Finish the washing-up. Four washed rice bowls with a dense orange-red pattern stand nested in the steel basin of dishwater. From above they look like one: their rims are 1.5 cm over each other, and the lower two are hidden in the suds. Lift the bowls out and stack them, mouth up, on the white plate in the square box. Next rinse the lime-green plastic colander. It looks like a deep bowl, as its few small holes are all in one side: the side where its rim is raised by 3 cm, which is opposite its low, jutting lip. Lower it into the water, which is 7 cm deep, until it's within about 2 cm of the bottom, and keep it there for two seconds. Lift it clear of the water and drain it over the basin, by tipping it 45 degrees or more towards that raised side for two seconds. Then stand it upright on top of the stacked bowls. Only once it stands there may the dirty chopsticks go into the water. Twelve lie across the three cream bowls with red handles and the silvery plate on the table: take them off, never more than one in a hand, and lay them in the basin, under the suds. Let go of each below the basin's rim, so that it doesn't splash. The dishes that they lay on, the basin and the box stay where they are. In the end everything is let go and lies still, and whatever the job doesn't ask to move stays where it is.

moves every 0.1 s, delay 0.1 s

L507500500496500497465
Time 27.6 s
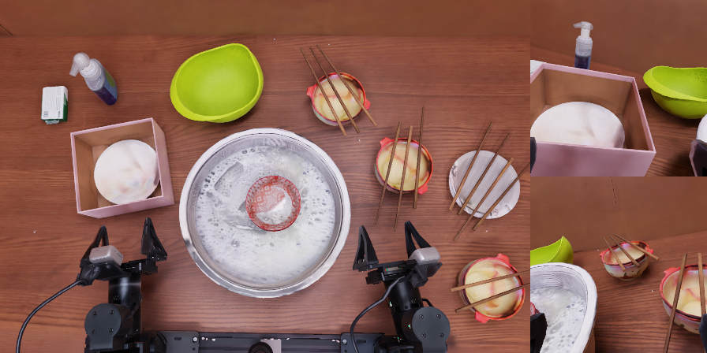C578 R551691269484511598596523513091 L428692271490512599597481513091

L514499500492500494465
L522494500488499489484
L522487500487496486500
L521487500485493484500
L520488501485491482500
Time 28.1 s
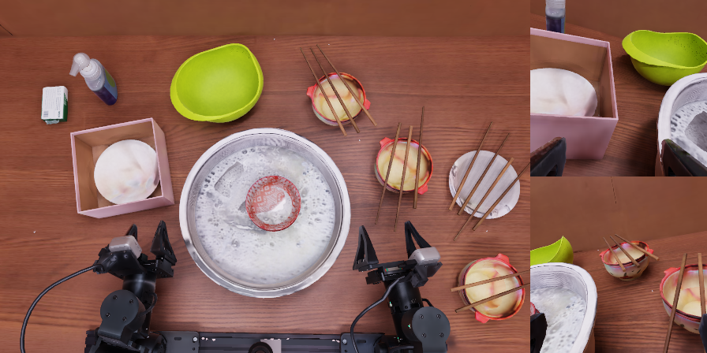C578 R551691269484511598596523513091 L440695270500534594597477508056

L521489502486490481500
L523489502486490480500
L525491502486491480500
L528491503486492479500
L531493503485493479500
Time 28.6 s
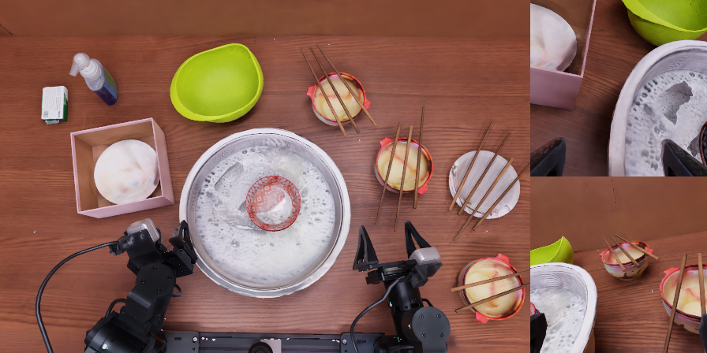C578 R551691269484511598596523513091 L451695269503560580591466522056

L534496503484495478500
L537498502483496478500
L538500500482497478500
L540500500482498478500
L540501499482498478500
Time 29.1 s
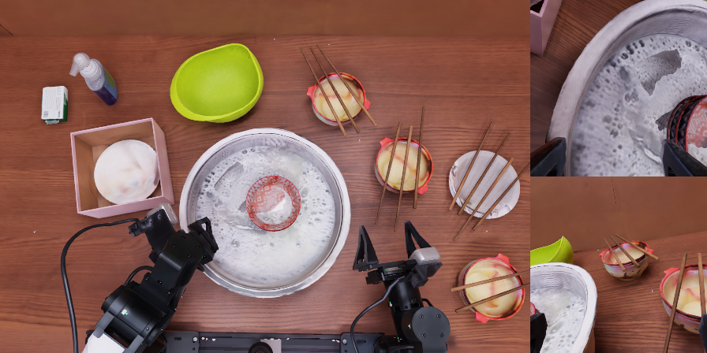C578 R551691269484511598596523513091 L462697269513579560582458538056

L541503498481499478500
L540504498480499478500
L537506499482499481500
L532506499485499484500
L526504500489499487500
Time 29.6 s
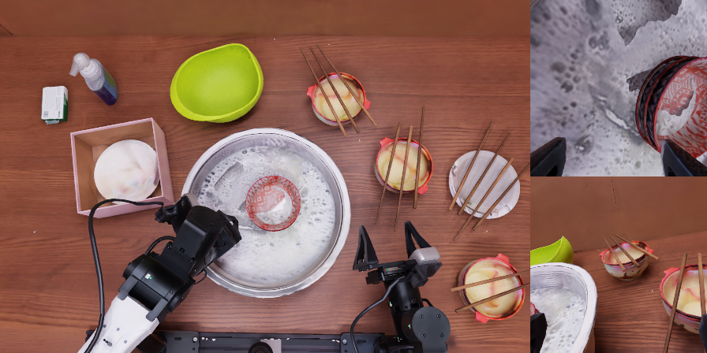C578 R551691269484511598596523513091 L476702268529588538573454551056

L520500502493499489500
L515499504497499492500
L512499505499499494500
L510501506500499496500
L508503505500499497500
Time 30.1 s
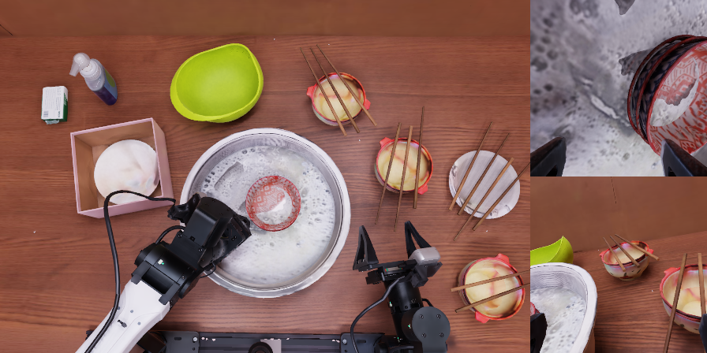C578 R551691269484511598596523513091 L481704269536588530569453555056

L506505504
L506506503
L505508501
L503507498
L502506497
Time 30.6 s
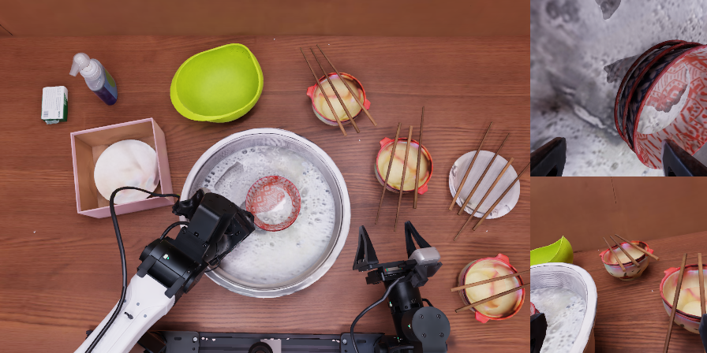C578 R551691269484511598596523513091 L483705271538587532567451555056

L502504496
L502504496
L502504497
L501504497
L501504497
L501503498
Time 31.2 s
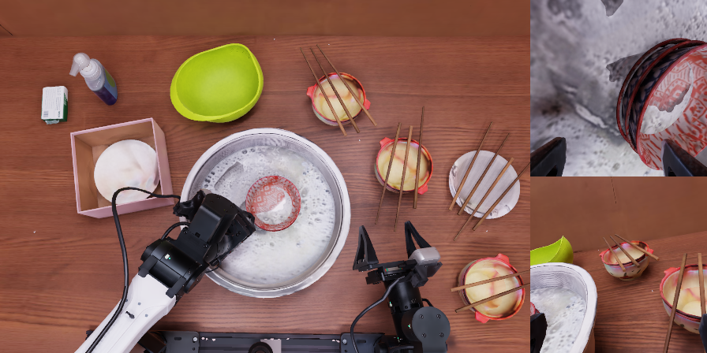C578 R551691269484511598596523513091 L483706271538587531567451556056

hold
hold
hold
L504502502
L507503503501501499500
L509511506
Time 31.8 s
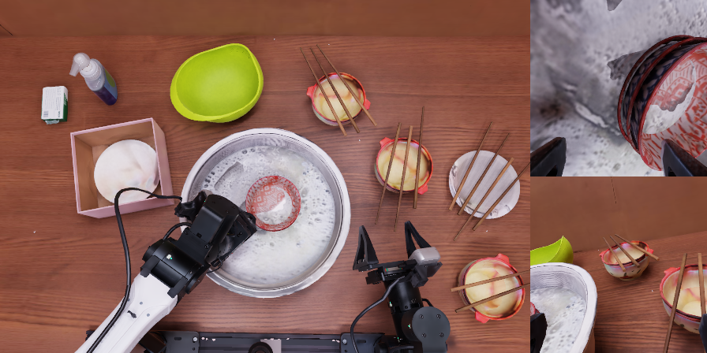C578 R551691269484511598596523513091 L484707271538587531567451556056

L509518508
L509526507
L509529507
L508527508
L507526508
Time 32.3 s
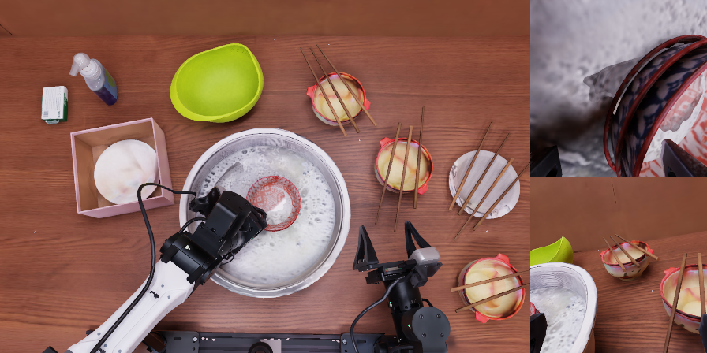C578 R551691269484511598596523513091 L490715274540586531567449554056

L504517505
L501508501
hold
hold
hold
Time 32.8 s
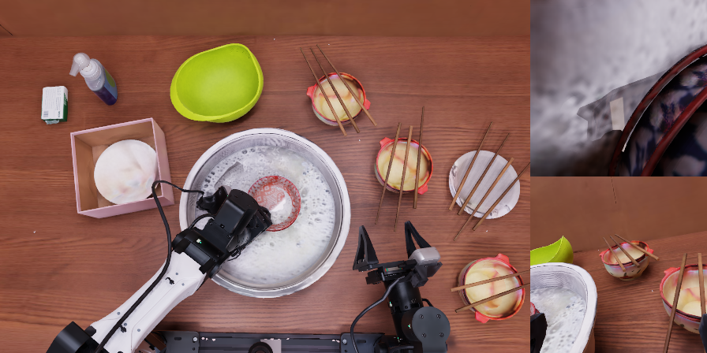C578 R551691269484511598596523513091 L492721275540587530567450555056

L499499501
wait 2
L499500501500499501460
L499499501500499501460
L497502499499499502465
L496503499499499502471
L496503499499500502471
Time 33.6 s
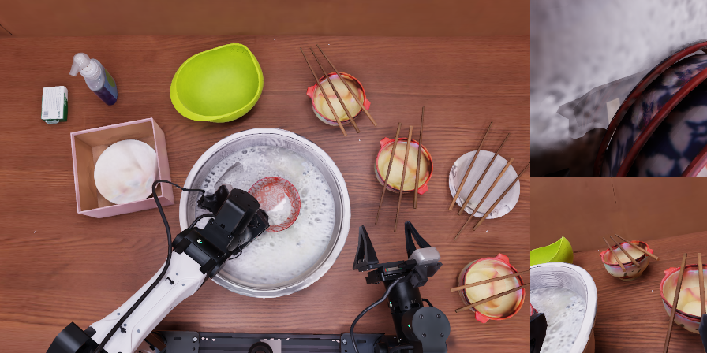C578 R551691269484511598596523513091 L493720276541586531566449554030

L496502499500500502471
L497502499
L497502499
L497502500
L497502500
L496488500
L495475500
L486457504501498500490
L481440512503497497490
L474427523507495494490
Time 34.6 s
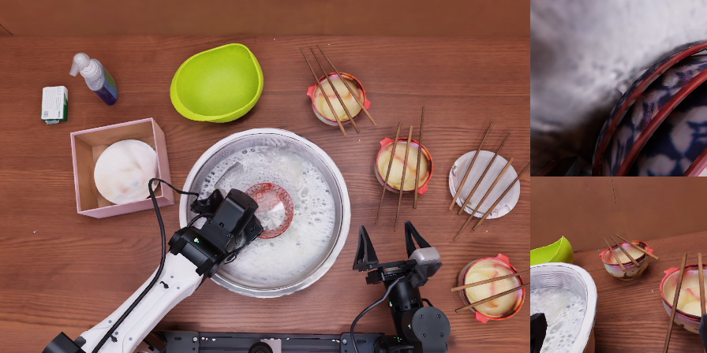C578 R551691269484511598596523513091 L486718271531592523570462560030

L489433531512497490490
L492423538517498487490
L505431533517501486490
L493426531516500486490
L484422531515499487490
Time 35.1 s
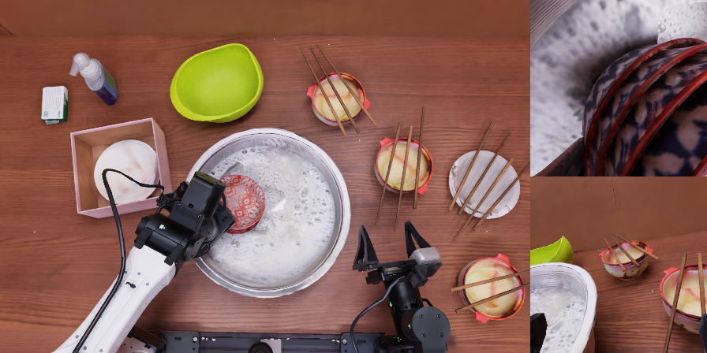C578 R551691269484511598596523513091 L472708274523595519567470568030

L489429529516500487490
L491431532519501487490
L491434528517502488490
L482438527516501489490
L479441530517500490490
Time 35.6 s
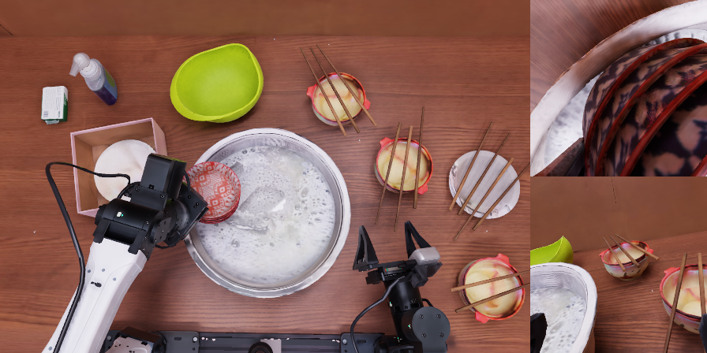C578 R551691269484511598596523513091 L461696278523596519563471572030

L473450531517499492490
L470458529515499493490
L463467530514498497490
L454473532515496501490
L444478534515494505490
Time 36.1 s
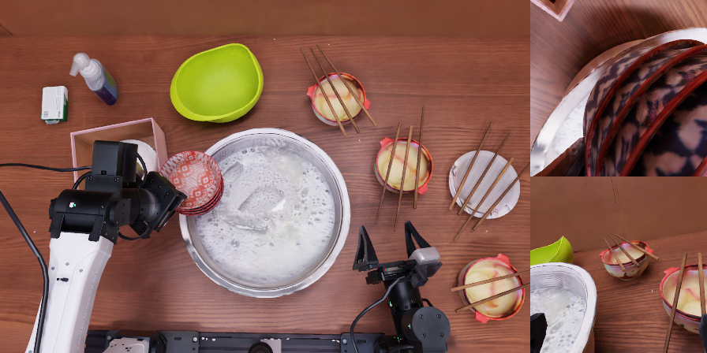C578 R551691269484511598596523513091 L453689281535592519559463572030

L441484532513493507490
L453488529511497503490
L463487527511500500490
L467481529514501498490
L461485529513499499490
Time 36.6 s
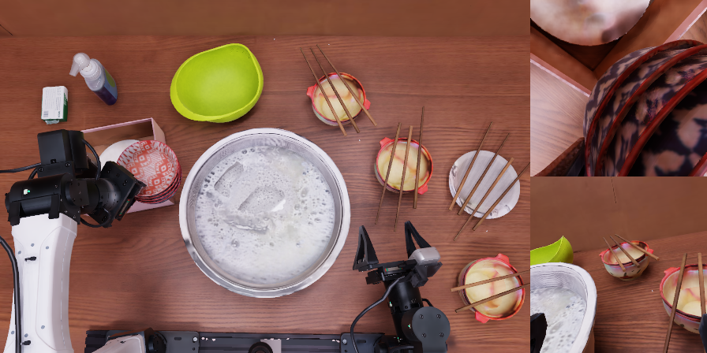C578 R551691269484511598596523513091 L432691287526594522555467577029

L457488528512498501490
L455491528511497502490
L458492529512498501490
L466485533516500500490
L479477533519501499490
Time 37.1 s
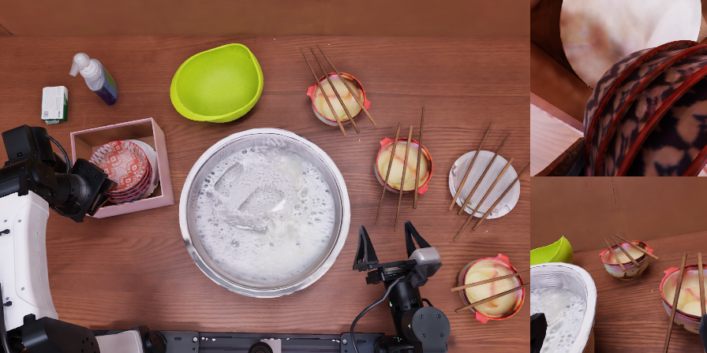C578 R551691269484511598596523513091 L415700289521596517550474582029

L488480530519502498490
L494484529518502498490
L496490527517502497490
L498494521514501495490
L501494518512501494490
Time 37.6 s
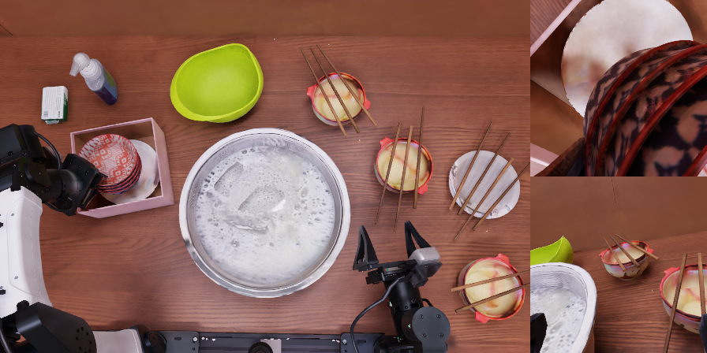C578 R551691269484511598596523513091 L410703293518596522552471581029

L501490519513501495490
L502487522515501495490
L502487521515501495490
L502487521515501495490
L503487521514501495490
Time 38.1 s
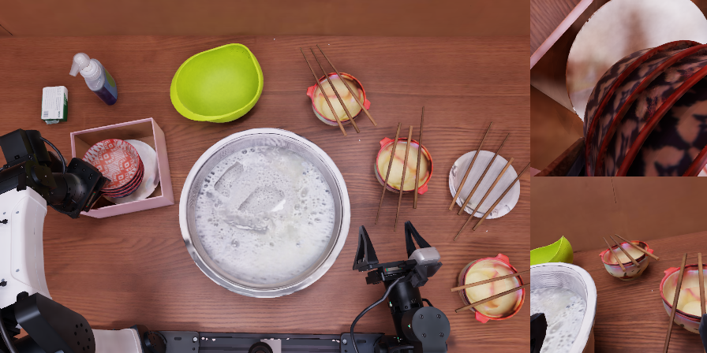C578 R551691269484511598596523513091 L409708292518596521552472581029

L503484521514501495490
L502481522514501495490
L502479522515501495490
L502479522515501495490
L502478522515501495490
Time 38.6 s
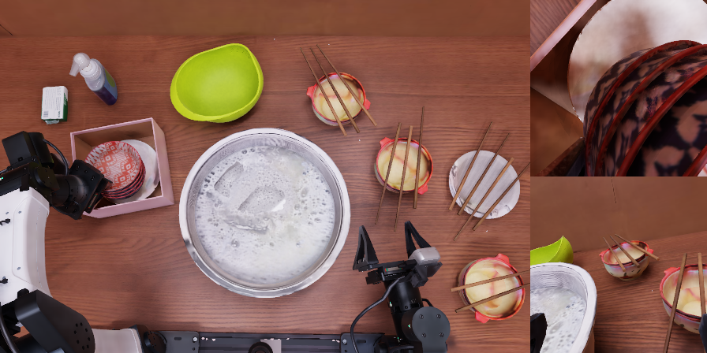C578 R551691269484511598596523513091 L409710292519596521552472581029

L502478522515501495490
L504479519513501495490
L506480515511501495490
L506482513509502496490
L504482511508501497490
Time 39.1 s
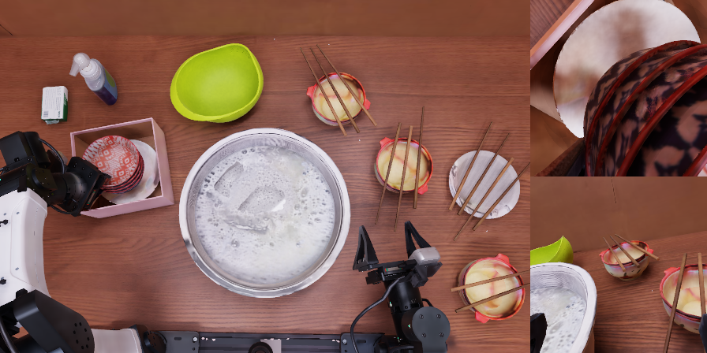C578 R551691269484511598596523513091 L409709295521594527550466579029

L502484509506501499490
L501488506505500500490
L500492503
L500496500
hold
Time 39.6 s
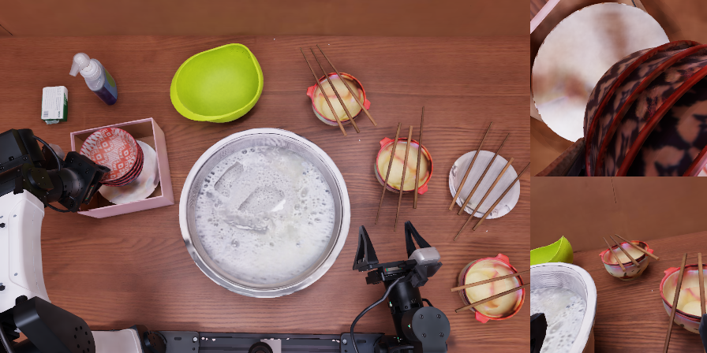C578 R551691269484511598596523513091 L410705298523591533550460576029

hold
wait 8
L500512500
L500522501499501501490
L502530500
L505536495496501499490
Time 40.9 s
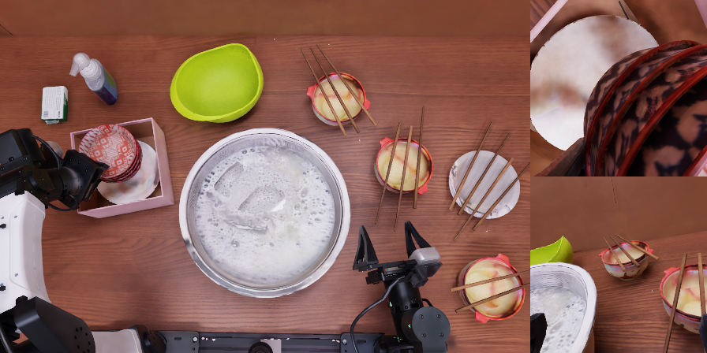C578 R551691269484511598596523513091 L409706300522590537551457575029

L506536494495501498490
L506535494494502498490
L506529495494502498490
L506526495494502498490
L506524494493501498490
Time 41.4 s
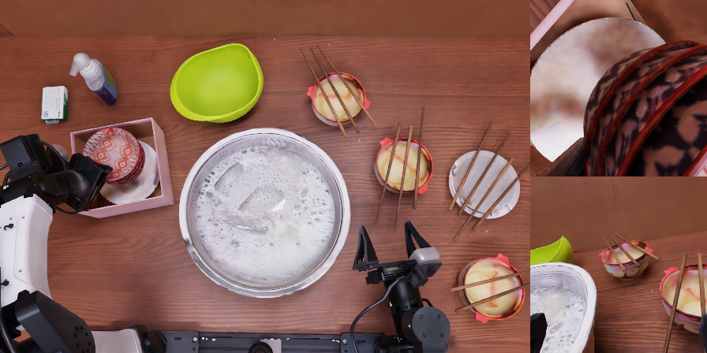C578 R551691269484511598596523513091 L409710300521590538551457574029

L506524494493501498490
L506523494493501498490
L506523494494502497490
L505520494494501498514
L504512497496501499508
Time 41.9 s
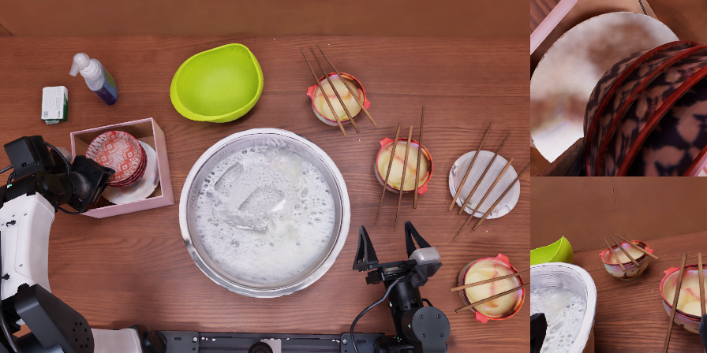C578 R551691269484511598596523513091 L409714299522591535551459576030

L502504500499501500506
L502504499
L502504499
L502504499
L501504499
L501504499
L501504498
L497492494
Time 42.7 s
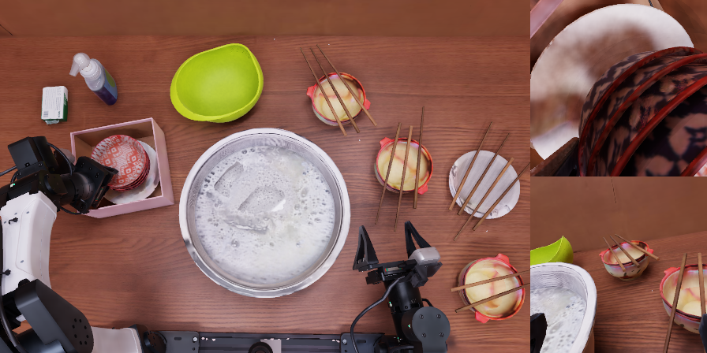C578 R551691269484511598596523513091 L410715299523591534551459575037

L494481489
L492467488501501501500
L489455490504502502500
L493450497509508504500
L497453501511513506500
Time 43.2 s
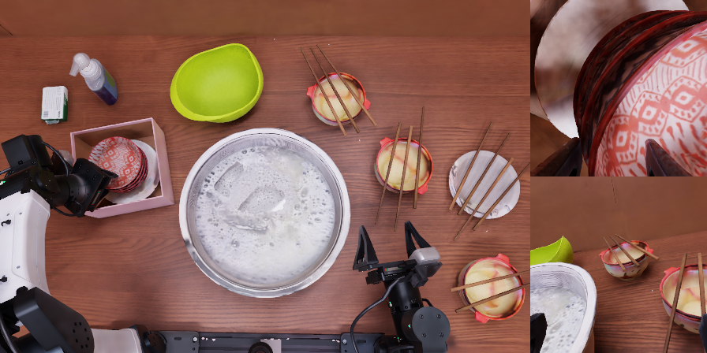C578 R551691269484511598596523513091 L411709295527592529554461574037

L507466506511518507500
L513476509511521507500
L519480514512524506500
L524482517513526506500
L525483518513526505500
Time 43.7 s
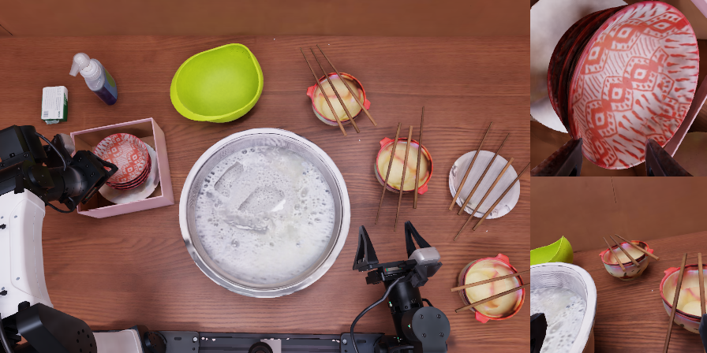C578 R551691269484511598596523513091 L416701298529590533572457555037

L524487518513526505500
L522489519512525505500
L529491521512527503500
L534494522511529502500
L538497521511530500500
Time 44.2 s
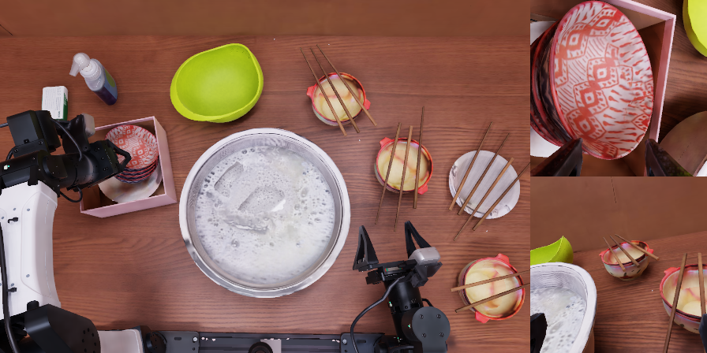C578 R551691269484511598596523513091 L423696304530588536588460524037

L538500519509529500500
L527501517509526502500
L520497518510524504500
L519497518511524505500
L520500517510525505500
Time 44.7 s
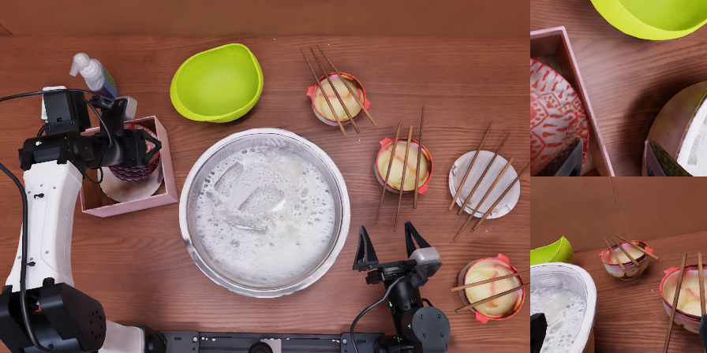C578 R551691269484511598596523513091 L438696312543584533590460485037

L520501517510525505500
L519503516510525506500
L519503515509525506500
L519503514509524506500
L519504515510524505500
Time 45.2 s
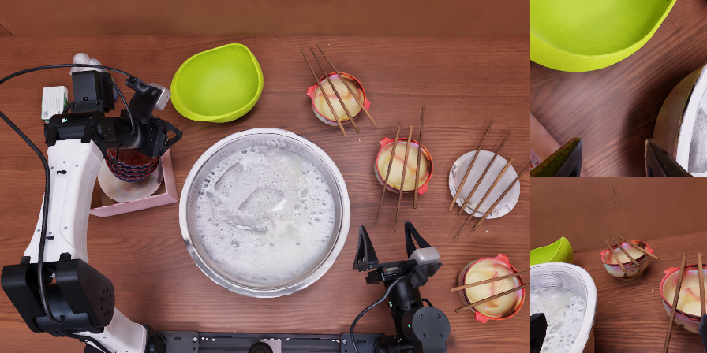C578 R551691269484511598596523513091 L448697319549583528581469451037

L519505515509524505500
L519505515509525505500
L519506515509525505500
L519506515510525505500
L518506515510525505500
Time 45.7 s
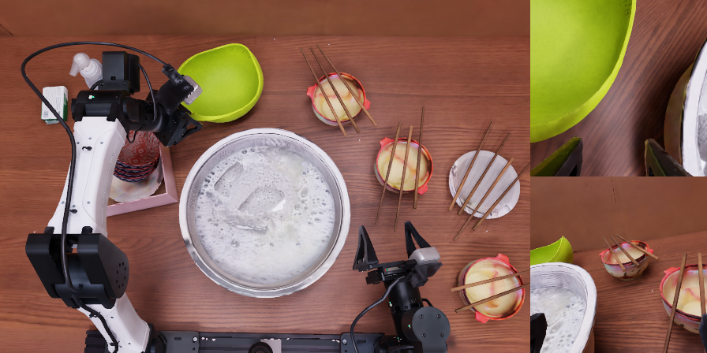C578 R551691269484511598596523513091 L459699325553582522562481424037

L518506515509525505500
L517508514508522505500
L515510513508518504500
L511510509506514503500
L504508505503509502500
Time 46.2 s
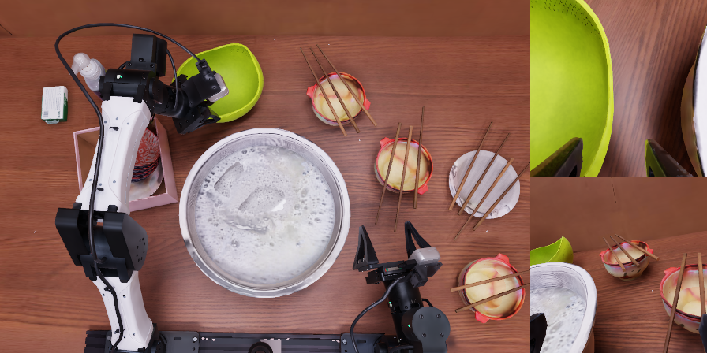C578 R551691269484511598596523513091 L468702331554582516537494407037

L501509503501505502500
L499510502
L500511501
L500511502
L499513502
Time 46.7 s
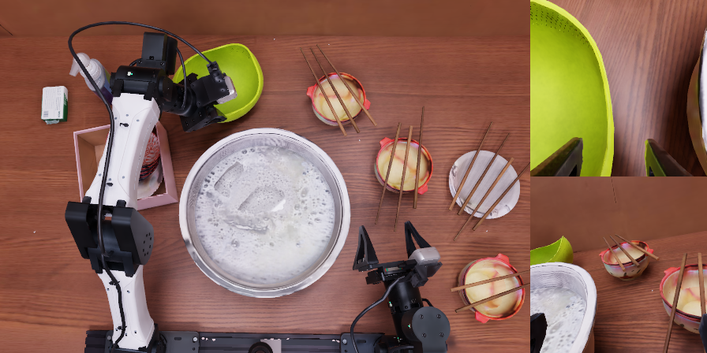C578 R551691269484511598596523513091 L471703332555582515530498405037

L499516501
L498516500497499501500
L496515498496498501500
L494514497496498501500
L493513497495498501500
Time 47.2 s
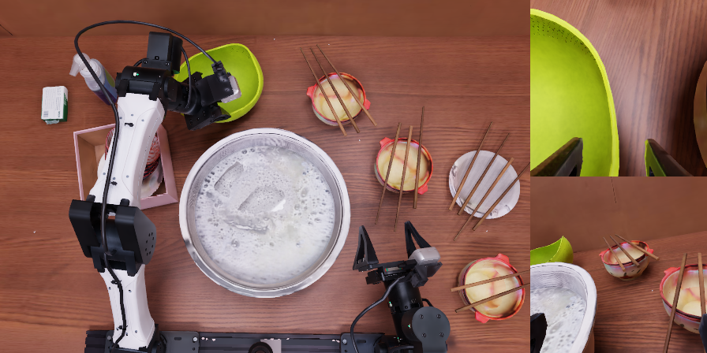C578 R551691269484511598596523513091 L473704334555582516528500404037

L493513496495498501500
L493512497496498501500
L493509497496498501500
L494506498497498501500
L496504498
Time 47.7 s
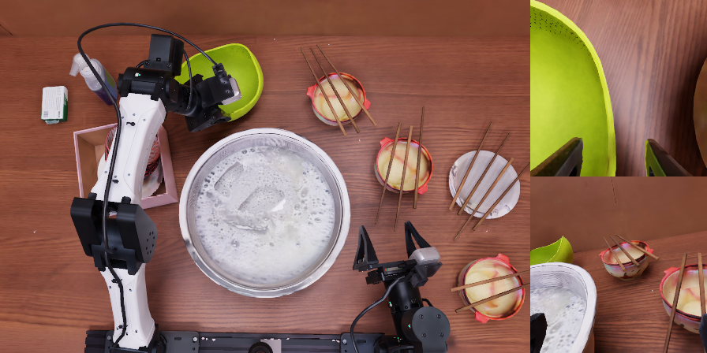C578 R551691269484511598596523513091 L473707333555583514528498404037

L497502500
L497501500
L497501500
L498500500
L498500500
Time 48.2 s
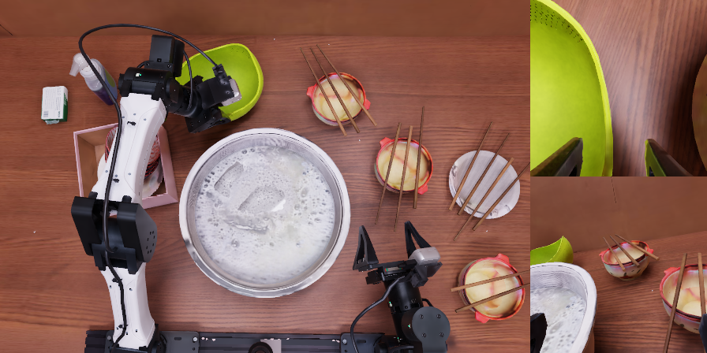C578 R551691269484511598596523513091 L472708333554583513529496404037

hold
hold
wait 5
L493486499500498500519
L487472497500496500519
L479463495500489500509
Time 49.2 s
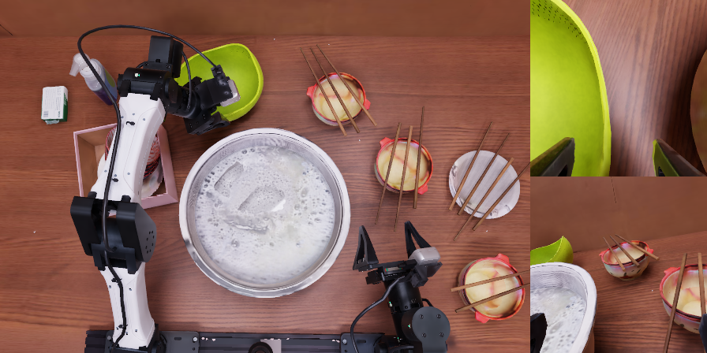C578 R551691269484511598596523513091 L471708331553584511530493405051

L476454497503482500500
L476453492502477501500
L478451491502474501500
L479456489501473501500
L478462488499472501500
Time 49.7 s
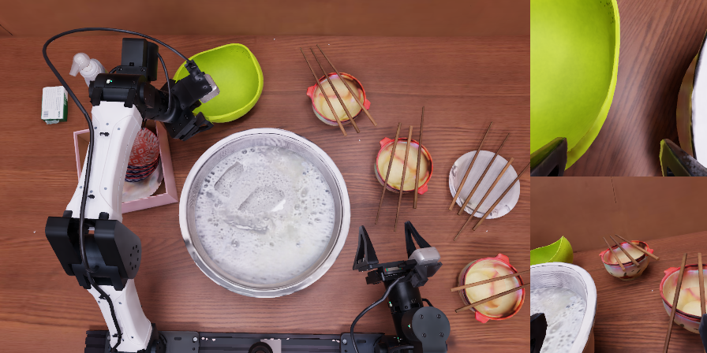C578 R551691269484511598596523513091 L462699328548586519552489415055

L477466488498471502500
L476466489499471502500
L476465489499471502500
L475464489499471502500
L475465488499471502500
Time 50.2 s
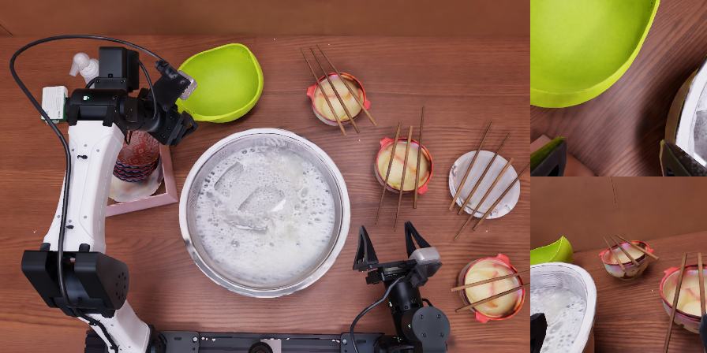C578 R551691269484511598596523513091 L453692323537589527578486440055

L475467485499471502500
L475468484499471502500
L474468484498471503500
L474470485498471503500
L474471487499471503500
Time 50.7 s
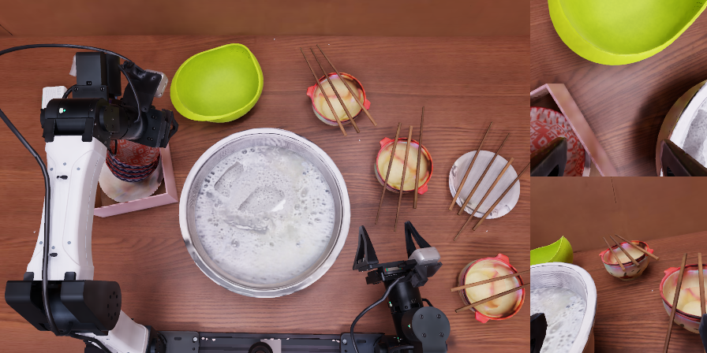C578 R551691269484511598596523513091 L444686318524592530595484472055

L474469489501471504500
L474466490502471504500
L474467490502471504500
L474470490502471504500
L475474489501471505500
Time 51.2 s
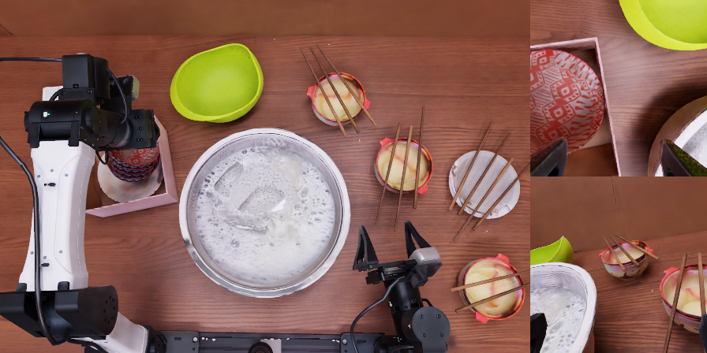C578 R551691269484511598596523513091 L436684313511596525599487507055

L475476489500471505500
L475479490500471505500
L475484492500471505500
L475491492498472505500
L476495492497472505500
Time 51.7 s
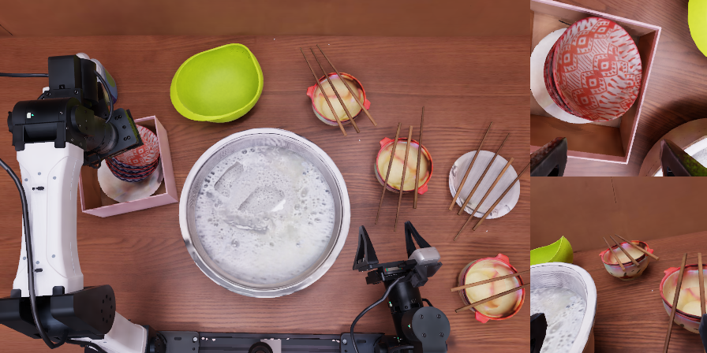C578 R551691269484511598596523513091 L428681307499598519591493541055

L476502493495472505500
L476507493494472505500
L478510494494474504500
L480508496496477504500
L484505497497481504500
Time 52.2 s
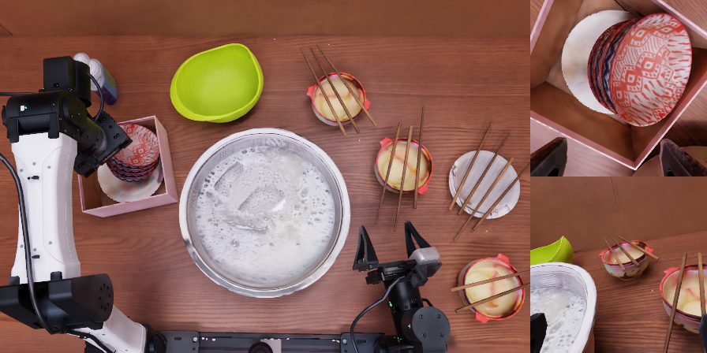C578 R551691269484511598596523513091 L420686304492600506572502569055

L488504499499487504500
L492503501500492504500
L493504501501495504500
L494507500500497504500
L494507500500498504500
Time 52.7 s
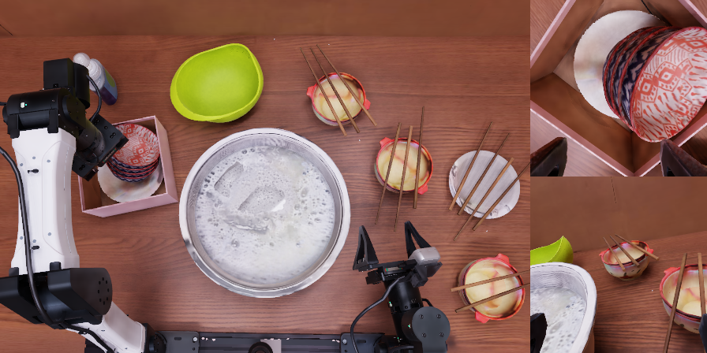C578 R551691269484511598596523513091 L418689302491600501562505578055

L494505501501498503500
L494502501501498503500
L495499501501499503500
L496497501501499503500
L496497501501499503500
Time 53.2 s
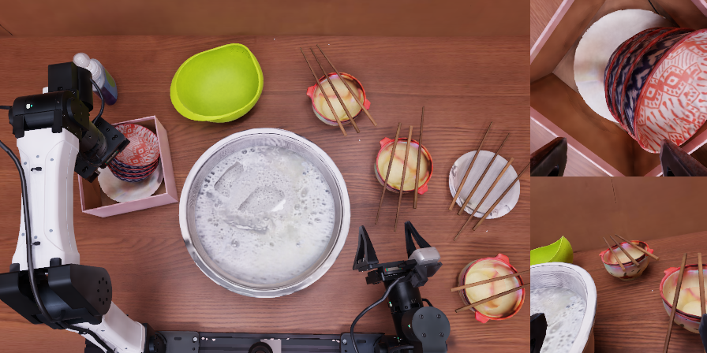C578 R551691269484511598596523513091 L417692302490600499561506579055

L496497501501500503500
L496497501501500503500
L496497501501500503500
L497497501
L498497501
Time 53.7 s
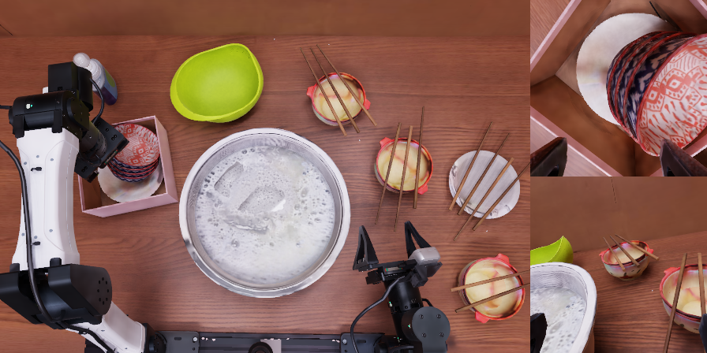C578 R551691269484511598596523513091 L416692302488599499560508580055

L500498501
L500498501
L501498501
L501498500
L501498500
L501498500
L501498501
L501498500
L501498501
L500507501501500499500
L500515501502501497500
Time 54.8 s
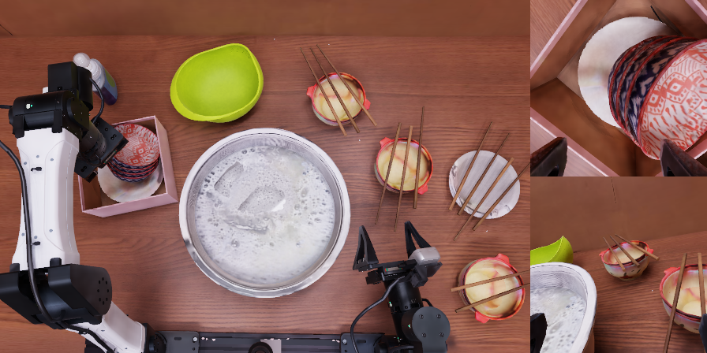C578 R551691269484511598596523513091 L416692303487599500560507580055

L500523498500501496500
L500524495499501494500
L500523496500501494500
L500524496500502494500
L501524496501502493500
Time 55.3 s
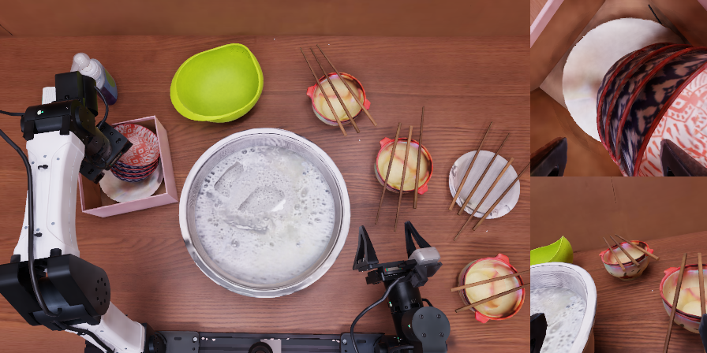C578 R551691269484511598596523513091 L415702304490600501560505580055

L501524496501503493500
L501523496500503493500
L501520496500503494500
L502515497500502495500
L502510496499502495500
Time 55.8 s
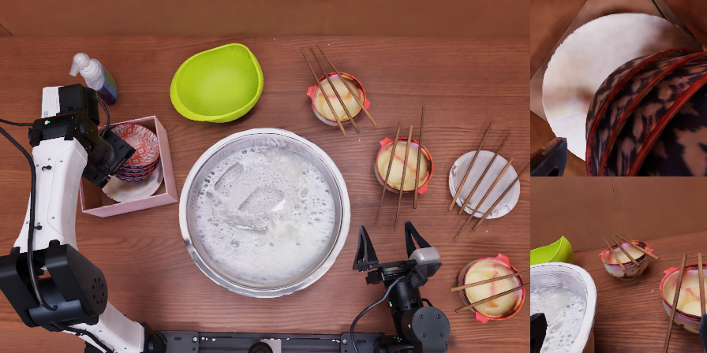C578 R551691269484511598596523513091 L414712304495600503561501579055

L502505496499501496500
L501504497499501497500
L501504497499501497500
L501504497499501497500
L501504497
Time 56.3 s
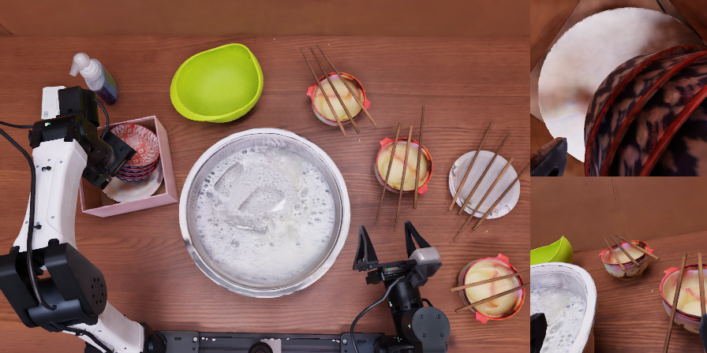C578 R551691269484511598596523513091 L415713304497600503561499579055

L501503498
L501502499
L500501500500500500460
L500501500500500500460
L499501498499500501466
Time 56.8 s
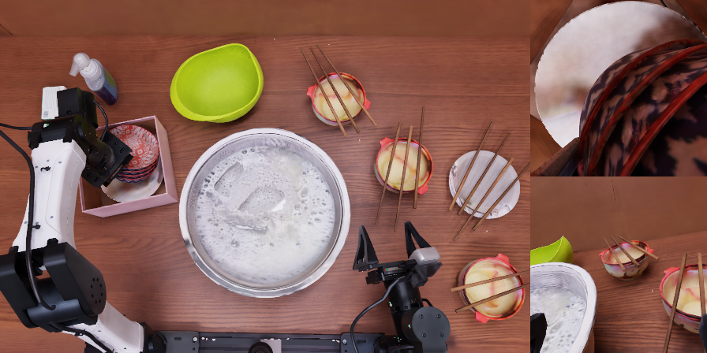C578 R551691269484511598596523513091 L415713303500600503562498579034

L499502500499500501468
L499502500499500501468
L499502500499500501468
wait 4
L498498498503499498490
L498495496506498496490
L497494493511497492490
L496492492514497489490
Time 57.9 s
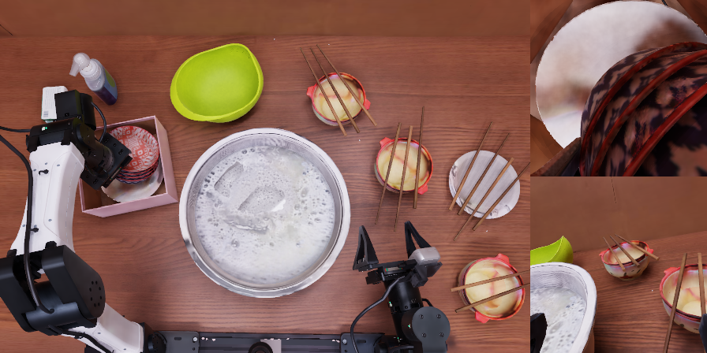C578 R551691269484511598596523513091 L415713303501600505561495579033

L497491494513497489490
L499489494515498489490
L500487495518498488490
L501485496517498489490
L503483498515499490490
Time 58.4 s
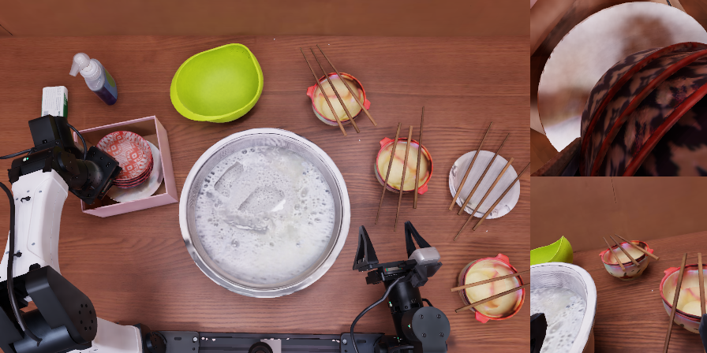C578 R551691269484511598596523513091 L412715299514597520554476580033

L504481500515500491490
L505480502513500493490
L506479504511501495490
L506478505510502497490
L506478505509502497490
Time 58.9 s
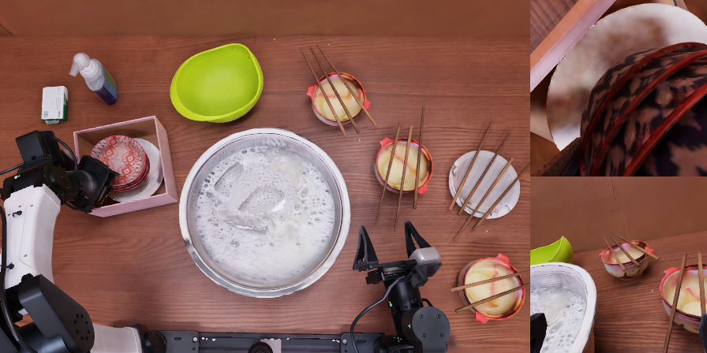C578 R551691269484511598596523513091 L411716297519594526550467580033

L506478506509502497490
L506478506509502497490
L506478506509502498490
L505479508509502498490
L504481508507502498490
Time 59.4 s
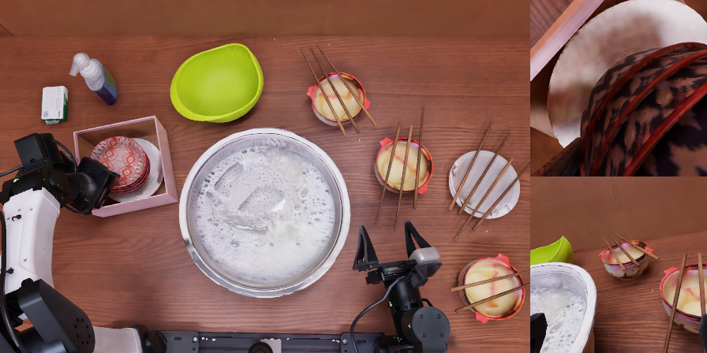C578 R551691269484511598596523513091 L411715297520594528550465579033

L503488507505501498490
L501494506
L499496505
L498496504
L497496504
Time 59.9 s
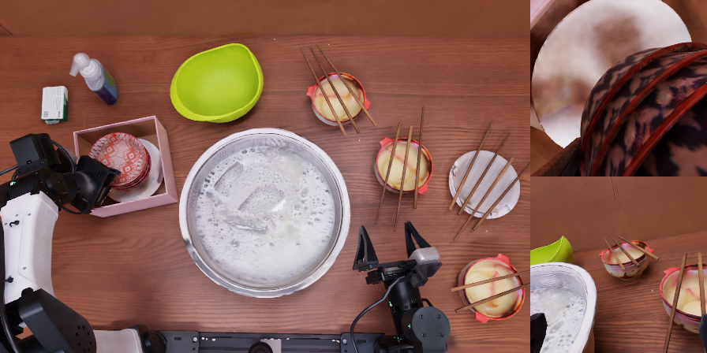C578 R551691269484511598596523513091 L413712298523592532550461577033

L497497504
L498497503
L499499502
hold
hold
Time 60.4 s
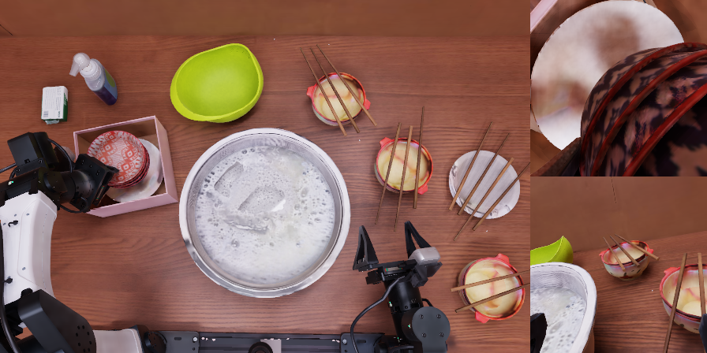C578 R551691269484511598596523513091 L412711298523592533550460577033

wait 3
L501508501
L502515502
L502520502
L505527496496500498490
L508529491494500497490
L509528489493500497490
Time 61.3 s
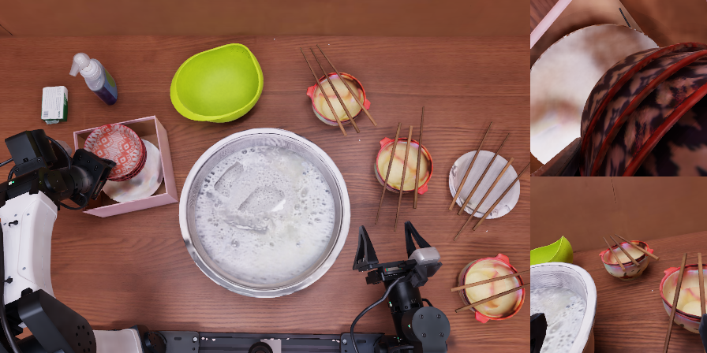C578 R551691269484511598596523513091 L411710302520590539551456574033

L508525489493500497490
L508522491493500497490
L507522491494500497490
L507522491494500497490
L506519491494500497514
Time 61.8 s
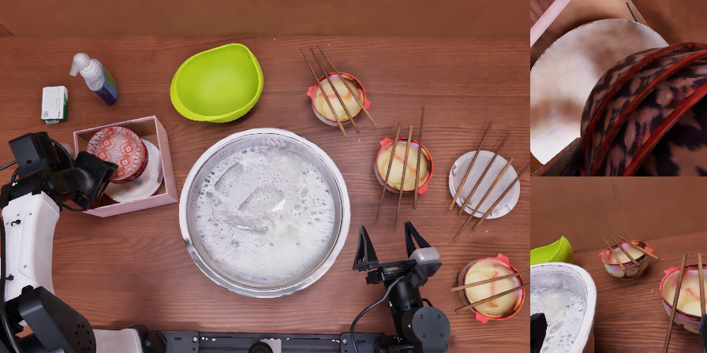C578 R551691269484511598596523513091 L411713301521590537551457575033

L504512494496500498508
L502504498498500499506
L500504497
L500504497
L500504497
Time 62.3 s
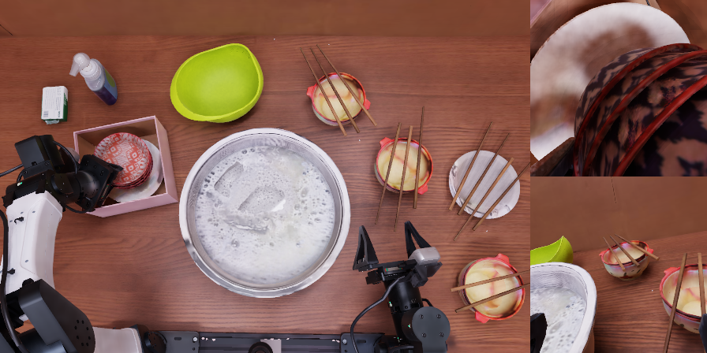C578 R551691269484511598596523513091 L412716300523591535550458576041

L500504497
L500504497
L500504498
L497493493
L494481489
L489468489
L485457490504500503500
L482449491506500505500
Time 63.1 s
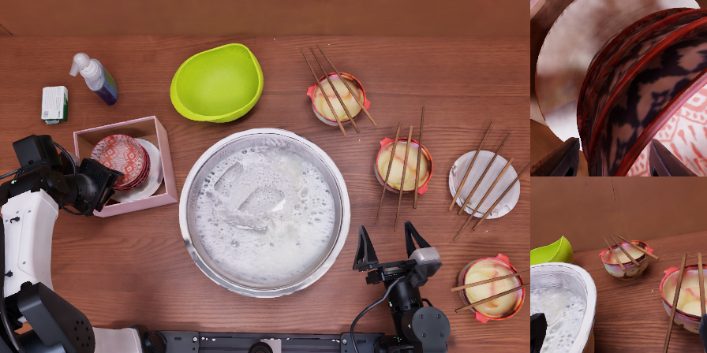C578 R551691269484511598596523513091 L413713295526592528548462579041

L483446491507500505500
L489442496507503505500
L494438500507506505500
L503450509510512507500
L511465516513518508500
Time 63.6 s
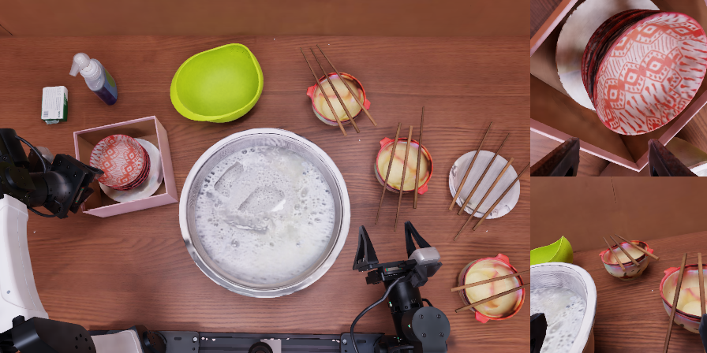C578 R551691269484511598596523513091 L410692293526592530551460577041

L520482515511523507500
L525488517511525507500
L524491518512526507500
L522493520512526507500
L522494520511526507500
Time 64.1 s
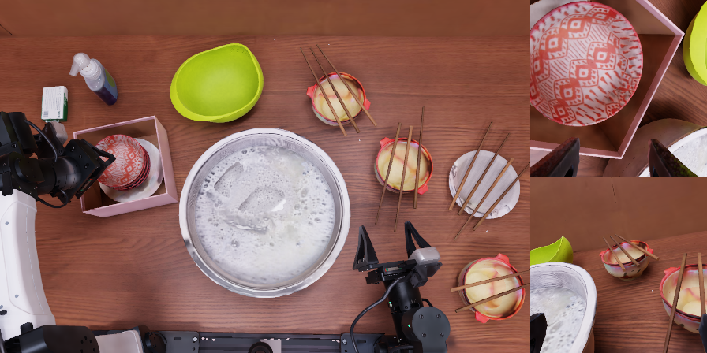C578 R551691269484511598596523513091 L419687299529589535571455554041

L522496521511526507500
L523499521511526507500
L523500521511526507500
L522500521511526507500
L522500521511526507500
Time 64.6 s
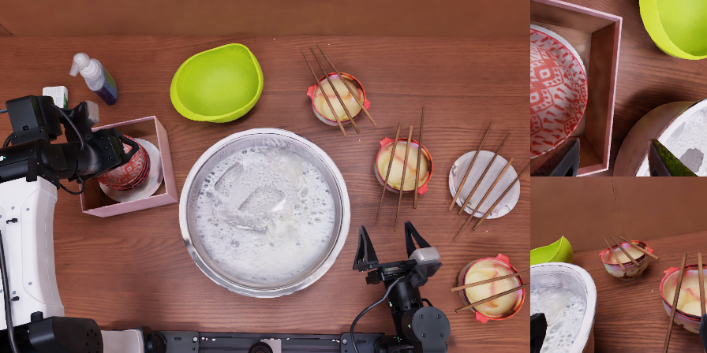C578 R551691269484511598596523513091 L430686306536586536586455523041

L522502521511526507500
L522502521512526506500
L522503521512527506500
L522504521512527506500
L523505521512527507500
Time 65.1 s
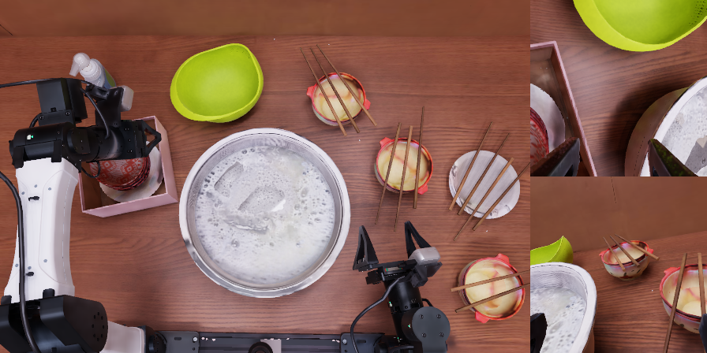C578 R551691269484511598596523513091 L440688313542584533591459489041

L523506520512527507500
L522506520512526507500
L521507520512526506500
L521508520512527506500
L521509520512527506500
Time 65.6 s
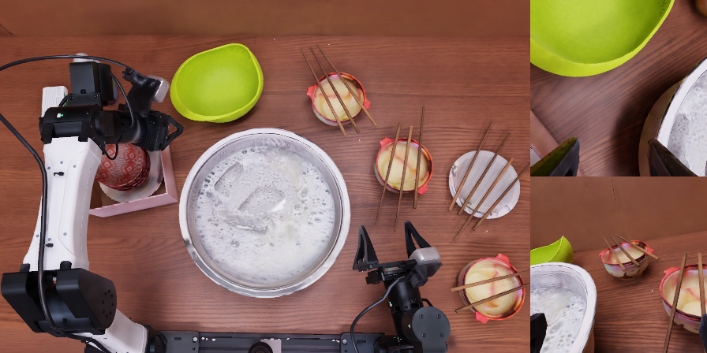C578 R551691269484511598596523513091 L450691319547583529584468456041

L522511519512527506500
L522512518512527506500
L522513517511527506500
L522514516511527506500
L522515516511527505500
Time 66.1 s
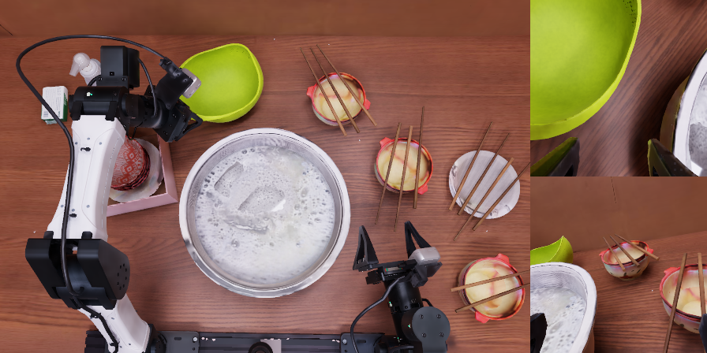C578 R551691269484511598596523513091 L459695327551583524566481428041

L521516516511527505500
L520517515510524505500
L517517512508520504500
L514515509506516503500
L509511507505512502500
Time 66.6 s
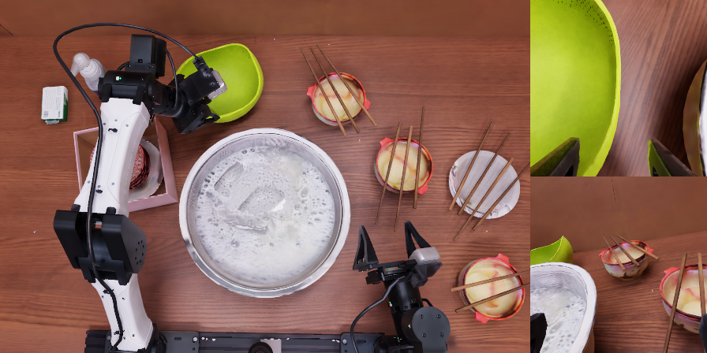C578 R551691269484511598596523513091 L467702332553583519543493410041

L507510505504508502500
L506510503502505501500
L506510503502503501500
L505513504
L504516502
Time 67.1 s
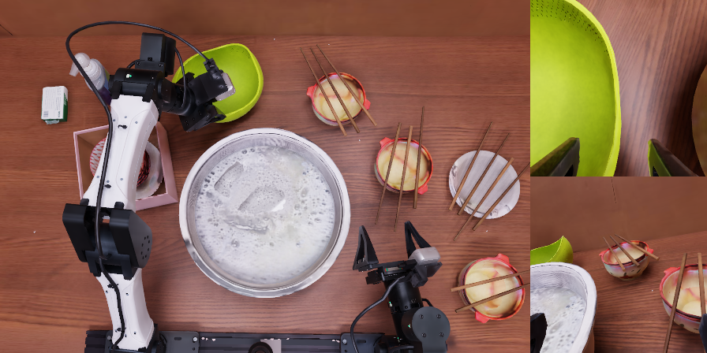C578 R551691269484511598596523513091 L470703334553583519537497407041

L504519500
L503519499497501501500
L501517499497501501500
L500515499
L499512499
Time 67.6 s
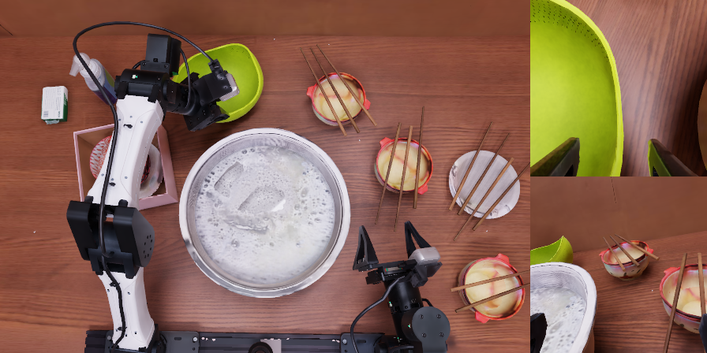C578 R551691269484511598596523513091 L472705334553583518536498407041

L499510499
L499509499
L499509499
L499508499
L499505499
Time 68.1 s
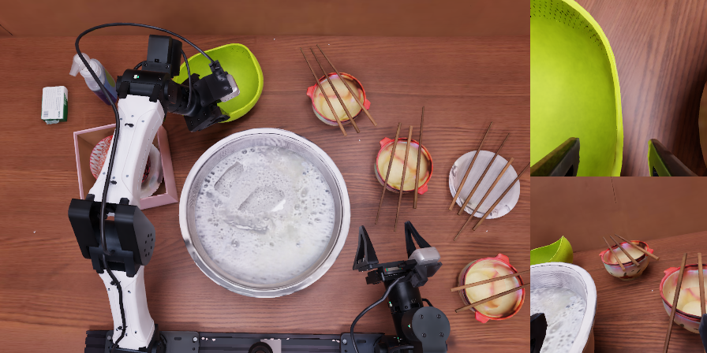C578 R551691269484511598596523513091 L472707334553583517536497407041

L499503500
hold
hold
hold
L506511502500500500493
L513521505500501500493
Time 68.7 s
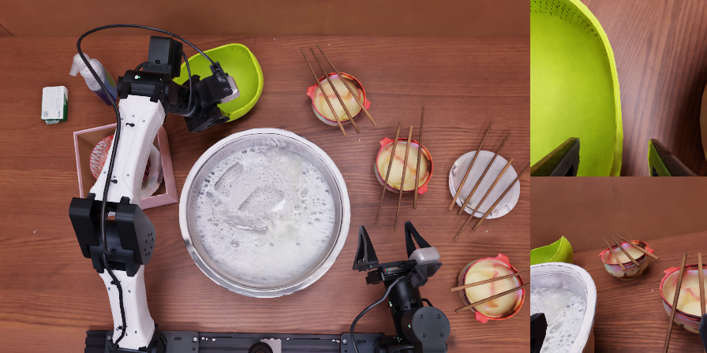C578 R551691269484511598596523513091 L472708335553583518535497406039

L518529504498502500500
L520532503497502500500
L512520502
L505508500
hold
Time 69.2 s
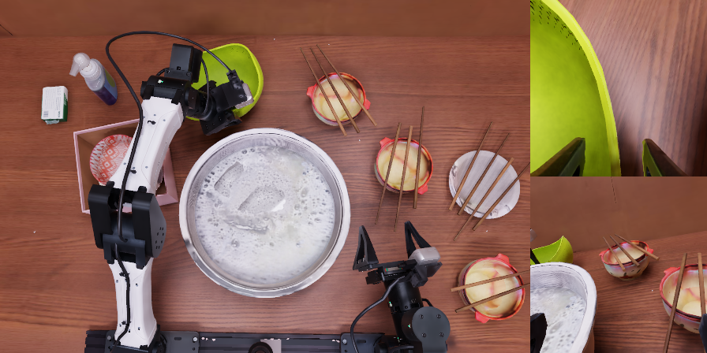C578 R551691269484511598596523513091 L478719336553583515531497405034

L499496501
L499495501
L499495501
L499495501500498500465
L499495501501499500466
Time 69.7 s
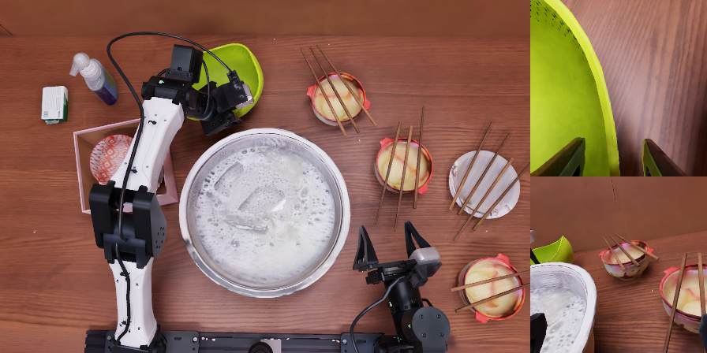C578 R551691269484511598596523513091 L478719336553584515532496405022

L499496501501499500489
L500495501501500499495
L500495501501500499495
L500495501501500500495
L500495501
L500495501
L500480500
L501466500
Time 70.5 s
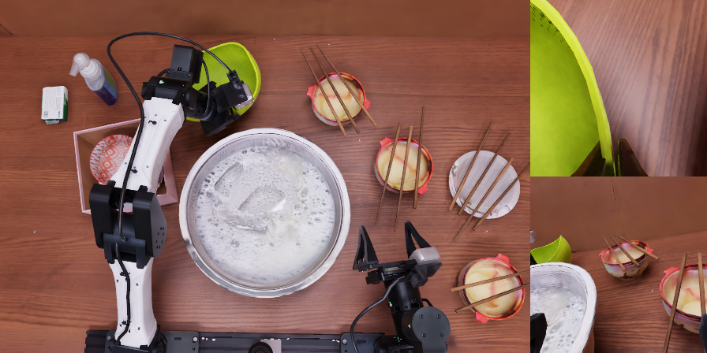C578 R551691269484511598596523513091 L478720336552584514533496406006

L506444497505503498495
L511429497510505497495
L519421487514509496495
L528414481518512495495
L525432484515511495495
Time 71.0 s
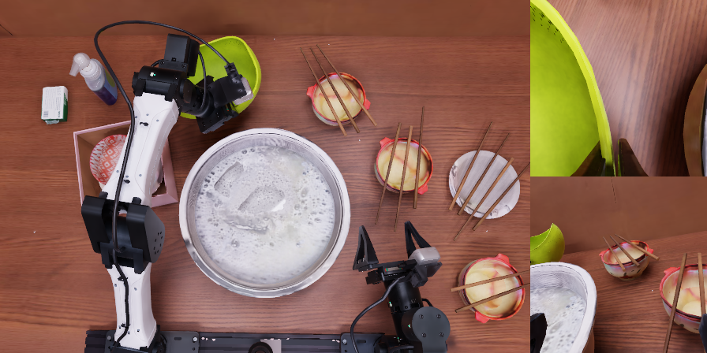C578 R551691269484511598596523513091 L479704332553584514531496405006

L525444473511512496495
L522456465507513497495
L521463459505513498495
L522462459506514498495
L519467458506513498495
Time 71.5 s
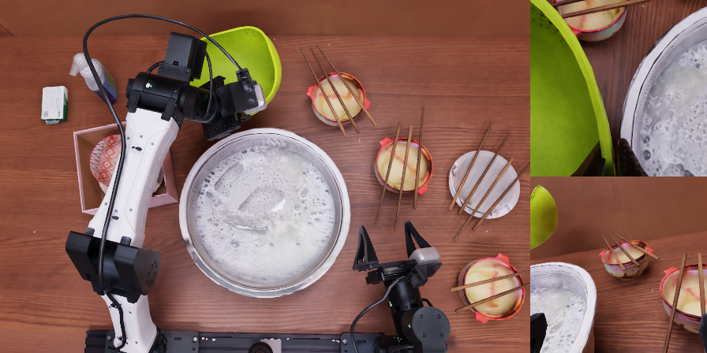C578 R551691269484511598596523513091 L487685321558580515518505402006

L516474457504512499495
L514482455502511500495
L514486455500511500495
L512489454499511501495
L511491454499511501495
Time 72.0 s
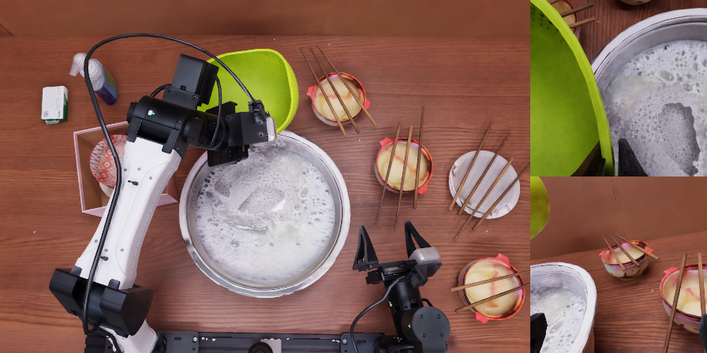C578 R551691269484511598596523513091 L491678304559580508506505400006

L510492454499510501495
L510493454499510501495
L509495454499510501495
L508497454499510501495
L506500454499510502495
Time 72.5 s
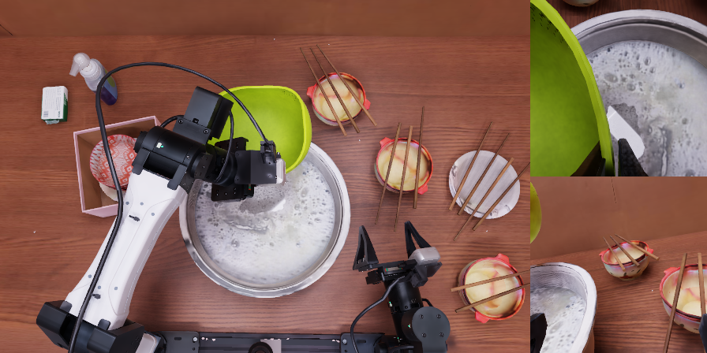C578 R551691269484511598596523513091 L494678286557582497495500400006

L505502455499510502495
L503505456499510502495
L501509457499510501495
L499514459500509501495
L498517462501510500495
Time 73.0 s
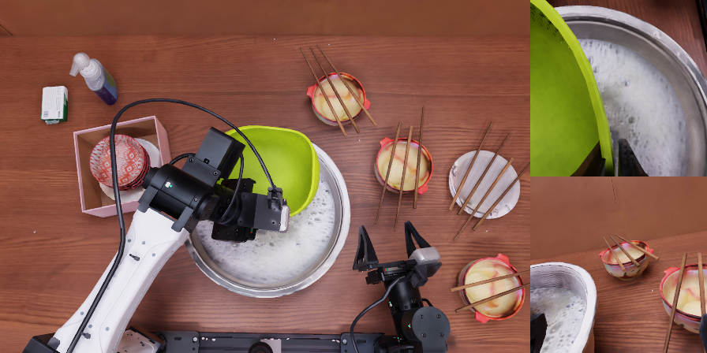C578 R551691269484511598596523513091 L495681267554583487484495401006

L498523471501508500495
L498529479502507499495
L500535488501505499495
L500537492501504499495
L502538495501504499495
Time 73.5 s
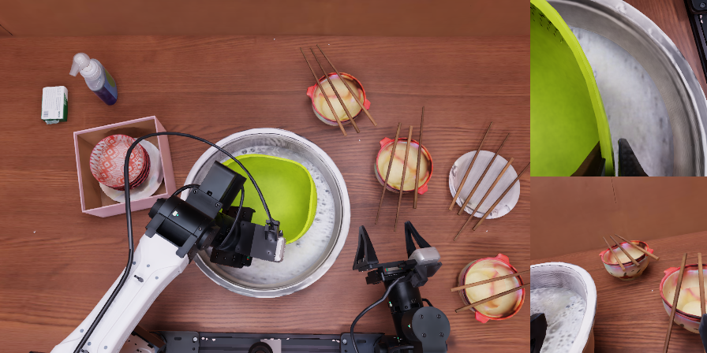C578 R551691269484511598596523513091 L493694259553583484478495402006

L501537495500504500495
L501525495500503500495
L502524495499503500495
L502525497499503500495
L502526496498503501495
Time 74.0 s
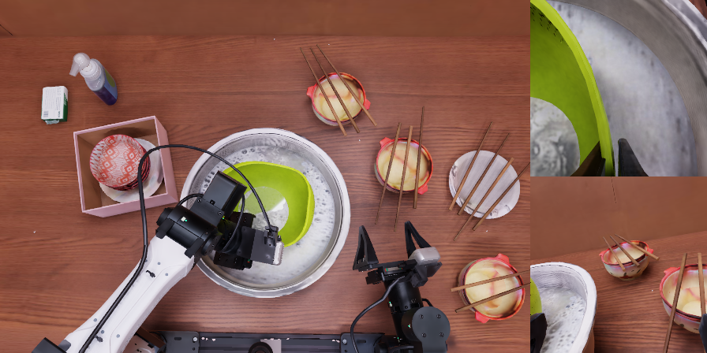C578 R551691269484511598596523513091 L493705258554583486478498403006

L501525495498503501495
L502521496498503501495
L502518496498503501495
L502516497499503501495
L501516496
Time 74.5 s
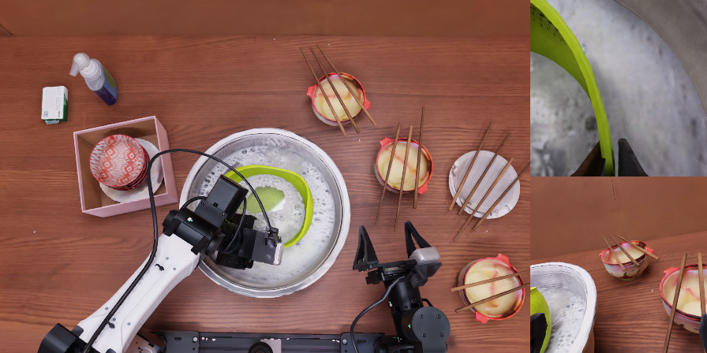C578 R551691269484511598596523513091 L493712258554583485478497403006

L501515496
L501516496498503501495
L501514496498503501495
L501511496498503501495
L501508496
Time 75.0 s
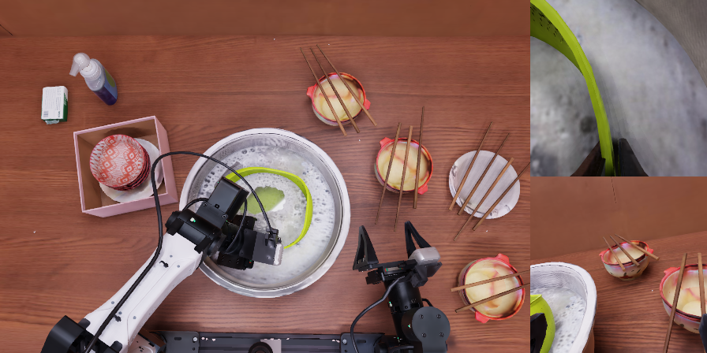C578 R551691269484511598596523513091 L493715258553583485477497403006

L502507497
L502507497
L502507497
L501505497
L501502498
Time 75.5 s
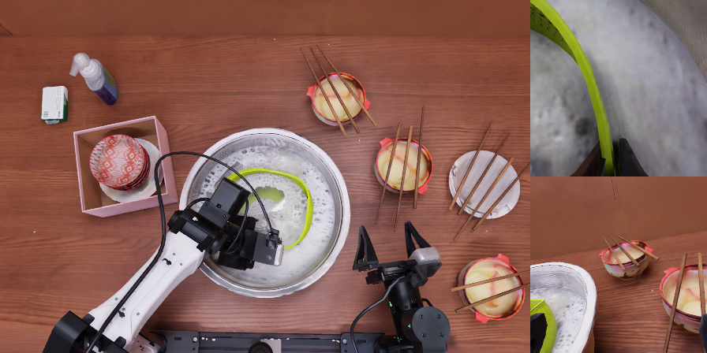C578 R551691269484511598596523513091 L493717258553583483476496403006

hold
hold
hold
hold
hold
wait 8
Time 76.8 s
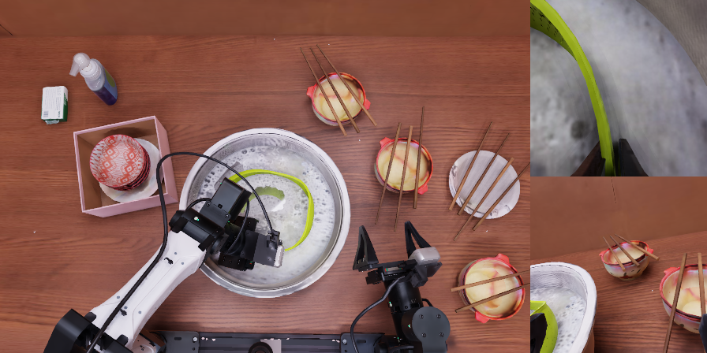C578 R551691269484511598597523513091 L493717257553583482475496403006

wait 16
L500486500
L500472500
L500458503503500500495
L500449507507501500495
L499445508509502501495
L493455510511506507495
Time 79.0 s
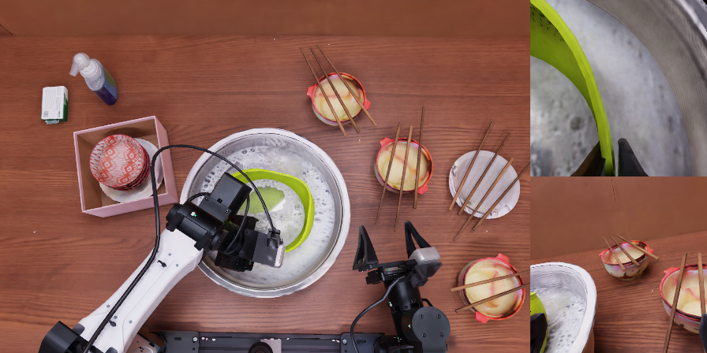C578 R551691269484511598597523513091 L493707256550584479475491404006

L487466511513509513495
L482478512515511517495
L480487513515512520495
L477494513514513522495
L476497514514513523495
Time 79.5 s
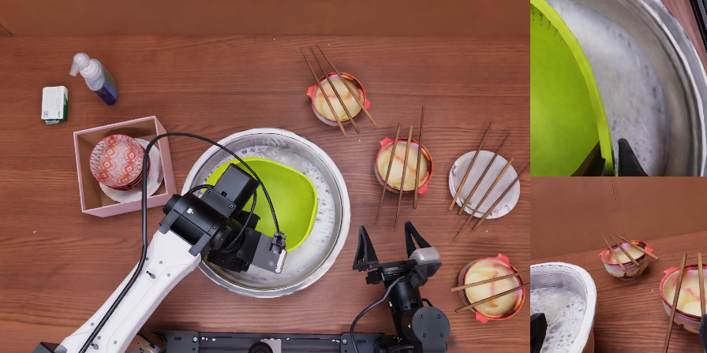C578 R551691269484511598597523513091 L489695257533593483463496407006

L475496515514513524495
L475495515515513524495
L474494515515513524495
L473494515514512524495
R507499498497503501460 L473493516514512525495
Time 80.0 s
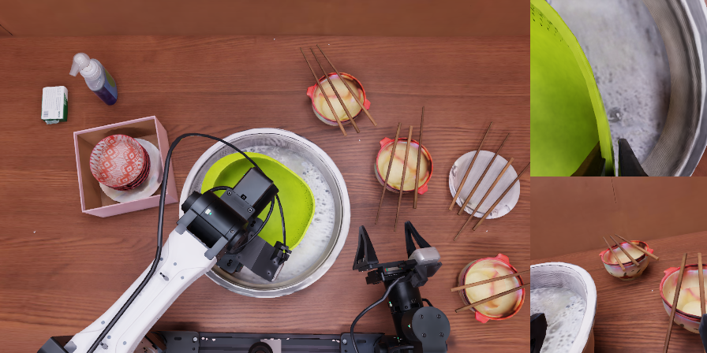C578 R551691269484511598597523513091 L482693260505600493448497415006

R513498496493507503460 L473492516515512525495
R522493493490511505460 L473491516515512525495
R528484491490515507474 L473490516515512525495
R532486491488517509486 L476490516513510521495
R531490491487517509500 L479491515511508518495
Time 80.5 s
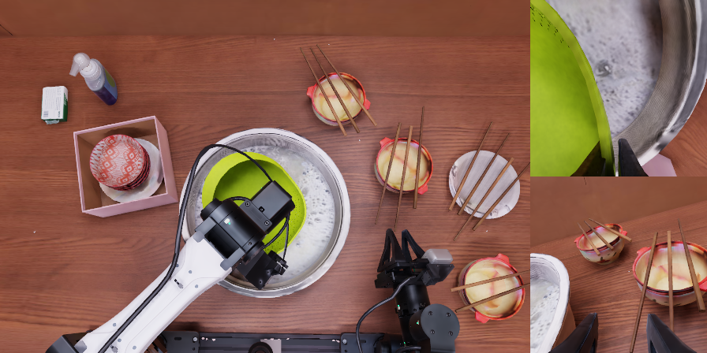C578 R559693266497527596596527496027 L475692262480598507435492424006

R530492490487516510500 L484492512509505513495
R528494490487515510500 L488494510507502509495
R527494491488515510500 L491495508505501506495
R525495492488514509500 L492495506504500505495
R526497492487514509500 L492496506504500505495
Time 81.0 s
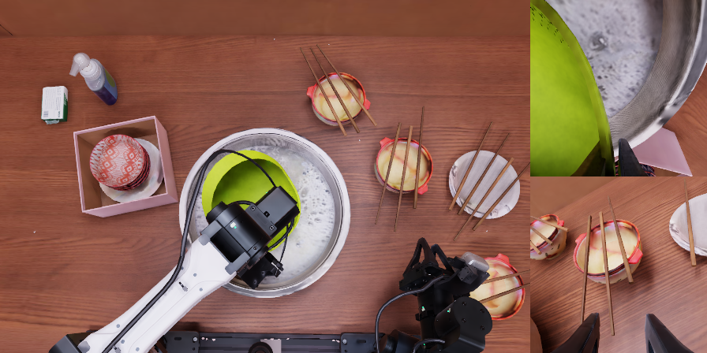C578 R573694260517549586587533464026 L473691264472595515432491427006

R527498491487515508500 L493496505504500505495
R527500492487515508500 L494496505503500504495
R527500492487515507500 L496497503502500502495
R530502491487516506500 L499498502
R531502490486517505500
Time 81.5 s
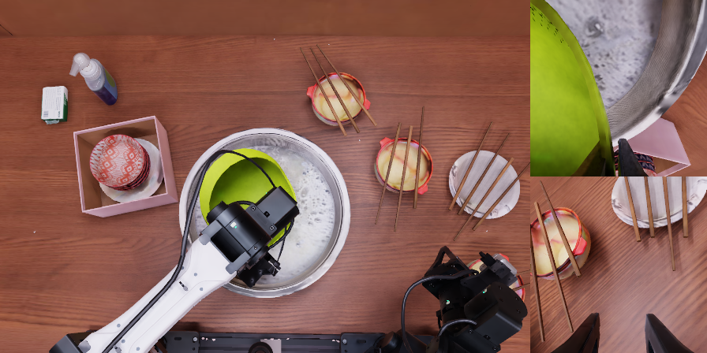C578 R584697255525569568573533440026 L471690265468593517432490427006

R532503489486517505500
R534503489486518505500
R534503488485519504500
R534503488485519504500
R535503488485519504500
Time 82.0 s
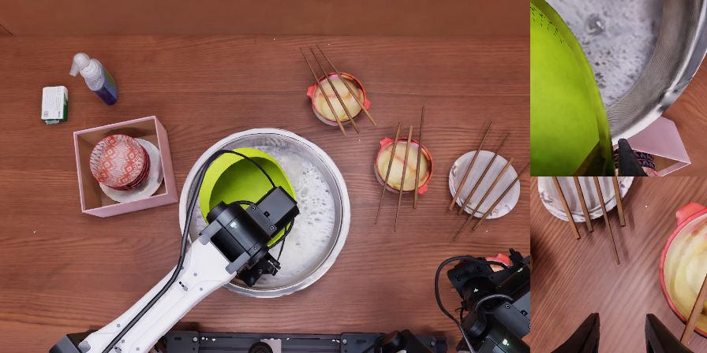C578 R595701251528585544555523420026 L471690265468593518432490427006

R536503487485520504500
R535503487485520504500
R534502487485519503500
R525500490490515501500
R521502492492512499500
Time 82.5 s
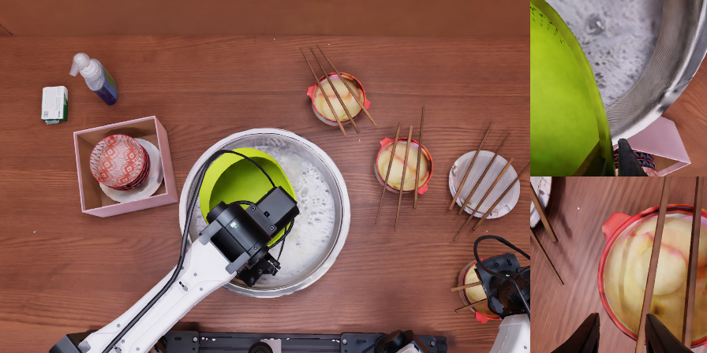C578 R607705246525595517535508407026 L471690265468593518432490427006

R518504494494510499500
R518506495494510500500
R515504496496508500500
R513502498498506498500
R512502500500505497500
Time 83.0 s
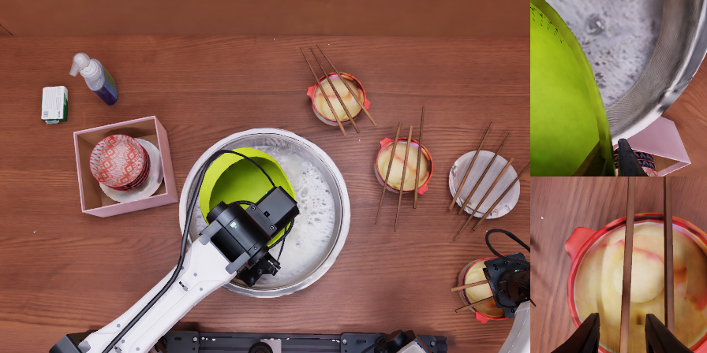C578 R611709243523597507527500404026 L471690265468593518432490427006

R510503501500504498500
R508506499499504499500
R506508498499504499500
R505509497499503499500
R503509495499503500500
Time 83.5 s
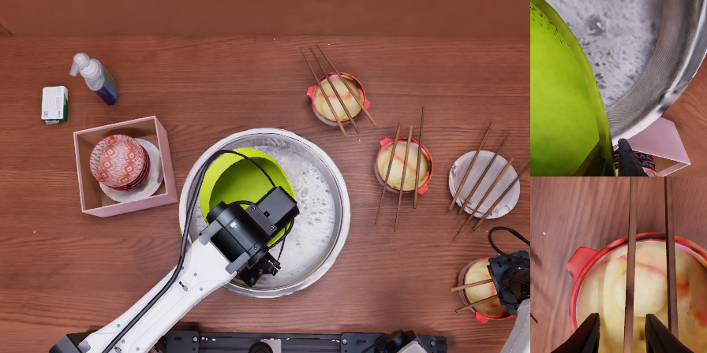C578 R614710245526596508526501403026 L471690265468593518432490427006

R500509493498503501500
R500507494498503501500
R499506495498503501500
R500506495498503501500
R500506495498503501500
R500505495498502501500
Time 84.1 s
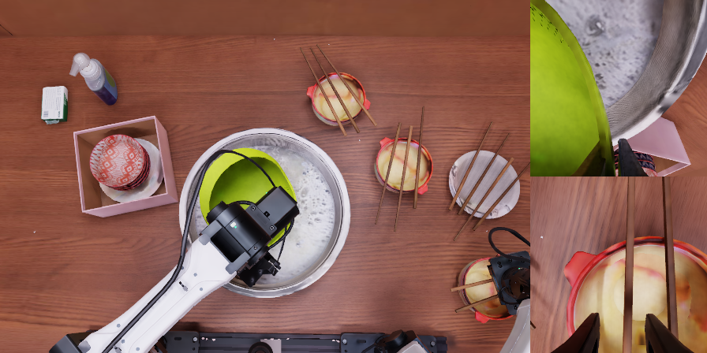C578 R614711245526596508525501403026 L471690265468593518432490427006

R500503497
R500501498
hold
hold
hold
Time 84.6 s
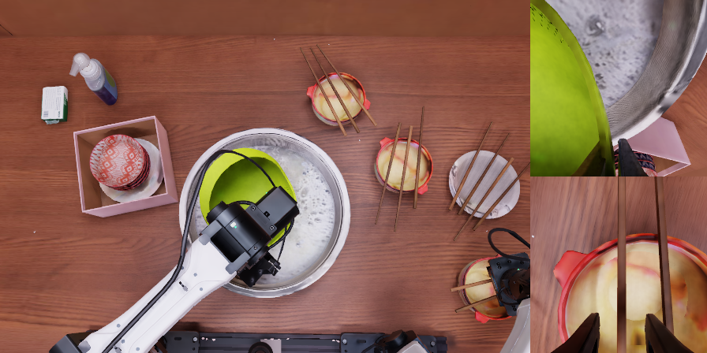C578 R614712244526596506523500403026 L471690265468593518432490427006

hold
R502508501 L496497502498499495495
R504515502 L493494503497498491495
R505520502 L488490505494497484495
R504521501500500501500 L486487507492496479495
R503513500 L487487507491497476495
R500506500 L490488506490498475495
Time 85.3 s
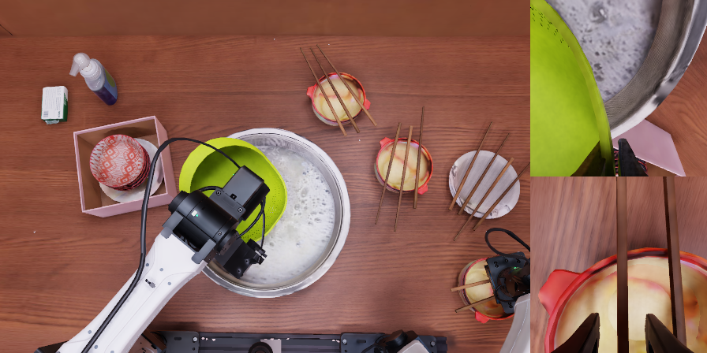C578 R616719244526596506522500402026 L466686268481598511437497422006

L491490504490499474495
R500500502 L491490504490498473495
R500500502 L490490504491496474495
R500500502 L491489505492494474495
R499500502501498500474 L490494507494489478495
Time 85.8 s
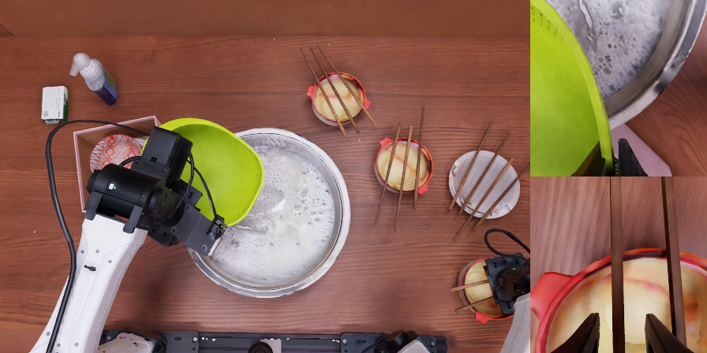C578 R616719244526596505521500402026 L458681272511599501448506415006

R499500502501498500474 L489499509495485481495
R498488502501498500494 L488503509495482484495
R497476502 L487505509495479486495
R492464504501496499500 L486507510495477487495
R491454511503493497500 L485508510494476487495
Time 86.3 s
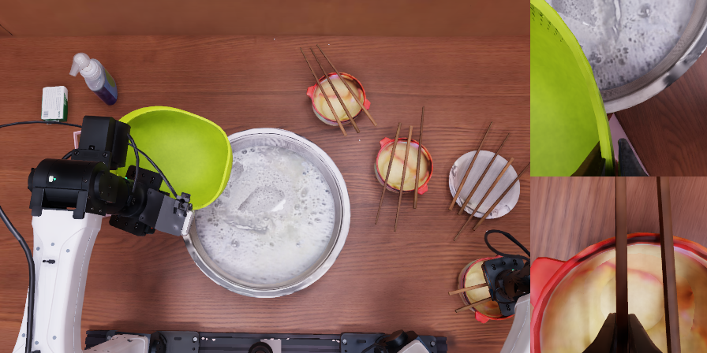C578 R614718242522597503522498402005 L450678277529596504472513405006

R487453516505490495496 L484509509493475487495
R480457519506487495496 L484509509494475487495
R475461517505486496496 L484511509493475486495
R473462517505486496496 L483511509493475486495
R472463517505486496496 L483510510494474486495
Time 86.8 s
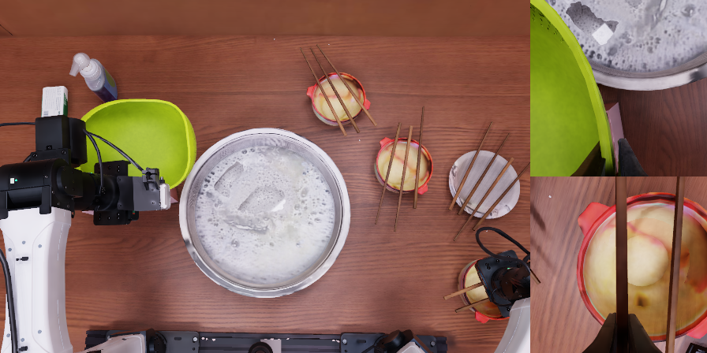C578 R605706244522597506535498406005 L441679282537592514506512401006

R470465517505486496496 L483511511494474486495
R469467516505486497496 L483512510493474485495
R468469516505487497496 L483512510493475485495
R467472515505488497496 L485520509493476486495
R466474515505489497496 L487529509493478486495
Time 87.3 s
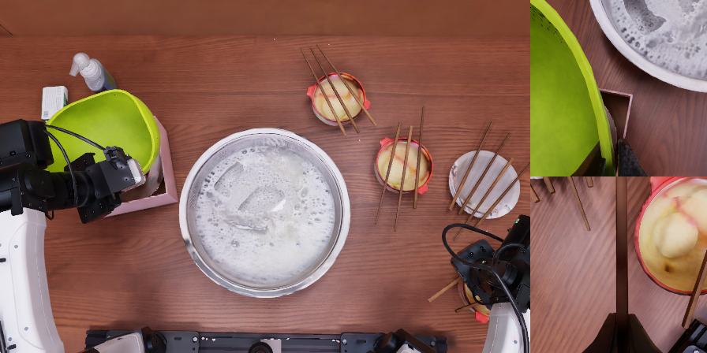C578 R591697250520597511556498417005 L432679287540588527540509409006

R465477513505490497496 L493539503492485488495
R465479513505491497496 L499542500493492490495
R465483512505491498496 L503533497494496492495
R465485512506492498496 L503521497495498494495
R465487512506492498496 L503514498496499495495
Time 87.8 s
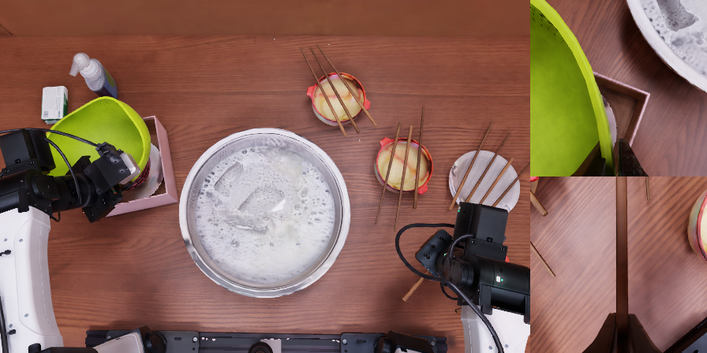C578 R574694255517597515572498431005 L429689289542586530554503416006

R464489512505492498496 L502512499497500495495
R464491512505493498496 L502512498497500495495
R464493513504493499496 L502512498497500495495
R464494513504493499496 L502510499498500496495
R463493515505492499496 L501507500
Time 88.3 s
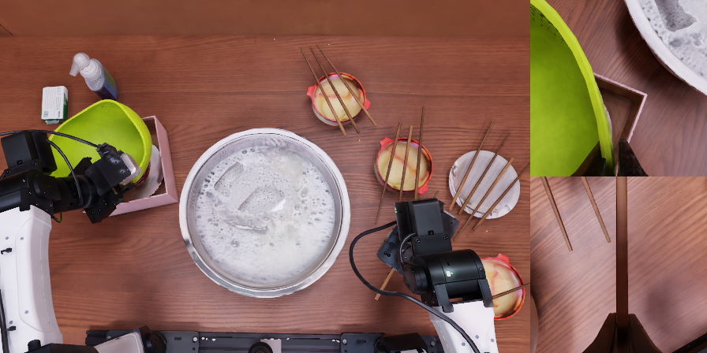C578 R558694258514597518584498446005 L430690289544585529555500417006

R462493516506492500496 L501503500499501499521
R462493516506492500496 L500501500500501499521
R462494515505492500496 L500500500500500500514
R461494515505491500496
R460494516505491500496 L495491496
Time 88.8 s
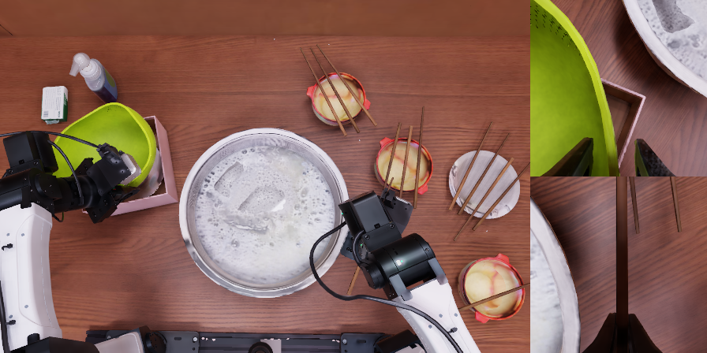C578 R542697263511597521592498461005 L430691289546584528555498416025

R459494516505490501496 L490482492
R459494516505490501496 L484471491
R459494515504490501496 L481464493503501502500
R458494514504489501496 L483464491504502502500
R457494514504489501496 L485467487504502502500
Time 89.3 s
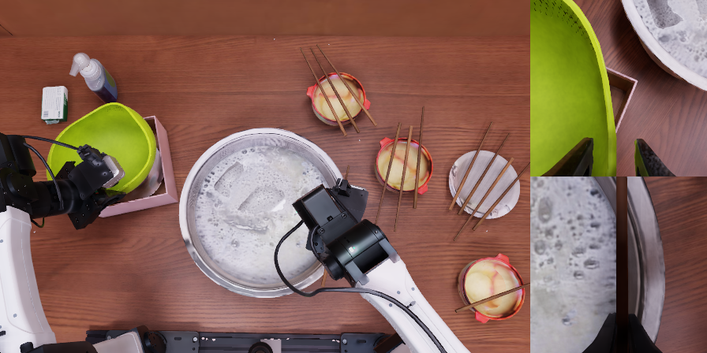C578 R527699268507597523597498476005 L425683285546585527557495418025

R456494514504488501496 L492476479506502503500
R457494513504488501496 L498483474507503503500
R469493510504490501496 L503487477507503503500
R473493509503491501496 L507490476506503503500
R474492509503492501496 L508494478505502502500
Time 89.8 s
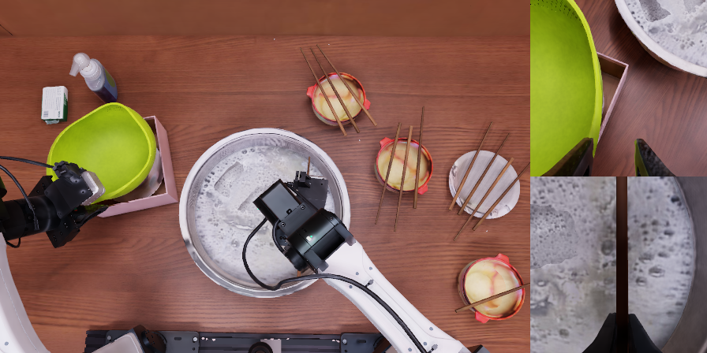C578 R513701272504597524599498490005 L421676277545584531556501417025

R472493509503492502496 L507496477504501502500
R474493507503492502496 L507495480504501502500
R481492506503494502496 L506496486503501501500
R484494505503495502496 L506497487
R486497504503497502496 L505498487502501500500
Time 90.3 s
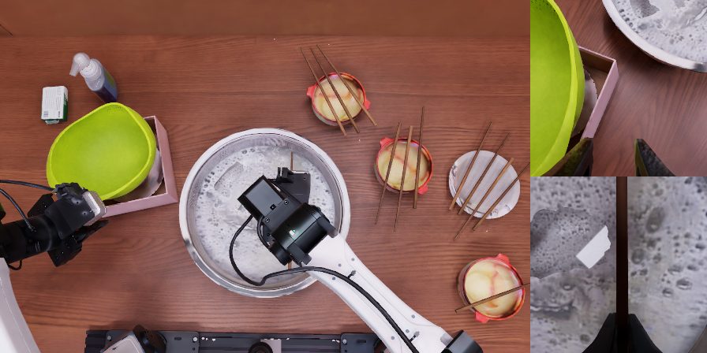C578 R507701274503597525600498497005 L423676271544583534555505417025

R486499503502497502496 L505497486
R488501502502497501496 L506496487503500501500
R489503501501497501496 L506496487503500501500
R490504500501497501496 L506496487
R493503499 L505497491
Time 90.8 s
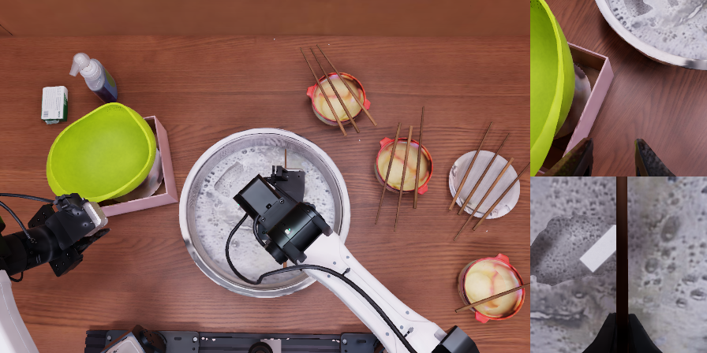C578 R504703276501596527600500499005 L423676268544582536555507417025

R495503497 L505497493
R496502496 L504498495
R496502496 L504498495
R496502496 L504498495
R496502497 L503498495
R496502497 L503497496
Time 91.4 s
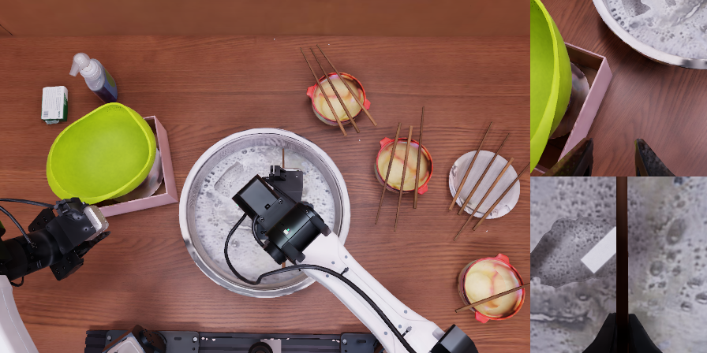C578 R503703276500596527600500500005 L424676266544582537555508417025

R498501499 L502498498
L501500499
hold
hold
hold
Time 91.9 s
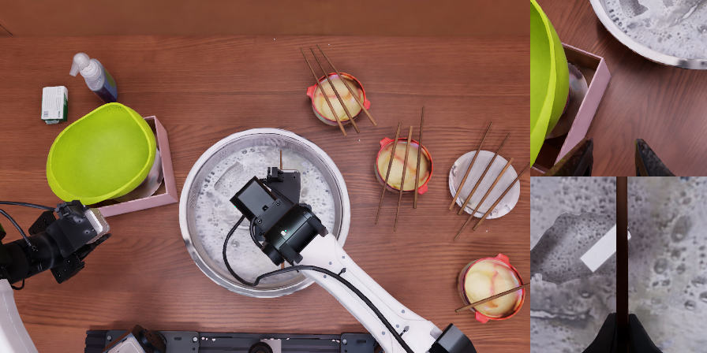C578 R503703276500596527600500501005 L424675266544582537555508417025

hold
R499509500
R499519500
R501529498
R502534497
R502535497
R503535497
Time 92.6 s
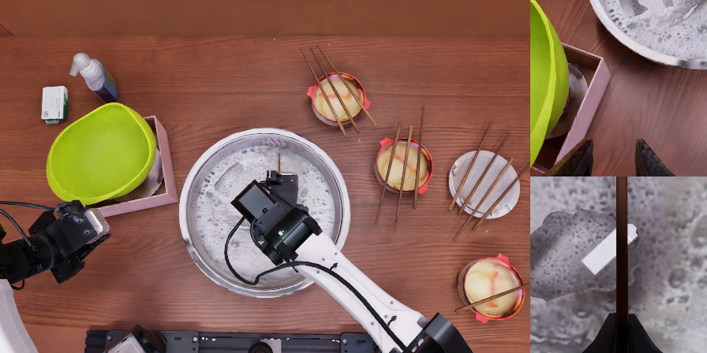C578 R502713276499596528600501501005 L424675266544582537555508417025

R503534497
R503534497
R502530497
R503526497
R502515497499500499516
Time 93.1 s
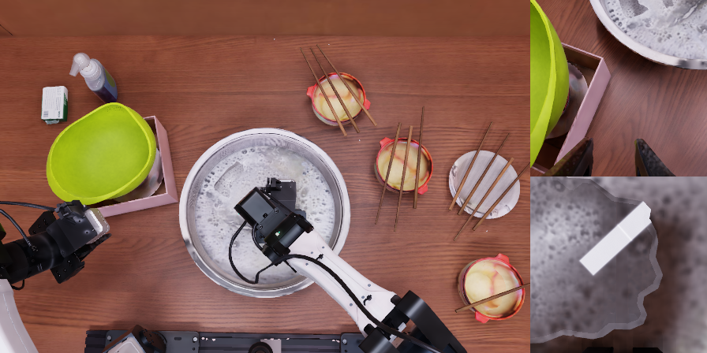C578 R502727276499596528600501501005 L424675266544582537555508417025

R502507498499500499516
R501501499500500500512
hold
hold
hold
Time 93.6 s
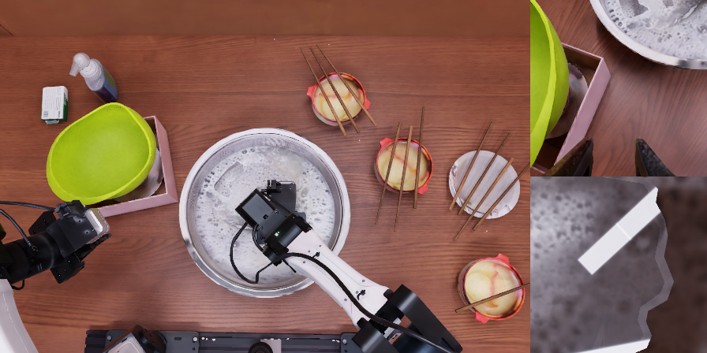C578 R502730276500596527600500501020 L424675266544582537555508417025

R502486499500501500505
R504471498500502500505
R514451497501507501500
R517430502505513505500
R522419506508519507500
R528421506509523507500
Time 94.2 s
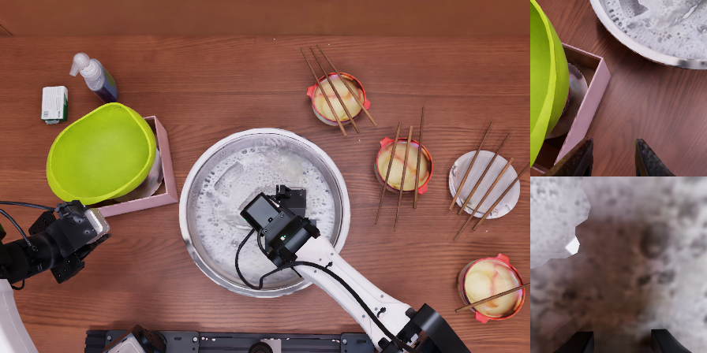C578 R509719269506598520600494498025 L424675266544582537555508417025

R535431504508525505500
R540437501508525504500
R540447501508523504500
R538455501509521504500
R538464500508519503500
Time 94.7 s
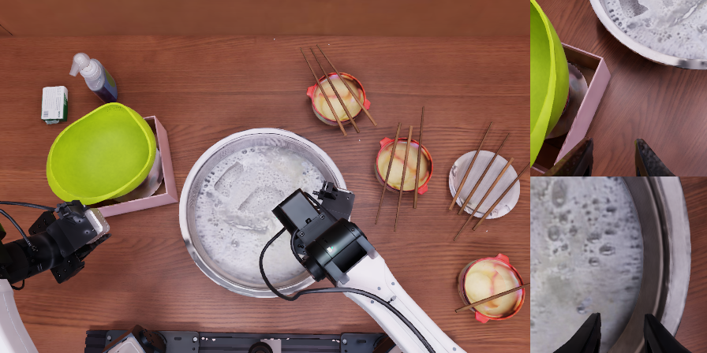C578 R524698265510597520596496472025 L424675266544582537555508417025

R539469498507518502500
R541474497506517502500
R542478495506517501500
R544484492505516501500
R545490488504515500500
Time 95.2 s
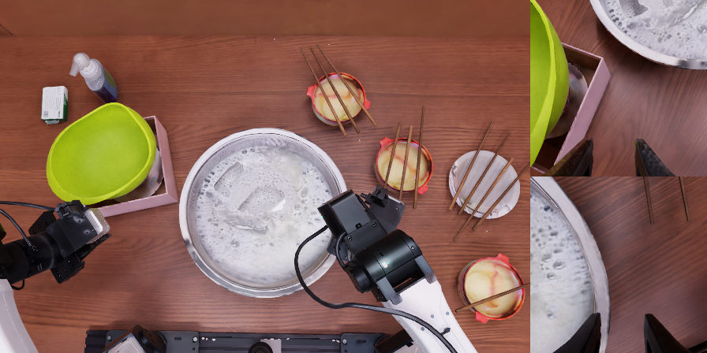C578 R539689262513597521588499453025 L424675266544582537555508417025

R547495486502514499500
R546497485502512499500
R545499485501511499500
R543500484501510499500
R542502484500509499500
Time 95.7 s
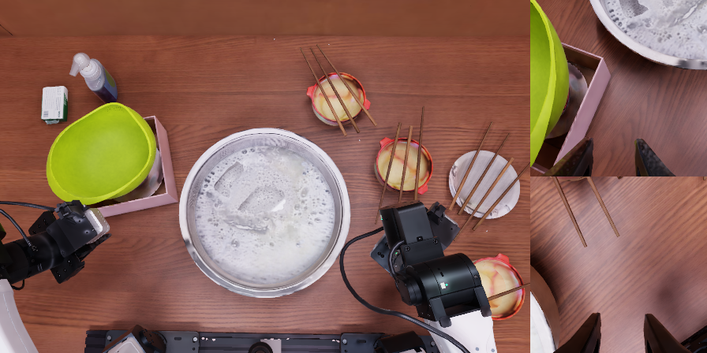C578 R558688257517596521576501435025 L424675266544582537555508417025

R541503483500509499500
R540505483500508499500
R539505485500508500500
R538506486501507500500
R537508486501507500500
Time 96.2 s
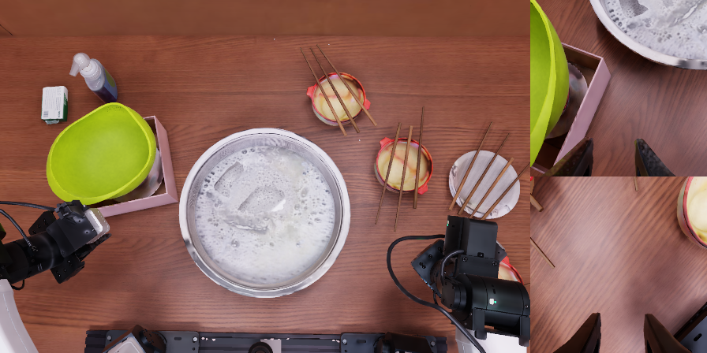C578 R575691250521596516563499422025 L424675266544582537555508417025

R536509486501506500500
R536510486501506500500
R536511486500506500500
R535512486500506500500
R535513487500507500500
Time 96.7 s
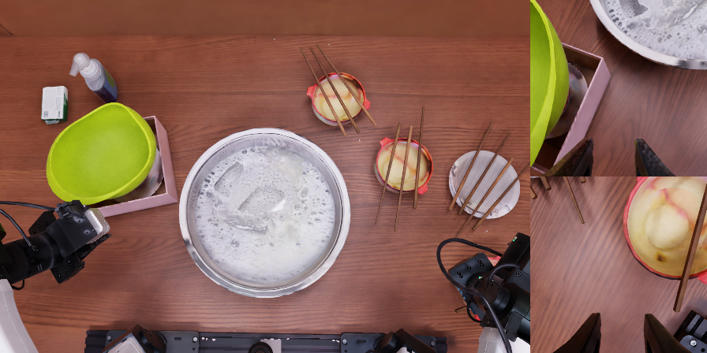C578 R592696244524596514550500413025 L424675266544582537555508417025

R535514487500507501500
R535514486500508501500
R533514487500507501500
R521509491500504501500
R517510493500503501500
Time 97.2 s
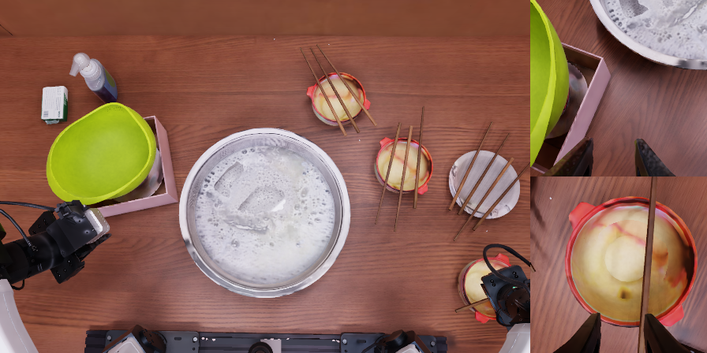C578 R607702238526596510538500407025 L424675266544582537555508417025

R516510494500504500500
R517511493500505500500
R513509493500504501500
R509509495
R506509497
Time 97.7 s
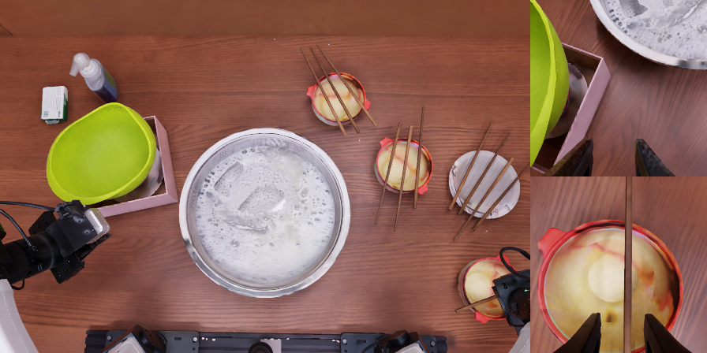C578 R613706236526596509533499406025 L424675266544582537555508417025

R503509498
R503508498
R503508499
R503508499
R502506498
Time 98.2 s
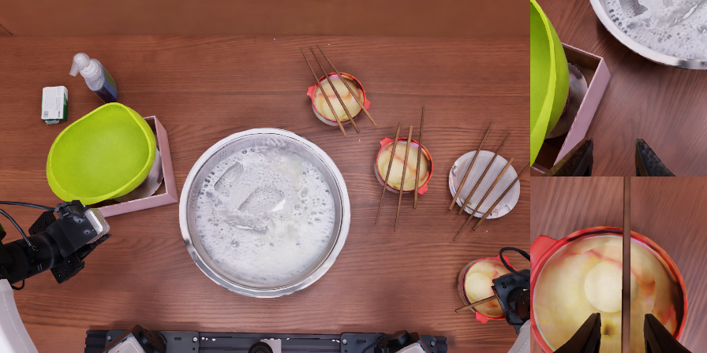C578 R615710236526596509533500406025 L424675266544582537555508417025

R501503497
R502501498
R502500498
R502500498
R501500498
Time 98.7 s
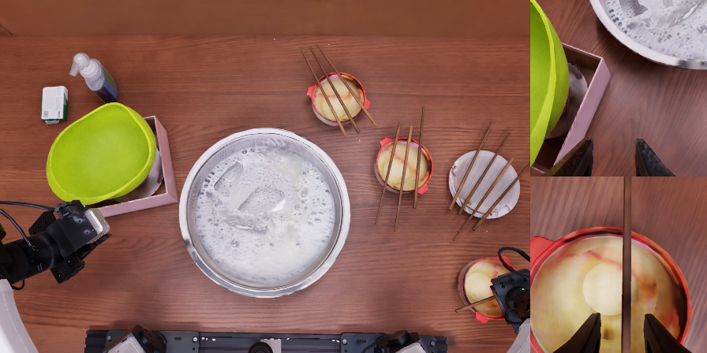C578 R615711236525596508533500406025 L424675266544582537555508417025

hold
hold
hold
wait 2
R503507500
R505516501
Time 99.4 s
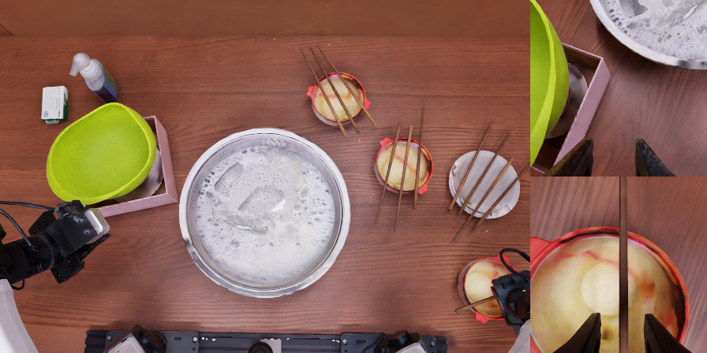C578 R615712236526596509532500405025 L424675266544582537555508417025

R504522501
R502525500
R501516500
R500508499
R500502500
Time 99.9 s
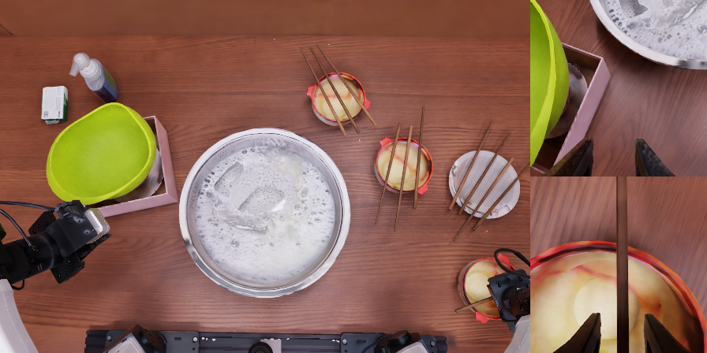C578 R617719237526596509532500405025 L424675266544582537555508417025

hold
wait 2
R500501500500500500475
R500500500500500500475
R500500500500500500494
hold
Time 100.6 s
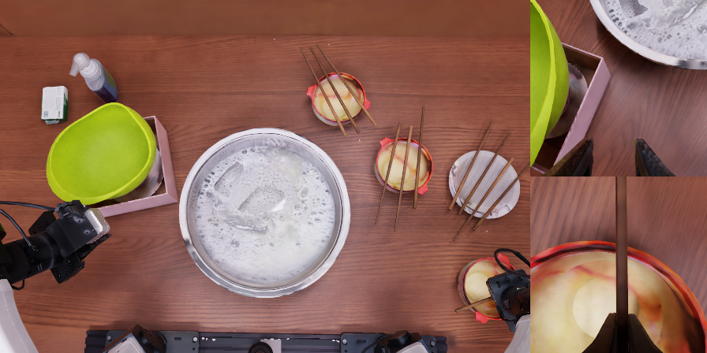C578 R617719237526596509532500405005 L424675266544582537555508417025

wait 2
R499486500
R498472500
R488456506501495499496
R484442514503491495496
R477446519505488493496
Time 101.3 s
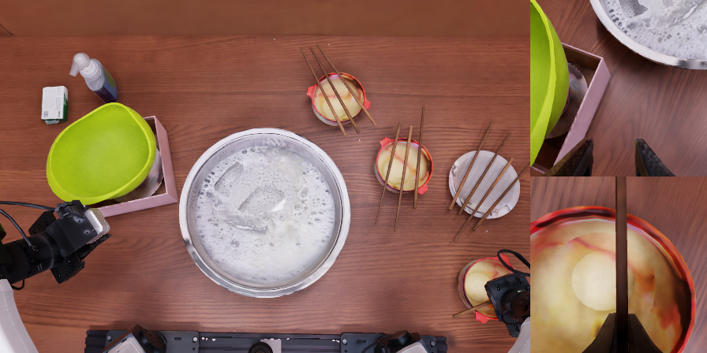C578 R612714235519598506534499406005 L424675266544582537555508417025

R473456520505488493496
R473469516503490495496
R471474515503492496496
R469476516504493496496
R470478514504494496496
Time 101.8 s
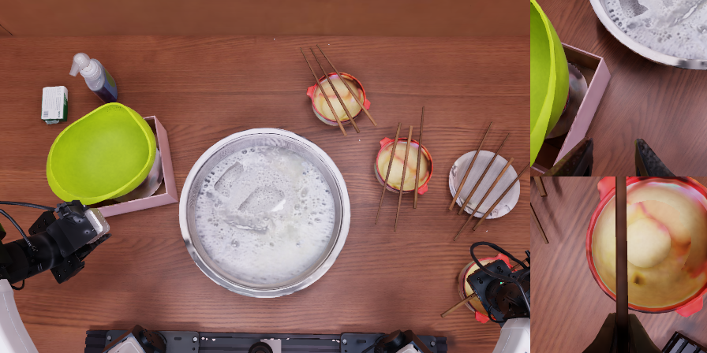C578 R599702242519597512552500414005 L424675266544582537555508417025

R469480514504495496496
R467483514503495496496
R469484513503497496496
R469485512504498496496
R468486513504498496496
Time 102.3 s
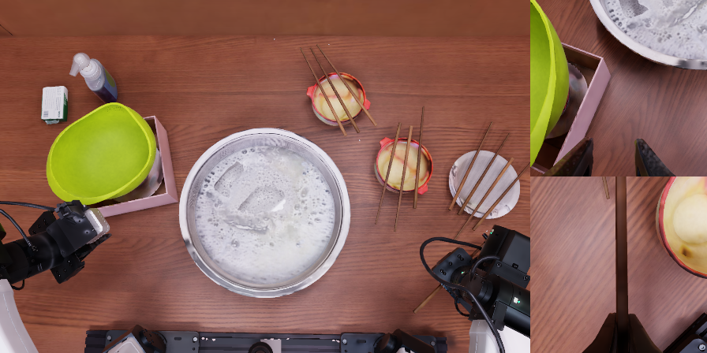C578 R583700247517598514565500424005 L424675266544582537555508417025

R470486512504498496496
R469487513505499496496
R468488514505499497496
R469489513504499497496
R469489513504499497496
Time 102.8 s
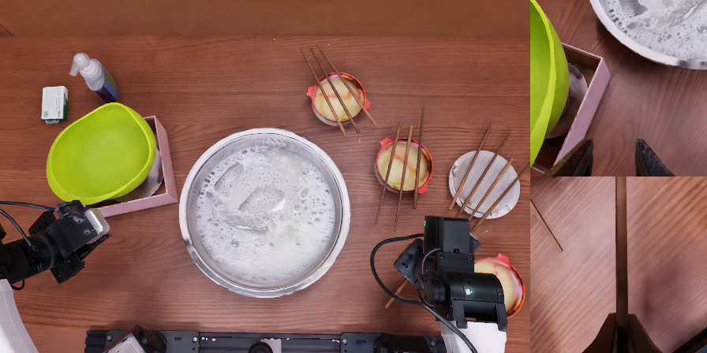C578 R567699252516597517575500434005 L424675266544582537555508417025

R466489515504498498496
R468488515504498498496
R467489515505498498496
R465489516505497498496
R466489516505497499496
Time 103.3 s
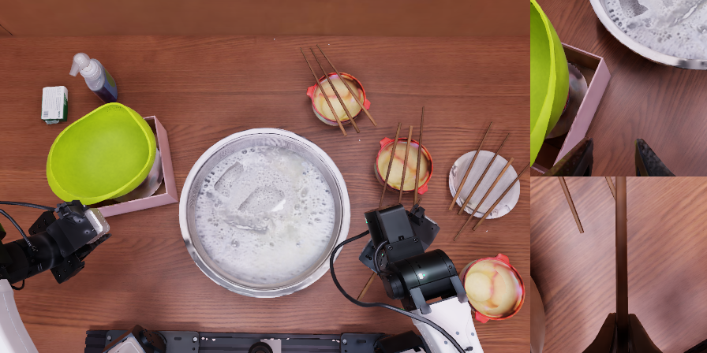C578 R551699257515597518582498443005 L424675266544582537555508417025

R465489518506497499496
R462489518506496500496
R463489518506496500496
R463489518506496500496
R461489518506495500496
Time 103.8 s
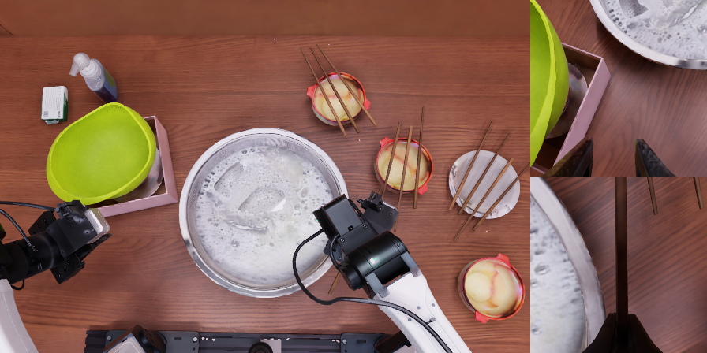C578 R536699262513597519588497453005 L424675266544582537555508417025

R462489518506495500496
R461490518505494500496
R459491518505493500496
R460491517505493500496
R460495517505492500496
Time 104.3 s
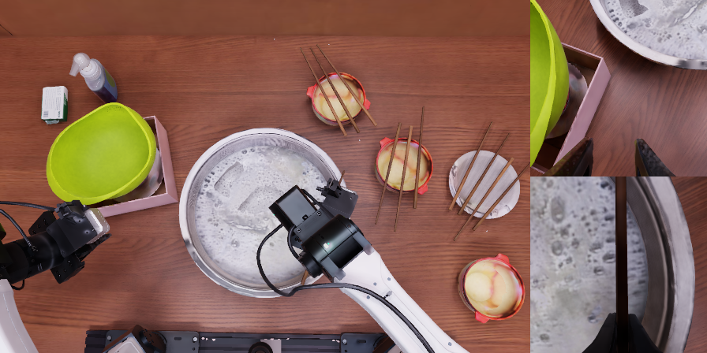C578 R520699268511597521593498463005 L424675266544582537555508417025

R460498517505491501496
R462500516505491500496
R465507514504489500496
R466512514504487500496
R473521511503486500496
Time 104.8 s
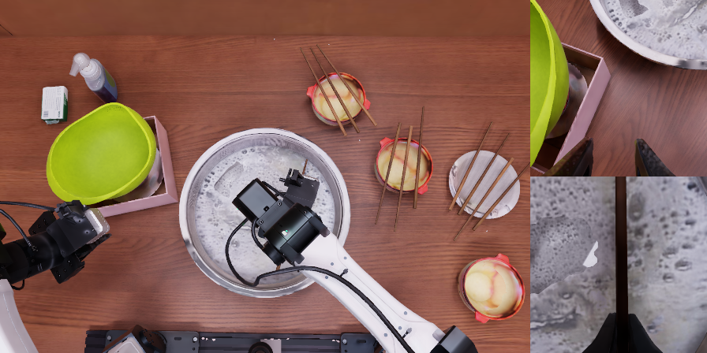C578 R506703273507597524597499474005 L424675266544582537555508417025

R478528509503485499496
R484531504502486498496
R493540497499486496496
R496543496499487497496
R499541495498488497496
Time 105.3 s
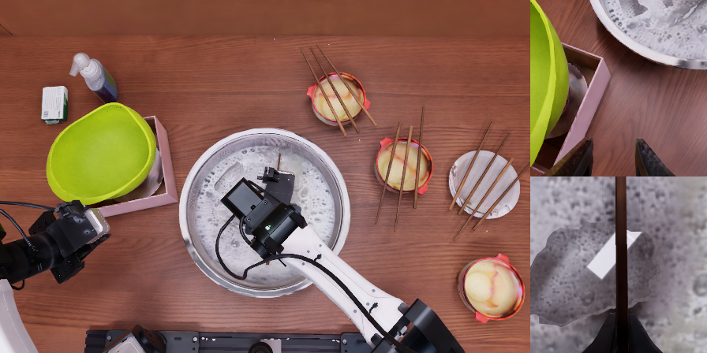C578 R498716278501596529599502490005 L424675266544582537555508417025

R501537495498491497496
R501532496499493497496
R501520497499496497516
R502510497499497497516
R500503499500498499512
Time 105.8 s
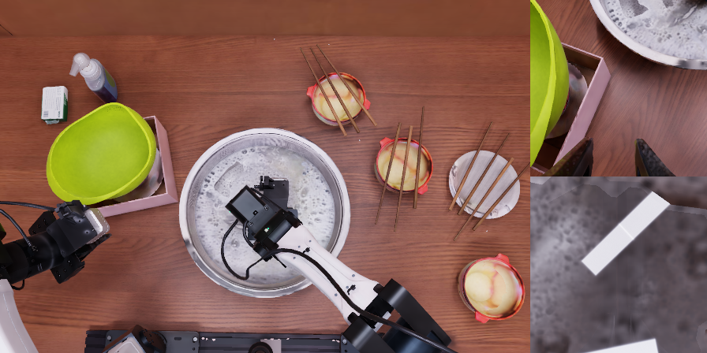C578 R498729277500596527600501499014 L424675266544582537555508417025

R500502499
R500502498
R500501498
R502486499500500499505
R503471500500501499505
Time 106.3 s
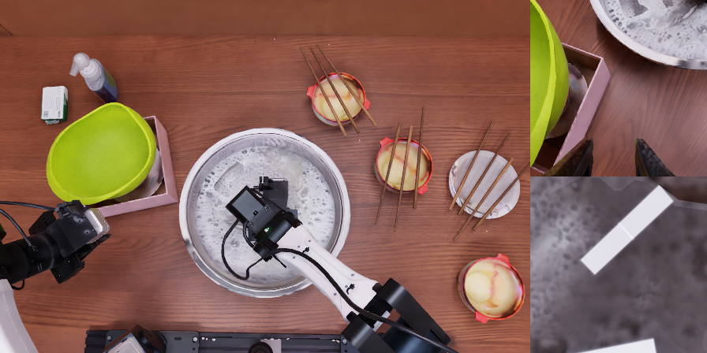C578 R498730277500596526600500500022 L424675266544582537555508417025

R508449504502504500500
R507427514506506505500
R514416519509509507500
R524417521509512507500
R531433519507512505500
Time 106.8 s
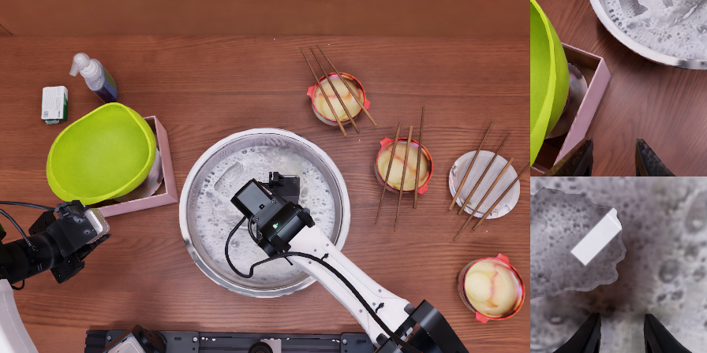C578 R506713275505598521600495496025 L424675266544582537555508417025

R534445518507511504500
R536459517506509504500
R538465516506507503500
R536469514506506503500
R537474512505505503500
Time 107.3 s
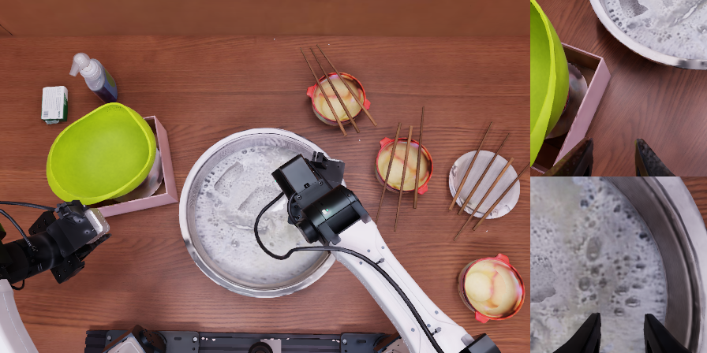C578 R522699280508597523598497481025 L424675266544582537555508417025

R538479511504504503500
R539483509503504502500
R540488506502503501500
R542491504502503501500
R541493504502503501500
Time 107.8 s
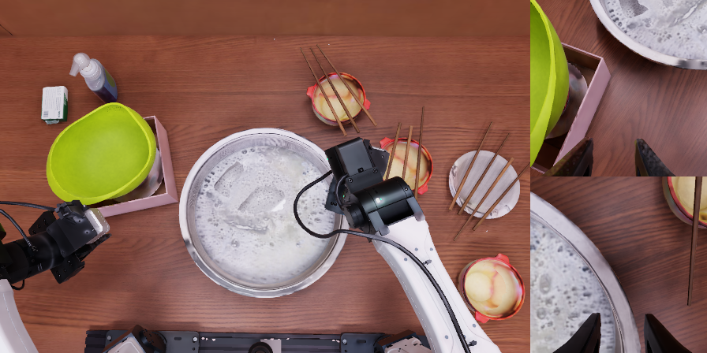C578 R539695284508597524596499472025 L424675266544582537555508417025

R540493505502503501500
R539493507503503501500
R539494507503502501500
R539496507503502501500
R539498506502502501500
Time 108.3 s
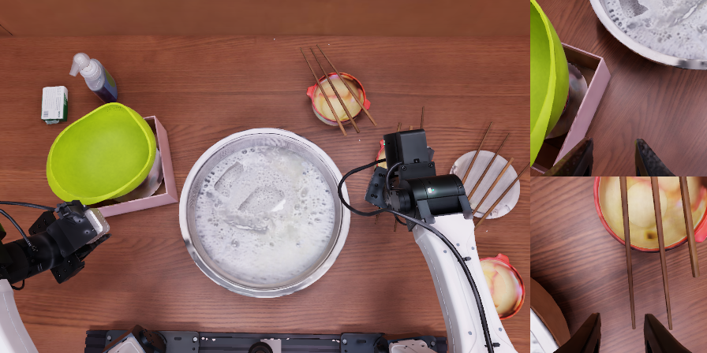C578 R557695287510597523593499464025 L424675266544582537555508417025

R538499506502502500500
R538503507502503500500
R538507507501503500500
R537511506499503501500
R536514506499503501500
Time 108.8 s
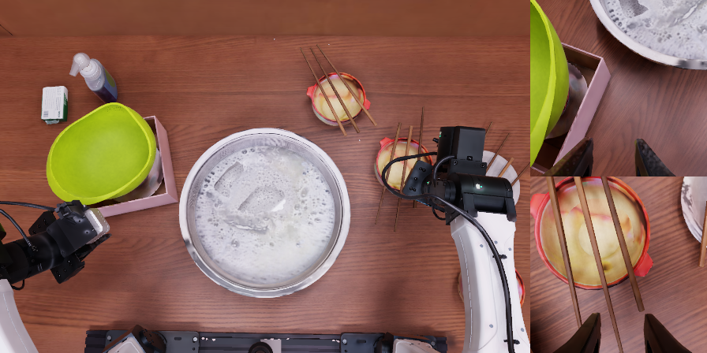C578 R575696289513596525590500456025 L424675266544582537555508417025

R536515508499503501500
R535515508500503501500
R536516508500503501500
R536515508500503501500
R535514508500503501500
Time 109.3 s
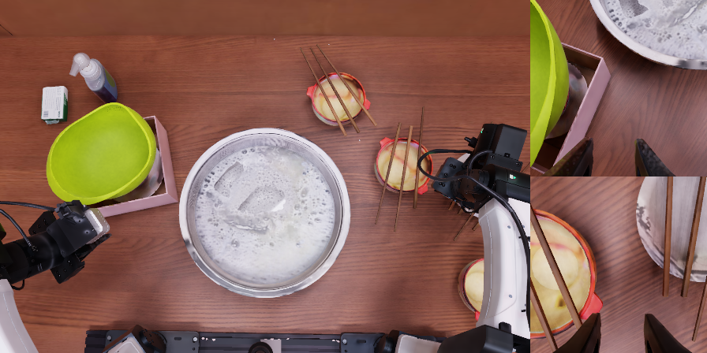C578 R591704291514596523587499450025 L424675266544582537555508417025

R536513510501503500500
R538510514503504500500
R538507515504504499500
R536507516504504499500
R532507515503503500500
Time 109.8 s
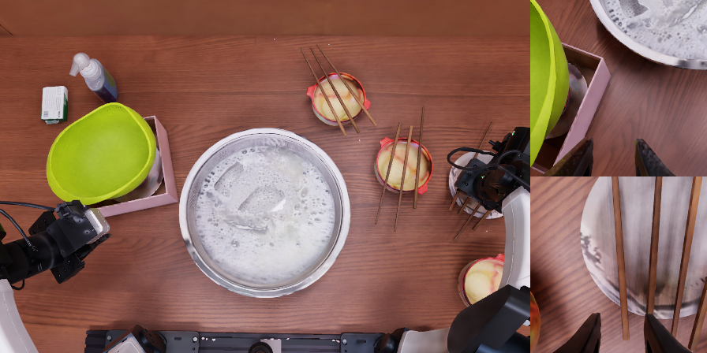C578 R606713292515597520583499444025 L424675266544582537555508417025

R527505515503502500500
R523503513503502500500
R520500513504502499500
R514496512504501499500
R510498511504500499500
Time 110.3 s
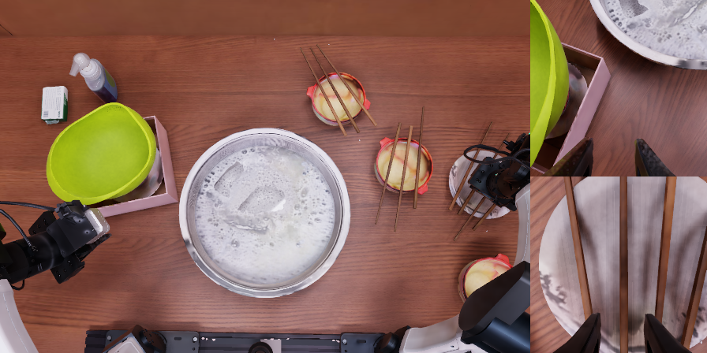C578 R614718294515597519581499441025 L424675266544582537555508417025

R508499511504500499500
R507501510503500499500
R506503508
R506504507
R506504506
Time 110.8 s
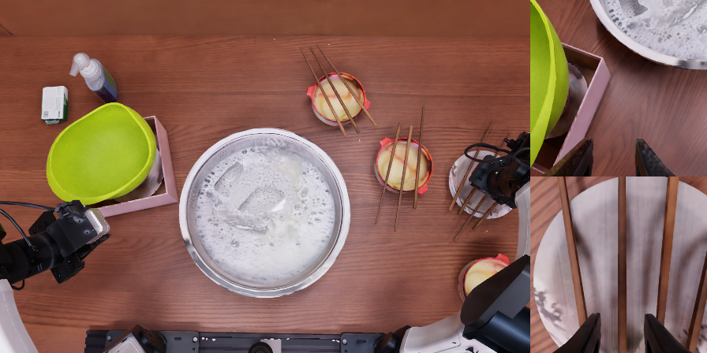C578 R616721296516597521581499441025 L424675266544582537555508417025

R505503505
R504501504
R504500503
R504499503
R504498502
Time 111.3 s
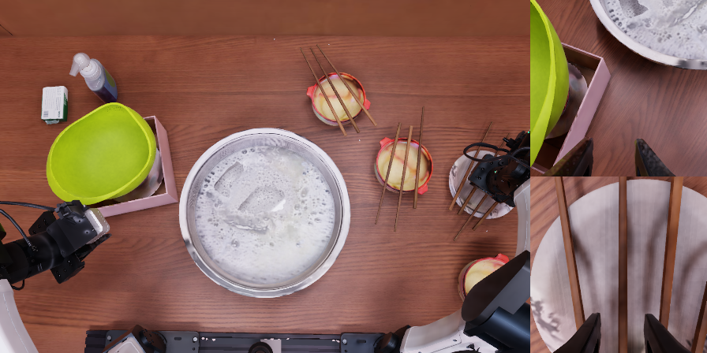C578 R616722297516596521581499441025 L424675266544582537555508417025

R504498503
R504498503
R503498503
R502497503
R502496504
R502496504
R502497503
hold
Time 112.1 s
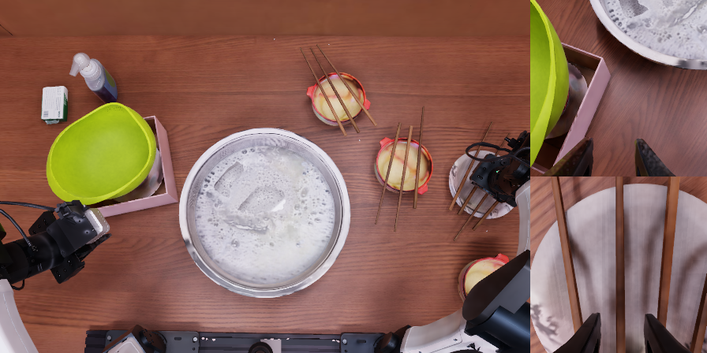C578 R617722297516596522581500441025 L424675266544582537555508417025

hold
hold
R501508502
R502516505
R502524504
R501527502
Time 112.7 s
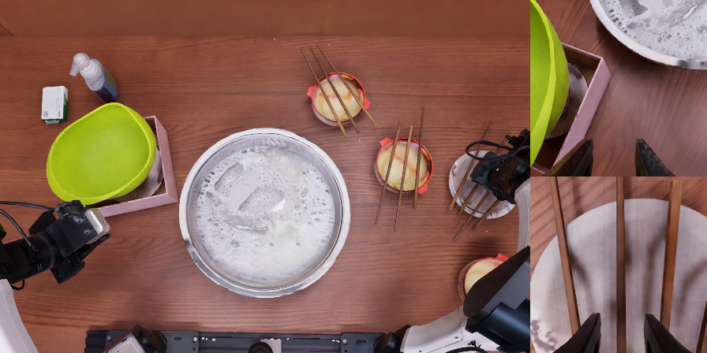C578 R619724300517596524581500441025 L424675266544582537555508417025

R499519498
R497512495498500502500
R496506494
R496505494
R496505494
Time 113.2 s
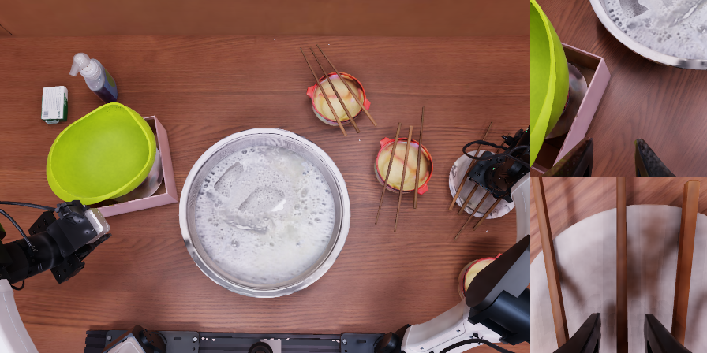C578 R620728301517596524581501441025 L424675266544582537555508417025

R496505494
R496505494498500501475
R497505495498500501475
R498503496499500501494
R498502497
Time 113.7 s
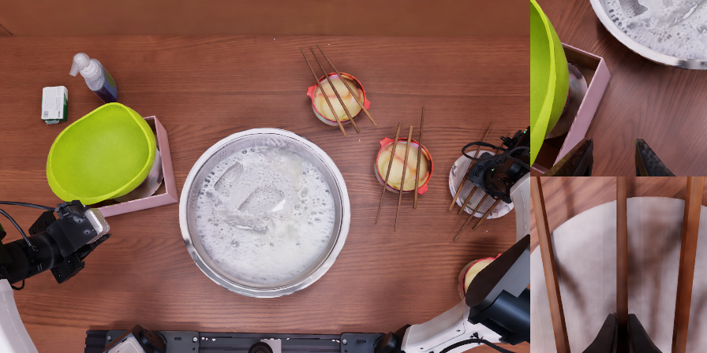C578 R619729301516596523581501441005 L424675266544582537555508417025

R498503497
R498502497
R497488496
R495474496
R481458494500497500496
R470443499503495498496
R459434502506493496496
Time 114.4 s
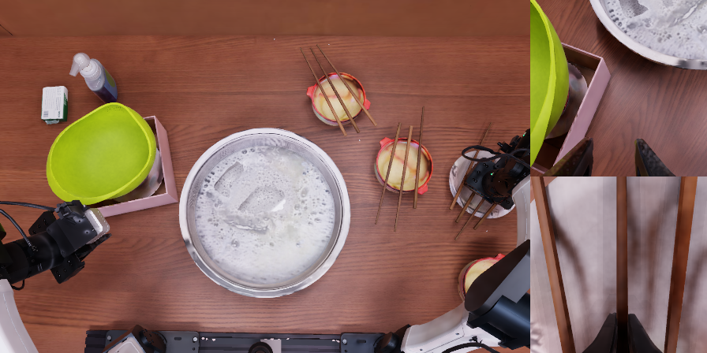C578 R615726295512598517581500441005 L424675266544582537555508417025

R449434503507492496496
R451444499506493496496
R456453497505495497496
R461461496504497497496
R463465496504498497496
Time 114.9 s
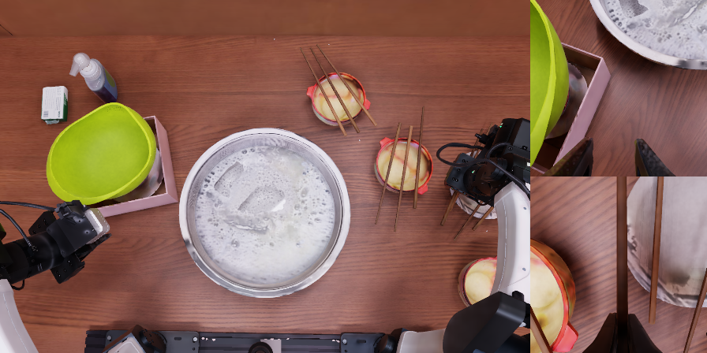C578 R595707294510597521588501453005 L424675266544582537555508417025

R466467495504498497496
R465469494505498497496
R464470494505498497496
R464472494504499497496
R464476494504499497496
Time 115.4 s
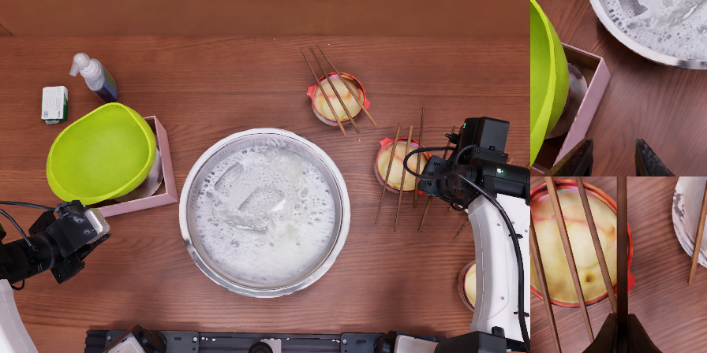C578 R578699291508597521592501460005 L424675266544582537555508417025

R463478494505499497496
R464479493505499498496
R463481492505499498496
R463483492505500498496
R463485491504500498496
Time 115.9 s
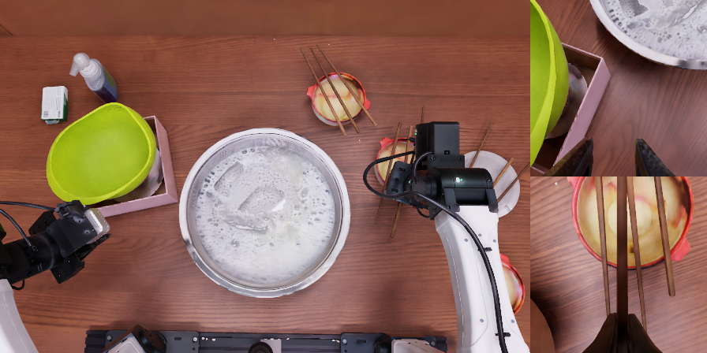C578 R561695289507597522595501468005 L424675266544582537555508417025

R463486491504500498496
R463487491505500498496
R463487492505500499496
R463487491505500499496
R463487492505500499496
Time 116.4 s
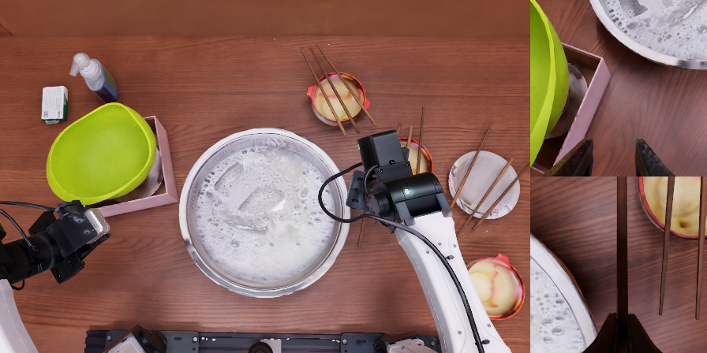C578 R544695285506598521597500475005 L424675266544582537555508417025

R463487493506500499496
R463486495506501499496
R461486496506501499496
R461486499506501500496
R459489501506500500496
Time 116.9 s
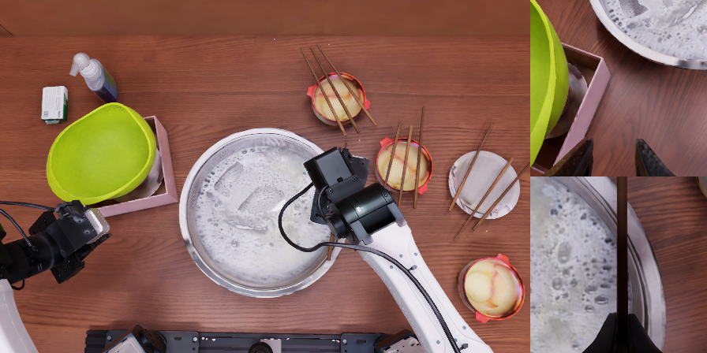C578 R528695279505598521598499482005 L424675266544582537555508417025

R458491500506500500496
R458492500506499500496
R461497500506499501496
R462502502506499501496
R466511503506498502496
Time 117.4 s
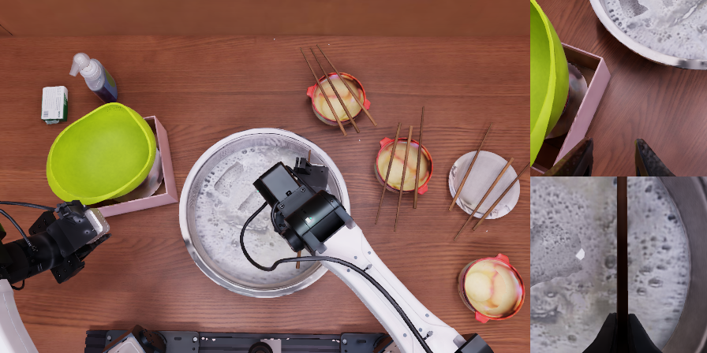C578 R512698276505598522599498488005 L424675266544582537555508417025

R469518503506497501496
R480526502504497500496
R487535500503497498496
R493529501502498498496
R495529501502496498496
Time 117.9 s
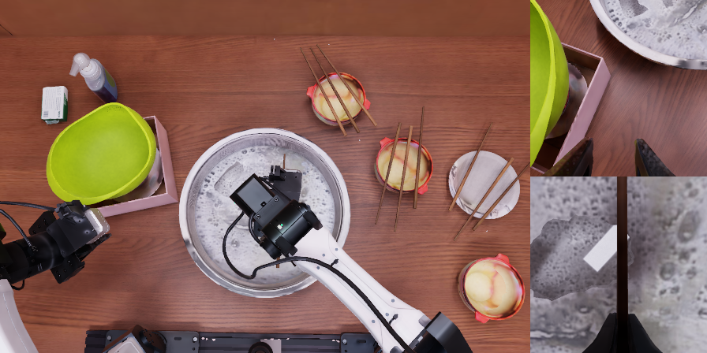C578 R502710276501597525600501494005 L424675266544582537555508417025

R495531503503495499496
R497527502502495499496
R499530500501496498496
R497532502502496499496
R497528502502497499496
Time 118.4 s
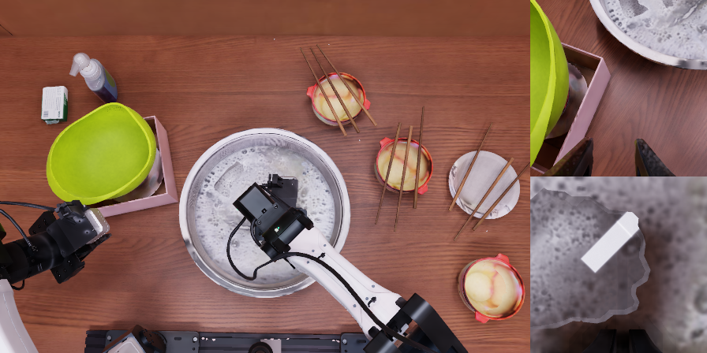C578 R502724277499597526600501497005 L424675266544582537555508417025

R499516501501497498516
R496503503501498499516
R494496505502499500512
R494496505
R493495505
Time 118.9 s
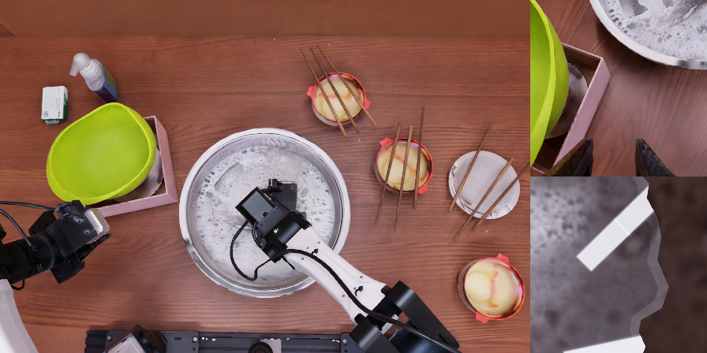C578 R503730275501597525600499499020 L424675266544582537555508417025

R493495505
R495481506
R496466506503500501500
R503447507504503502500
R510431510505506503500
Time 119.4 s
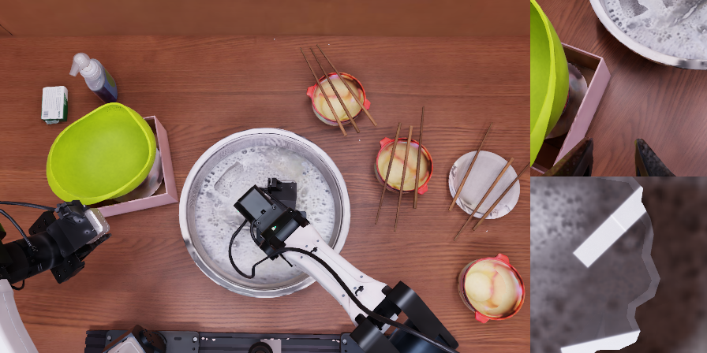C578 R504728275504598521600496499020 L424675266544582537555508417025

R519421514507509505500
R526422517509512506500
R534436515508513505500
R536448514507512504500
R539461513506511502500
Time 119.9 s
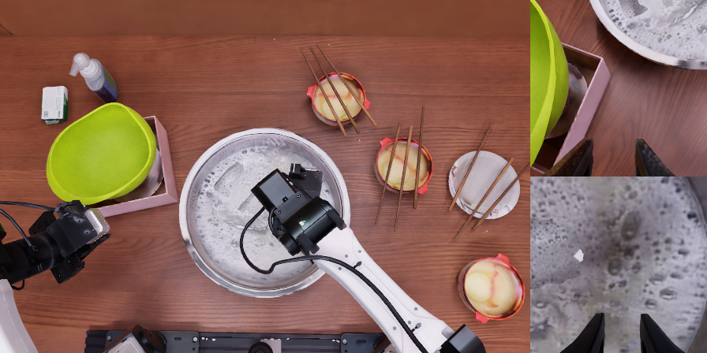C578 R514704276505597522599497489020 L424675266544582537555508417025

R541469512505509502500
R539473510505507502500
R540477508505506502500
R541482506504505502500
R541487503503505501500
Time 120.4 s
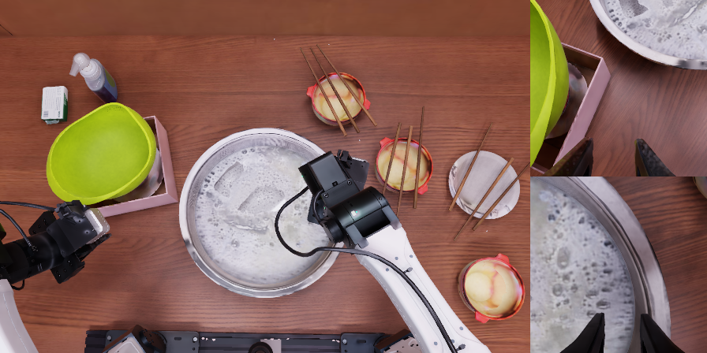C578 R531695280507597524597499475020 L424675266544582537555508417025

R542493500501504500500
R543496499500504500500
R542497499500504501500
R541497499501503501500
R541498500501503501500
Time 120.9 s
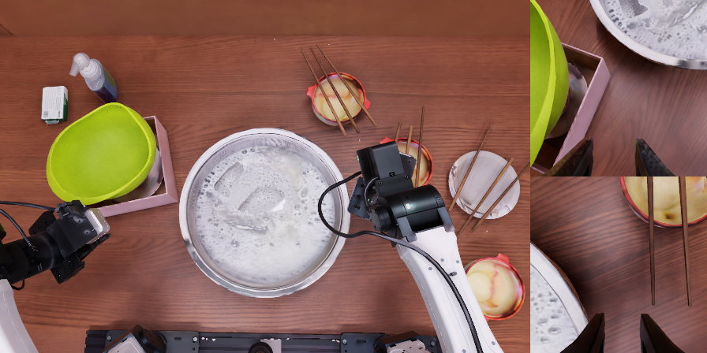C578 R549694282510597524594499466020 L424675266544582537555508417025

R539498501502503501500
R539500501502503501500
R539502501502503501500
R537503501502503501500
R537506501501502501500
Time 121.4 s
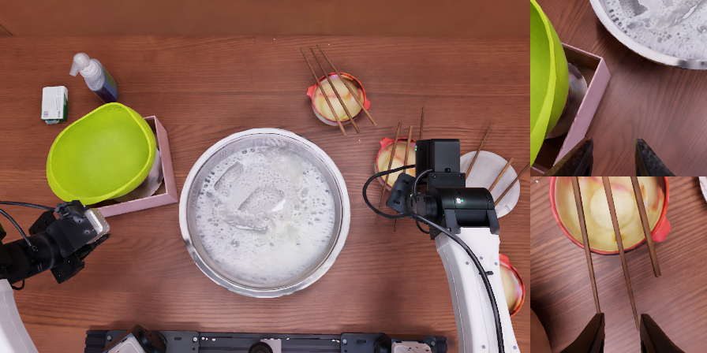C578 R567695283512596523590499457020 L424675266544582537555508417025

R537509501501503501500
R536512501500503501500
R536517501498503501500
R536519501498503501500
R534519501499503501500
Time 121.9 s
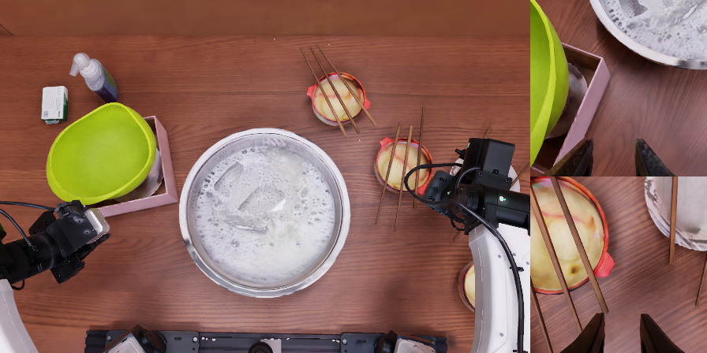C578 R584698285514596524587500450020 L424675266544582537555508417025

R534519501499503501500
R535520501499504501500
R534521501499504502500
R534520501499504502500
R534519502500504502500
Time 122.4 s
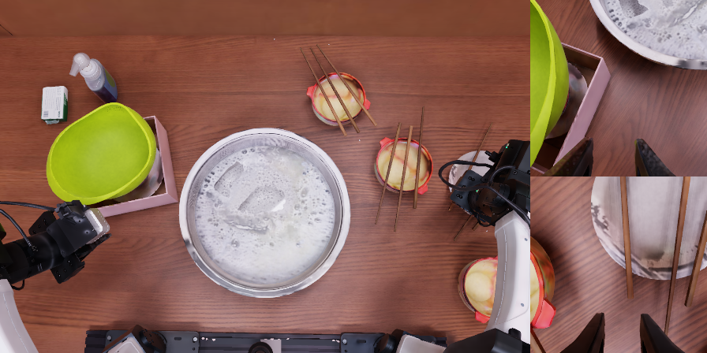C578 R599706285516596522583499444020 L424675266544582537555508417025

R534516504501504501500
R533514507502504500500
R529511509502503500500
R525508510503502500500
R522506509503502500500
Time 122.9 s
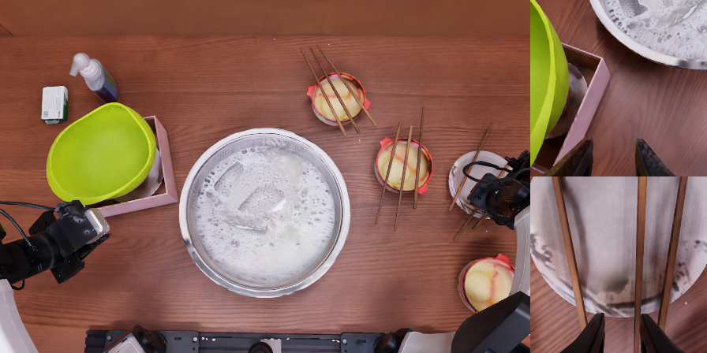C578 R612716285516597519579499438020 L424675266544582537555508417025

R519503508503502500500
R513499508503501500500
R509500508503501499500
R507501508504500499500
R506503507503500500500
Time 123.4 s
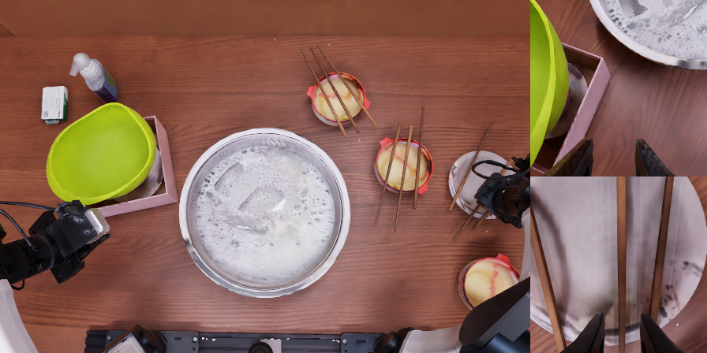C578 R617719286517597519578499437020 L424675266544582537555508417025

R504506504
R504507503
R504507503
R503505502
R502503501
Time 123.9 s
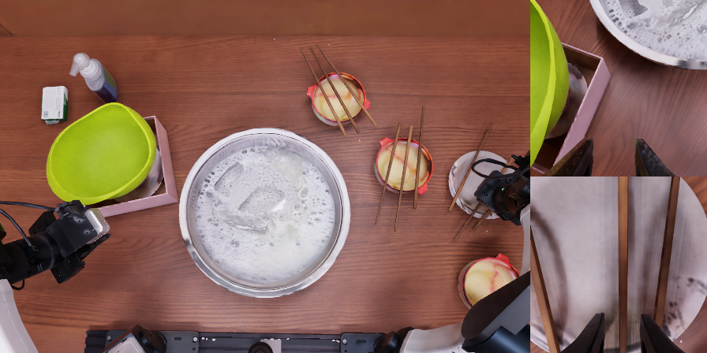C578 R618721288517596520578500437020 L424675266544582537555508417025

R502502500
R502502500
R502501500
hold
hold
hold
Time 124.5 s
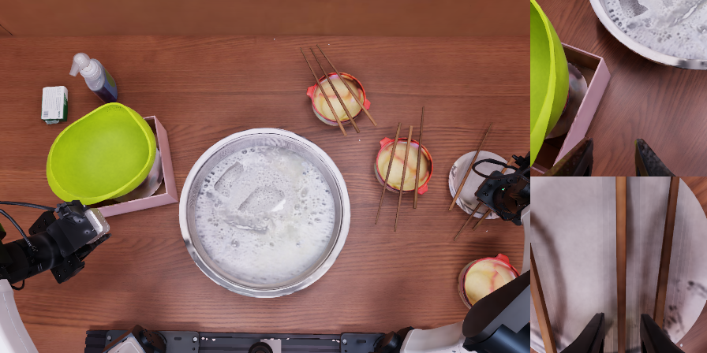C578 R619722288517596521578500437020 L424675266544582537555508417025

hold
hold
hold
R501508502
R503515503
R502522502
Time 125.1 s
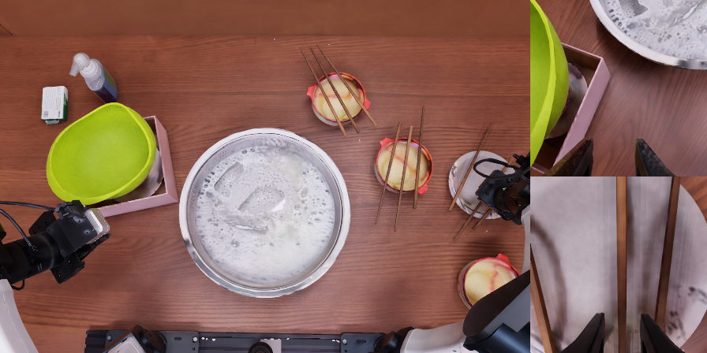C578 R620723289517596522578501437020 L424675266544582537555508417025

R501524500
R499517497
R497510496
R498504496
R498503497
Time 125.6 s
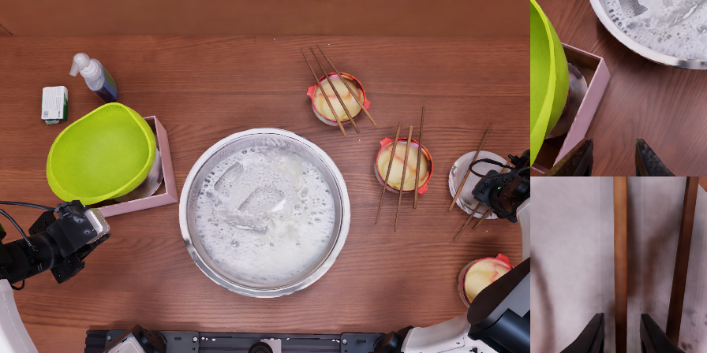C578 R621729290517596522578501437020 L424675266544582537555508417025

R498502497
R498503497
R498502497499501500480
R498501498499501500480
hold
hold
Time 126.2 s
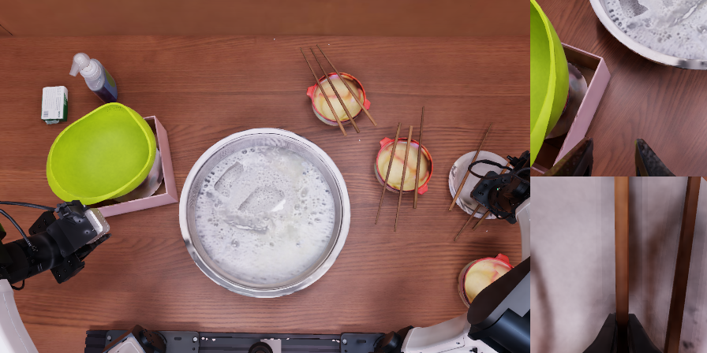C578 R620729290516596521578501437005 L424675266544582537555508417025

hold
R498485499
R496471499
R480455498501497499497
R468441503504495497497
R456434507507492496497
R450436507507492496497
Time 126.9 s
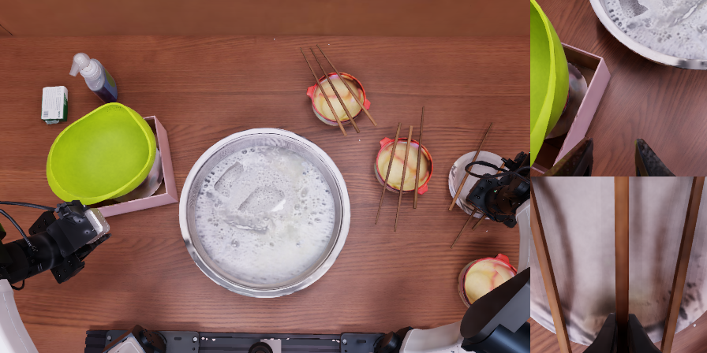C578 R611721286512598517580501440005 L424675266544582537555508417025

R454447504506493497497
R458455502505495497497
R463461502505496497497
R465462502505497497497
R466463503506497497497
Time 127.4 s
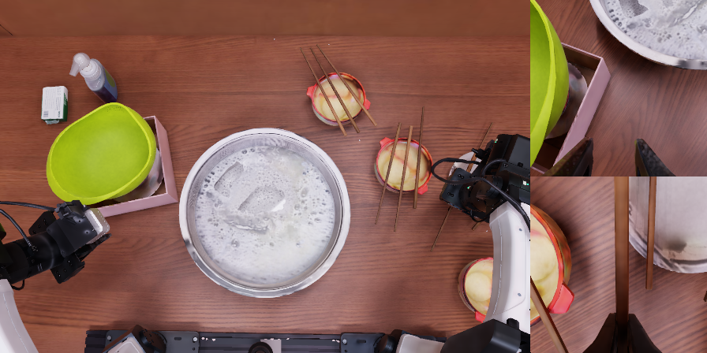C578 R591706286510598519587501451005 L424675266544582537555508417025

R465464503506497497497
R464464504507497497497
R464465504508497497497
R463468504508497497497
R461470503507497498497
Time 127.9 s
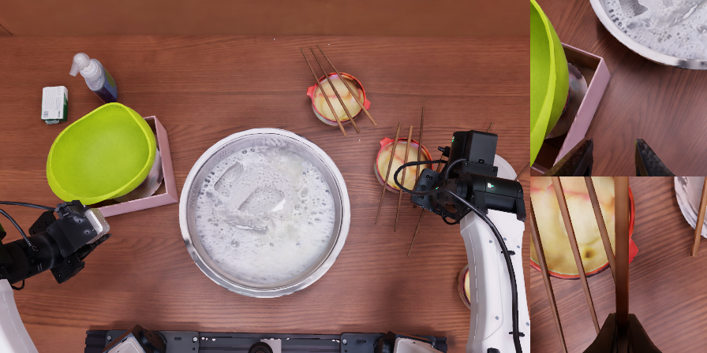C578 R575699285509598519591500459005 L424675266544582537555508417025

R461472502507498498497
R461475502507498499497
R461477502507499499497
R460478502507499499497
R460479501508499499497
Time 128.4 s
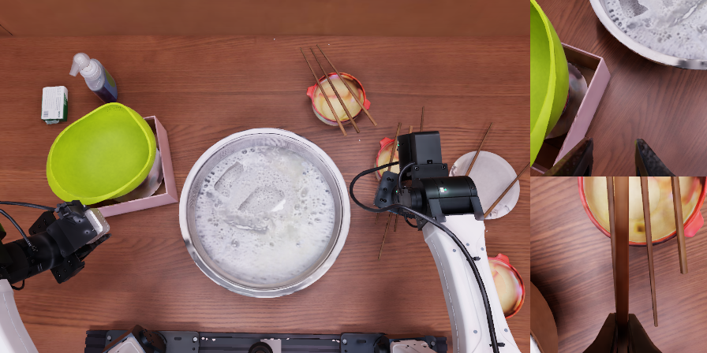C578 R557696284508598519595499468005 L424675266544582537555508417025

R460481501507499500497
R460482501507499500497
R459482502506499500497
R458485502505498500497
R458489502505498500497
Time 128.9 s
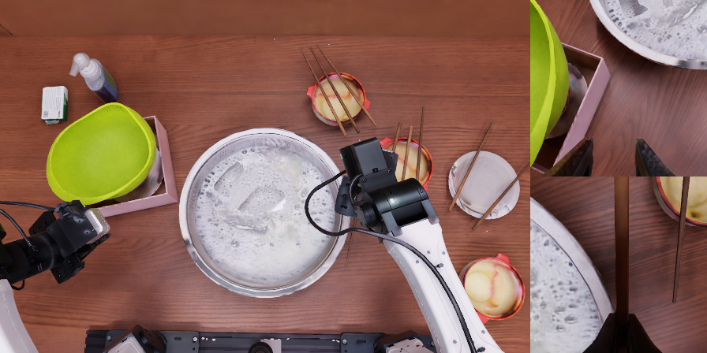C578 R539694283506597523597499476005 L424675266544582537555508417025

R459494501504498500497
R459496501504498500497
R459497503504498500497
R459502504505498501497
R459507504505497501497
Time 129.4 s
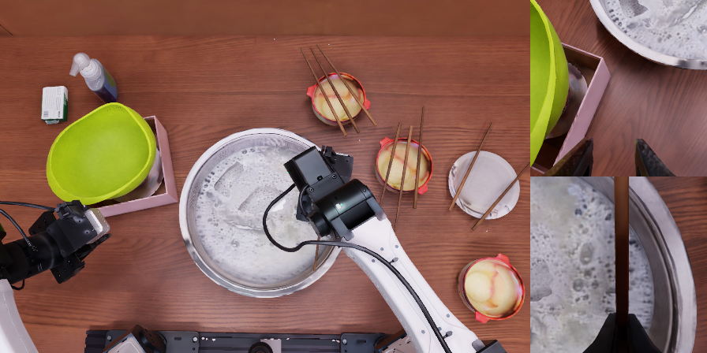C578 R521697281505597522599498484005 L424675266544582537555508417025

R461510503505497501497
R466516503504496501497
R469521503504496501497
R474527500502496499497
R479535496500496498497
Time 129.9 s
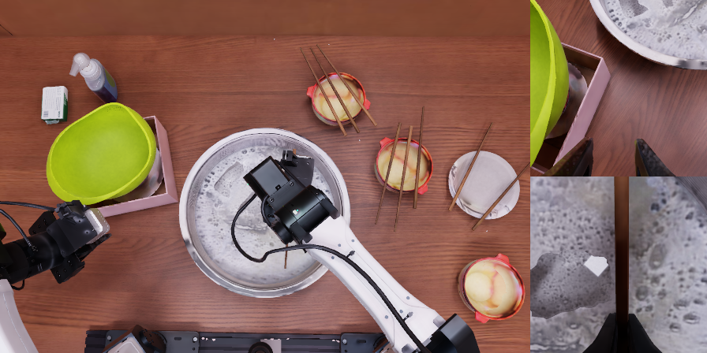C578 R506704282500596527600502492005 L424675266544582537555508417025

R481537497500496498497
R483537497501496498497
R484538497501496498497
R487540496501496498497
R490540497500496498497
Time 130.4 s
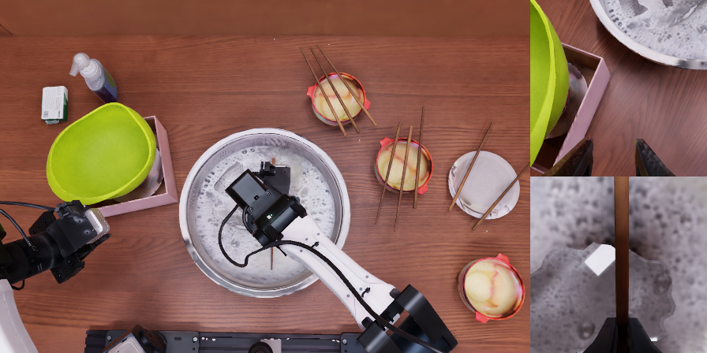C578 R498721282498596527600502498005 L424675266544582537555508417025

R495526498500498498517
R497511498500498498517
R497500500501498499511
R496498501
R496498501
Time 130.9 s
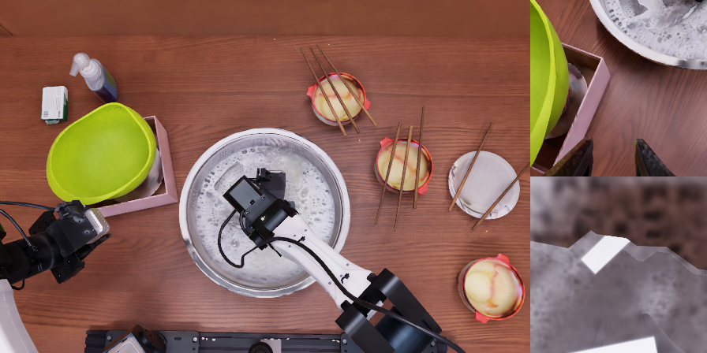C578 R497729281500597525600500500020 L424675266544582537555508417025

R496498501
R499484501502499500505
R503470503502500500505
R518453508503503502500
R529437516506506506500
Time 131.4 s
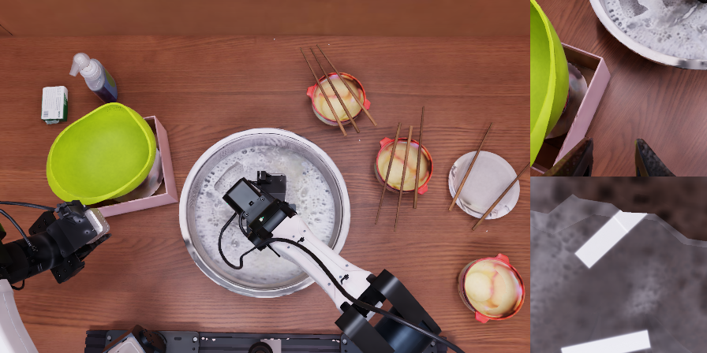C578 R499728278503598522600497501025 L424675266544582537555508417025

R538428522508508509500
R544430522507509509500
R545436518506507509500
R545439516505507509500
R542444514505506509500
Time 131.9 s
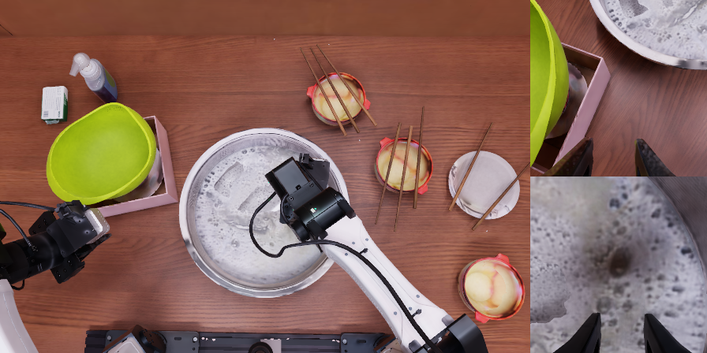C578 R517707283502597525599501488025 L424675266544582537555508417025

R539448514505505508500
R536457512505503508500
R535463511505503507500
R532467509504502507500
R533470509504502506500
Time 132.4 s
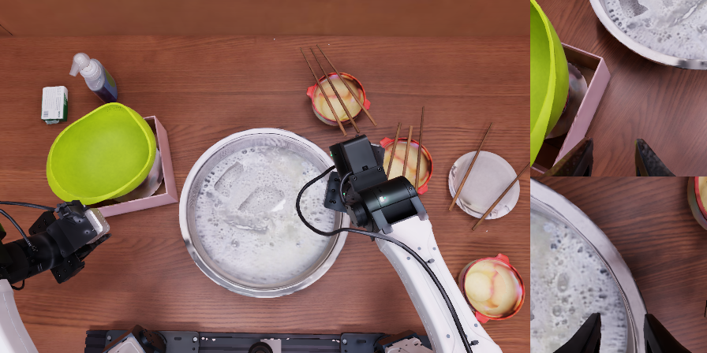C578 R536694287500596527597506478025 L424675266544582537555508417025

R535473509505502506500
R534475508505502506500
R535479508506502506500
R536482508506502506500
R535485508506501506500
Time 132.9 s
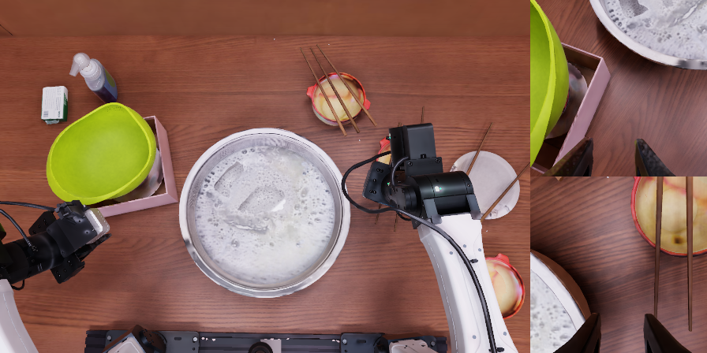C578 R552691289498596527595510471025 L424675266544582537555508417025

R535490509506501505500
R535494510506501505500
R533497508505501505500
R533504507504501505500
R533511508502502505500
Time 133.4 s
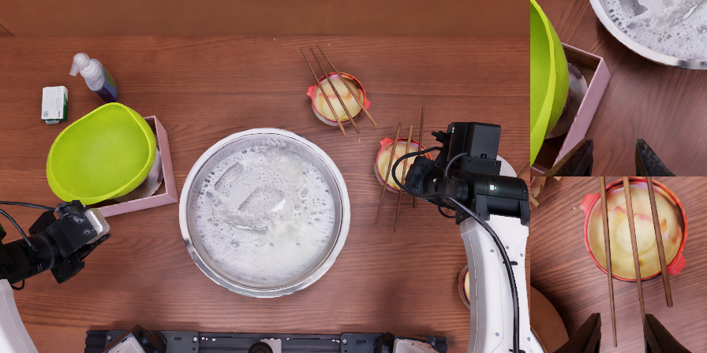C578 R569690292497595532593515465025 L424675266544582537555508417025

R532516506501502505500
R531520504500502505500
R531521504500502506500
R530520504500502506500
R530521504501502506500
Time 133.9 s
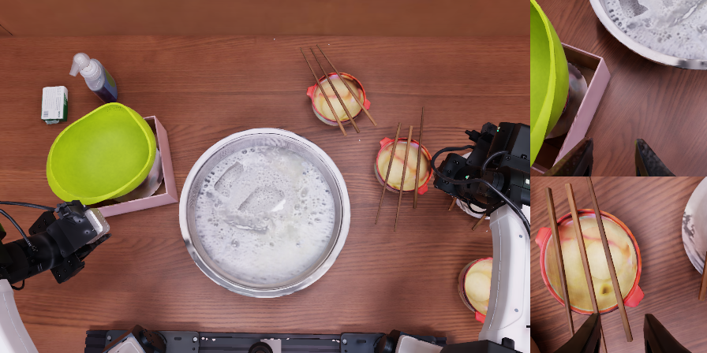C578 R584696295496594534590519460025 L424675266544582537555508417025

R531522505501502505500
R529521504501502505500
R530522504501502506500
R531520506502503506500
R531517507503503505500
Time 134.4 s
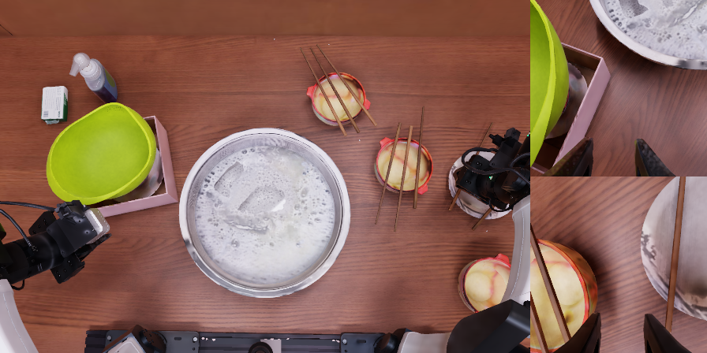C578 R598707296494594533586522454025 L424675266544582537555508417025

R529515510504502504500
R526510513505502503500
R522507514505501503500
R519505512505501503500
R517502512505501502500
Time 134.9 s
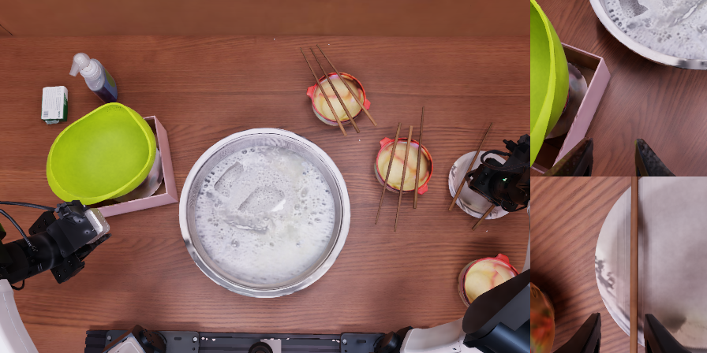C578 R608716297492594533583525451025 L424675266544582537555508417025

R511501511504501501500
R506500511504500501500
R504500511504500501500
R502500511504500501500
R501501510504500501500
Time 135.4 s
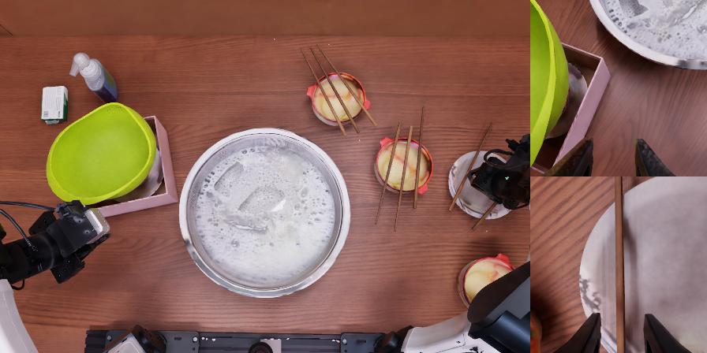C578 R611720299492594534583525450025 L424675266544582537555508417025

R500502509503500502500
R499503506502500502500
R498502505502500503500
R498499505502500502500
R498498504502500503500
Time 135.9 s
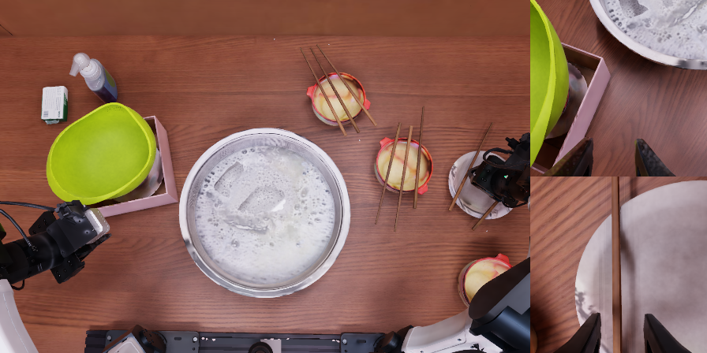C578 R612721300493593535583525451025 L424675266544582537555508417025

R498498504502500503500
R498498504502500502500
R498497504
R499497503
R500497503
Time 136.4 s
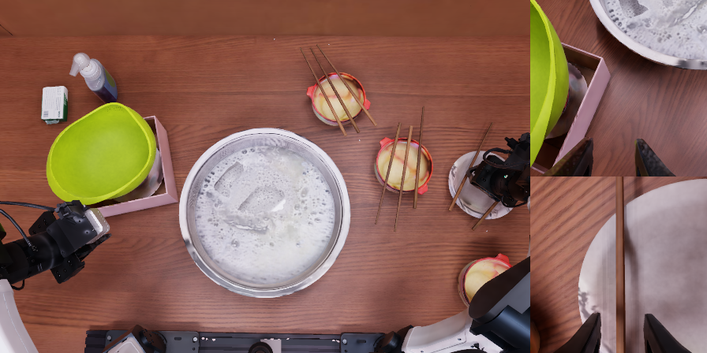C578 R612722300491593536583527451025 L424675266544582537555508417025

R501498502
R501498502
R501498502
R501498501
R501498501
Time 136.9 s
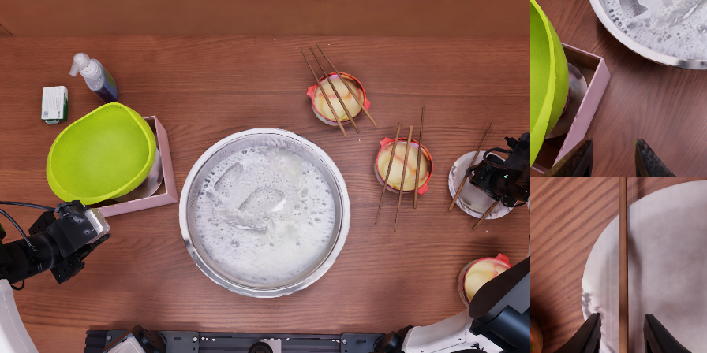C578 R611721301491593537583528451025 L424675266544582537555508417025

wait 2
R500507504
R499516506
R497524506
R494530504497500502500
R494524498497500503500
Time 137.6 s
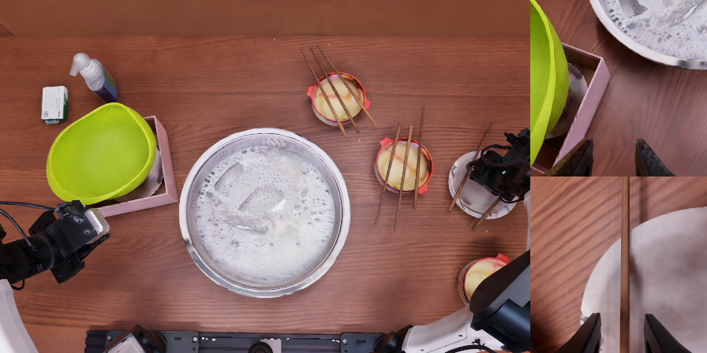C578 R613724305492591540583528452025 L424675266544582537555508417025

R494517494496500503500
R495510493497500502500
R495508493497500502500
R495508493497500502500
R495508493497500502500
R495508493497500502476
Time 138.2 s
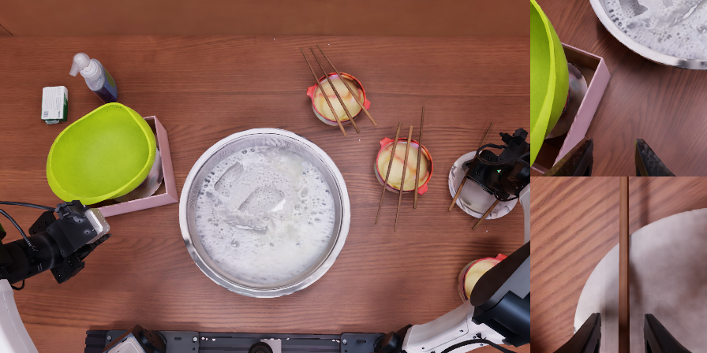C578 R612727306492592539583528452025 L424675266544582537555508417025

R495508493498500502476
R496506495498500501494
R497505495
R500504496
R500504496
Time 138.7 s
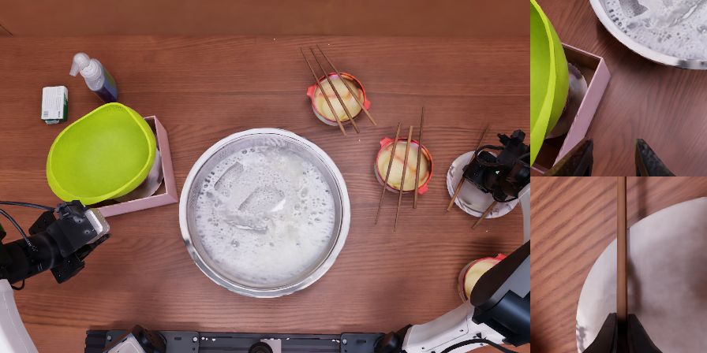C578 R611728305490592539582530452005 L424675266544582537555508417025

R498490495
R497476495
R484459492499498498496
R477442495503496494496
R467431498506495492496
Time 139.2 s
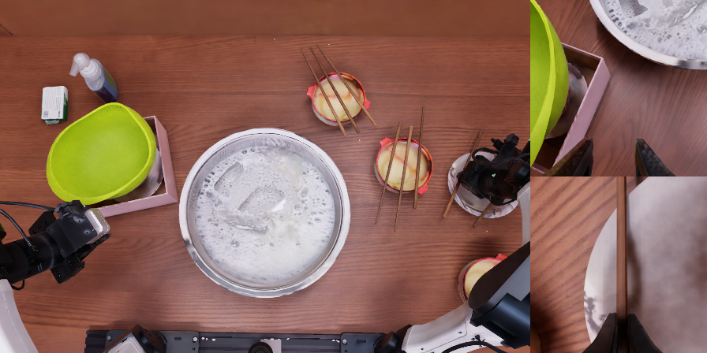C578 R606726300486594531582529451005 L424675266544582537555508417025

R460429496507494492496
R461438495507495492496
R465447494506496493496
R468455493505497494496
R469460493505497494496
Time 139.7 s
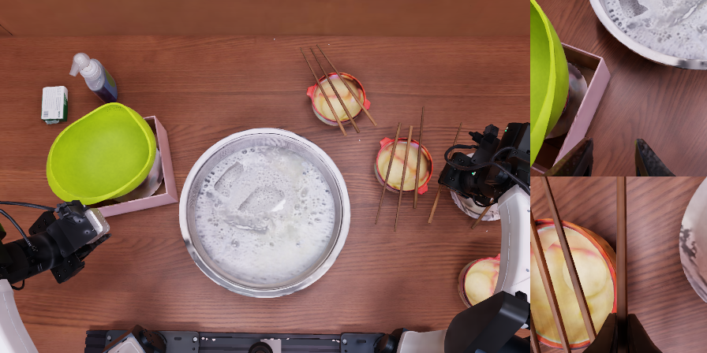C578 R587707297488595530588524460005 L424675266544582537555508417025

R470462493506497495496
R469464493506498495496
R468466492506498495496
R466468492506498495496
R466472491506498496496
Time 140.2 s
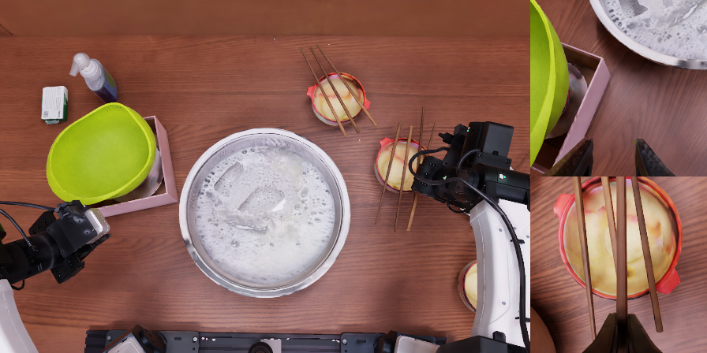C578 R571699293490595528592520467005 L424675266544582537555508417025

R466475490506499496496
R466477490505499496496
R465479490505499496496
R465481490506499497496
R466483490506500497496
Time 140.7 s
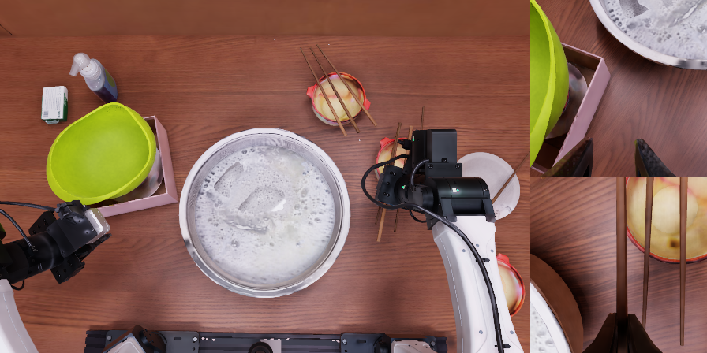C578 R553695288492596527595515474005 L424675266544582537555508417025

R466483490505500497496
R465483491505500497496
R465483491506500498496
R465482493507501499496
R465482493507501499496
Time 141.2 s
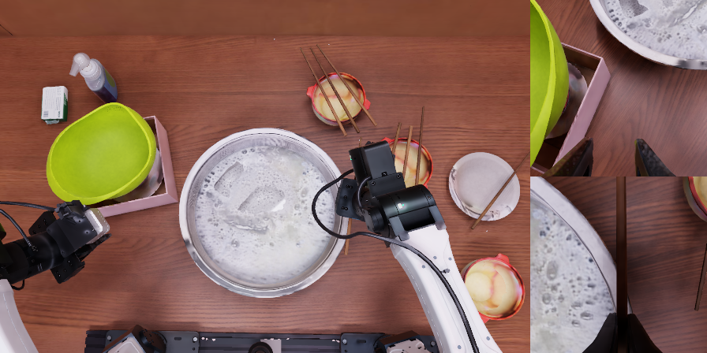C578 R536696282494597524598511481005 L424675266544582537555508417025

R464482494506501499496
R463484496506500499496
R461486499507500499496
R461487500507500500496
R463493501506500500496
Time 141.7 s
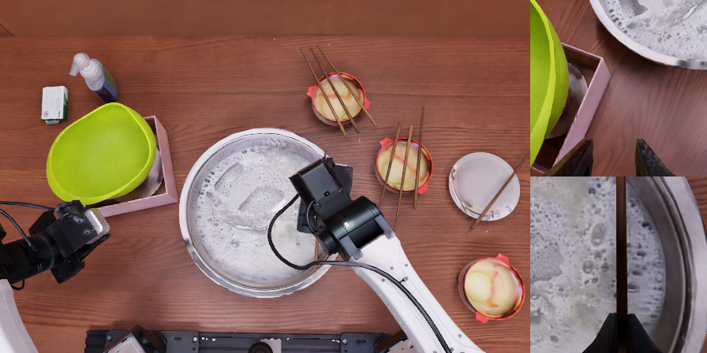C578 R520697276497597523599506488005 L424675266544582537555508417025

R465497503506499500496
R469506504506498500496
R471511506507498501496
R480519506506498500496
R489529504504497498496
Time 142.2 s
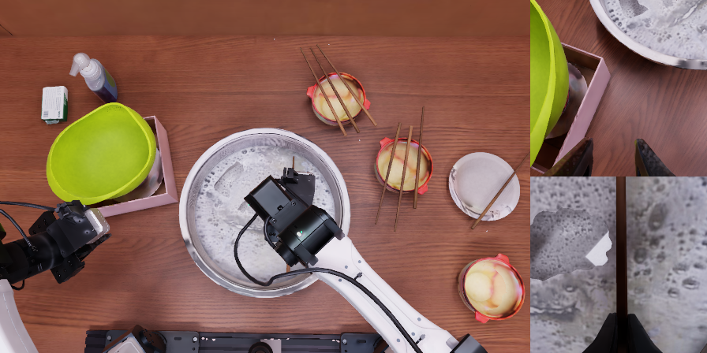C578 R506704274498597525600503494005 L424675266544582537555508417025

R494531504503497498496
R496531505503496498496
R497531506503495498496
R497531506503495498496
R498527506502495498496
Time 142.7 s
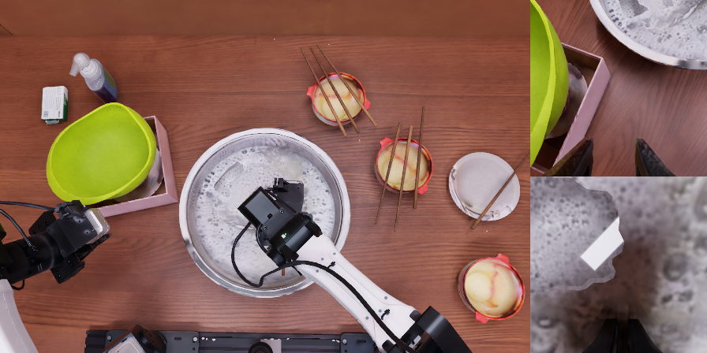C578 R505721273500597525600501497005 L424675266544582537555508417025

R497522506503496499496
R497510507503497500516
R498502505503497500516
R498496505502497500512
R495493507503498501500
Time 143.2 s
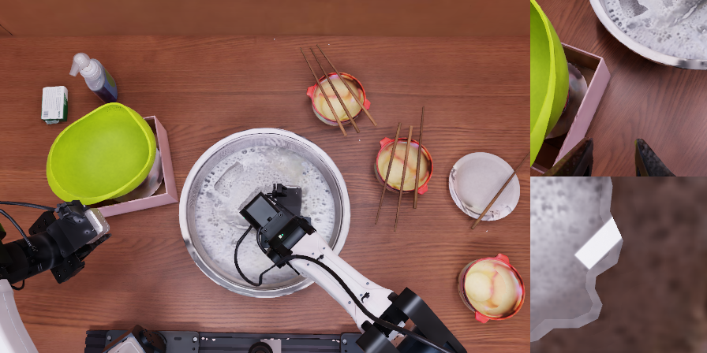C578 R505730273502597524600499499020 L424675266544582537555508417025

R494492508504498501500
R494492508504498501500
R496478508503499501505
R497463508503500501505
R505443511503504502500
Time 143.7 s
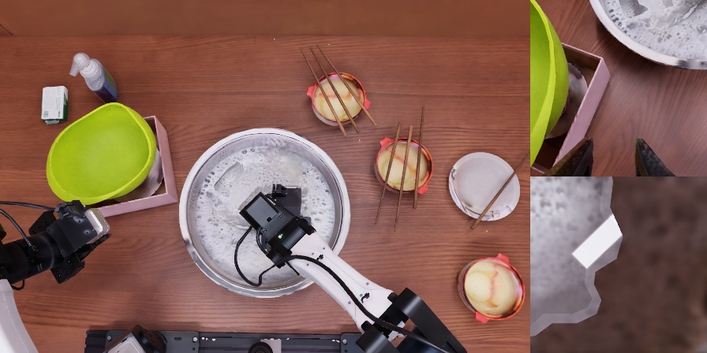C578 R506729272504597523600496500024 L424675266544582537555508417025

R511427515505508503500
R520420519507511503500
R528423521507514502500
R535437519506514501500
R537449518506514502500
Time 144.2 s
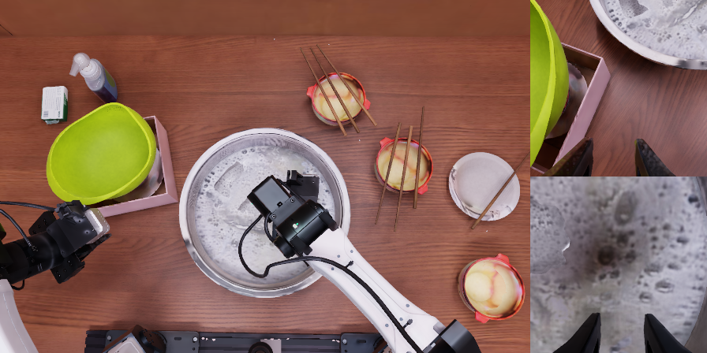C578 R515706273510598520599491492025 L424675266544582537555508417025

R539461516505512501500
R540468514505511501500
R539472513505509500500
R541476512505508500500
R543479512505507500500
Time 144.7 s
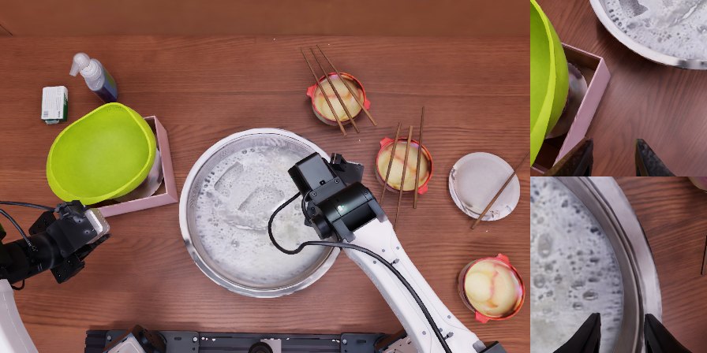C578 R531697277516597517596488476025 L424675266544582537555508417025

R543482511504506500500
R545486508503506499500
R545489506502505498500
R545491505502505498500
R546493503501505497500
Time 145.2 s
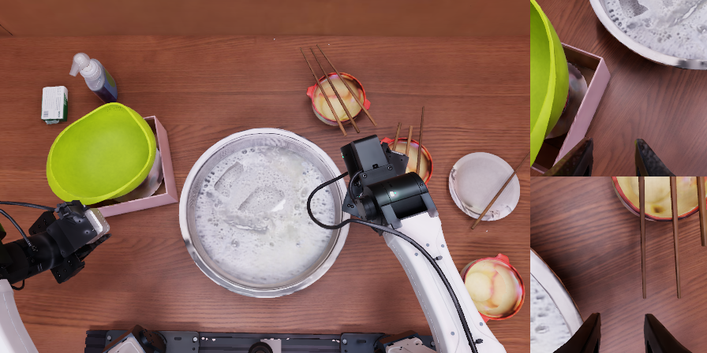C578 R548694281519597517593487466025 L424675266544582537555508417025

R546495503501505497500
R545495503501505497500
R545498504501505497500
R545500504501505497500
R544503504501506497500
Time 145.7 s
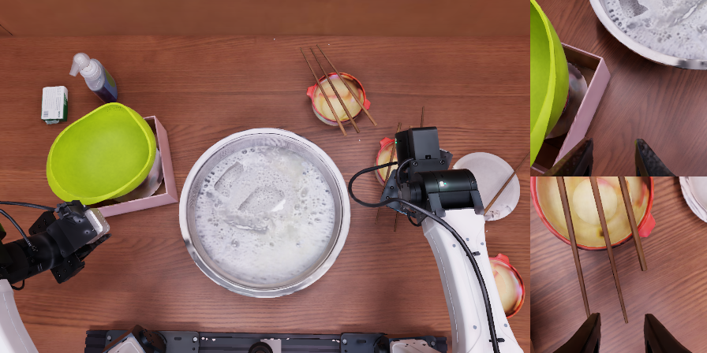C578 R566694283523596514589485458025 L424675266544582537555508417025

R544507503499506497500
R544511503498506497500
R543513503497505497500
R543515503498505497500
R543516503498506497500
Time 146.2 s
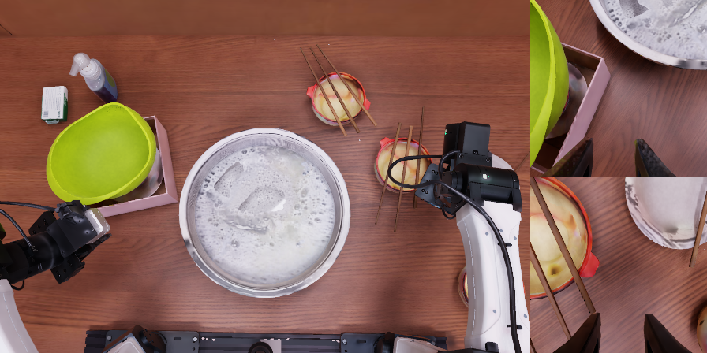C578 R584697285528595513584482449025 L424675266544582537555508417025

R542517502498506497500
R541518501497506497500
R541518501497506497500
R541518502498506497500
R542516503499507497500
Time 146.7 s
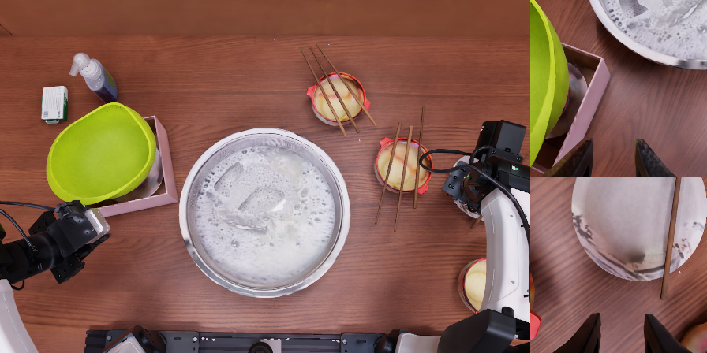C578 R600705287532594508579478443025 L424675266544582537555508417025

R542515504499507497500
R542513506499507497500
R541511509501506497500
R538508509502506497500
R533506507502505497500
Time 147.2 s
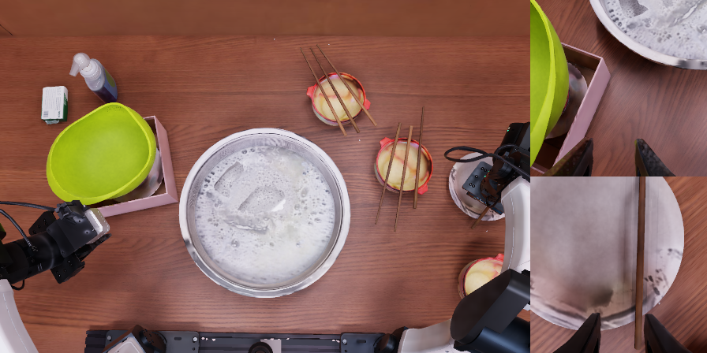C578 R615714287534594502573475437025 L424675266544582537555508417025

R528504506502504497500
R524502506502503497500
R518498505502503498500
R515499505502502498500
R513500505503502498500
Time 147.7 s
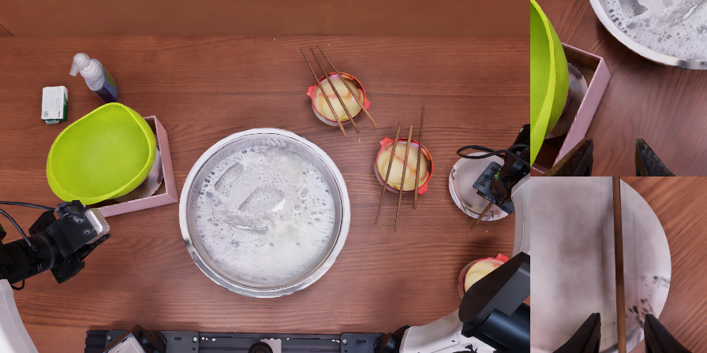C578 R622719288535594500571473435025 L424675266544582537555508417025

R513502505503502498500
R512503502
R511505500
R511506499
R509506498
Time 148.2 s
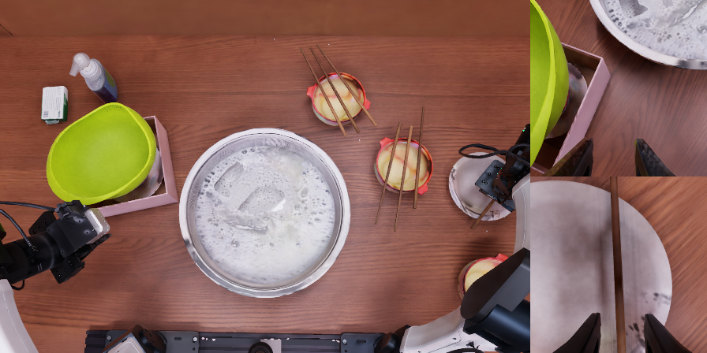C578 R624720289537593502570474434025 L424675266544582537555508417025

R507505497
R506503497
R506502497
R505502496
R505502497
R505502496
R504502497
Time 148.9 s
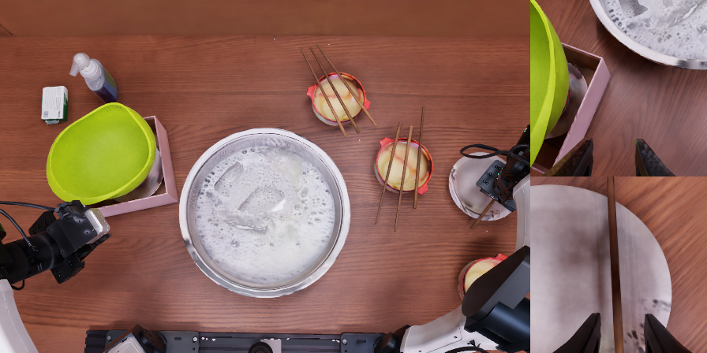C578 R626721289537593502570474434025 L424675266544582537555508417025

R503501498
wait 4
R497501502500498500500
R494501504499496500500
R492502505499495500500
R491502506499494500500
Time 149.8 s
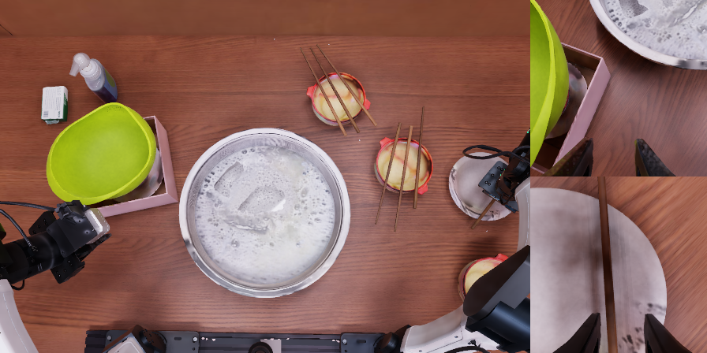C578 R627722289537593502570474433025 L424675266544582537555508417025

R496509505499496500500
R500516504499497501500
R503522501
R504523499
R502515499
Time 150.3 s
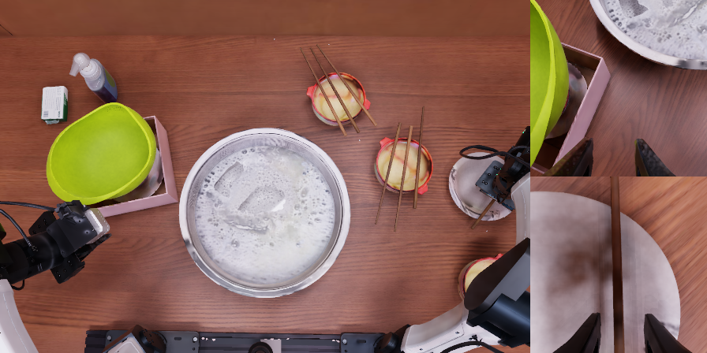C578 R628726291538593503572473436025 L424675266544582537555508417025

R500507498
R498502500
R497501501
R497501501
R497501501
R497501501501499501475
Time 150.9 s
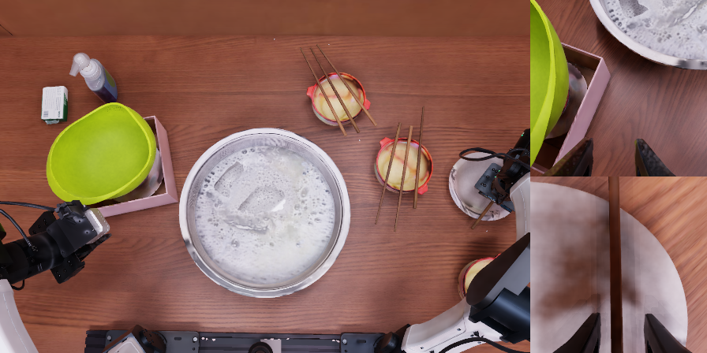C578 R629729290537593502572472436025 L424675266544582537555508417025

R498500501501500501475
R498500501501500501494
R498499501
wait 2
R498485499
R497471499
R484454494501497500496
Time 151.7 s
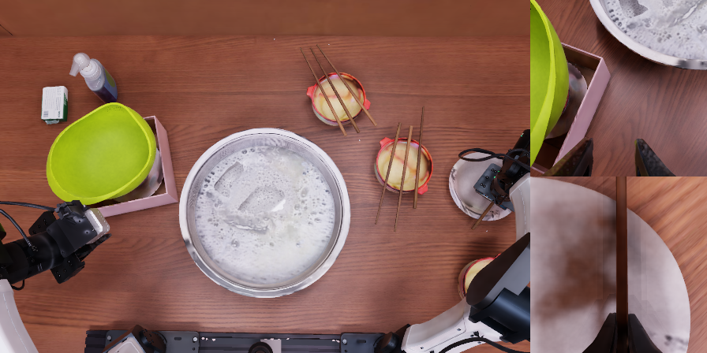C578 R628729289536593501573473437005 L424675266544582537555508417025

R475438496505494499496
R468433495508493498496
R461441493507491499496
R459458490504491501496
R460469490503492501496
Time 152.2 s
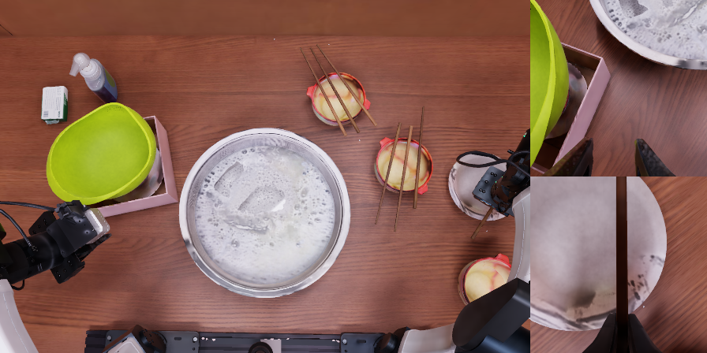C578 R615711284533594505578476442005 L424675266544582537555508417025

R463474492503493501496
R462475493503494501496
R461476493504495501496
R462478493504496501496
R460482494504496501496
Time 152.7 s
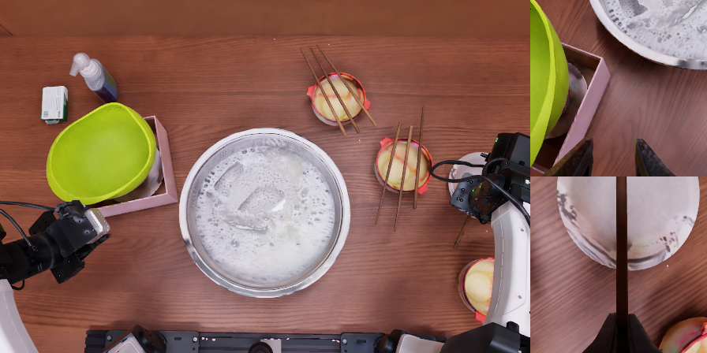C578 R599703281528596508585479451005 L424675266544582537555508417025

R459485495504497501496
R459487495503497501496
R459489495503498501496
R458490496504498501496
R460492496504499501496
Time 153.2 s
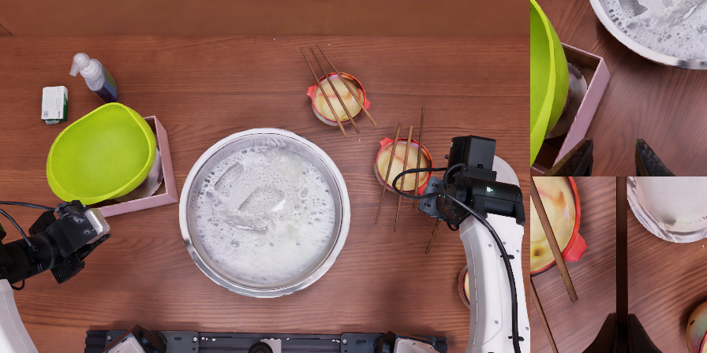C578 R582700280525596512589482459005 L424675266544582537555508417025

R460492496504499501496
R459493496504499502496
R460493496503499502496
R460493495503499502496
R459492496504499502496
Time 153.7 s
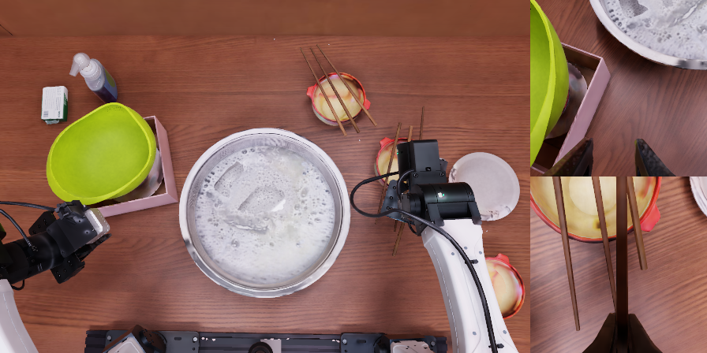C578 R564699280522597515593485466005 L424675266544582537555508417025

R460492497504499502496
R460492497504499502496
R459492499504499502496
R460491500504499502496
R459491503504499502496
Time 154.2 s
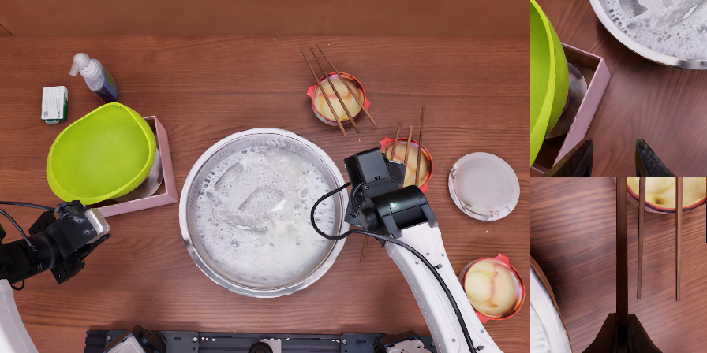C578 R547700278518597517596487474005 L424675266544582537555508417025

R457491504504499503496
R458491504504499503496
R457491503504499503496
R456492503504499503496
R457492503504499503496
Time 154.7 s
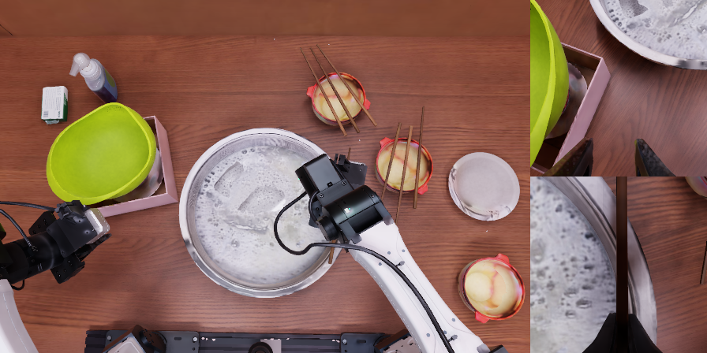C578 R529699277514597520597490480005 L424675266544582537555508417025

R457495502503498503496
R456497503503497503496
R457499502503497503496
R459505503504497503496
R460510504504496504496
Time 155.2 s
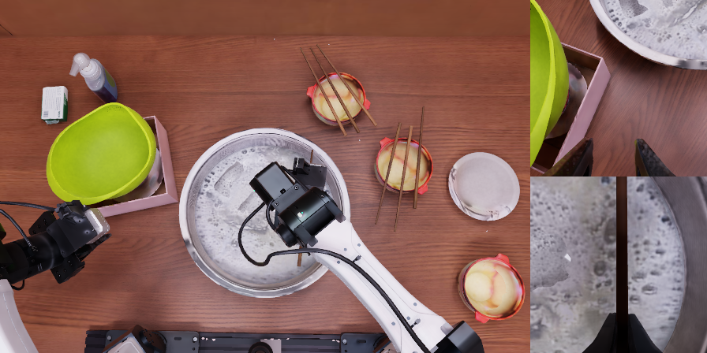C578 R513702277511597520599492487005 L424675266544582537555508417025

R465518505504496504496
R471524504503495504496
R481531501502495503496
R490539497500495500496
R496542496500494499496
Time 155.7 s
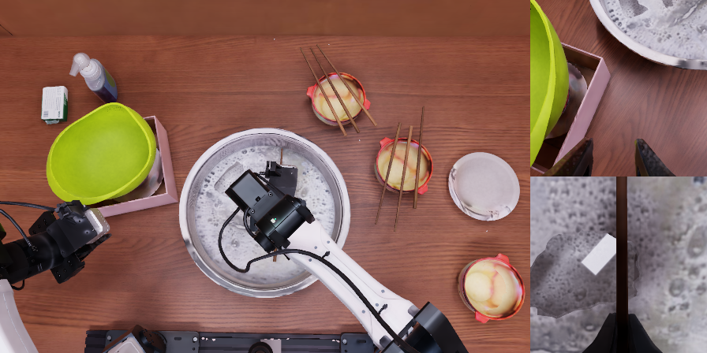C578 R501712279502596526600500493005 L424675266544582537555508417025

R498543497500493499496
R500538497500494498496
R501534497499495498496
R501520498499497498516
R501510498500498498516
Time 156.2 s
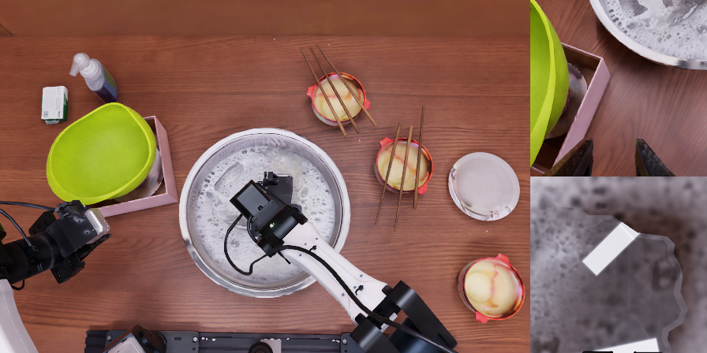C578 R500727279499597526600501498007 L424675266544582537555508417025

R500502501501499498512
hold
hold
hold
R501486503
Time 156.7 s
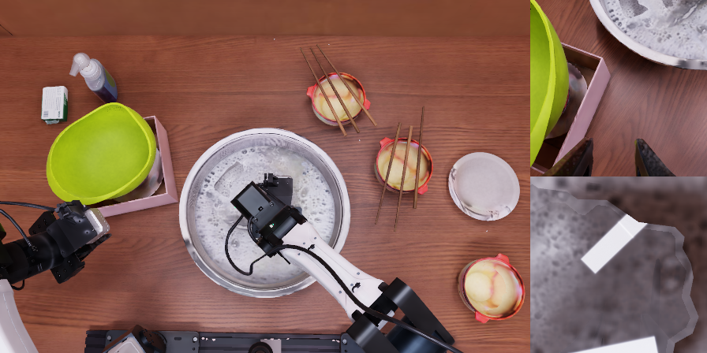C578 R500729278499597526600501499020 L424675266544582537555508417025

R501471505501498499500
R504452521504495501500
R505436539508492505500
R511428550510490506500
R515427553510488506500
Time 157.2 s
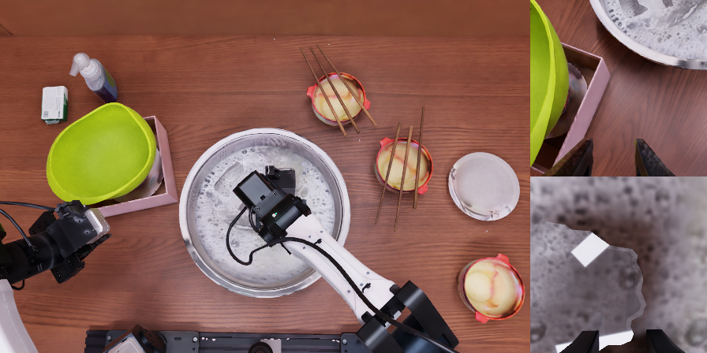C578 R504720282503597523600496504020 L424675266544582537555508417025

R514437549508487506500
R513446545507487505500
R513457542506487504500
R513469541505488503500
R512481536503489502500
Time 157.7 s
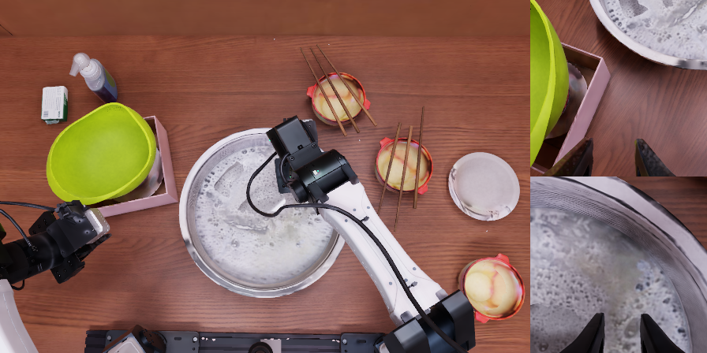C578 R512699301496595531599500515020 L424675266544582537555508417025

R513489535502489502500
R514490538503490502500
R514490537503491503500
R514494537503491503500
R514498537503490503500
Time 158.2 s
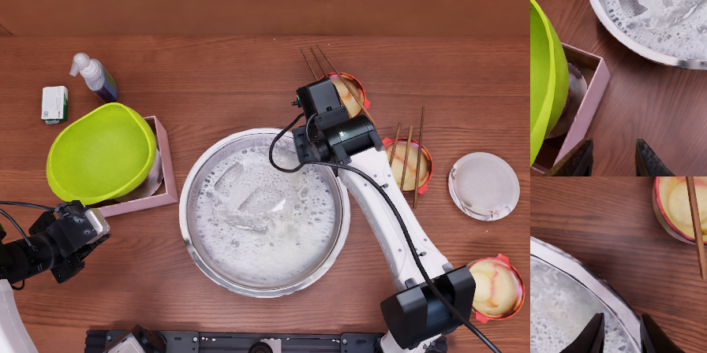C578 R520697315492594533597500524020 L424675266544582537555508417025

R513499536503491503500
R514502537503491502500
R513504538504490503500
R513504535504491503500
R511508533503492503500
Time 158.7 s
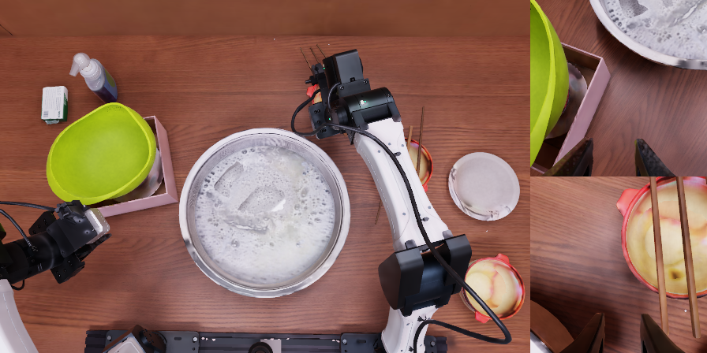C578 R528702329488594533594500533020 L424675266544582537555508417025

R507507531504492503500
R504506527504493503500
R503504523504494503500
R503501520504496503500
R500500516504497503500
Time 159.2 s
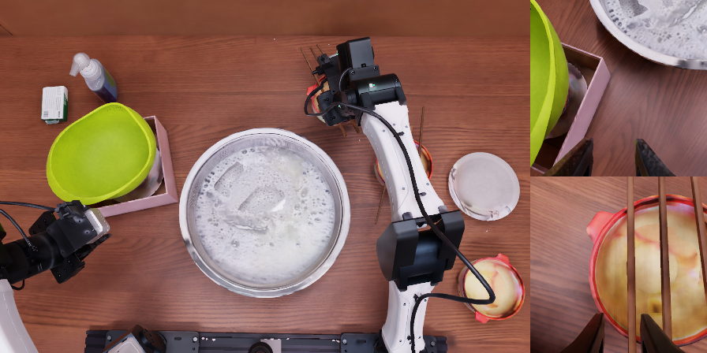C578 R531708338486593533592500540020 L424675266544582537555508417025

R498500513503498503500
R497500511503499503500
R497500511503499503500
R496500510502499503500
R496502508502499503500
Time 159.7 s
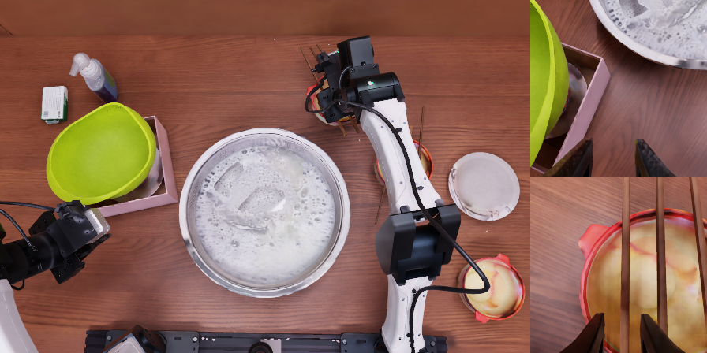C578 R531711341485593534591500542020 L424675266544582537555508417025

R496501508502499503500
R497498506502499502500
R497499504
R498499504
R498498504
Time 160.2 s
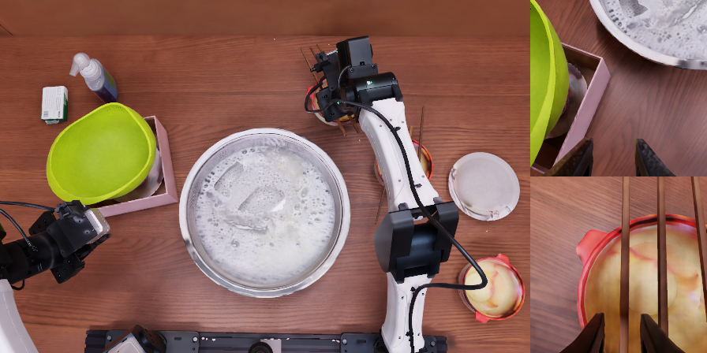C578 R531712342484592535591500542020 L424675266544582537555508417025

R498497504
R499497504
R498497504
R498496504
R499496503
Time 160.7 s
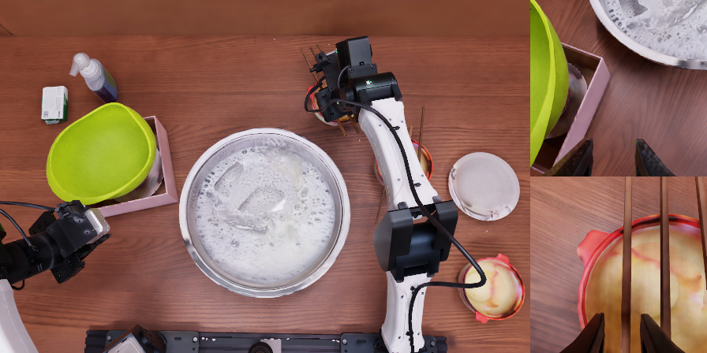C578 R531712342483592535590500543020 L424675266544582537555508417025

R499497502
hold
hold
hold
hold
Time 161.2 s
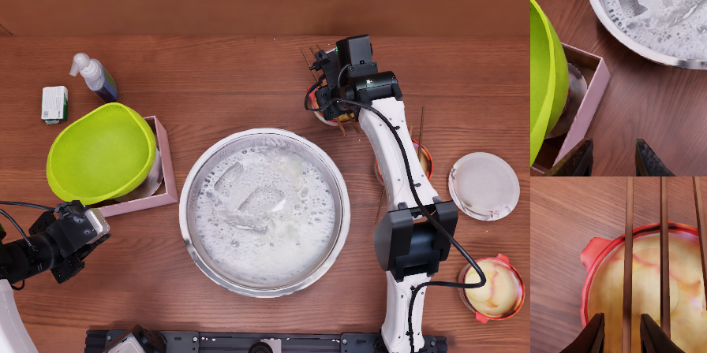C578 R530712343482592536590501543020 L424675266544582537555508417025

R500508505500501500500
R499515509500502500500
R498522511499503500500
R498524510498503500500
R499515507499503500500
R500506504500503500500
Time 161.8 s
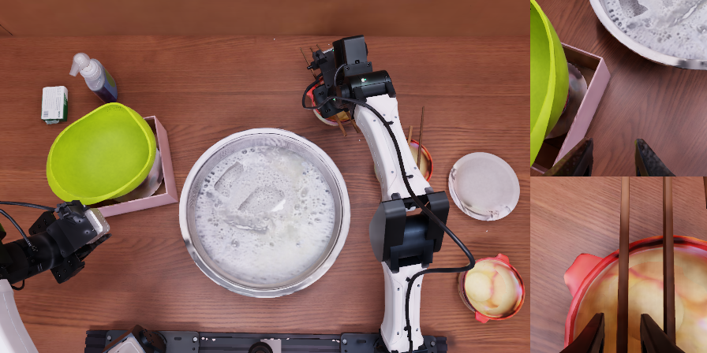C578 R530718346482592535590501543020 L424675266544582537555508417025

R500499502501503500500
R500497501501503500500
R501498500
R501498499
R501498499500502500480
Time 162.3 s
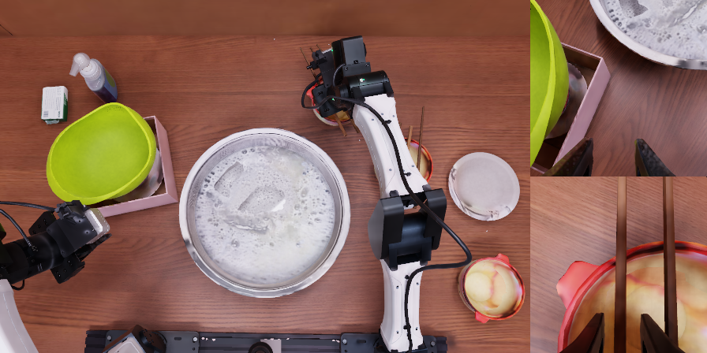C578 R529719347482592536591501542020 L424675266544582537555508417025

R501498499500502499480
R502498499
R502498499
R501498499
R501485498
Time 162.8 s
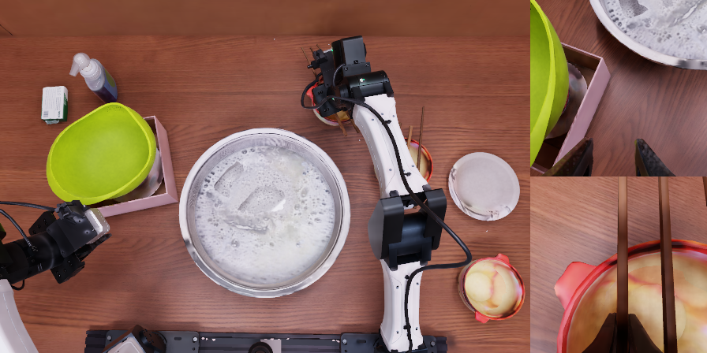C578 R530719347483592536592501540005 L424675266544582537555508417025

R500471497
R495453488501502500496
R488441482504504501496
R482443472504504501496
R477443468505504502496
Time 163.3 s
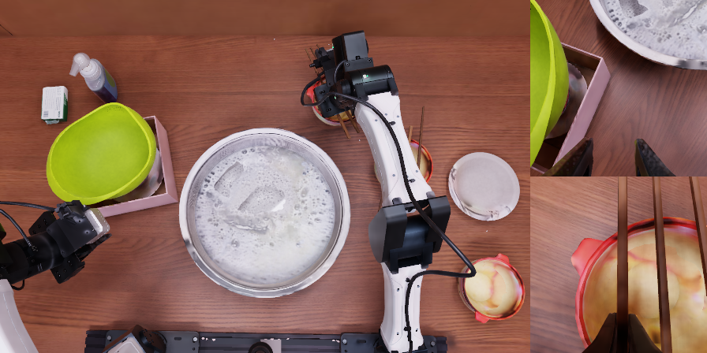C578 R530711342486593533593501537005 L424675266544582537555508417025

R479457463503505502496
R483472461500506501496
R485482461499506500496
R484485462500506500496
R482485461501506501496
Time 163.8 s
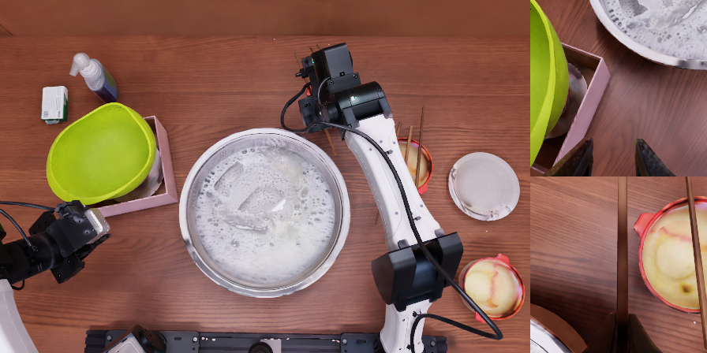C578 R521697329487592536595501532005 L424675266544582537555508417025

R482485461502506501496
R483487461502506501496
R484490461502506501496
R485493461501506500496
R485494461501506500496
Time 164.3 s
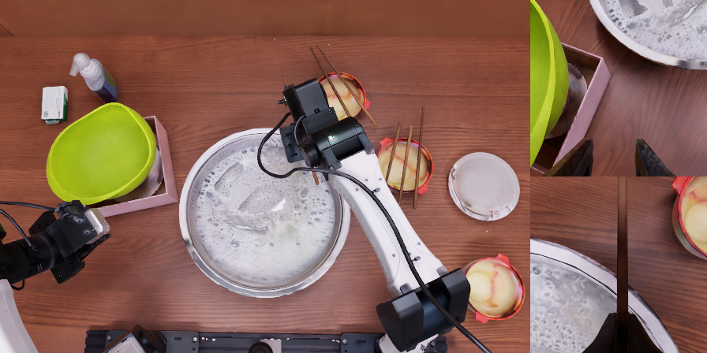C578 R512694313489592537596501527005 L424675266544582537555508417025

R485495462501506500496
R485495462501506501496
R485496462502507501496
R485496462502507501496
R486499462502507501496
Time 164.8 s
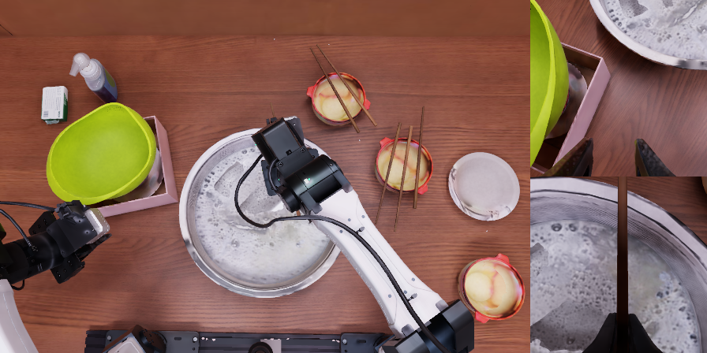C578 R504694298492593537598500522005 L424675266544582537555508417025

R487503464501508501496
R489510466501509500496
R489515468501509500496
R491522472502509500496
R494526476502509500496
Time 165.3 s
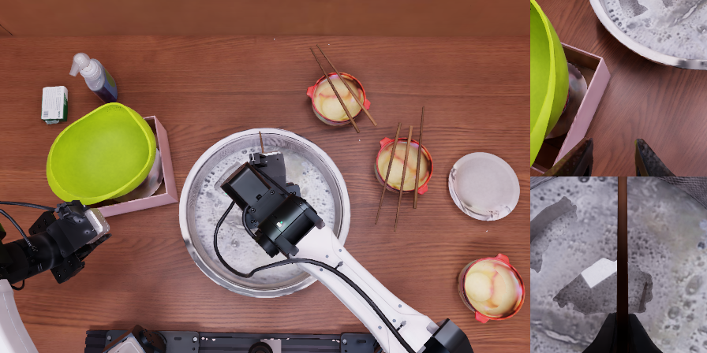C578 R496699283494593537599500516005 L424675266544582537555508417025

R498531482502509500496
R500533486501508500496
R502536491501507499496
R503540493500506499496
R504546495499506497496
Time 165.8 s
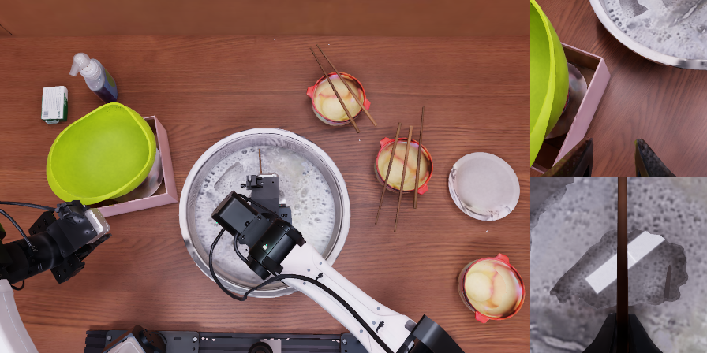C578 R493711278495591541600502506005 L424675266544582537555508417025

R506551494498505496496
R506548494498504495496
R507542494498502495496
R506528495499501496516
R506517494499500496516
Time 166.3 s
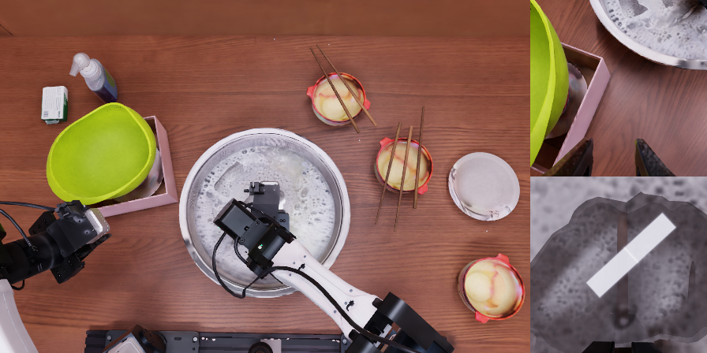C578 R493726278498591541600502501007 L424675266544582537555508417025

R505510495499500497512
R504509496499499497500
R504509496499499497500
R504509495499499497500
R504494498499499497505
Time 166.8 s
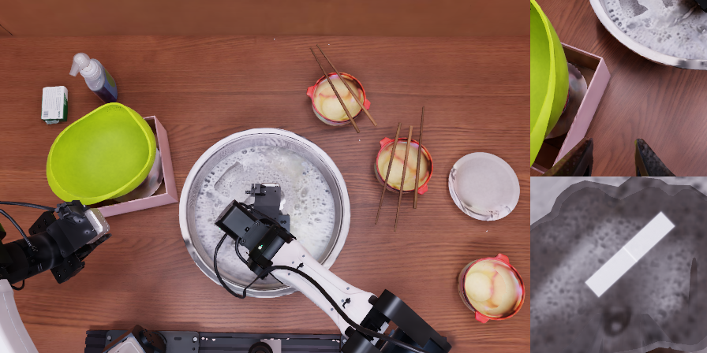C578 R494728278498591540600502500020 L424675266544582537555508417025

R504477502500498498505
R504457519502496500500
R500438539505493504500
R501426553507491507500
R505425555507489507500
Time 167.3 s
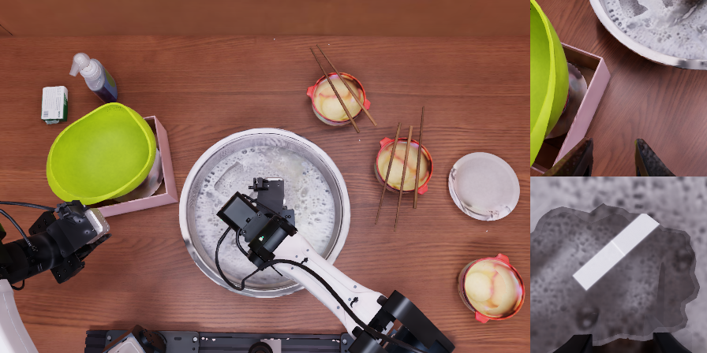C578 R498721281503593537600496502025 L424675266544582537555508417025

R508434550506487505500
R509441547505485504500
R510450542505486504500
R511460539504486504500
R513472535502487502500
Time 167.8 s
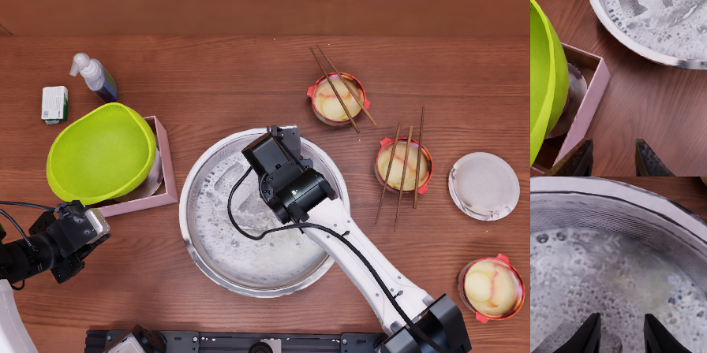C578 R504700301496590544599499511025 L424675266544582537555508417025

R514478535501487502500
R516484536501488502500
R518485536502488502500
R519487535502488502500
R520489535502488502500
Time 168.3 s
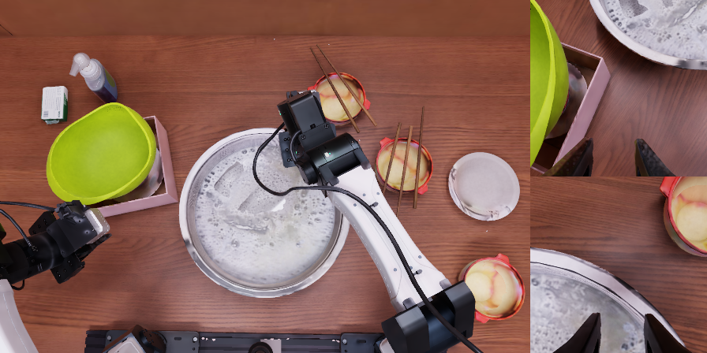C578 R514694315492589545598499519025 L424675266544582537555508417025

R520491535502488503500
R521494534503488503500
R521497533503488503500
R521498533503488503500
R521501534504487503500
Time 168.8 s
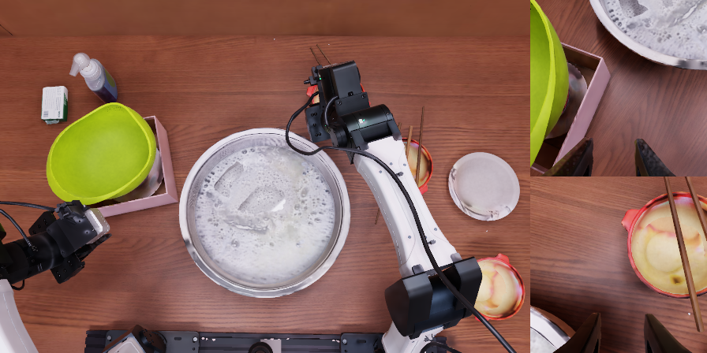C578 R525695328488589545596500527025 L424675266544582537555508417025

R522503533505487503500
R522508530505487503500
R520510526504488503500
R512505518504490503500
R506505515504491503500
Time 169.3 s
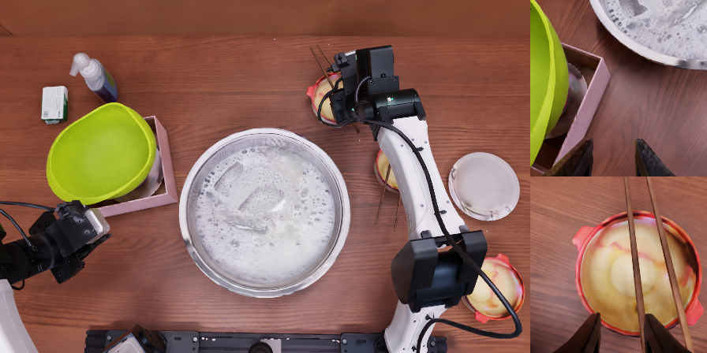C578 R537703338483588545594500535025 L424675266544582537555508417025

R502505514504492504500
R503510512502493503500
R505513509501494503500
R502510508501495503500
R499507507501495503500
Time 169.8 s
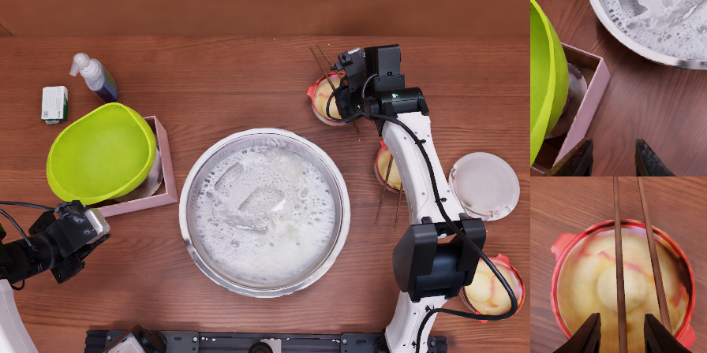C578 R539707343480586547592499540025 L424675266544582537555508417025

R497508505500496502500
R496508505500496502500
R496506506501497502500
R495504507501497503500
R496503506501497503500
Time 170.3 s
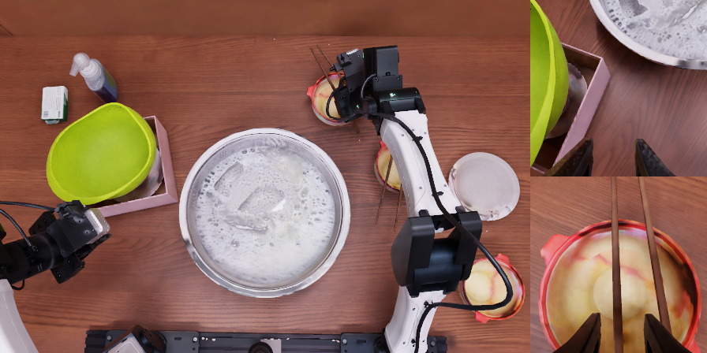C578 R539711344480586547591499541025 L424675266544582537555508417025

R497501504501497502500
R497498504501497502500
R498496504501497502500
R498496504501497502500
R498496504502497503500
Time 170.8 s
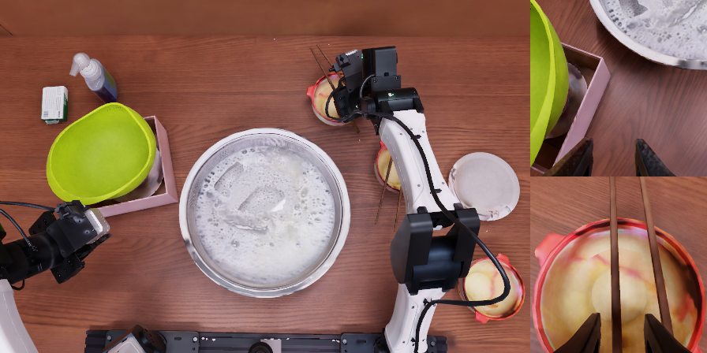C578 R539712344480586546591500541025 L424675266544582537555508417025

R498495504502497503500
R497495503502497502500
R497495503501498502500
R499496503
R500497502
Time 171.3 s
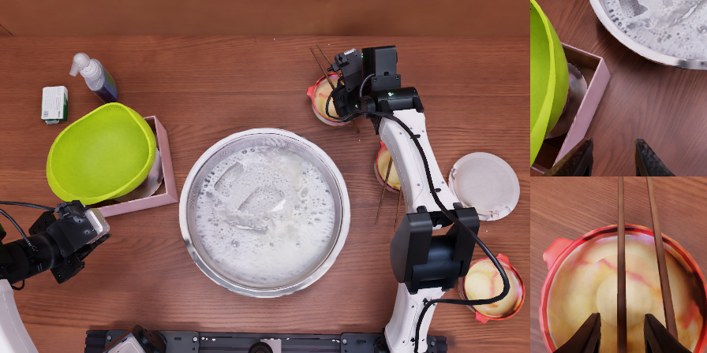C578 R537712345477585547590501544025 L424675266544582537555508417025

hold
hold
R502500500
R502500500
R502501500
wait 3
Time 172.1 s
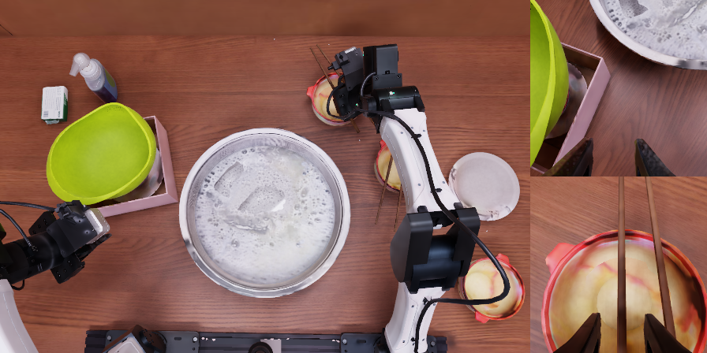C578 R537711345476585547590501544025 L424675266544582537555508417025

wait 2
R498508504
R496517508
R495524512
R493525513
R494514509
R495503506
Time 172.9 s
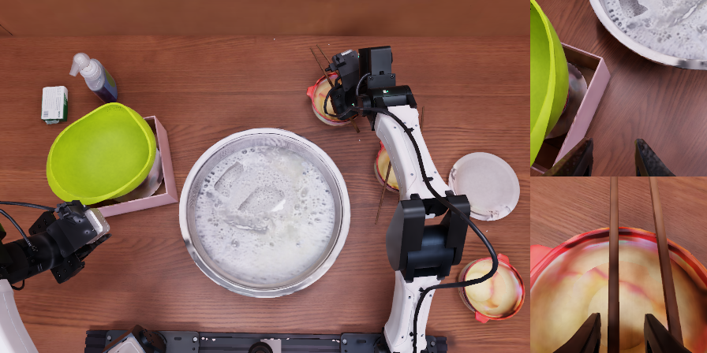C578 R537720348476586545590502544025 L424675266544582537555508417025

R496495505
R497494505503501500500
R497496503
R497497502
R498498500501502499475
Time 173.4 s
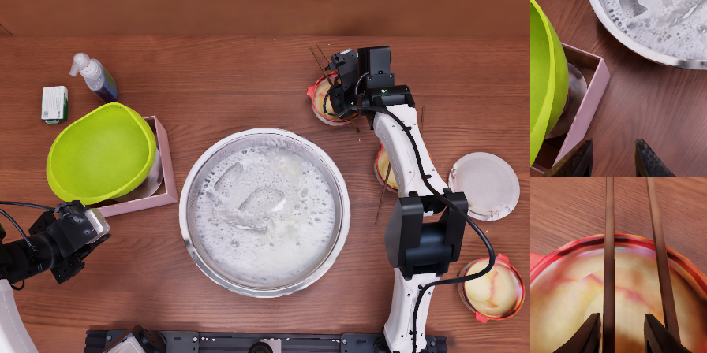C578 R537720350476585546590502544025 L424675266544582537555508417025

R498498500500501499475
R498499499500501500494
R497499499
R498499499
R498499498
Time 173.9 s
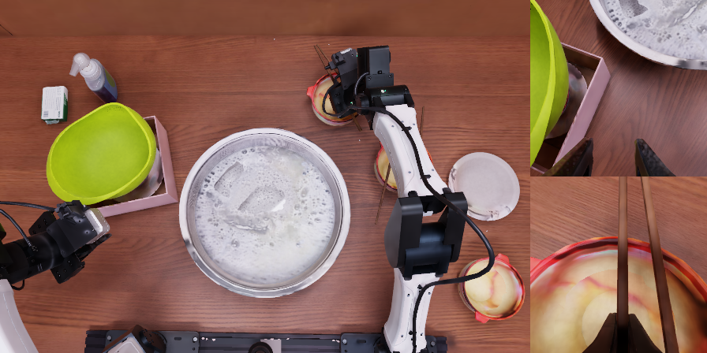C578 R537720350477585547591501542005 L424675266544582537555508417025

R500485498
R501470497
R504451486500502500496
R507433480504505500496
R504427473506506501496
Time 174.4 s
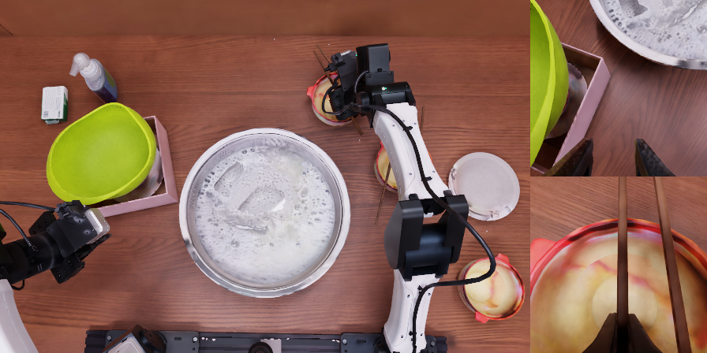C578 R537717346478588542591503541005 L424675266544582537555508417025

R501433465507507501496
R495456460503506500496
R493476458500507500496
R490488459499507500496
R489489459499507500496
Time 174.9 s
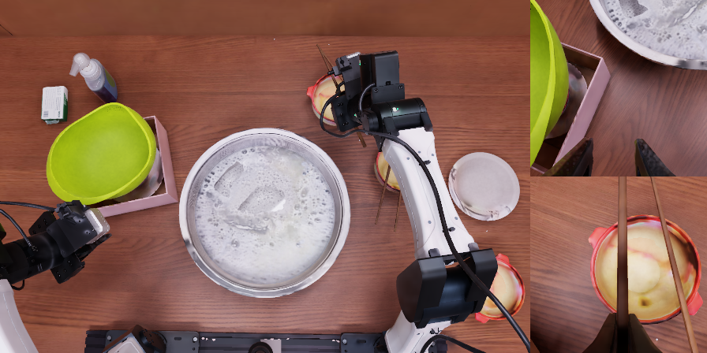C578 R534697332481586548593501536005 L424675266544582537555508417025

R488488461501507500496
R487488461502507500496
R486490462502508500496
R486493462501508500496
R486495463501508500496
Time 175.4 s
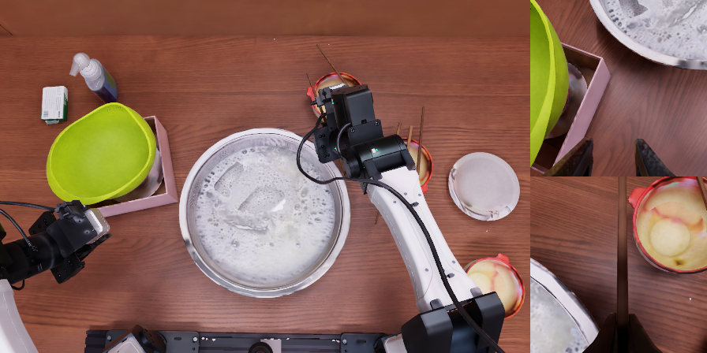C578 R525695316484586548595501530005 L424675266544582537555508417025

R487495463501508500496
R487495463502508500496
R487495463502509501496
R487497464502509501496
R487499465502509500496
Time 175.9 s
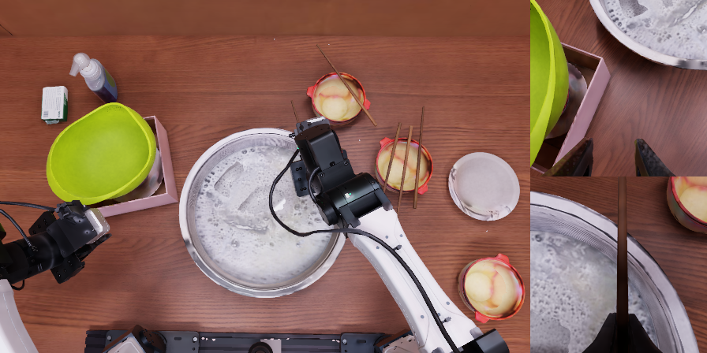C578 R515694301487586549597500526005 L424675266544582537555508417025

R487505467501510500496
R487509468501510500496
R488515470501511500496
R488518473502511500496
R488521479502511500496
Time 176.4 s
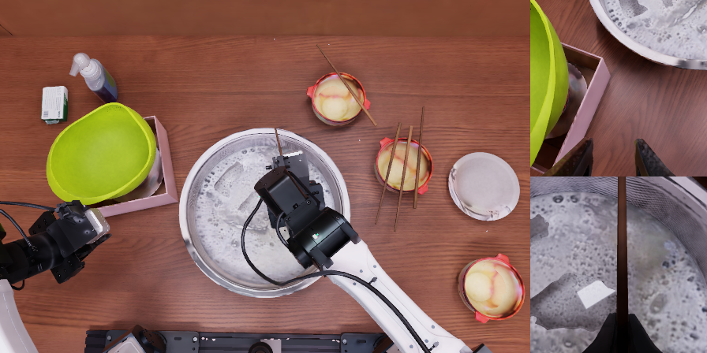C578 R505699287490587549598500520005 L424675266544582537555508417025

R488525483502511500496
R489532488501511499496
R490541490500511498496
R492546493499510497496
R493545495499509497496
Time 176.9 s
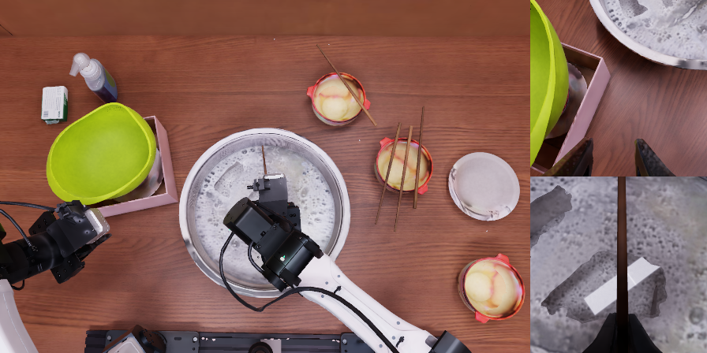C578 R496709280493585552599502511005 L424675266544582537555508417025

R494545496500509497496
R494545496500508496496
R499542496500507496496
R503539498500505496496
R508526499500504497516
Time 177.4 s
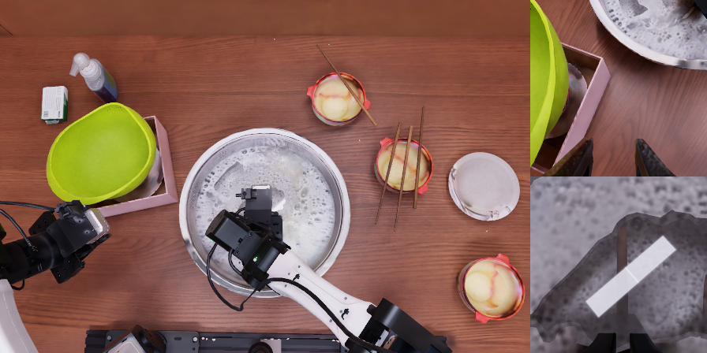C578 R489725279496585552600502503005 L424675266544582537555508417025

R510516499500503496516
R509508499500502497512
R508507500500501497500
R508507499500501497500
R508507499500501496500
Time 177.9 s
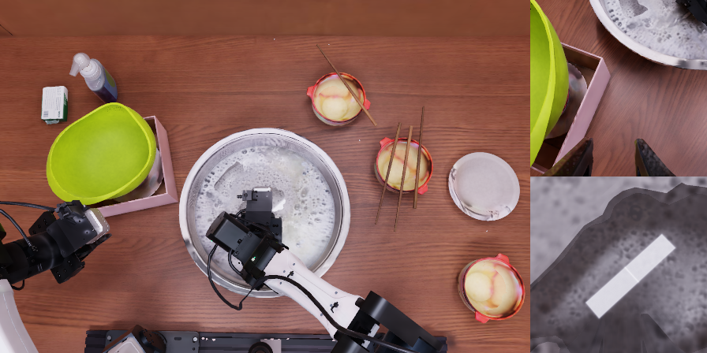C578 R490728279498585552600502501020 L424675266544582537555508417025

R508492501500500497500
R508476504
R515458518501496499500
R515439535503492504500
R518428549504489506500
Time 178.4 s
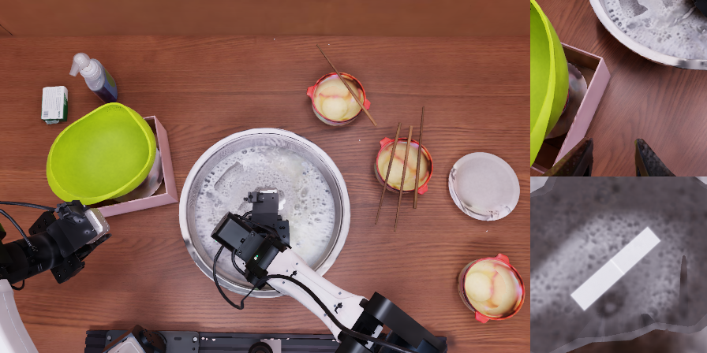C578 R496726279504587548600494501020 L424675266544582537555508417025

R520430549504486505500
R518443541502484504500
R516452536501483503500
R514459533501484503500
R513461532502484504500
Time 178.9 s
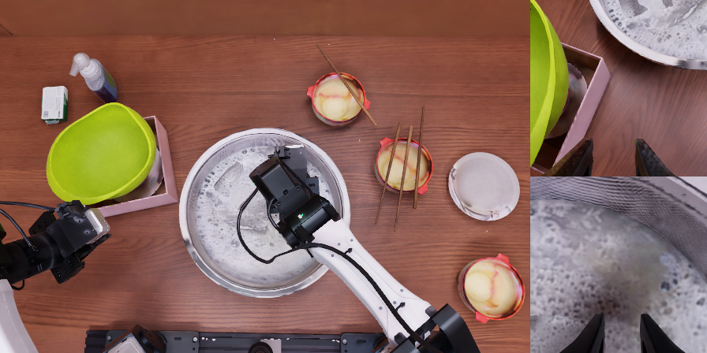C578 R508708296498587549600497509020 L424675266544582537555508417025

R514464532503485504500
R515468533503486503500
R516473534502486503500
R517479535501486502500
R518487534500486502500
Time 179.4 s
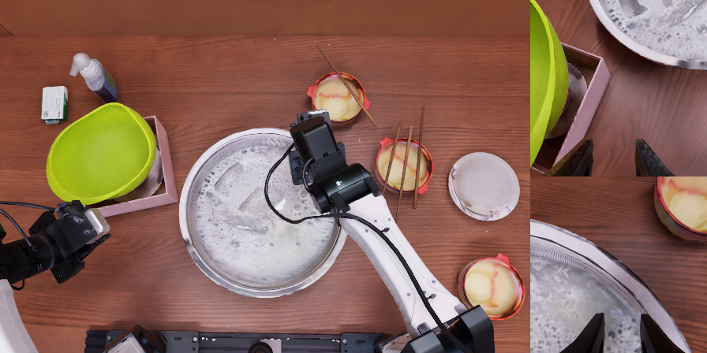C578 R518699310492586551598499519020 L424675266544582537555508417025

R518489534501486502500
R518489535501486502500
R518489535501486502500
R518490536502486503500
R518490536502486503500
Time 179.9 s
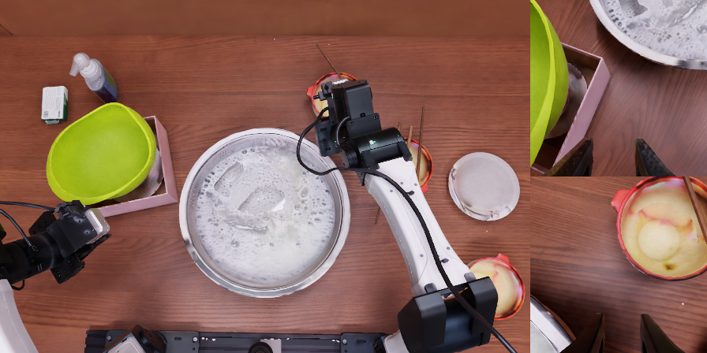C578 R530698323487587548596499528020 L424675266544582537555508417025

R518490536502486503500
R518490536503486503500
R519492536503486503500
R519494535503486503500
R519500535503486503500
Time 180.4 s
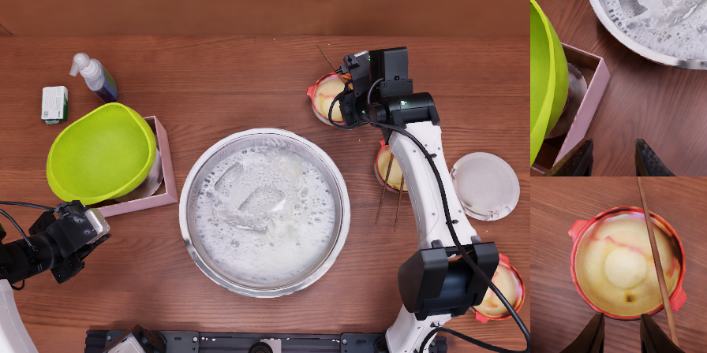C578 R541699337482587546593500537020 L424675266544582537555508417025

R517505532503486503500
R509503522503488503500
R501507513503489503500
R496507509504490504500
R495508509504491504500
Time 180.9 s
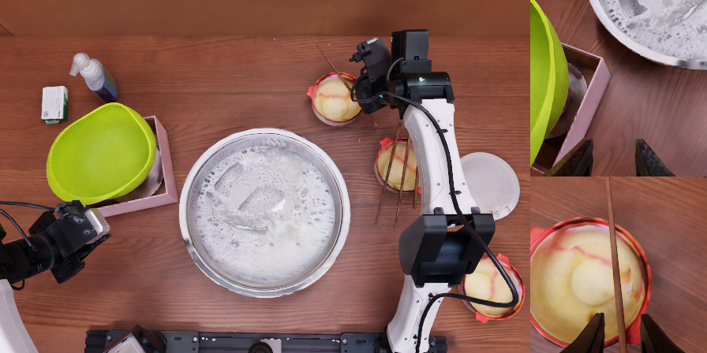C578 R547704346478587544589500546020 L424675266544582537555508417025

R496513505501493503500
R497517502499494503500
R496516502499495503500
R496513502499496503500
R495511502499496503500
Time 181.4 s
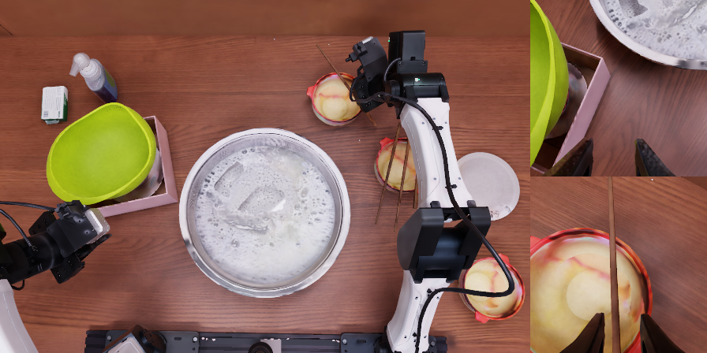C578 R546707349475586546587499549020 L424675266544582537555508417025

R494511502499496503500
R493510503500496503500
R494507504500496503500
R495504502500497503500
R496502501500497503500
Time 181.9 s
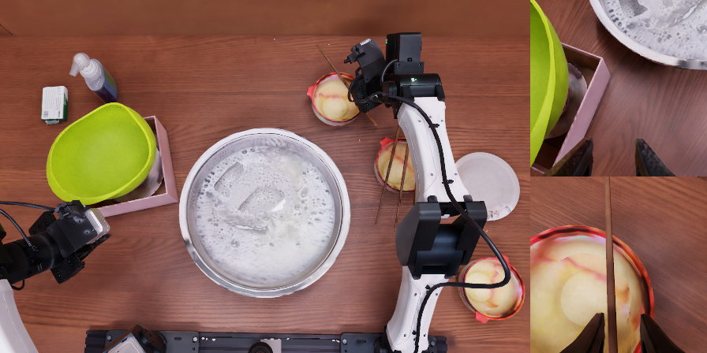C578 R546711350475586545587499549020 L424675266544582537555508417025

R496498501501497503500
R496498501501497503500
R496498501501497503500
R496498501501497502500
R497499501501497502500
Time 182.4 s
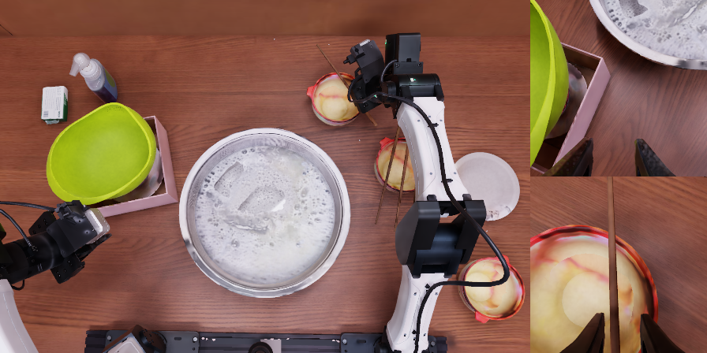C578 R546712350474586544586500550020 L424675266544582537555508417025

hold
hold
hold
hold
hold
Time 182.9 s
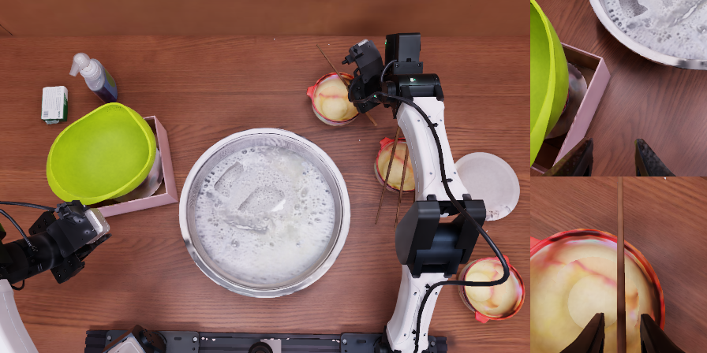C578 R545712350471585544585502553020 L424675266544582537555508417025

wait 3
R498507505
R495515509
R493521511
R491522511
R492511508
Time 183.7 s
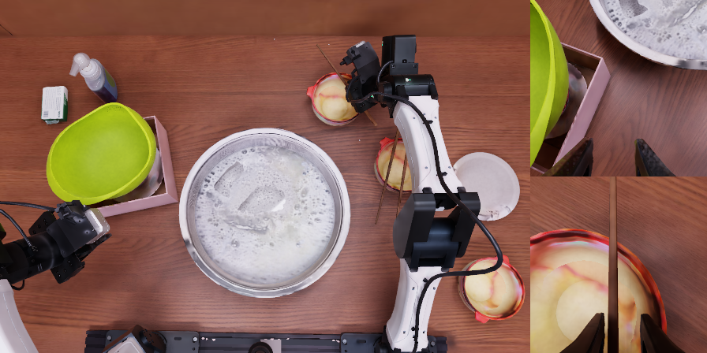C578 R544718352471585544585502553020 L424675266544582537555508417025

R493500505
R496494504
R498493504
R498494502
R498495502
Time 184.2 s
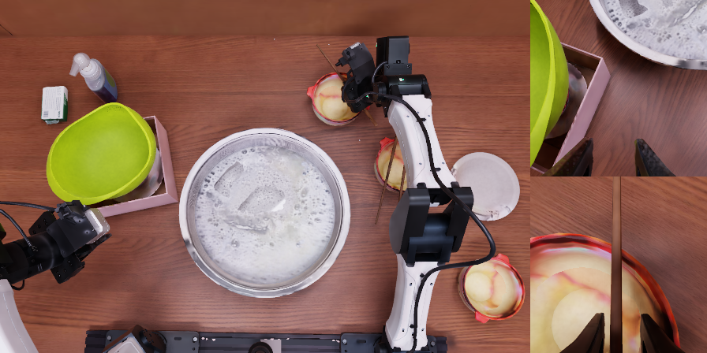C578 R543720353471585543584502553020 L424675265544582537555508417025

R498496502500501499480
R499496502500501499480
hold
R501504498
R501504497
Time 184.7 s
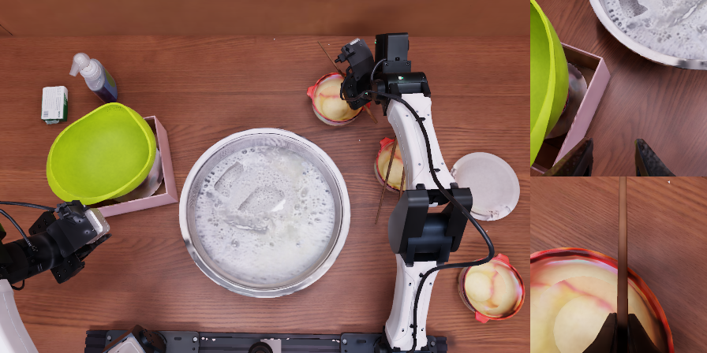C578 R542718355472585545585501553005 L424675265544582537555508417025

R501489497
R501475496
R503454489502502500496
R505441481504505500496
R504439468503507500496
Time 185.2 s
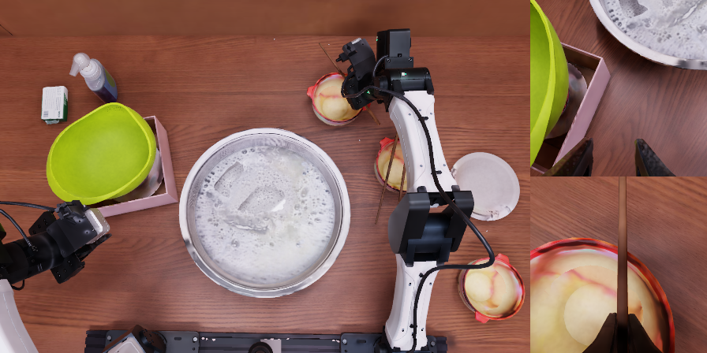C578 R543715351473587541586503551005 L424675265544582537555508417025

R501433463506508501496
R495444460506508501496
R491459460504508501496
R488473459502508500496
R487480460501508500496
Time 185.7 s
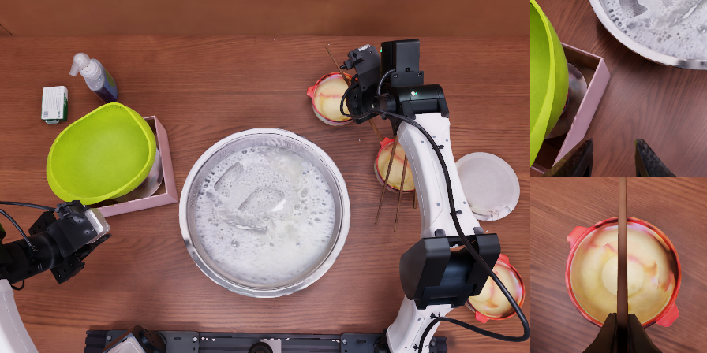C578 R540698337477586545590502544005 L424675265544582537555508417025

R486483460502508500496
R486482461503508500496
R485484460503508500496
R485485461503508500496
R485487461503508501496
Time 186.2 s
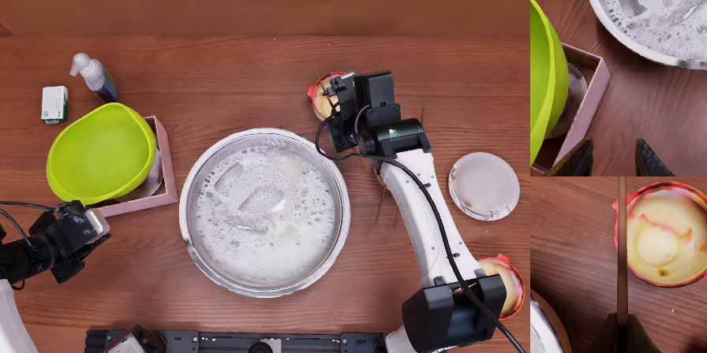C578 R531696322480587545593501538005 L424675265544582537555508417025

R486489462503509501496
R487490462503509501496
R486490462503509500496
R487491463504509500496
R487491463504509500496
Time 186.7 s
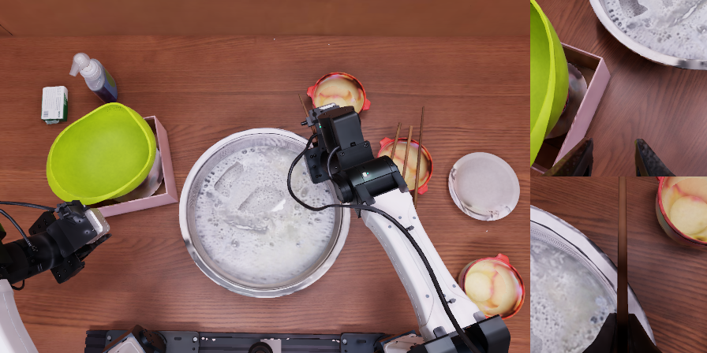C578 R521695307484587546595501532005 L424675265544582537555508417025

R488494464503510501496
R488496465503511501496
R488502466503511501496
R488506467503511500496
R488511471503512500496
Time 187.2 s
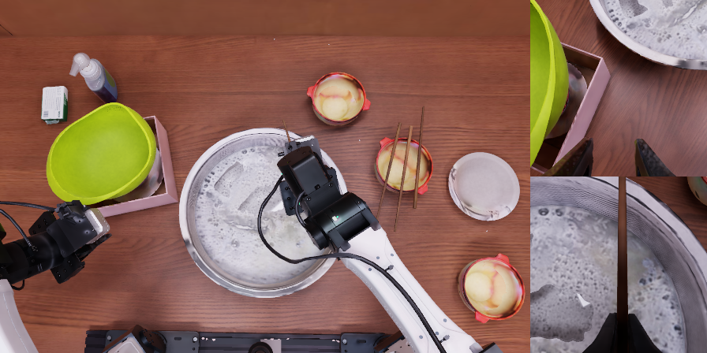C578 R511696292487587547597500525005 L424675265544582537555508417025

R487514475504512501496
R488519480504513501496
R490524482503512501496
R491530487502512500496
R492538490501512498496
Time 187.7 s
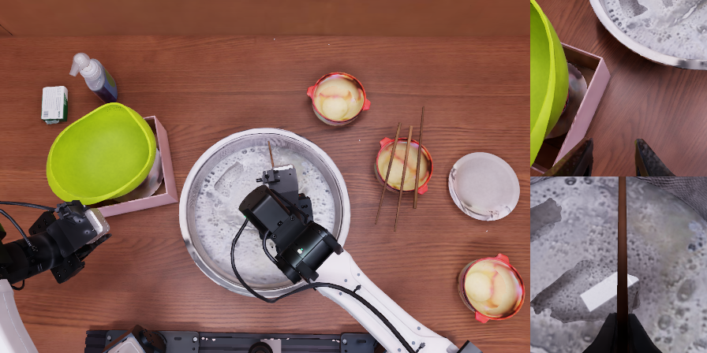C578 R501704283491586551599501516005 L424675265544582537555508417025

R493541493500511498496
R494540494501510498496
R495539495501510498496
R494539495501509498496
R499537496501507498496
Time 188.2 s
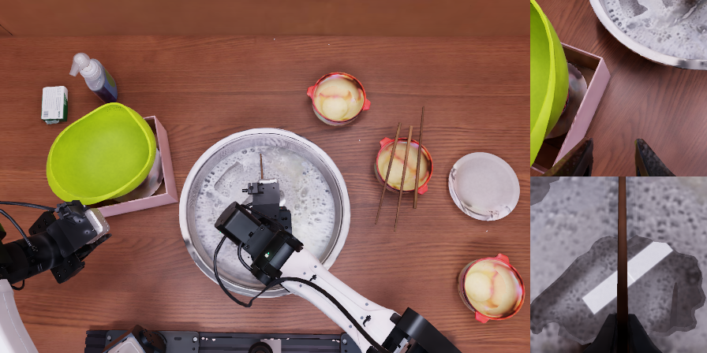C578 R493719280496586551600501506005 L424675265544582537555508417025

R504534497501506498496
R509521498501504498516
R510511498502503498516
R509504499502502498512
R508502499
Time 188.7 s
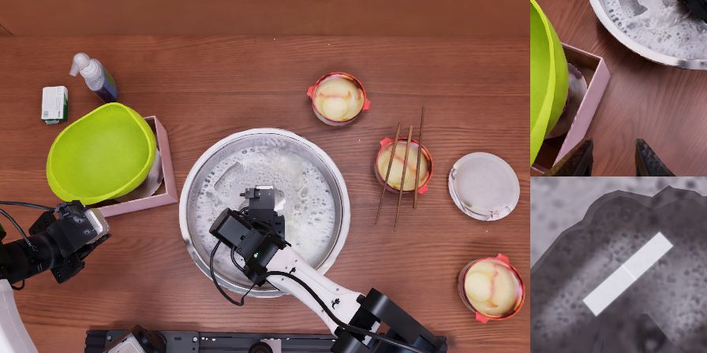C578 R491729280499586551600501501020 L424675265544582537555508417025

R508502499
R508502499
R508489499501500499505
R508474500500500499505
R518455505499502501500
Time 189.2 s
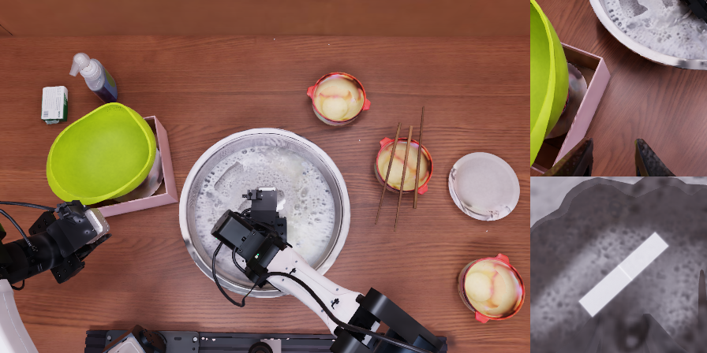C578 R494730279502587550600497501024 L424675265544582537555508417025

R523437513500503505500
R525426521500504508500
R528427522499503508500
R531434519498501507500
R534440517497501506500
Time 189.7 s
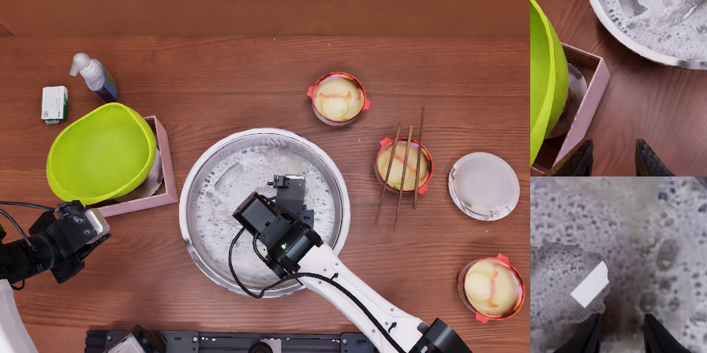C578 R508711280508589544600495493025 L424675265544582537555508417025

R532448515498500506500
R528454514499499507500
R528463512499498506500
R529469512498498506500
R531476512499498505500
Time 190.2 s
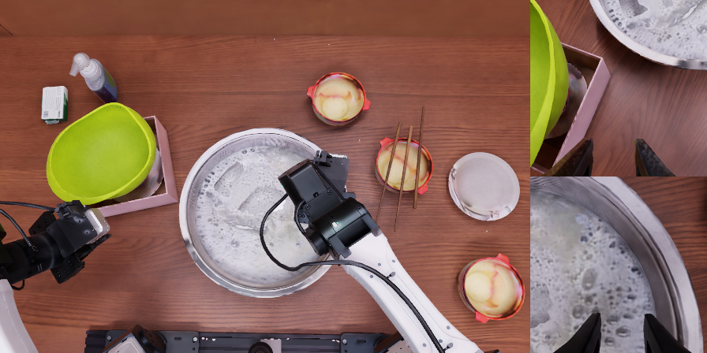C578 R525697285509592538599496486025 L424675265544582537555508417025

R531481512499497505500
R532486510500497505500
R533490510500497505500
R532494509500497504500
R532499508499497504500
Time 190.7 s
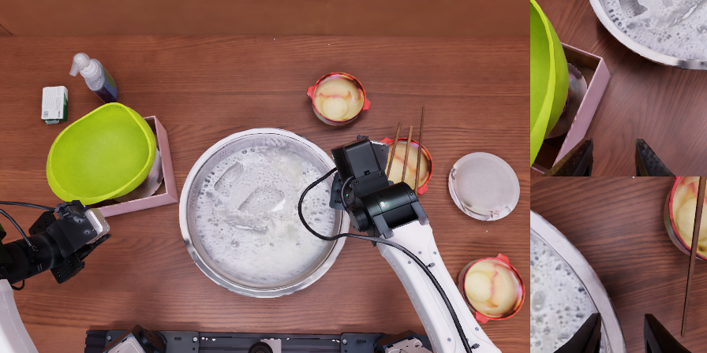C578 R540696289509594533598498481025 L424675265544582537555508417025

R532504507498497503500
R533508507497497503500
R532511507497496503500
R532515507496496503500
R531518506495497503500
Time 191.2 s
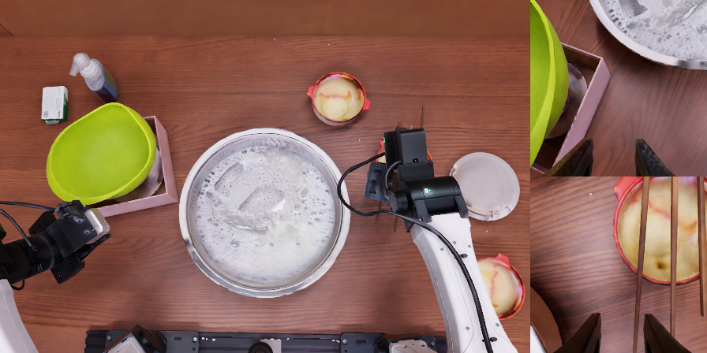C578 R556698293509594532597499477025 L424675265544582537555508417025

R529518506495497503500
R519513504497496503500
R514512504498496503500
R511512505499496503500
R512514504498497503500
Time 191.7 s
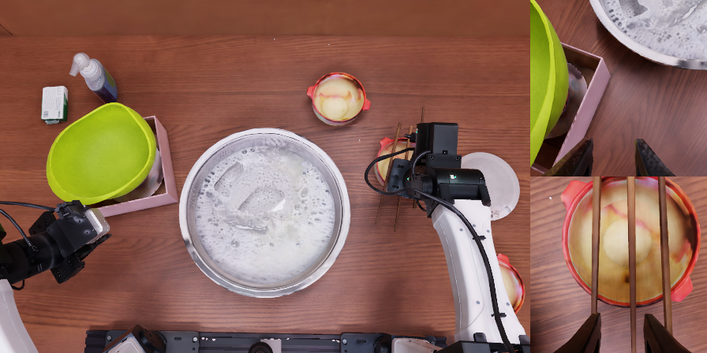C578 R567703295509596528597498476025 L424675265544582537555508417025

R510514502497497503500
R506512502498497503500
R502511502499497503500
R500510502500497503500
R500511501500498503500
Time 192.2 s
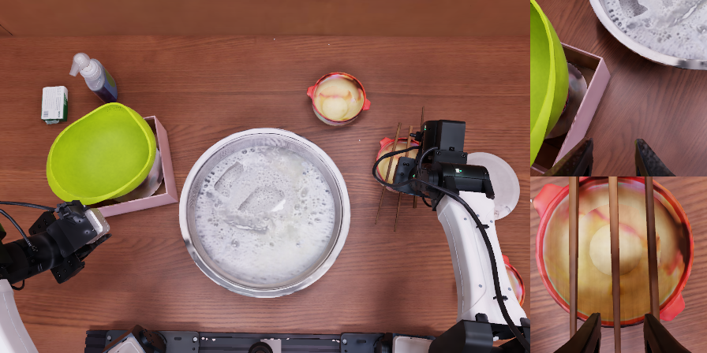C578 R571708296509596526597498477025 L424675265544582537555508417025

R500511501499498503500
R500511500499498503500
R500508500499498503500
R500505499499498503500
R500503500500498503500
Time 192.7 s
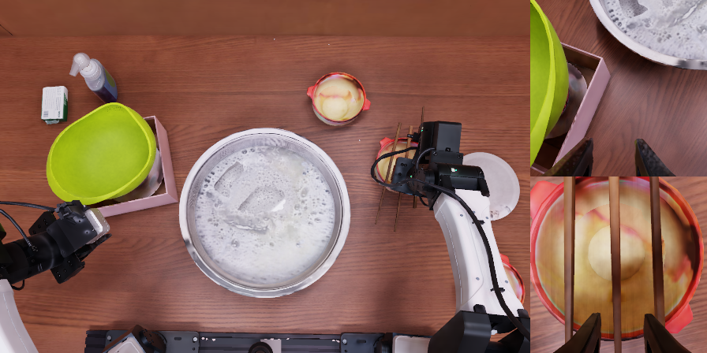C578 R571711297508596526597498477025 L424675265544582537555508417025

R500502500500498503500
R500502499500498503500
R500502499499498503500
R499502499500498503500
hold
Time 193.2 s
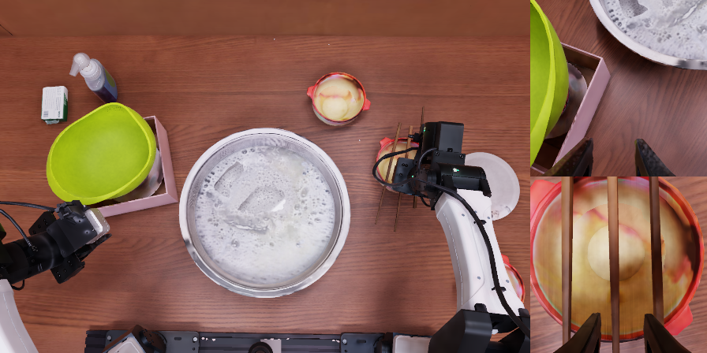C578 R571712297507596526597499478025 L424675265544582537555508417025

hold
hold
hold
hold
hold
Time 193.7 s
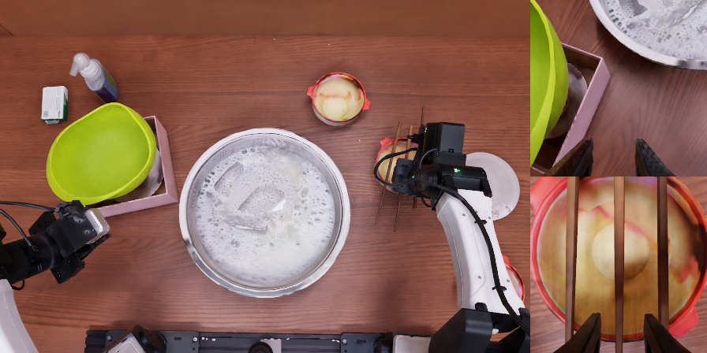C578 R571712297505596526598501479025 L424675265544582537555508417025

R500507502
R499515504
R498522504
R497526503
R497518501
R497509499
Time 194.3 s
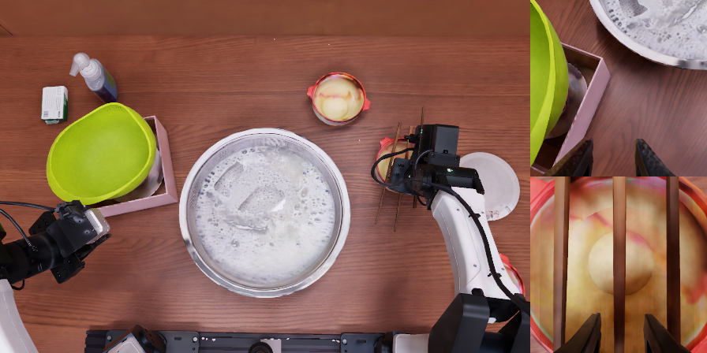C578 R571718299505596527598501479025 L424675265544582537555508417025

R498502500
R498501501
R498501500
hold
R499501500500501500476
R499501500500501500476
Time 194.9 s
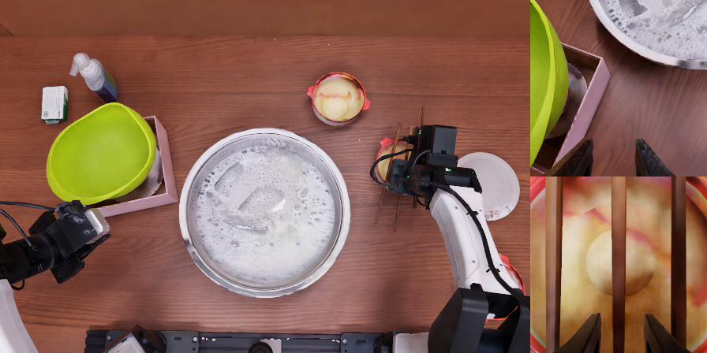C578 R571719299505596527598501479016 L424675265544582537555508417025

R499501500499501500494
hold
hold
hold
R498486499
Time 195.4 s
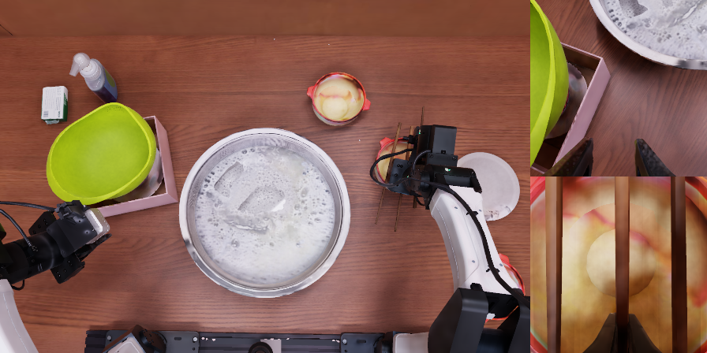C578 R571719299505596527598501478005 L424675265544582537555508417025

R497472499
R489453493501498500497
R482438491505497499497
R472429488509496499497
R468427488512497499497
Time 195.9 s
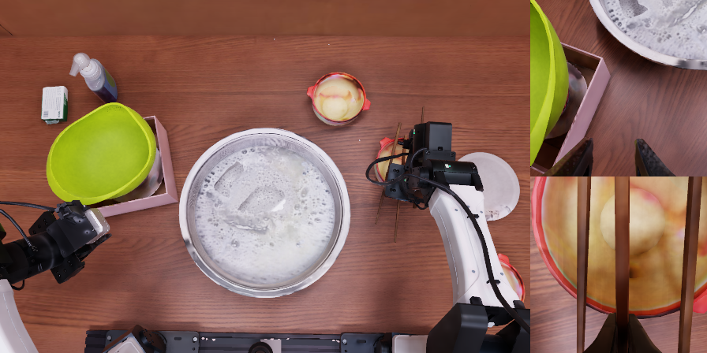C578 R565711292503599517598500481005 L424675265544582537555508417025

R469440488510498499497
R472452489509500499497
R472462490508501499497
R471466489507501500497
R468469491508501500497
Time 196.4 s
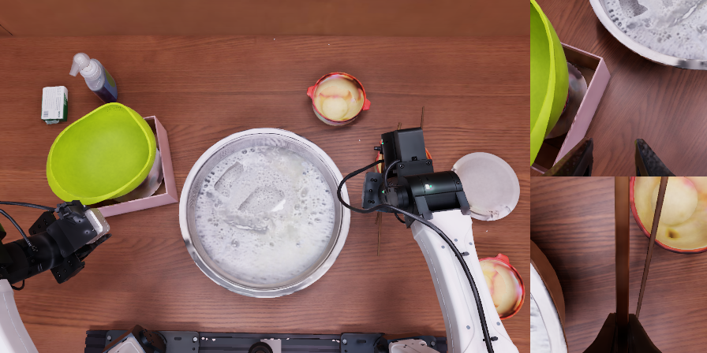C578 R550696285502598519599500488005 L424675265544582537555508417025

R467472492508501500497
R466478493508501500497
R466482494507502501497
R466488495507502501497
R466493497506502501497
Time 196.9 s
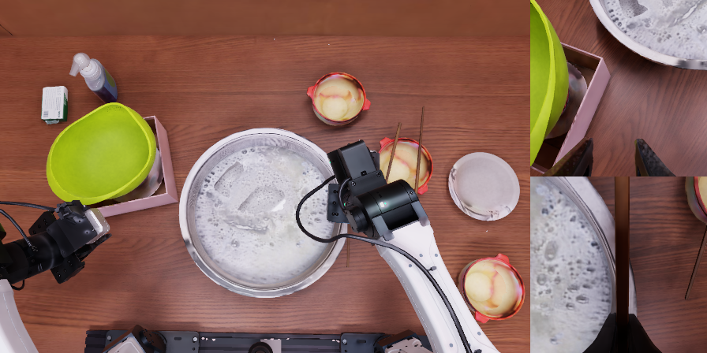C578 R533693280502598521600499493005 L424675265544582537555508417025

R467501499506502501497
R467507501505502501497
R470512501504502500497
R472518499502502499497
R474523500502501499497
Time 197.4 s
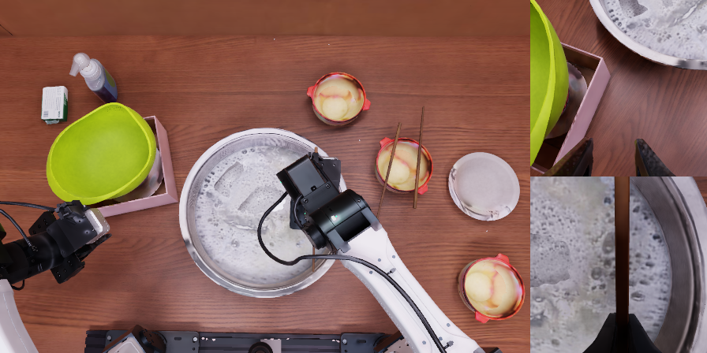C578 R517697279500597525600501495005 L424675265544582537555508417025

R476526499
R478527500502501498497
R478527500502500498497
R478528500
R479528500501500499497
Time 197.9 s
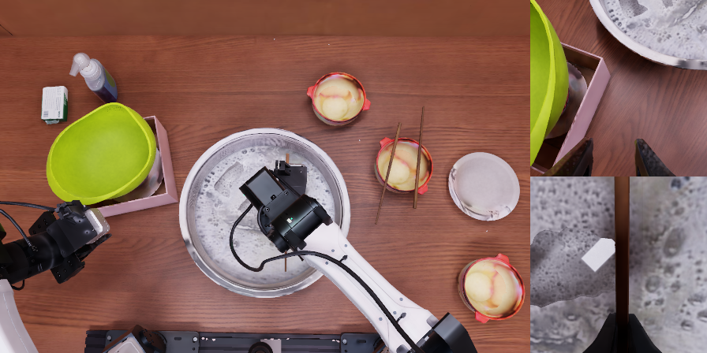C578 R504709279500597525600501498005 L424675265544582537555508417025

R479528501501500499497
R478528501501499499497
R477528500
R477527501502499499497
R484525503
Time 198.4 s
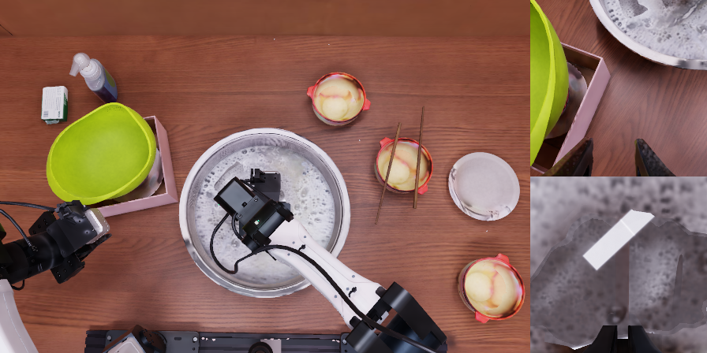C578 R493723278499597524600500501005 L424675265544582537555508417025

R490523505503501499497
R497512505503501499517
R502505503502501499517
R503499503503501499511
R503498504
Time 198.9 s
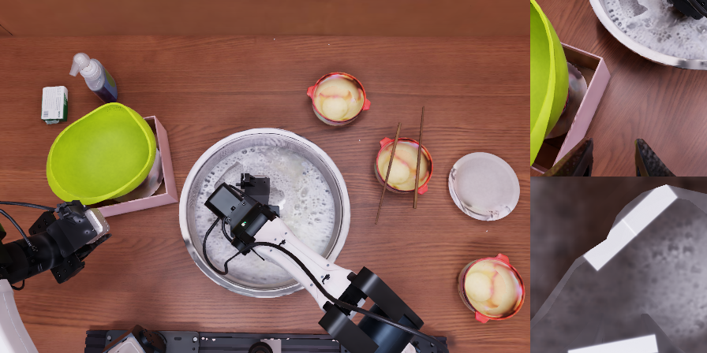C578 R489730278499597524600500501020 L424675265544582537555508417025

R503498504
R503498503
R505483504
R506468504501501500500
R518451511499503501500
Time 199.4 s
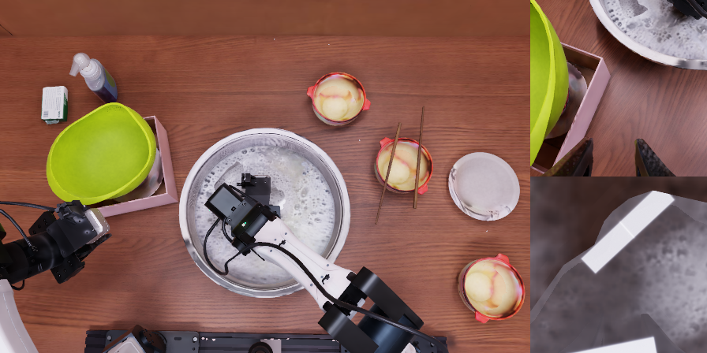C578 R491731278503597524600497501020 L424675265544582537555508417025

R523432524500504506500
R529423533501506509500
R534425532500505509500
R534436527499503508500
R533444524499502508500
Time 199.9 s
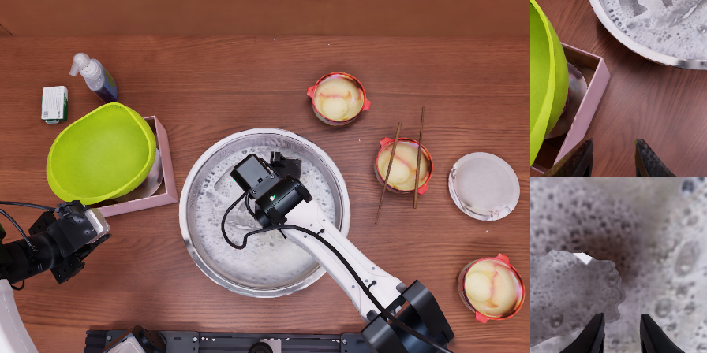C578 R506711283507598517599494490020 L424675265544582537555508417025

R531453522499501508500
R529458521500500508500
R529466520500500507500
R531471520500500507500
R533479520500500506500
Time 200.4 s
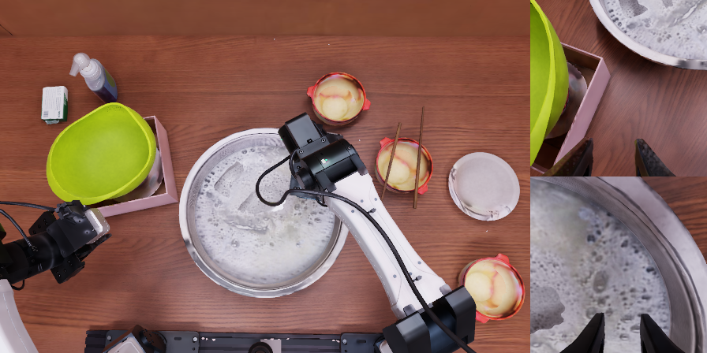C578 R522700290505599510598497483020 L424675265544582537555508417025

R534486520500499506500
R534492519499499505500
R534496519498499504500
R534500520497499504500
R534504519497499504500
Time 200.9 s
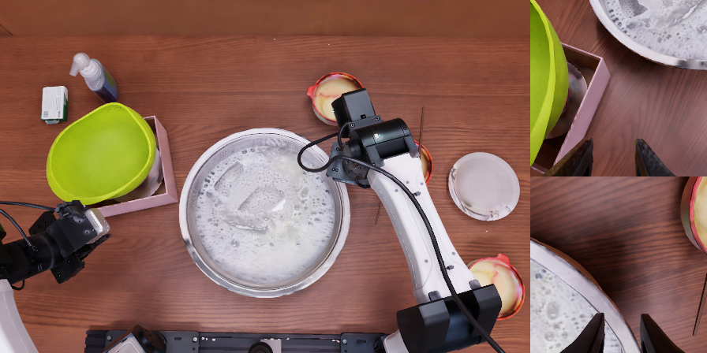C578 R539698297504600508597498477020 L424675265544582537555508417025

R534505519497500504500
R534504520498500504500
R534504520498500504500
R533505519498500504500
R522502514499498504500
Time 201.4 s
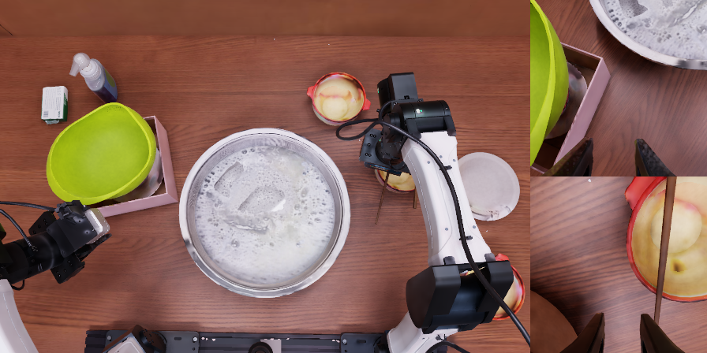C578 R555703303503600502596498471020 L424675265544582537555508417025

R517503513500498504500
R514503512500498504500
R515504512500499504500
R514504510500499503500
R508504508501499503500
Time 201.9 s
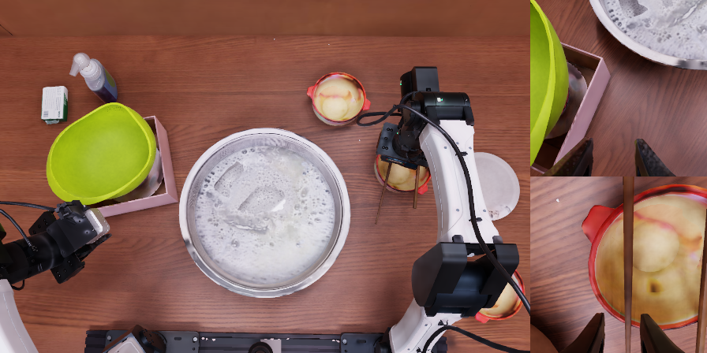C578 R563707306502600498595497470020 L424675265544582537555508417025

R503503508502498503500
R501504506502498503500
R501506504502499503500
R501509501500499503500
R502510499499499503500
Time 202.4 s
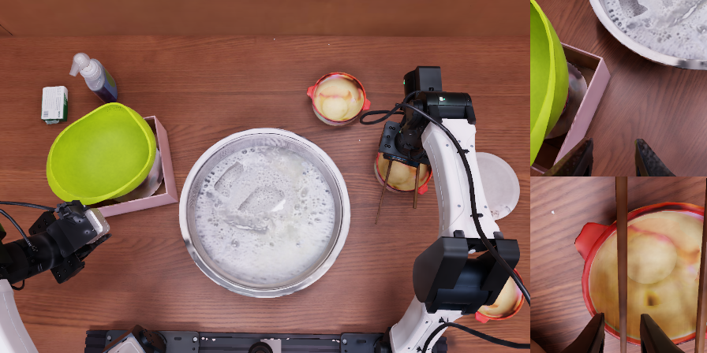C578 R564709308502600500596498471020 L424675265544582537555508417025

R502508500499499503500
R502506500499499503500
R501504500499499503500
R501503500499499503500
R501503500499499503500
R501503500499499503500
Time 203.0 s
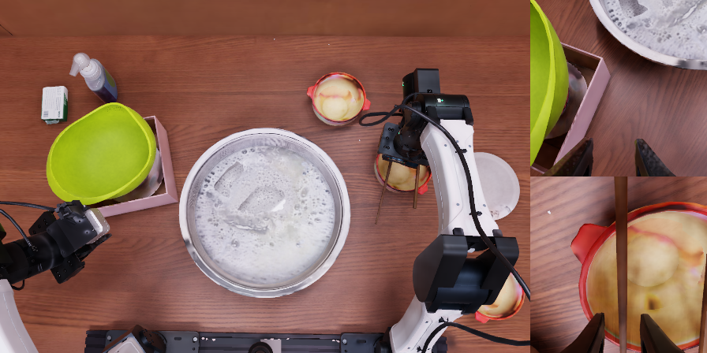C578 R564711308502600500596498471020 L424675265544582537555508417025

R501502500
hold
hold
hold
hold
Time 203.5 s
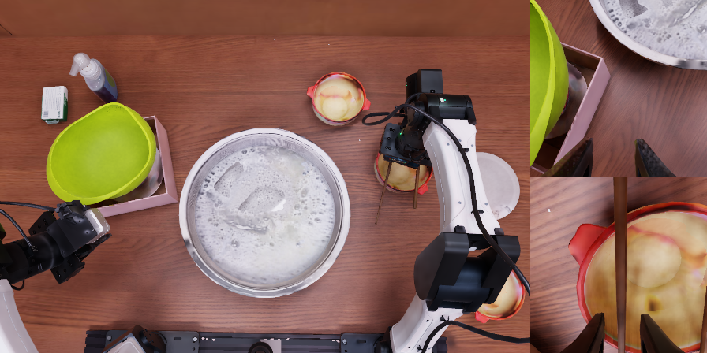C578 R564712307499600499596500471020 L424675265544582537555508417025

hold
hold
R500507500
R500515501
R500522499
R500524497
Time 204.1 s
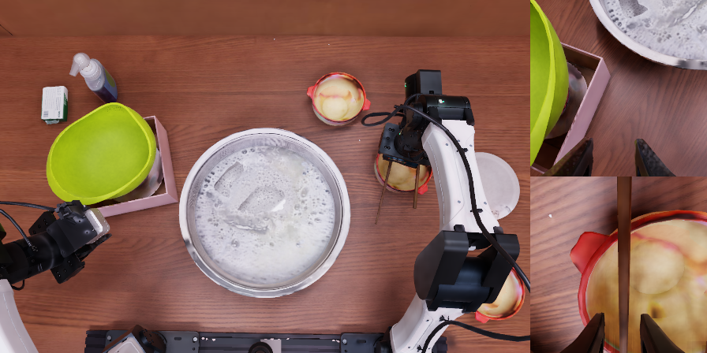C578 R564714308499600500596501472020 L424675265544582537555508417025

R500517496
R500508497
R500503498
hold
hold
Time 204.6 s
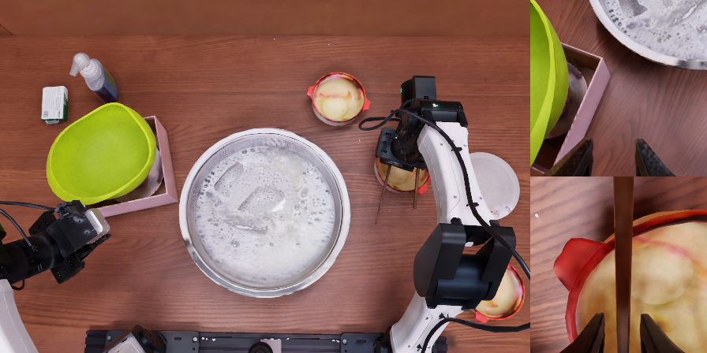C578 R564719308499600499596500472020 L424675265544582537555508417025

hold
R500501499500500500480
R500500499501500500480
hold
hold
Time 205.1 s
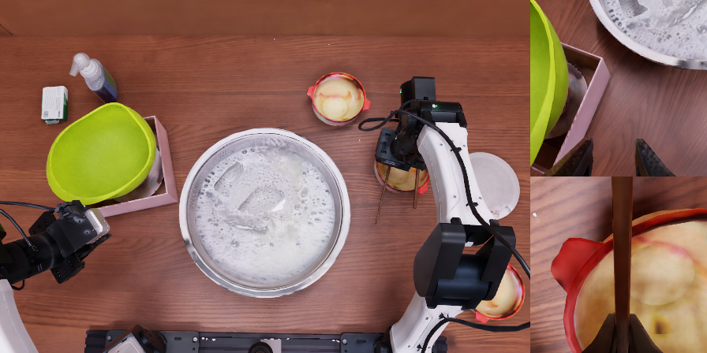C578 R564719308499600499596500472006 L424675265544582537555508417025

hold
R499485499
R498471499
R486452496501498500496
R474437500505496500496
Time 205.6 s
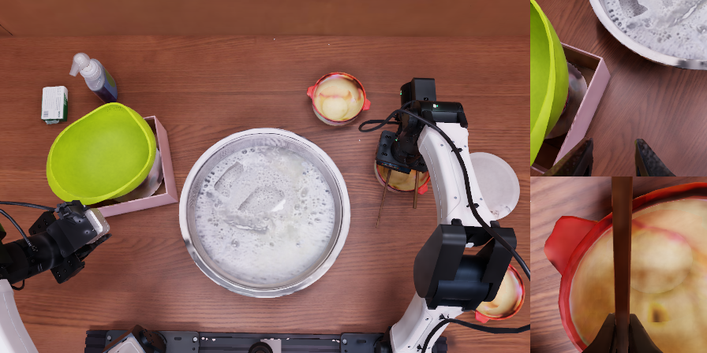C578 R564717305499600494596500472005 L424675265544582537555508417025

R464437500508496500496
R457442499509496501496
R457451496508497501496
R459459494507498501496
R459466492507499501496
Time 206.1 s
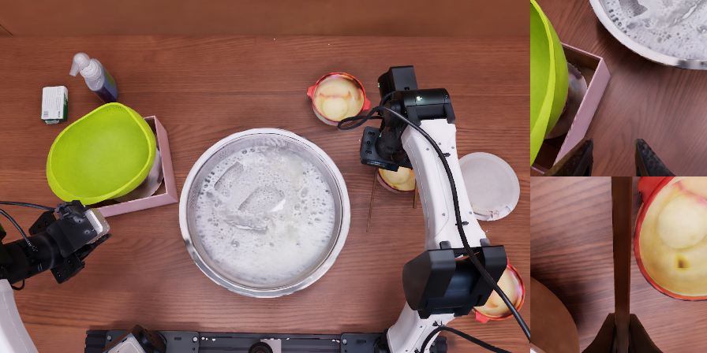C578 R551702302500600494598499480005 L424675265544582537555508417025

R458468491507499501496
R458469490506500501496
R458471490506500501496
R458475490507500502496
R457477489506500502496
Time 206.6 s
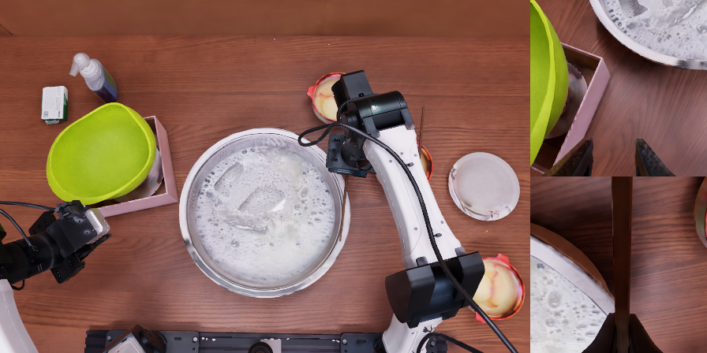C578 R534698298501600494599499486005 L424675265544582537555508417025

R458479487506500502496
R457481487506500502496
R458485488506500502496
R458489488505500502496
R460496490505500502496
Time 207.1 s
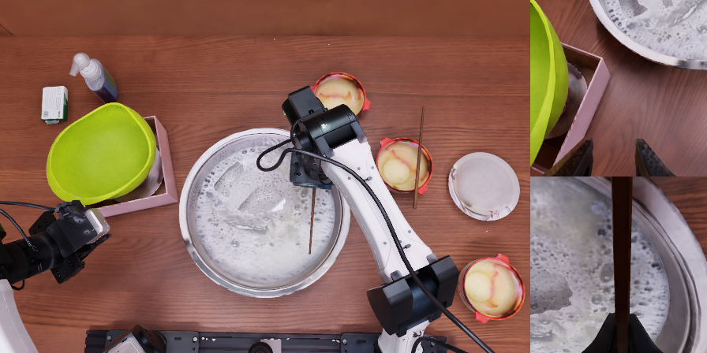C578 R518698292502600495600498491005 L424675265544582537555508417025

R461504491505500502496
R465514491503500502496
R471524488500499500496
R476530489499499499496
R479535490499499499496
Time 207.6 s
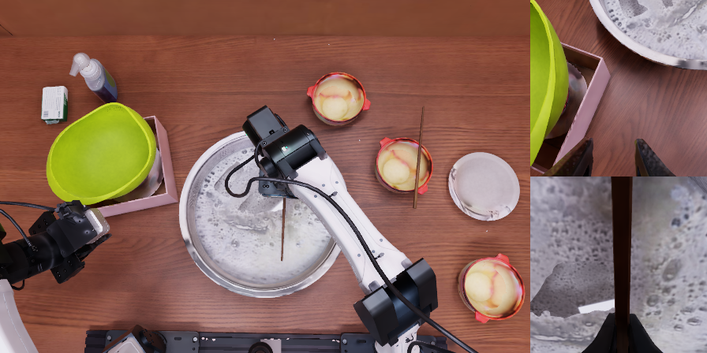C578 R503703289499600501600502495005 L424675265544582537555508417025

R482539490498499498496
R485540490498498498496
R487540492498498498496
R488540492498498498496
R491537493
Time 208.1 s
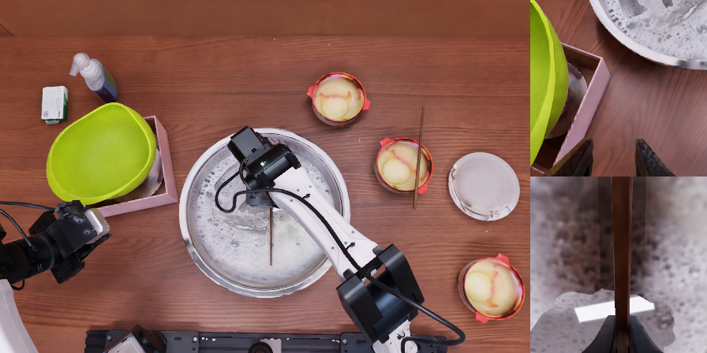C578 R497719288499600500600501500005 L424675265544582537555508417025

R494534493
R496520495499500499516
R496509496499500499516
R495502497500500499511
R495501498
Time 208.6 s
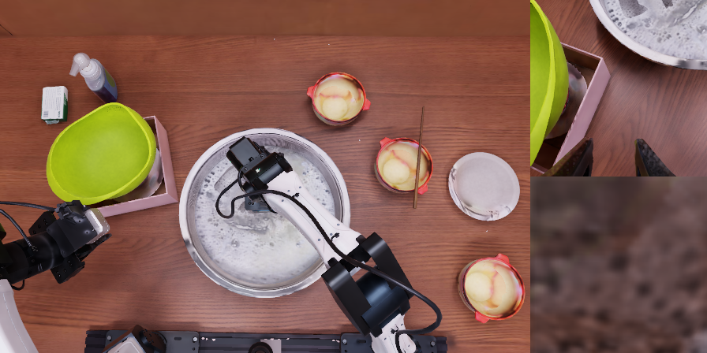C578 R496729286500600499600501501020 L424675265544582537555508417025

R495501498
R495501498
R498487499500501500505
R502472501500501500505
R516454508503503501500
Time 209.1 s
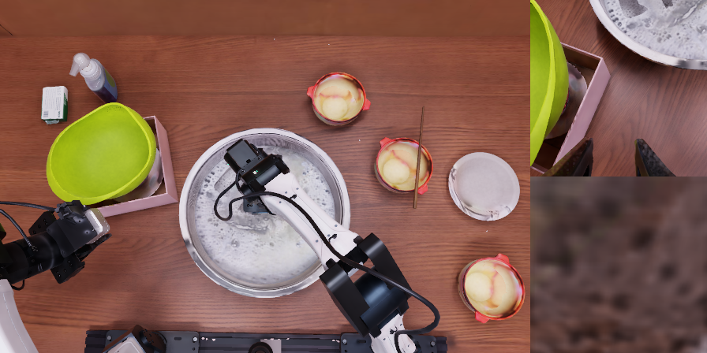C578 R496729284501600497600499501023 L424675265544582537555508417025

R526440517508504503500
R537429521511504504500
R543423525514503504500
R546427525514502503500
R548434523513501502500
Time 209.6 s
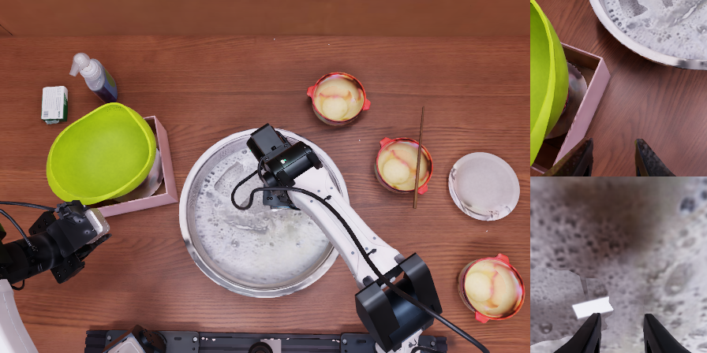C578 R509711286501600499600499495025 L424675265544582537555508417025

R547445521512500501500
R544453518511500501500
R542461516511499500500
R542466515510499500500
R544473514510499500500
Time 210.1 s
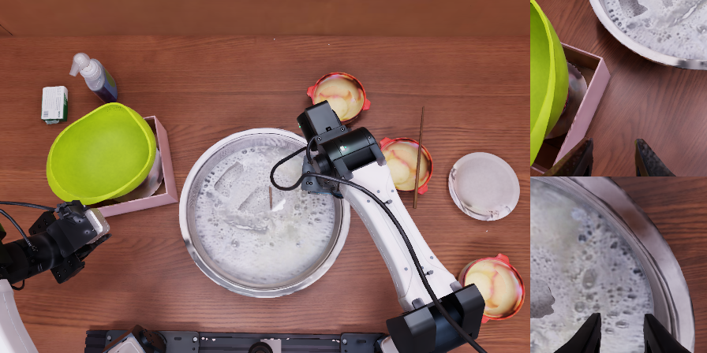C578 R526698292500600507599500490025 L424675265544582537555508417025

R546479513509499499500
R548487510508499499500
R547493508508499498500
R547497507507498498500
R545498506507498498500
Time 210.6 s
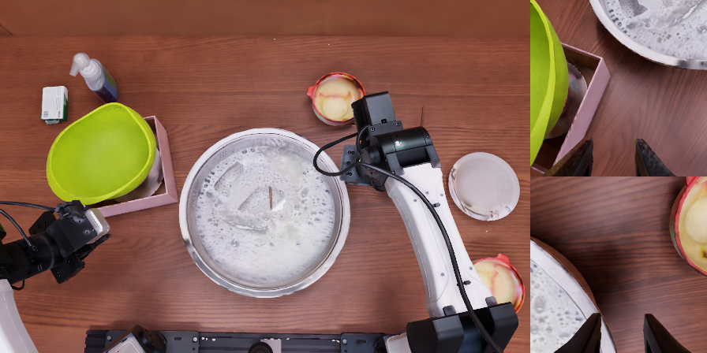C578 R543696296500599514599501486025 L424675265544582537555508417025

R545499506507498498500
R543500505506498499500
R543501506506498499500
R542502506506498499500
R540503505506498499500
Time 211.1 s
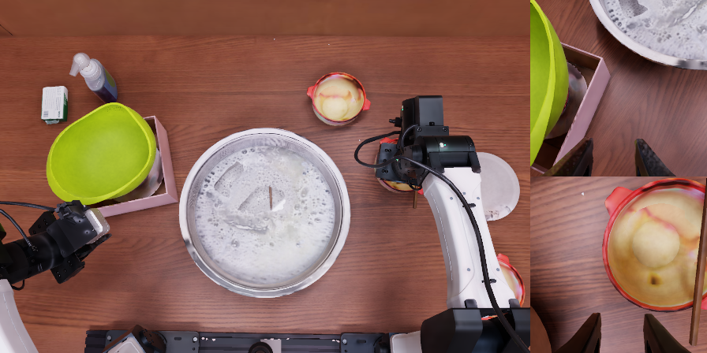C578 R561701300503598519599500483025 L424675265544582537555508417025

R537504505506498500500
R526500502504498500500
R521502502503498500500
R517505504503497500500
R518508503502498500500
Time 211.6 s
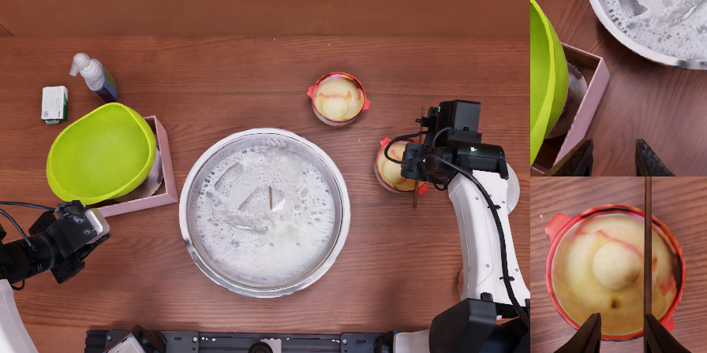C578 R574704302504597525598501482025 L424675265544582537555508417025

R516509501
R510511500
R506511501
R504510500
R504510500
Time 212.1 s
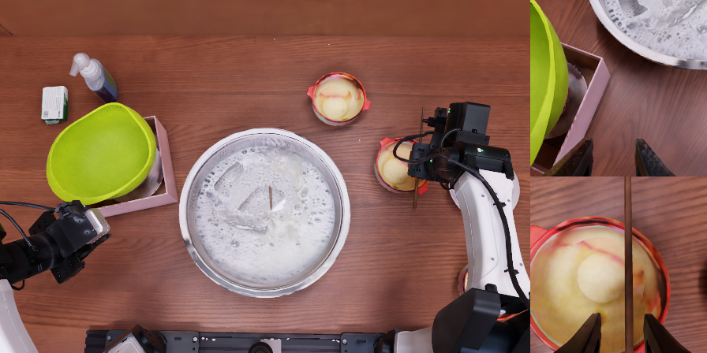C578 R578708304504596526598500482025 L424675265544582537555508417025

R504509500
R504510500
R504508500
R504505499
R504502498
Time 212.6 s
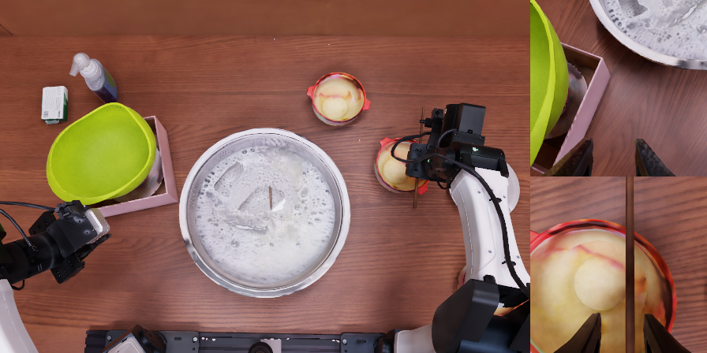C578 R578711305504597526599501483025 L424675265544582537555508417025

R504501498
R504501498
R503500499
hold
hold
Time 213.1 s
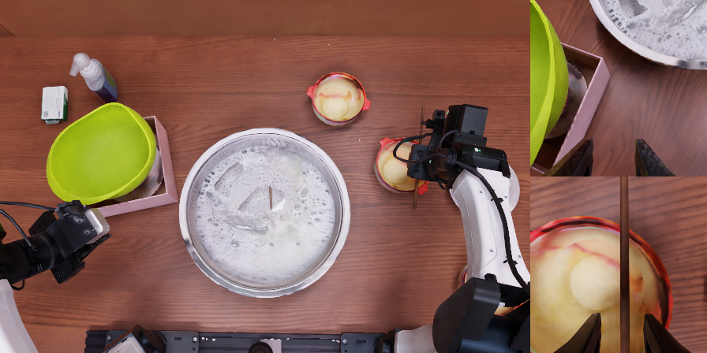C578 R579712304504597526599501483025 L424675265544582537555508417025

hold
R501507502
R502515504
R502521504500500500500
R502526503
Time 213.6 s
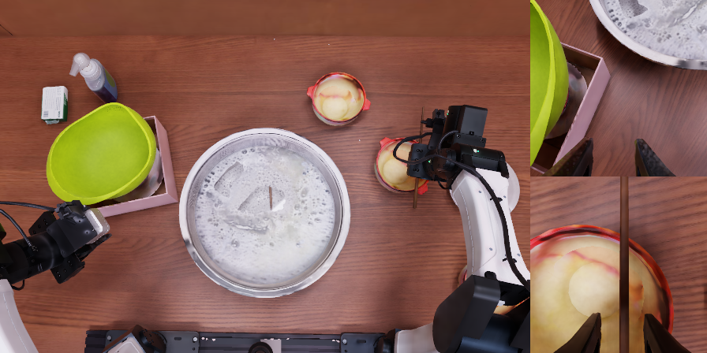C578 R579714306504596528599501484025 L424675265544582537555508417025

R501518501
R500509500
R500502500
hold
hold
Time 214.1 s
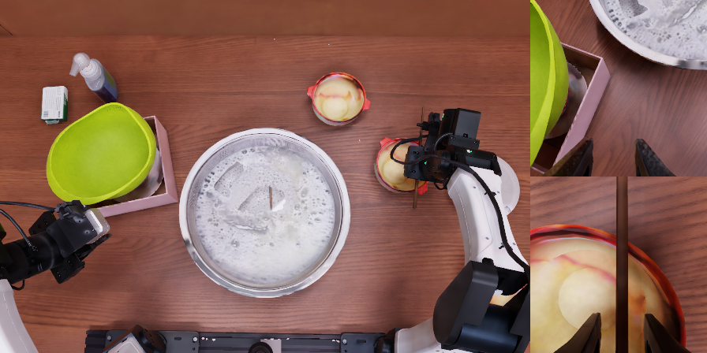C578 R579719306503596527599501484025 L424675265544582537555508417025

hold
R500501501500500500476
R500500501500500500476
R500500501500500500494
hold
hold
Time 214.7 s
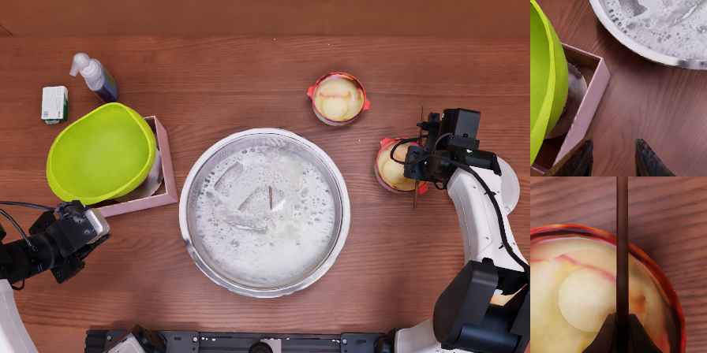C578 R579720306503596527599501484005 L424675265544582537555508417025

hold
R499485499
R498471498
R488455490
R479441486505498499496
R473439483508498498496
R469442486510498498496
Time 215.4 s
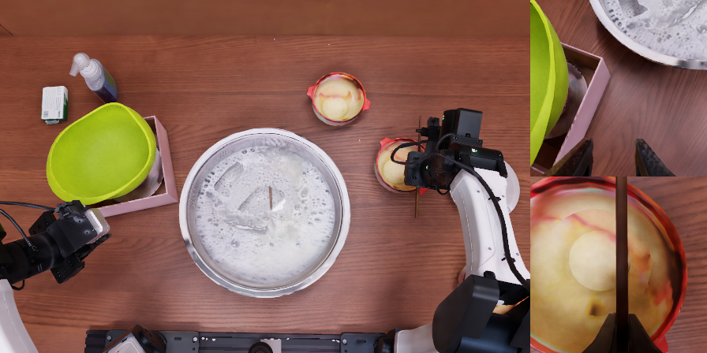C578 R576712299501598519599502485005 L424675265544582537555508417025

R469454485508500498496
R469465481505501499496
R468471480504501499496
R467474478504502499496
R465479476503502499496
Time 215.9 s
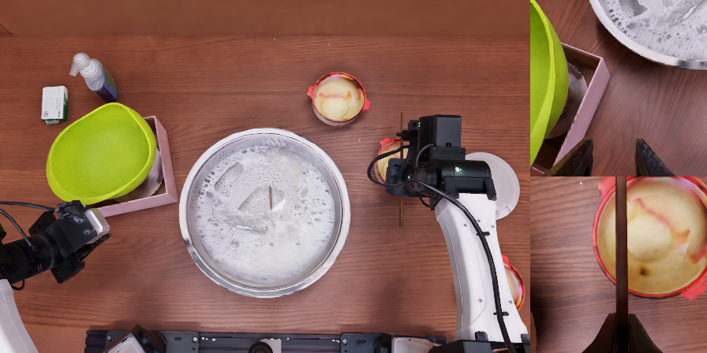C578 R561699294500597525600502491005 L424675265544582537555508417025

R465483475502503498496
R465487476502503498496
R466490478503503498496
R466492478503504499496
R466492478502504499496
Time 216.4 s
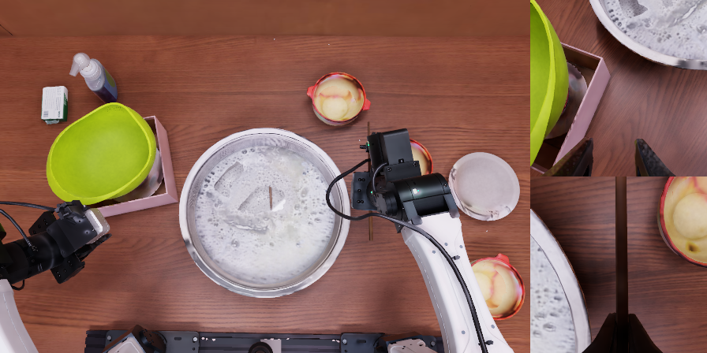C578 R544695287500597525600502495005 L424675265544582537555508417025

R467494479502504499496
R467495480503504499496
R467498482503504499496
R467501483503504499496
R468507485502504499496
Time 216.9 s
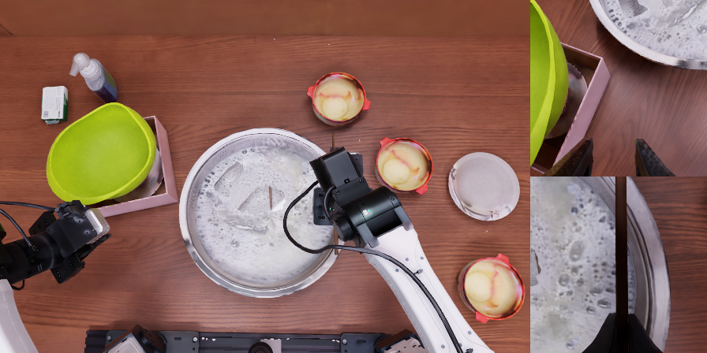C578 R527695280499597525600502498005 L424675265544582537555508417025

R468513487502504498496
R469520490501504498496
R471523491501504498496
R473525492502504498496
R475527493502503498496
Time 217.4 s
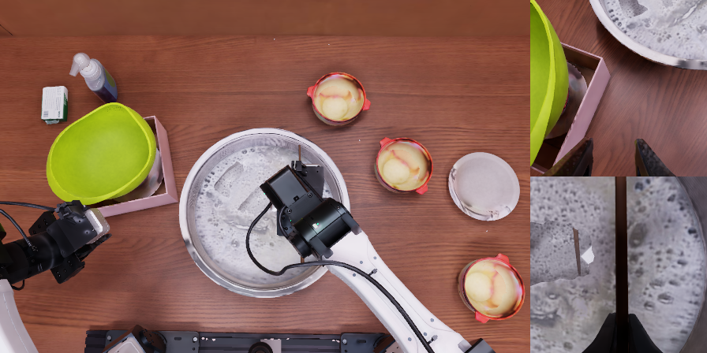C578 R511702277498597525600502500005 L424675265544582537555508417025

R477529494502503498496
R479531496501503497496
R480533496501502497496
R480533497501502497496
R480533496502501497496
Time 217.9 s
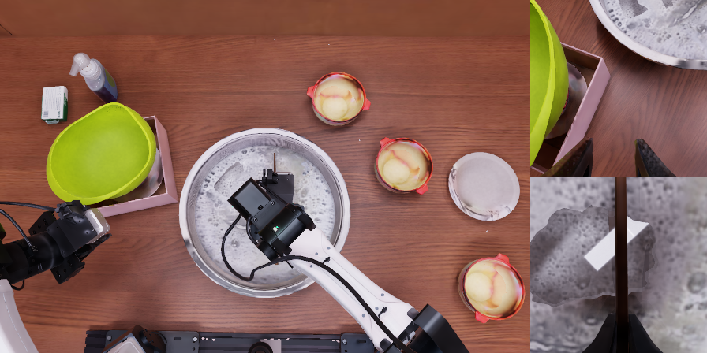C578 R499715277498597525600502501005 L424675265544582537555508417025

R480532497502501498496
R487531496502501498496
R495529497502502497496
R501518497501502497516
R503508497502502497516
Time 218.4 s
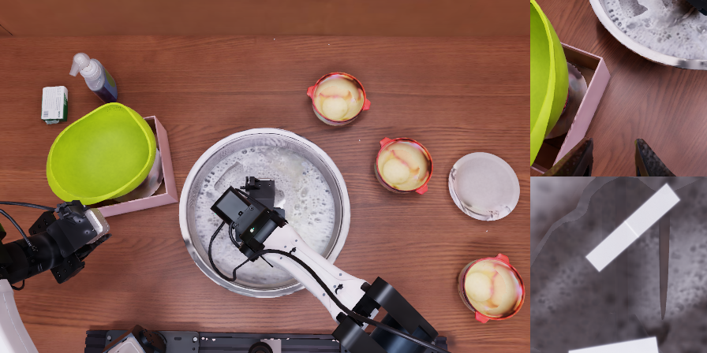C578 R491729277498597525600502502007 L424675265544582537555508417025

R502501498502502498511
R502500498502502499500
R502499498502502499500
R502500498502502498500
R502484498502501498500
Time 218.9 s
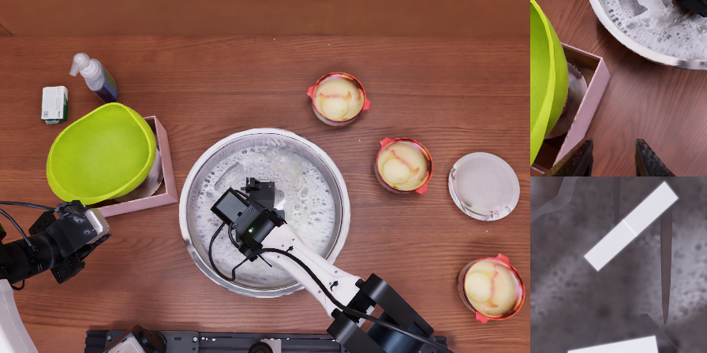C578 R491730276499597525600501501020 L424675265544582537555508417025

R502469499
R499445502
R490421509506501506500
R486430512508500509500
R487430511508500509500
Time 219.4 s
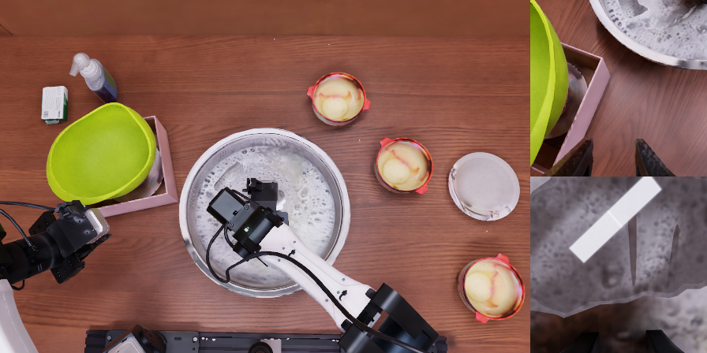C578 R494719274505597522600495501020 L424675265544582537555508417025

R494430505504500505500
R494432505504500505500
R491437507506500507500
R493457505505500506500
R495471504504500505500
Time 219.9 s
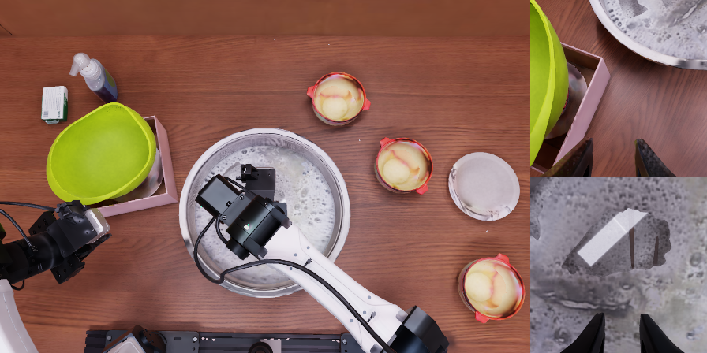C578 R492699275504597524600496501020 L424675265544582537555508417025

R497480502504500504500
R498482502503500504500
R498483502503500504500
R498483502503500504500
R498484501503500504500
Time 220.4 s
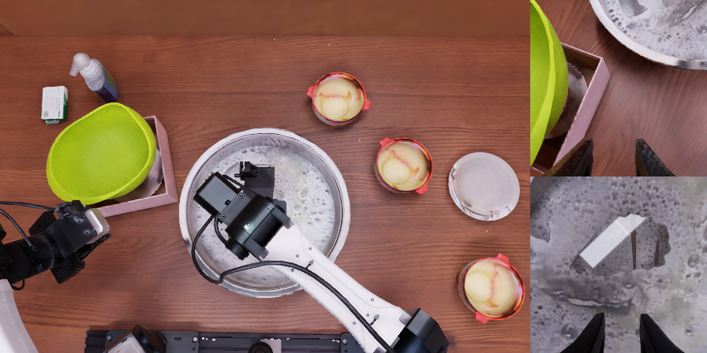C578 R492697276503597525600497501020 L424675265544582537555508417025

R499487501502500503500
R499492501
R499498500
hold
hold
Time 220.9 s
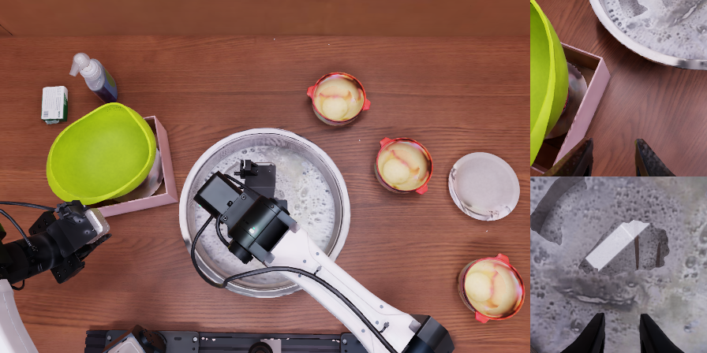C578 R492693276500596527600500501020 L424675265544582537555508417025

hold
hold
hold
hold
hold
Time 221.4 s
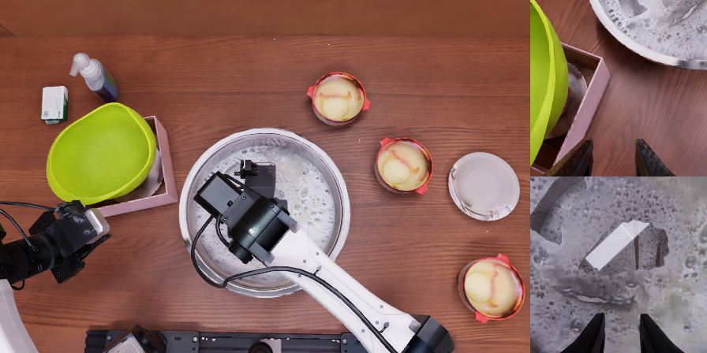C578 R492693276500596527600500501020 L424675265544582537555508417025

hold
hold
hold
hold
hold
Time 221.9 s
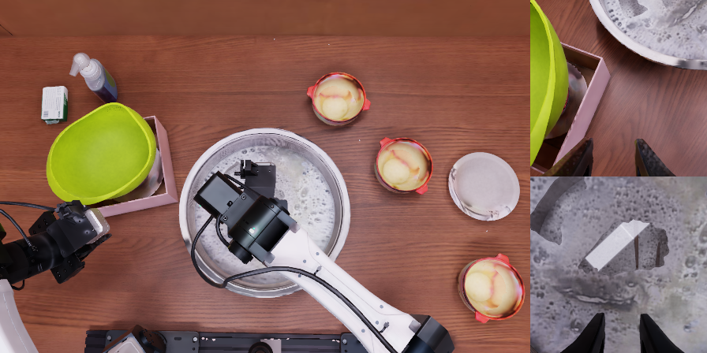C578 R492693276500596527600500500020 L424675265544582537555508417025

done
